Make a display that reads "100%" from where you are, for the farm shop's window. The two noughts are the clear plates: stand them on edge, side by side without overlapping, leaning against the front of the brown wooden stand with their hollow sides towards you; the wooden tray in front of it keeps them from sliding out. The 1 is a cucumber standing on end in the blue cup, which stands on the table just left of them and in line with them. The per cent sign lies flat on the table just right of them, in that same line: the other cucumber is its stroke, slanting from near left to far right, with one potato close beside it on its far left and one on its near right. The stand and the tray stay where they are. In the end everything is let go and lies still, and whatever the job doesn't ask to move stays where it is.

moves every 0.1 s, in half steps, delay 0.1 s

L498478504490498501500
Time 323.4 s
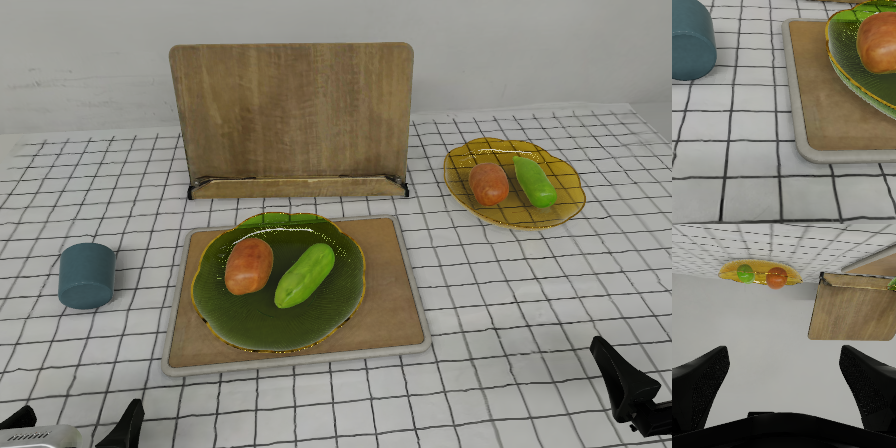C547 R578596304483521596402505481100 L439604286500540592600493503100

L493456507480496500500
L488430523468492499500
L485420535462490499500
L477426554458488498500
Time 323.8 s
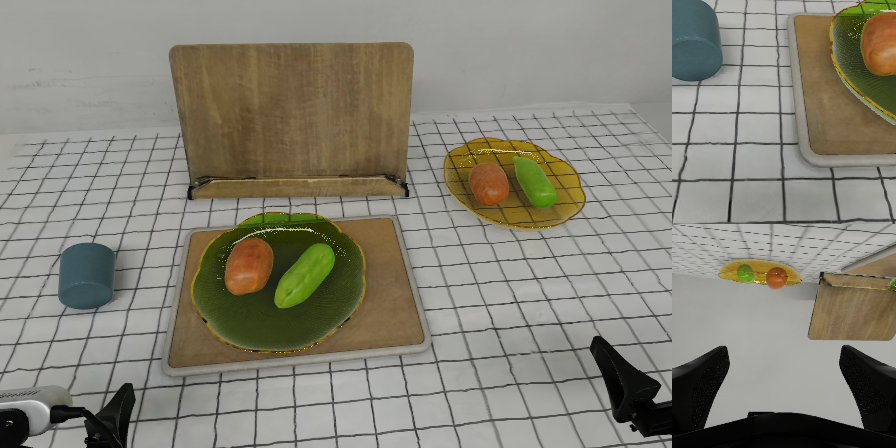C547 R578596304483521596402505481100 L438597288498550586600494506100

L474436568456488496500
L470452574460488497500
L470464576462490495500
L474476566470492495500
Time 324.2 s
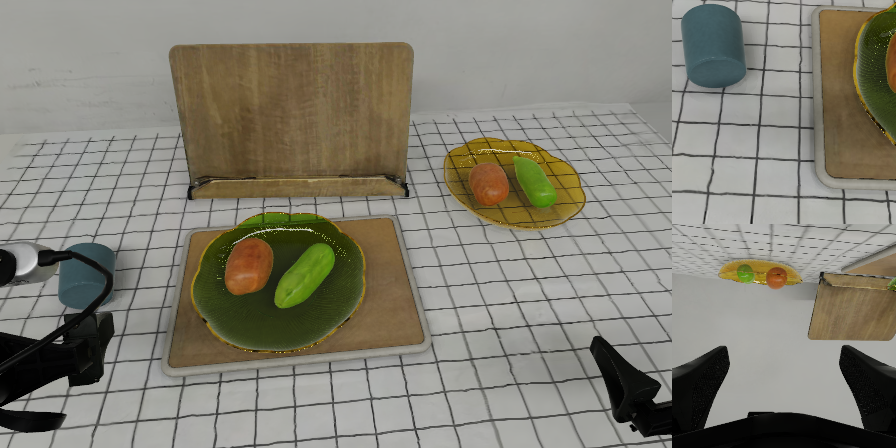C547 R578596304483521596402505481100 L433585299493569572599496514100

L472490566470492495500
L470500570470492495500
L466504571470492495500
L464512573470492495500
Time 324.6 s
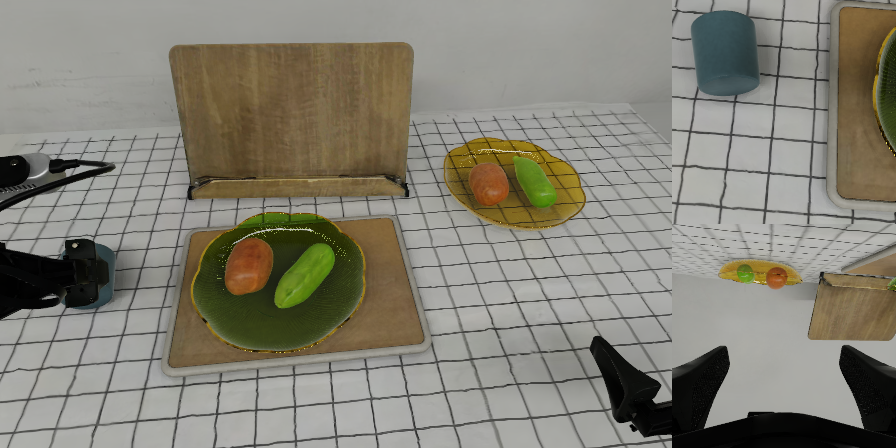C547 R578596304483521596402505481100 L429583311492580560598497518100

L462522573470490493500
L462526569472492496500
L460534567474490494500
L458540565474490494500
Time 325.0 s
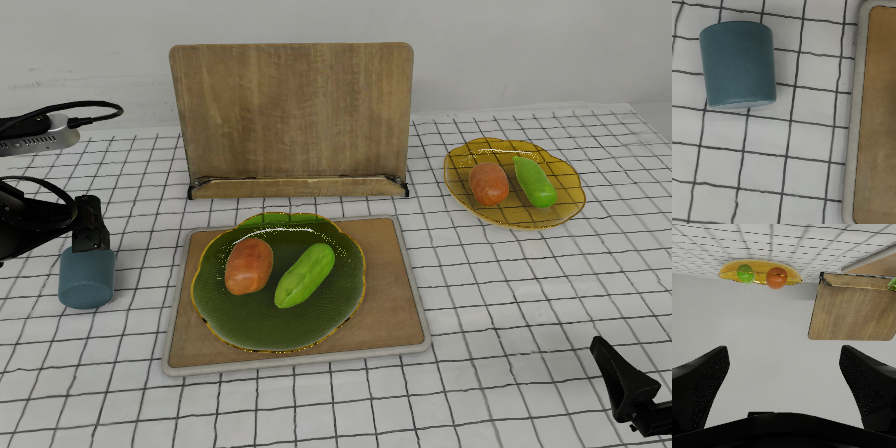C547 R578596304483521596402505481100 L423587324492589545598498522100

L459542561474490494500
L457550555474492494500
L460552549476492496500
L462552541478492496500
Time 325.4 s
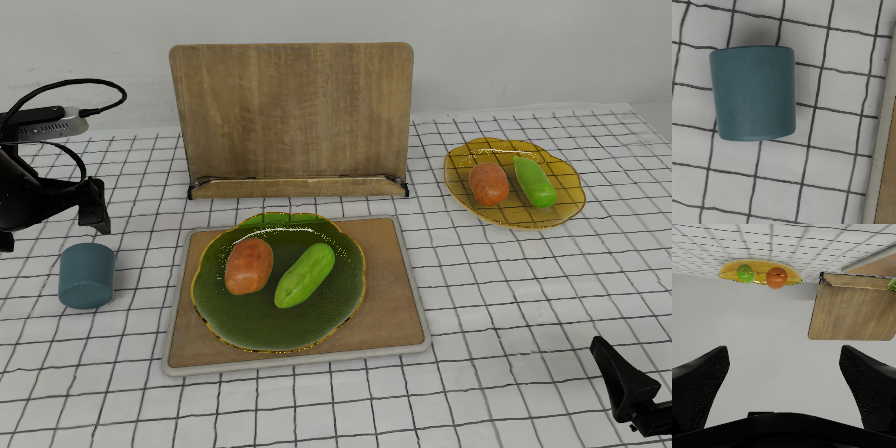C547 R578596304483521596402505481100 L416594334493594533596498526100

L473540532484494497500
L476534522486494497500
L480528518488494497500
L483528515490496497500
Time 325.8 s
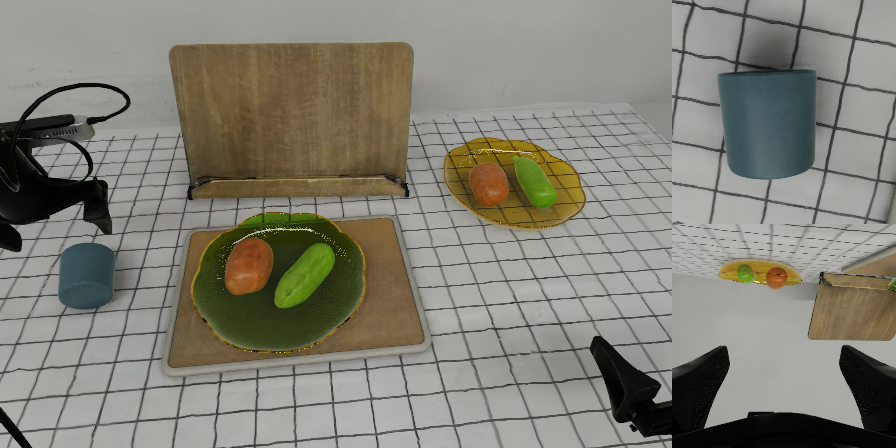C547 R578596304483521596402505481100 L412600340493597524596499528100

L485524511490496497500
L487520509492496497500
L489518507492496497500
L489516507494496498500
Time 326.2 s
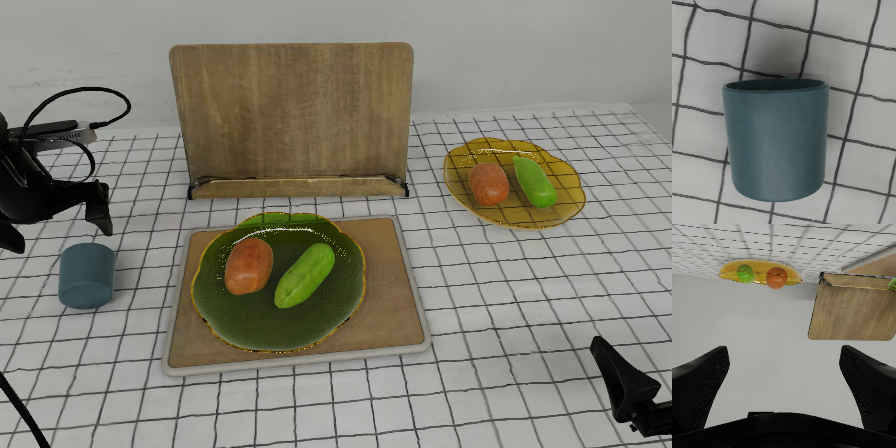C547 R578596304483521596402505481100 L410604342494598520596500530100

L490516505494496498500
L490516505494496498500
L492512503494498498500
L496508502
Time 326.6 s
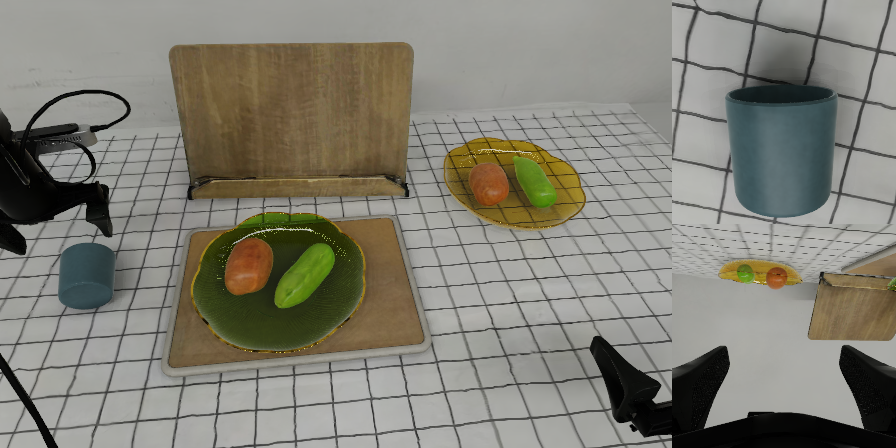C547 R578596304483521596402505481100 L408606343495598518595500530100

L498504500
hold
L498504498
L498504498
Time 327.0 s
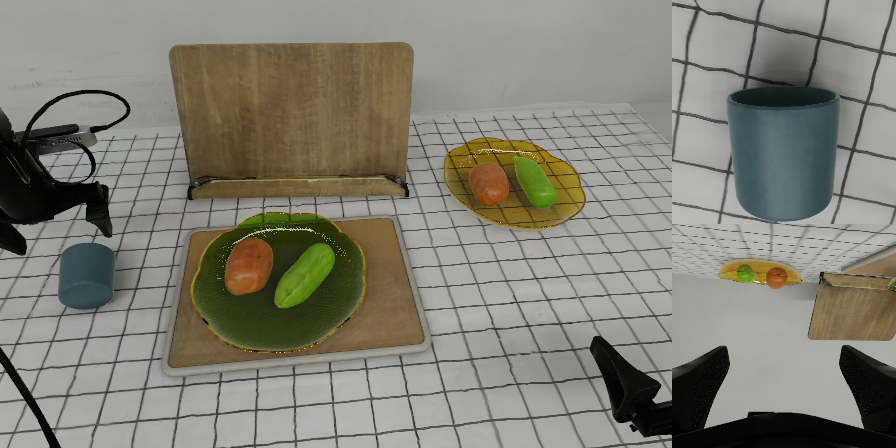C547 R578596304483521596402505481100 L408607343495598517595500531100

hold
hold
hold
hold
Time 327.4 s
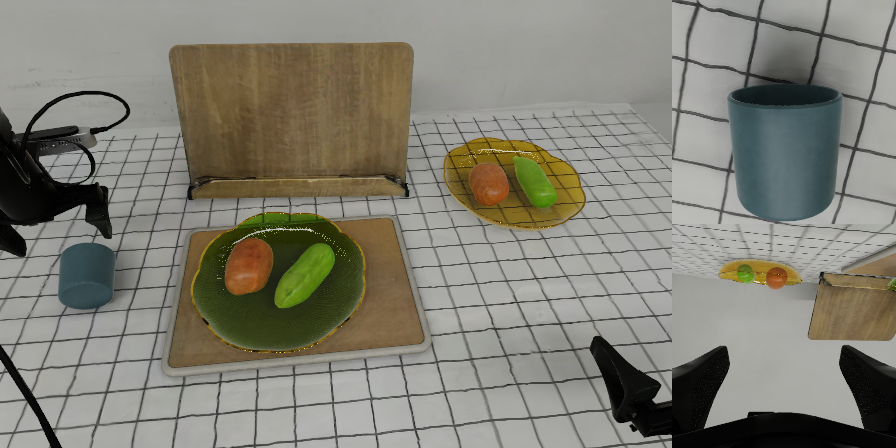C547 R578596304483521596402505481100 L408607343495599516595500531100

L498522504492498497500
L493546507482496495500
L493562509480494494500
L494564505480494494500
L496552504484494495500
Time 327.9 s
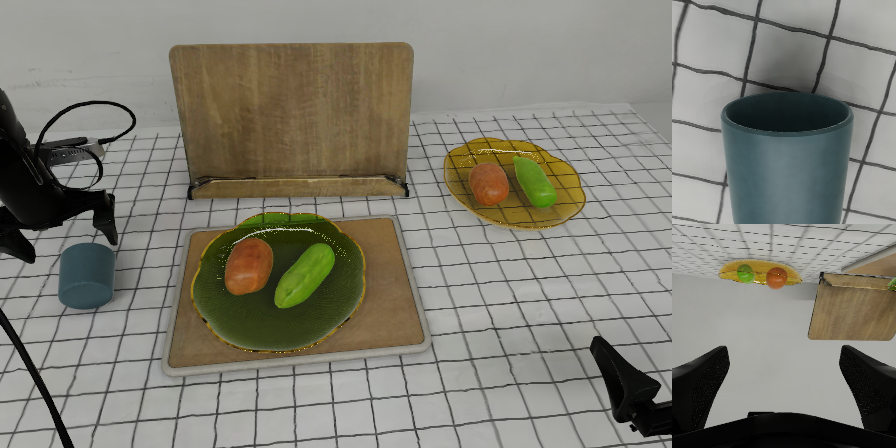C547 R578596304483521596402505481100 L407614345497600509595500532100

L498540504488496497500
L498524502494498498500
L498520502
L500518504
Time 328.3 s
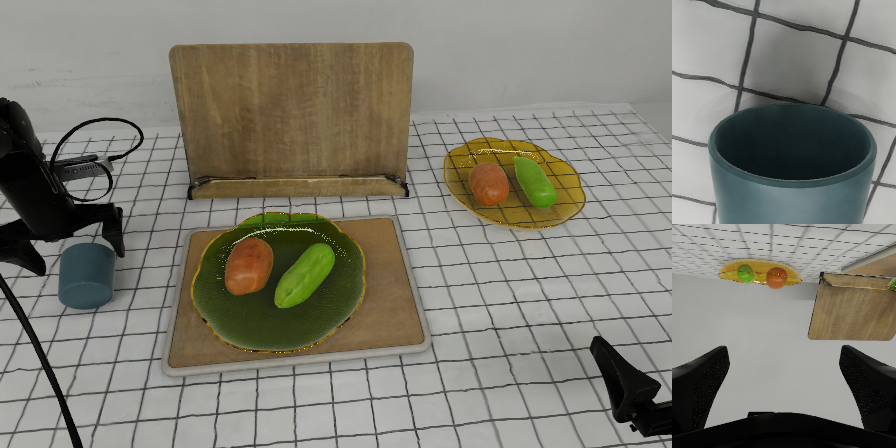C547 R578596304483521596402505481100 L406621345499600502594500534100

L500518504
L500520504
L500520504
L500522502
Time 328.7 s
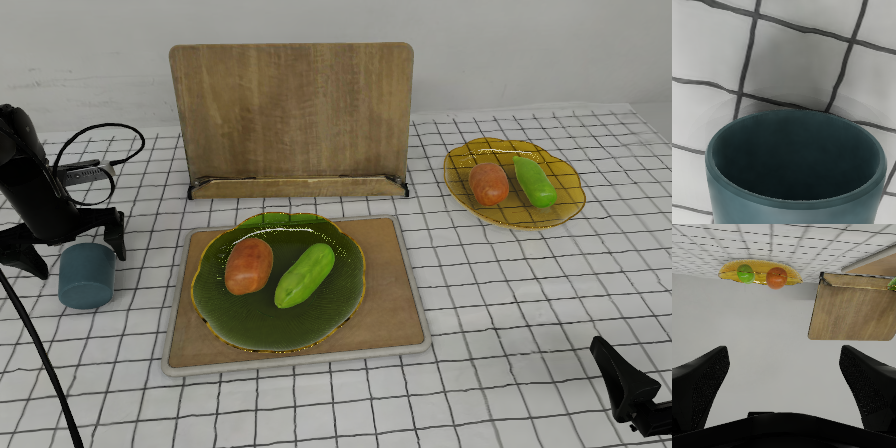C547 R578596304483521596402505481100 L406623346500600502594500534100

L500522500
L502518500
L502512498
L502508498498498500464
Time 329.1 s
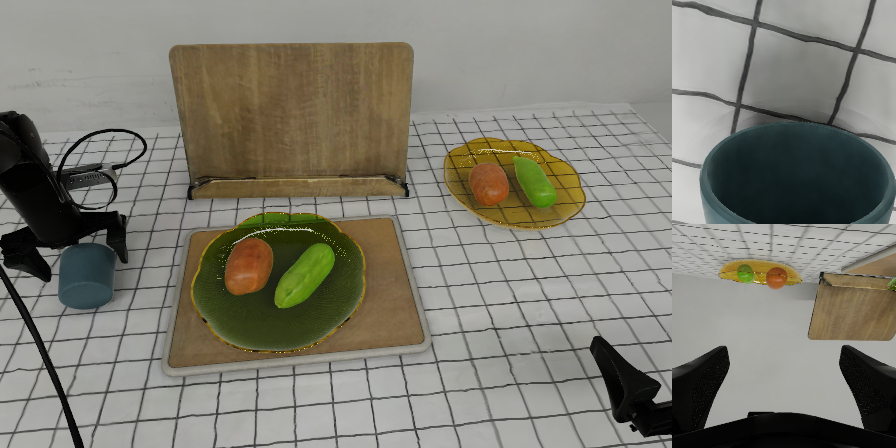C547 R578596304483521596402505481100 L406626346499600502594500534100

L502506498500500500464
L502506498500500500478
L502504498500500500492
L502504498500500500491
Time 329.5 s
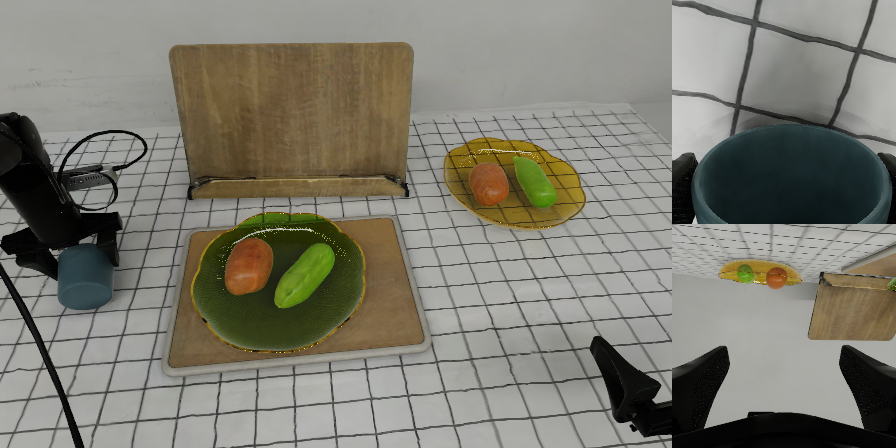C547 R578596304483521596402505481100 L406626346499600502594500534073

L502504498500500500491
L502504498
L502504498
hold
hold
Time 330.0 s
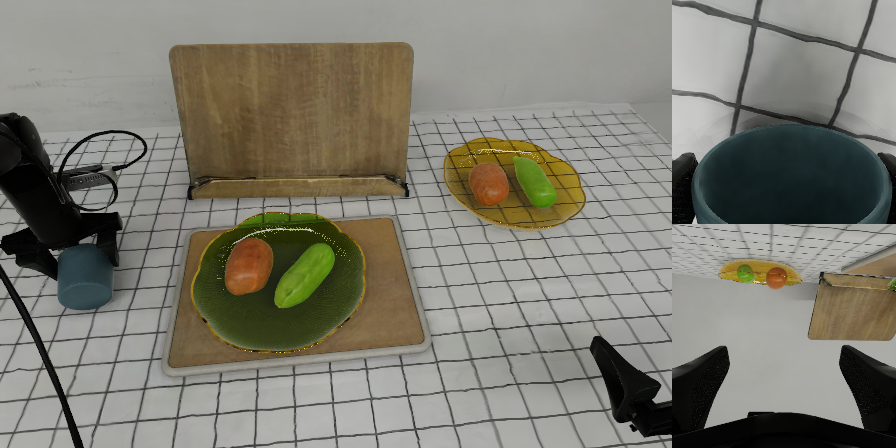C547 R578596304483521596402505481100 L406626346499600502594500534073

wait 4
L500468500508500503490
L500434502518500505490
L498424518533500511490
L495418538545502516490
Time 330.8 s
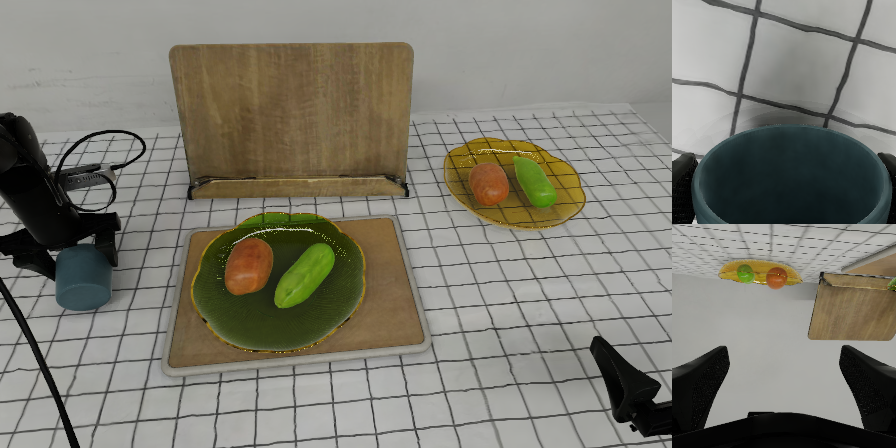C547 R578596304483521596402505481100 L406623345498600505594500534073

L493434554553502518490
L493450560553502518490
L495458564553504518490
L492460568555504519490
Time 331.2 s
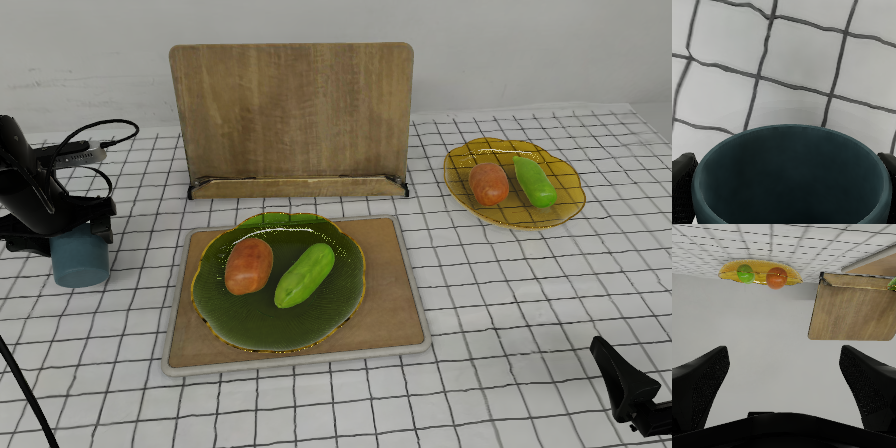C547 R578596304483521596402505481100 L405617351490595530594500533073

L492458570555504519490
L492456572557504519490
L492454572557504519490
L492452574557504519490
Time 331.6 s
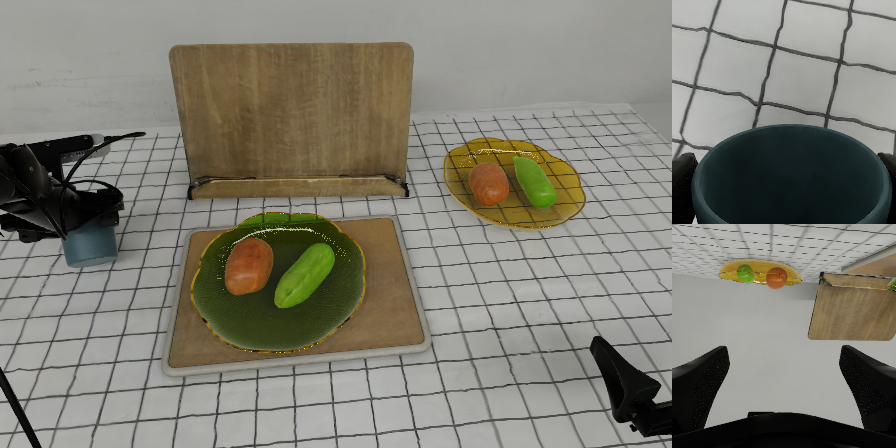C547 R578596304483521596402505481100 L404616361482583554595500531073

L494450574557504519490
L494454574557504517490
L494464574557504517490
L494470572555504517490
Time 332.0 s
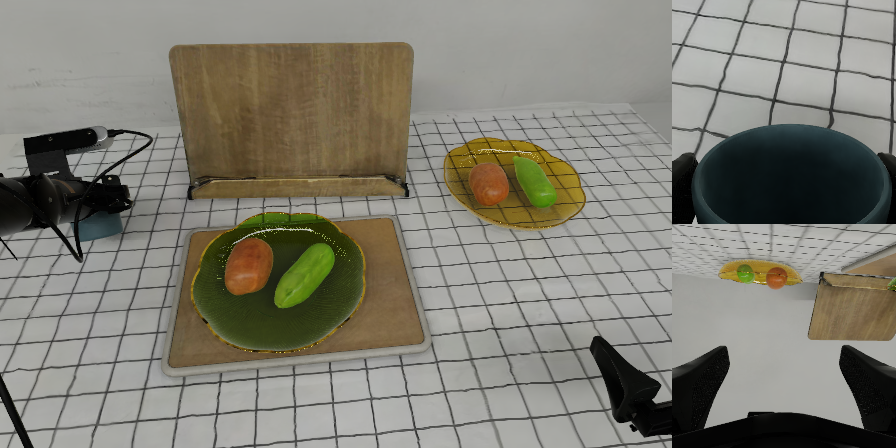C547 R578596304483521596402505481100 L403612371477562575596500529073

L494472570555504517490
L494470568555504515490
L494468566555504515490
L495468564555504515490
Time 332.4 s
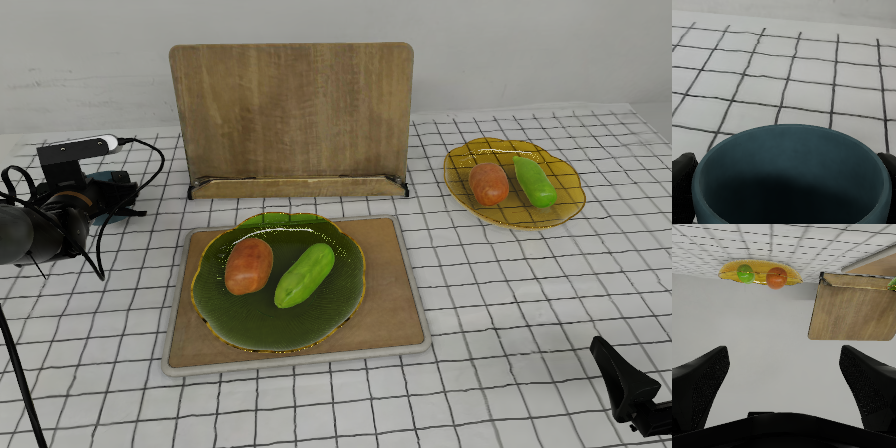C547 R578596304483521596402505481100 L402612381475537589596500527073

L495474564555504513490
L497478558553506513490
L498478546541504510490
L501484530528502506490
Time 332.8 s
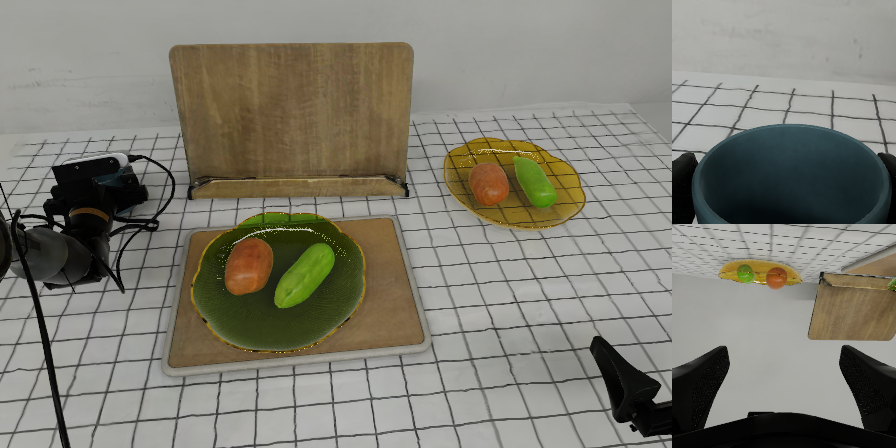C547 R578596304483521596402505481100 L401615389475513596597500525073

L500484520518502504490
L501486516514502503490
L499486514512500503490
L499488514510500501490
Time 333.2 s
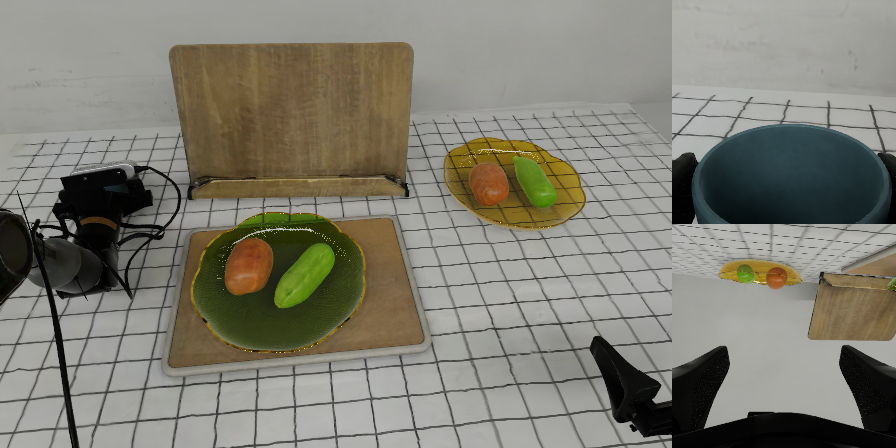C547 R578596304483521596402505481100 L401617390476506597597500524073

L499494512506500501490
L499500512
L501502512
L499500510
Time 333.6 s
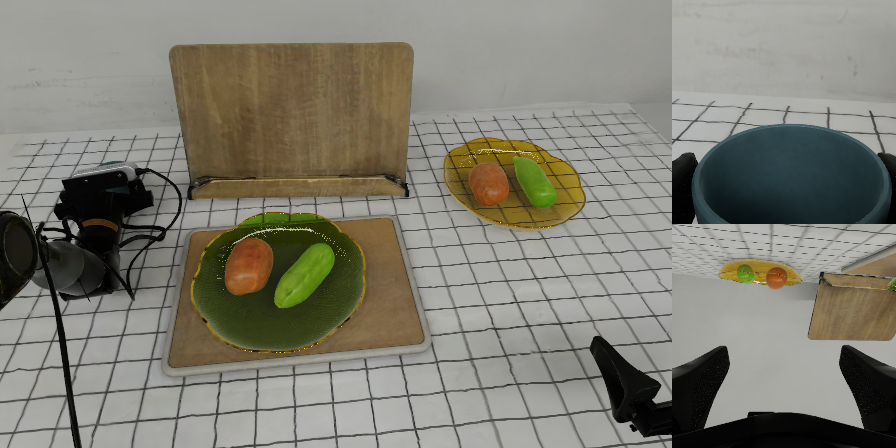C547 R578596304483521596402505481100 L401617391476503597597500524073

L499500508
L499500508502500500523
L501500508502500500522
L501498508502500500514
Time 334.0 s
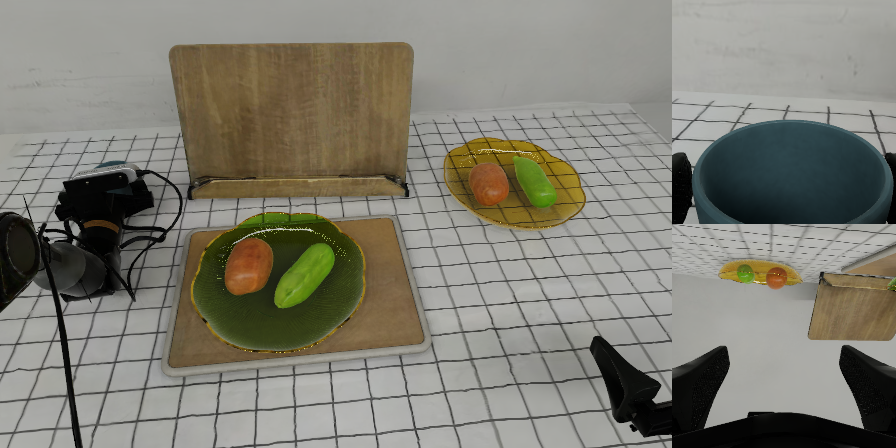C547 R578596304483521596402505481100 L401618391476503597597500524086

L499486510
L499482508
L498488504
L498494502
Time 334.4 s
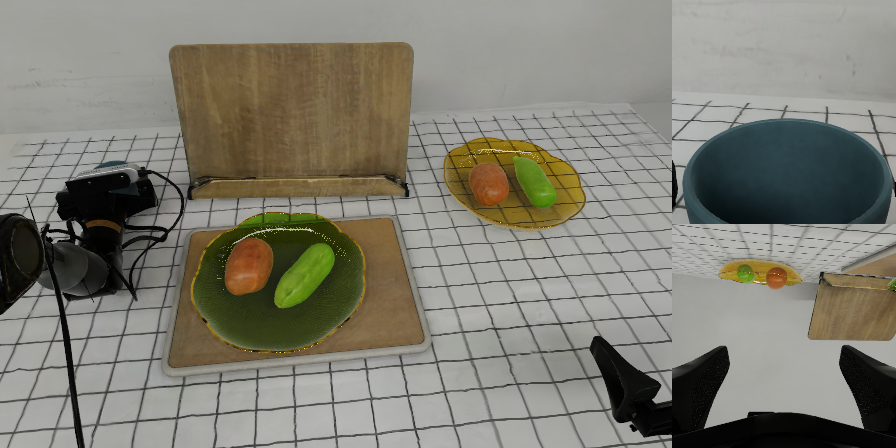C547 R578596304483521596402505481100 L401618392476502597597500524094

L498496500
L498496500
L500496500
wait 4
L505466482
L509436467
L535424447486504499500
L556426436474508496500
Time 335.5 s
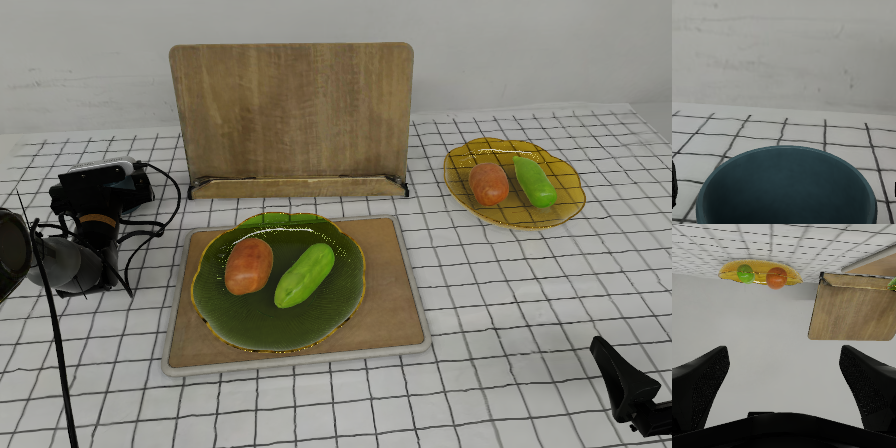C547 R578596304483521596402505481100 L402611389476503597597500524094

L575460442464512497500
L584490451460514497500
L569512464464512499500
L569520464464514501493
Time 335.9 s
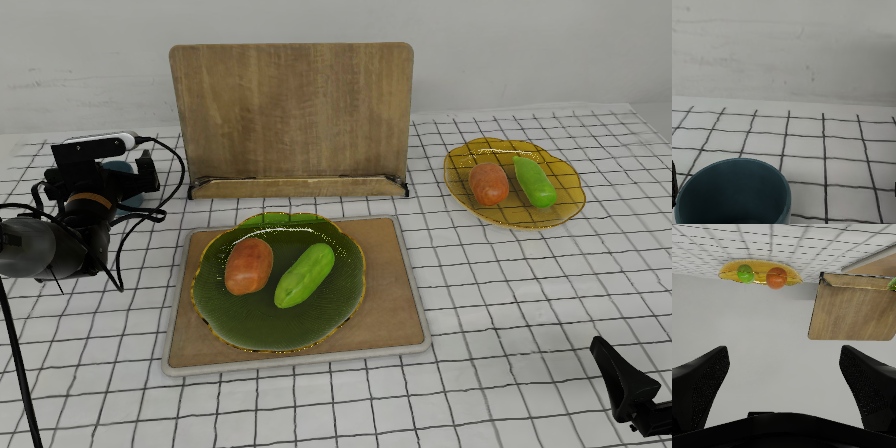C547 R578596304483521596402505481100 L414601381482519597598500518094

L571516462462514501493
L565514463466512501500
L569514462466514501500
L574516460466516501500
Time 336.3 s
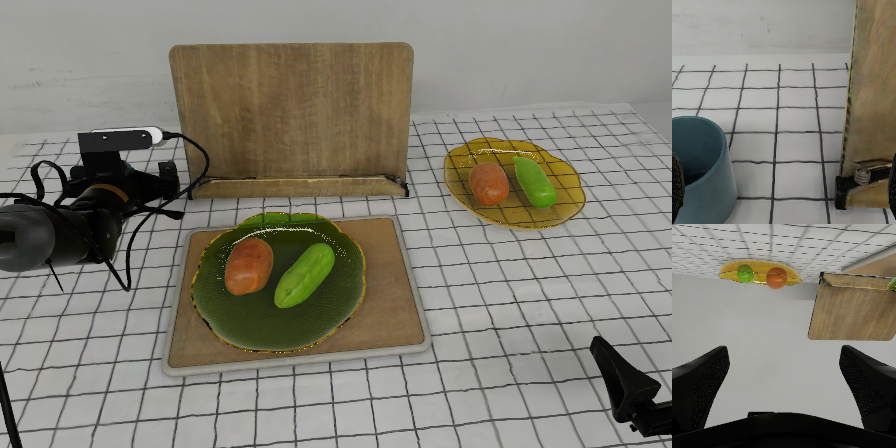C547 R578596304483521596402505481100 L425602376489536593599503510087

L565516461468516501500
L570514460468516503494
L574512460466518503494
L567508466469518505500
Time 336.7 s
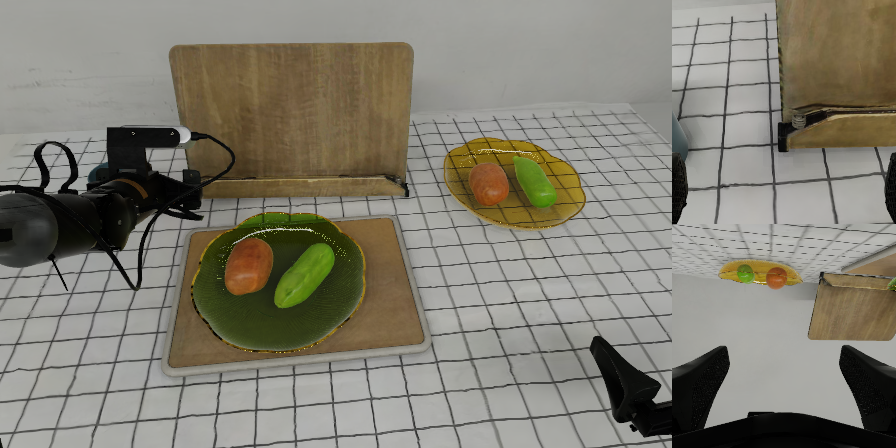C547 R578596304483521596402505481100 L437603370497552585600505501083

L569504468470518503500
L571504466469520505500
L563504469473518506500
L565504467471520508494
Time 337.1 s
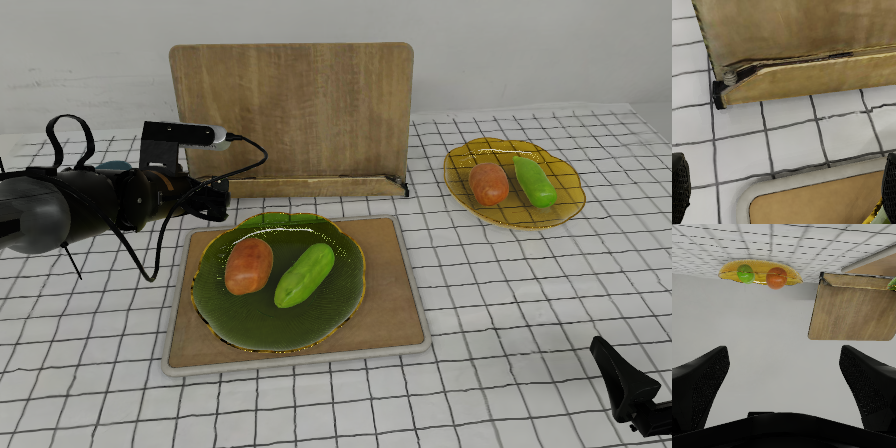C547 R578596304483521596402505481100 L449604365504566575599505490082

L569506466469522507494
L559504471473520508500
L563506467473520510500
L567508466469522509500
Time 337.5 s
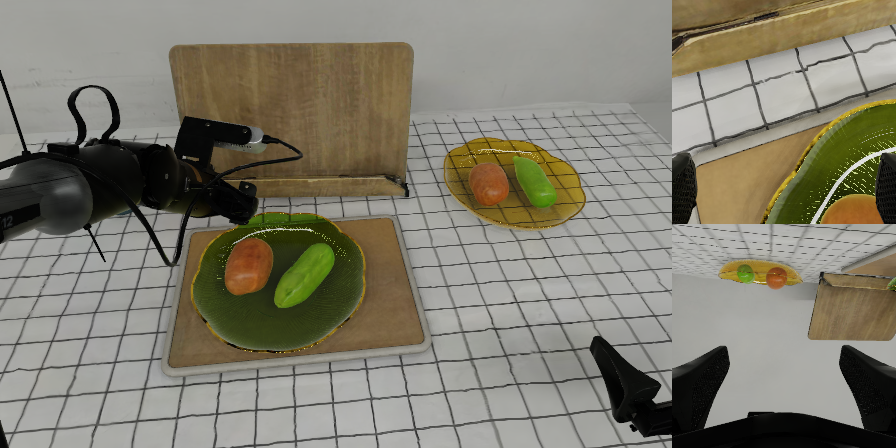C547 R578596304483521596402505481100 L460604360510577563597506478076

L557510471473518508500
L557518469469520509495
L563524465467522511495
L555524470471518510500
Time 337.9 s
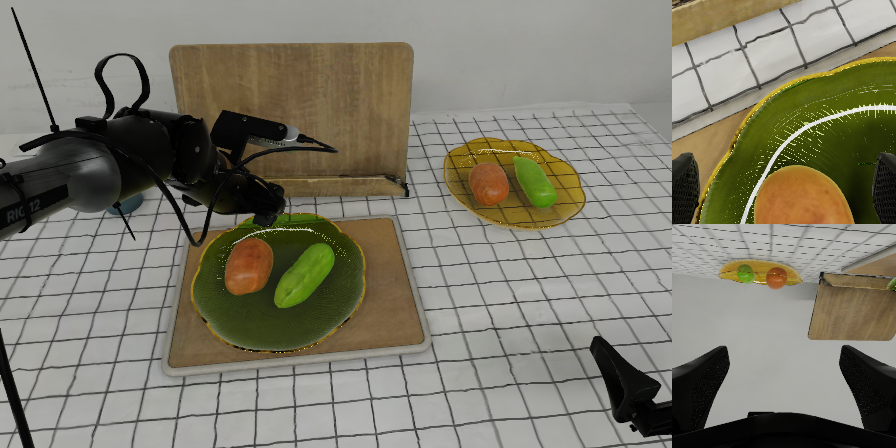C547 R578596304483521596402505481100 L470603355513585551594505467073

L555522468471518510500
L551522470473518510500
L547520472473518512500
L536520477479514508500
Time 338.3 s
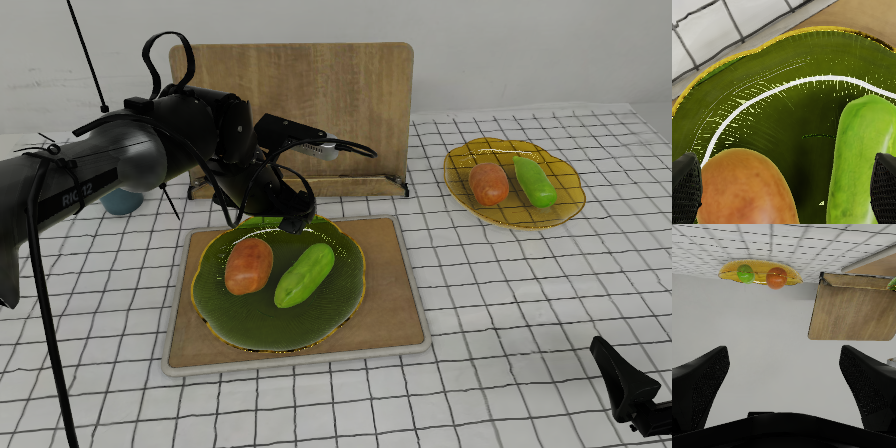C547 R578596304483521596402505481100 L480604351514592537590504457072

L528520480481512508495
L523518484483510507495
L521518486485508507500
L517516487488508505500
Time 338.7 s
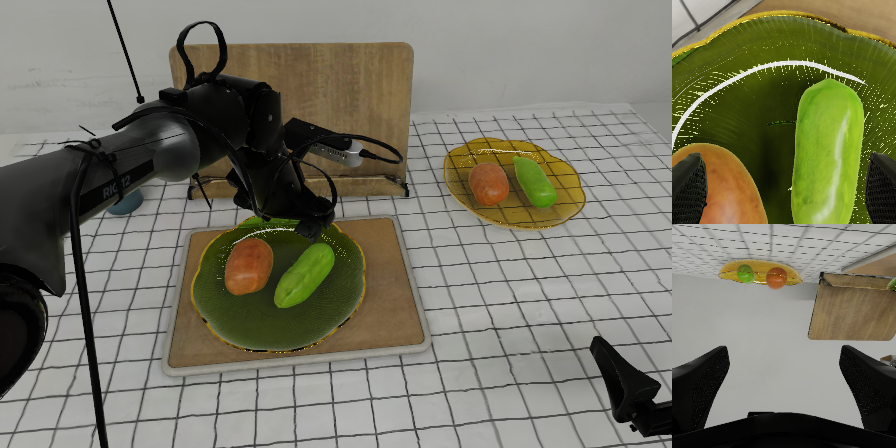C547 R578596304483521596402505481100 L485604348513595528587503451067

L515516489490508505500
L515516489490506505500
L515516489490506505500
L515518489490506505500
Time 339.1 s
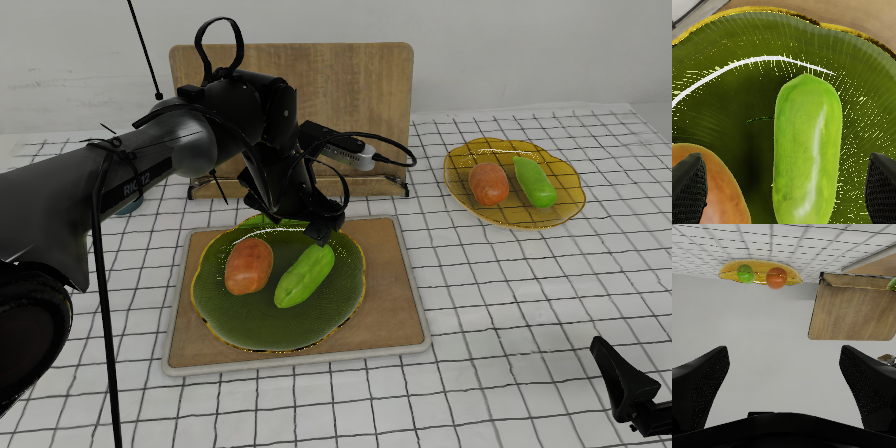C547 R578596304483521596402505481100 L489605346512596524585502448067

L507516493492504505500
L502516494494502503500
L498514498494502503500
L498514500
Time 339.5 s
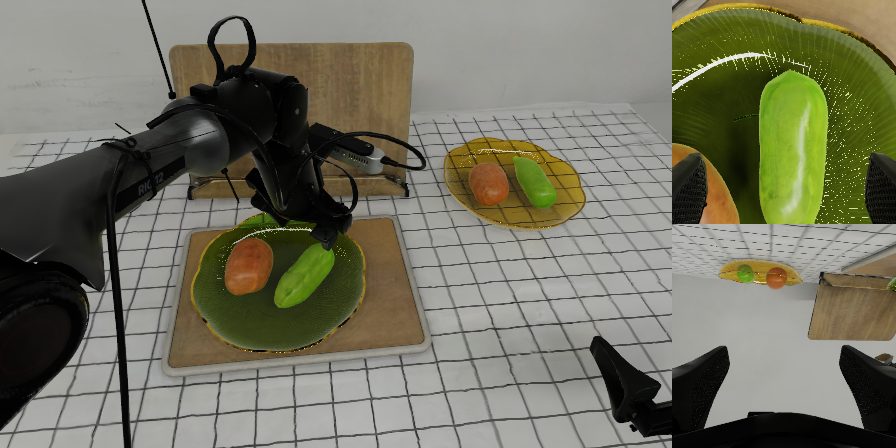C547 R578596304483521596402505481100 L490605345512597522584502446067

L498514498
L496516498
L498512498
L498508498
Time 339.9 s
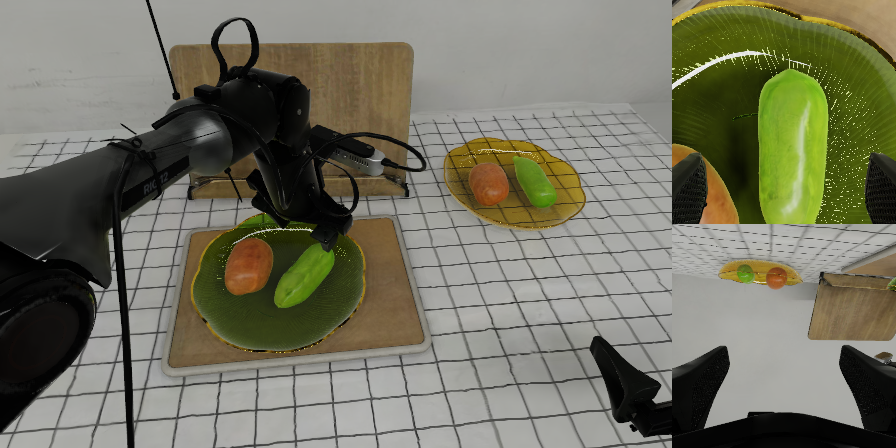C547 R578596304483521596402505481100 L490606345511597520584502446067

L498504500
hold
hold
hold
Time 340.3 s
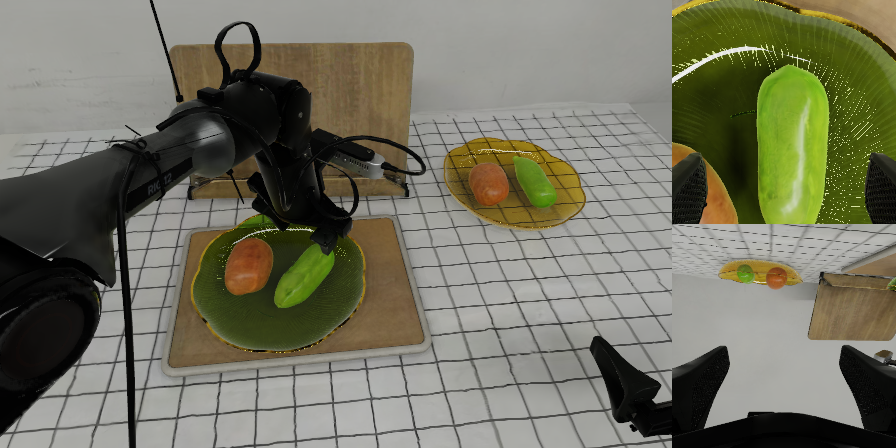C547 R578596304483521596402505481100 L490607345511598519584502446067

hold
L504524504496502502500
L505550506490502505500
L507566507487502507500
L506564504487502507500
L506552504492502505500
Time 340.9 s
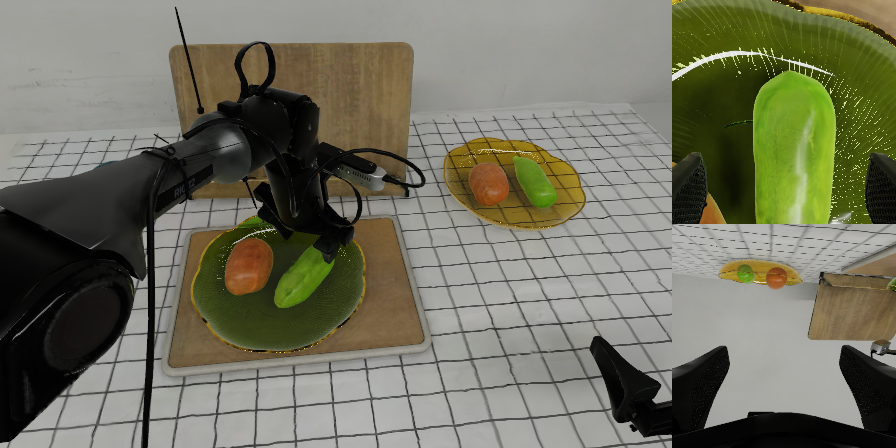C547 R578596304483521596402505481100 L491614346508599514583501445067

L506540504494502503500
L506524502
L506518504
L506516504
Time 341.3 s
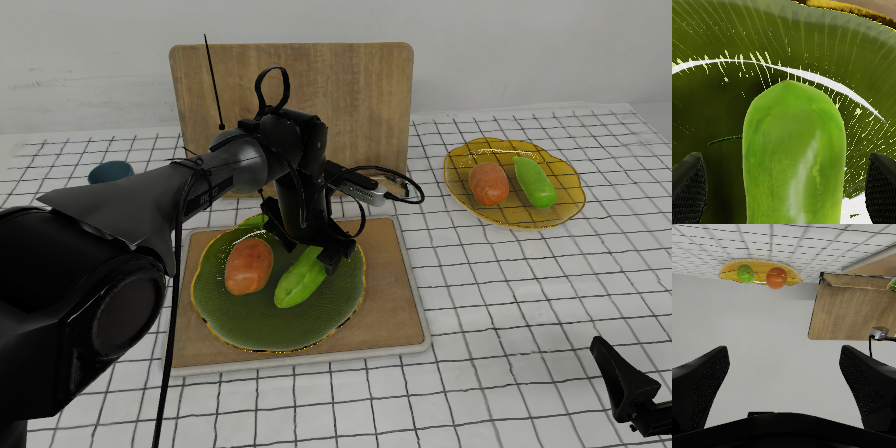C547 R578596304483521596402505481100 L491621347506599510583500444067

L506516504
L506518504
L506518504
L504522502
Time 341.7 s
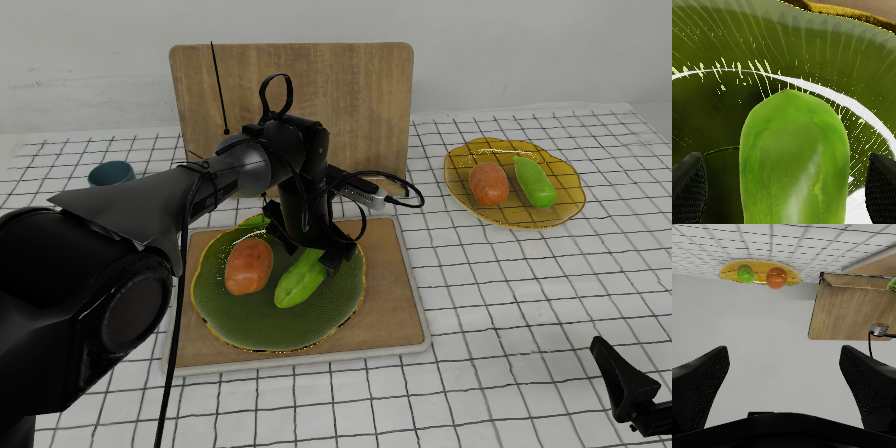C547 R578596304483521596402505481100 L491623347506599510583500444067

L502522500
L502516498
L502510496
L502508496500502500464
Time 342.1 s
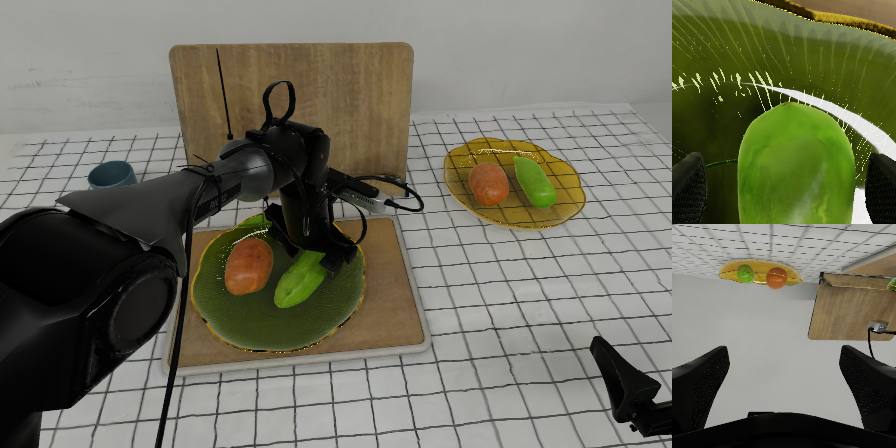C547 R578596304483521596402505481100 L492625348506599510583500444067

L502508496500502500464
L502506496500502500479
L500504498500500500491
L500504498500500500493
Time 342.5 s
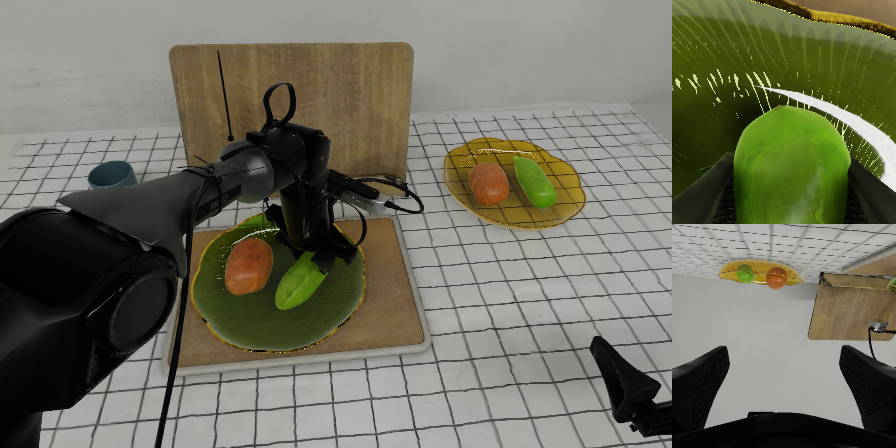C547 R578596304483521596402505481100 L492626348506599510583501444038

L500502498500500500494
L500502498500500500494
L500500498500500500505
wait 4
L500468498504500498500
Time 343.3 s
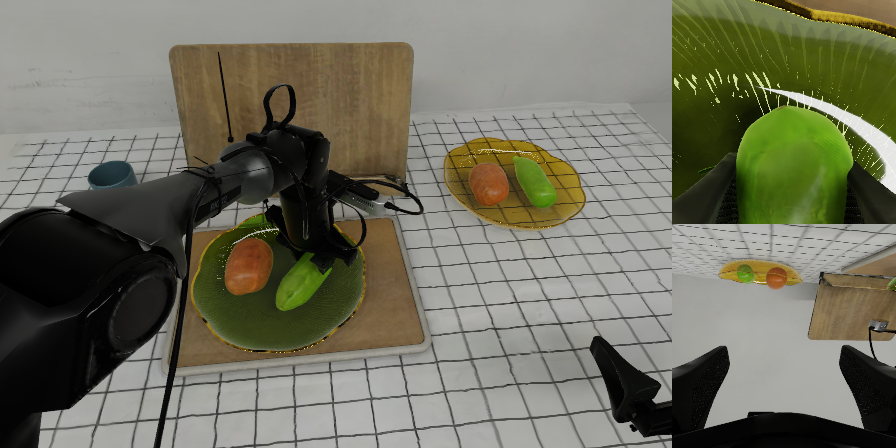C547 R578596304483521596402505481100 L492626348506599511583501444037

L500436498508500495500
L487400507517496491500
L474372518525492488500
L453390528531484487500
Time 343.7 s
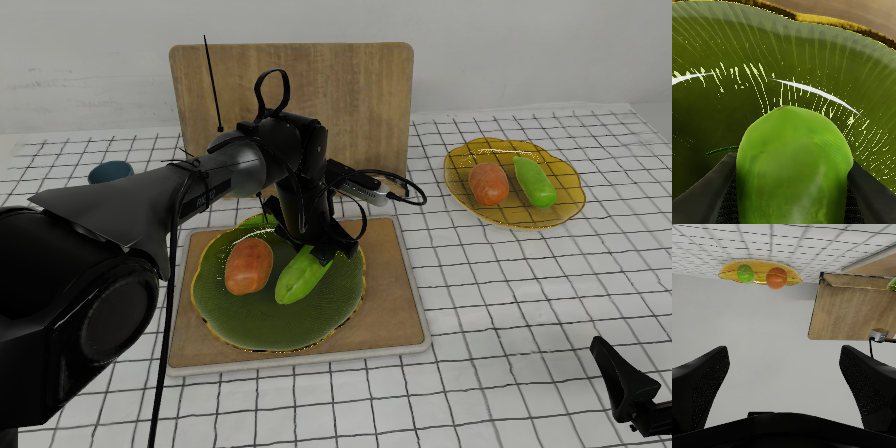C547 R578596304483521596402505481100 L492618347509598515583501444037

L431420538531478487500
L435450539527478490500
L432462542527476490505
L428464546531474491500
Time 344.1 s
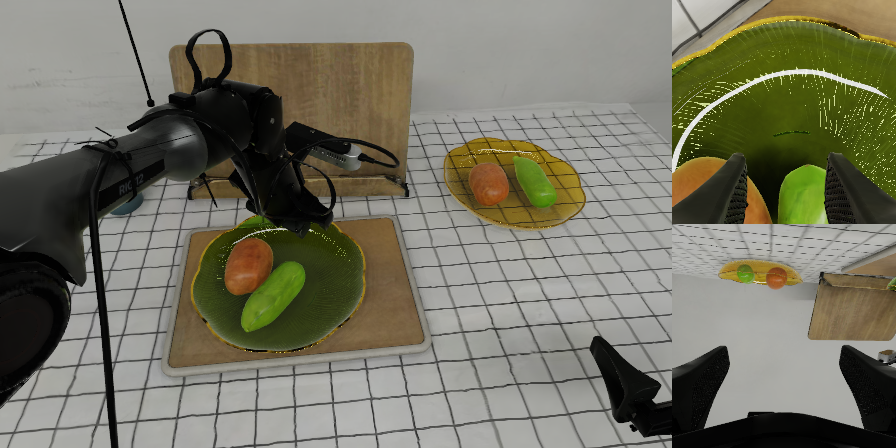C547 R578596304483521596402505481100 L484607351513595530587504451031

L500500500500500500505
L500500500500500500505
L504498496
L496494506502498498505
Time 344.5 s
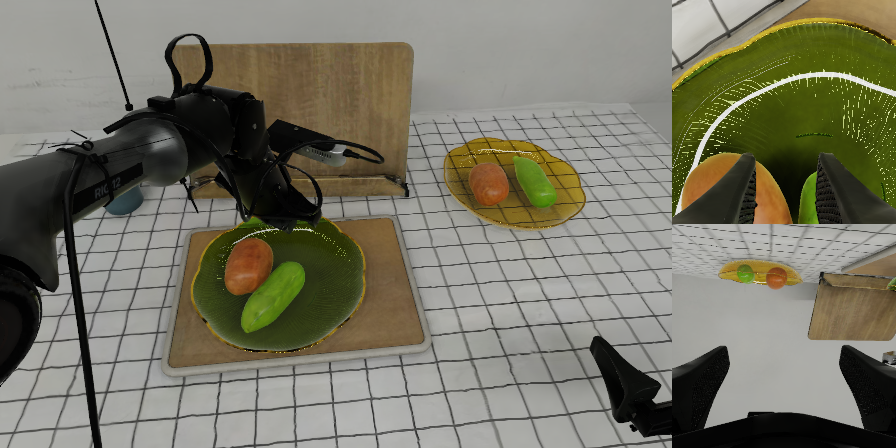C547 R578596304483521596402505481100 L481607351513594533589504455024

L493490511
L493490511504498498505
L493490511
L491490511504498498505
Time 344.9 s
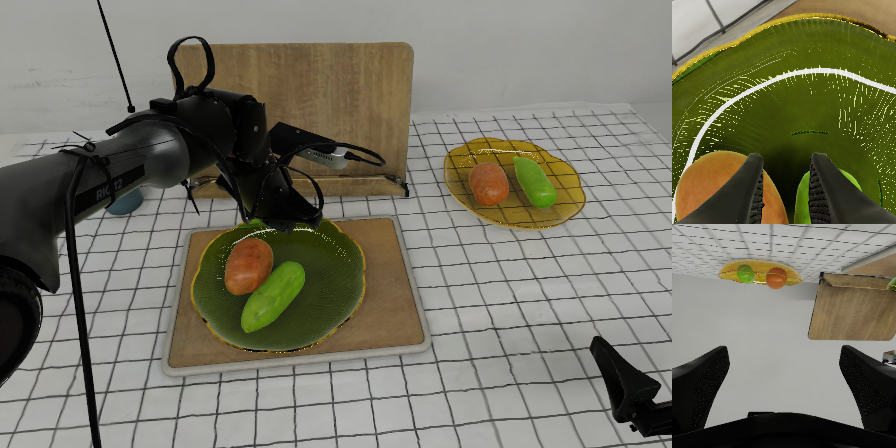C547 R578596304483521596402505481100 L481607351513594533589504455018

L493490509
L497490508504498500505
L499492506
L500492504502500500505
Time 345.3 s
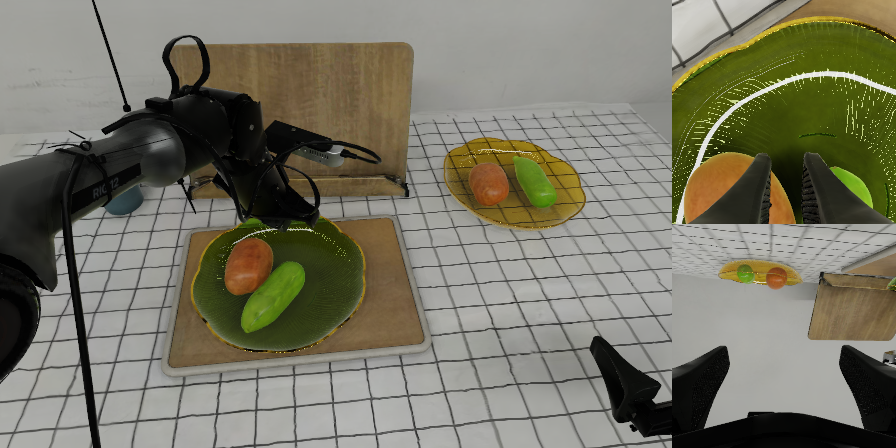C547 R578596304483521596402505481100 L480607352513593533589504455012

L502492504
L500494502502500500505
hold
L500498500500500500505
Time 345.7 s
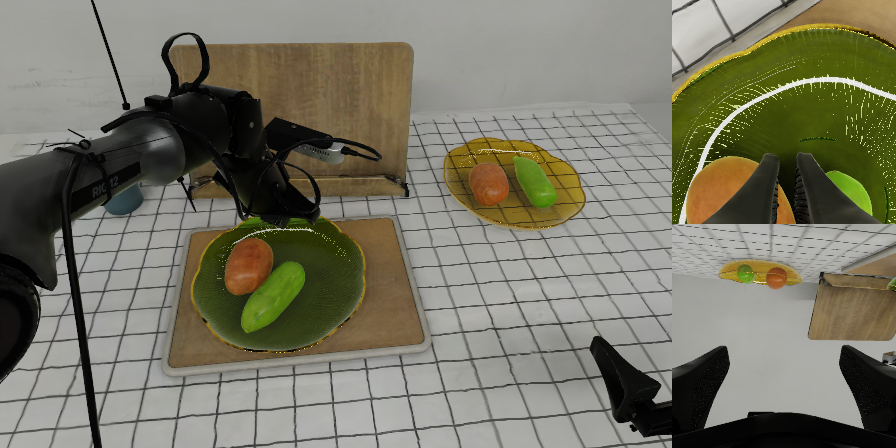C547 R578596304483521596402505481100 L480606352513593534589504456006

hold
L500500498500500500505
hold
L500500500500500500505
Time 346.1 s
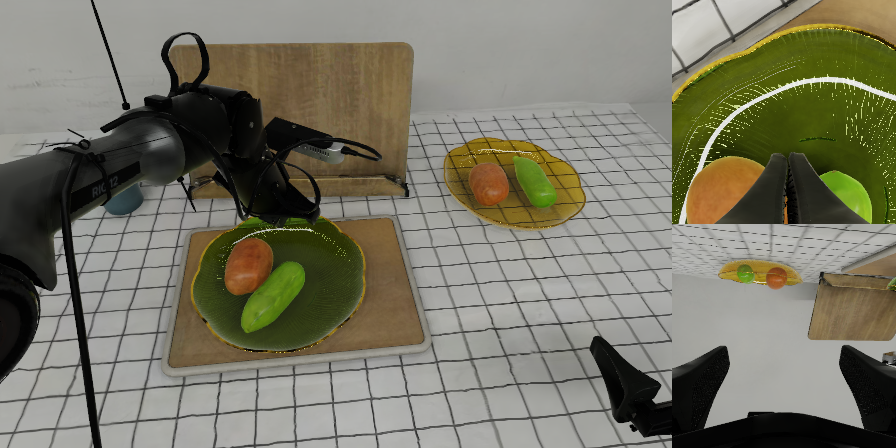C547 R578596304483521596402505481100 L480606352513593534589504456000

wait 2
L506496476495502510519
L510490453493504517519
L513494437490504525534
L514500435488504527524
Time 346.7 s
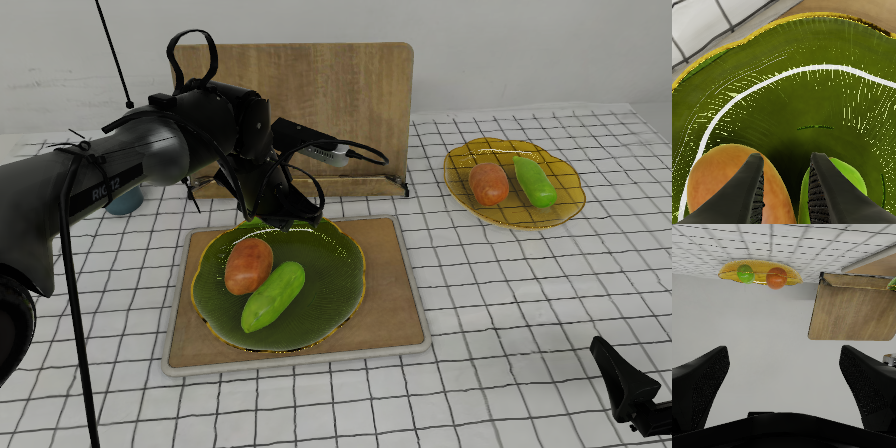C547 R578596304483521596402505481100 L481605349509594533589508454024

L509510443488502525512
L502514452488502521500
L499514460490502519516
L499514466491502515516
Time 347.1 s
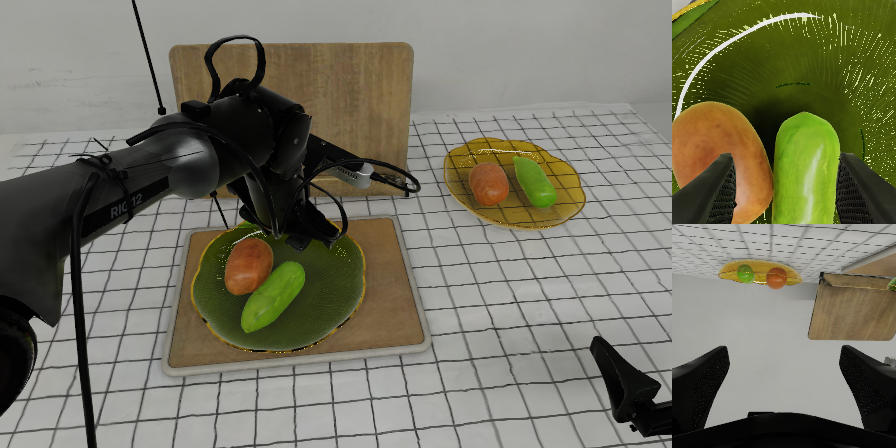C547 R578596304483521596402505481100 L483604342498596529586517452046

L499514470493500513508
L498514474493500513500
L498514474493500513500
L498516474493500513500
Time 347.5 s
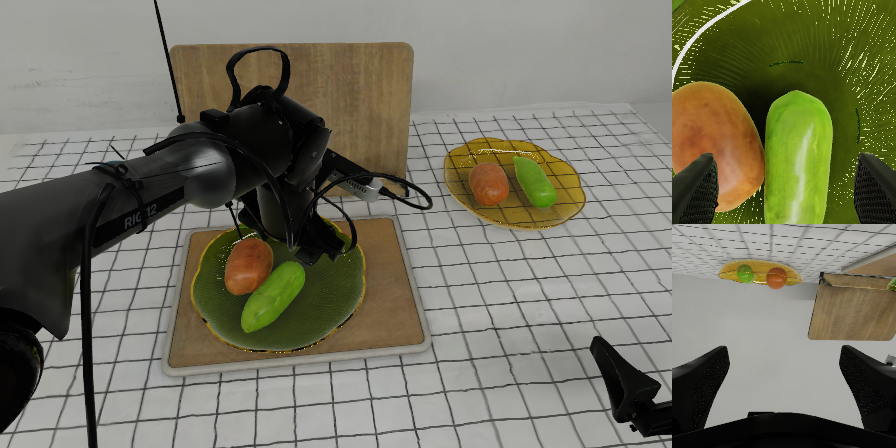C547 R578596304483521596402505481100 L484605338492596528584521451057

L498516476493500511500
L498516482493500509500
L495514486493500507500
L495514490494500505500
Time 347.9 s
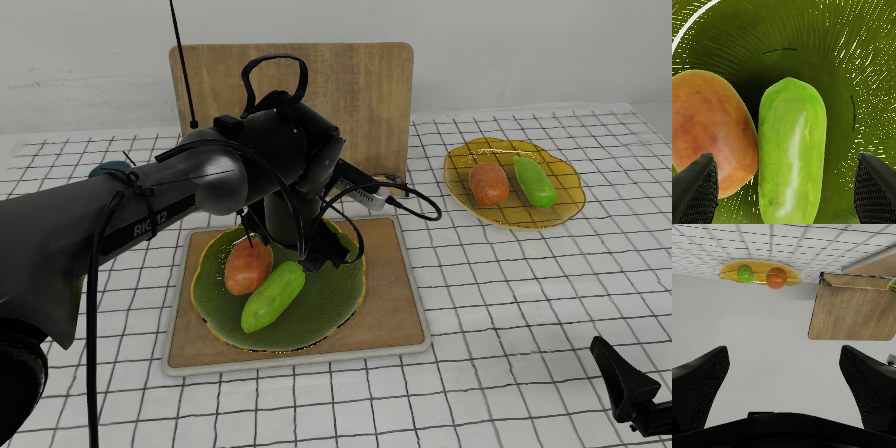C547 R578596304483521596402505481100 L485605336489596527583524450057

L495514492494500505500
L497514492496500504500
L497514492496500504500
L497514494
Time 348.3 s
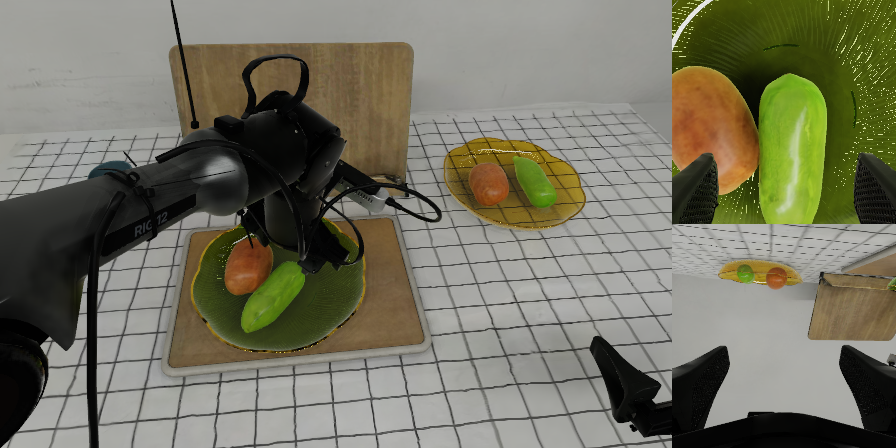C547 R578596304483521596402505481100 L484605336488596526583524450057

L497512494
L498508496
L498504498
hold
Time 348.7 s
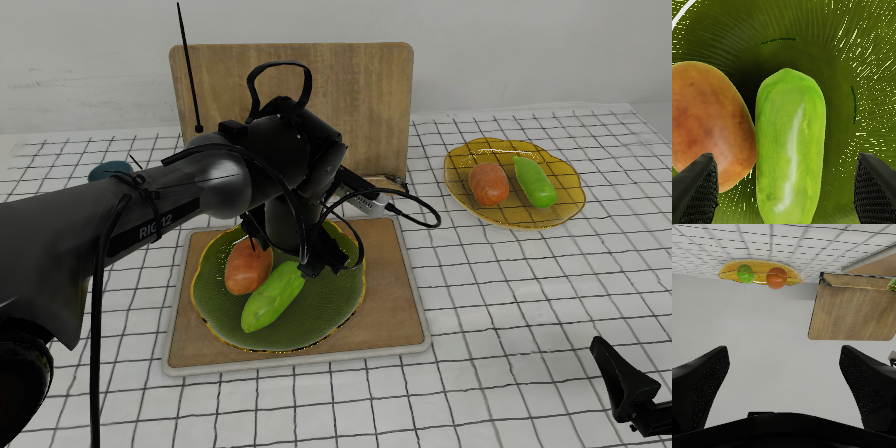C547 R578596304483521596402505481100 L484607335487596525583524450057

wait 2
L485510487493500493500
L468518473485502487500
L453528458476504476500
L449524458476504470500
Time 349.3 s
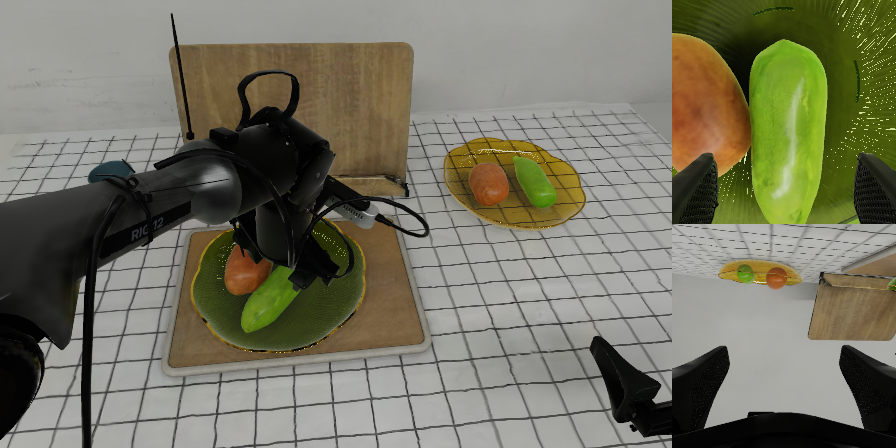C547 R578596304483521596402505481100 L480610331488598518583519448057

L464514469484504473500
L483522485492504481500
L494528496499502486500
L500532502501502488500
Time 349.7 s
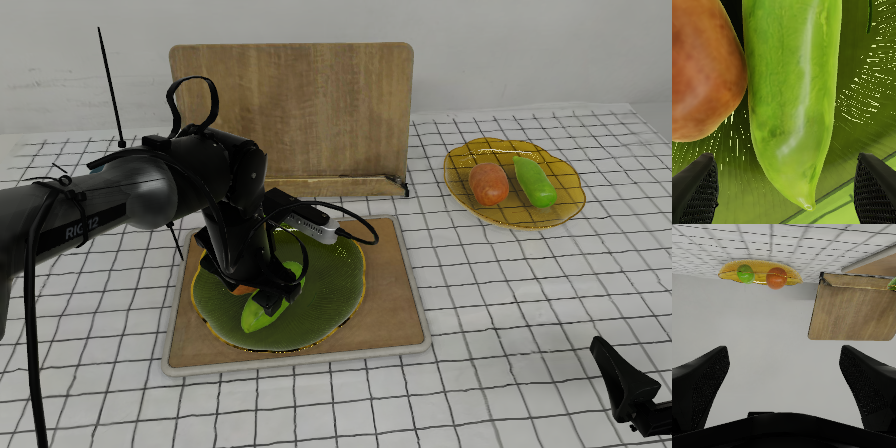C547 R578596304483521596402505481100 L473616325499600506584504446057

L500528504503500492500
L501526506502500494500
L501524506
L503522508
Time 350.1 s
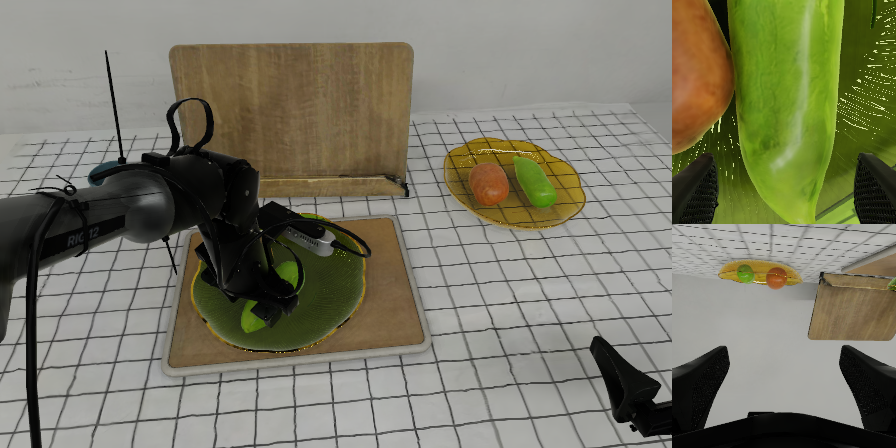C547 R578596304483521596402505481100 L473620325502600506584502445057

L503520508
L503518508
L501518506
L501518506
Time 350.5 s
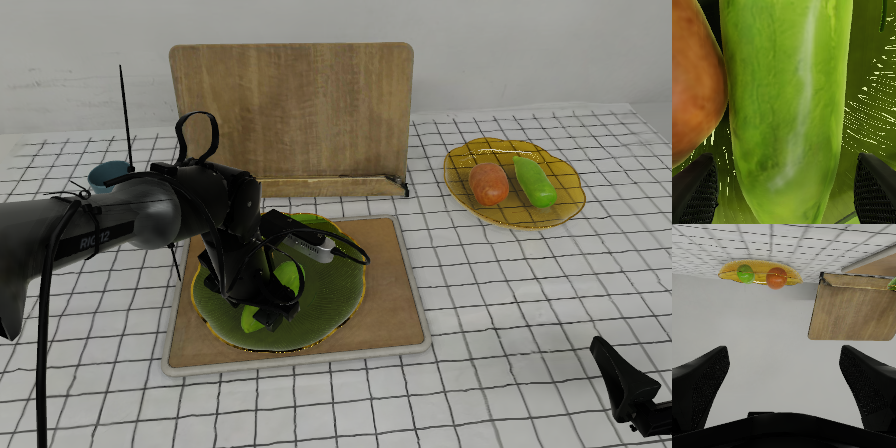C547 R578596304483521596402505481100 L473624325502600506584501445057

L501512506
L501506506
L501502506502500496472
L501500506502500496472
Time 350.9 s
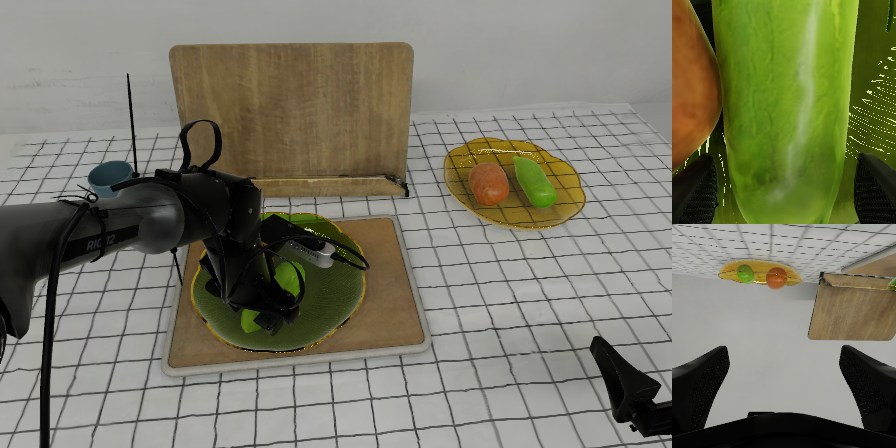C547 R578596304483521596402505481100 L473626325502600506584501445051

L501500506502500496485
L502500504500500498493
L502500502500500500494
L502500500500500500494
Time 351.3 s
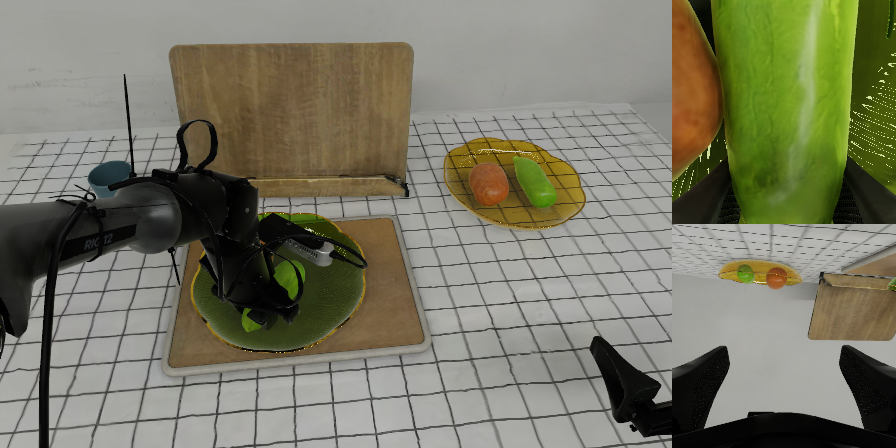C547 R578596304483521596402505481100 L473626325504600507584500445036

L502498502500500500504
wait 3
L514494497
L527490494
L536492503
L537496511
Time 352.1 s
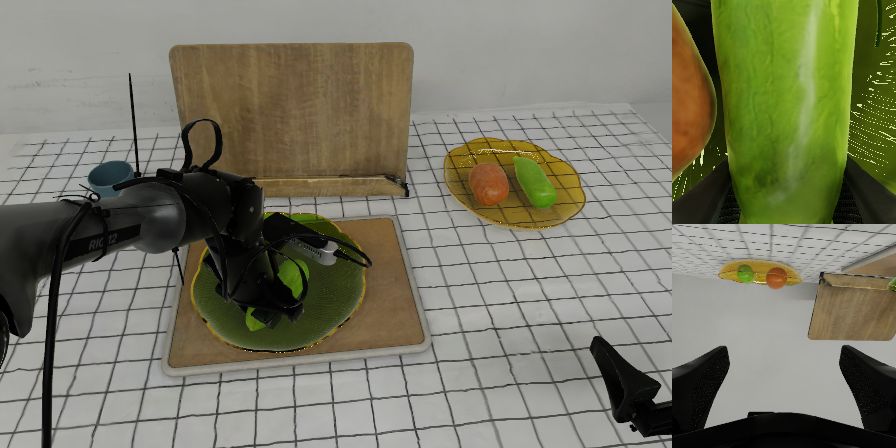C547 R578596304483521596402505481100 L475625326504600507584500445036

L533500515
L523500510
L517498509
L513498509
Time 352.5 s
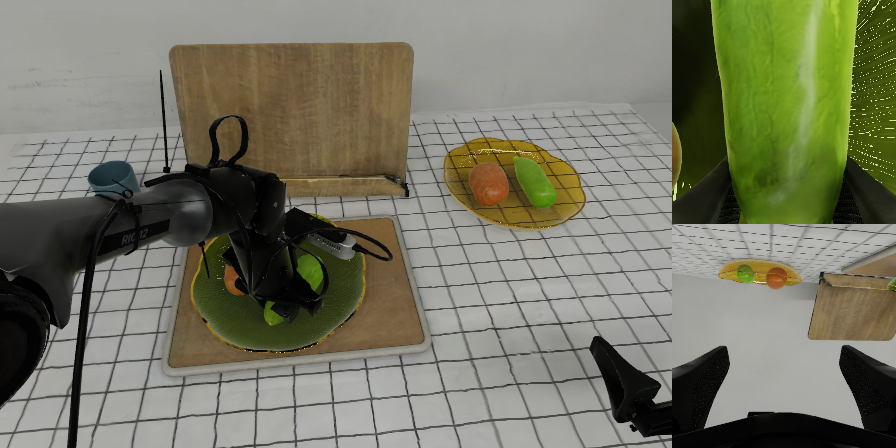C547 R578596304483521596402505481100 L481626328505600507584500446036

L511500511
L511500511
L511502511
L511500509
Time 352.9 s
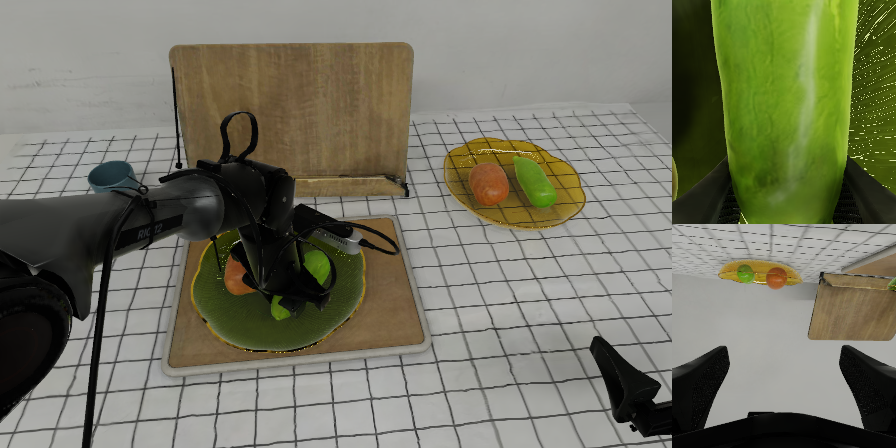C547 R578596304483521596402505481100 L483626330505600507584500446036

L508500505
hold
L500500498500500502522
L500500498500500502522
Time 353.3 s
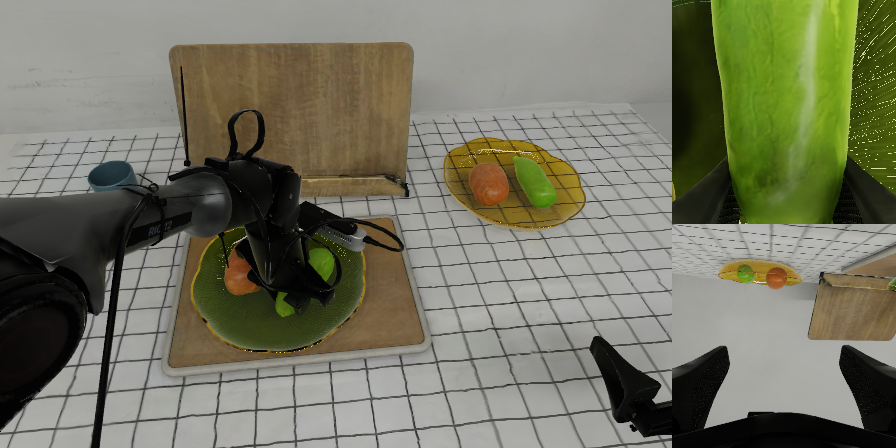C547 R578596304483521596402505481100 L484626331505600507584500446040

L500498498500500502513
hold
hold
hold
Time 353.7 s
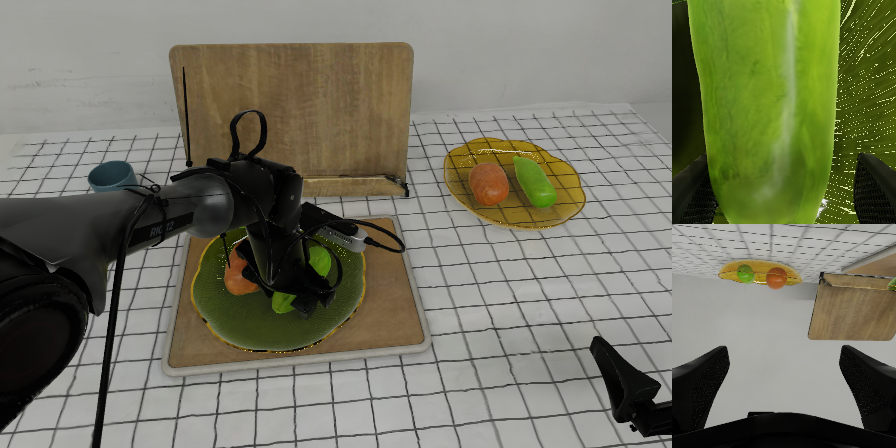C547 R578596304483521596402505481100 L484626331504600507584500446057

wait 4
L509498515502500498500
L516498529504500496500
L521498542506498497500
L521500542
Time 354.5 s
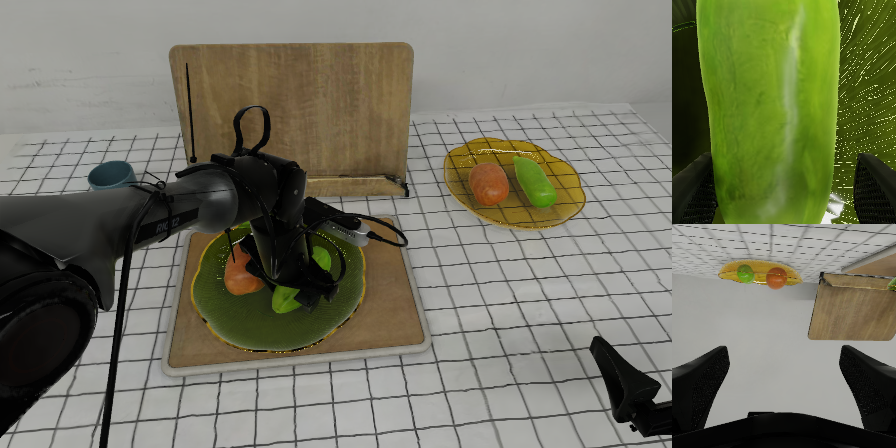C547 R578596304483521596402505481100 L485626334505599509584500446057

L517500538
L512500525
L510502521
L509502517
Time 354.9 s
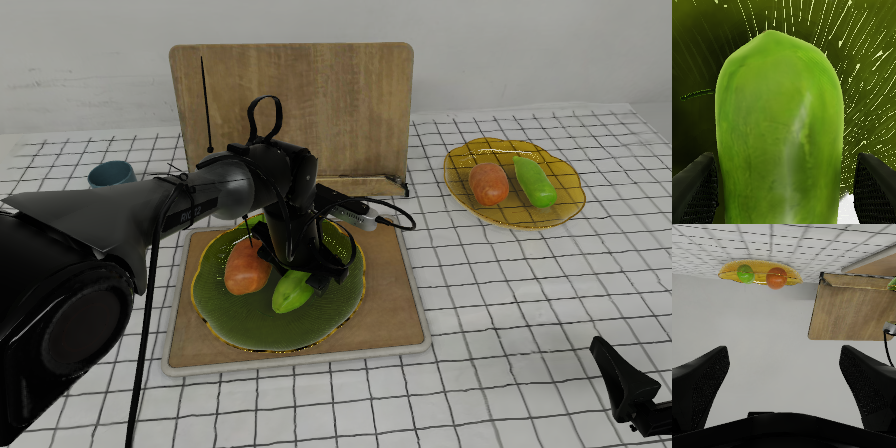C547 R578596304483521596402505481100 L488625340506599510585500447057

L507502517
L507502515
L507502515
L507502517
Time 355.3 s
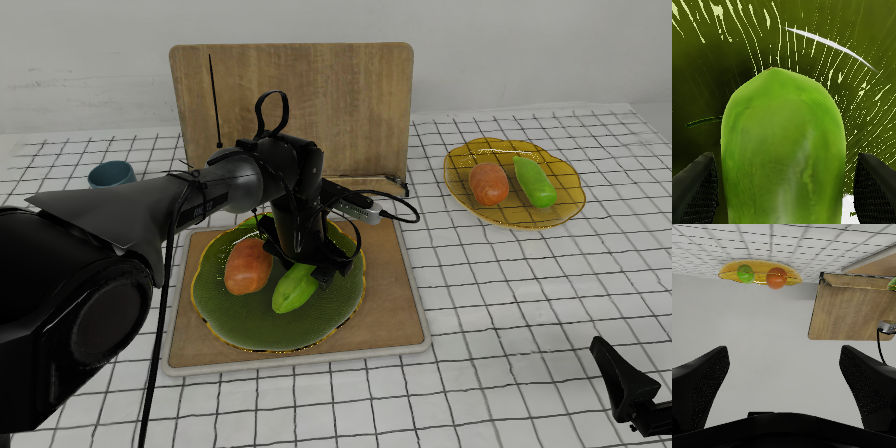C547 R578596304483521596402505481100 L490626343506599510585500447057

L505502512
L501502506
hold
L498502500500500498474
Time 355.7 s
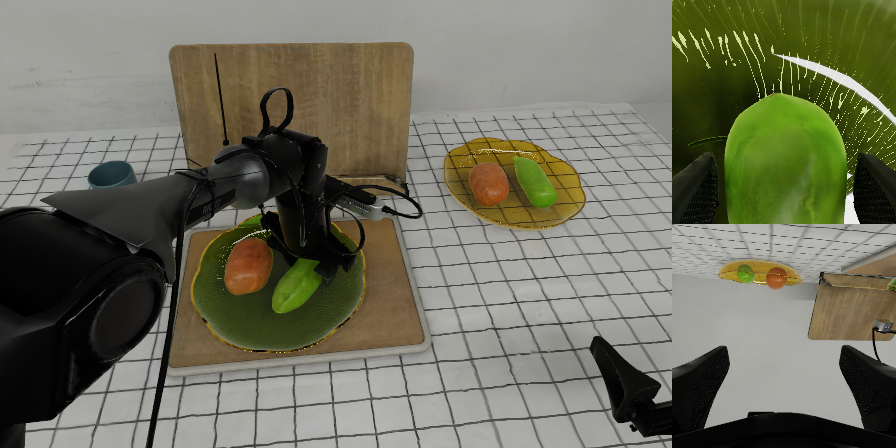C547 R578596304483521596402505481100 L491626345506599510585500447057

L500502500500500498474
L498502500500500500486
L498502498500500500493
L498502498500500500494
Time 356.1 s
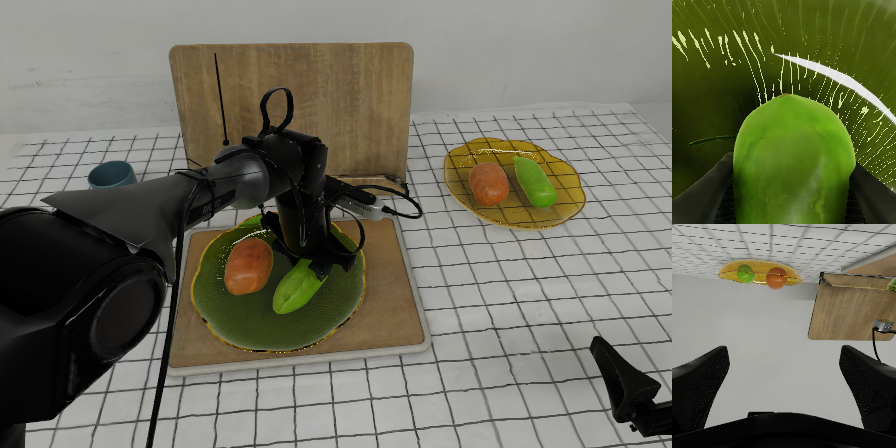C547 R578596304483521596402505481100 L491626345506599510585500447038

L498502498500500500495
L498502498500500500495
L500500500500500500505
hold
hold
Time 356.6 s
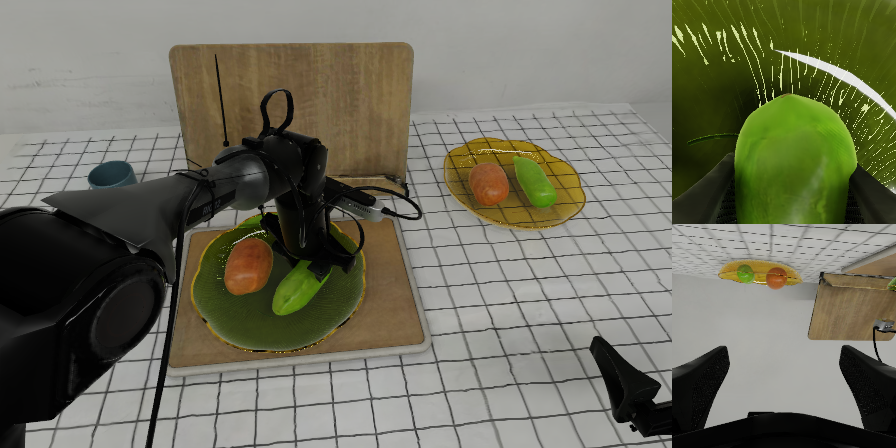C547 R578596304483521596402505481100 L491626344506599510585500447037

hold
L500464500506500497500
L500428500510500495500
L485394511521496490500
L470372520529490486500
L445398532533482487500
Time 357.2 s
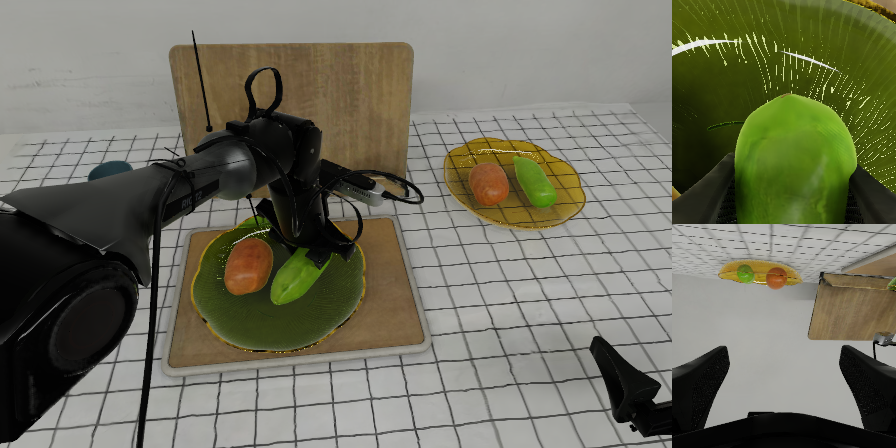C547 R578596304483521596402505481100 L490616345509598516585501447037

L430430540533478487500
L437460539529478490500
L434470543529478490500
L432468546531476491500
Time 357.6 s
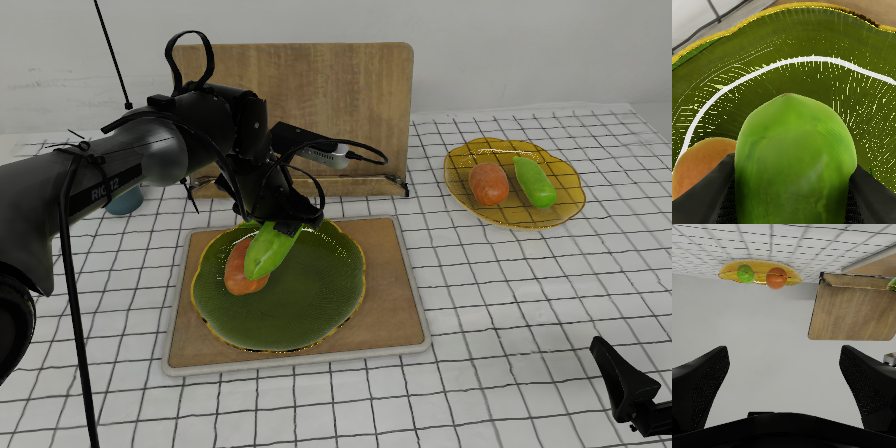C547 R578596304483521596402505481100 L480606350512594532590503457037

L438468543529478490500
L434466547531478491500
L430466546533478491500
L434468545531480493500
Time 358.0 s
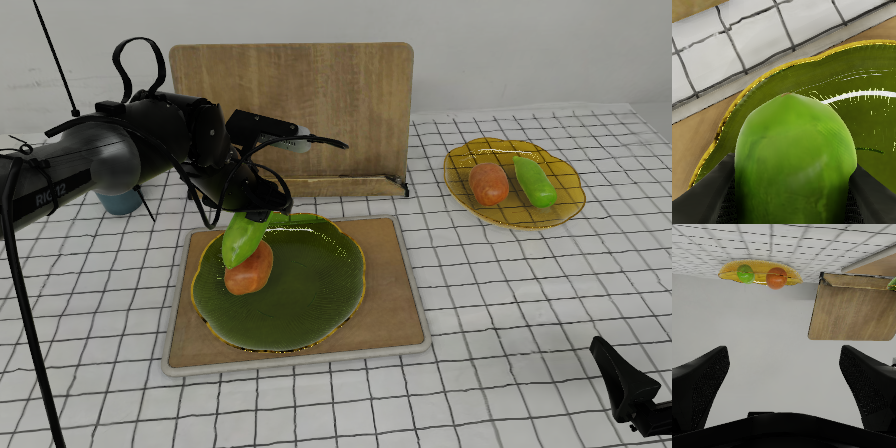C547 R578596304483521596402505481100 L470603356511588547595505468037

L432466544533478493500
L430464546535478493500
L432464544533480493500
L430464546533480495500
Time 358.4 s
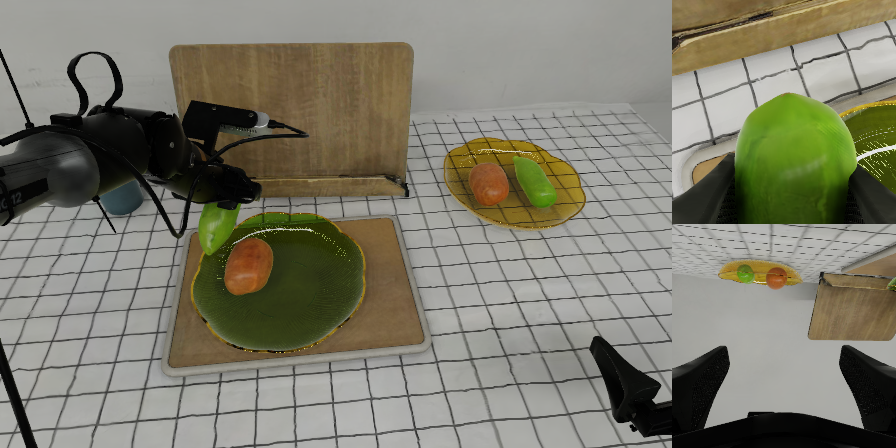C547 R578596304483521596402505481100 L458601362508579561598506480037

L426462548535480495500
L430464546533480495500
L426462546535480495500
L424464548534480497500
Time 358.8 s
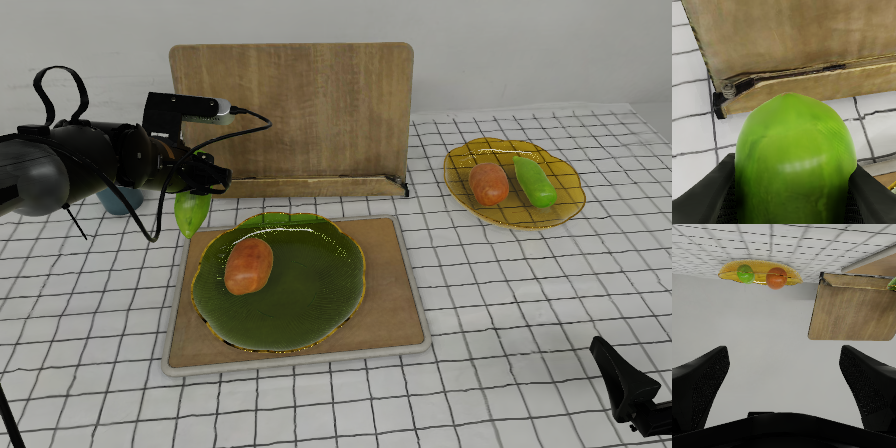C547 R578596304483521596402505481100 L447597369503569573599506491037

L424468546534482497500
L424474548534482497500
L422478548532482497500
L422480546532482497500
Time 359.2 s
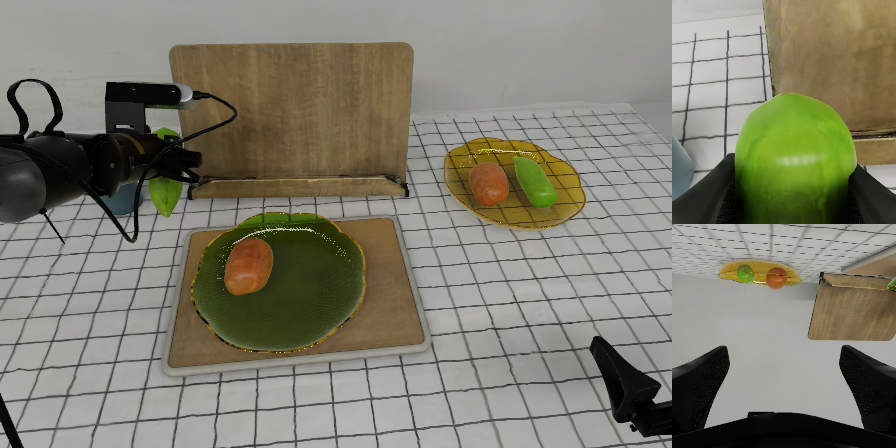C547 R578596304483521596402505481100 L435593375496555584600506501037

L420478545532484499500
L420476547534484499500
L422476546534484499500
L422470550538486501500
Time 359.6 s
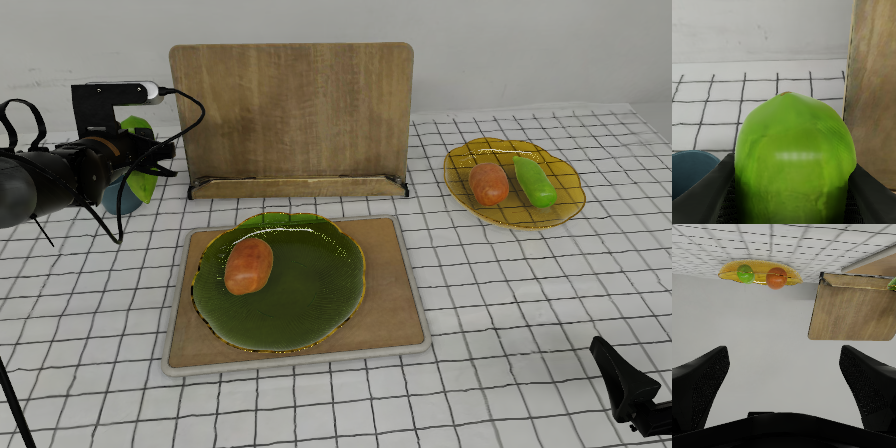C547 R578596304483521596402505481100 L423592382488541590599504511037

L424464548538488501500
L430464542536488501500
L447468534530492501500
L457472529526494502500
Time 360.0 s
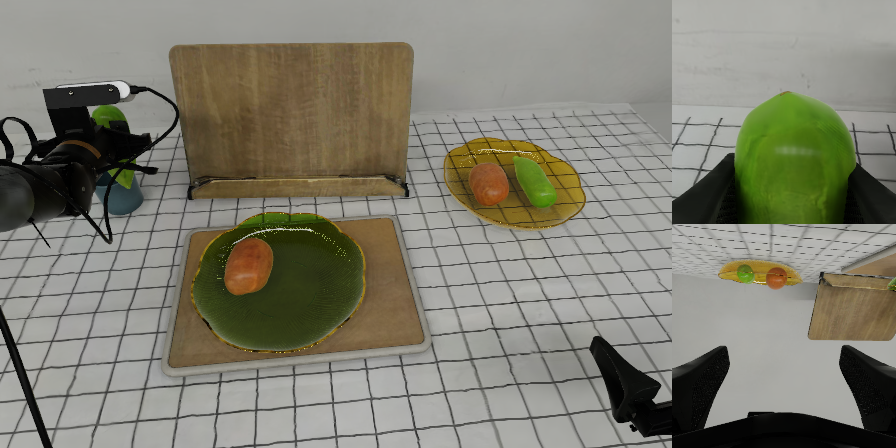C547 R578596304483521596402505481100 L411591388482526595598502518037

L462474525522494502500
L466474523520494502500
L470476520518496502500
L475476516516496501500
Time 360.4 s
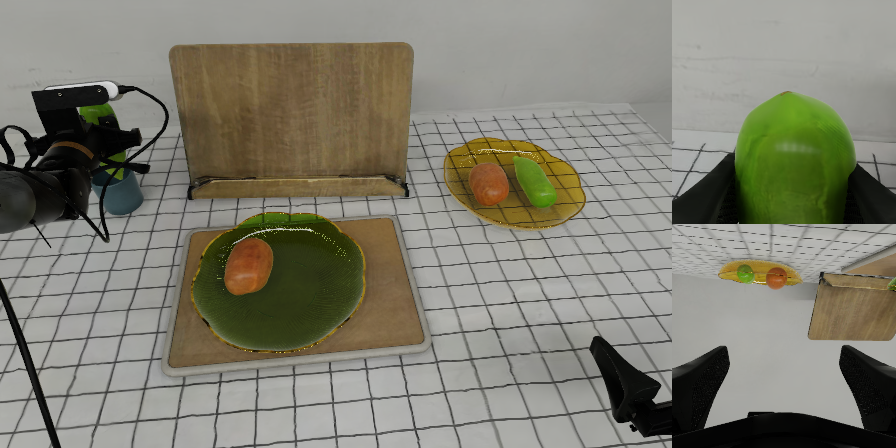C547 R578596304483521596402505481100 L406589391479518596598502521037

L475478514516496499500
L477478514516496499500
L477478514514496499500
L479478514514498501500
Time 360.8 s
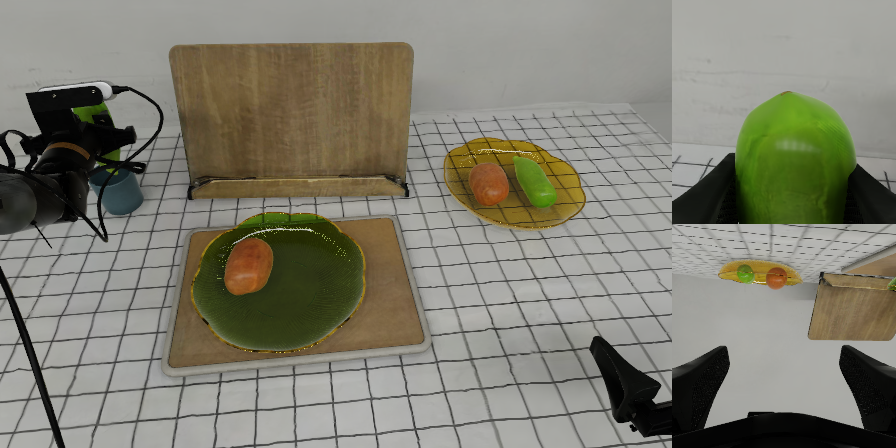C547 R578596304483521596402505481100 L403589393478513597597501522037

L483478511512498501500
L487480507510498499500
L492482505506498499500
L494482505506500501500
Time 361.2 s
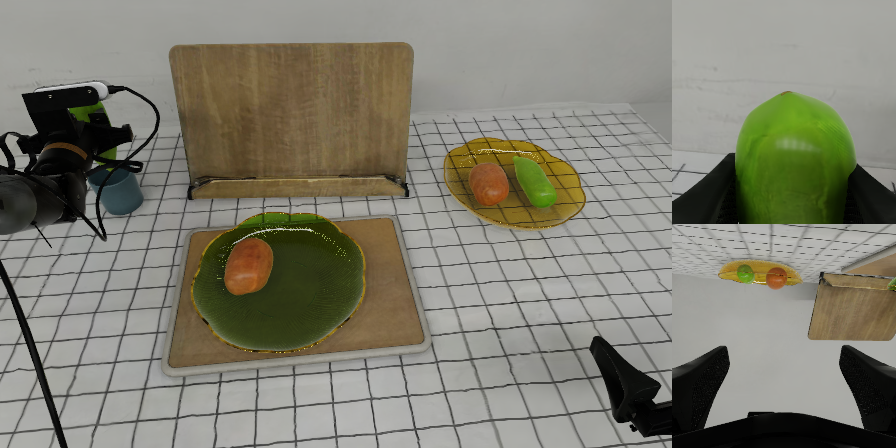C547 R578596304483521596402505481100 L402588394477510597597501523037

L494482505506500501500
L494484505506500501500
L494486503
L496492502
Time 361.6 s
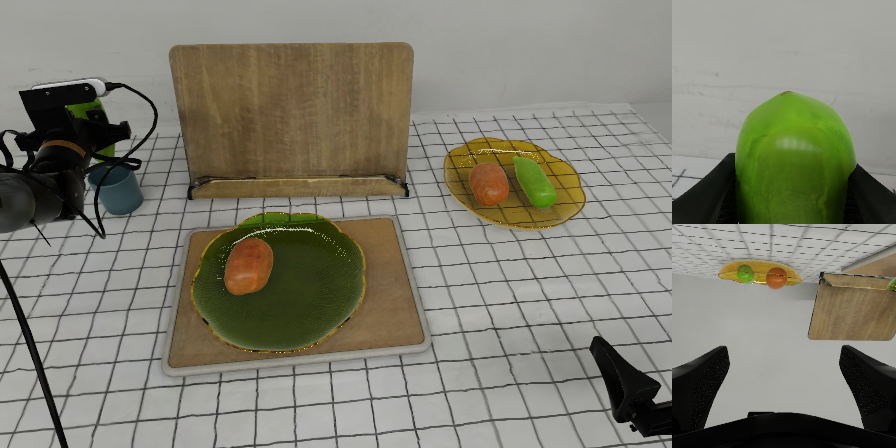C547 R578596304483521596402505481100 L401587394477509597597500524037

L498496502
hold
hold
hold
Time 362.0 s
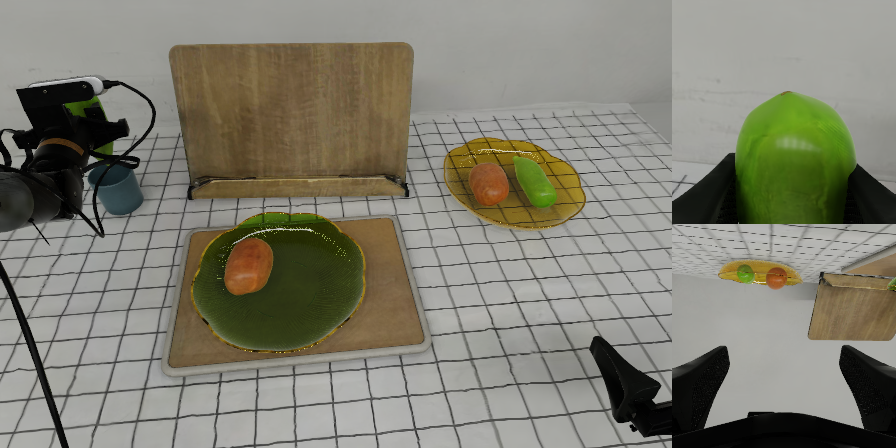C547 R578596304483521596402505481100 L401586395477508597597500523037

hold
L500518502
L500536504
L500560504
L500570504
L500556502
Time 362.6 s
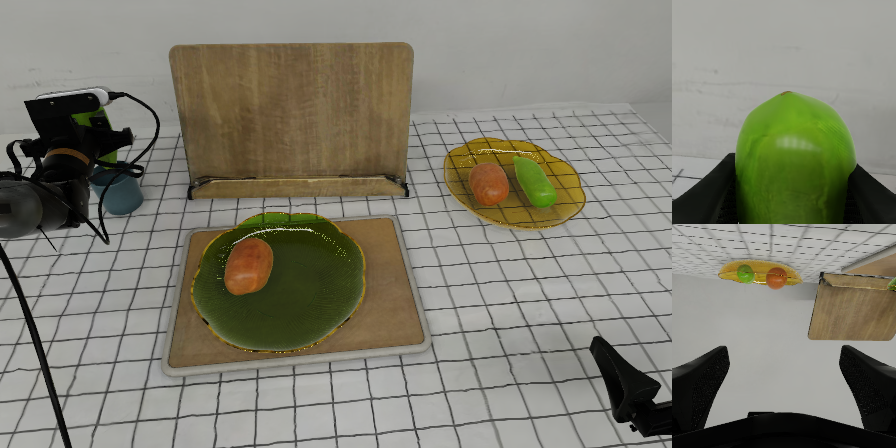C547 R578596304483521596402505481100 L401592395477507597597500523037

L502552496
L503546492
L503544490
L503540492
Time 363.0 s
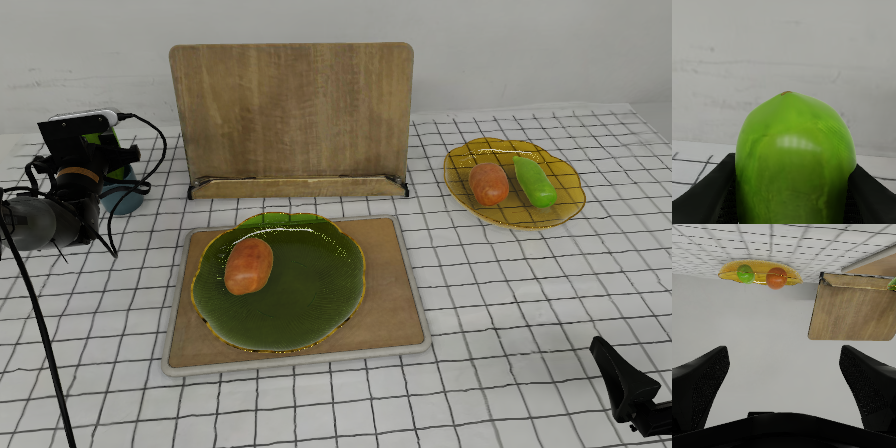C547 R578596304483521596402505481100 L401599396477506597597500523037

L503534492
L503530492
L503530492
L503530492
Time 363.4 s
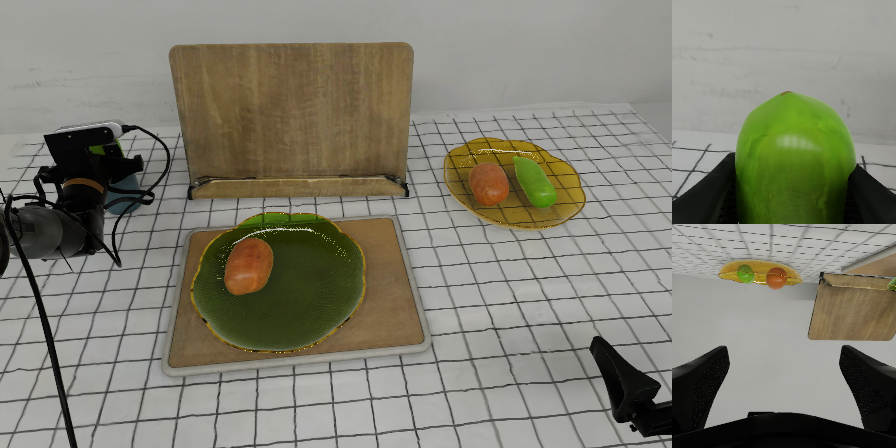C547 R578596304483521596402505481100 L401603395477506597597500523037

L503530490
L503530490
L503524492
L502518494
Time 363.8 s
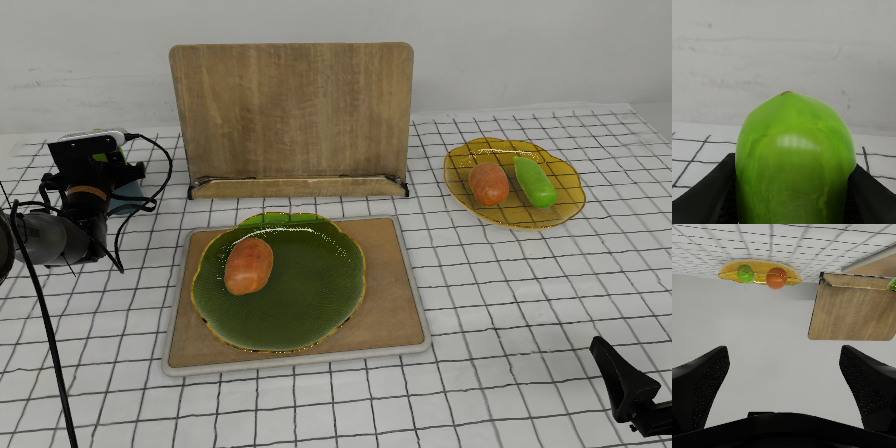C547 R578596304483521596402505481100 L401606395477506597597500523037

L502514494
L502512494496498500538
L502512494496498500538
L504510496498498500525
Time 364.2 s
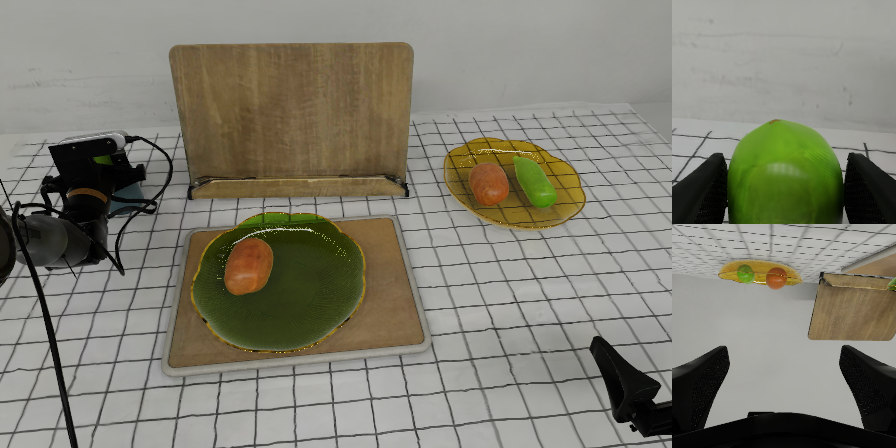C547 R578596304483521596402505481100 L401607394477507597597500523059

L504508498498500500506
L504504498
L504504500
hold
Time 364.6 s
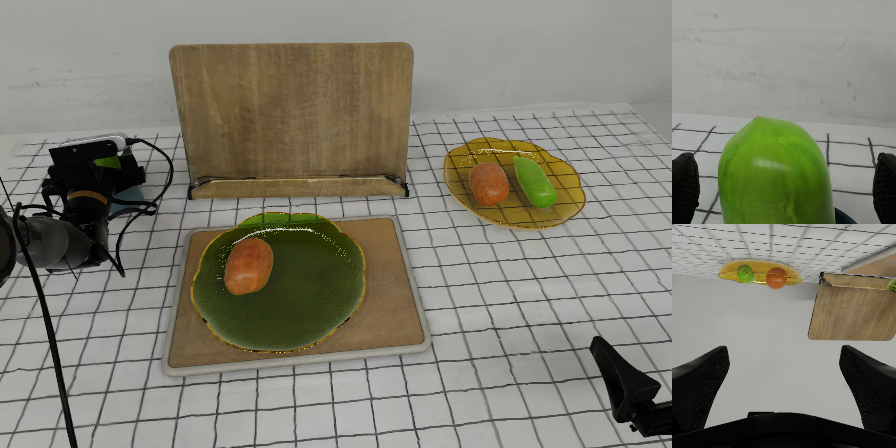C547 R578596304483521596402505481100 L400608394476507597597500524074

hold
hold
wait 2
R502492504493502507500 L506490472
R501486506487506515500 L513478445
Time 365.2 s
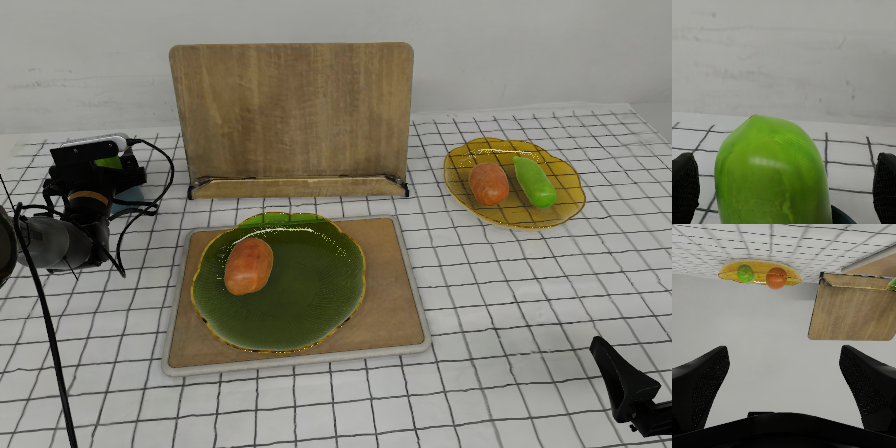C547 R578596304483522596402505481100 L401608393476508597597500524074

R501482506487506515500 L513472447
R501478512484508519491 L513454445496498506500
R503478516480510522491 L515448437487494511500
R504478518480512524495 L513454437485494513500
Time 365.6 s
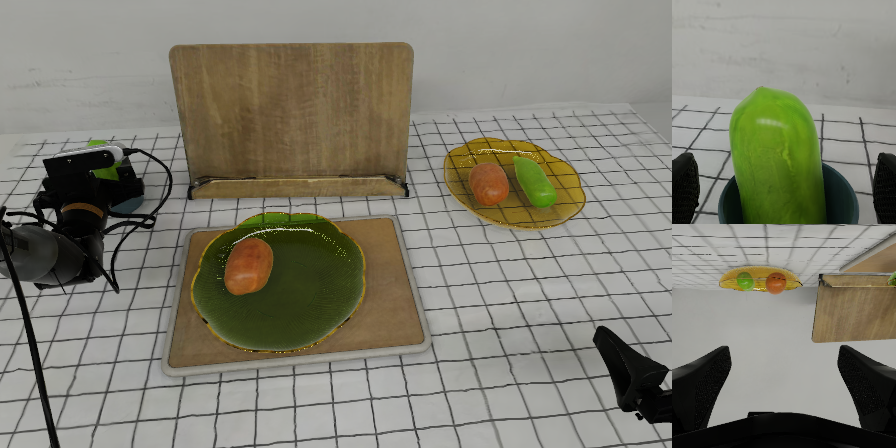C547 R578594305483528595401496484095 L403606384476512596597501524074

R504474524478514528494 L516466435475494516500
R503476530473518532494 L518476431466494517500
R505476541471520534492 L520480427458496519500
R504478547471522536494 L520480425454500518500
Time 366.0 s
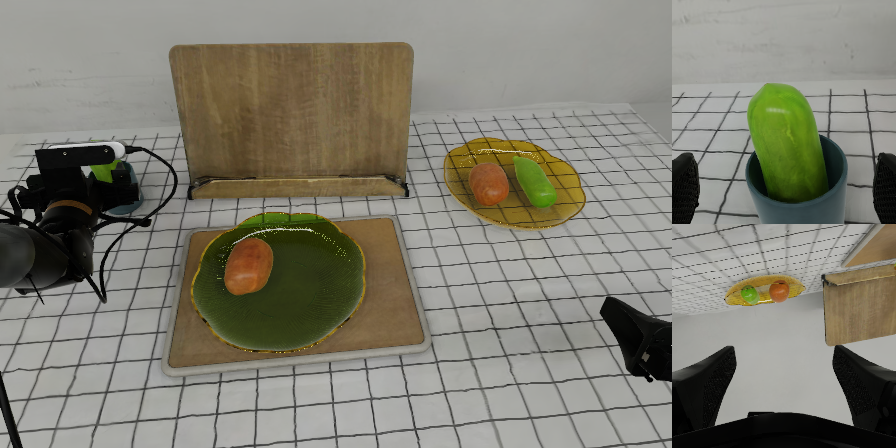C547 R578590309486538591402480493086 L406601373472523593596514525074

R504484552473522536491 L521482423455504514500
R503488554473524536494 L523484420453510512500
R505492559473524536492 L525486416455516506500
R507492561475526536494 L527486414456520502500
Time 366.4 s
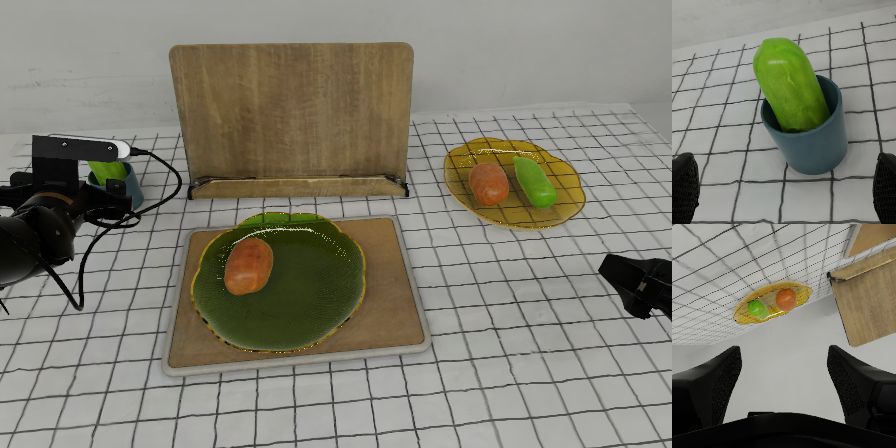C547 R578587317488550586408462510076 L410597361472544585594529517074

R507498565475526536492 L528486410460524497500
R506506567473528536494 L526488408462528493500
R506506547482520525500 L518492435474520494500
R508512547482520523494 L521492436481526490500
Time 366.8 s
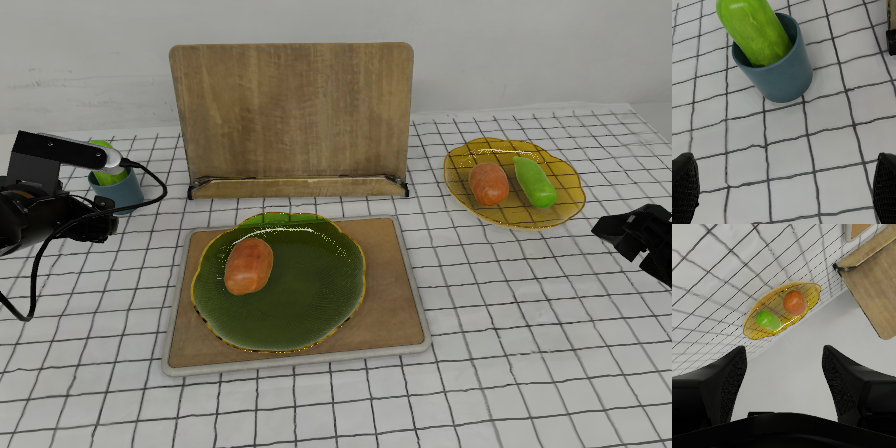C547 R579587327490560580419448528068 L414595348483562577595530497074

R509520555478522524494 L526490430481528486500
R508512545484518521500 L521490444487524489500
R510518549482520523494 L527488440489528483500
R511528555480524524495 L530490428492532479500
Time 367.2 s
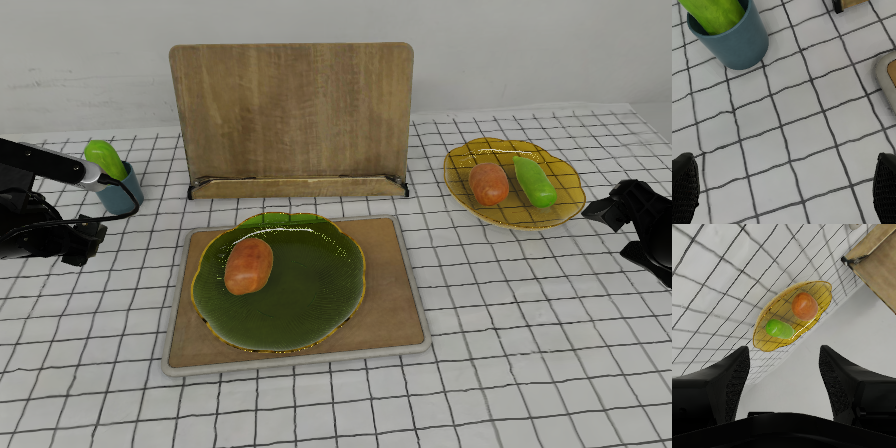C547 R580591335490567574429444542061 L417594338497570572595524481074

R510520547484520521500 L525490444495526484500
R512528549482522521494 L531488440502528478500
R513536557480524524494 L532488434506528472500
R517548566478530528491 L534486429513528469500
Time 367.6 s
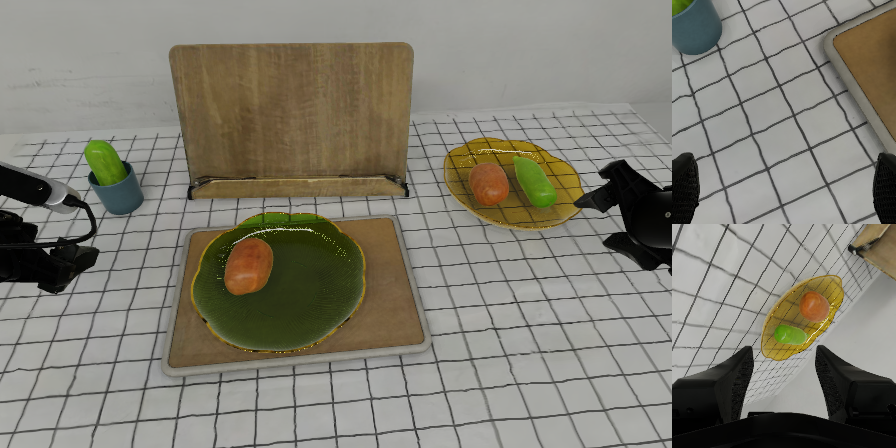C547 R581595343491573568441441555054 L420593328513571569594513468074

R519556566478530528494 L540482433517528467500
R514542545482522521500 L532482457514518475500
R515540541484522519494 L522484478511510485500
R513540537484522519494 L513486493507504493500
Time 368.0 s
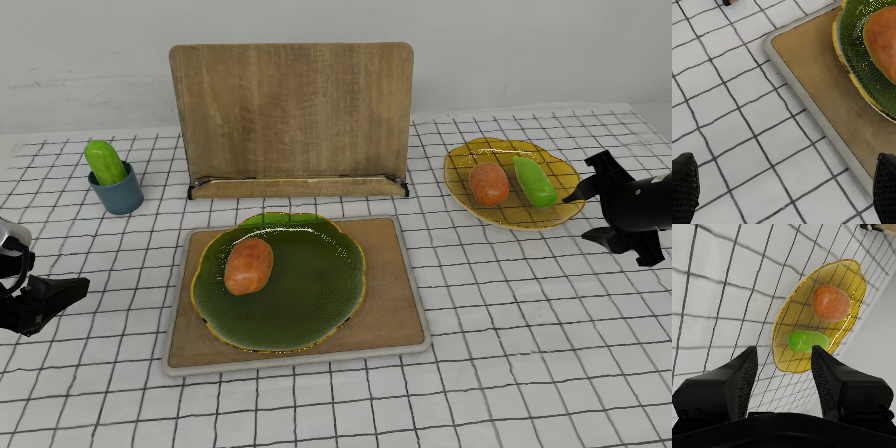C547 R583603353490579560457442569047 L423593318532564570590502457074

R515542537486522519500 L508488497504502496500
R512532527489516515500 L506490499
R510526521491514511500 L506490499
R508522519491512509500 L506492499
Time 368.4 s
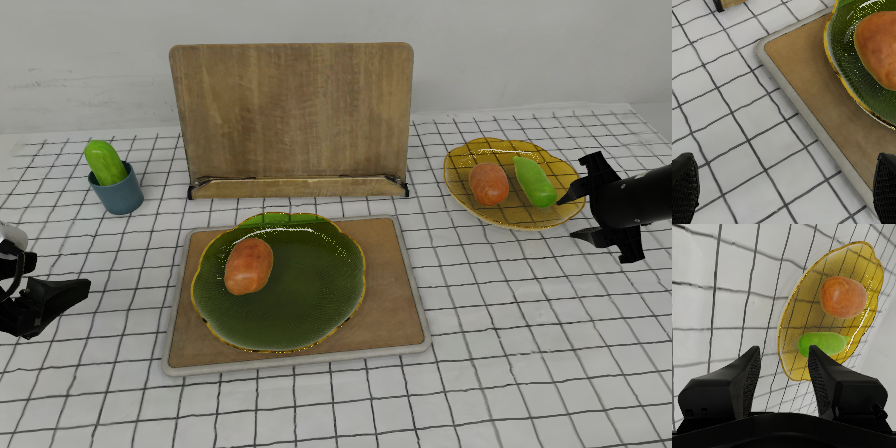C547 R585610358490582556469444577043 L424592318533563570590501456074

R509522517493510509500 L504494498
R509520515493508507500 L502496498
R509518513493508507500
R507516511494508505500
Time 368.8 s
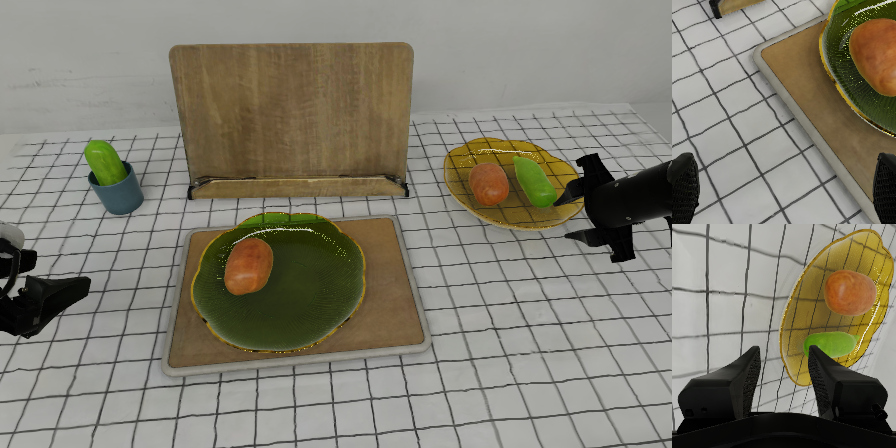C547 R586613360489584553475446580043 L425591318534562571590501456074

R507516511494508505500
R507516511494508505500
R507512507496506506500
R506506502
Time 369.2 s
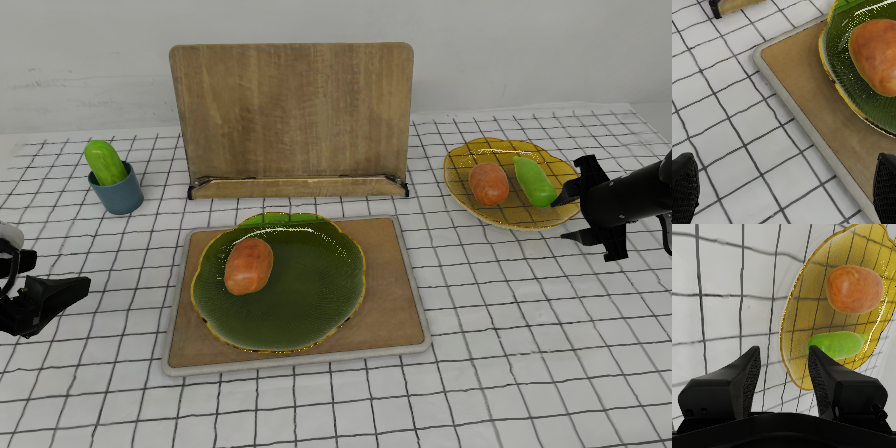C547 R586615362489585552480447582043 L425591318534562571590501456074

R506502501
R504502502
R504502500
R504502500
hold
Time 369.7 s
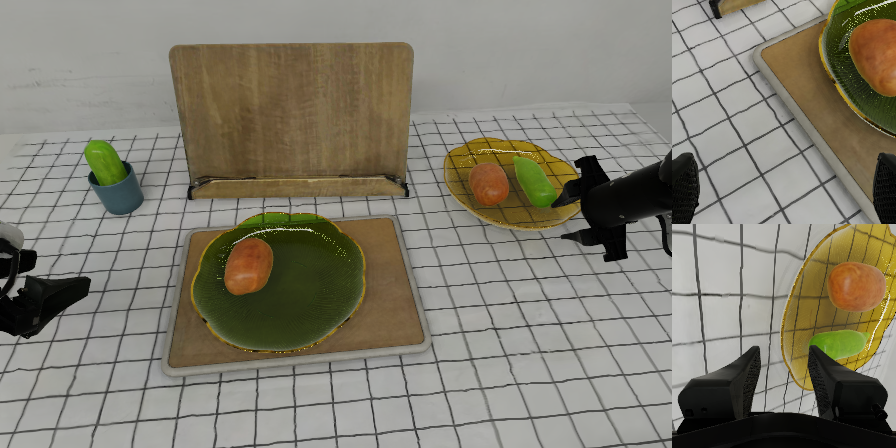C547 R586616362489585551481448583043 L425591318534562571590501456074

hold
hold
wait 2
R497518512
R496530522
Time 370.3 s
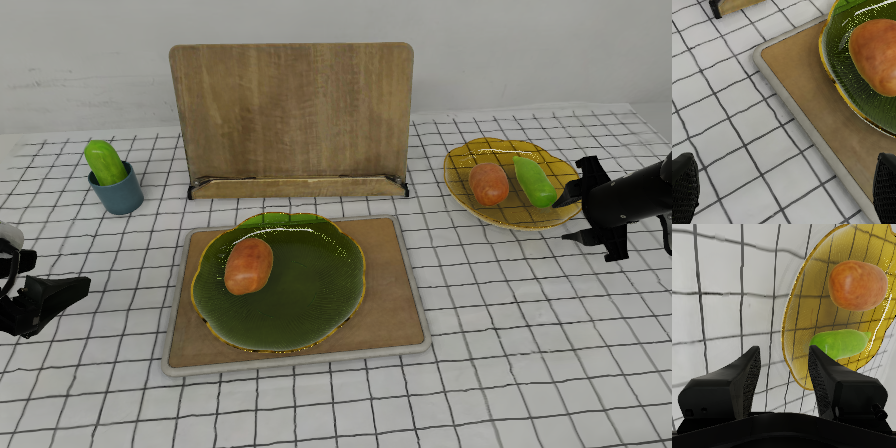C547 R587616362488585551481448583043 L425591318534562571590501456074

R494536526
R494526524
R494518522
R494514520
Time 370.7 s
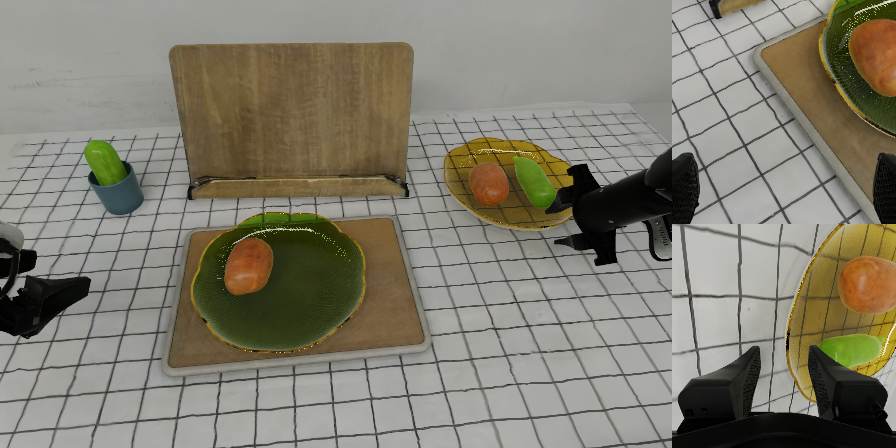C547 R587622365488586549482449584043 L425591318534562571590501456074

R493514517
R491514515
R491512515
R493510515
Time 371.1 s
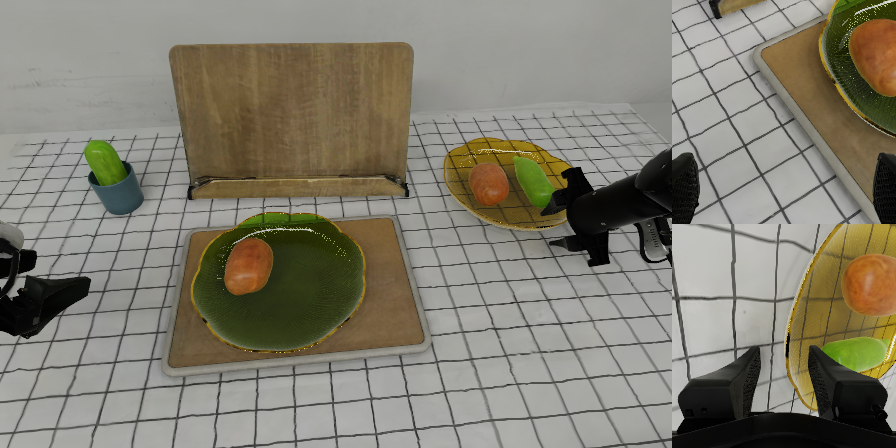C547 R587625367488586550483449584043 L425591318534562571590501456074

R493510515
R493506511
R493502509
R493498507
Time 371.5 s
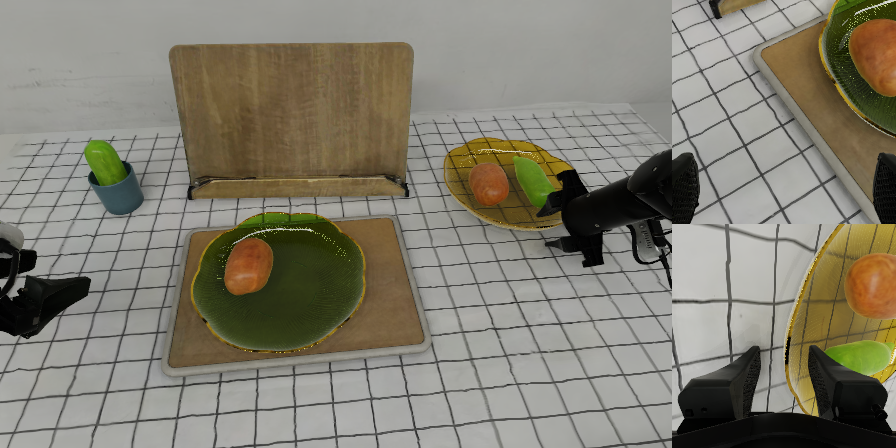C547 R586627368488586550483449584043 L425591318534562571590501456074

R496496506504498498460
R496496506504498498460
R496498504504498498473
R496498502502500498492
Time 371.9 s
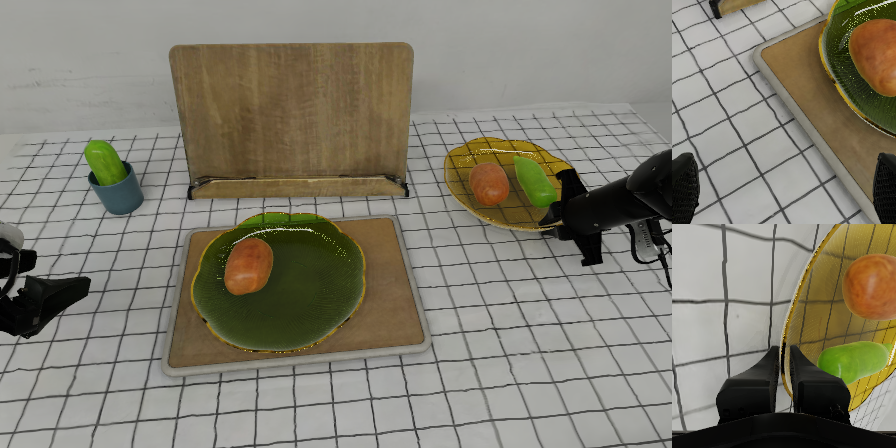C547 R586627369488585551481448583008 L425591318534562571590501456074

R498502498500500500494
R500502498500500500494
R500502498500500500494
hold
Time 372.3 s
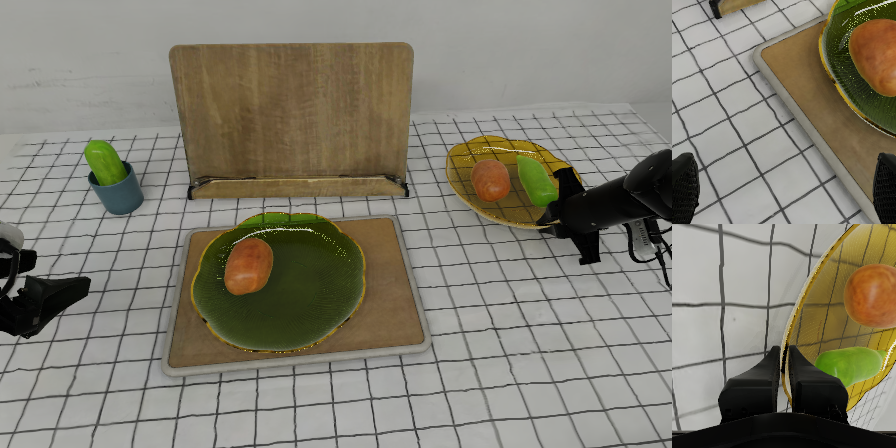C547 R585627369488585551481447583007 L425591318534562571590501456074

hold
hold
hold
R492502471
R487502445
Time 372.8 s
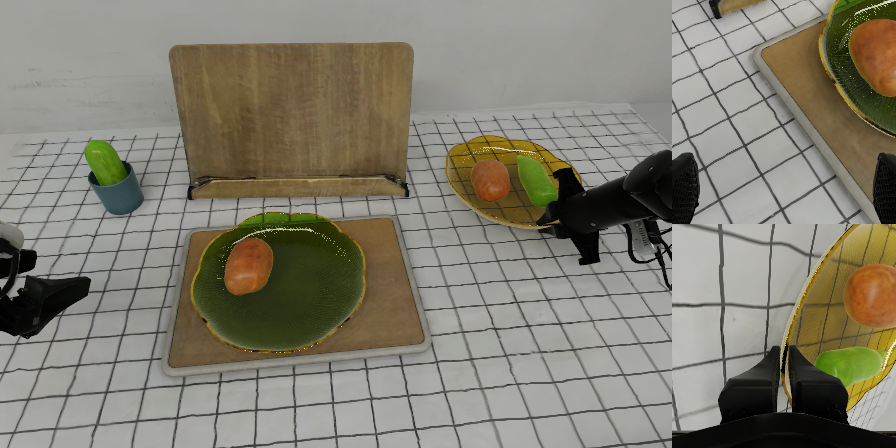C547 R585627369488585552481447583007 L425591318534562571590501456074

R480504422
R477502414
R478502426
R478502424
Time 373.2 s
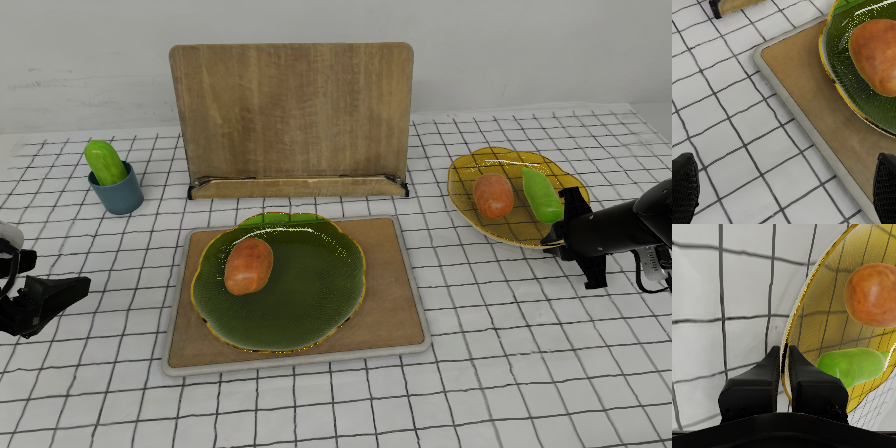C547 R583627357489585552482447583007 L425591318534562571590501456074

R476502422498498500494
R478500428
R478500426
R477502420
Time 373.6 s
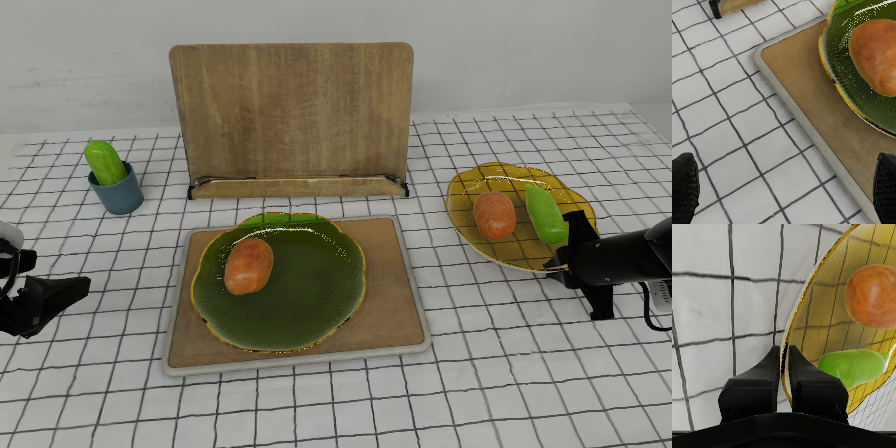C547 R581627345490585551482447583007 L425591318534562571590501456074

R478502426
R478502424
R476502422
R480502428
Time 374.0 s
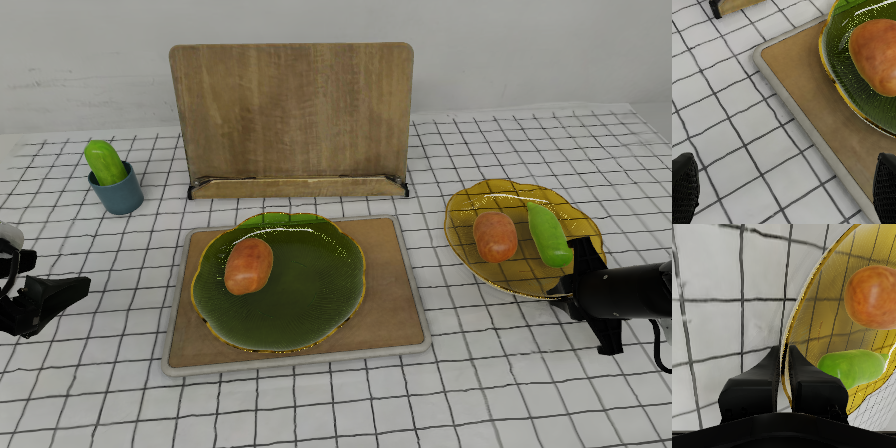C547 R578627333490585551482448583007 L425591318534562571590501456074

R481502434
R483500442
R485500459
R489500469
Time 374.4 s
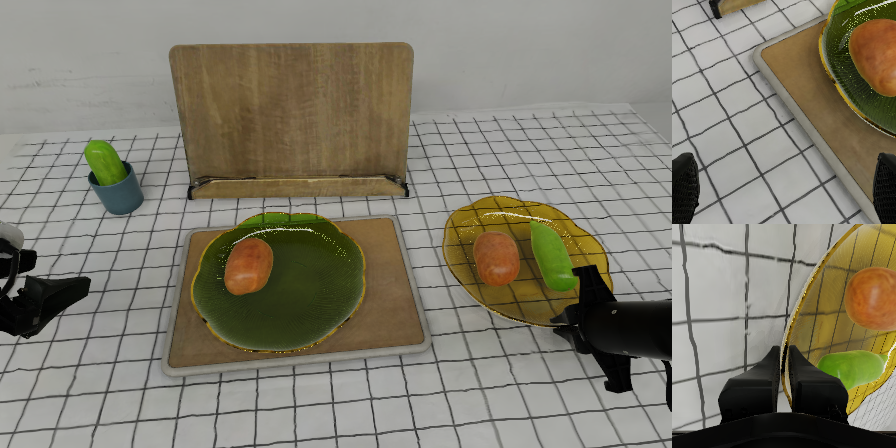C547 R575627323490585552482447583007 L425591318534562571590501456074

R490500471
R488500471
R488500473498496502494
R490498481
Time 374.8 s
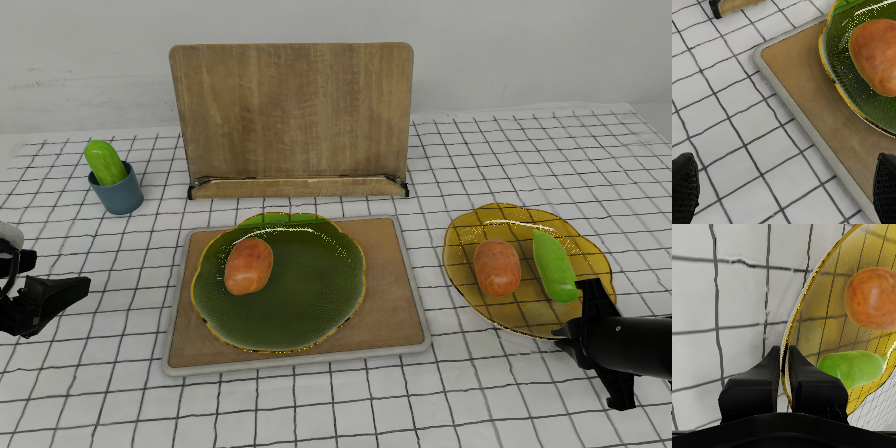C547 R574627318490585552483447583007 L425591318534562571590501456074

R492498481
R490498481
R487498483
R488498481
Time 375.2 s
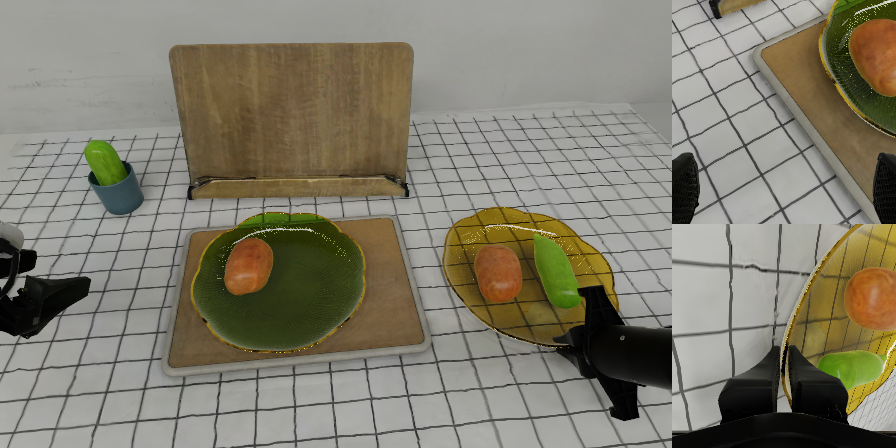C547 R574627316489584553483446583007 L425591318534562571590501456074

R490498479
R491498483
R493498489
R493498493496496498520
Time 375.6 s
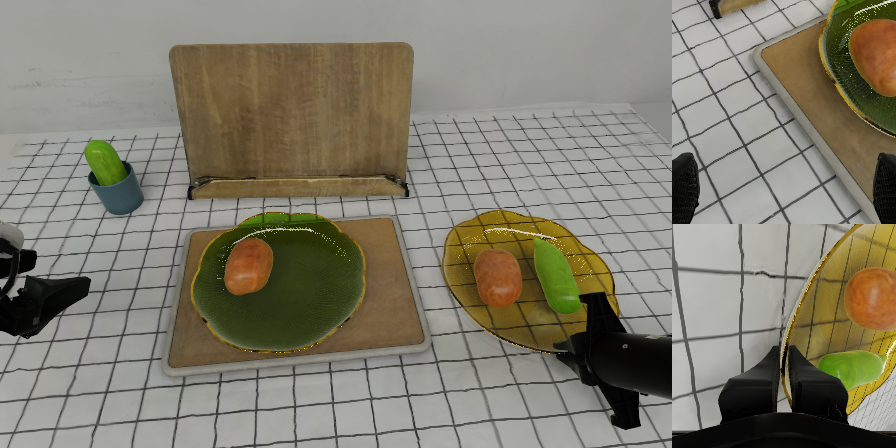C547 R573627314488584553483446582007 L425591318534562571590501456074

R493498493496498498520
R495498494496498498515
R496496498
R498494502
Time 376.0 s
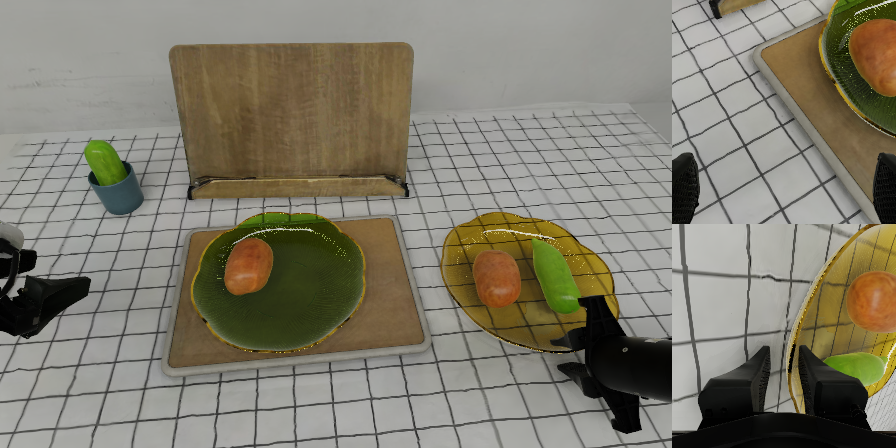C547 R573628313487585552482447583025 L425591318534562571590501456074

R498496502
R498496502
R498496502
R498496502
R498496502
R498496502
R498496502
R498496502
R498496502
R498496502
R498496502
R498496502
R498496502
R498496500
R498496500
hold
R498496500
R498496500
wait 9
R501482492502496504500
R503476486500500500500
R500468476498498500500
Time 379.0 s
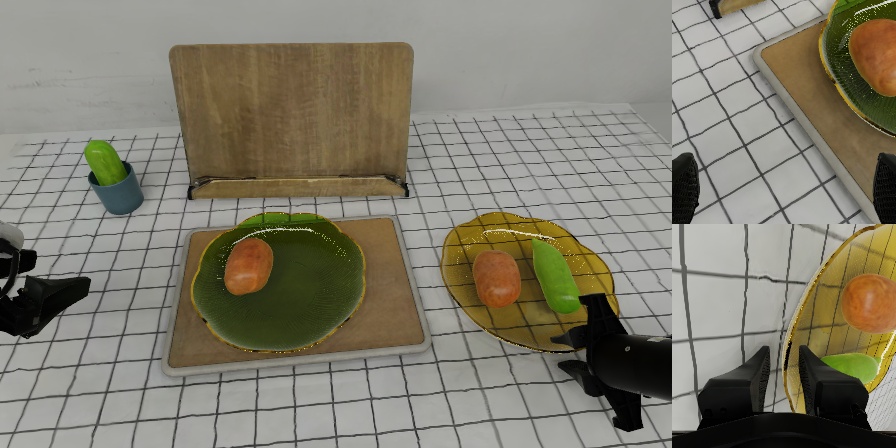C547 R572626313485583553481445581025 L425591318534562571590501456074

R506472474494504496500
R487462483493492489500
R467458491491478485500
R444466503491466483508
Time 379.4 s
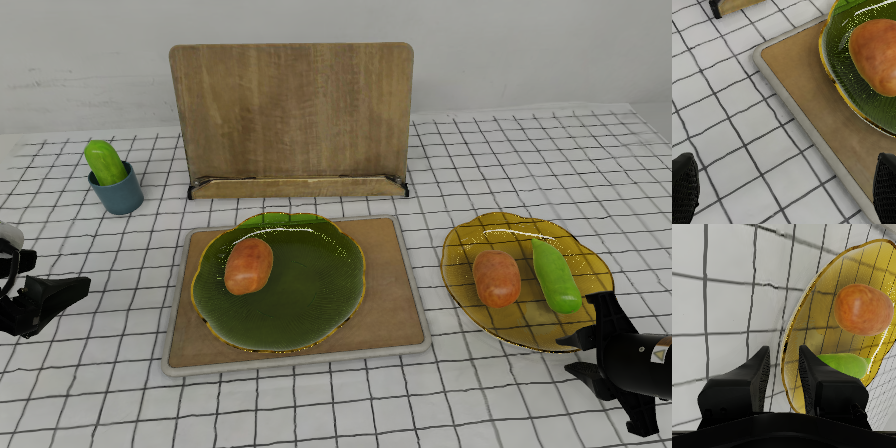C547 R570620310484585550475447581025 L425591318534562571590501456074

R431476510491462483508
R422486516491460483509
R422494518489462483506
R443500513491472487500
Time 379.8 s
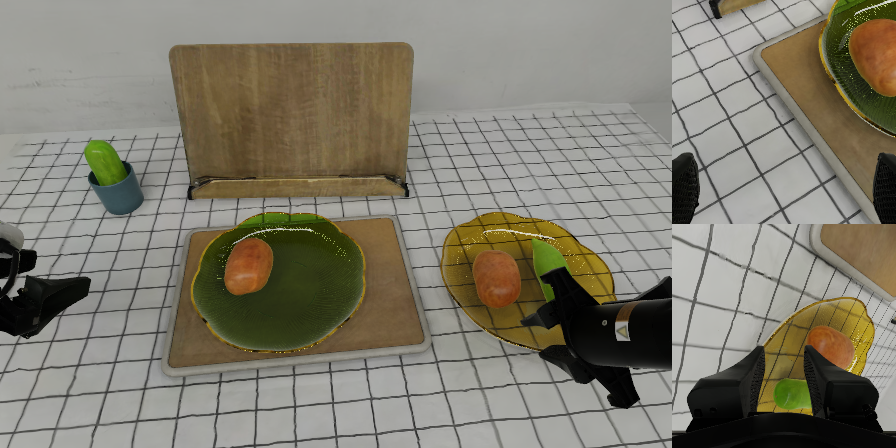C547 R558614313481588544454452575036 L425591318534562571590501456074

R443500513495474486506
R435498515497472484506
R436498517497474484500
R434498519497474486508
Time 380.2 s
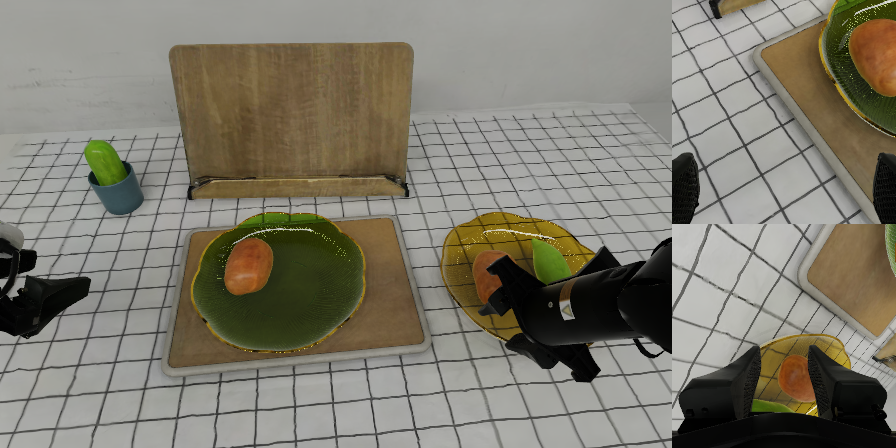C547 R547613316480590539438457566042 L425591318534562571590501456074

R430498520497474486507
R424496522499472484500
R420496521501474484507
R422498522503476484507
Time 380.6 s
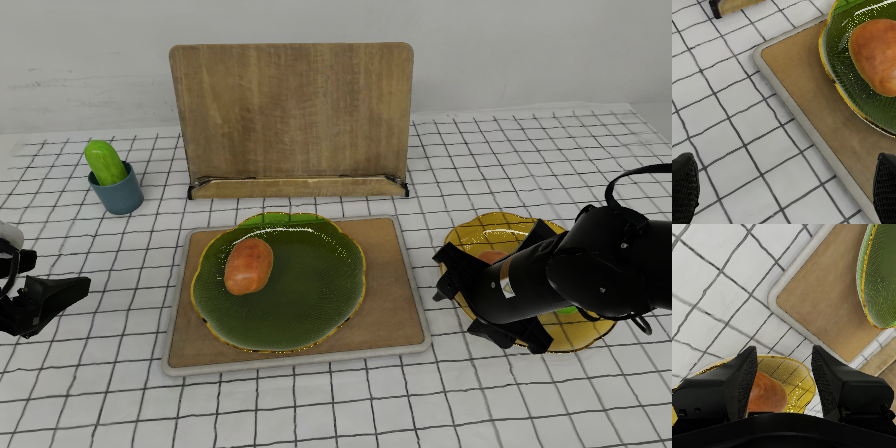C547 R534611320480591537427462556050 L425591318534562571590501456074

R422498522503476484500
R448502516503484488500
R447502516503486488507
R438502517505486486507
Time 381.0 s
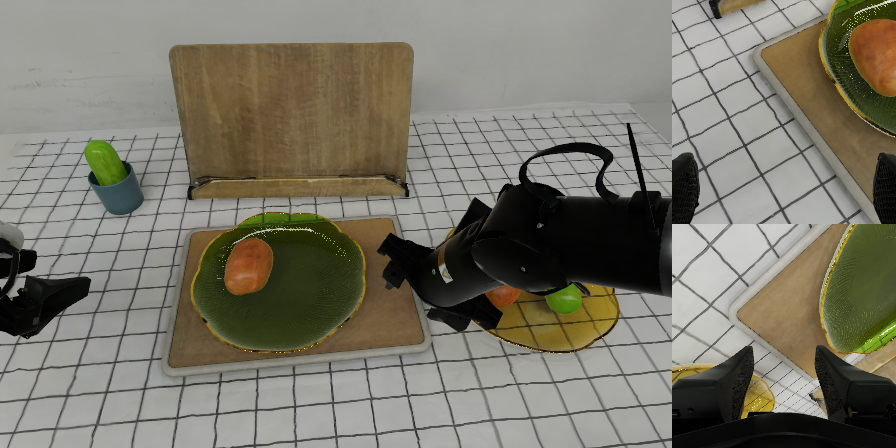C547 R522609323481591537418465545056 L425591318534562571590501456074

R426500524505484486500
R447502516505488490500
R448502516505488490508
R440502519507488491508
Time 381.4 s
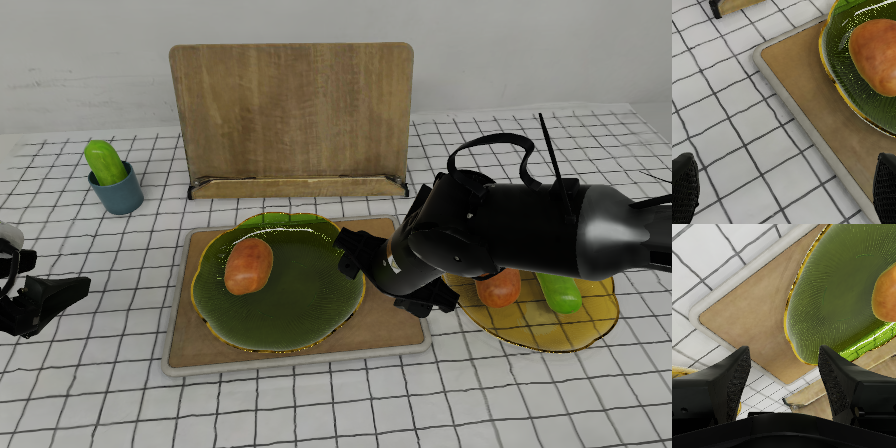C547 R511608326482591539413467537063 L425591318534562571590501456074

R426500526509486489500
R444504517507488491500
R446504518507490491507
R440504519509490491507
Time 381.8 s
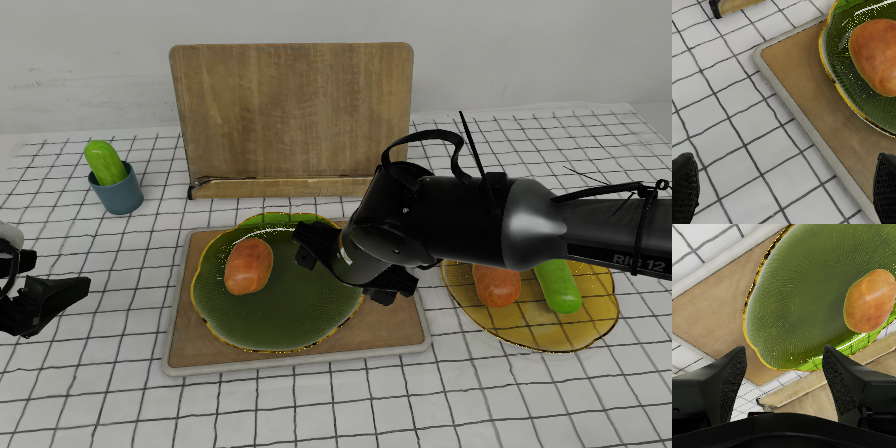C547 R500607330483589542410469529070 L425591318534562571590501456074

R428500526511490493500
R446502518509492493500
R446504518508492495507
R440504519510492495507
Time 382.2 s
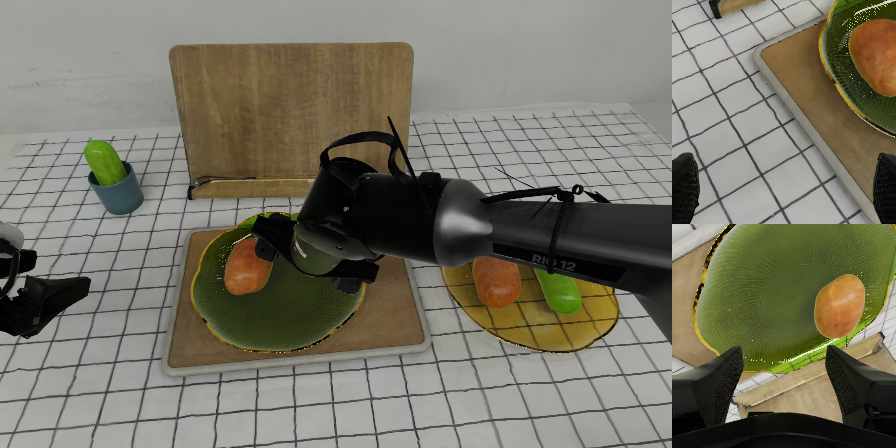C547 R489606333482587545408469523076 L425591318534562571590501456074

R436504523510492495500
R446504520508494495500
R457506514508496495506
R463506513508498497506
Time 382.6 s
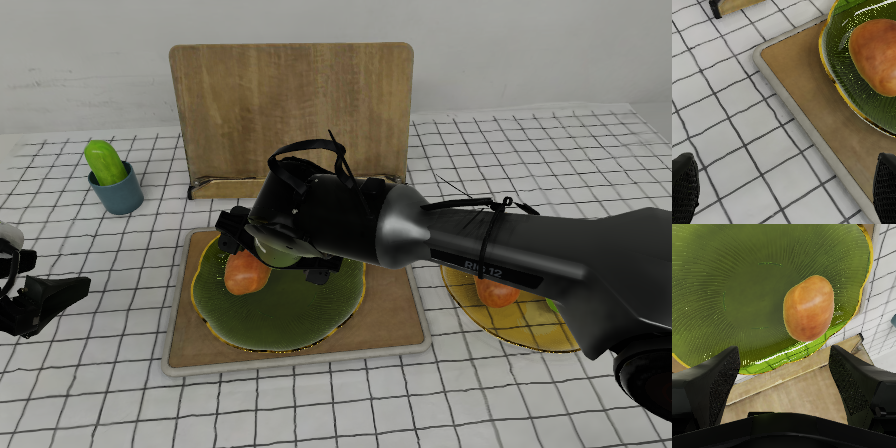C547 R478606337481585549407469518082 L425591318534562571590501456074

R469506511506498497500
R475506510504498498500
R481506508504500498500
R483508509
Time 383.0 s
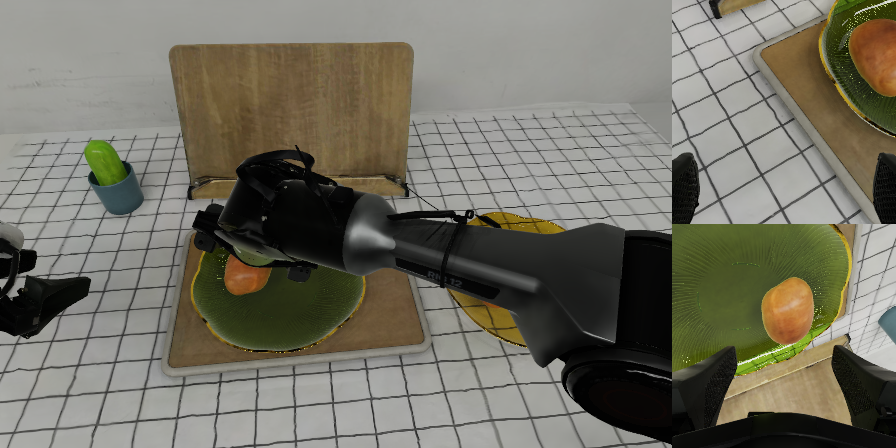C547 R473605338480583552406468515086 L425591318534562571590501456074

R483508507504500498500
R485508507
R485508507504498498500
R490508505
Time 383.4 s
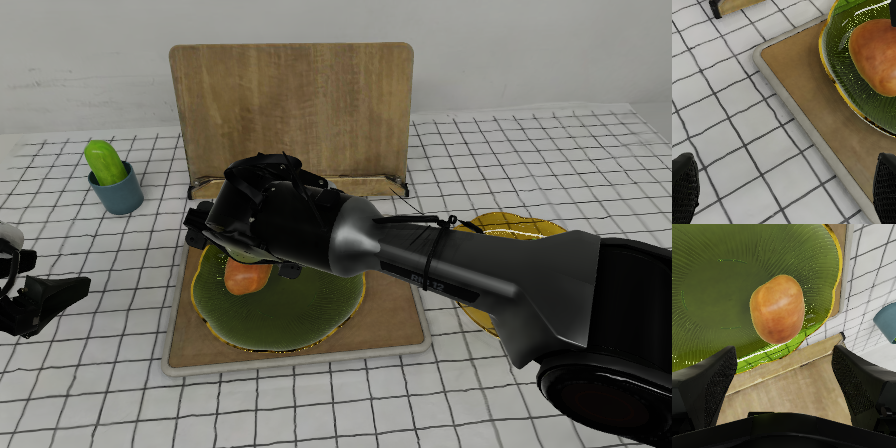C547 R470605339479582554407467514086 L425591318534562571590501456074

R494508501
R498508502
R502508502
R502508502
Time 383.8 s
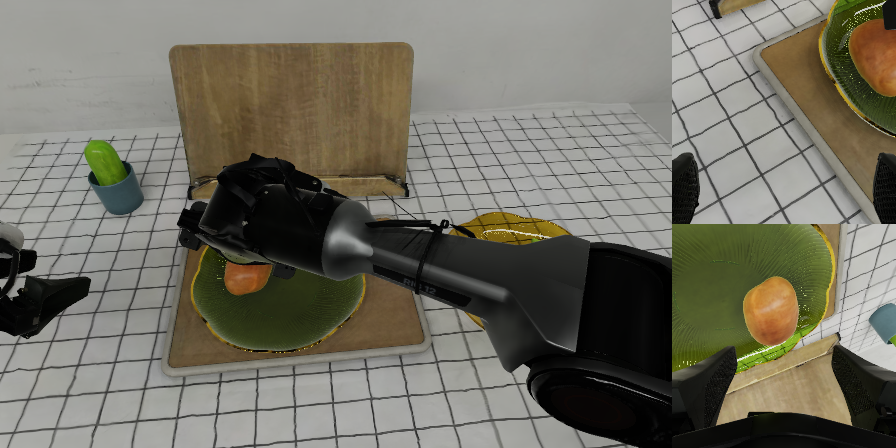C547 R468605339479581554407467513086 L425591318534562571590501456074

R502510502
R502508502
R502506500
hold
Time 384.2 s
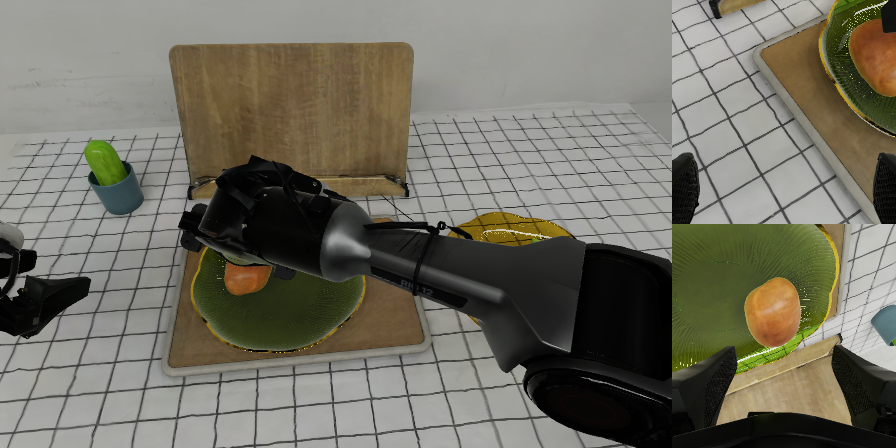C547 R469606339480581554406468513086 L425591318534562571590501456074

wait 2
R497524508498498496500
R495546516497496494500
R492562521497496494500
R494558524496498496500
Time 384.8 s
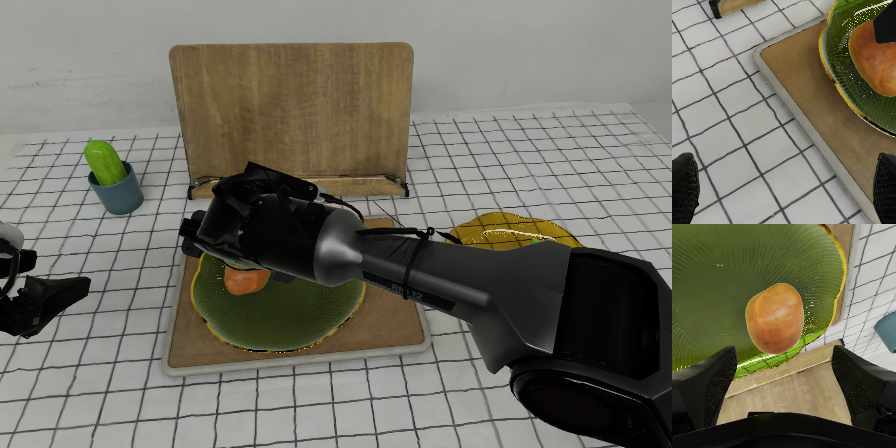C547 R468610340481582554405471511086 L425591318534562571590501456074

R494546524496498500500
R492532521
R493518515
R493514513
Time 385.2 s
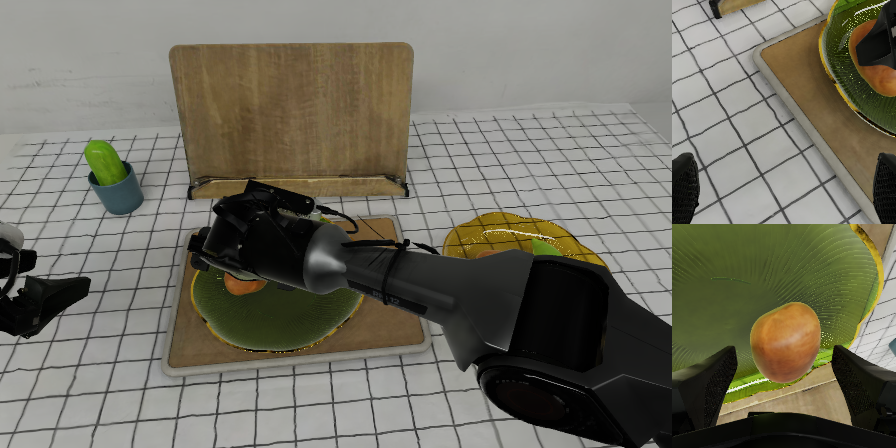C547 R468619343484584552404475510086 L425591318534562571590501456074

R493514513
R495514514
R495514514
R495514514
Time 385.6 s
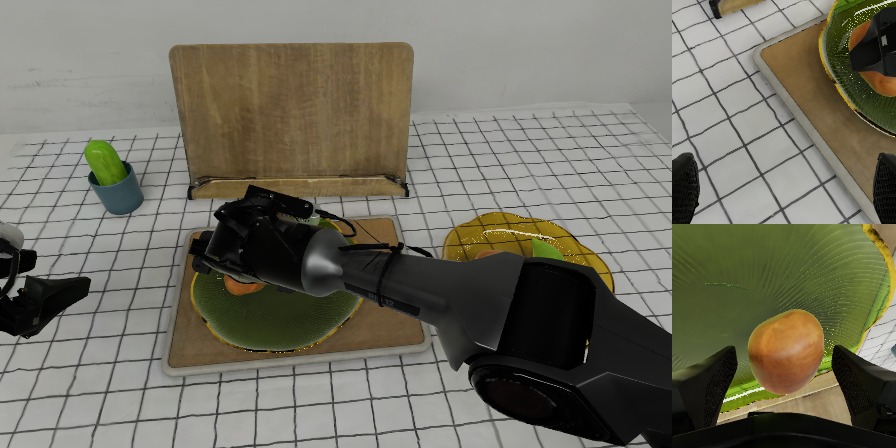C547 R467622344483584552404475509086 L425591318534562571590501456074

R495514514
R497510512
R497504510
R497500510
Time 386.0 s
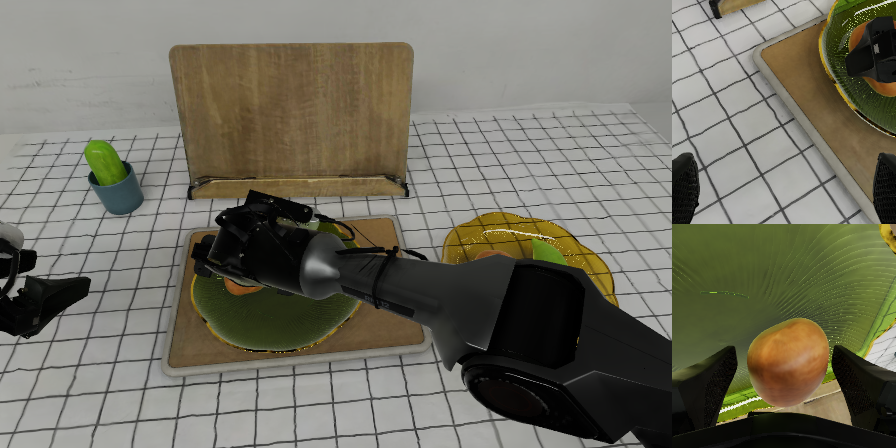C547 R467624344483584552404475509086 L425591318534562571590501456074

R499498508498502504470
R499498508498502504470
R499498508498502504482
R499500506498502504493
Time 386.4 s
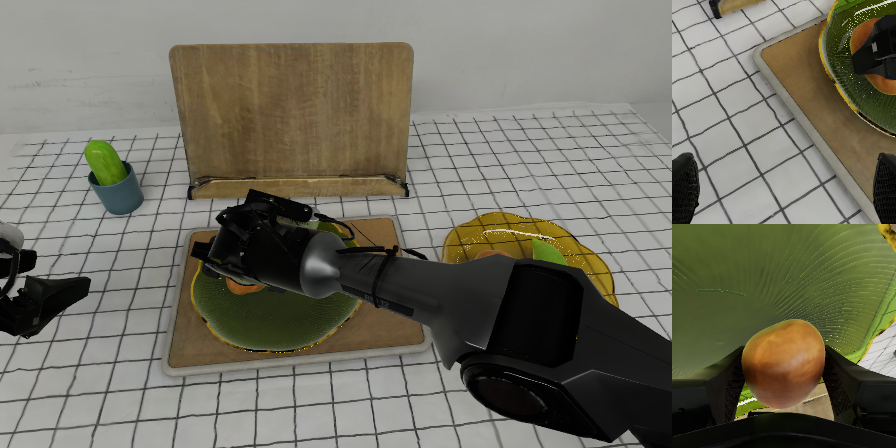C547 R467624345482584552404474510063 L425591318534562571590501456074

R500500504500500502494
R498498502500500502494
R498500500500500500504
hold
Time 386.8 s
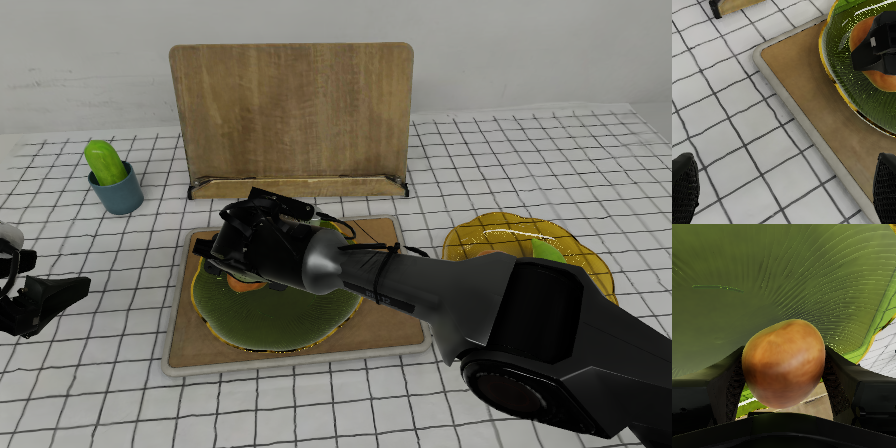C547 R467624345482584551404473510062 L425591318534562571590501456074

hold
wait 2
R502466498502500502500
R502434498504500504500
R519400508504502504500
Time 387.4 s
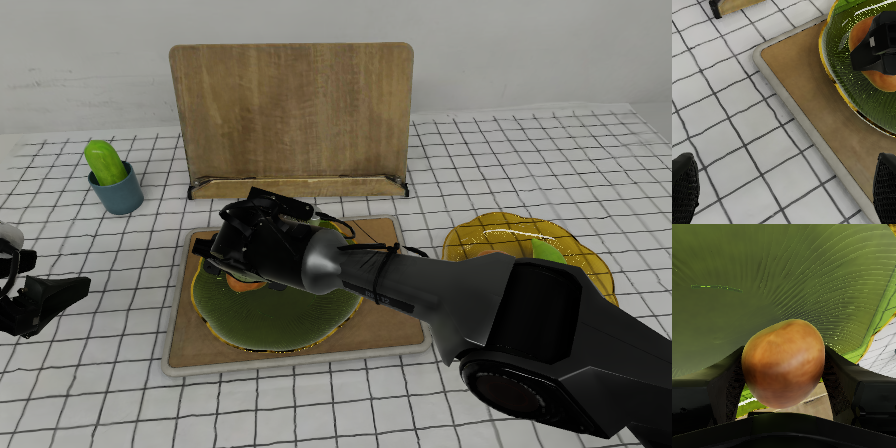C547 R467623346482584551404473510062 L425591318534562571590501456074

R535374519505506506500
R555400535502510502500
R573438544500512498500
R580470549497514494500
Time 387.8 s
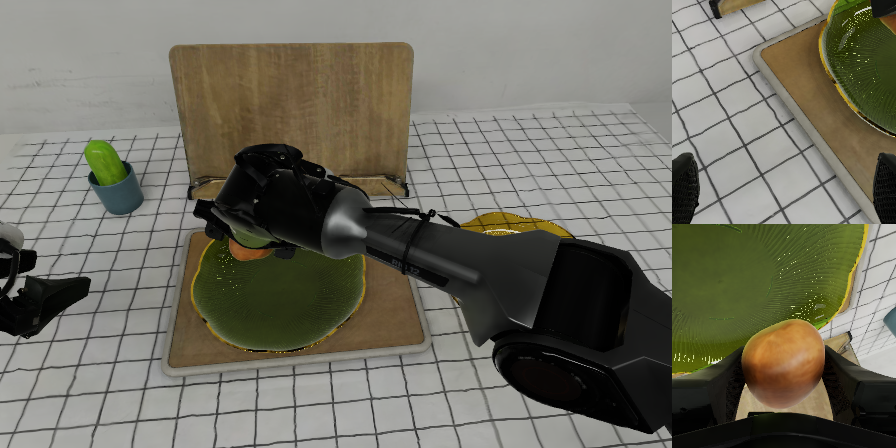C547 R471608349481582554405471512062 L425591318534562571590501456074

R560488531497510494500
R560496529496510496500
R564496529496510496500
R573494540496512496500
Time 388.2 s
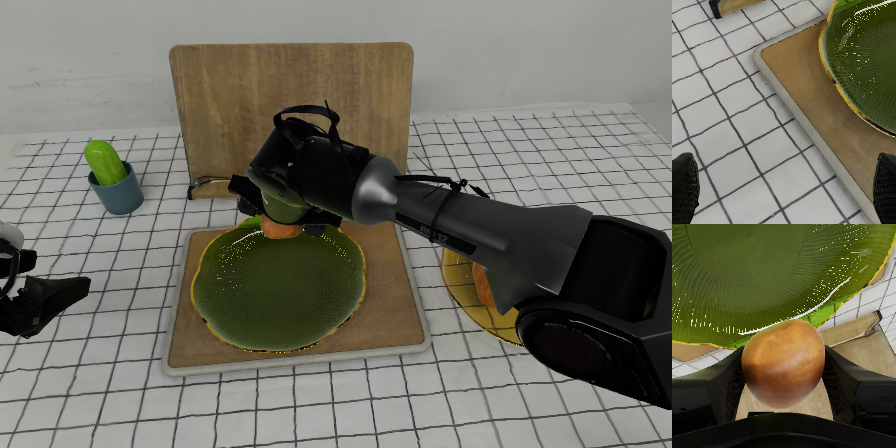C547 R482607356488584553405474519062 L425591318534562571590501456074

R555490533498510498500
R557492533500510498500
R563494533498512498500
R573494540498514498500
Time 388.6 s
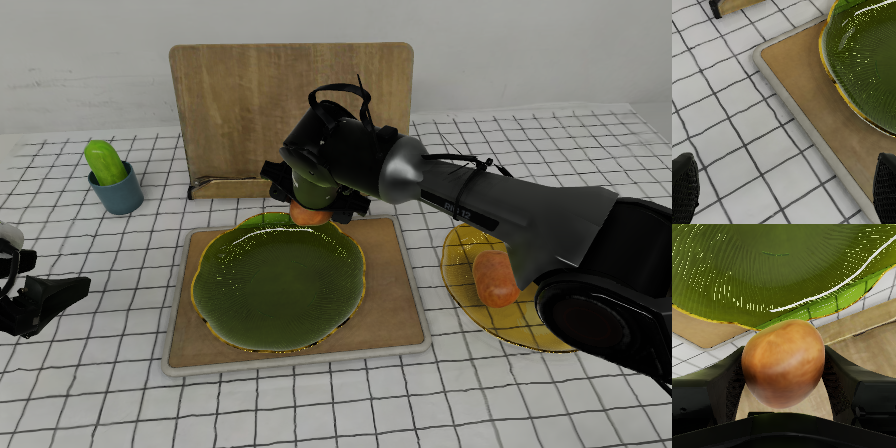C547 R492607362493585552406476526062 L425591318534562571590501456074

R553492533500510500500
R555492533500510500500
R559494533500510500500
R571494542500512500500
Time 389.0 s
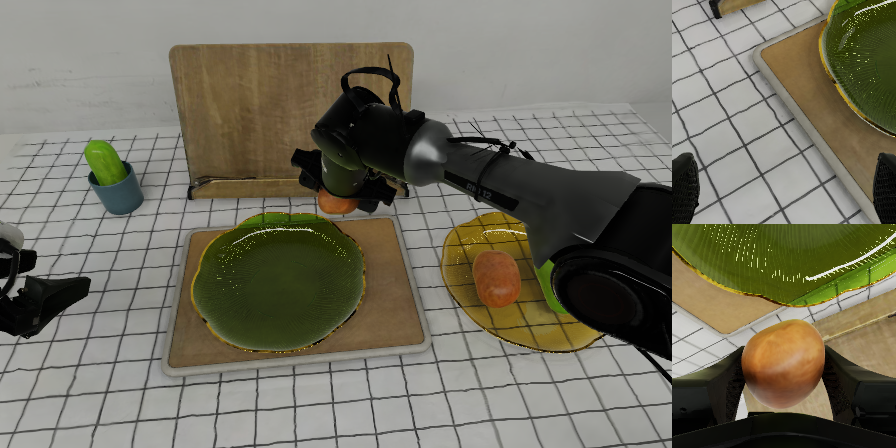C547 R502607368498586551408478532062 L425591318534562571590501456074

R553494533500510500500
R555492533500510500500
R557494535500510500500
R569496542500514500500
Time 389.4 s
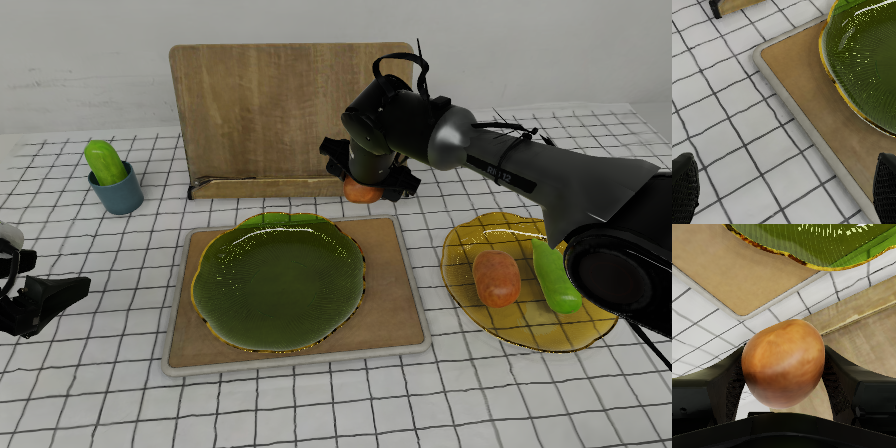C547 R512608374501586551410479538062 L425591318534562571590501456074

R553496533500510502500
R555496533502512502500
R557498537502512502500
R567500544502514502500
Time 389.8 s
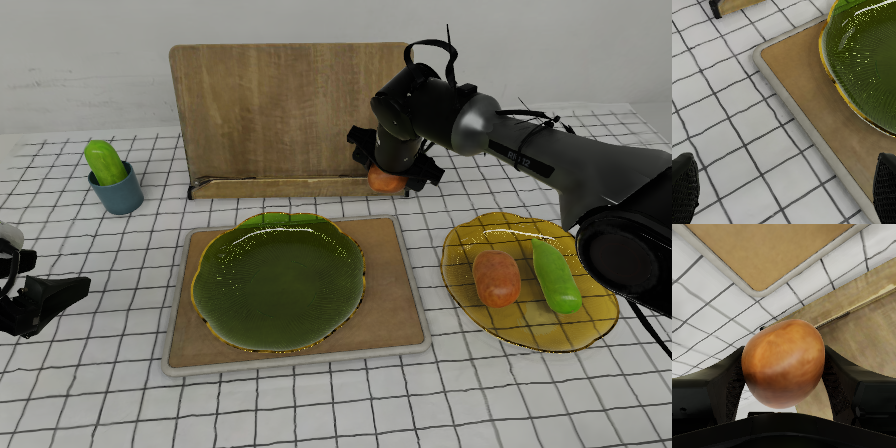C547 R521607380505586550413479545062 L425591318534562571590501456074

R551500534502510500500
R553502537502510500500
R557504539502510502500
R568504546502512502500
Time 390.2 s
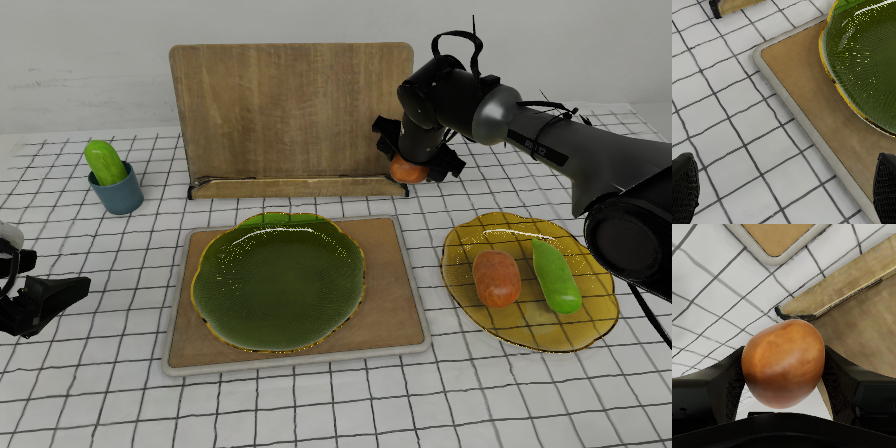C547 R531608386508586550416479551062 L425591318534562571590501456074

R551502536502510502500
R551502536504510502500
R555504539504510502500
R566506546504512502500
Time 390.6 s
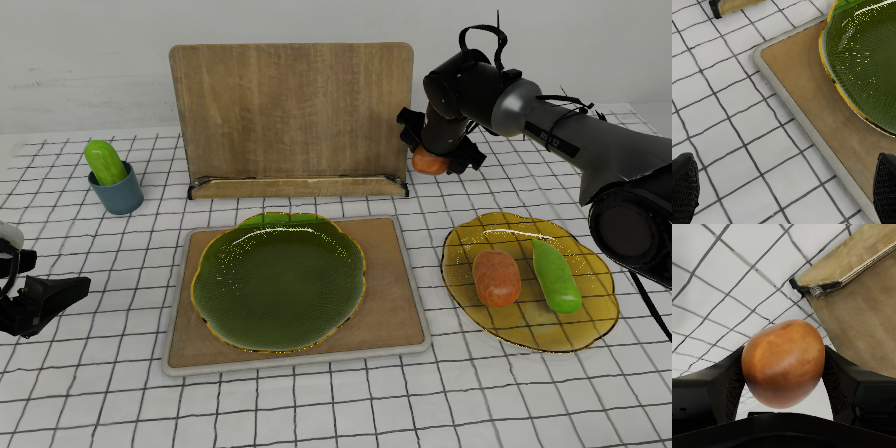C547 R541609392511586550420478556062 L425591318534562571590501456074

R551504536504510500500
R553506537506510501500
R555508539506510502500
R566510548508512503500
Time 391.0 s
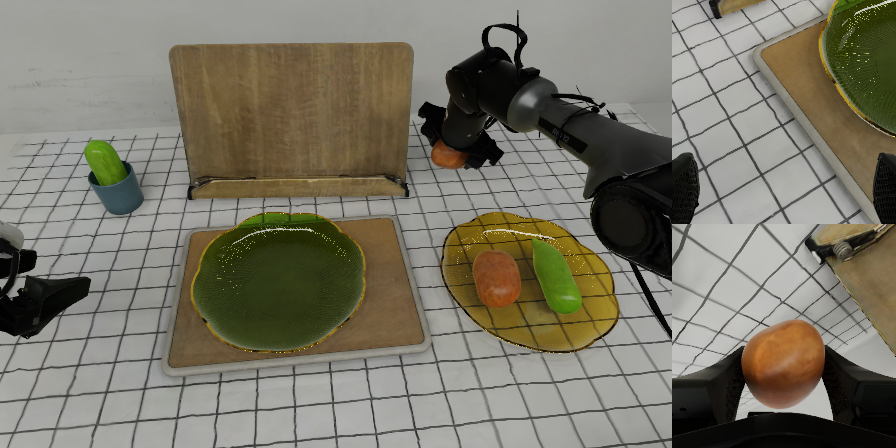C547 R550610398513586550424476560062 L425591318534562571590501456074

R553506537506508502500
R536526527504506500500
R518542520504504500500
R513550517
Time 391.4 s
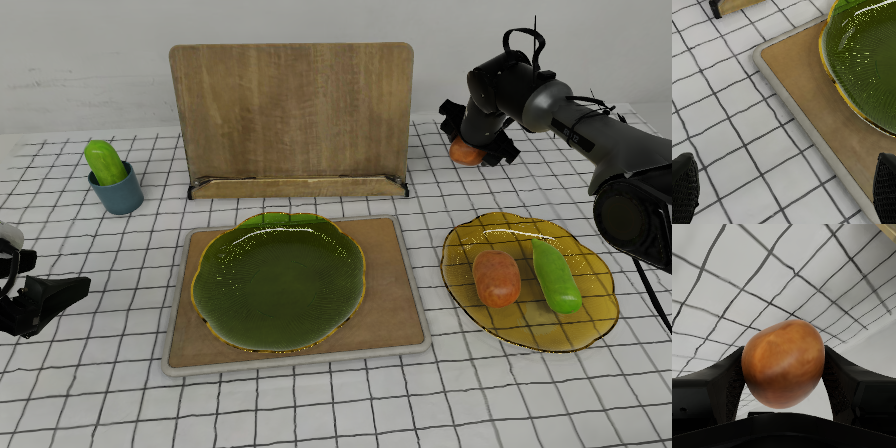C547 R559614404515585551427474564062 L425591318534562571590501456074

R515548513
R517534509
R513528507
R508524505
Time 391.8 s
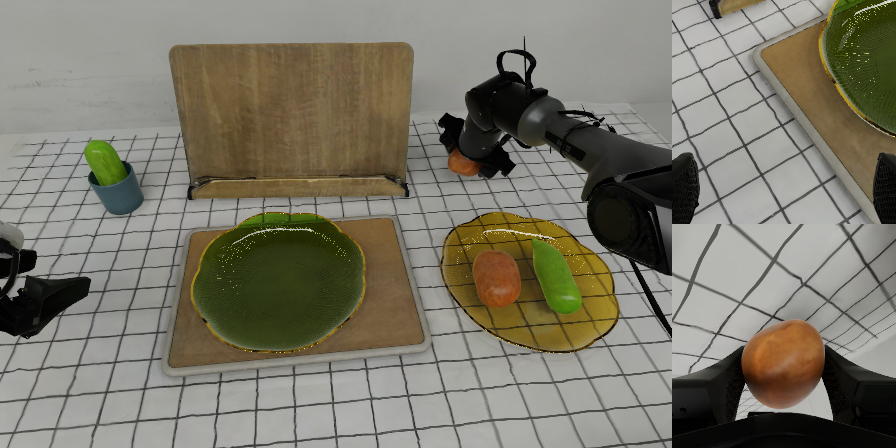C547 R560621405515585551428473564062 L425591318534562571590501456074

R506524502
R506524502
R504522500
R504522500
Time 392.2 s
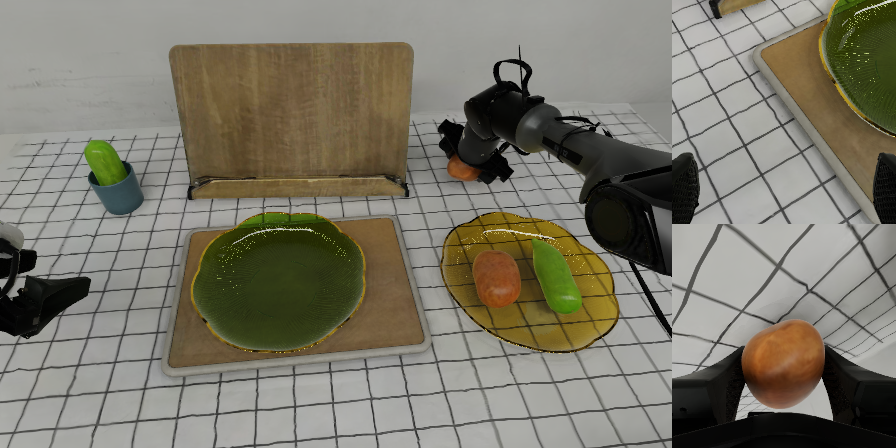C547 R560624405515584552428473564062 L425591318534562571590501456074

R504522500
R504518502
R504512502
R504506500
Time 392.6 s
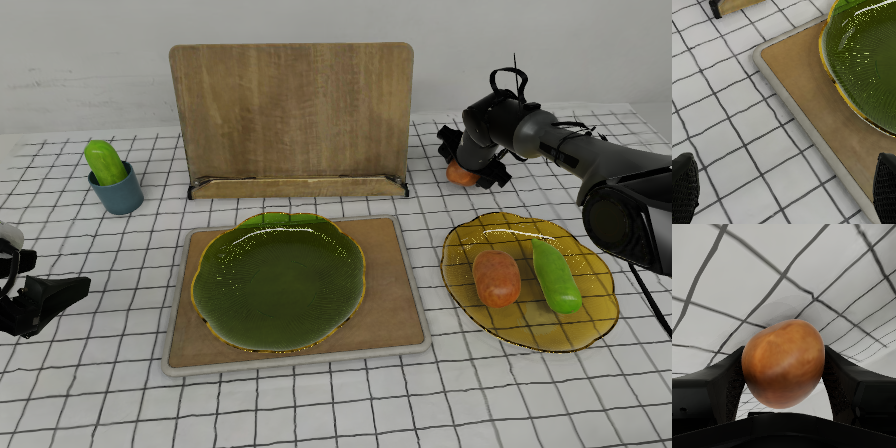C547 R561627405515584552428473564062 L425591318534562571590501456074

R504502500502502498515
R504502500502502500515
R504502500502500498510
hold
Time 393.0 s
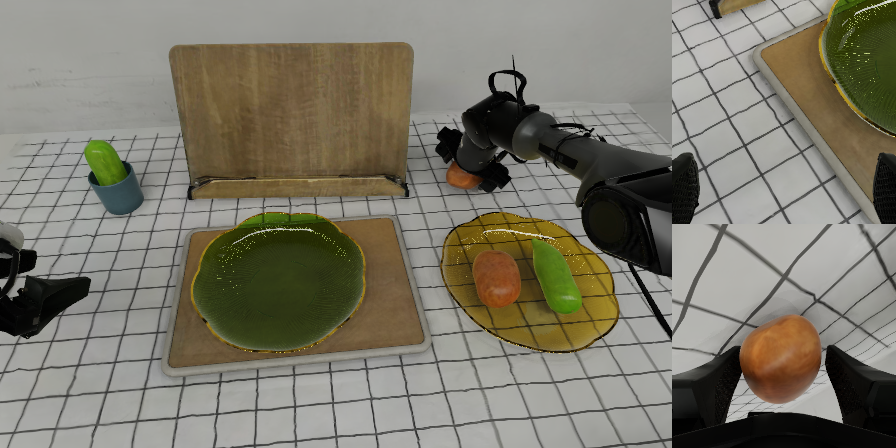C547 R561628406515584552429473565075 L425591318534562571590501456074

hold
R500496500
R500494500
R500494500
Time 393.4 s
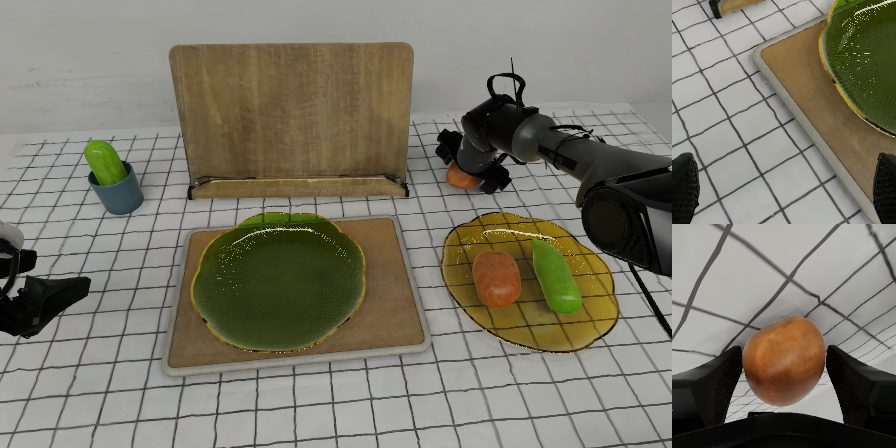C547 R561628405516584552428473564075 L425591318534562571590501456074

R500494500
R498496502
R500498500
hold
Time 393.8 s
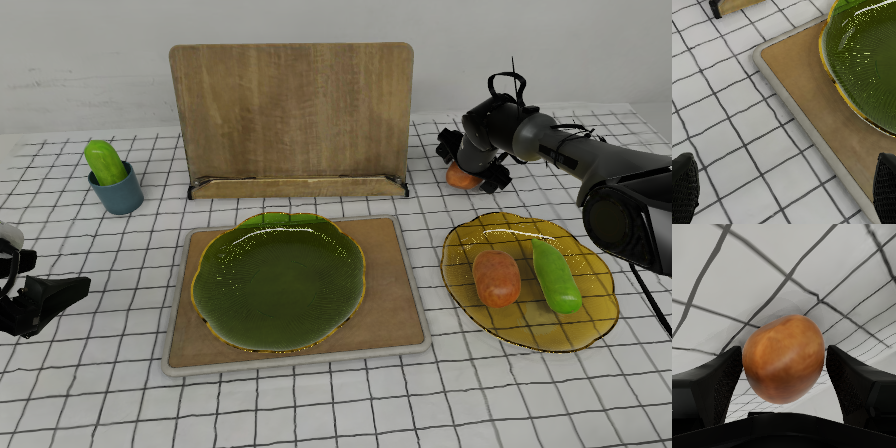C547 R561628405516584552428473564075 L425591318534562571590501456074

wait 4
R495474488
R492446475
R496426448496492498500
R498420424490484495500
R508448410485474491500
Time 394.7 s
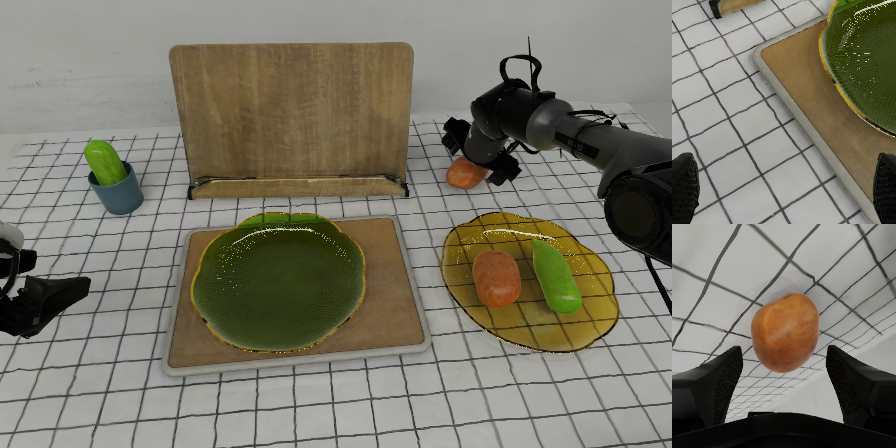C547 R562619401515583553427473563075 L425591318534562571590501456074

R512474407481470490500
R510496425483472493500
R514502431487472493495
R522500430489470493495
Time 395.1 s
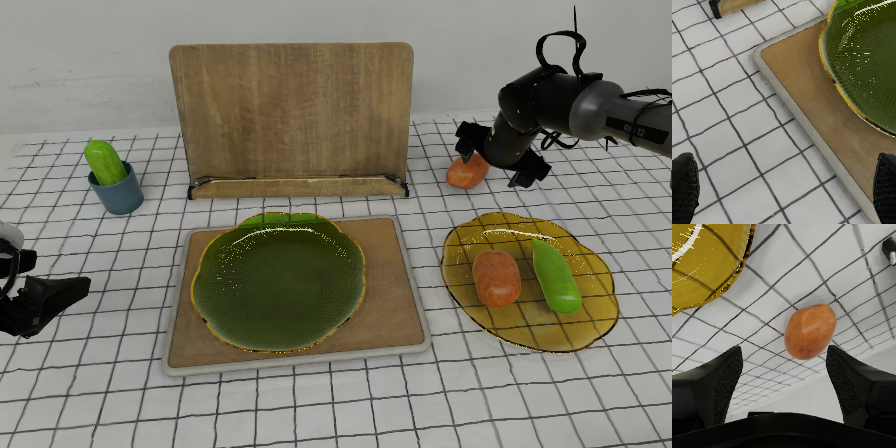C547 R564612387512587548417483553075 L425591318534562571590501456074

R519498435490474495500
R522498434492474495500
R522498428494472496500
R520500429494472496500
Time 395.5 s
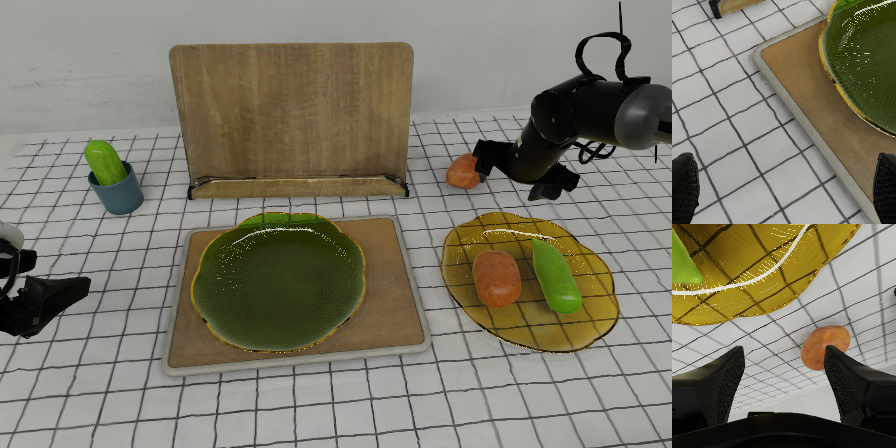C547 R568611376509589545409489540072 L425591318534562571590501456074

R522502428494472496495
R522502426496472496495
R524502424496472496495
R524504424498472496494
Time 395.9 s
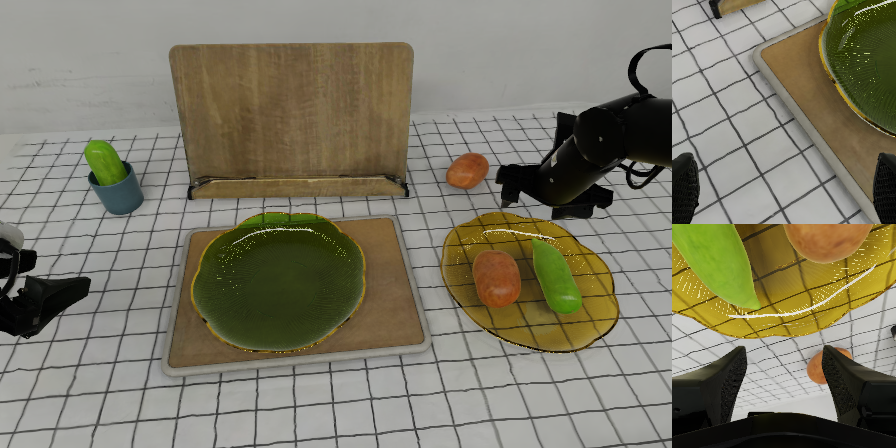C547 R573611363505590543403493525067 L425591318534562571590501456074

R522504426500474496495
R520504433502478496500
R514504451502484498500
R511504461502486498500
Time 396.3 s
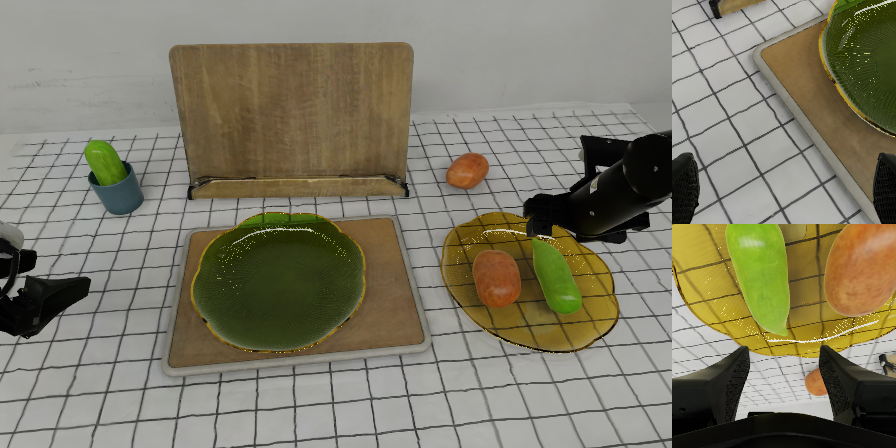C547 R578611350502590544401496511062 L425591318534562571590501456074

R509504467502490498500
R507504470502492498500
R506504476502494500500
R506504480500494500500
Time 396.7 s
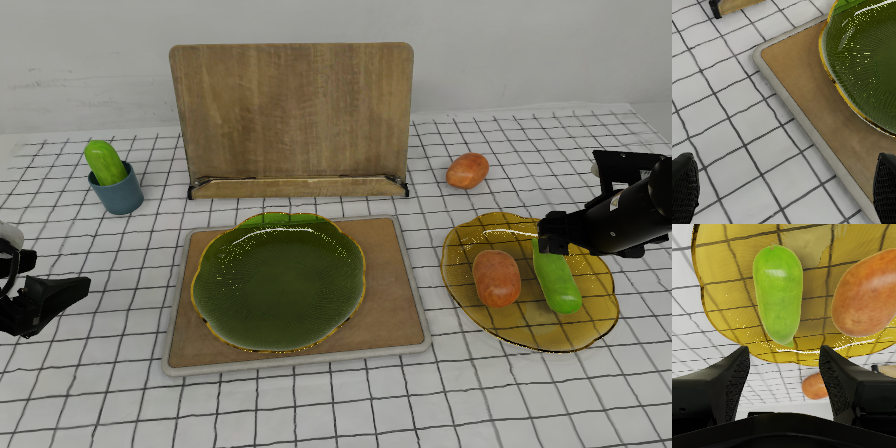C547 R580611344501589545400499504062 L425591318534562571590501456074

R503504484
R501504484500496502500
R503504484502496502500
R503504484502496500500
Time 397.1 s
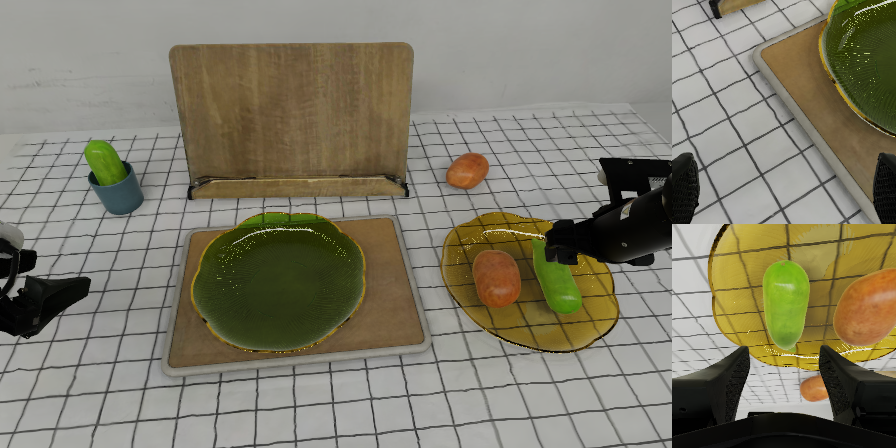C547 R581611341500589546400500501062 L425591318534562571590501456074

R501502490
R498502496
hold
hold
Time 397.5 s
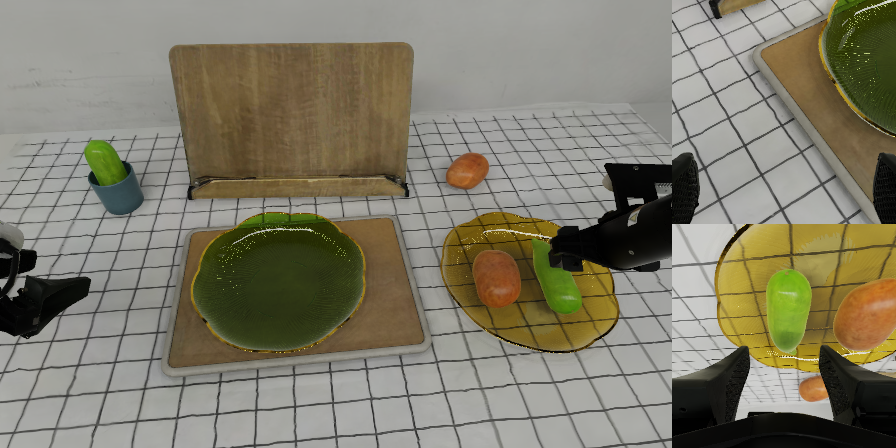C547 R581611339500589546400500500062 L425591318534562571590501456074

hold
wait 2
R499526508
R499548516498504502500
R498564520
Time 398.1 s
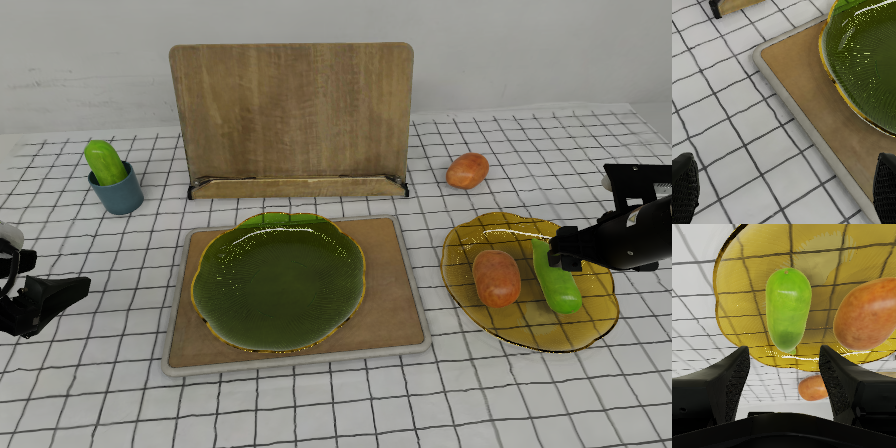C547 R581612340499588547400500499062 L425591318534562571590501456074

R500564518
R501554516
R501544514
R501530510
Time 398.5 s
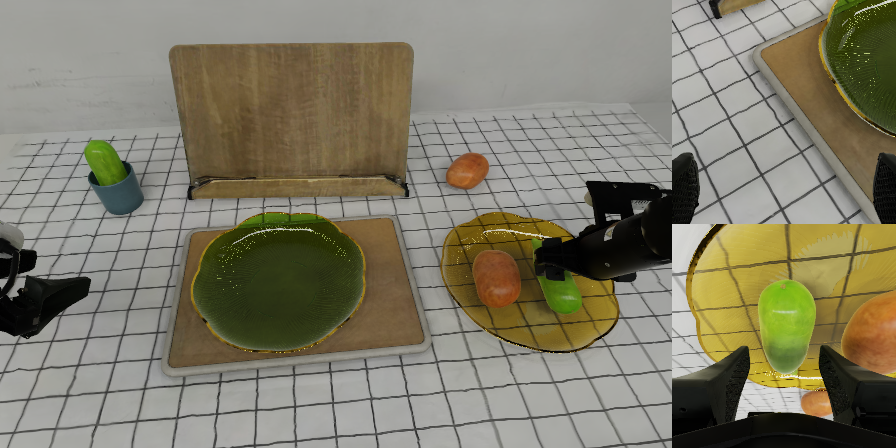C547 R581621343499589546400498501062 L425591318534562571590501456074

R501526506
R502526504
R502528504
R502528504
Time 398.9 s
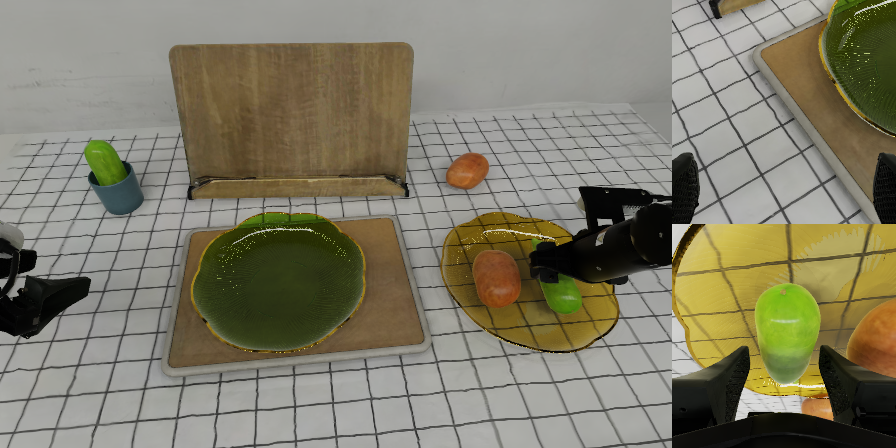C547 R581625344499588547400499501062 L425591318534562571590501456074

R502526502
R502526502
R502522502
R502516500
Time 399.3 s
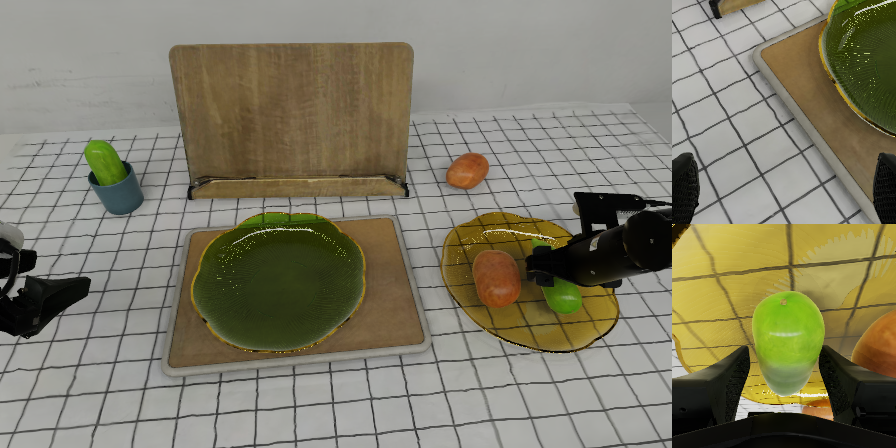C547 R581627345499588547400499501062 L425591318534562571590501456074

R502510498
R502508498498502500476
R502510498498502500476
R502510498498500500487
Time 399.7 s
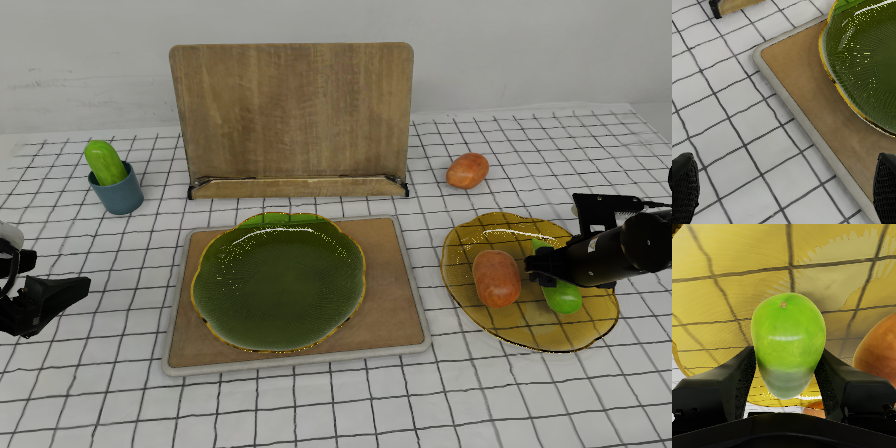C547 R581628346499588547400498501048 L425591318534562571590501456074

R502508496498500500493
R502506496498500500494
R500506496498500500494
R500504496498500500504
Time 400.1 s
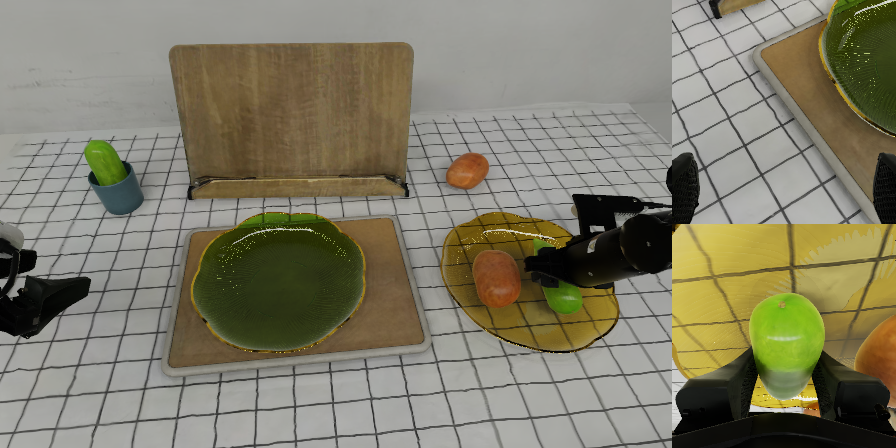C547 R581628346499588547400499501045 L425591318534562571590501456074

R500504496
R500504496
R500504496
R500502496
R500502496
hold
R500502498
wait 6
R500466498
R500430498
R498394524498508502500
R493366560502516504500
R488386589506526504500
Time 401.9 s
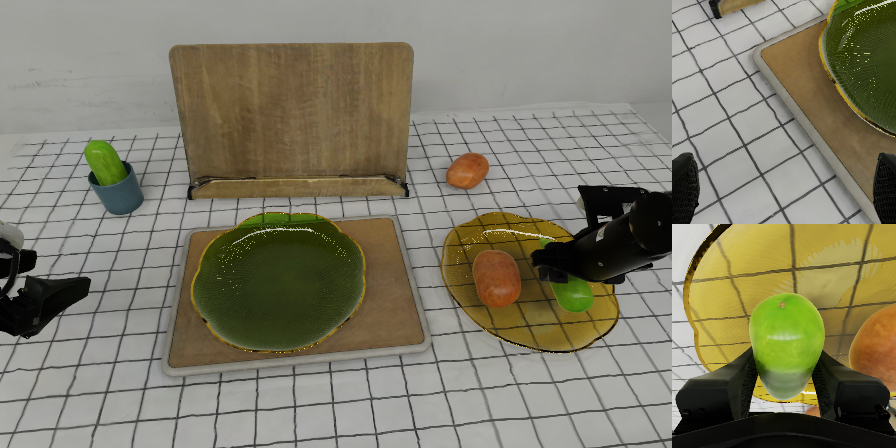C547 R581622345501592540400500503045 L425591318534562571590501456074

R486422597506532502500
R486458593504532502500
R486476595504534500500
R486478597506536501500
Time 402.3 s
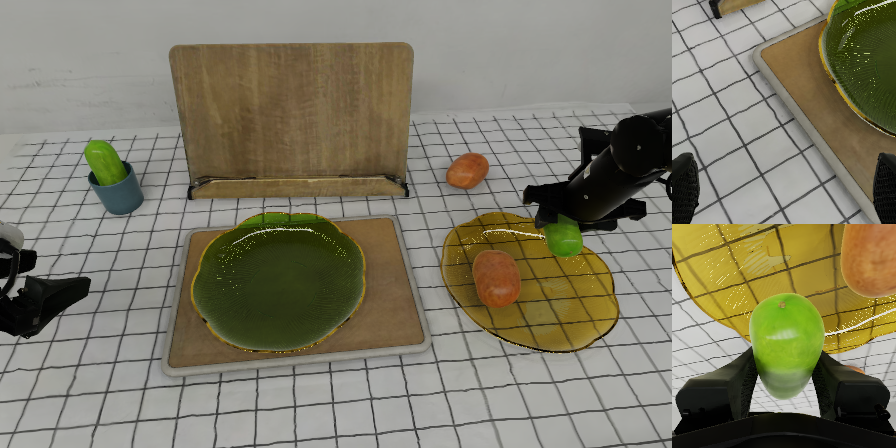C547 R581613359507592538402499521045 L425591318534562571590501456074

R486476591508532499500
R486476593512534499500
R484478595514536497500
R485478583514532497500
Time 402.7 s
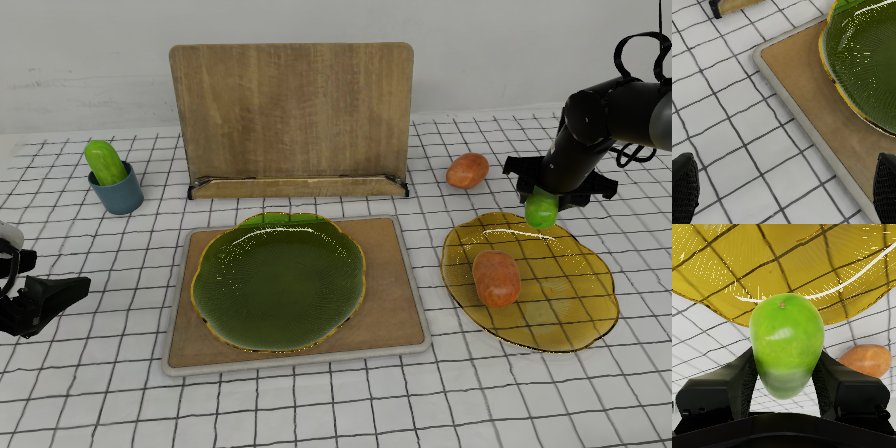C547 R579614372515592535408500540045 L425591318534562571590501456074

R485482583516532497500
R484484589520536498500
R485482577520530500500
R487502561516524499500
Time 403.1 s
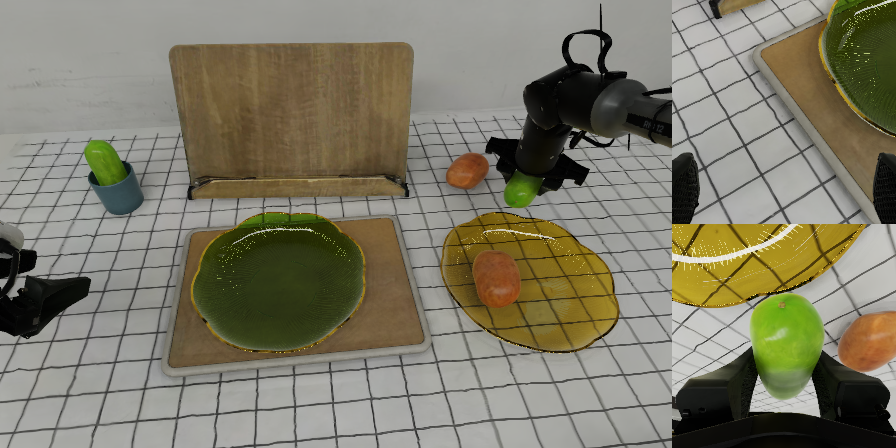C547 R578616384524591535418500557045 L425591318534562571590501456074

R488518545510516499500
R488524541508512499500
R489520535508510499500
R488498529510506499500
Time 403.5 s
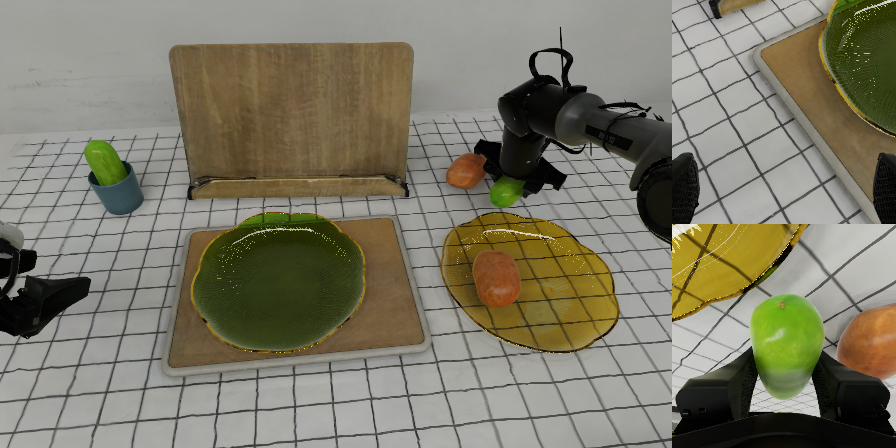C547 R578624390529590533424500565045 L425591318534562571590501456074

R490490523512502499500
R488488521512500499500
R488490521512498499500
R487494517510498499500
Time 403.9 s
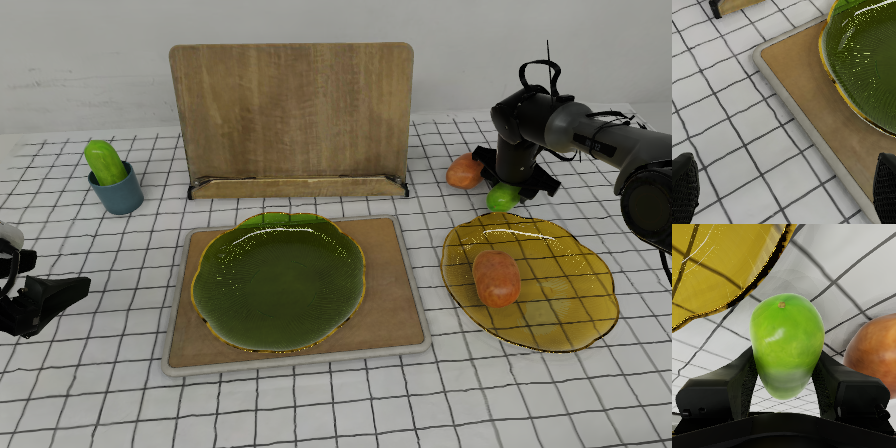C547 R578628391531590531427501568045 L425591318534562571590501456074

R486494519510496501500
R486494519510496501500
R486496519510496501500
R485498517510496501500
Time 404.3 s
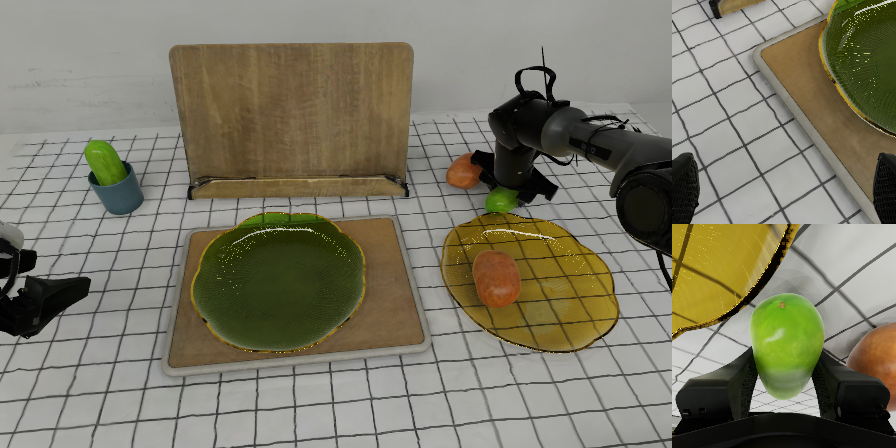C547 R578629391531590531427502568045 L425591318534562571590501456074

R485496517510496501500
R487496515508496501500
R487494513508496501515
R485494513508496501515
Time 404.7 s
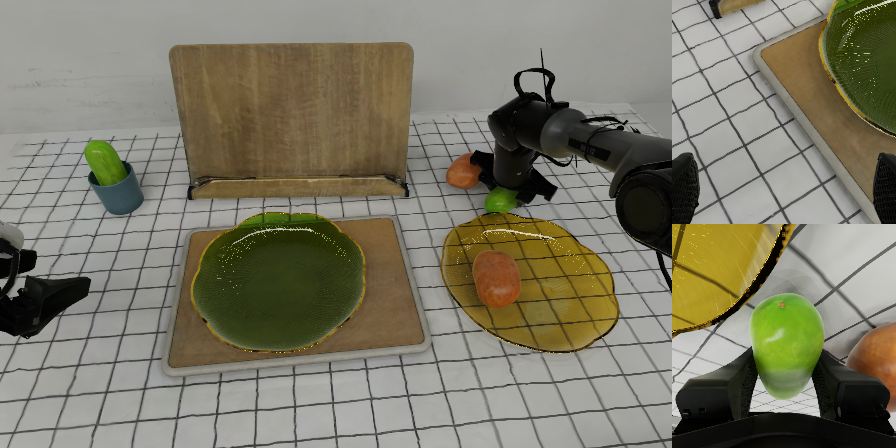C547 R578630391531590532427501568047 L425591318534562571590501456074

R485494513508498501510
R485484517510498501500
R489480515508498501500
R493482513506498501500
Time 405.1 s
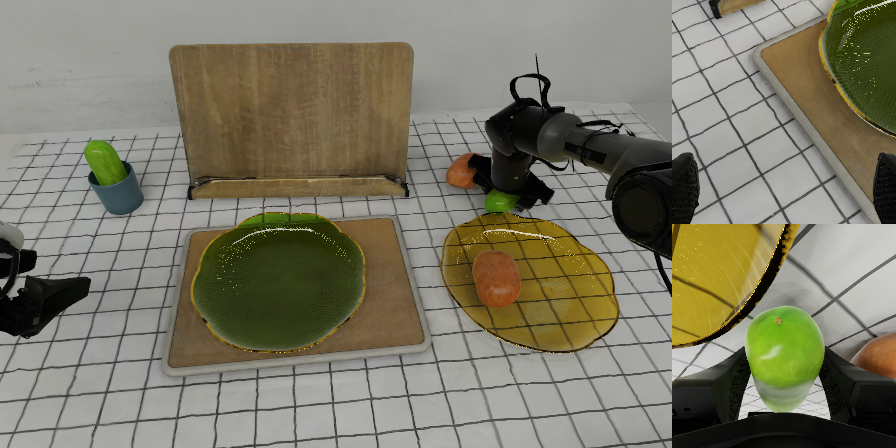C547 R577632391531590532426501568058 L425591318534562571590501456074

R495484510
R498488506
R500492504
R500494502
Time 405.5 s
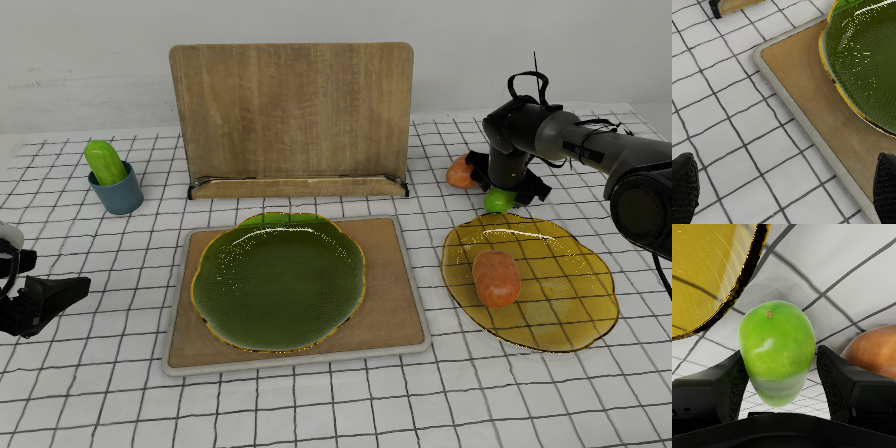C547 R576630393530589534426499567058 L425591318534562571590501456074

R502496500
R502498500
R500498500
R493468489
R486442481
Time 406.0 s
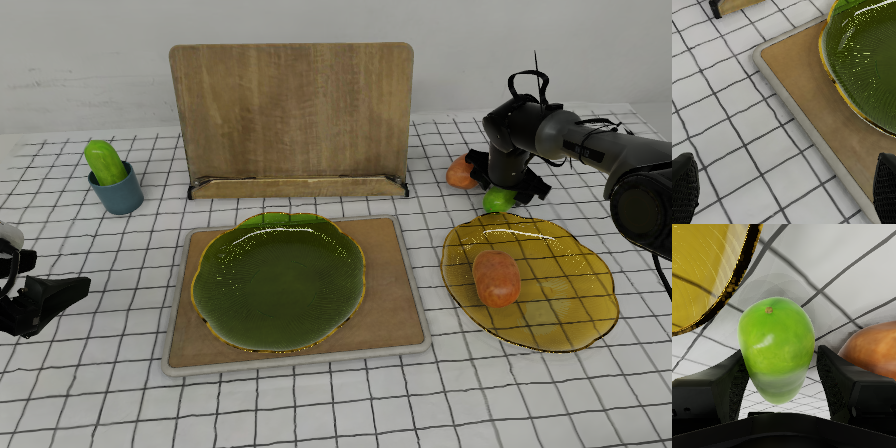C547 R576630393530589535426499567058 L425591318534562571590501456074

R476420454494492501500
R468414427488484503500
R468442409481476506509
R470472403477472508509
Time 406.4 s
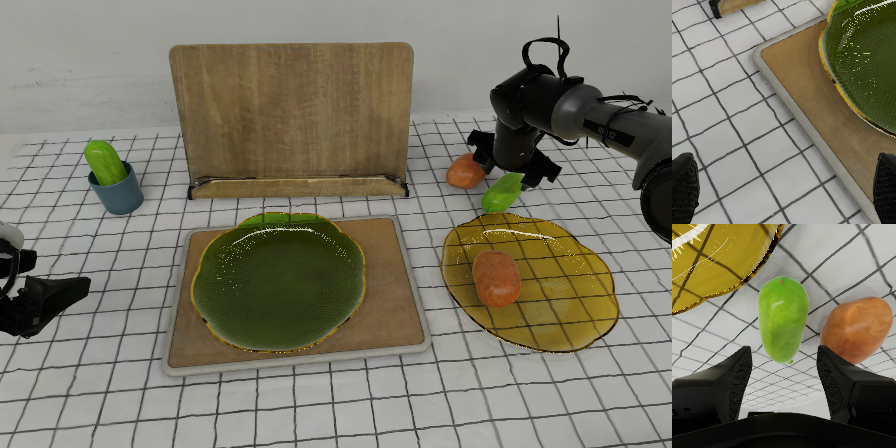C547 R572615387527589536422498563060 L425591318534562571590501456074

R477494420477474508505
R479502420479474508506
R477500416481470510506
R478500424483474511500
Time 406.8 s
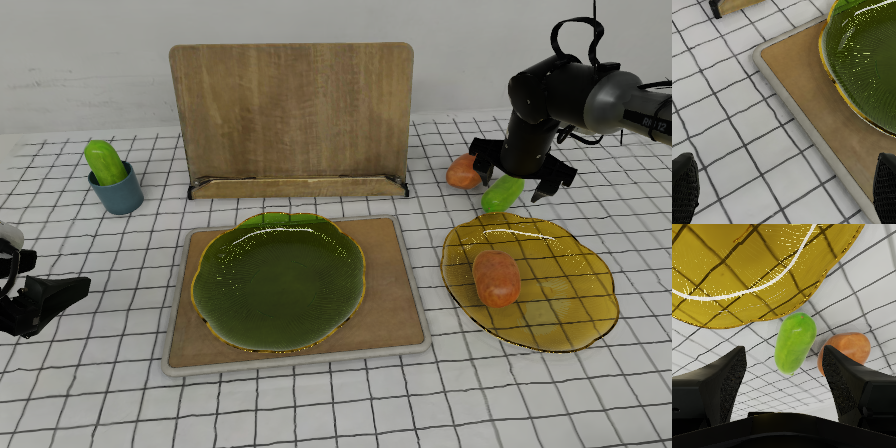C547 R569611374519593530414501551070 L425591318534562571590501456074

R474500426485472511506
R471500421487470513506
R474502426489472511500
R474504426489472513506
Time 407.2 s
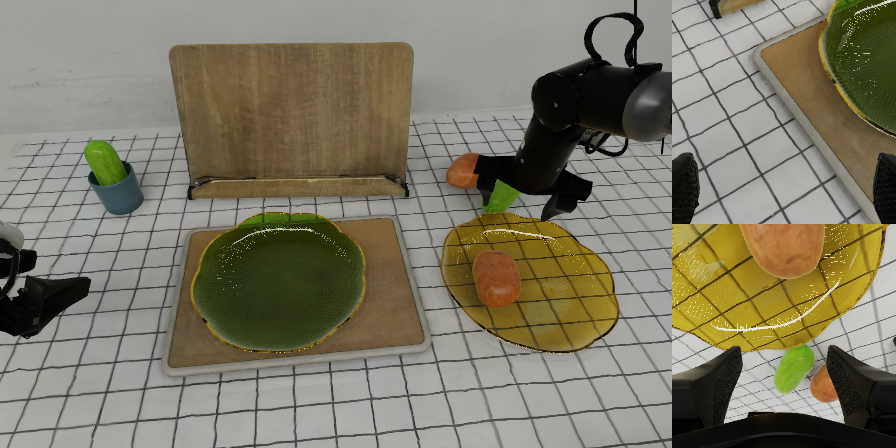C547 R566610361510596525407500537076 L425591318534562571590501456074

R474506428491474513506
R474506432491474511500
R478506448493482509500
R482506456495484508505
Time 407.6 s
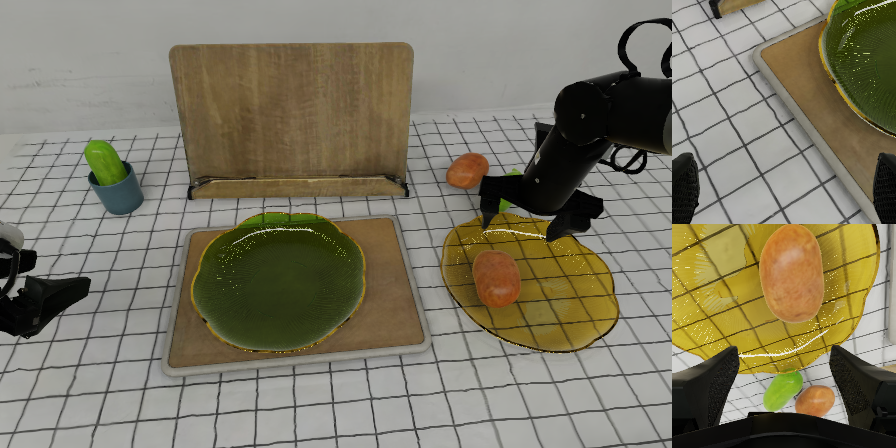C547 R563609351502598521403496524082 L425591318534562571590501456074

R483506462495486508505
R485508465495488508500
R486508471495490508500
R486508473495492508500
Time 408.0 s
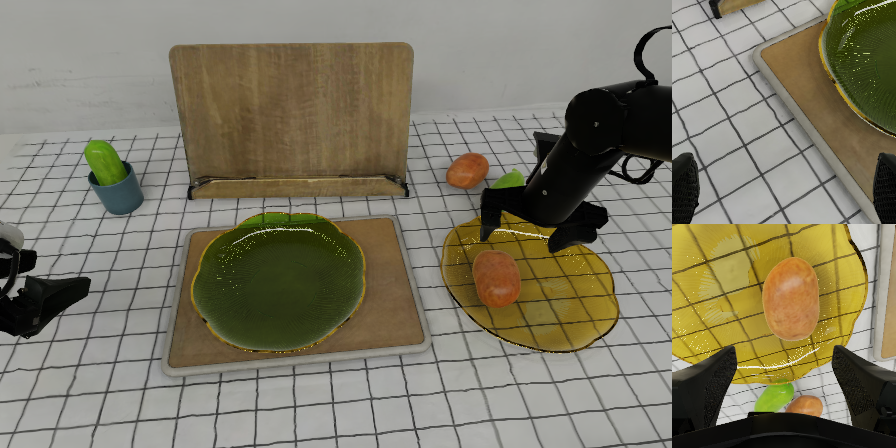C547 R562609345498598520402494517086 L425591318534562571590501456074

R488506475498492506500
R488506477498492506500
R490506477498492506500
R490506481496494506500
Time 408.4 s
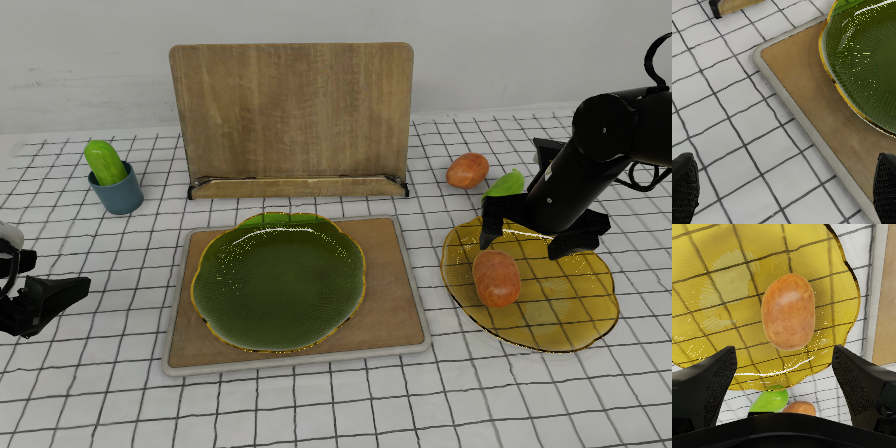C547 R561609342495598519401492513086 L425591318534562571590501456074

R491506485498496504500
R493508489
R495508492
R495508494
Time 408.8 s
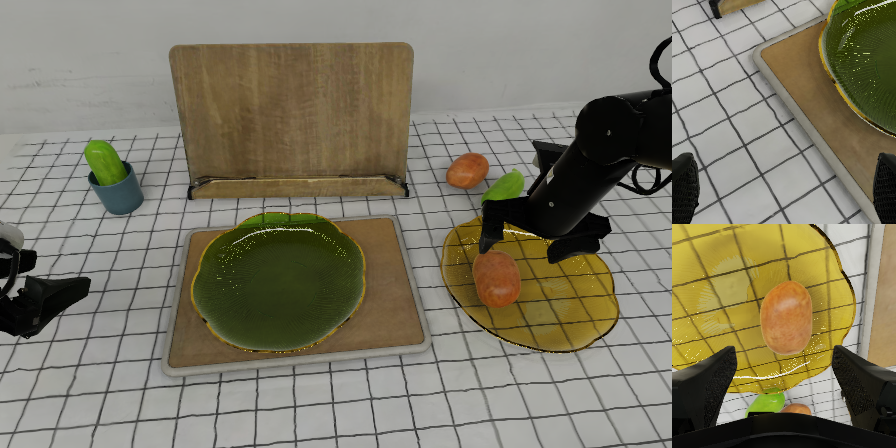C547 R560609341494598519401492511086 L425591318534562571590501456074

R495506494
R495506494
R496504496
R498502498
hold
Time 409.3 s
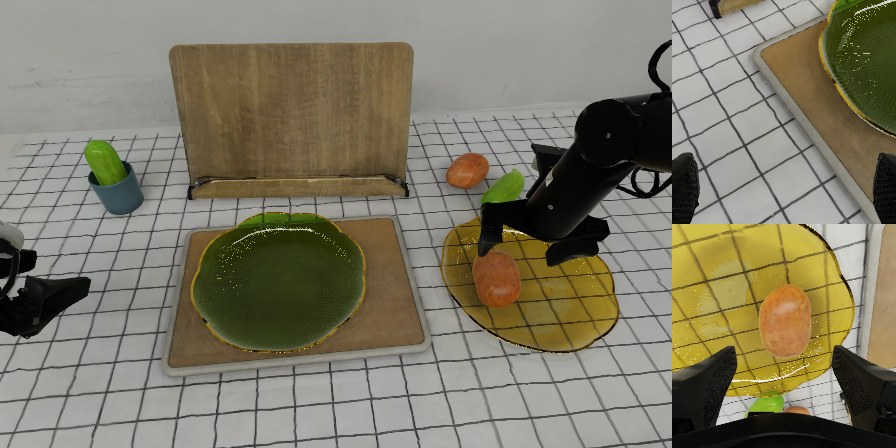C547 R559610340493598518401491511086 L425591318534562571590501456074

hold
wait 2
R500524502
R498546506498502500500
R497562508
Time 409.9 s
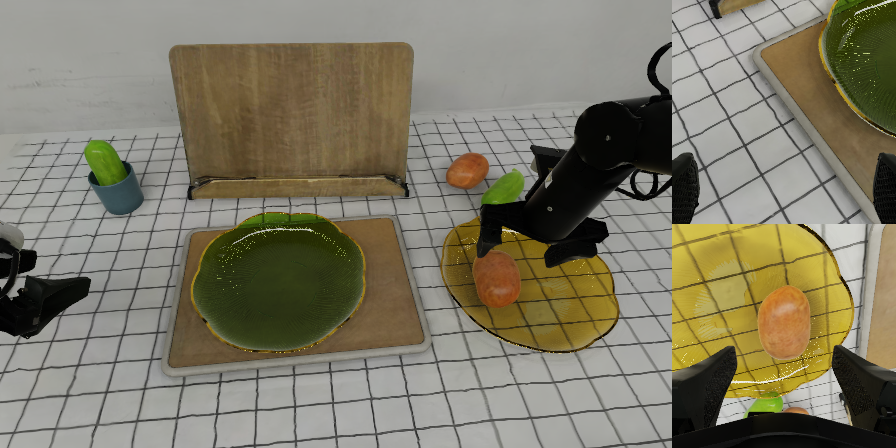C547 R559611340492598518401490511086 L425591318534562571590501456074

R497564508
R498558506
R498548506498502500500
R500534504
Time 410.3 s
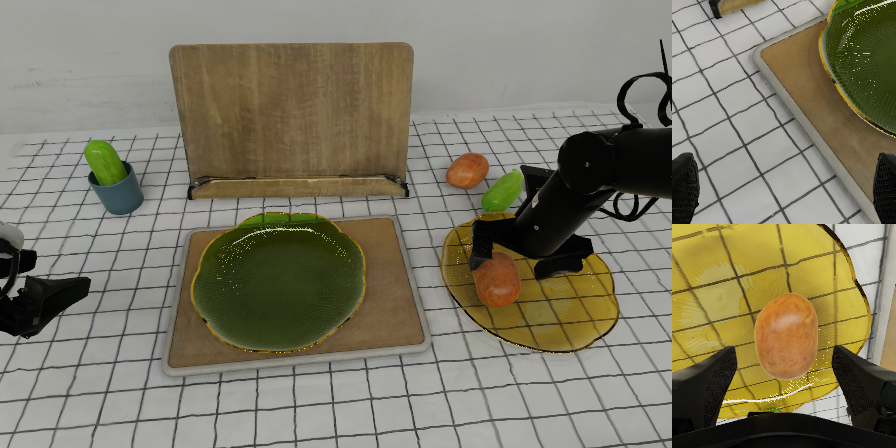C547 R559619341493598518401490511086 L425591318534562571590501456074

R500528502
R500526502
R500528502
R500528500
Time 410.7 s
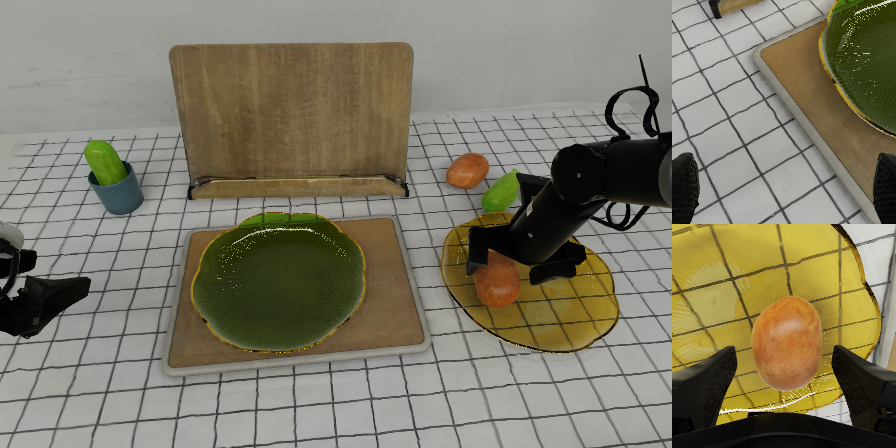C547 R559623342492598518401490512086 L425591318534562571590501456074

R500528500
R500528500
R500522500
R500518498
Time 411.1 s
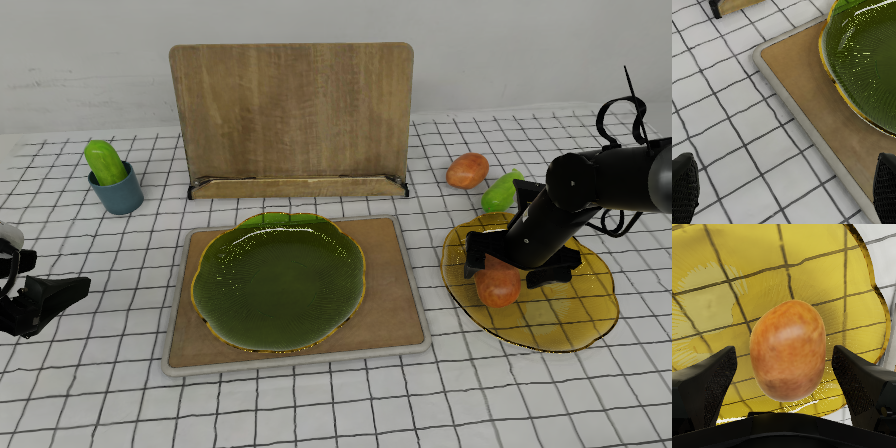C547 R559626342492598518401490512086 L425591318534562571590501456074

R500512498
R500510498498500500468
R500510498498500500468
R500510498498500500481
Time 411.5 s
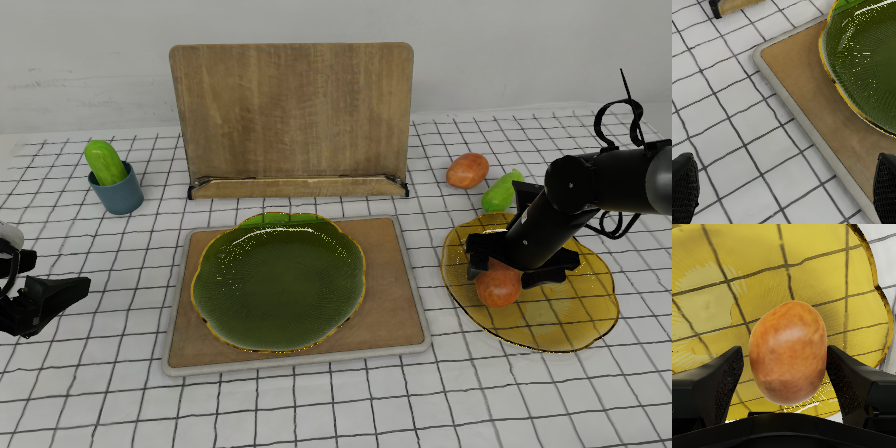C547 R559626342492598519401490512068 L425591318534562571590501456074

R500510496498500500493
R500508496498500500494
R500506496498500500494
R502504498498502500504
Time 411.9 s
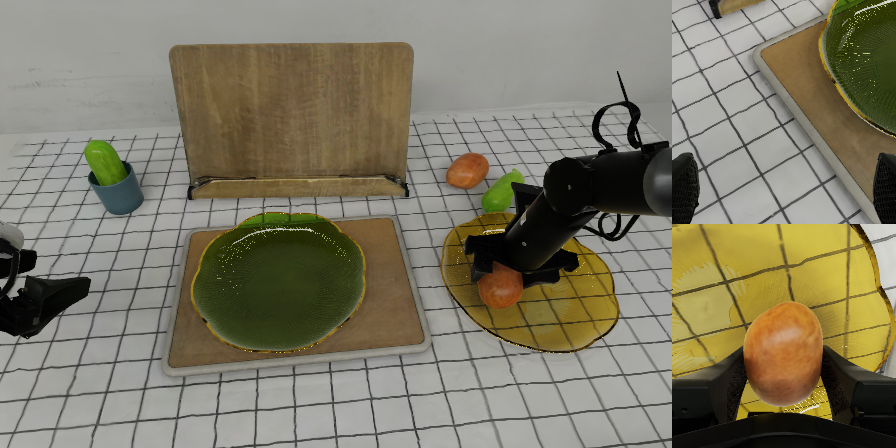C547 R559627342492598519401490512061 L425591318534562571590501456074

R502504498
R500504498
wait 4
R500470498
R502438496
R511402513500506500500
R519372532504512500500
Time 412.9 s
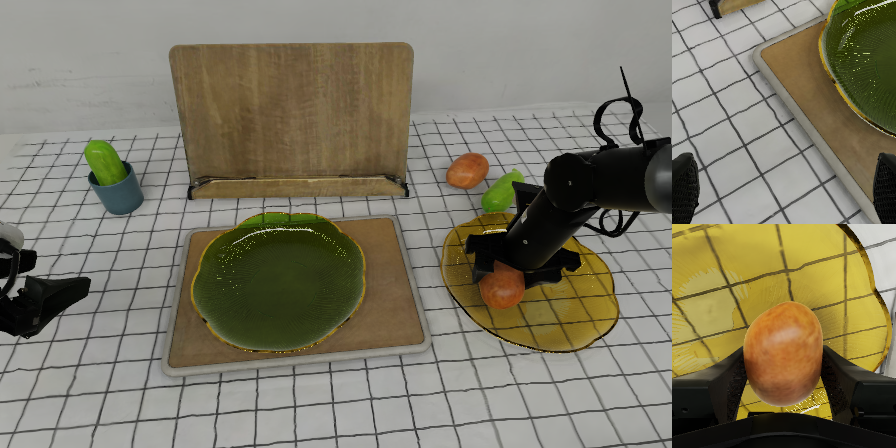C547 R559625341493599515401491513061 L425591318534562571590501456074

R535388555510522501500
R555420567510530501500
R559448563508530499500
R563468566506530499500
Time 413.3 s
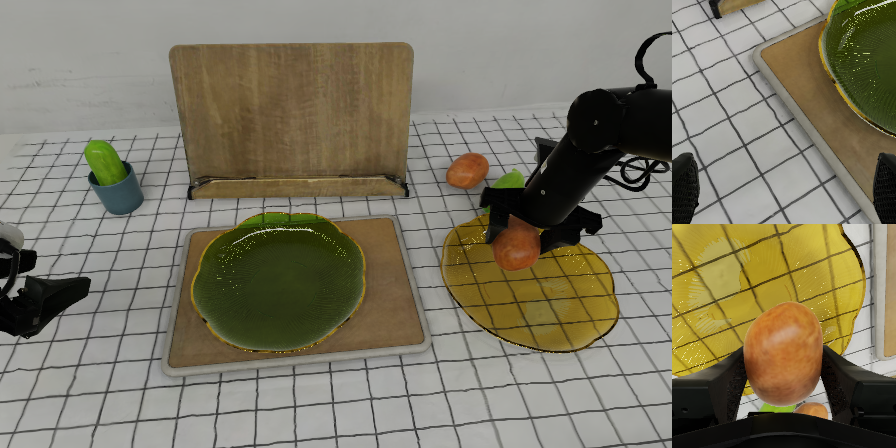C547 R562611348493598517404489525061 L425591318534562571590501456074

R564478570506530497500
R564480570508530497500
R566480572508530497500
R568482574508530497500
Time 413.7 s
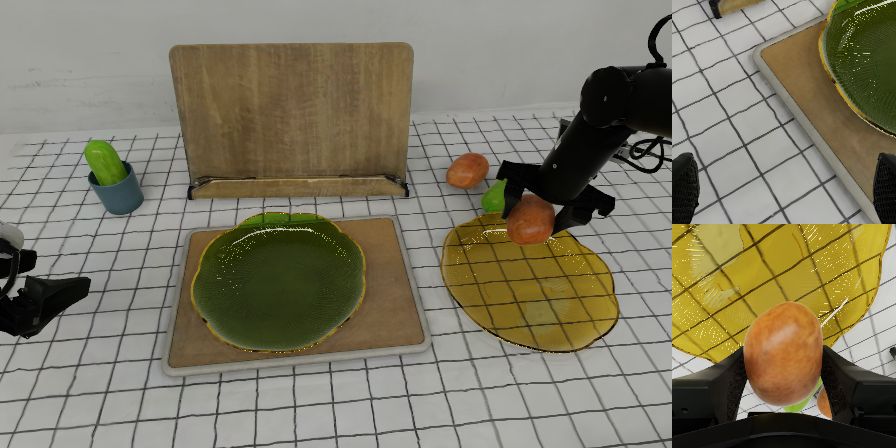C547 R571611358496598518409489541061 L425591318534562571590501456074

R568482576508532497500
R568488574510530497500
R568492574510530497500
R568494574508528497500
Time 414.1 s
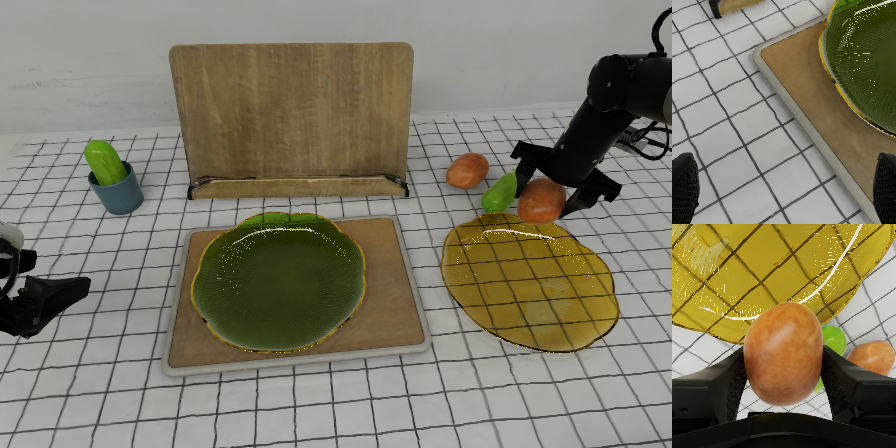C547 R579613370500598520418489556061 L425591318534562571590501456074

R557512557504522496500
R543524540502514496500
R532528525500510496500
R526522524502506496500
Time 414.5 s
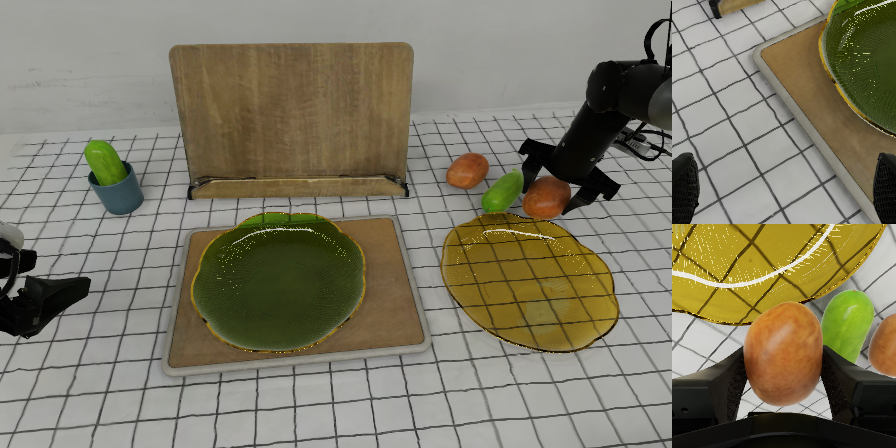C547 R586620377502598518425490565061 L425591318534562571590501456074

R522508520504504496500
R521506516504502496500
R519510510
R515508507
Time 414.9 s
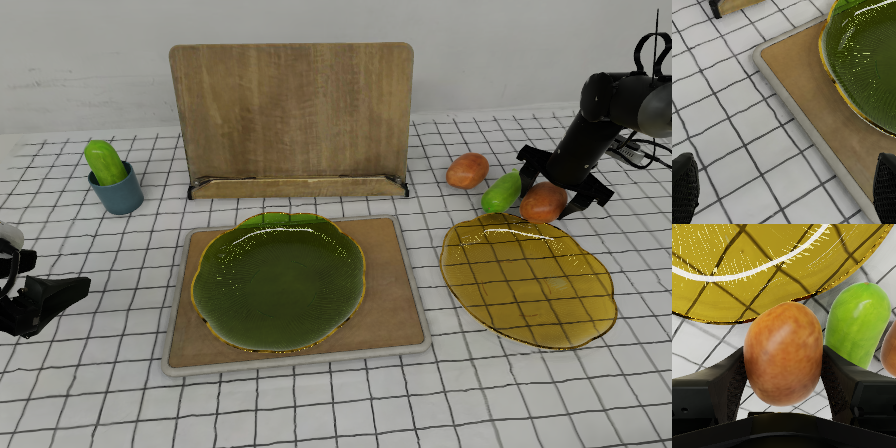C547 R587624379502598518426490567061 L425591318534562571590501456074

R514506505
R514504505
R513502507504500496500
R513500509504500496500
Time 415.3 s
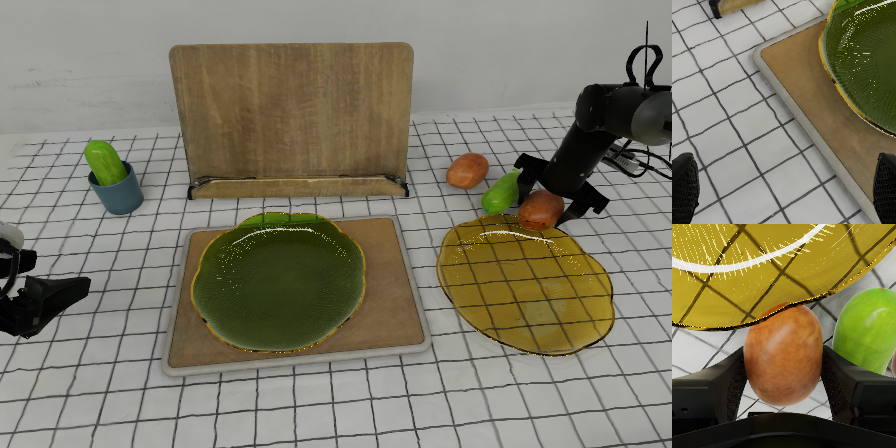C547 R587628379502599517426490567061 L425591318534562571590501456074

R513498509506500497500
R513494507506500497500
R513494507504500496500
R514494505502500496515
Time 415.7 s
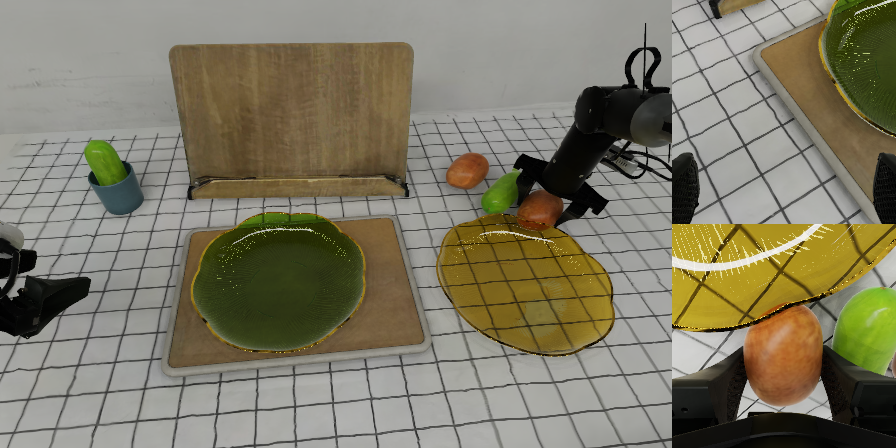C547 R587628379502598518426490567061 L425591318534562571590501456074

R514494505502500496515
R514494505504500496510
R513486507504500496500
R509484507
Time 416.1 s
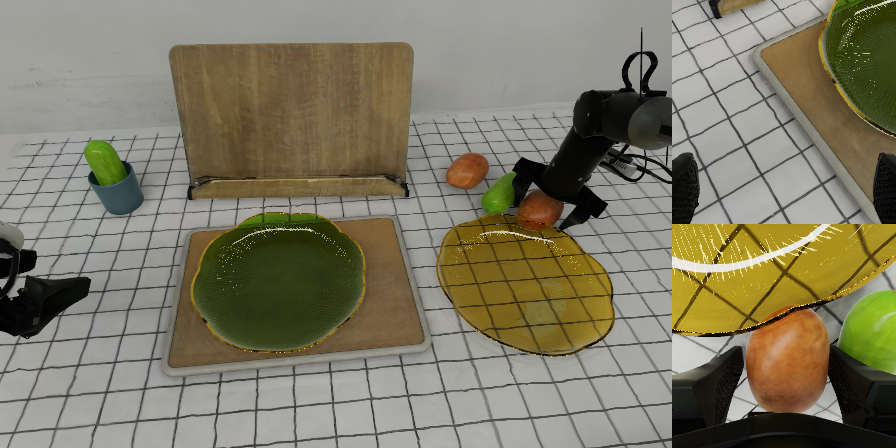C547 R588630379503599517426491567074 L425591318534562571590501456074

R506484504
R501486506
R502486504
R500490504
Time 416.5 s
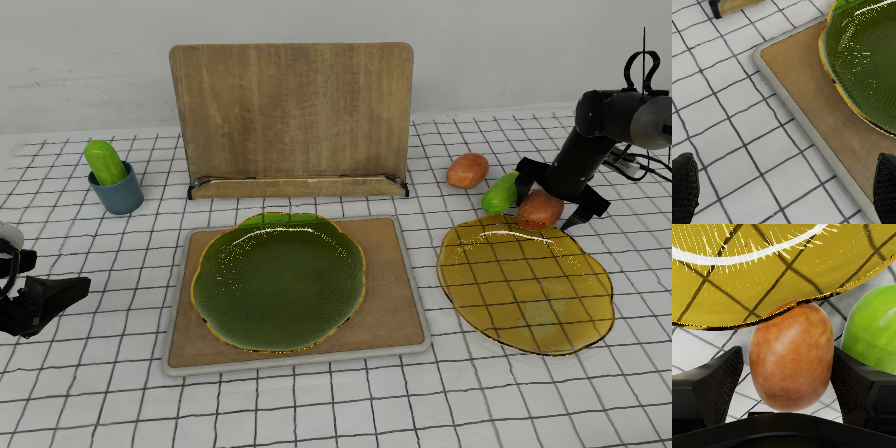C547 R589629379504598518426491567074 L425591318534562571590501456074

R500494502
hold
hold
hold
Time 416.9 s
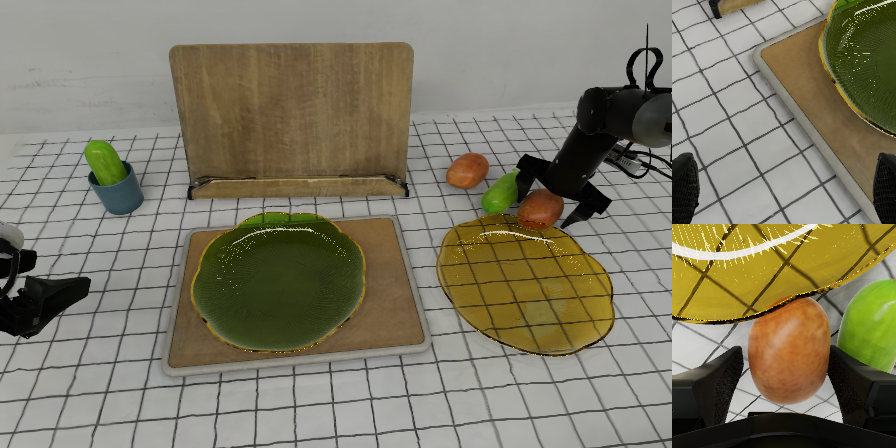C547 R589628380504598519426490567074 L425591318534562571590501456074

R499470494504500500500
R497440490506500501500
R499420462506492504500
R500420434501486510500
R501454412496480518495
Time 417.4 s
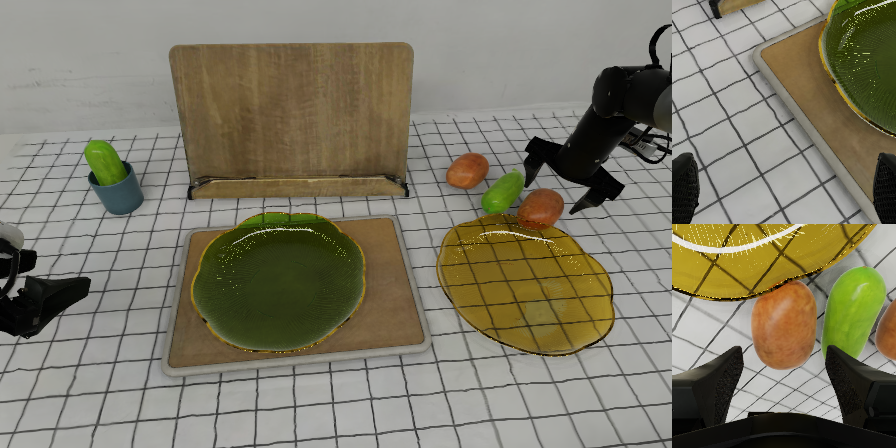C547 R589617378503597524425486565074 L425591318534562571590501456074

R500484406494478522495
R500506408494476522492
R499512414498478522490
R499512416502480522490
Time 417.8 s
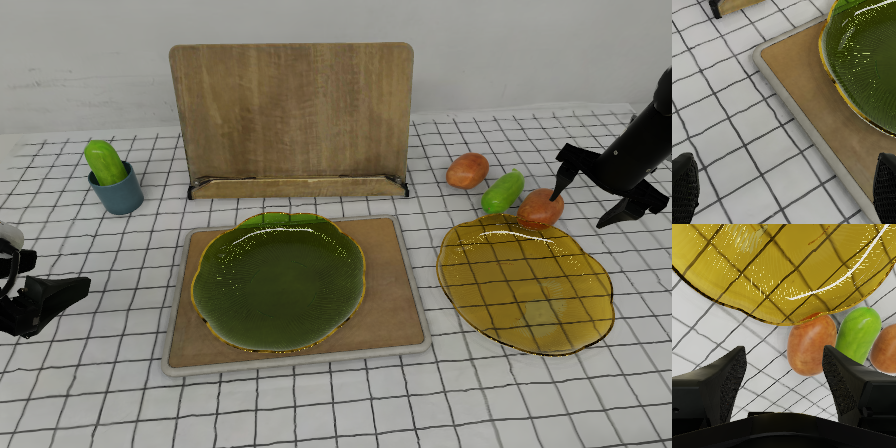C547 R591612362491597521420481557066 L425591318534562571590501456074

R499510420506484523494
R499512420508488521490
R501512420510490519492
R501514420510492519500
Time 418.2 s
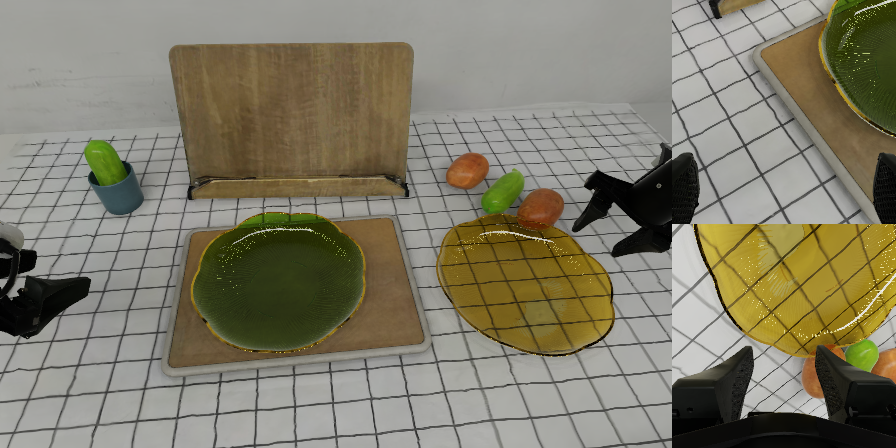C547 R592613348478595521419470550054 L425591318534562571590501456074

R503516420513496517492
R502516424515500515495
R500516432515502513500
R498512448513502509500
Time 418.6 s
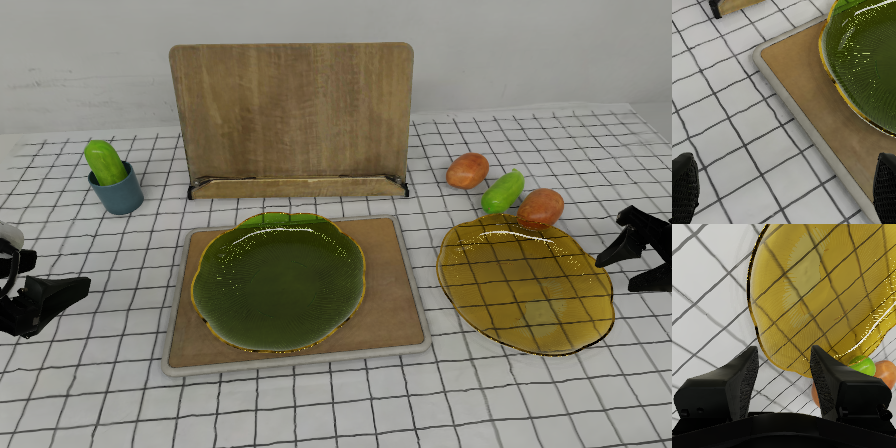C547 R594614334470591527421460546046 L425591318534562571590501456074

R500512458511504507495
R499510466510506505495
R499510470508506505493
R498510474506506504495
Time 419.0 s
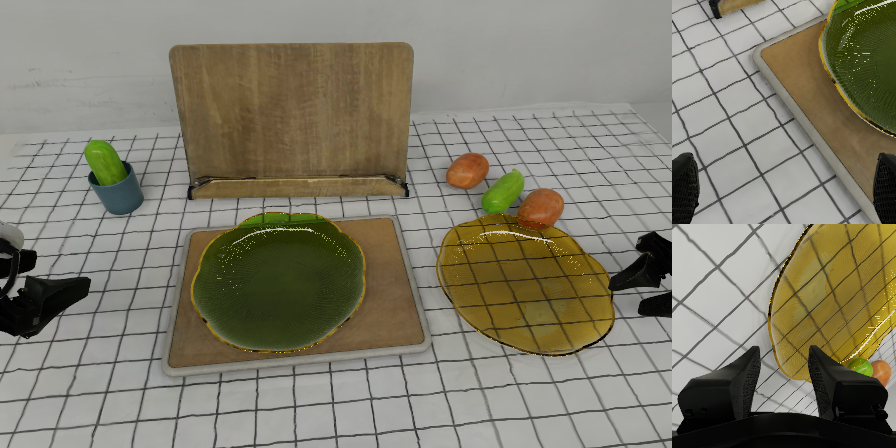C547 R594615327468589533423455545042 L425591318534562571590501456074

R498510478506504504500
R498510482506504502500
R497508484506504502500
R497508484504504502500
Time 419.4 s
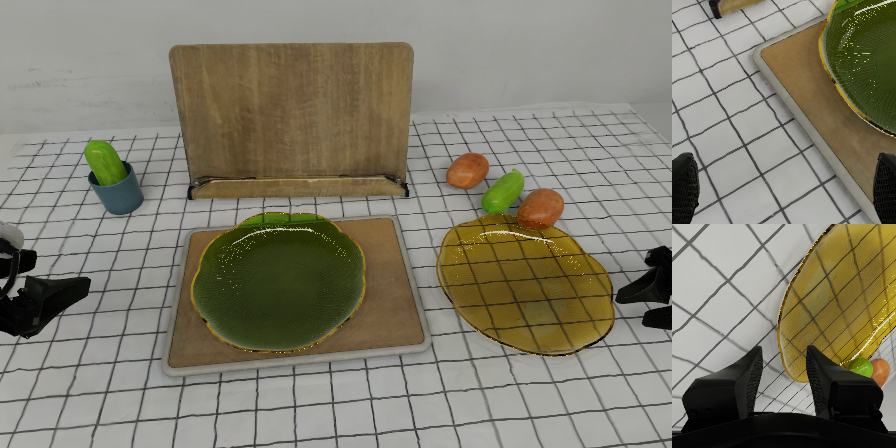C547 R595616323468587536424453545039 L425591318534562571590501456074

R497508484504504504500
R497508488
R495506494
R494506498
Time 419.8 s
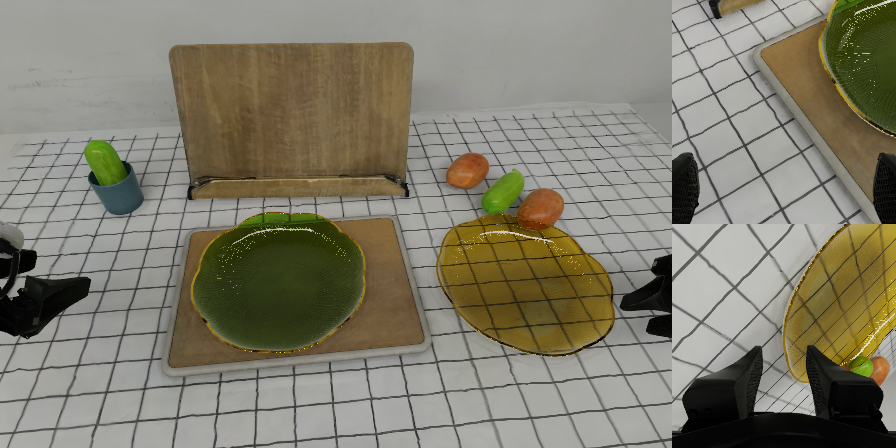C547 R595616321468586539425452546039 L425591318534562571590501456074

R494506498
R494506498
R494506498
R496504500
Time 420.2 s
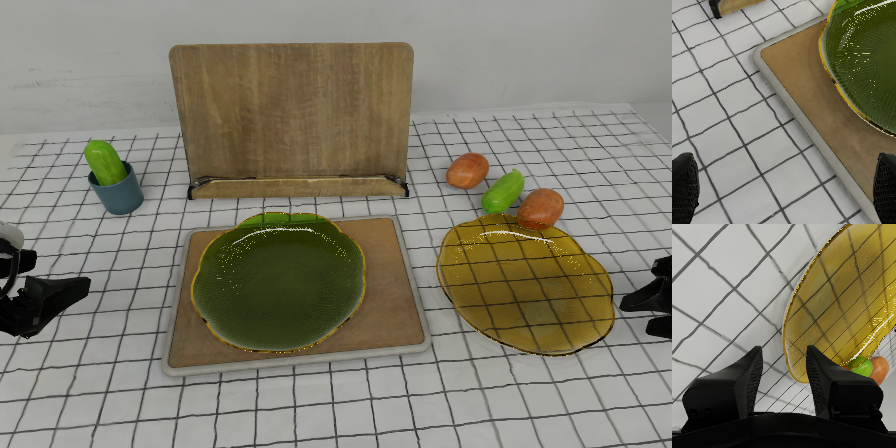C547 R595616321467586539426451546039 L425591318534562571590501456074

R498504500
hold
hold
hold
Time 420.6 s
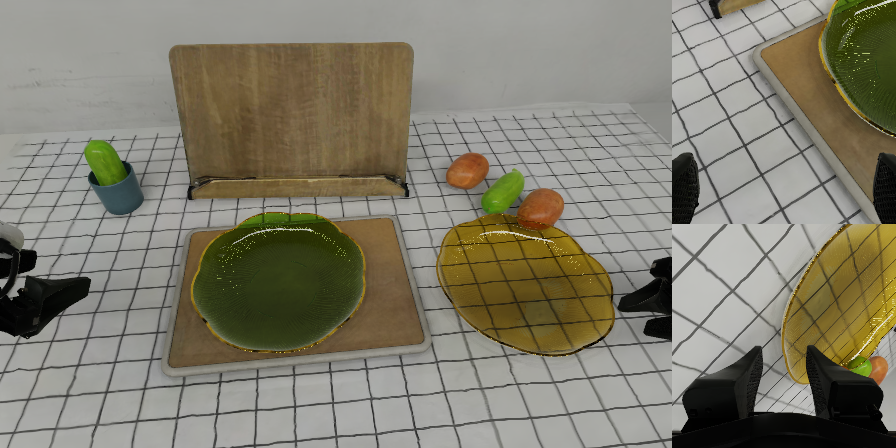C547 R594617321467586539426451546039 L425591318534562571590501456074

hold
R492512497500508500500
R484520497500518500500
R476530498500526500500
R474528502502528500500
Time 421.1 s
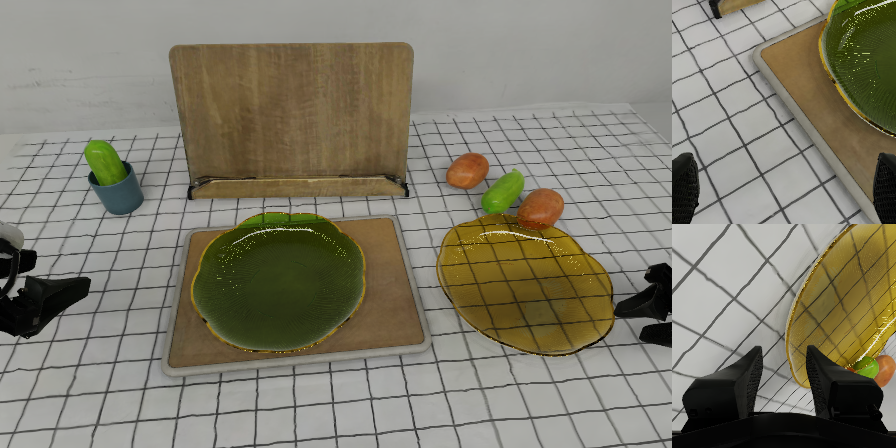C547 R593619320469586541429451550039 L425591318534562571590501456074

R478526502502526500500
R486514505502518500500
R491510507502510500500
R493510509
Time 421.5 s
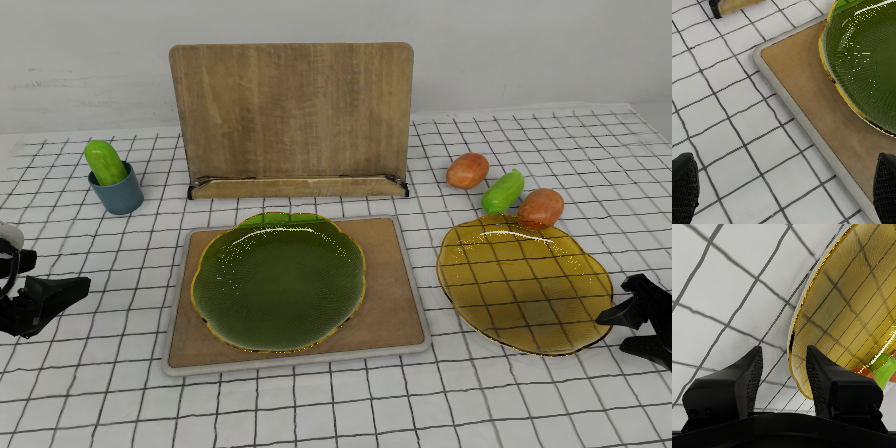C547 R590624320475586544436451559039 L425591318534562571590501456074

R491514509
R489516507500500500500
R489518507
R489518507500502500500
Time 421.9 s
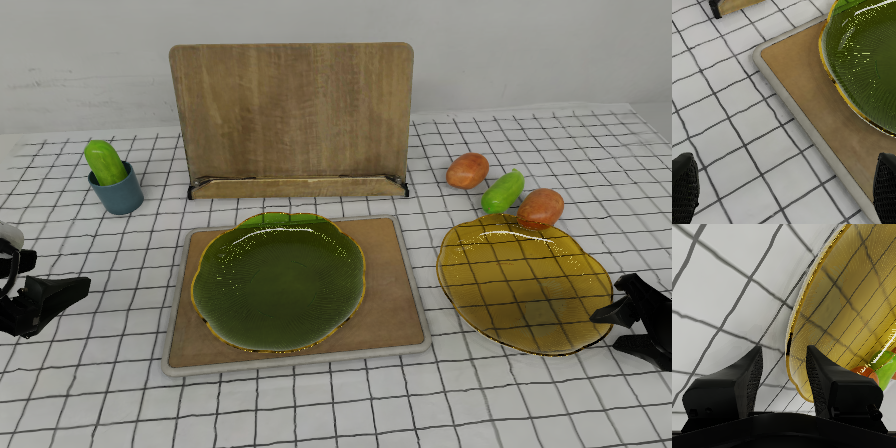C547 R590626321476586546437450560039 L425591318534562571590501456074

R492516505
R494510501
R494504501
R494502499498496500462
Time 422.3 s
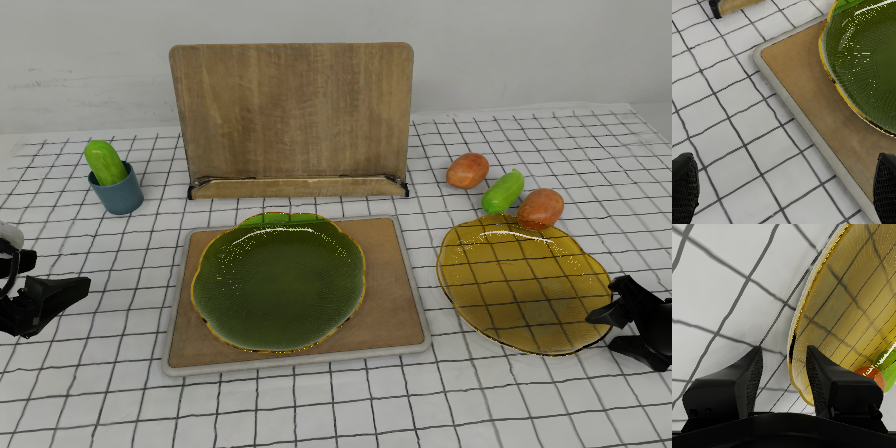C547 R590628322478586547438451561039 L425591318534562571590501456074

R492502499498496502462
R494502499498498502477
R496502500498498500493
R496502498498498500494
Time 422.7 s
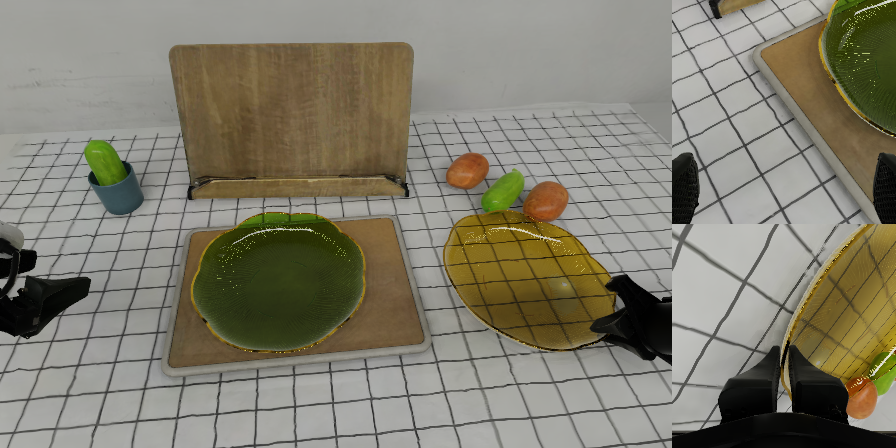C547 R589627322477585546438450560007 L425591318534562571590501456074

R498502498498500500494
R498504498
hold
hold
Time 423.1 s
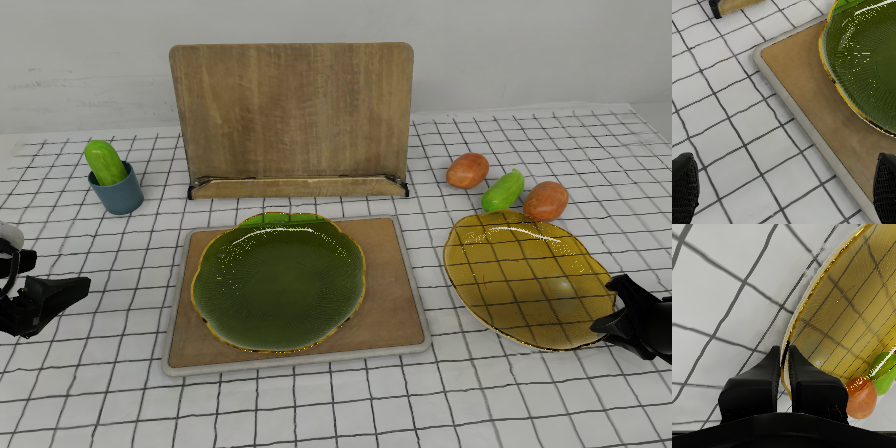C547 R589627322477586546438450561007 L425591318534562571590501456074

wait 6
R498482498
R498462498
R495436510503492492494
R488418523509482483495
R481422539516472475495
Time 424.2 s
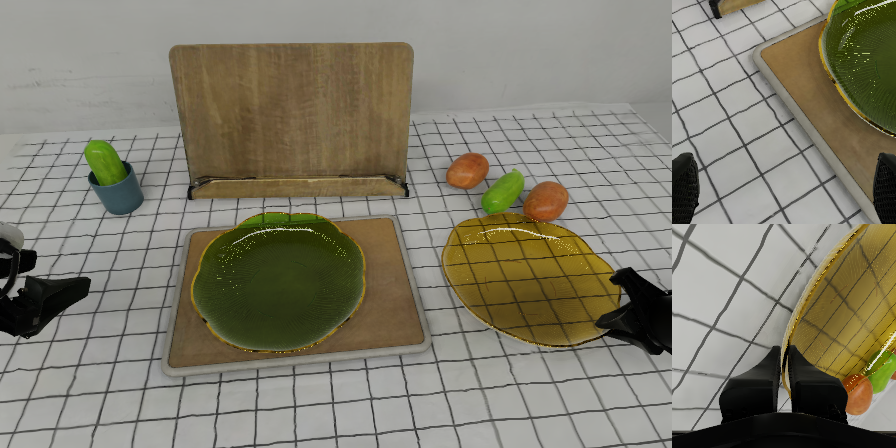C547 R589623322478587545435453560006 L425591318534562571590501456074

R474432548520468472495
R471442554524468472495
R471442558527470470495
R472438568533472469495
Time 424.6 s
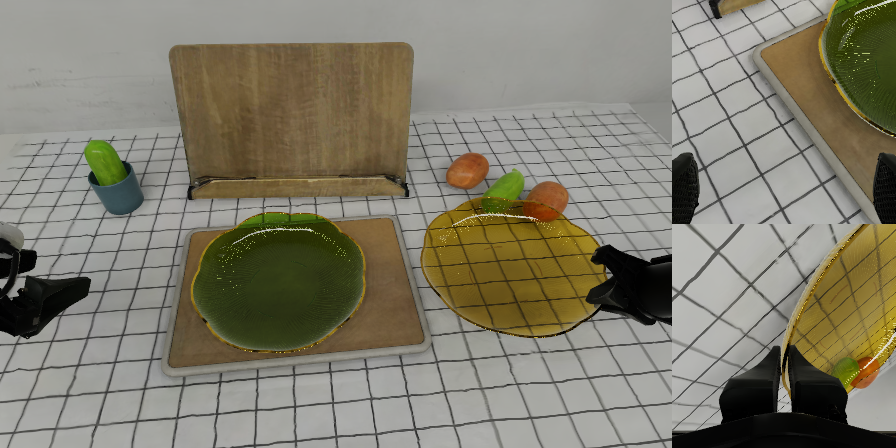C547 R583615328481587546419460543006 L425591318534562571590501456074

R472436572535472469495
R469436578537472471495
R467436580536474473495
R465436583538474473495
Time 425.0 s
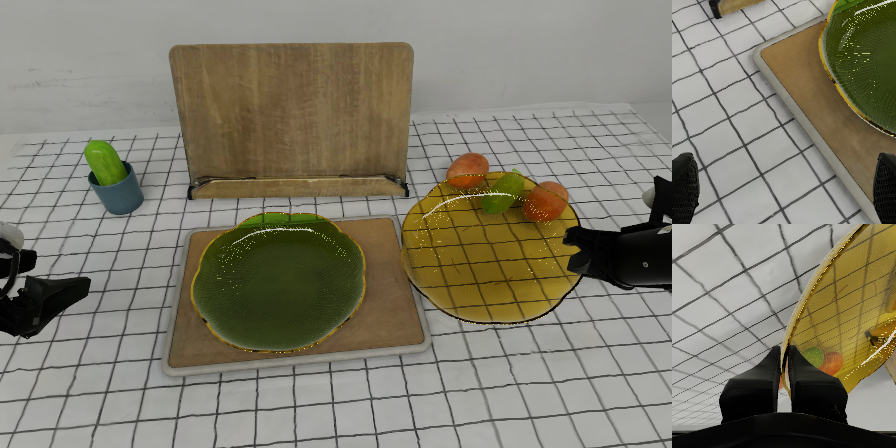C547 R578609337486582556407470522006 L425591318534562571590501456074

R465434585540476475495
R475446564532484483495
R472446566531484487495
R468442572533482487495
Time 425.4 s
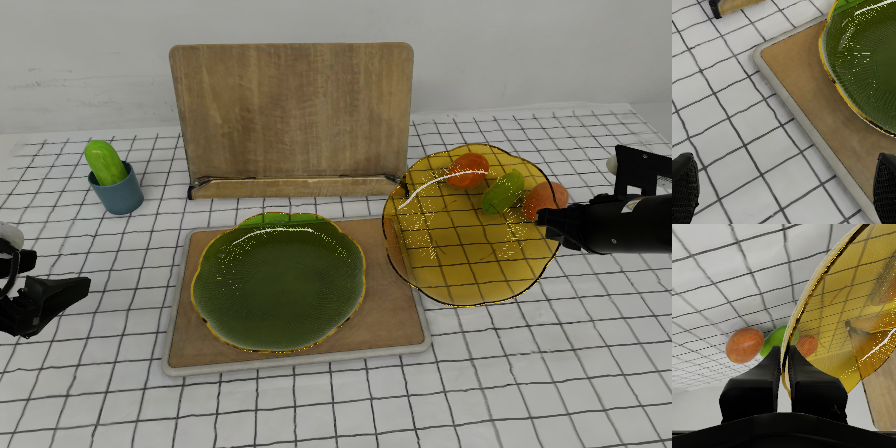C547 R573604347488575565402480505006 L425591318534562571590501456074

R472444566531484489495
R468440570535484489495
R464438575537482489495
R466440569533484491495
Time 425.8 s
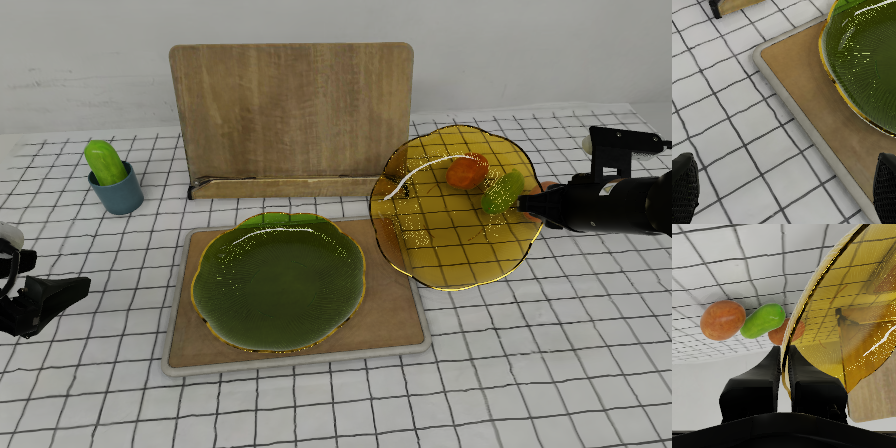C547 R568601356486568572401488492006 L425591318534562571590501456074

R464436573533486489495
R476446552527492494495
R487454535520498498495
R494462520514500501495
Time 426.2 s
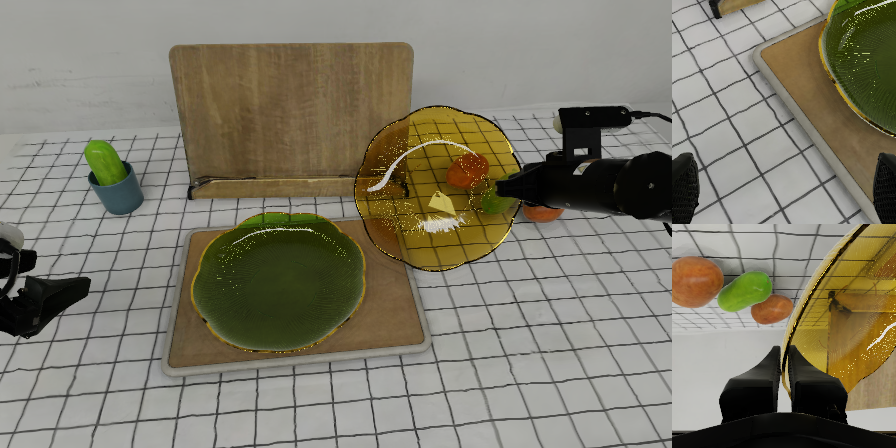C547 R562597364483561577402496482006 L425591318534562571590501456074

R499464516512502503495
R499464516512502503495
R499464516512502503495
R499468514510502503495
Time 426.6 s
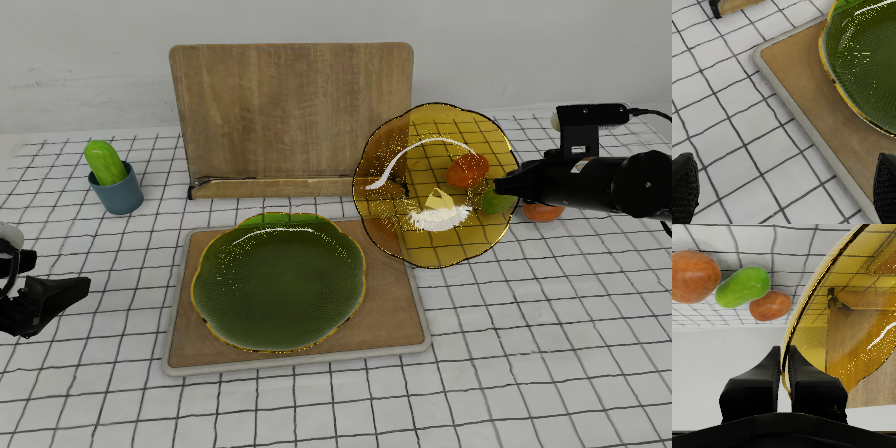C547 R562596365483560578402496482006 L425591318534562571590501456074

R499476508508502503495
R500486504
R500490500
R500494498
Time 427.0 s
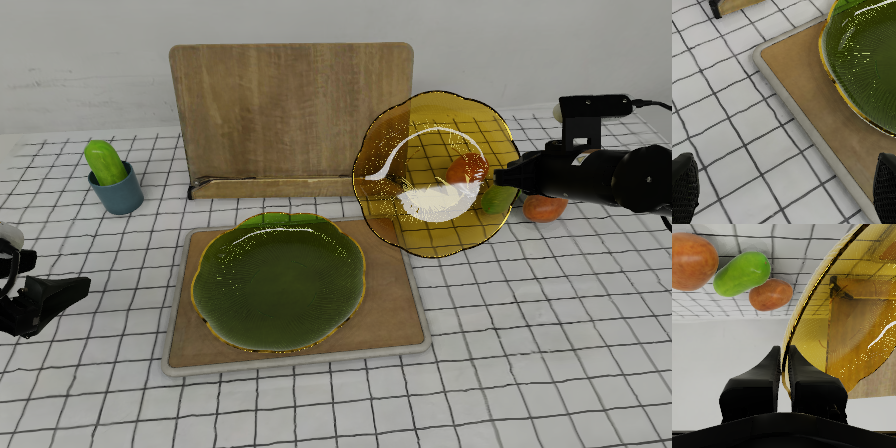C547 R562593367483557580402496482006 L425591318534562571590501456074

R500496498
hold
hold
hold
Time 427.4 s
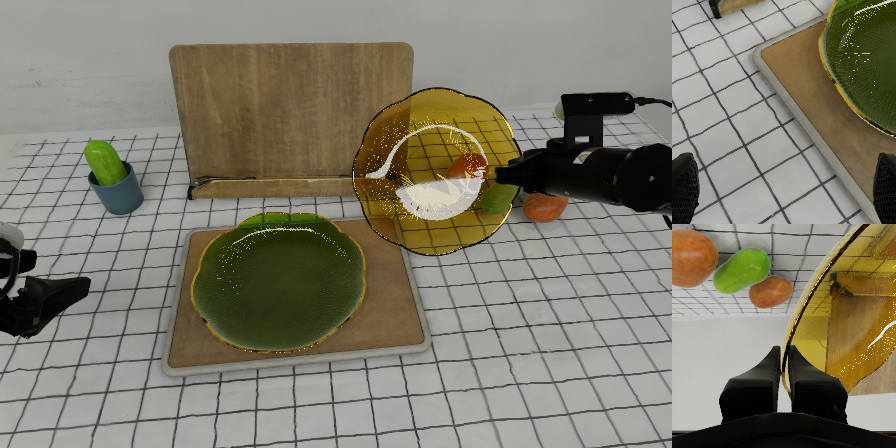C547 R562593367483557581402496482006 L425591318534562571590501456074

hold
R491490515506496495495
R479480530515490491495
R466470549523482486495
R457468561530476482495
R454470564529472484495
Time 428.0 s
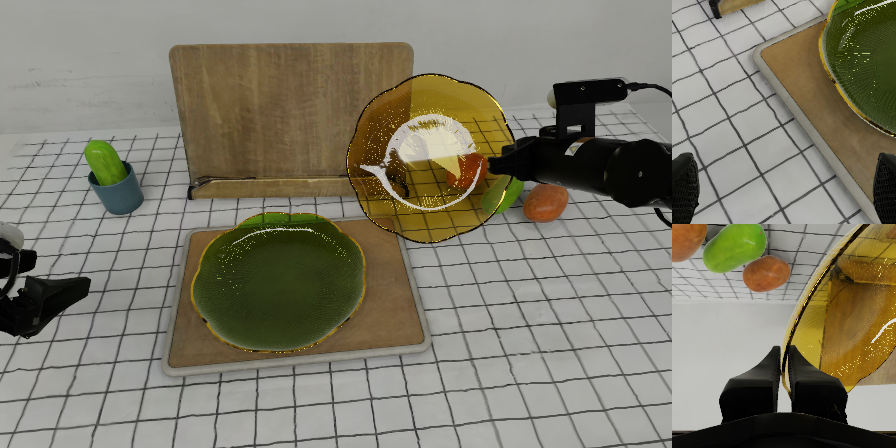C547 R559588371481550585403501478006 L425591318534562571590501456074

R450472564527468486495
R448474564525466488495
R452476566523466490495
R456480567519464490495
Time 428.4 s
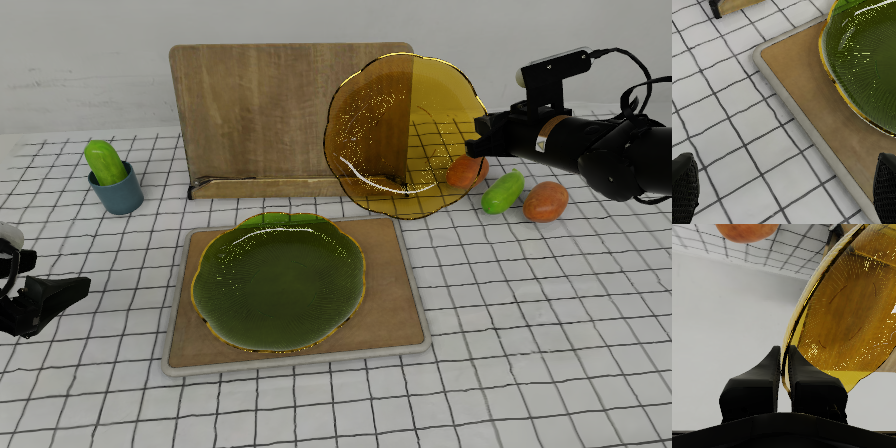C547 R550583382469537587408513462006 L425591318534562571590501456074

R459484563515464489495
R474496542509474493495
R479502536505478490495
R483506539503480490495
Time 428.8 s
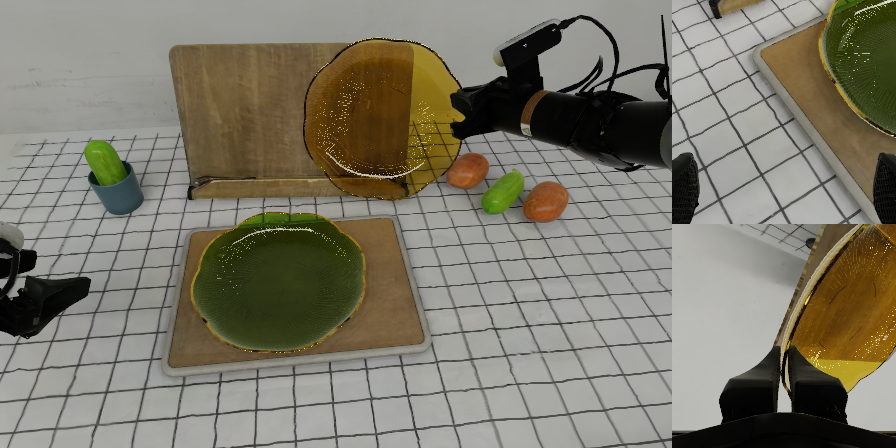C547 R542579391454530583418520447006 L425591318534562571590501456074

R485506541503480488495
R491510531503484490495
R500520522501492494495
R506528519
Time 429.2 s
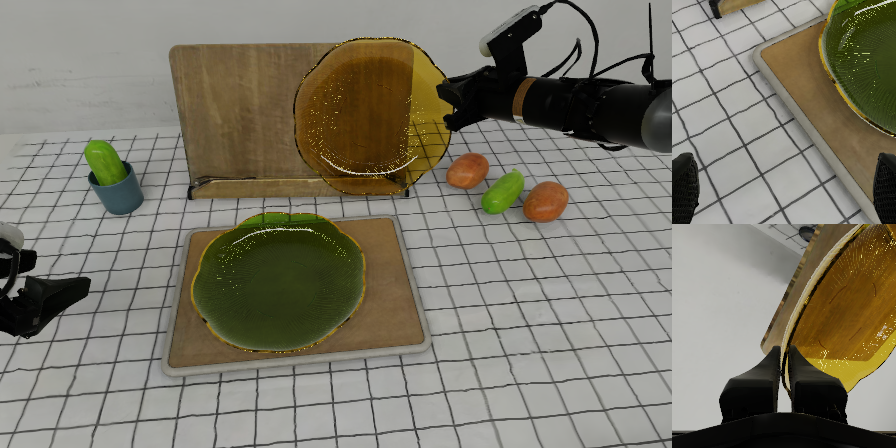C547 R538578395445530578426526438006 L425591318534562571590501456074

R511532517498502496495
R513530517
R513528517498502496495
R513524517
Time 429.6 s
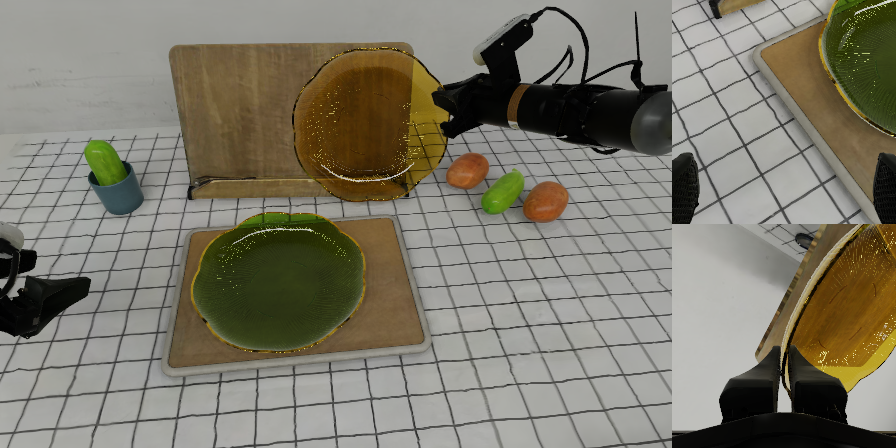C547 R537582396444531577428527436006 L425591318534562571590501456074

R513524517
R513520515
R513516513
R513510511
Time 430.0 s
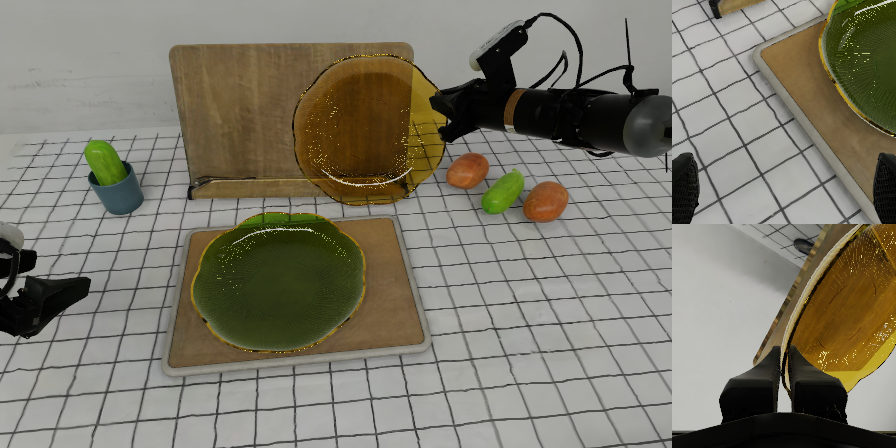C547 R537584397443532576429527435006 L425591318534562571590501456074

R515508511
R513508509
R513508509
R509506507
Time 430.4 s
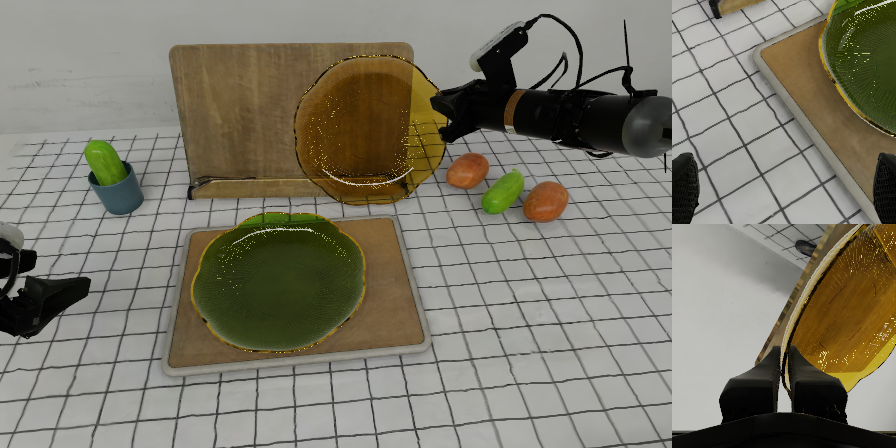C547 R537585398444532576428527436006 L425591318534562571590501456074

R508504505
R504502502
hold
hold
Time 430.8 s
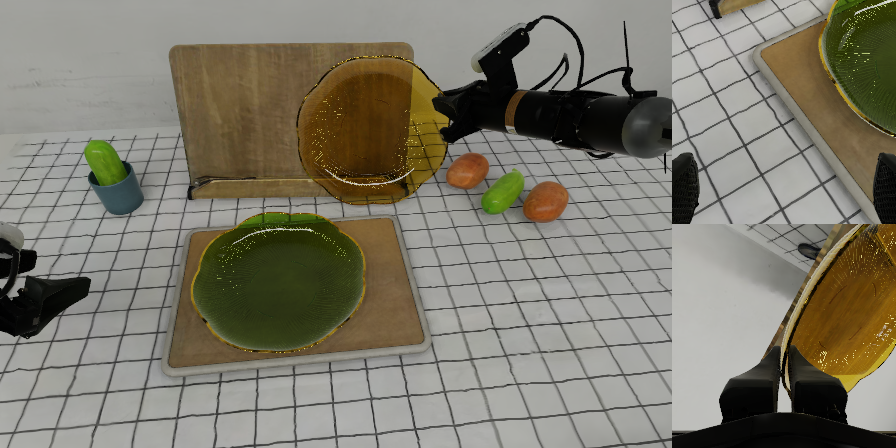C547 R538585399445532577428527436006 L425591318534562571590501456074

hold
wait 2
R504512500500500504495
R508524503499500506495
R506526502498498506495
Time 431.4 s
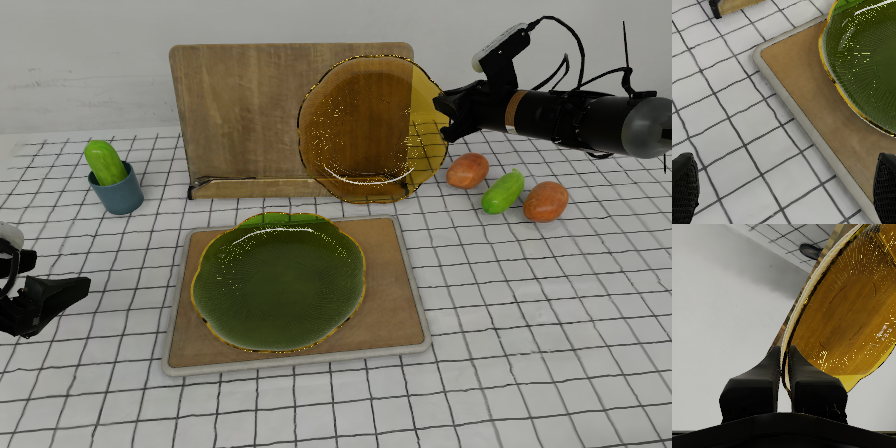C547 R539585399445531577427526437006 L425591318534562571590501456074

R504532498496498506495
R500530496494498505495
R498528496494498505495
R500526496494498505495
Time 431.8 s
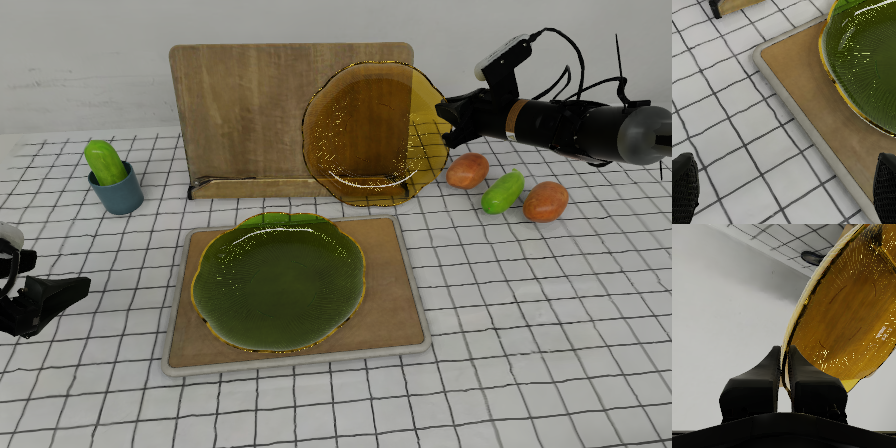C547 R540589400445531578426524438006 L425591318534562571590501456074

R498522496496498506495
R500524496494498503495
R498528496492498501495
R498530498490498499495
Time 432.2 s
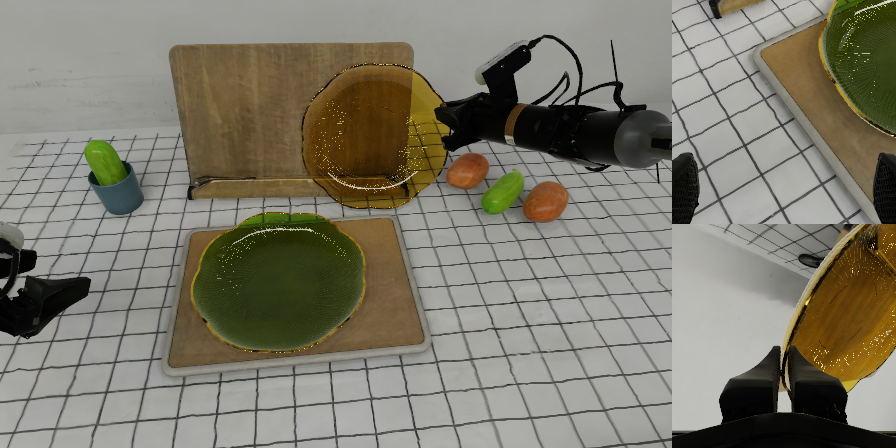C547 R540591400445531577425521437006 L425591318534562571590501456074

R498524496492496499495
R498516498494496499495
R500506498
hold
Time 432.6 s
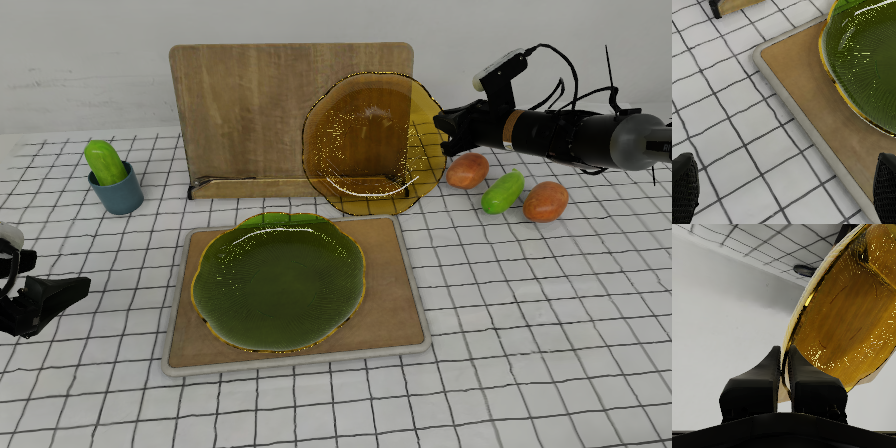C547 R540594400444534576425518436006 L425591318534562571590501456074

hold
R498502496
R498502498
R496500498
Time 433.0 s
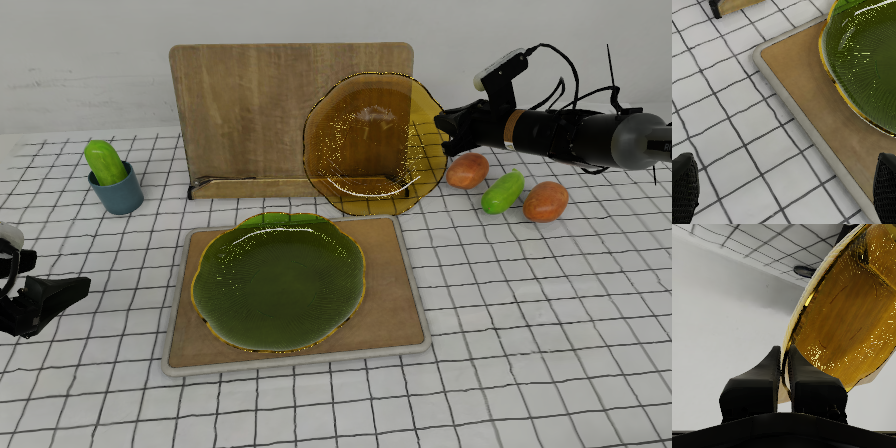C547 R541595400444535575425518436006 L425591318534562571590501456074

R496500498
hold
hold
hold
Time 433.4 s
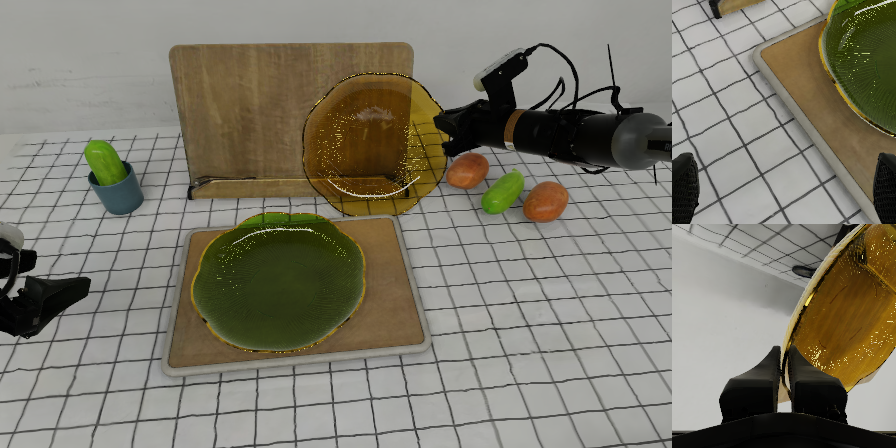C547 R541595400443535575426518435006 L425591318534562571590501456074

hold
R498500500500500500521 L508506505493498493500
R498500500500500500521 L515510507485496485500
R516494477500502498515 L523516512474492478495
R536488455 L525520516466490473495
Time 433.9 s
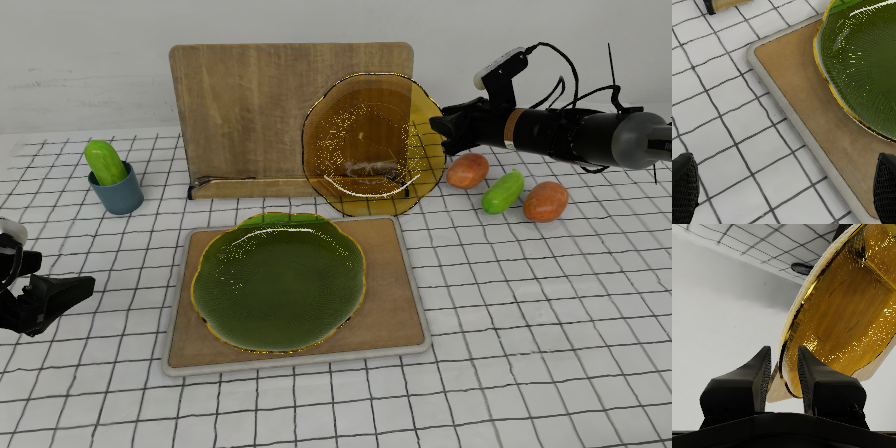C547 R540594400443534575426517435024 L426591318536563569590495457073

R555482440496508498500 L523522516464490475491
R567478441494514499500 L521522514466488479493
R565480445494516499500 L519520512469490481500
R569484446492522501500 L519522512471490484495
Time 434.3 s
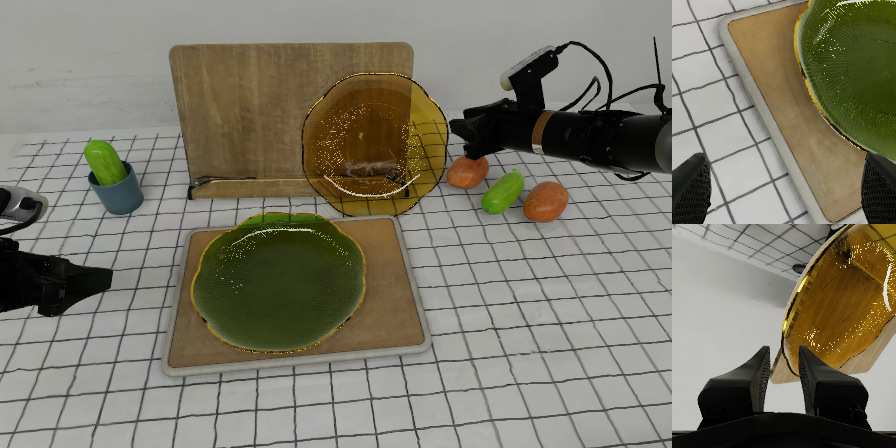C547 R548589391445535576424516438025 L431594320541570559590476465064

R573488446488526503500 L517522513471488486500
R576492450488530503500 L519522514471488486500
R578494452488532503500 L517522513471488488495
R581496449488532503500 L517522513471486490500
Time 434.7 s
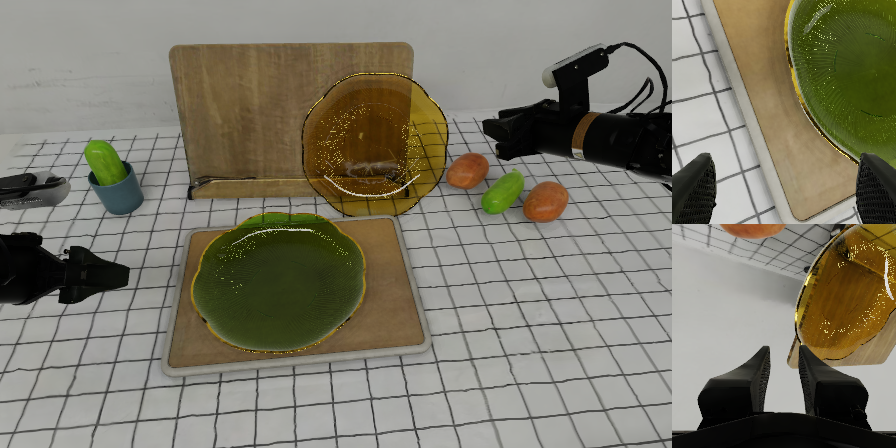C547 R558585383454537581416511447025 L434597322545574550590463475058

R576498450488532503500 L517522513471488490500
R579498448490534503500 L517524513471486492500
R581500447490534503500 L519526516469484491500
R576504450492530501500 L519524514470486493500
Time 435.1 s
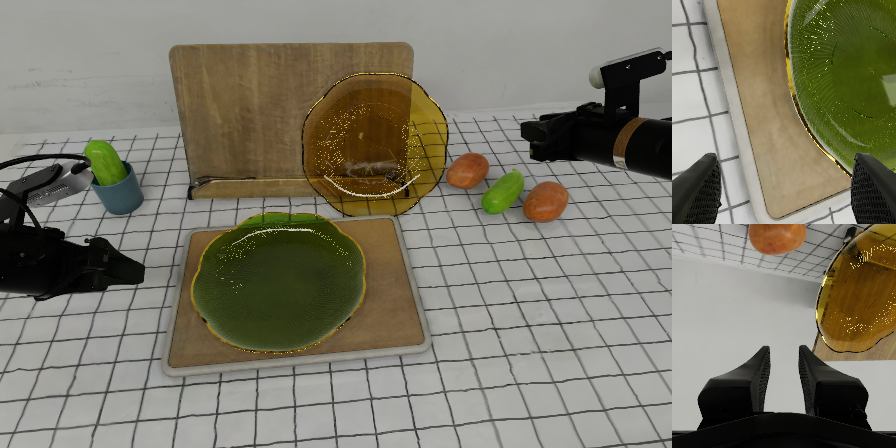C547 R569581375466539586408506461025 L437601323546579541588455488055

R578504450492534503500 L519526516470484495495
R577508448492534503500 L519528514470484495495
R572508452492532503500 L517526513472484498494
R566510457494530503500 L515526513474484498492
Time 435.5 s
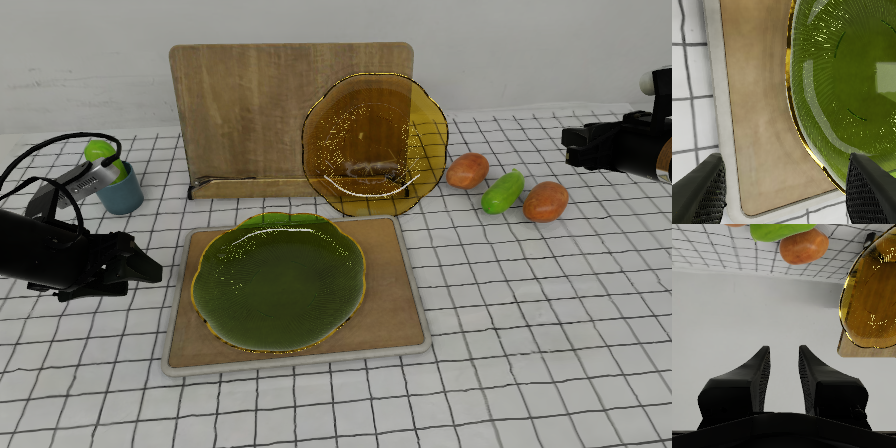C547 R580579367479540589403503476025 L441604325546583532587451503050

R557510463494526503500 L515524513476486500494
R549512466494522499500 L513522513480486500500
R543512471494518499500 L511520511484488501500
R536514475494516499500 L507516511486492501500
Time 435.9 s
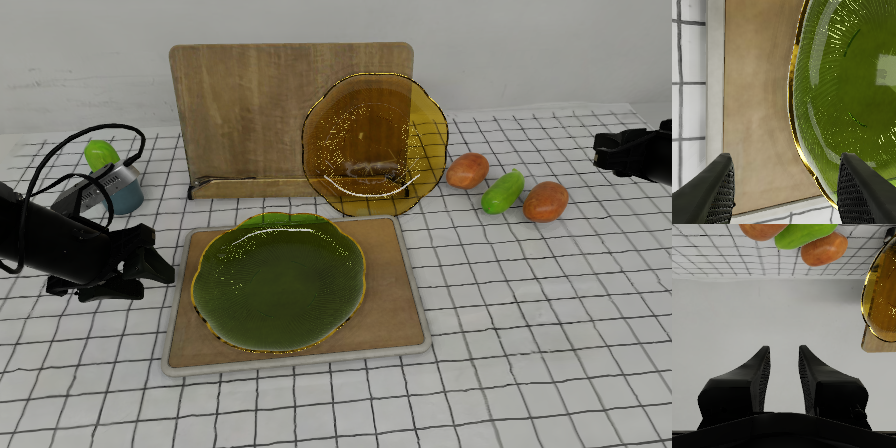C547 R587578362489540591401499488025 L444608326545586525586451516043

R526516482494510498500 L505516512488492503495
R517518487494506496500 L507516511488492503495
R513518491494504496500 L509516509486490503500
R511516491495504494500 L509516511486490503500
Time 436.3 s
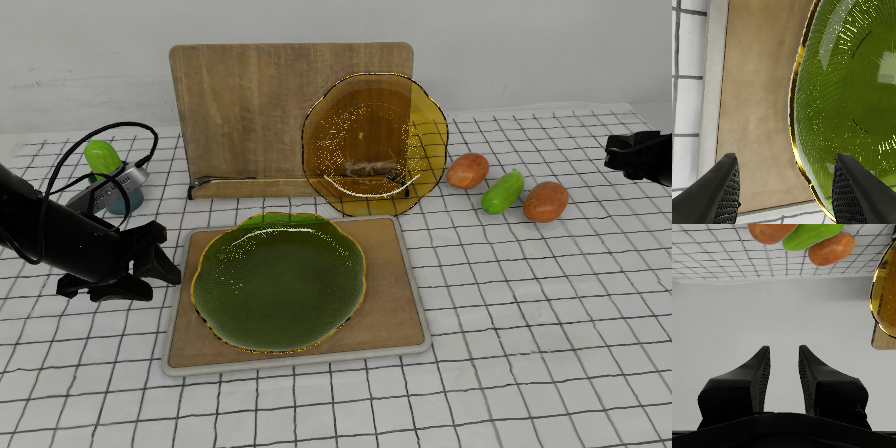C547 R590578360492540591400497492025 L445610327543588520585452523039

R511516491495504494500 L509518511488490503500
R511516493495504494500 L505514508490494503500
R506514495496502496500 L501510506496496502500
R504508496 L499504508
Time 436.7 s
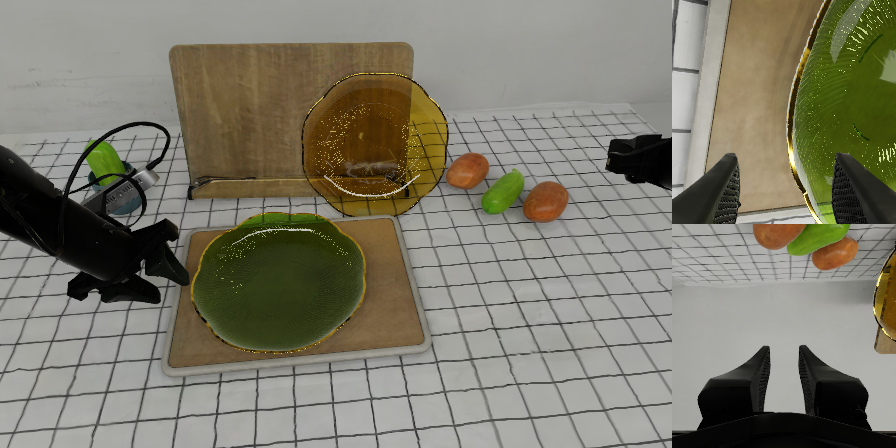C547 R591579360494542591400498494025 L447612328542589517584455530039

R502504498 L499504506
L499504506
L499504506
L499504506
L500502504
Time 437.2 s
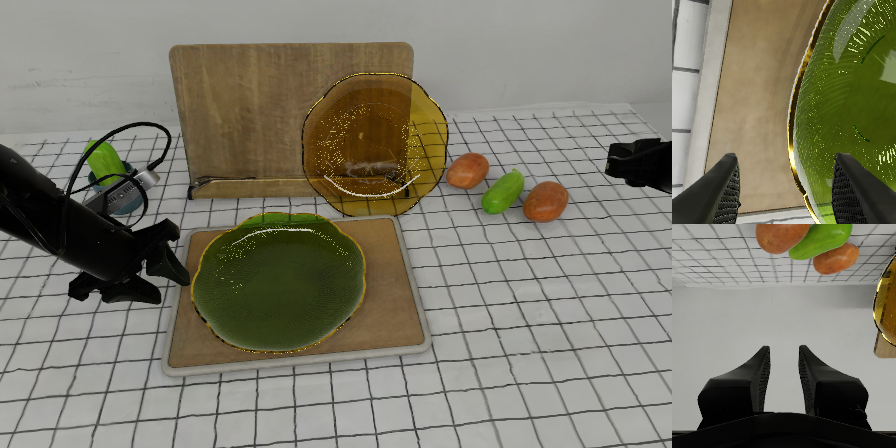C547 R591580359494543590400500494025 L447612328542589516584455531039

hold
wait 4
L508518503
L516534505
L520542506
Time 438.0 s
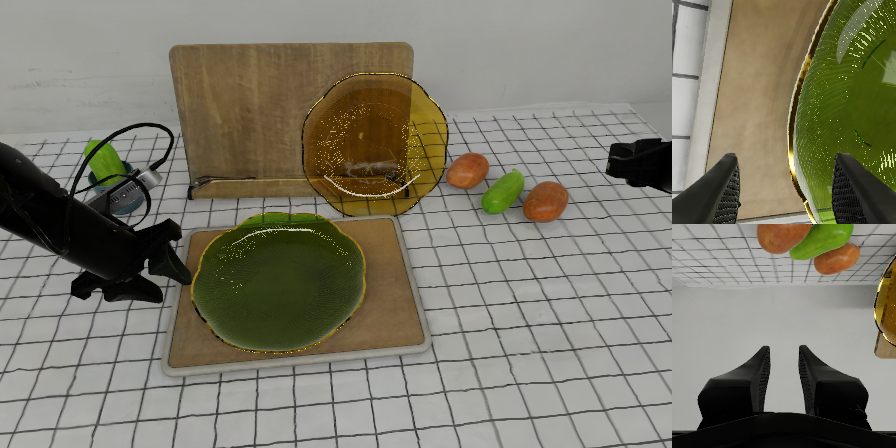C547 R591580359494543590400500494025 L447613329541590517584455531039

L518534500
L516528497
L514526497
L514524495
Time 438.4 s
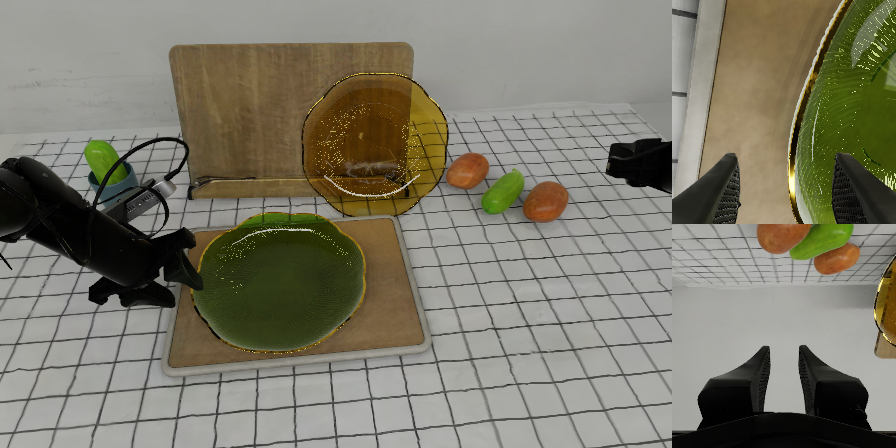C547 R591580359494542590400500494025 L449618330541590517584456531039

L512524495
L512522495
L512522495
L512520495
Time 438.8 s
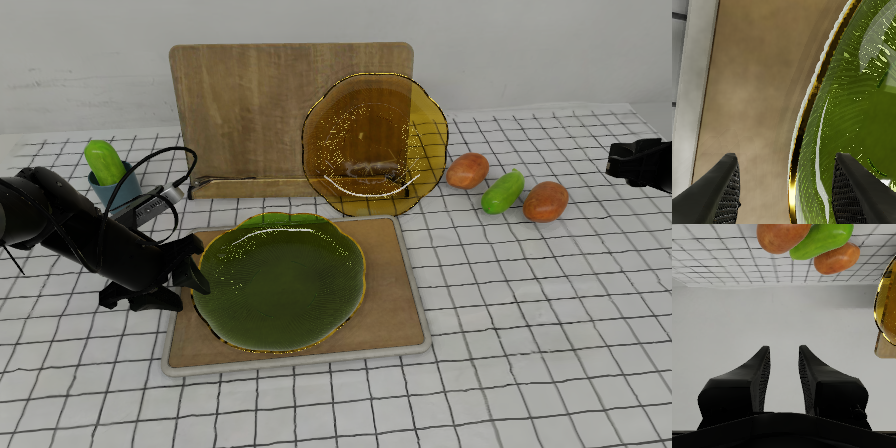C547 R591580359494542590400500494025 L451621331541590517584456531039

L510516495
L507510493
L505508492
L505506490496498498462
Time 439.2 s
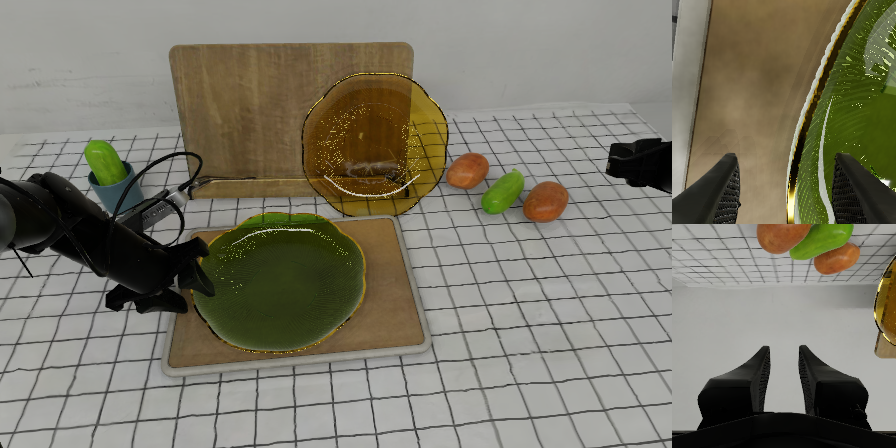C547 R591580359494542590400500494025 L452623331541590517584456531039

L505506490496498498462
L505504490496498498477
L503504492
L500504496
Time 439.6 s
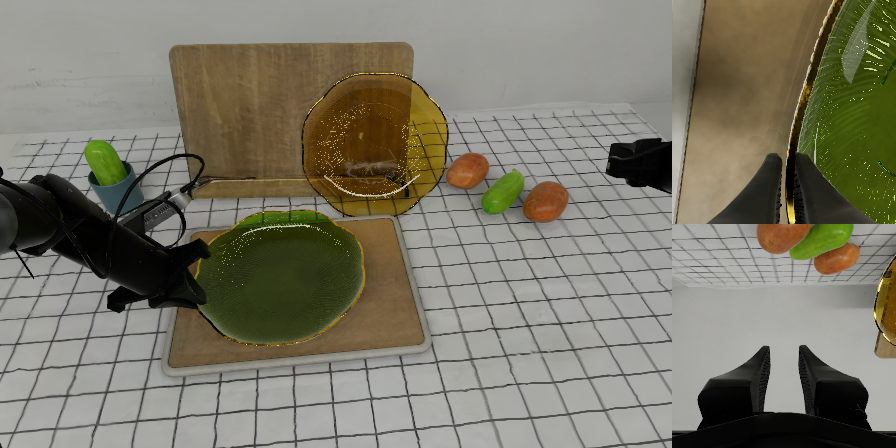C547 R591580359494542590400500494025 L452623331541590517584455530004

L500502496
L500502496
L498502496
hold
L500502496
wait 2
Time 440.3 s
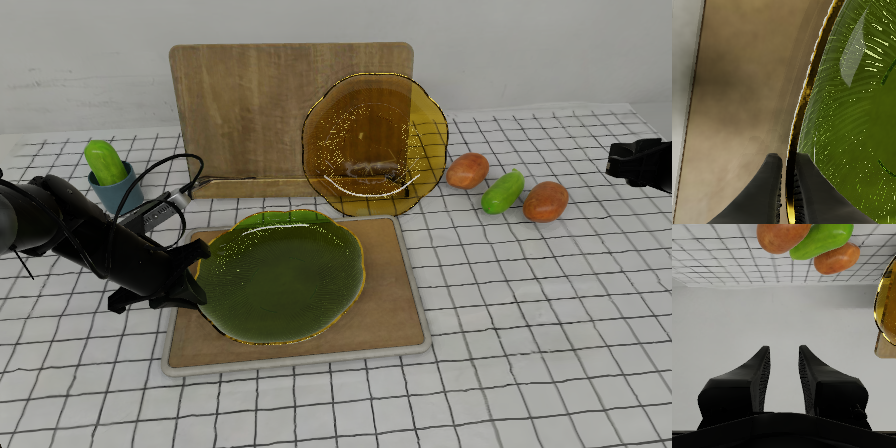C547 R591580359494542590400500494025 L453623330542589517584455531004

L498468500502502500497
L498434502
L486414529518508502497
L473398560536516503497
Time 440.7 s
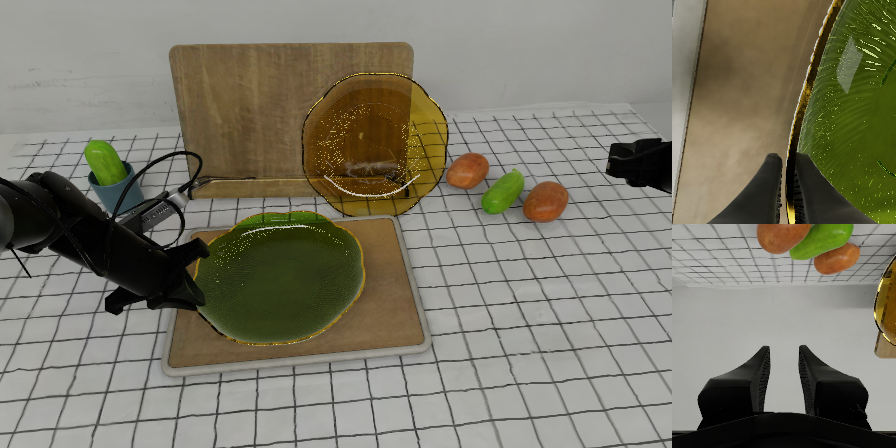C547 R591580359494542590400500494025 L452621329541590515584456533004

L465404585548520504497
L462414591552522504497
L476432570542516504497
L476440570542516506497
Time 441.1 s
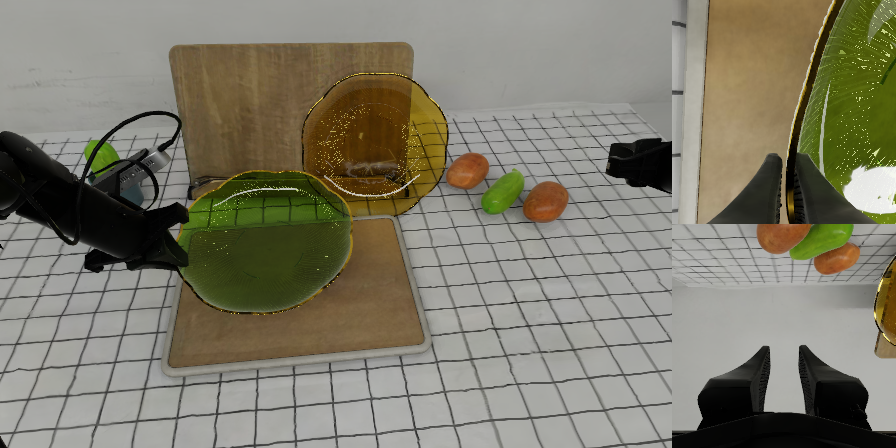C547 R591580359494542590400500494025 L447611339541587528587453517004

L474442576544518508497
L474446568538516507497
L472442574540516507497
L469440580543516510497
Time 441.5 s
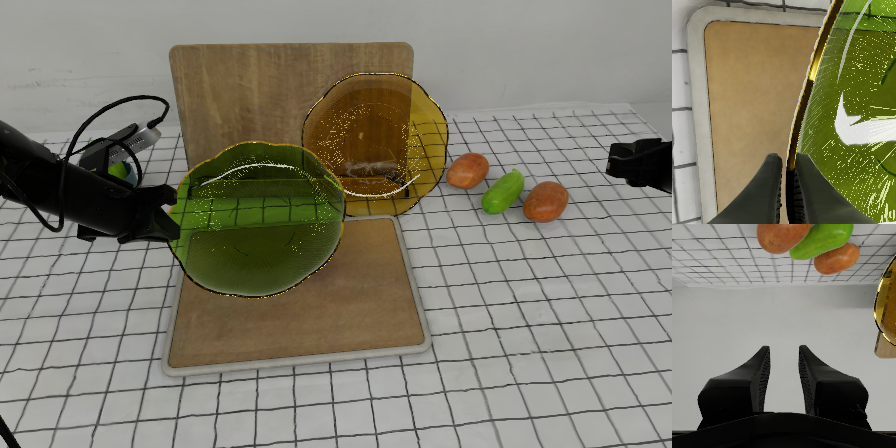C547 R591580359494542590400500494025 L443606347542583538589454502004

L474446568537514509497
L472444572541514512497
L467440578543516514497
L472444566537512511497
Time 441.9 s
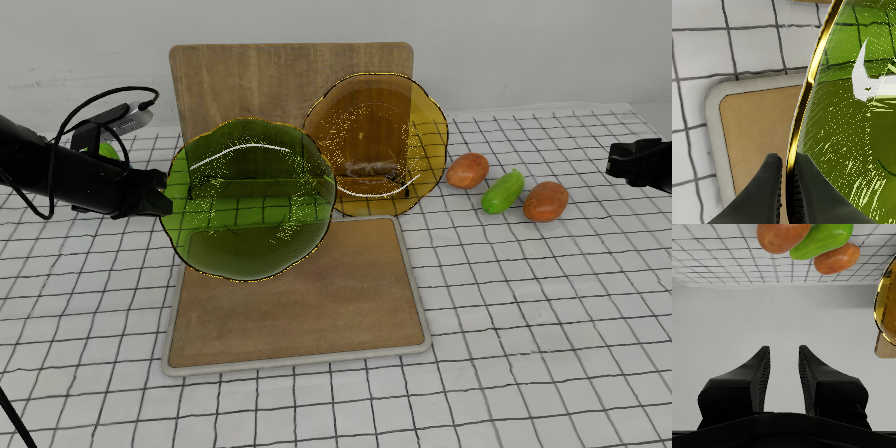C547 R591580359494542590400500494025 L439602356542578547590459487004

L470440570539512513497
L467436578543514516497
L475444564535512513497
L470440568539512515497
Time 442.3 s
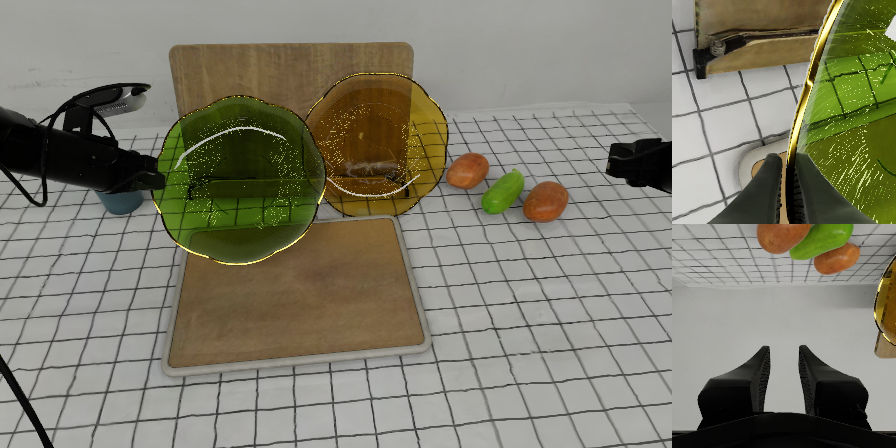C547 R591580359494542590400500494025 L435598366541572556591469474004

L468436574541514517497
L461430585548516522497
L458428589550516524497
L459428587552514526497
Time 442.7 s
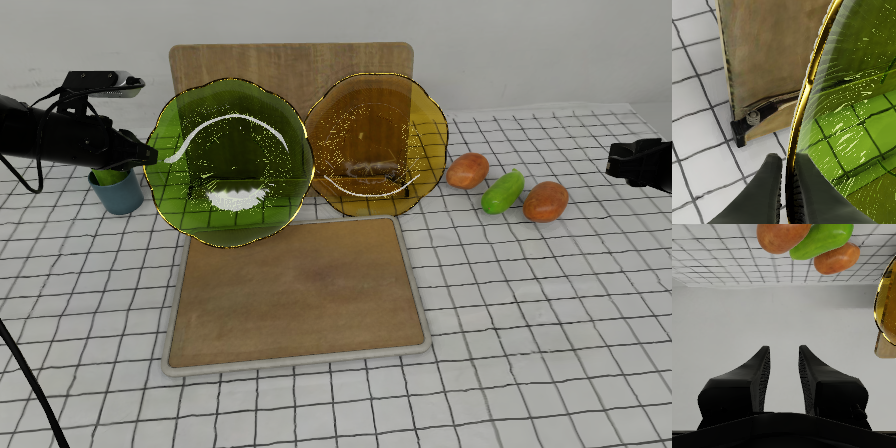C547 R591580359494542590400500494025 L430594376539565565591484461004

L461428587550514526497
L461438583550512528497
L461446581550512528497
L471454556537508519497
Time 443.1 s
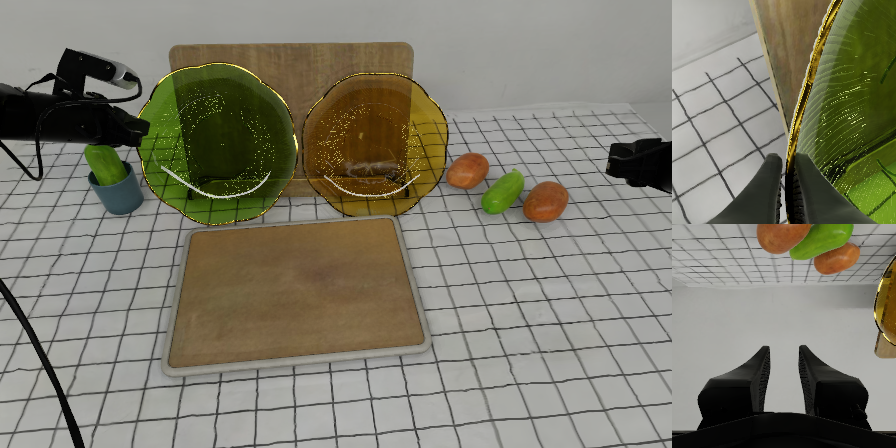C547 R591580359494542590400500494025 L425591389537555575587506452004

L481476535525504510497
L490490519518500504497
L493496515514500503497
L495492512512498501497
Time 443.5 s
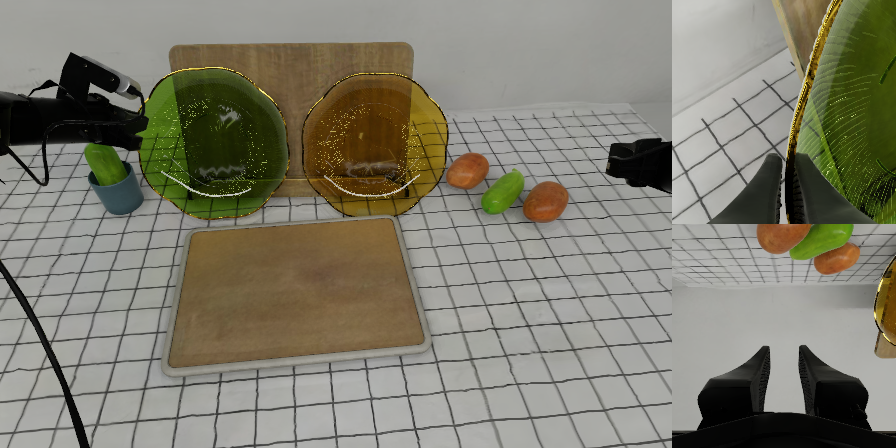C547 R591580359494542590400500494025 L422593394536550578585516450004

L495490514504498500497
L497486514500498500497
L499482516498500498497
L501482514500502502497
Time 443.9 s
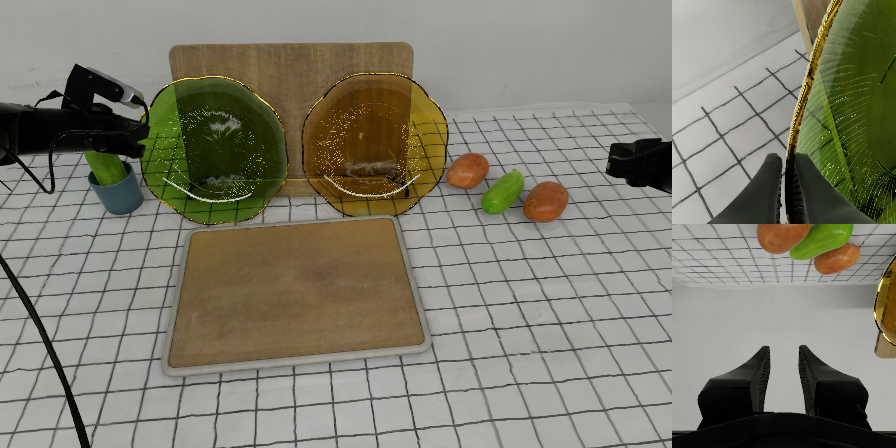C547 R591580359494542590400500494025 L421597395535552578586515452004

L503484514498502502497
L503488514496502504497
L501490516494502501497
L503492514496502502497
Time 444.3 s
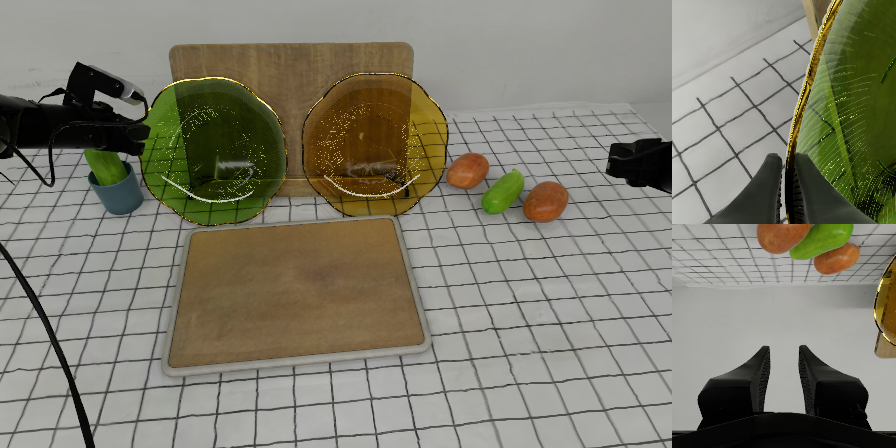C547 R591580359494542590400500494025 L421598396536555575586512450004

L501490512
L501486512
L499484512
L499484510
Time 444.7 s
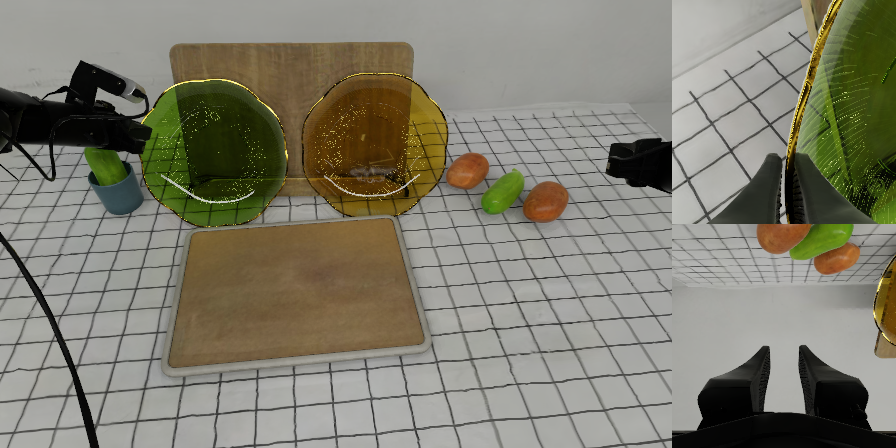C547 R591580359494542590400500494025 L421599396536558573586510449004

L499484510
L501484510
L499484510
L499486508
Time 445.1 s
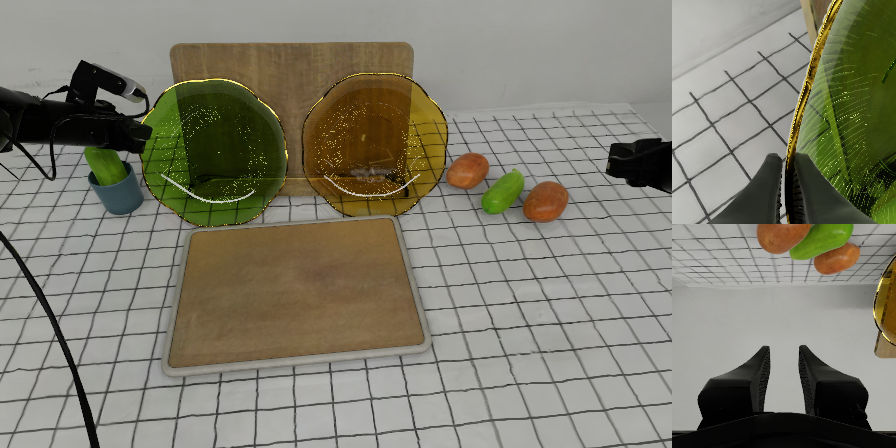C547 R591580359494542590400500494025 L421599397536558573585510449004

L499488506
L500488504
L500490502
L500490502
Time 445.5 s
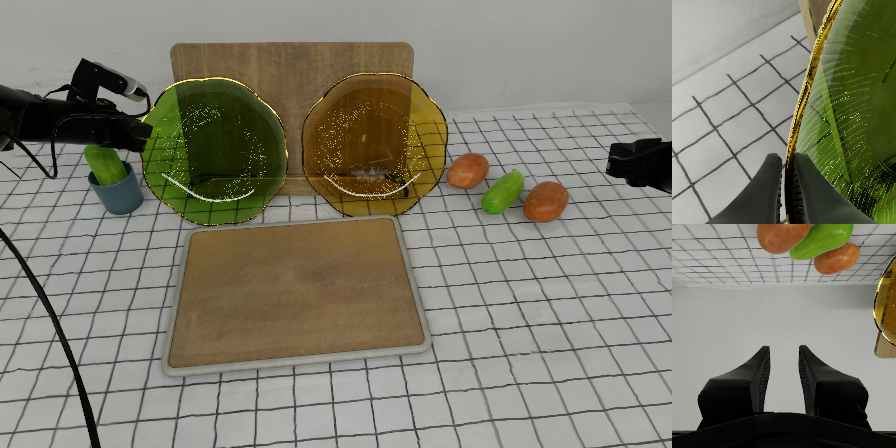C547 R591580359494542590400500494025 L421598397536557573585512449004

L500492502
L500492500
L500492500
L498494500
L500494500
L500494500
L500494500
L500496500
L500496500
L500496500
L498496500
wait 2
L500496500500500500523
L502498500500500500523
L502500498500500500515
L502510494
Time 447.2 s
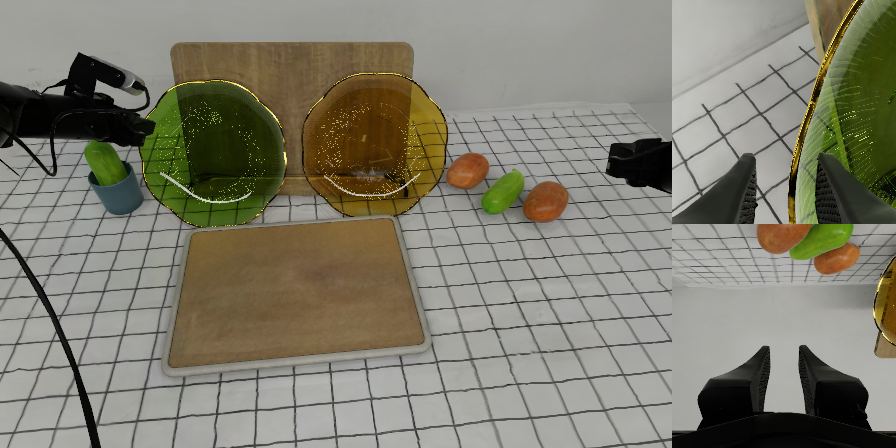C547 R591580359494542590400500494025 L420596398535555576587512452025

L502516494496504502500
L502518494496504504500
L504516494496504502500
L491498469
L478480446
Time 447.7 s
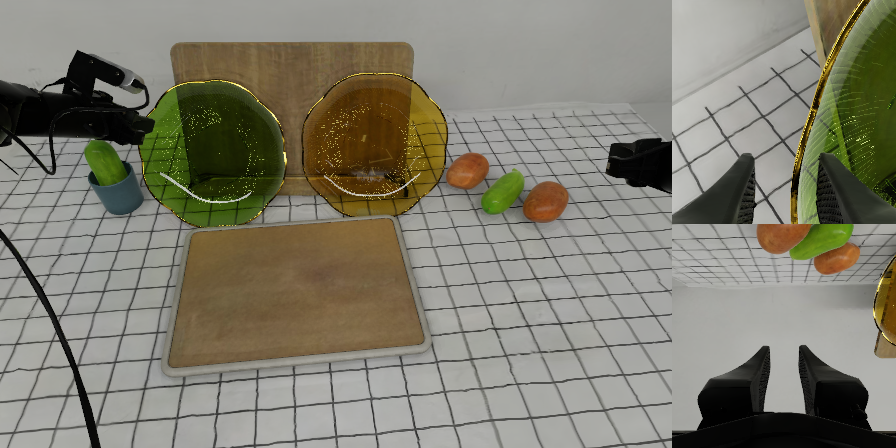C547 R591580359494542590400500494025 L420596398535556576586512451025

L468464429
L460450426502500502500
L460448426
L474466450
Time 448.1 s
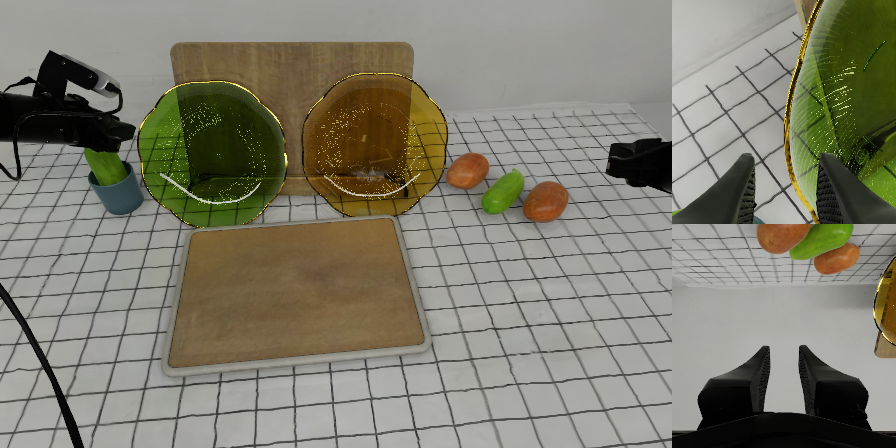C547 R591580359494542590400500494025 L416591387535557574586513450025

L474474448
L473478440
L470478433
L470478445
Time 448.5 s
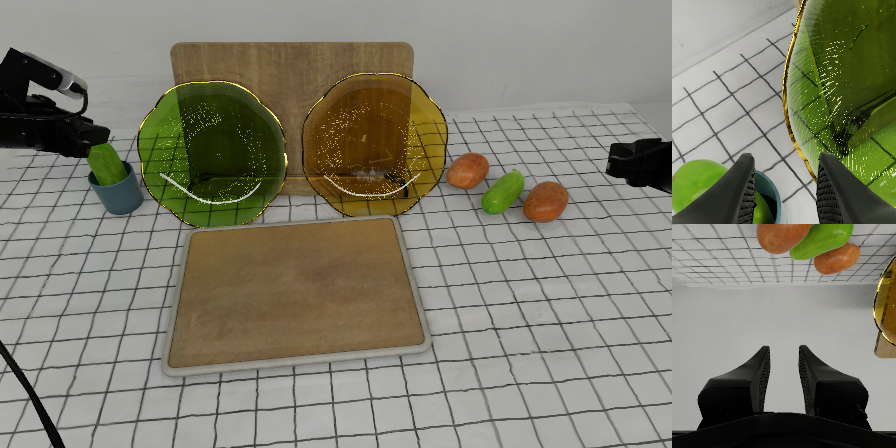C547 R591580359494542590400500494025 L412586378535557574586513450025

L476484454
L481490460
L485494465
L486494471
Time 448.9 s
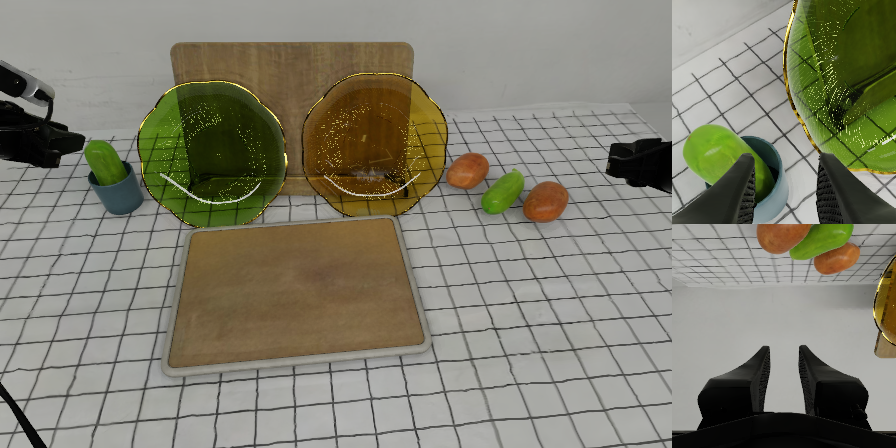C547 R591580359494542590400500494025 L408584370534557574585514450025

L488494475
L490494479498500498500
L492494479
L492496479
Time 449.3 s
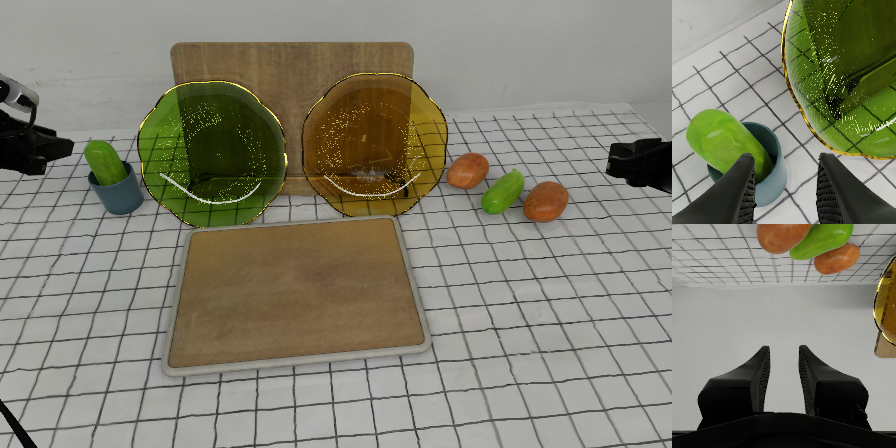C547 R591580359494542590400500494025 L406583367535557574585514450025

L490498479
L491498483
L495498490
L497500492
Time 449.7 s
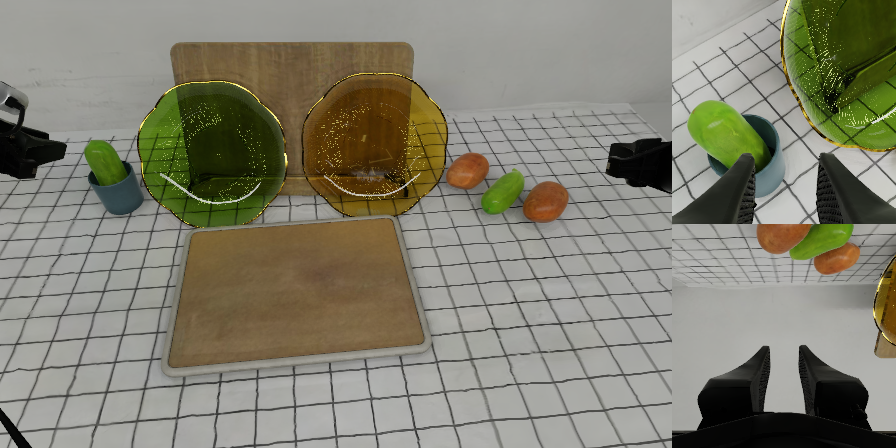C547 R591580359494542590400500494025 L405583364535557574586513450025

L497500494
L497500494
L496500496
hold
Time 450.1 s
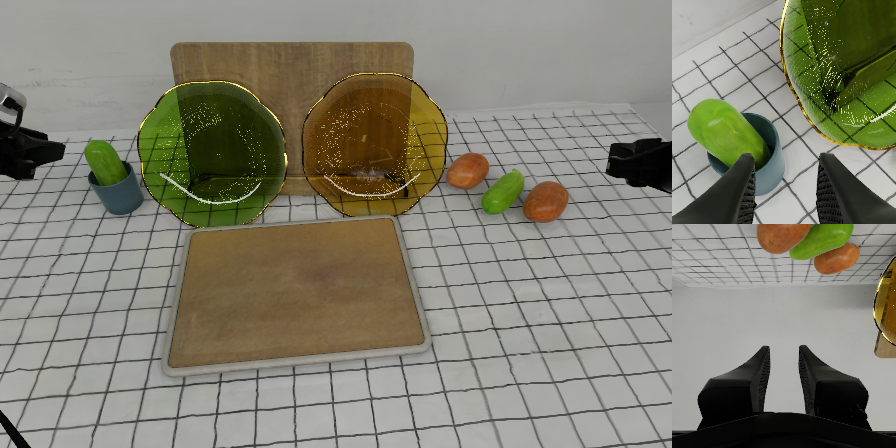C547 R591580359494542590400500494025 L405583364535557574585513450025

hold
hold
hold
hold
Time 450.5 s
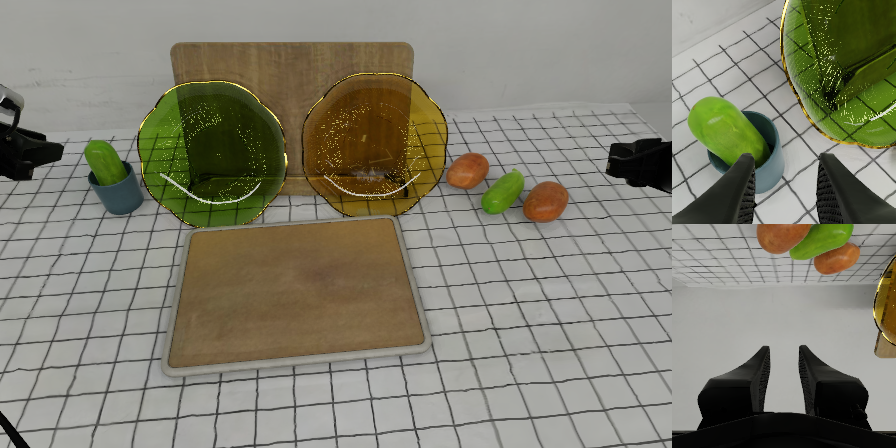C547 R591580359494542590400500494025 L405583364535557574586512450025

hold
hold
hold
hold
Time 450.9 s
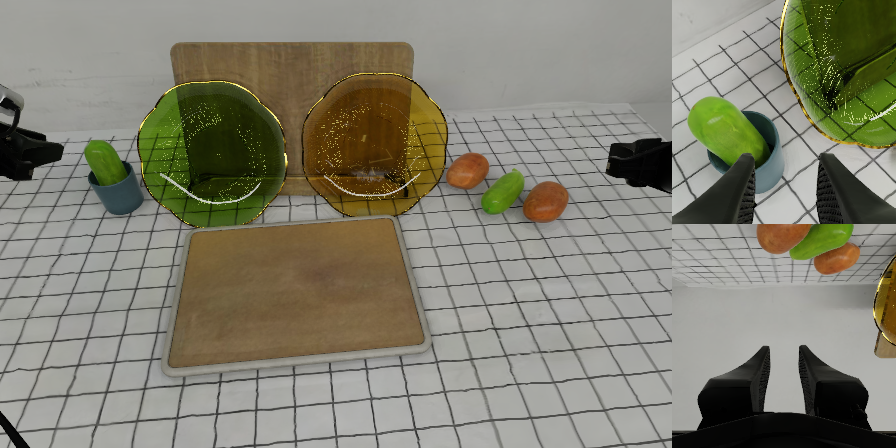C547 R591580359494542590400500494025 L405583363535557574586512450025

hold
hold
hold
hold
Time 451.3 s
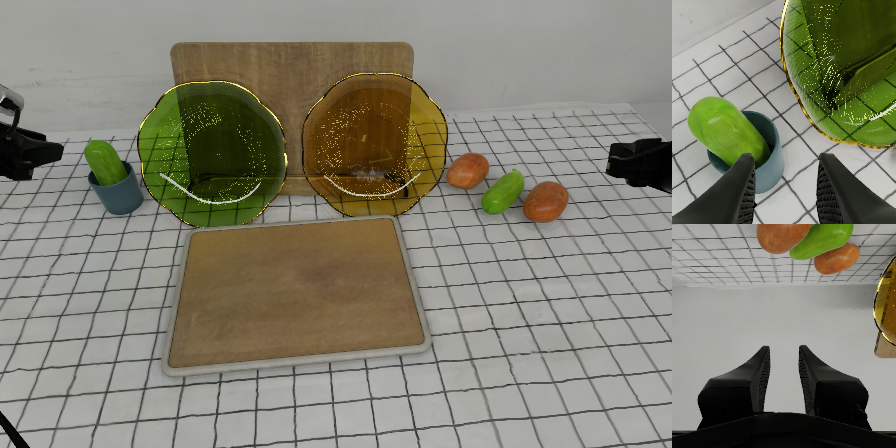C547 R591580359494542590400500494025 L405583363535557574586512450025

done
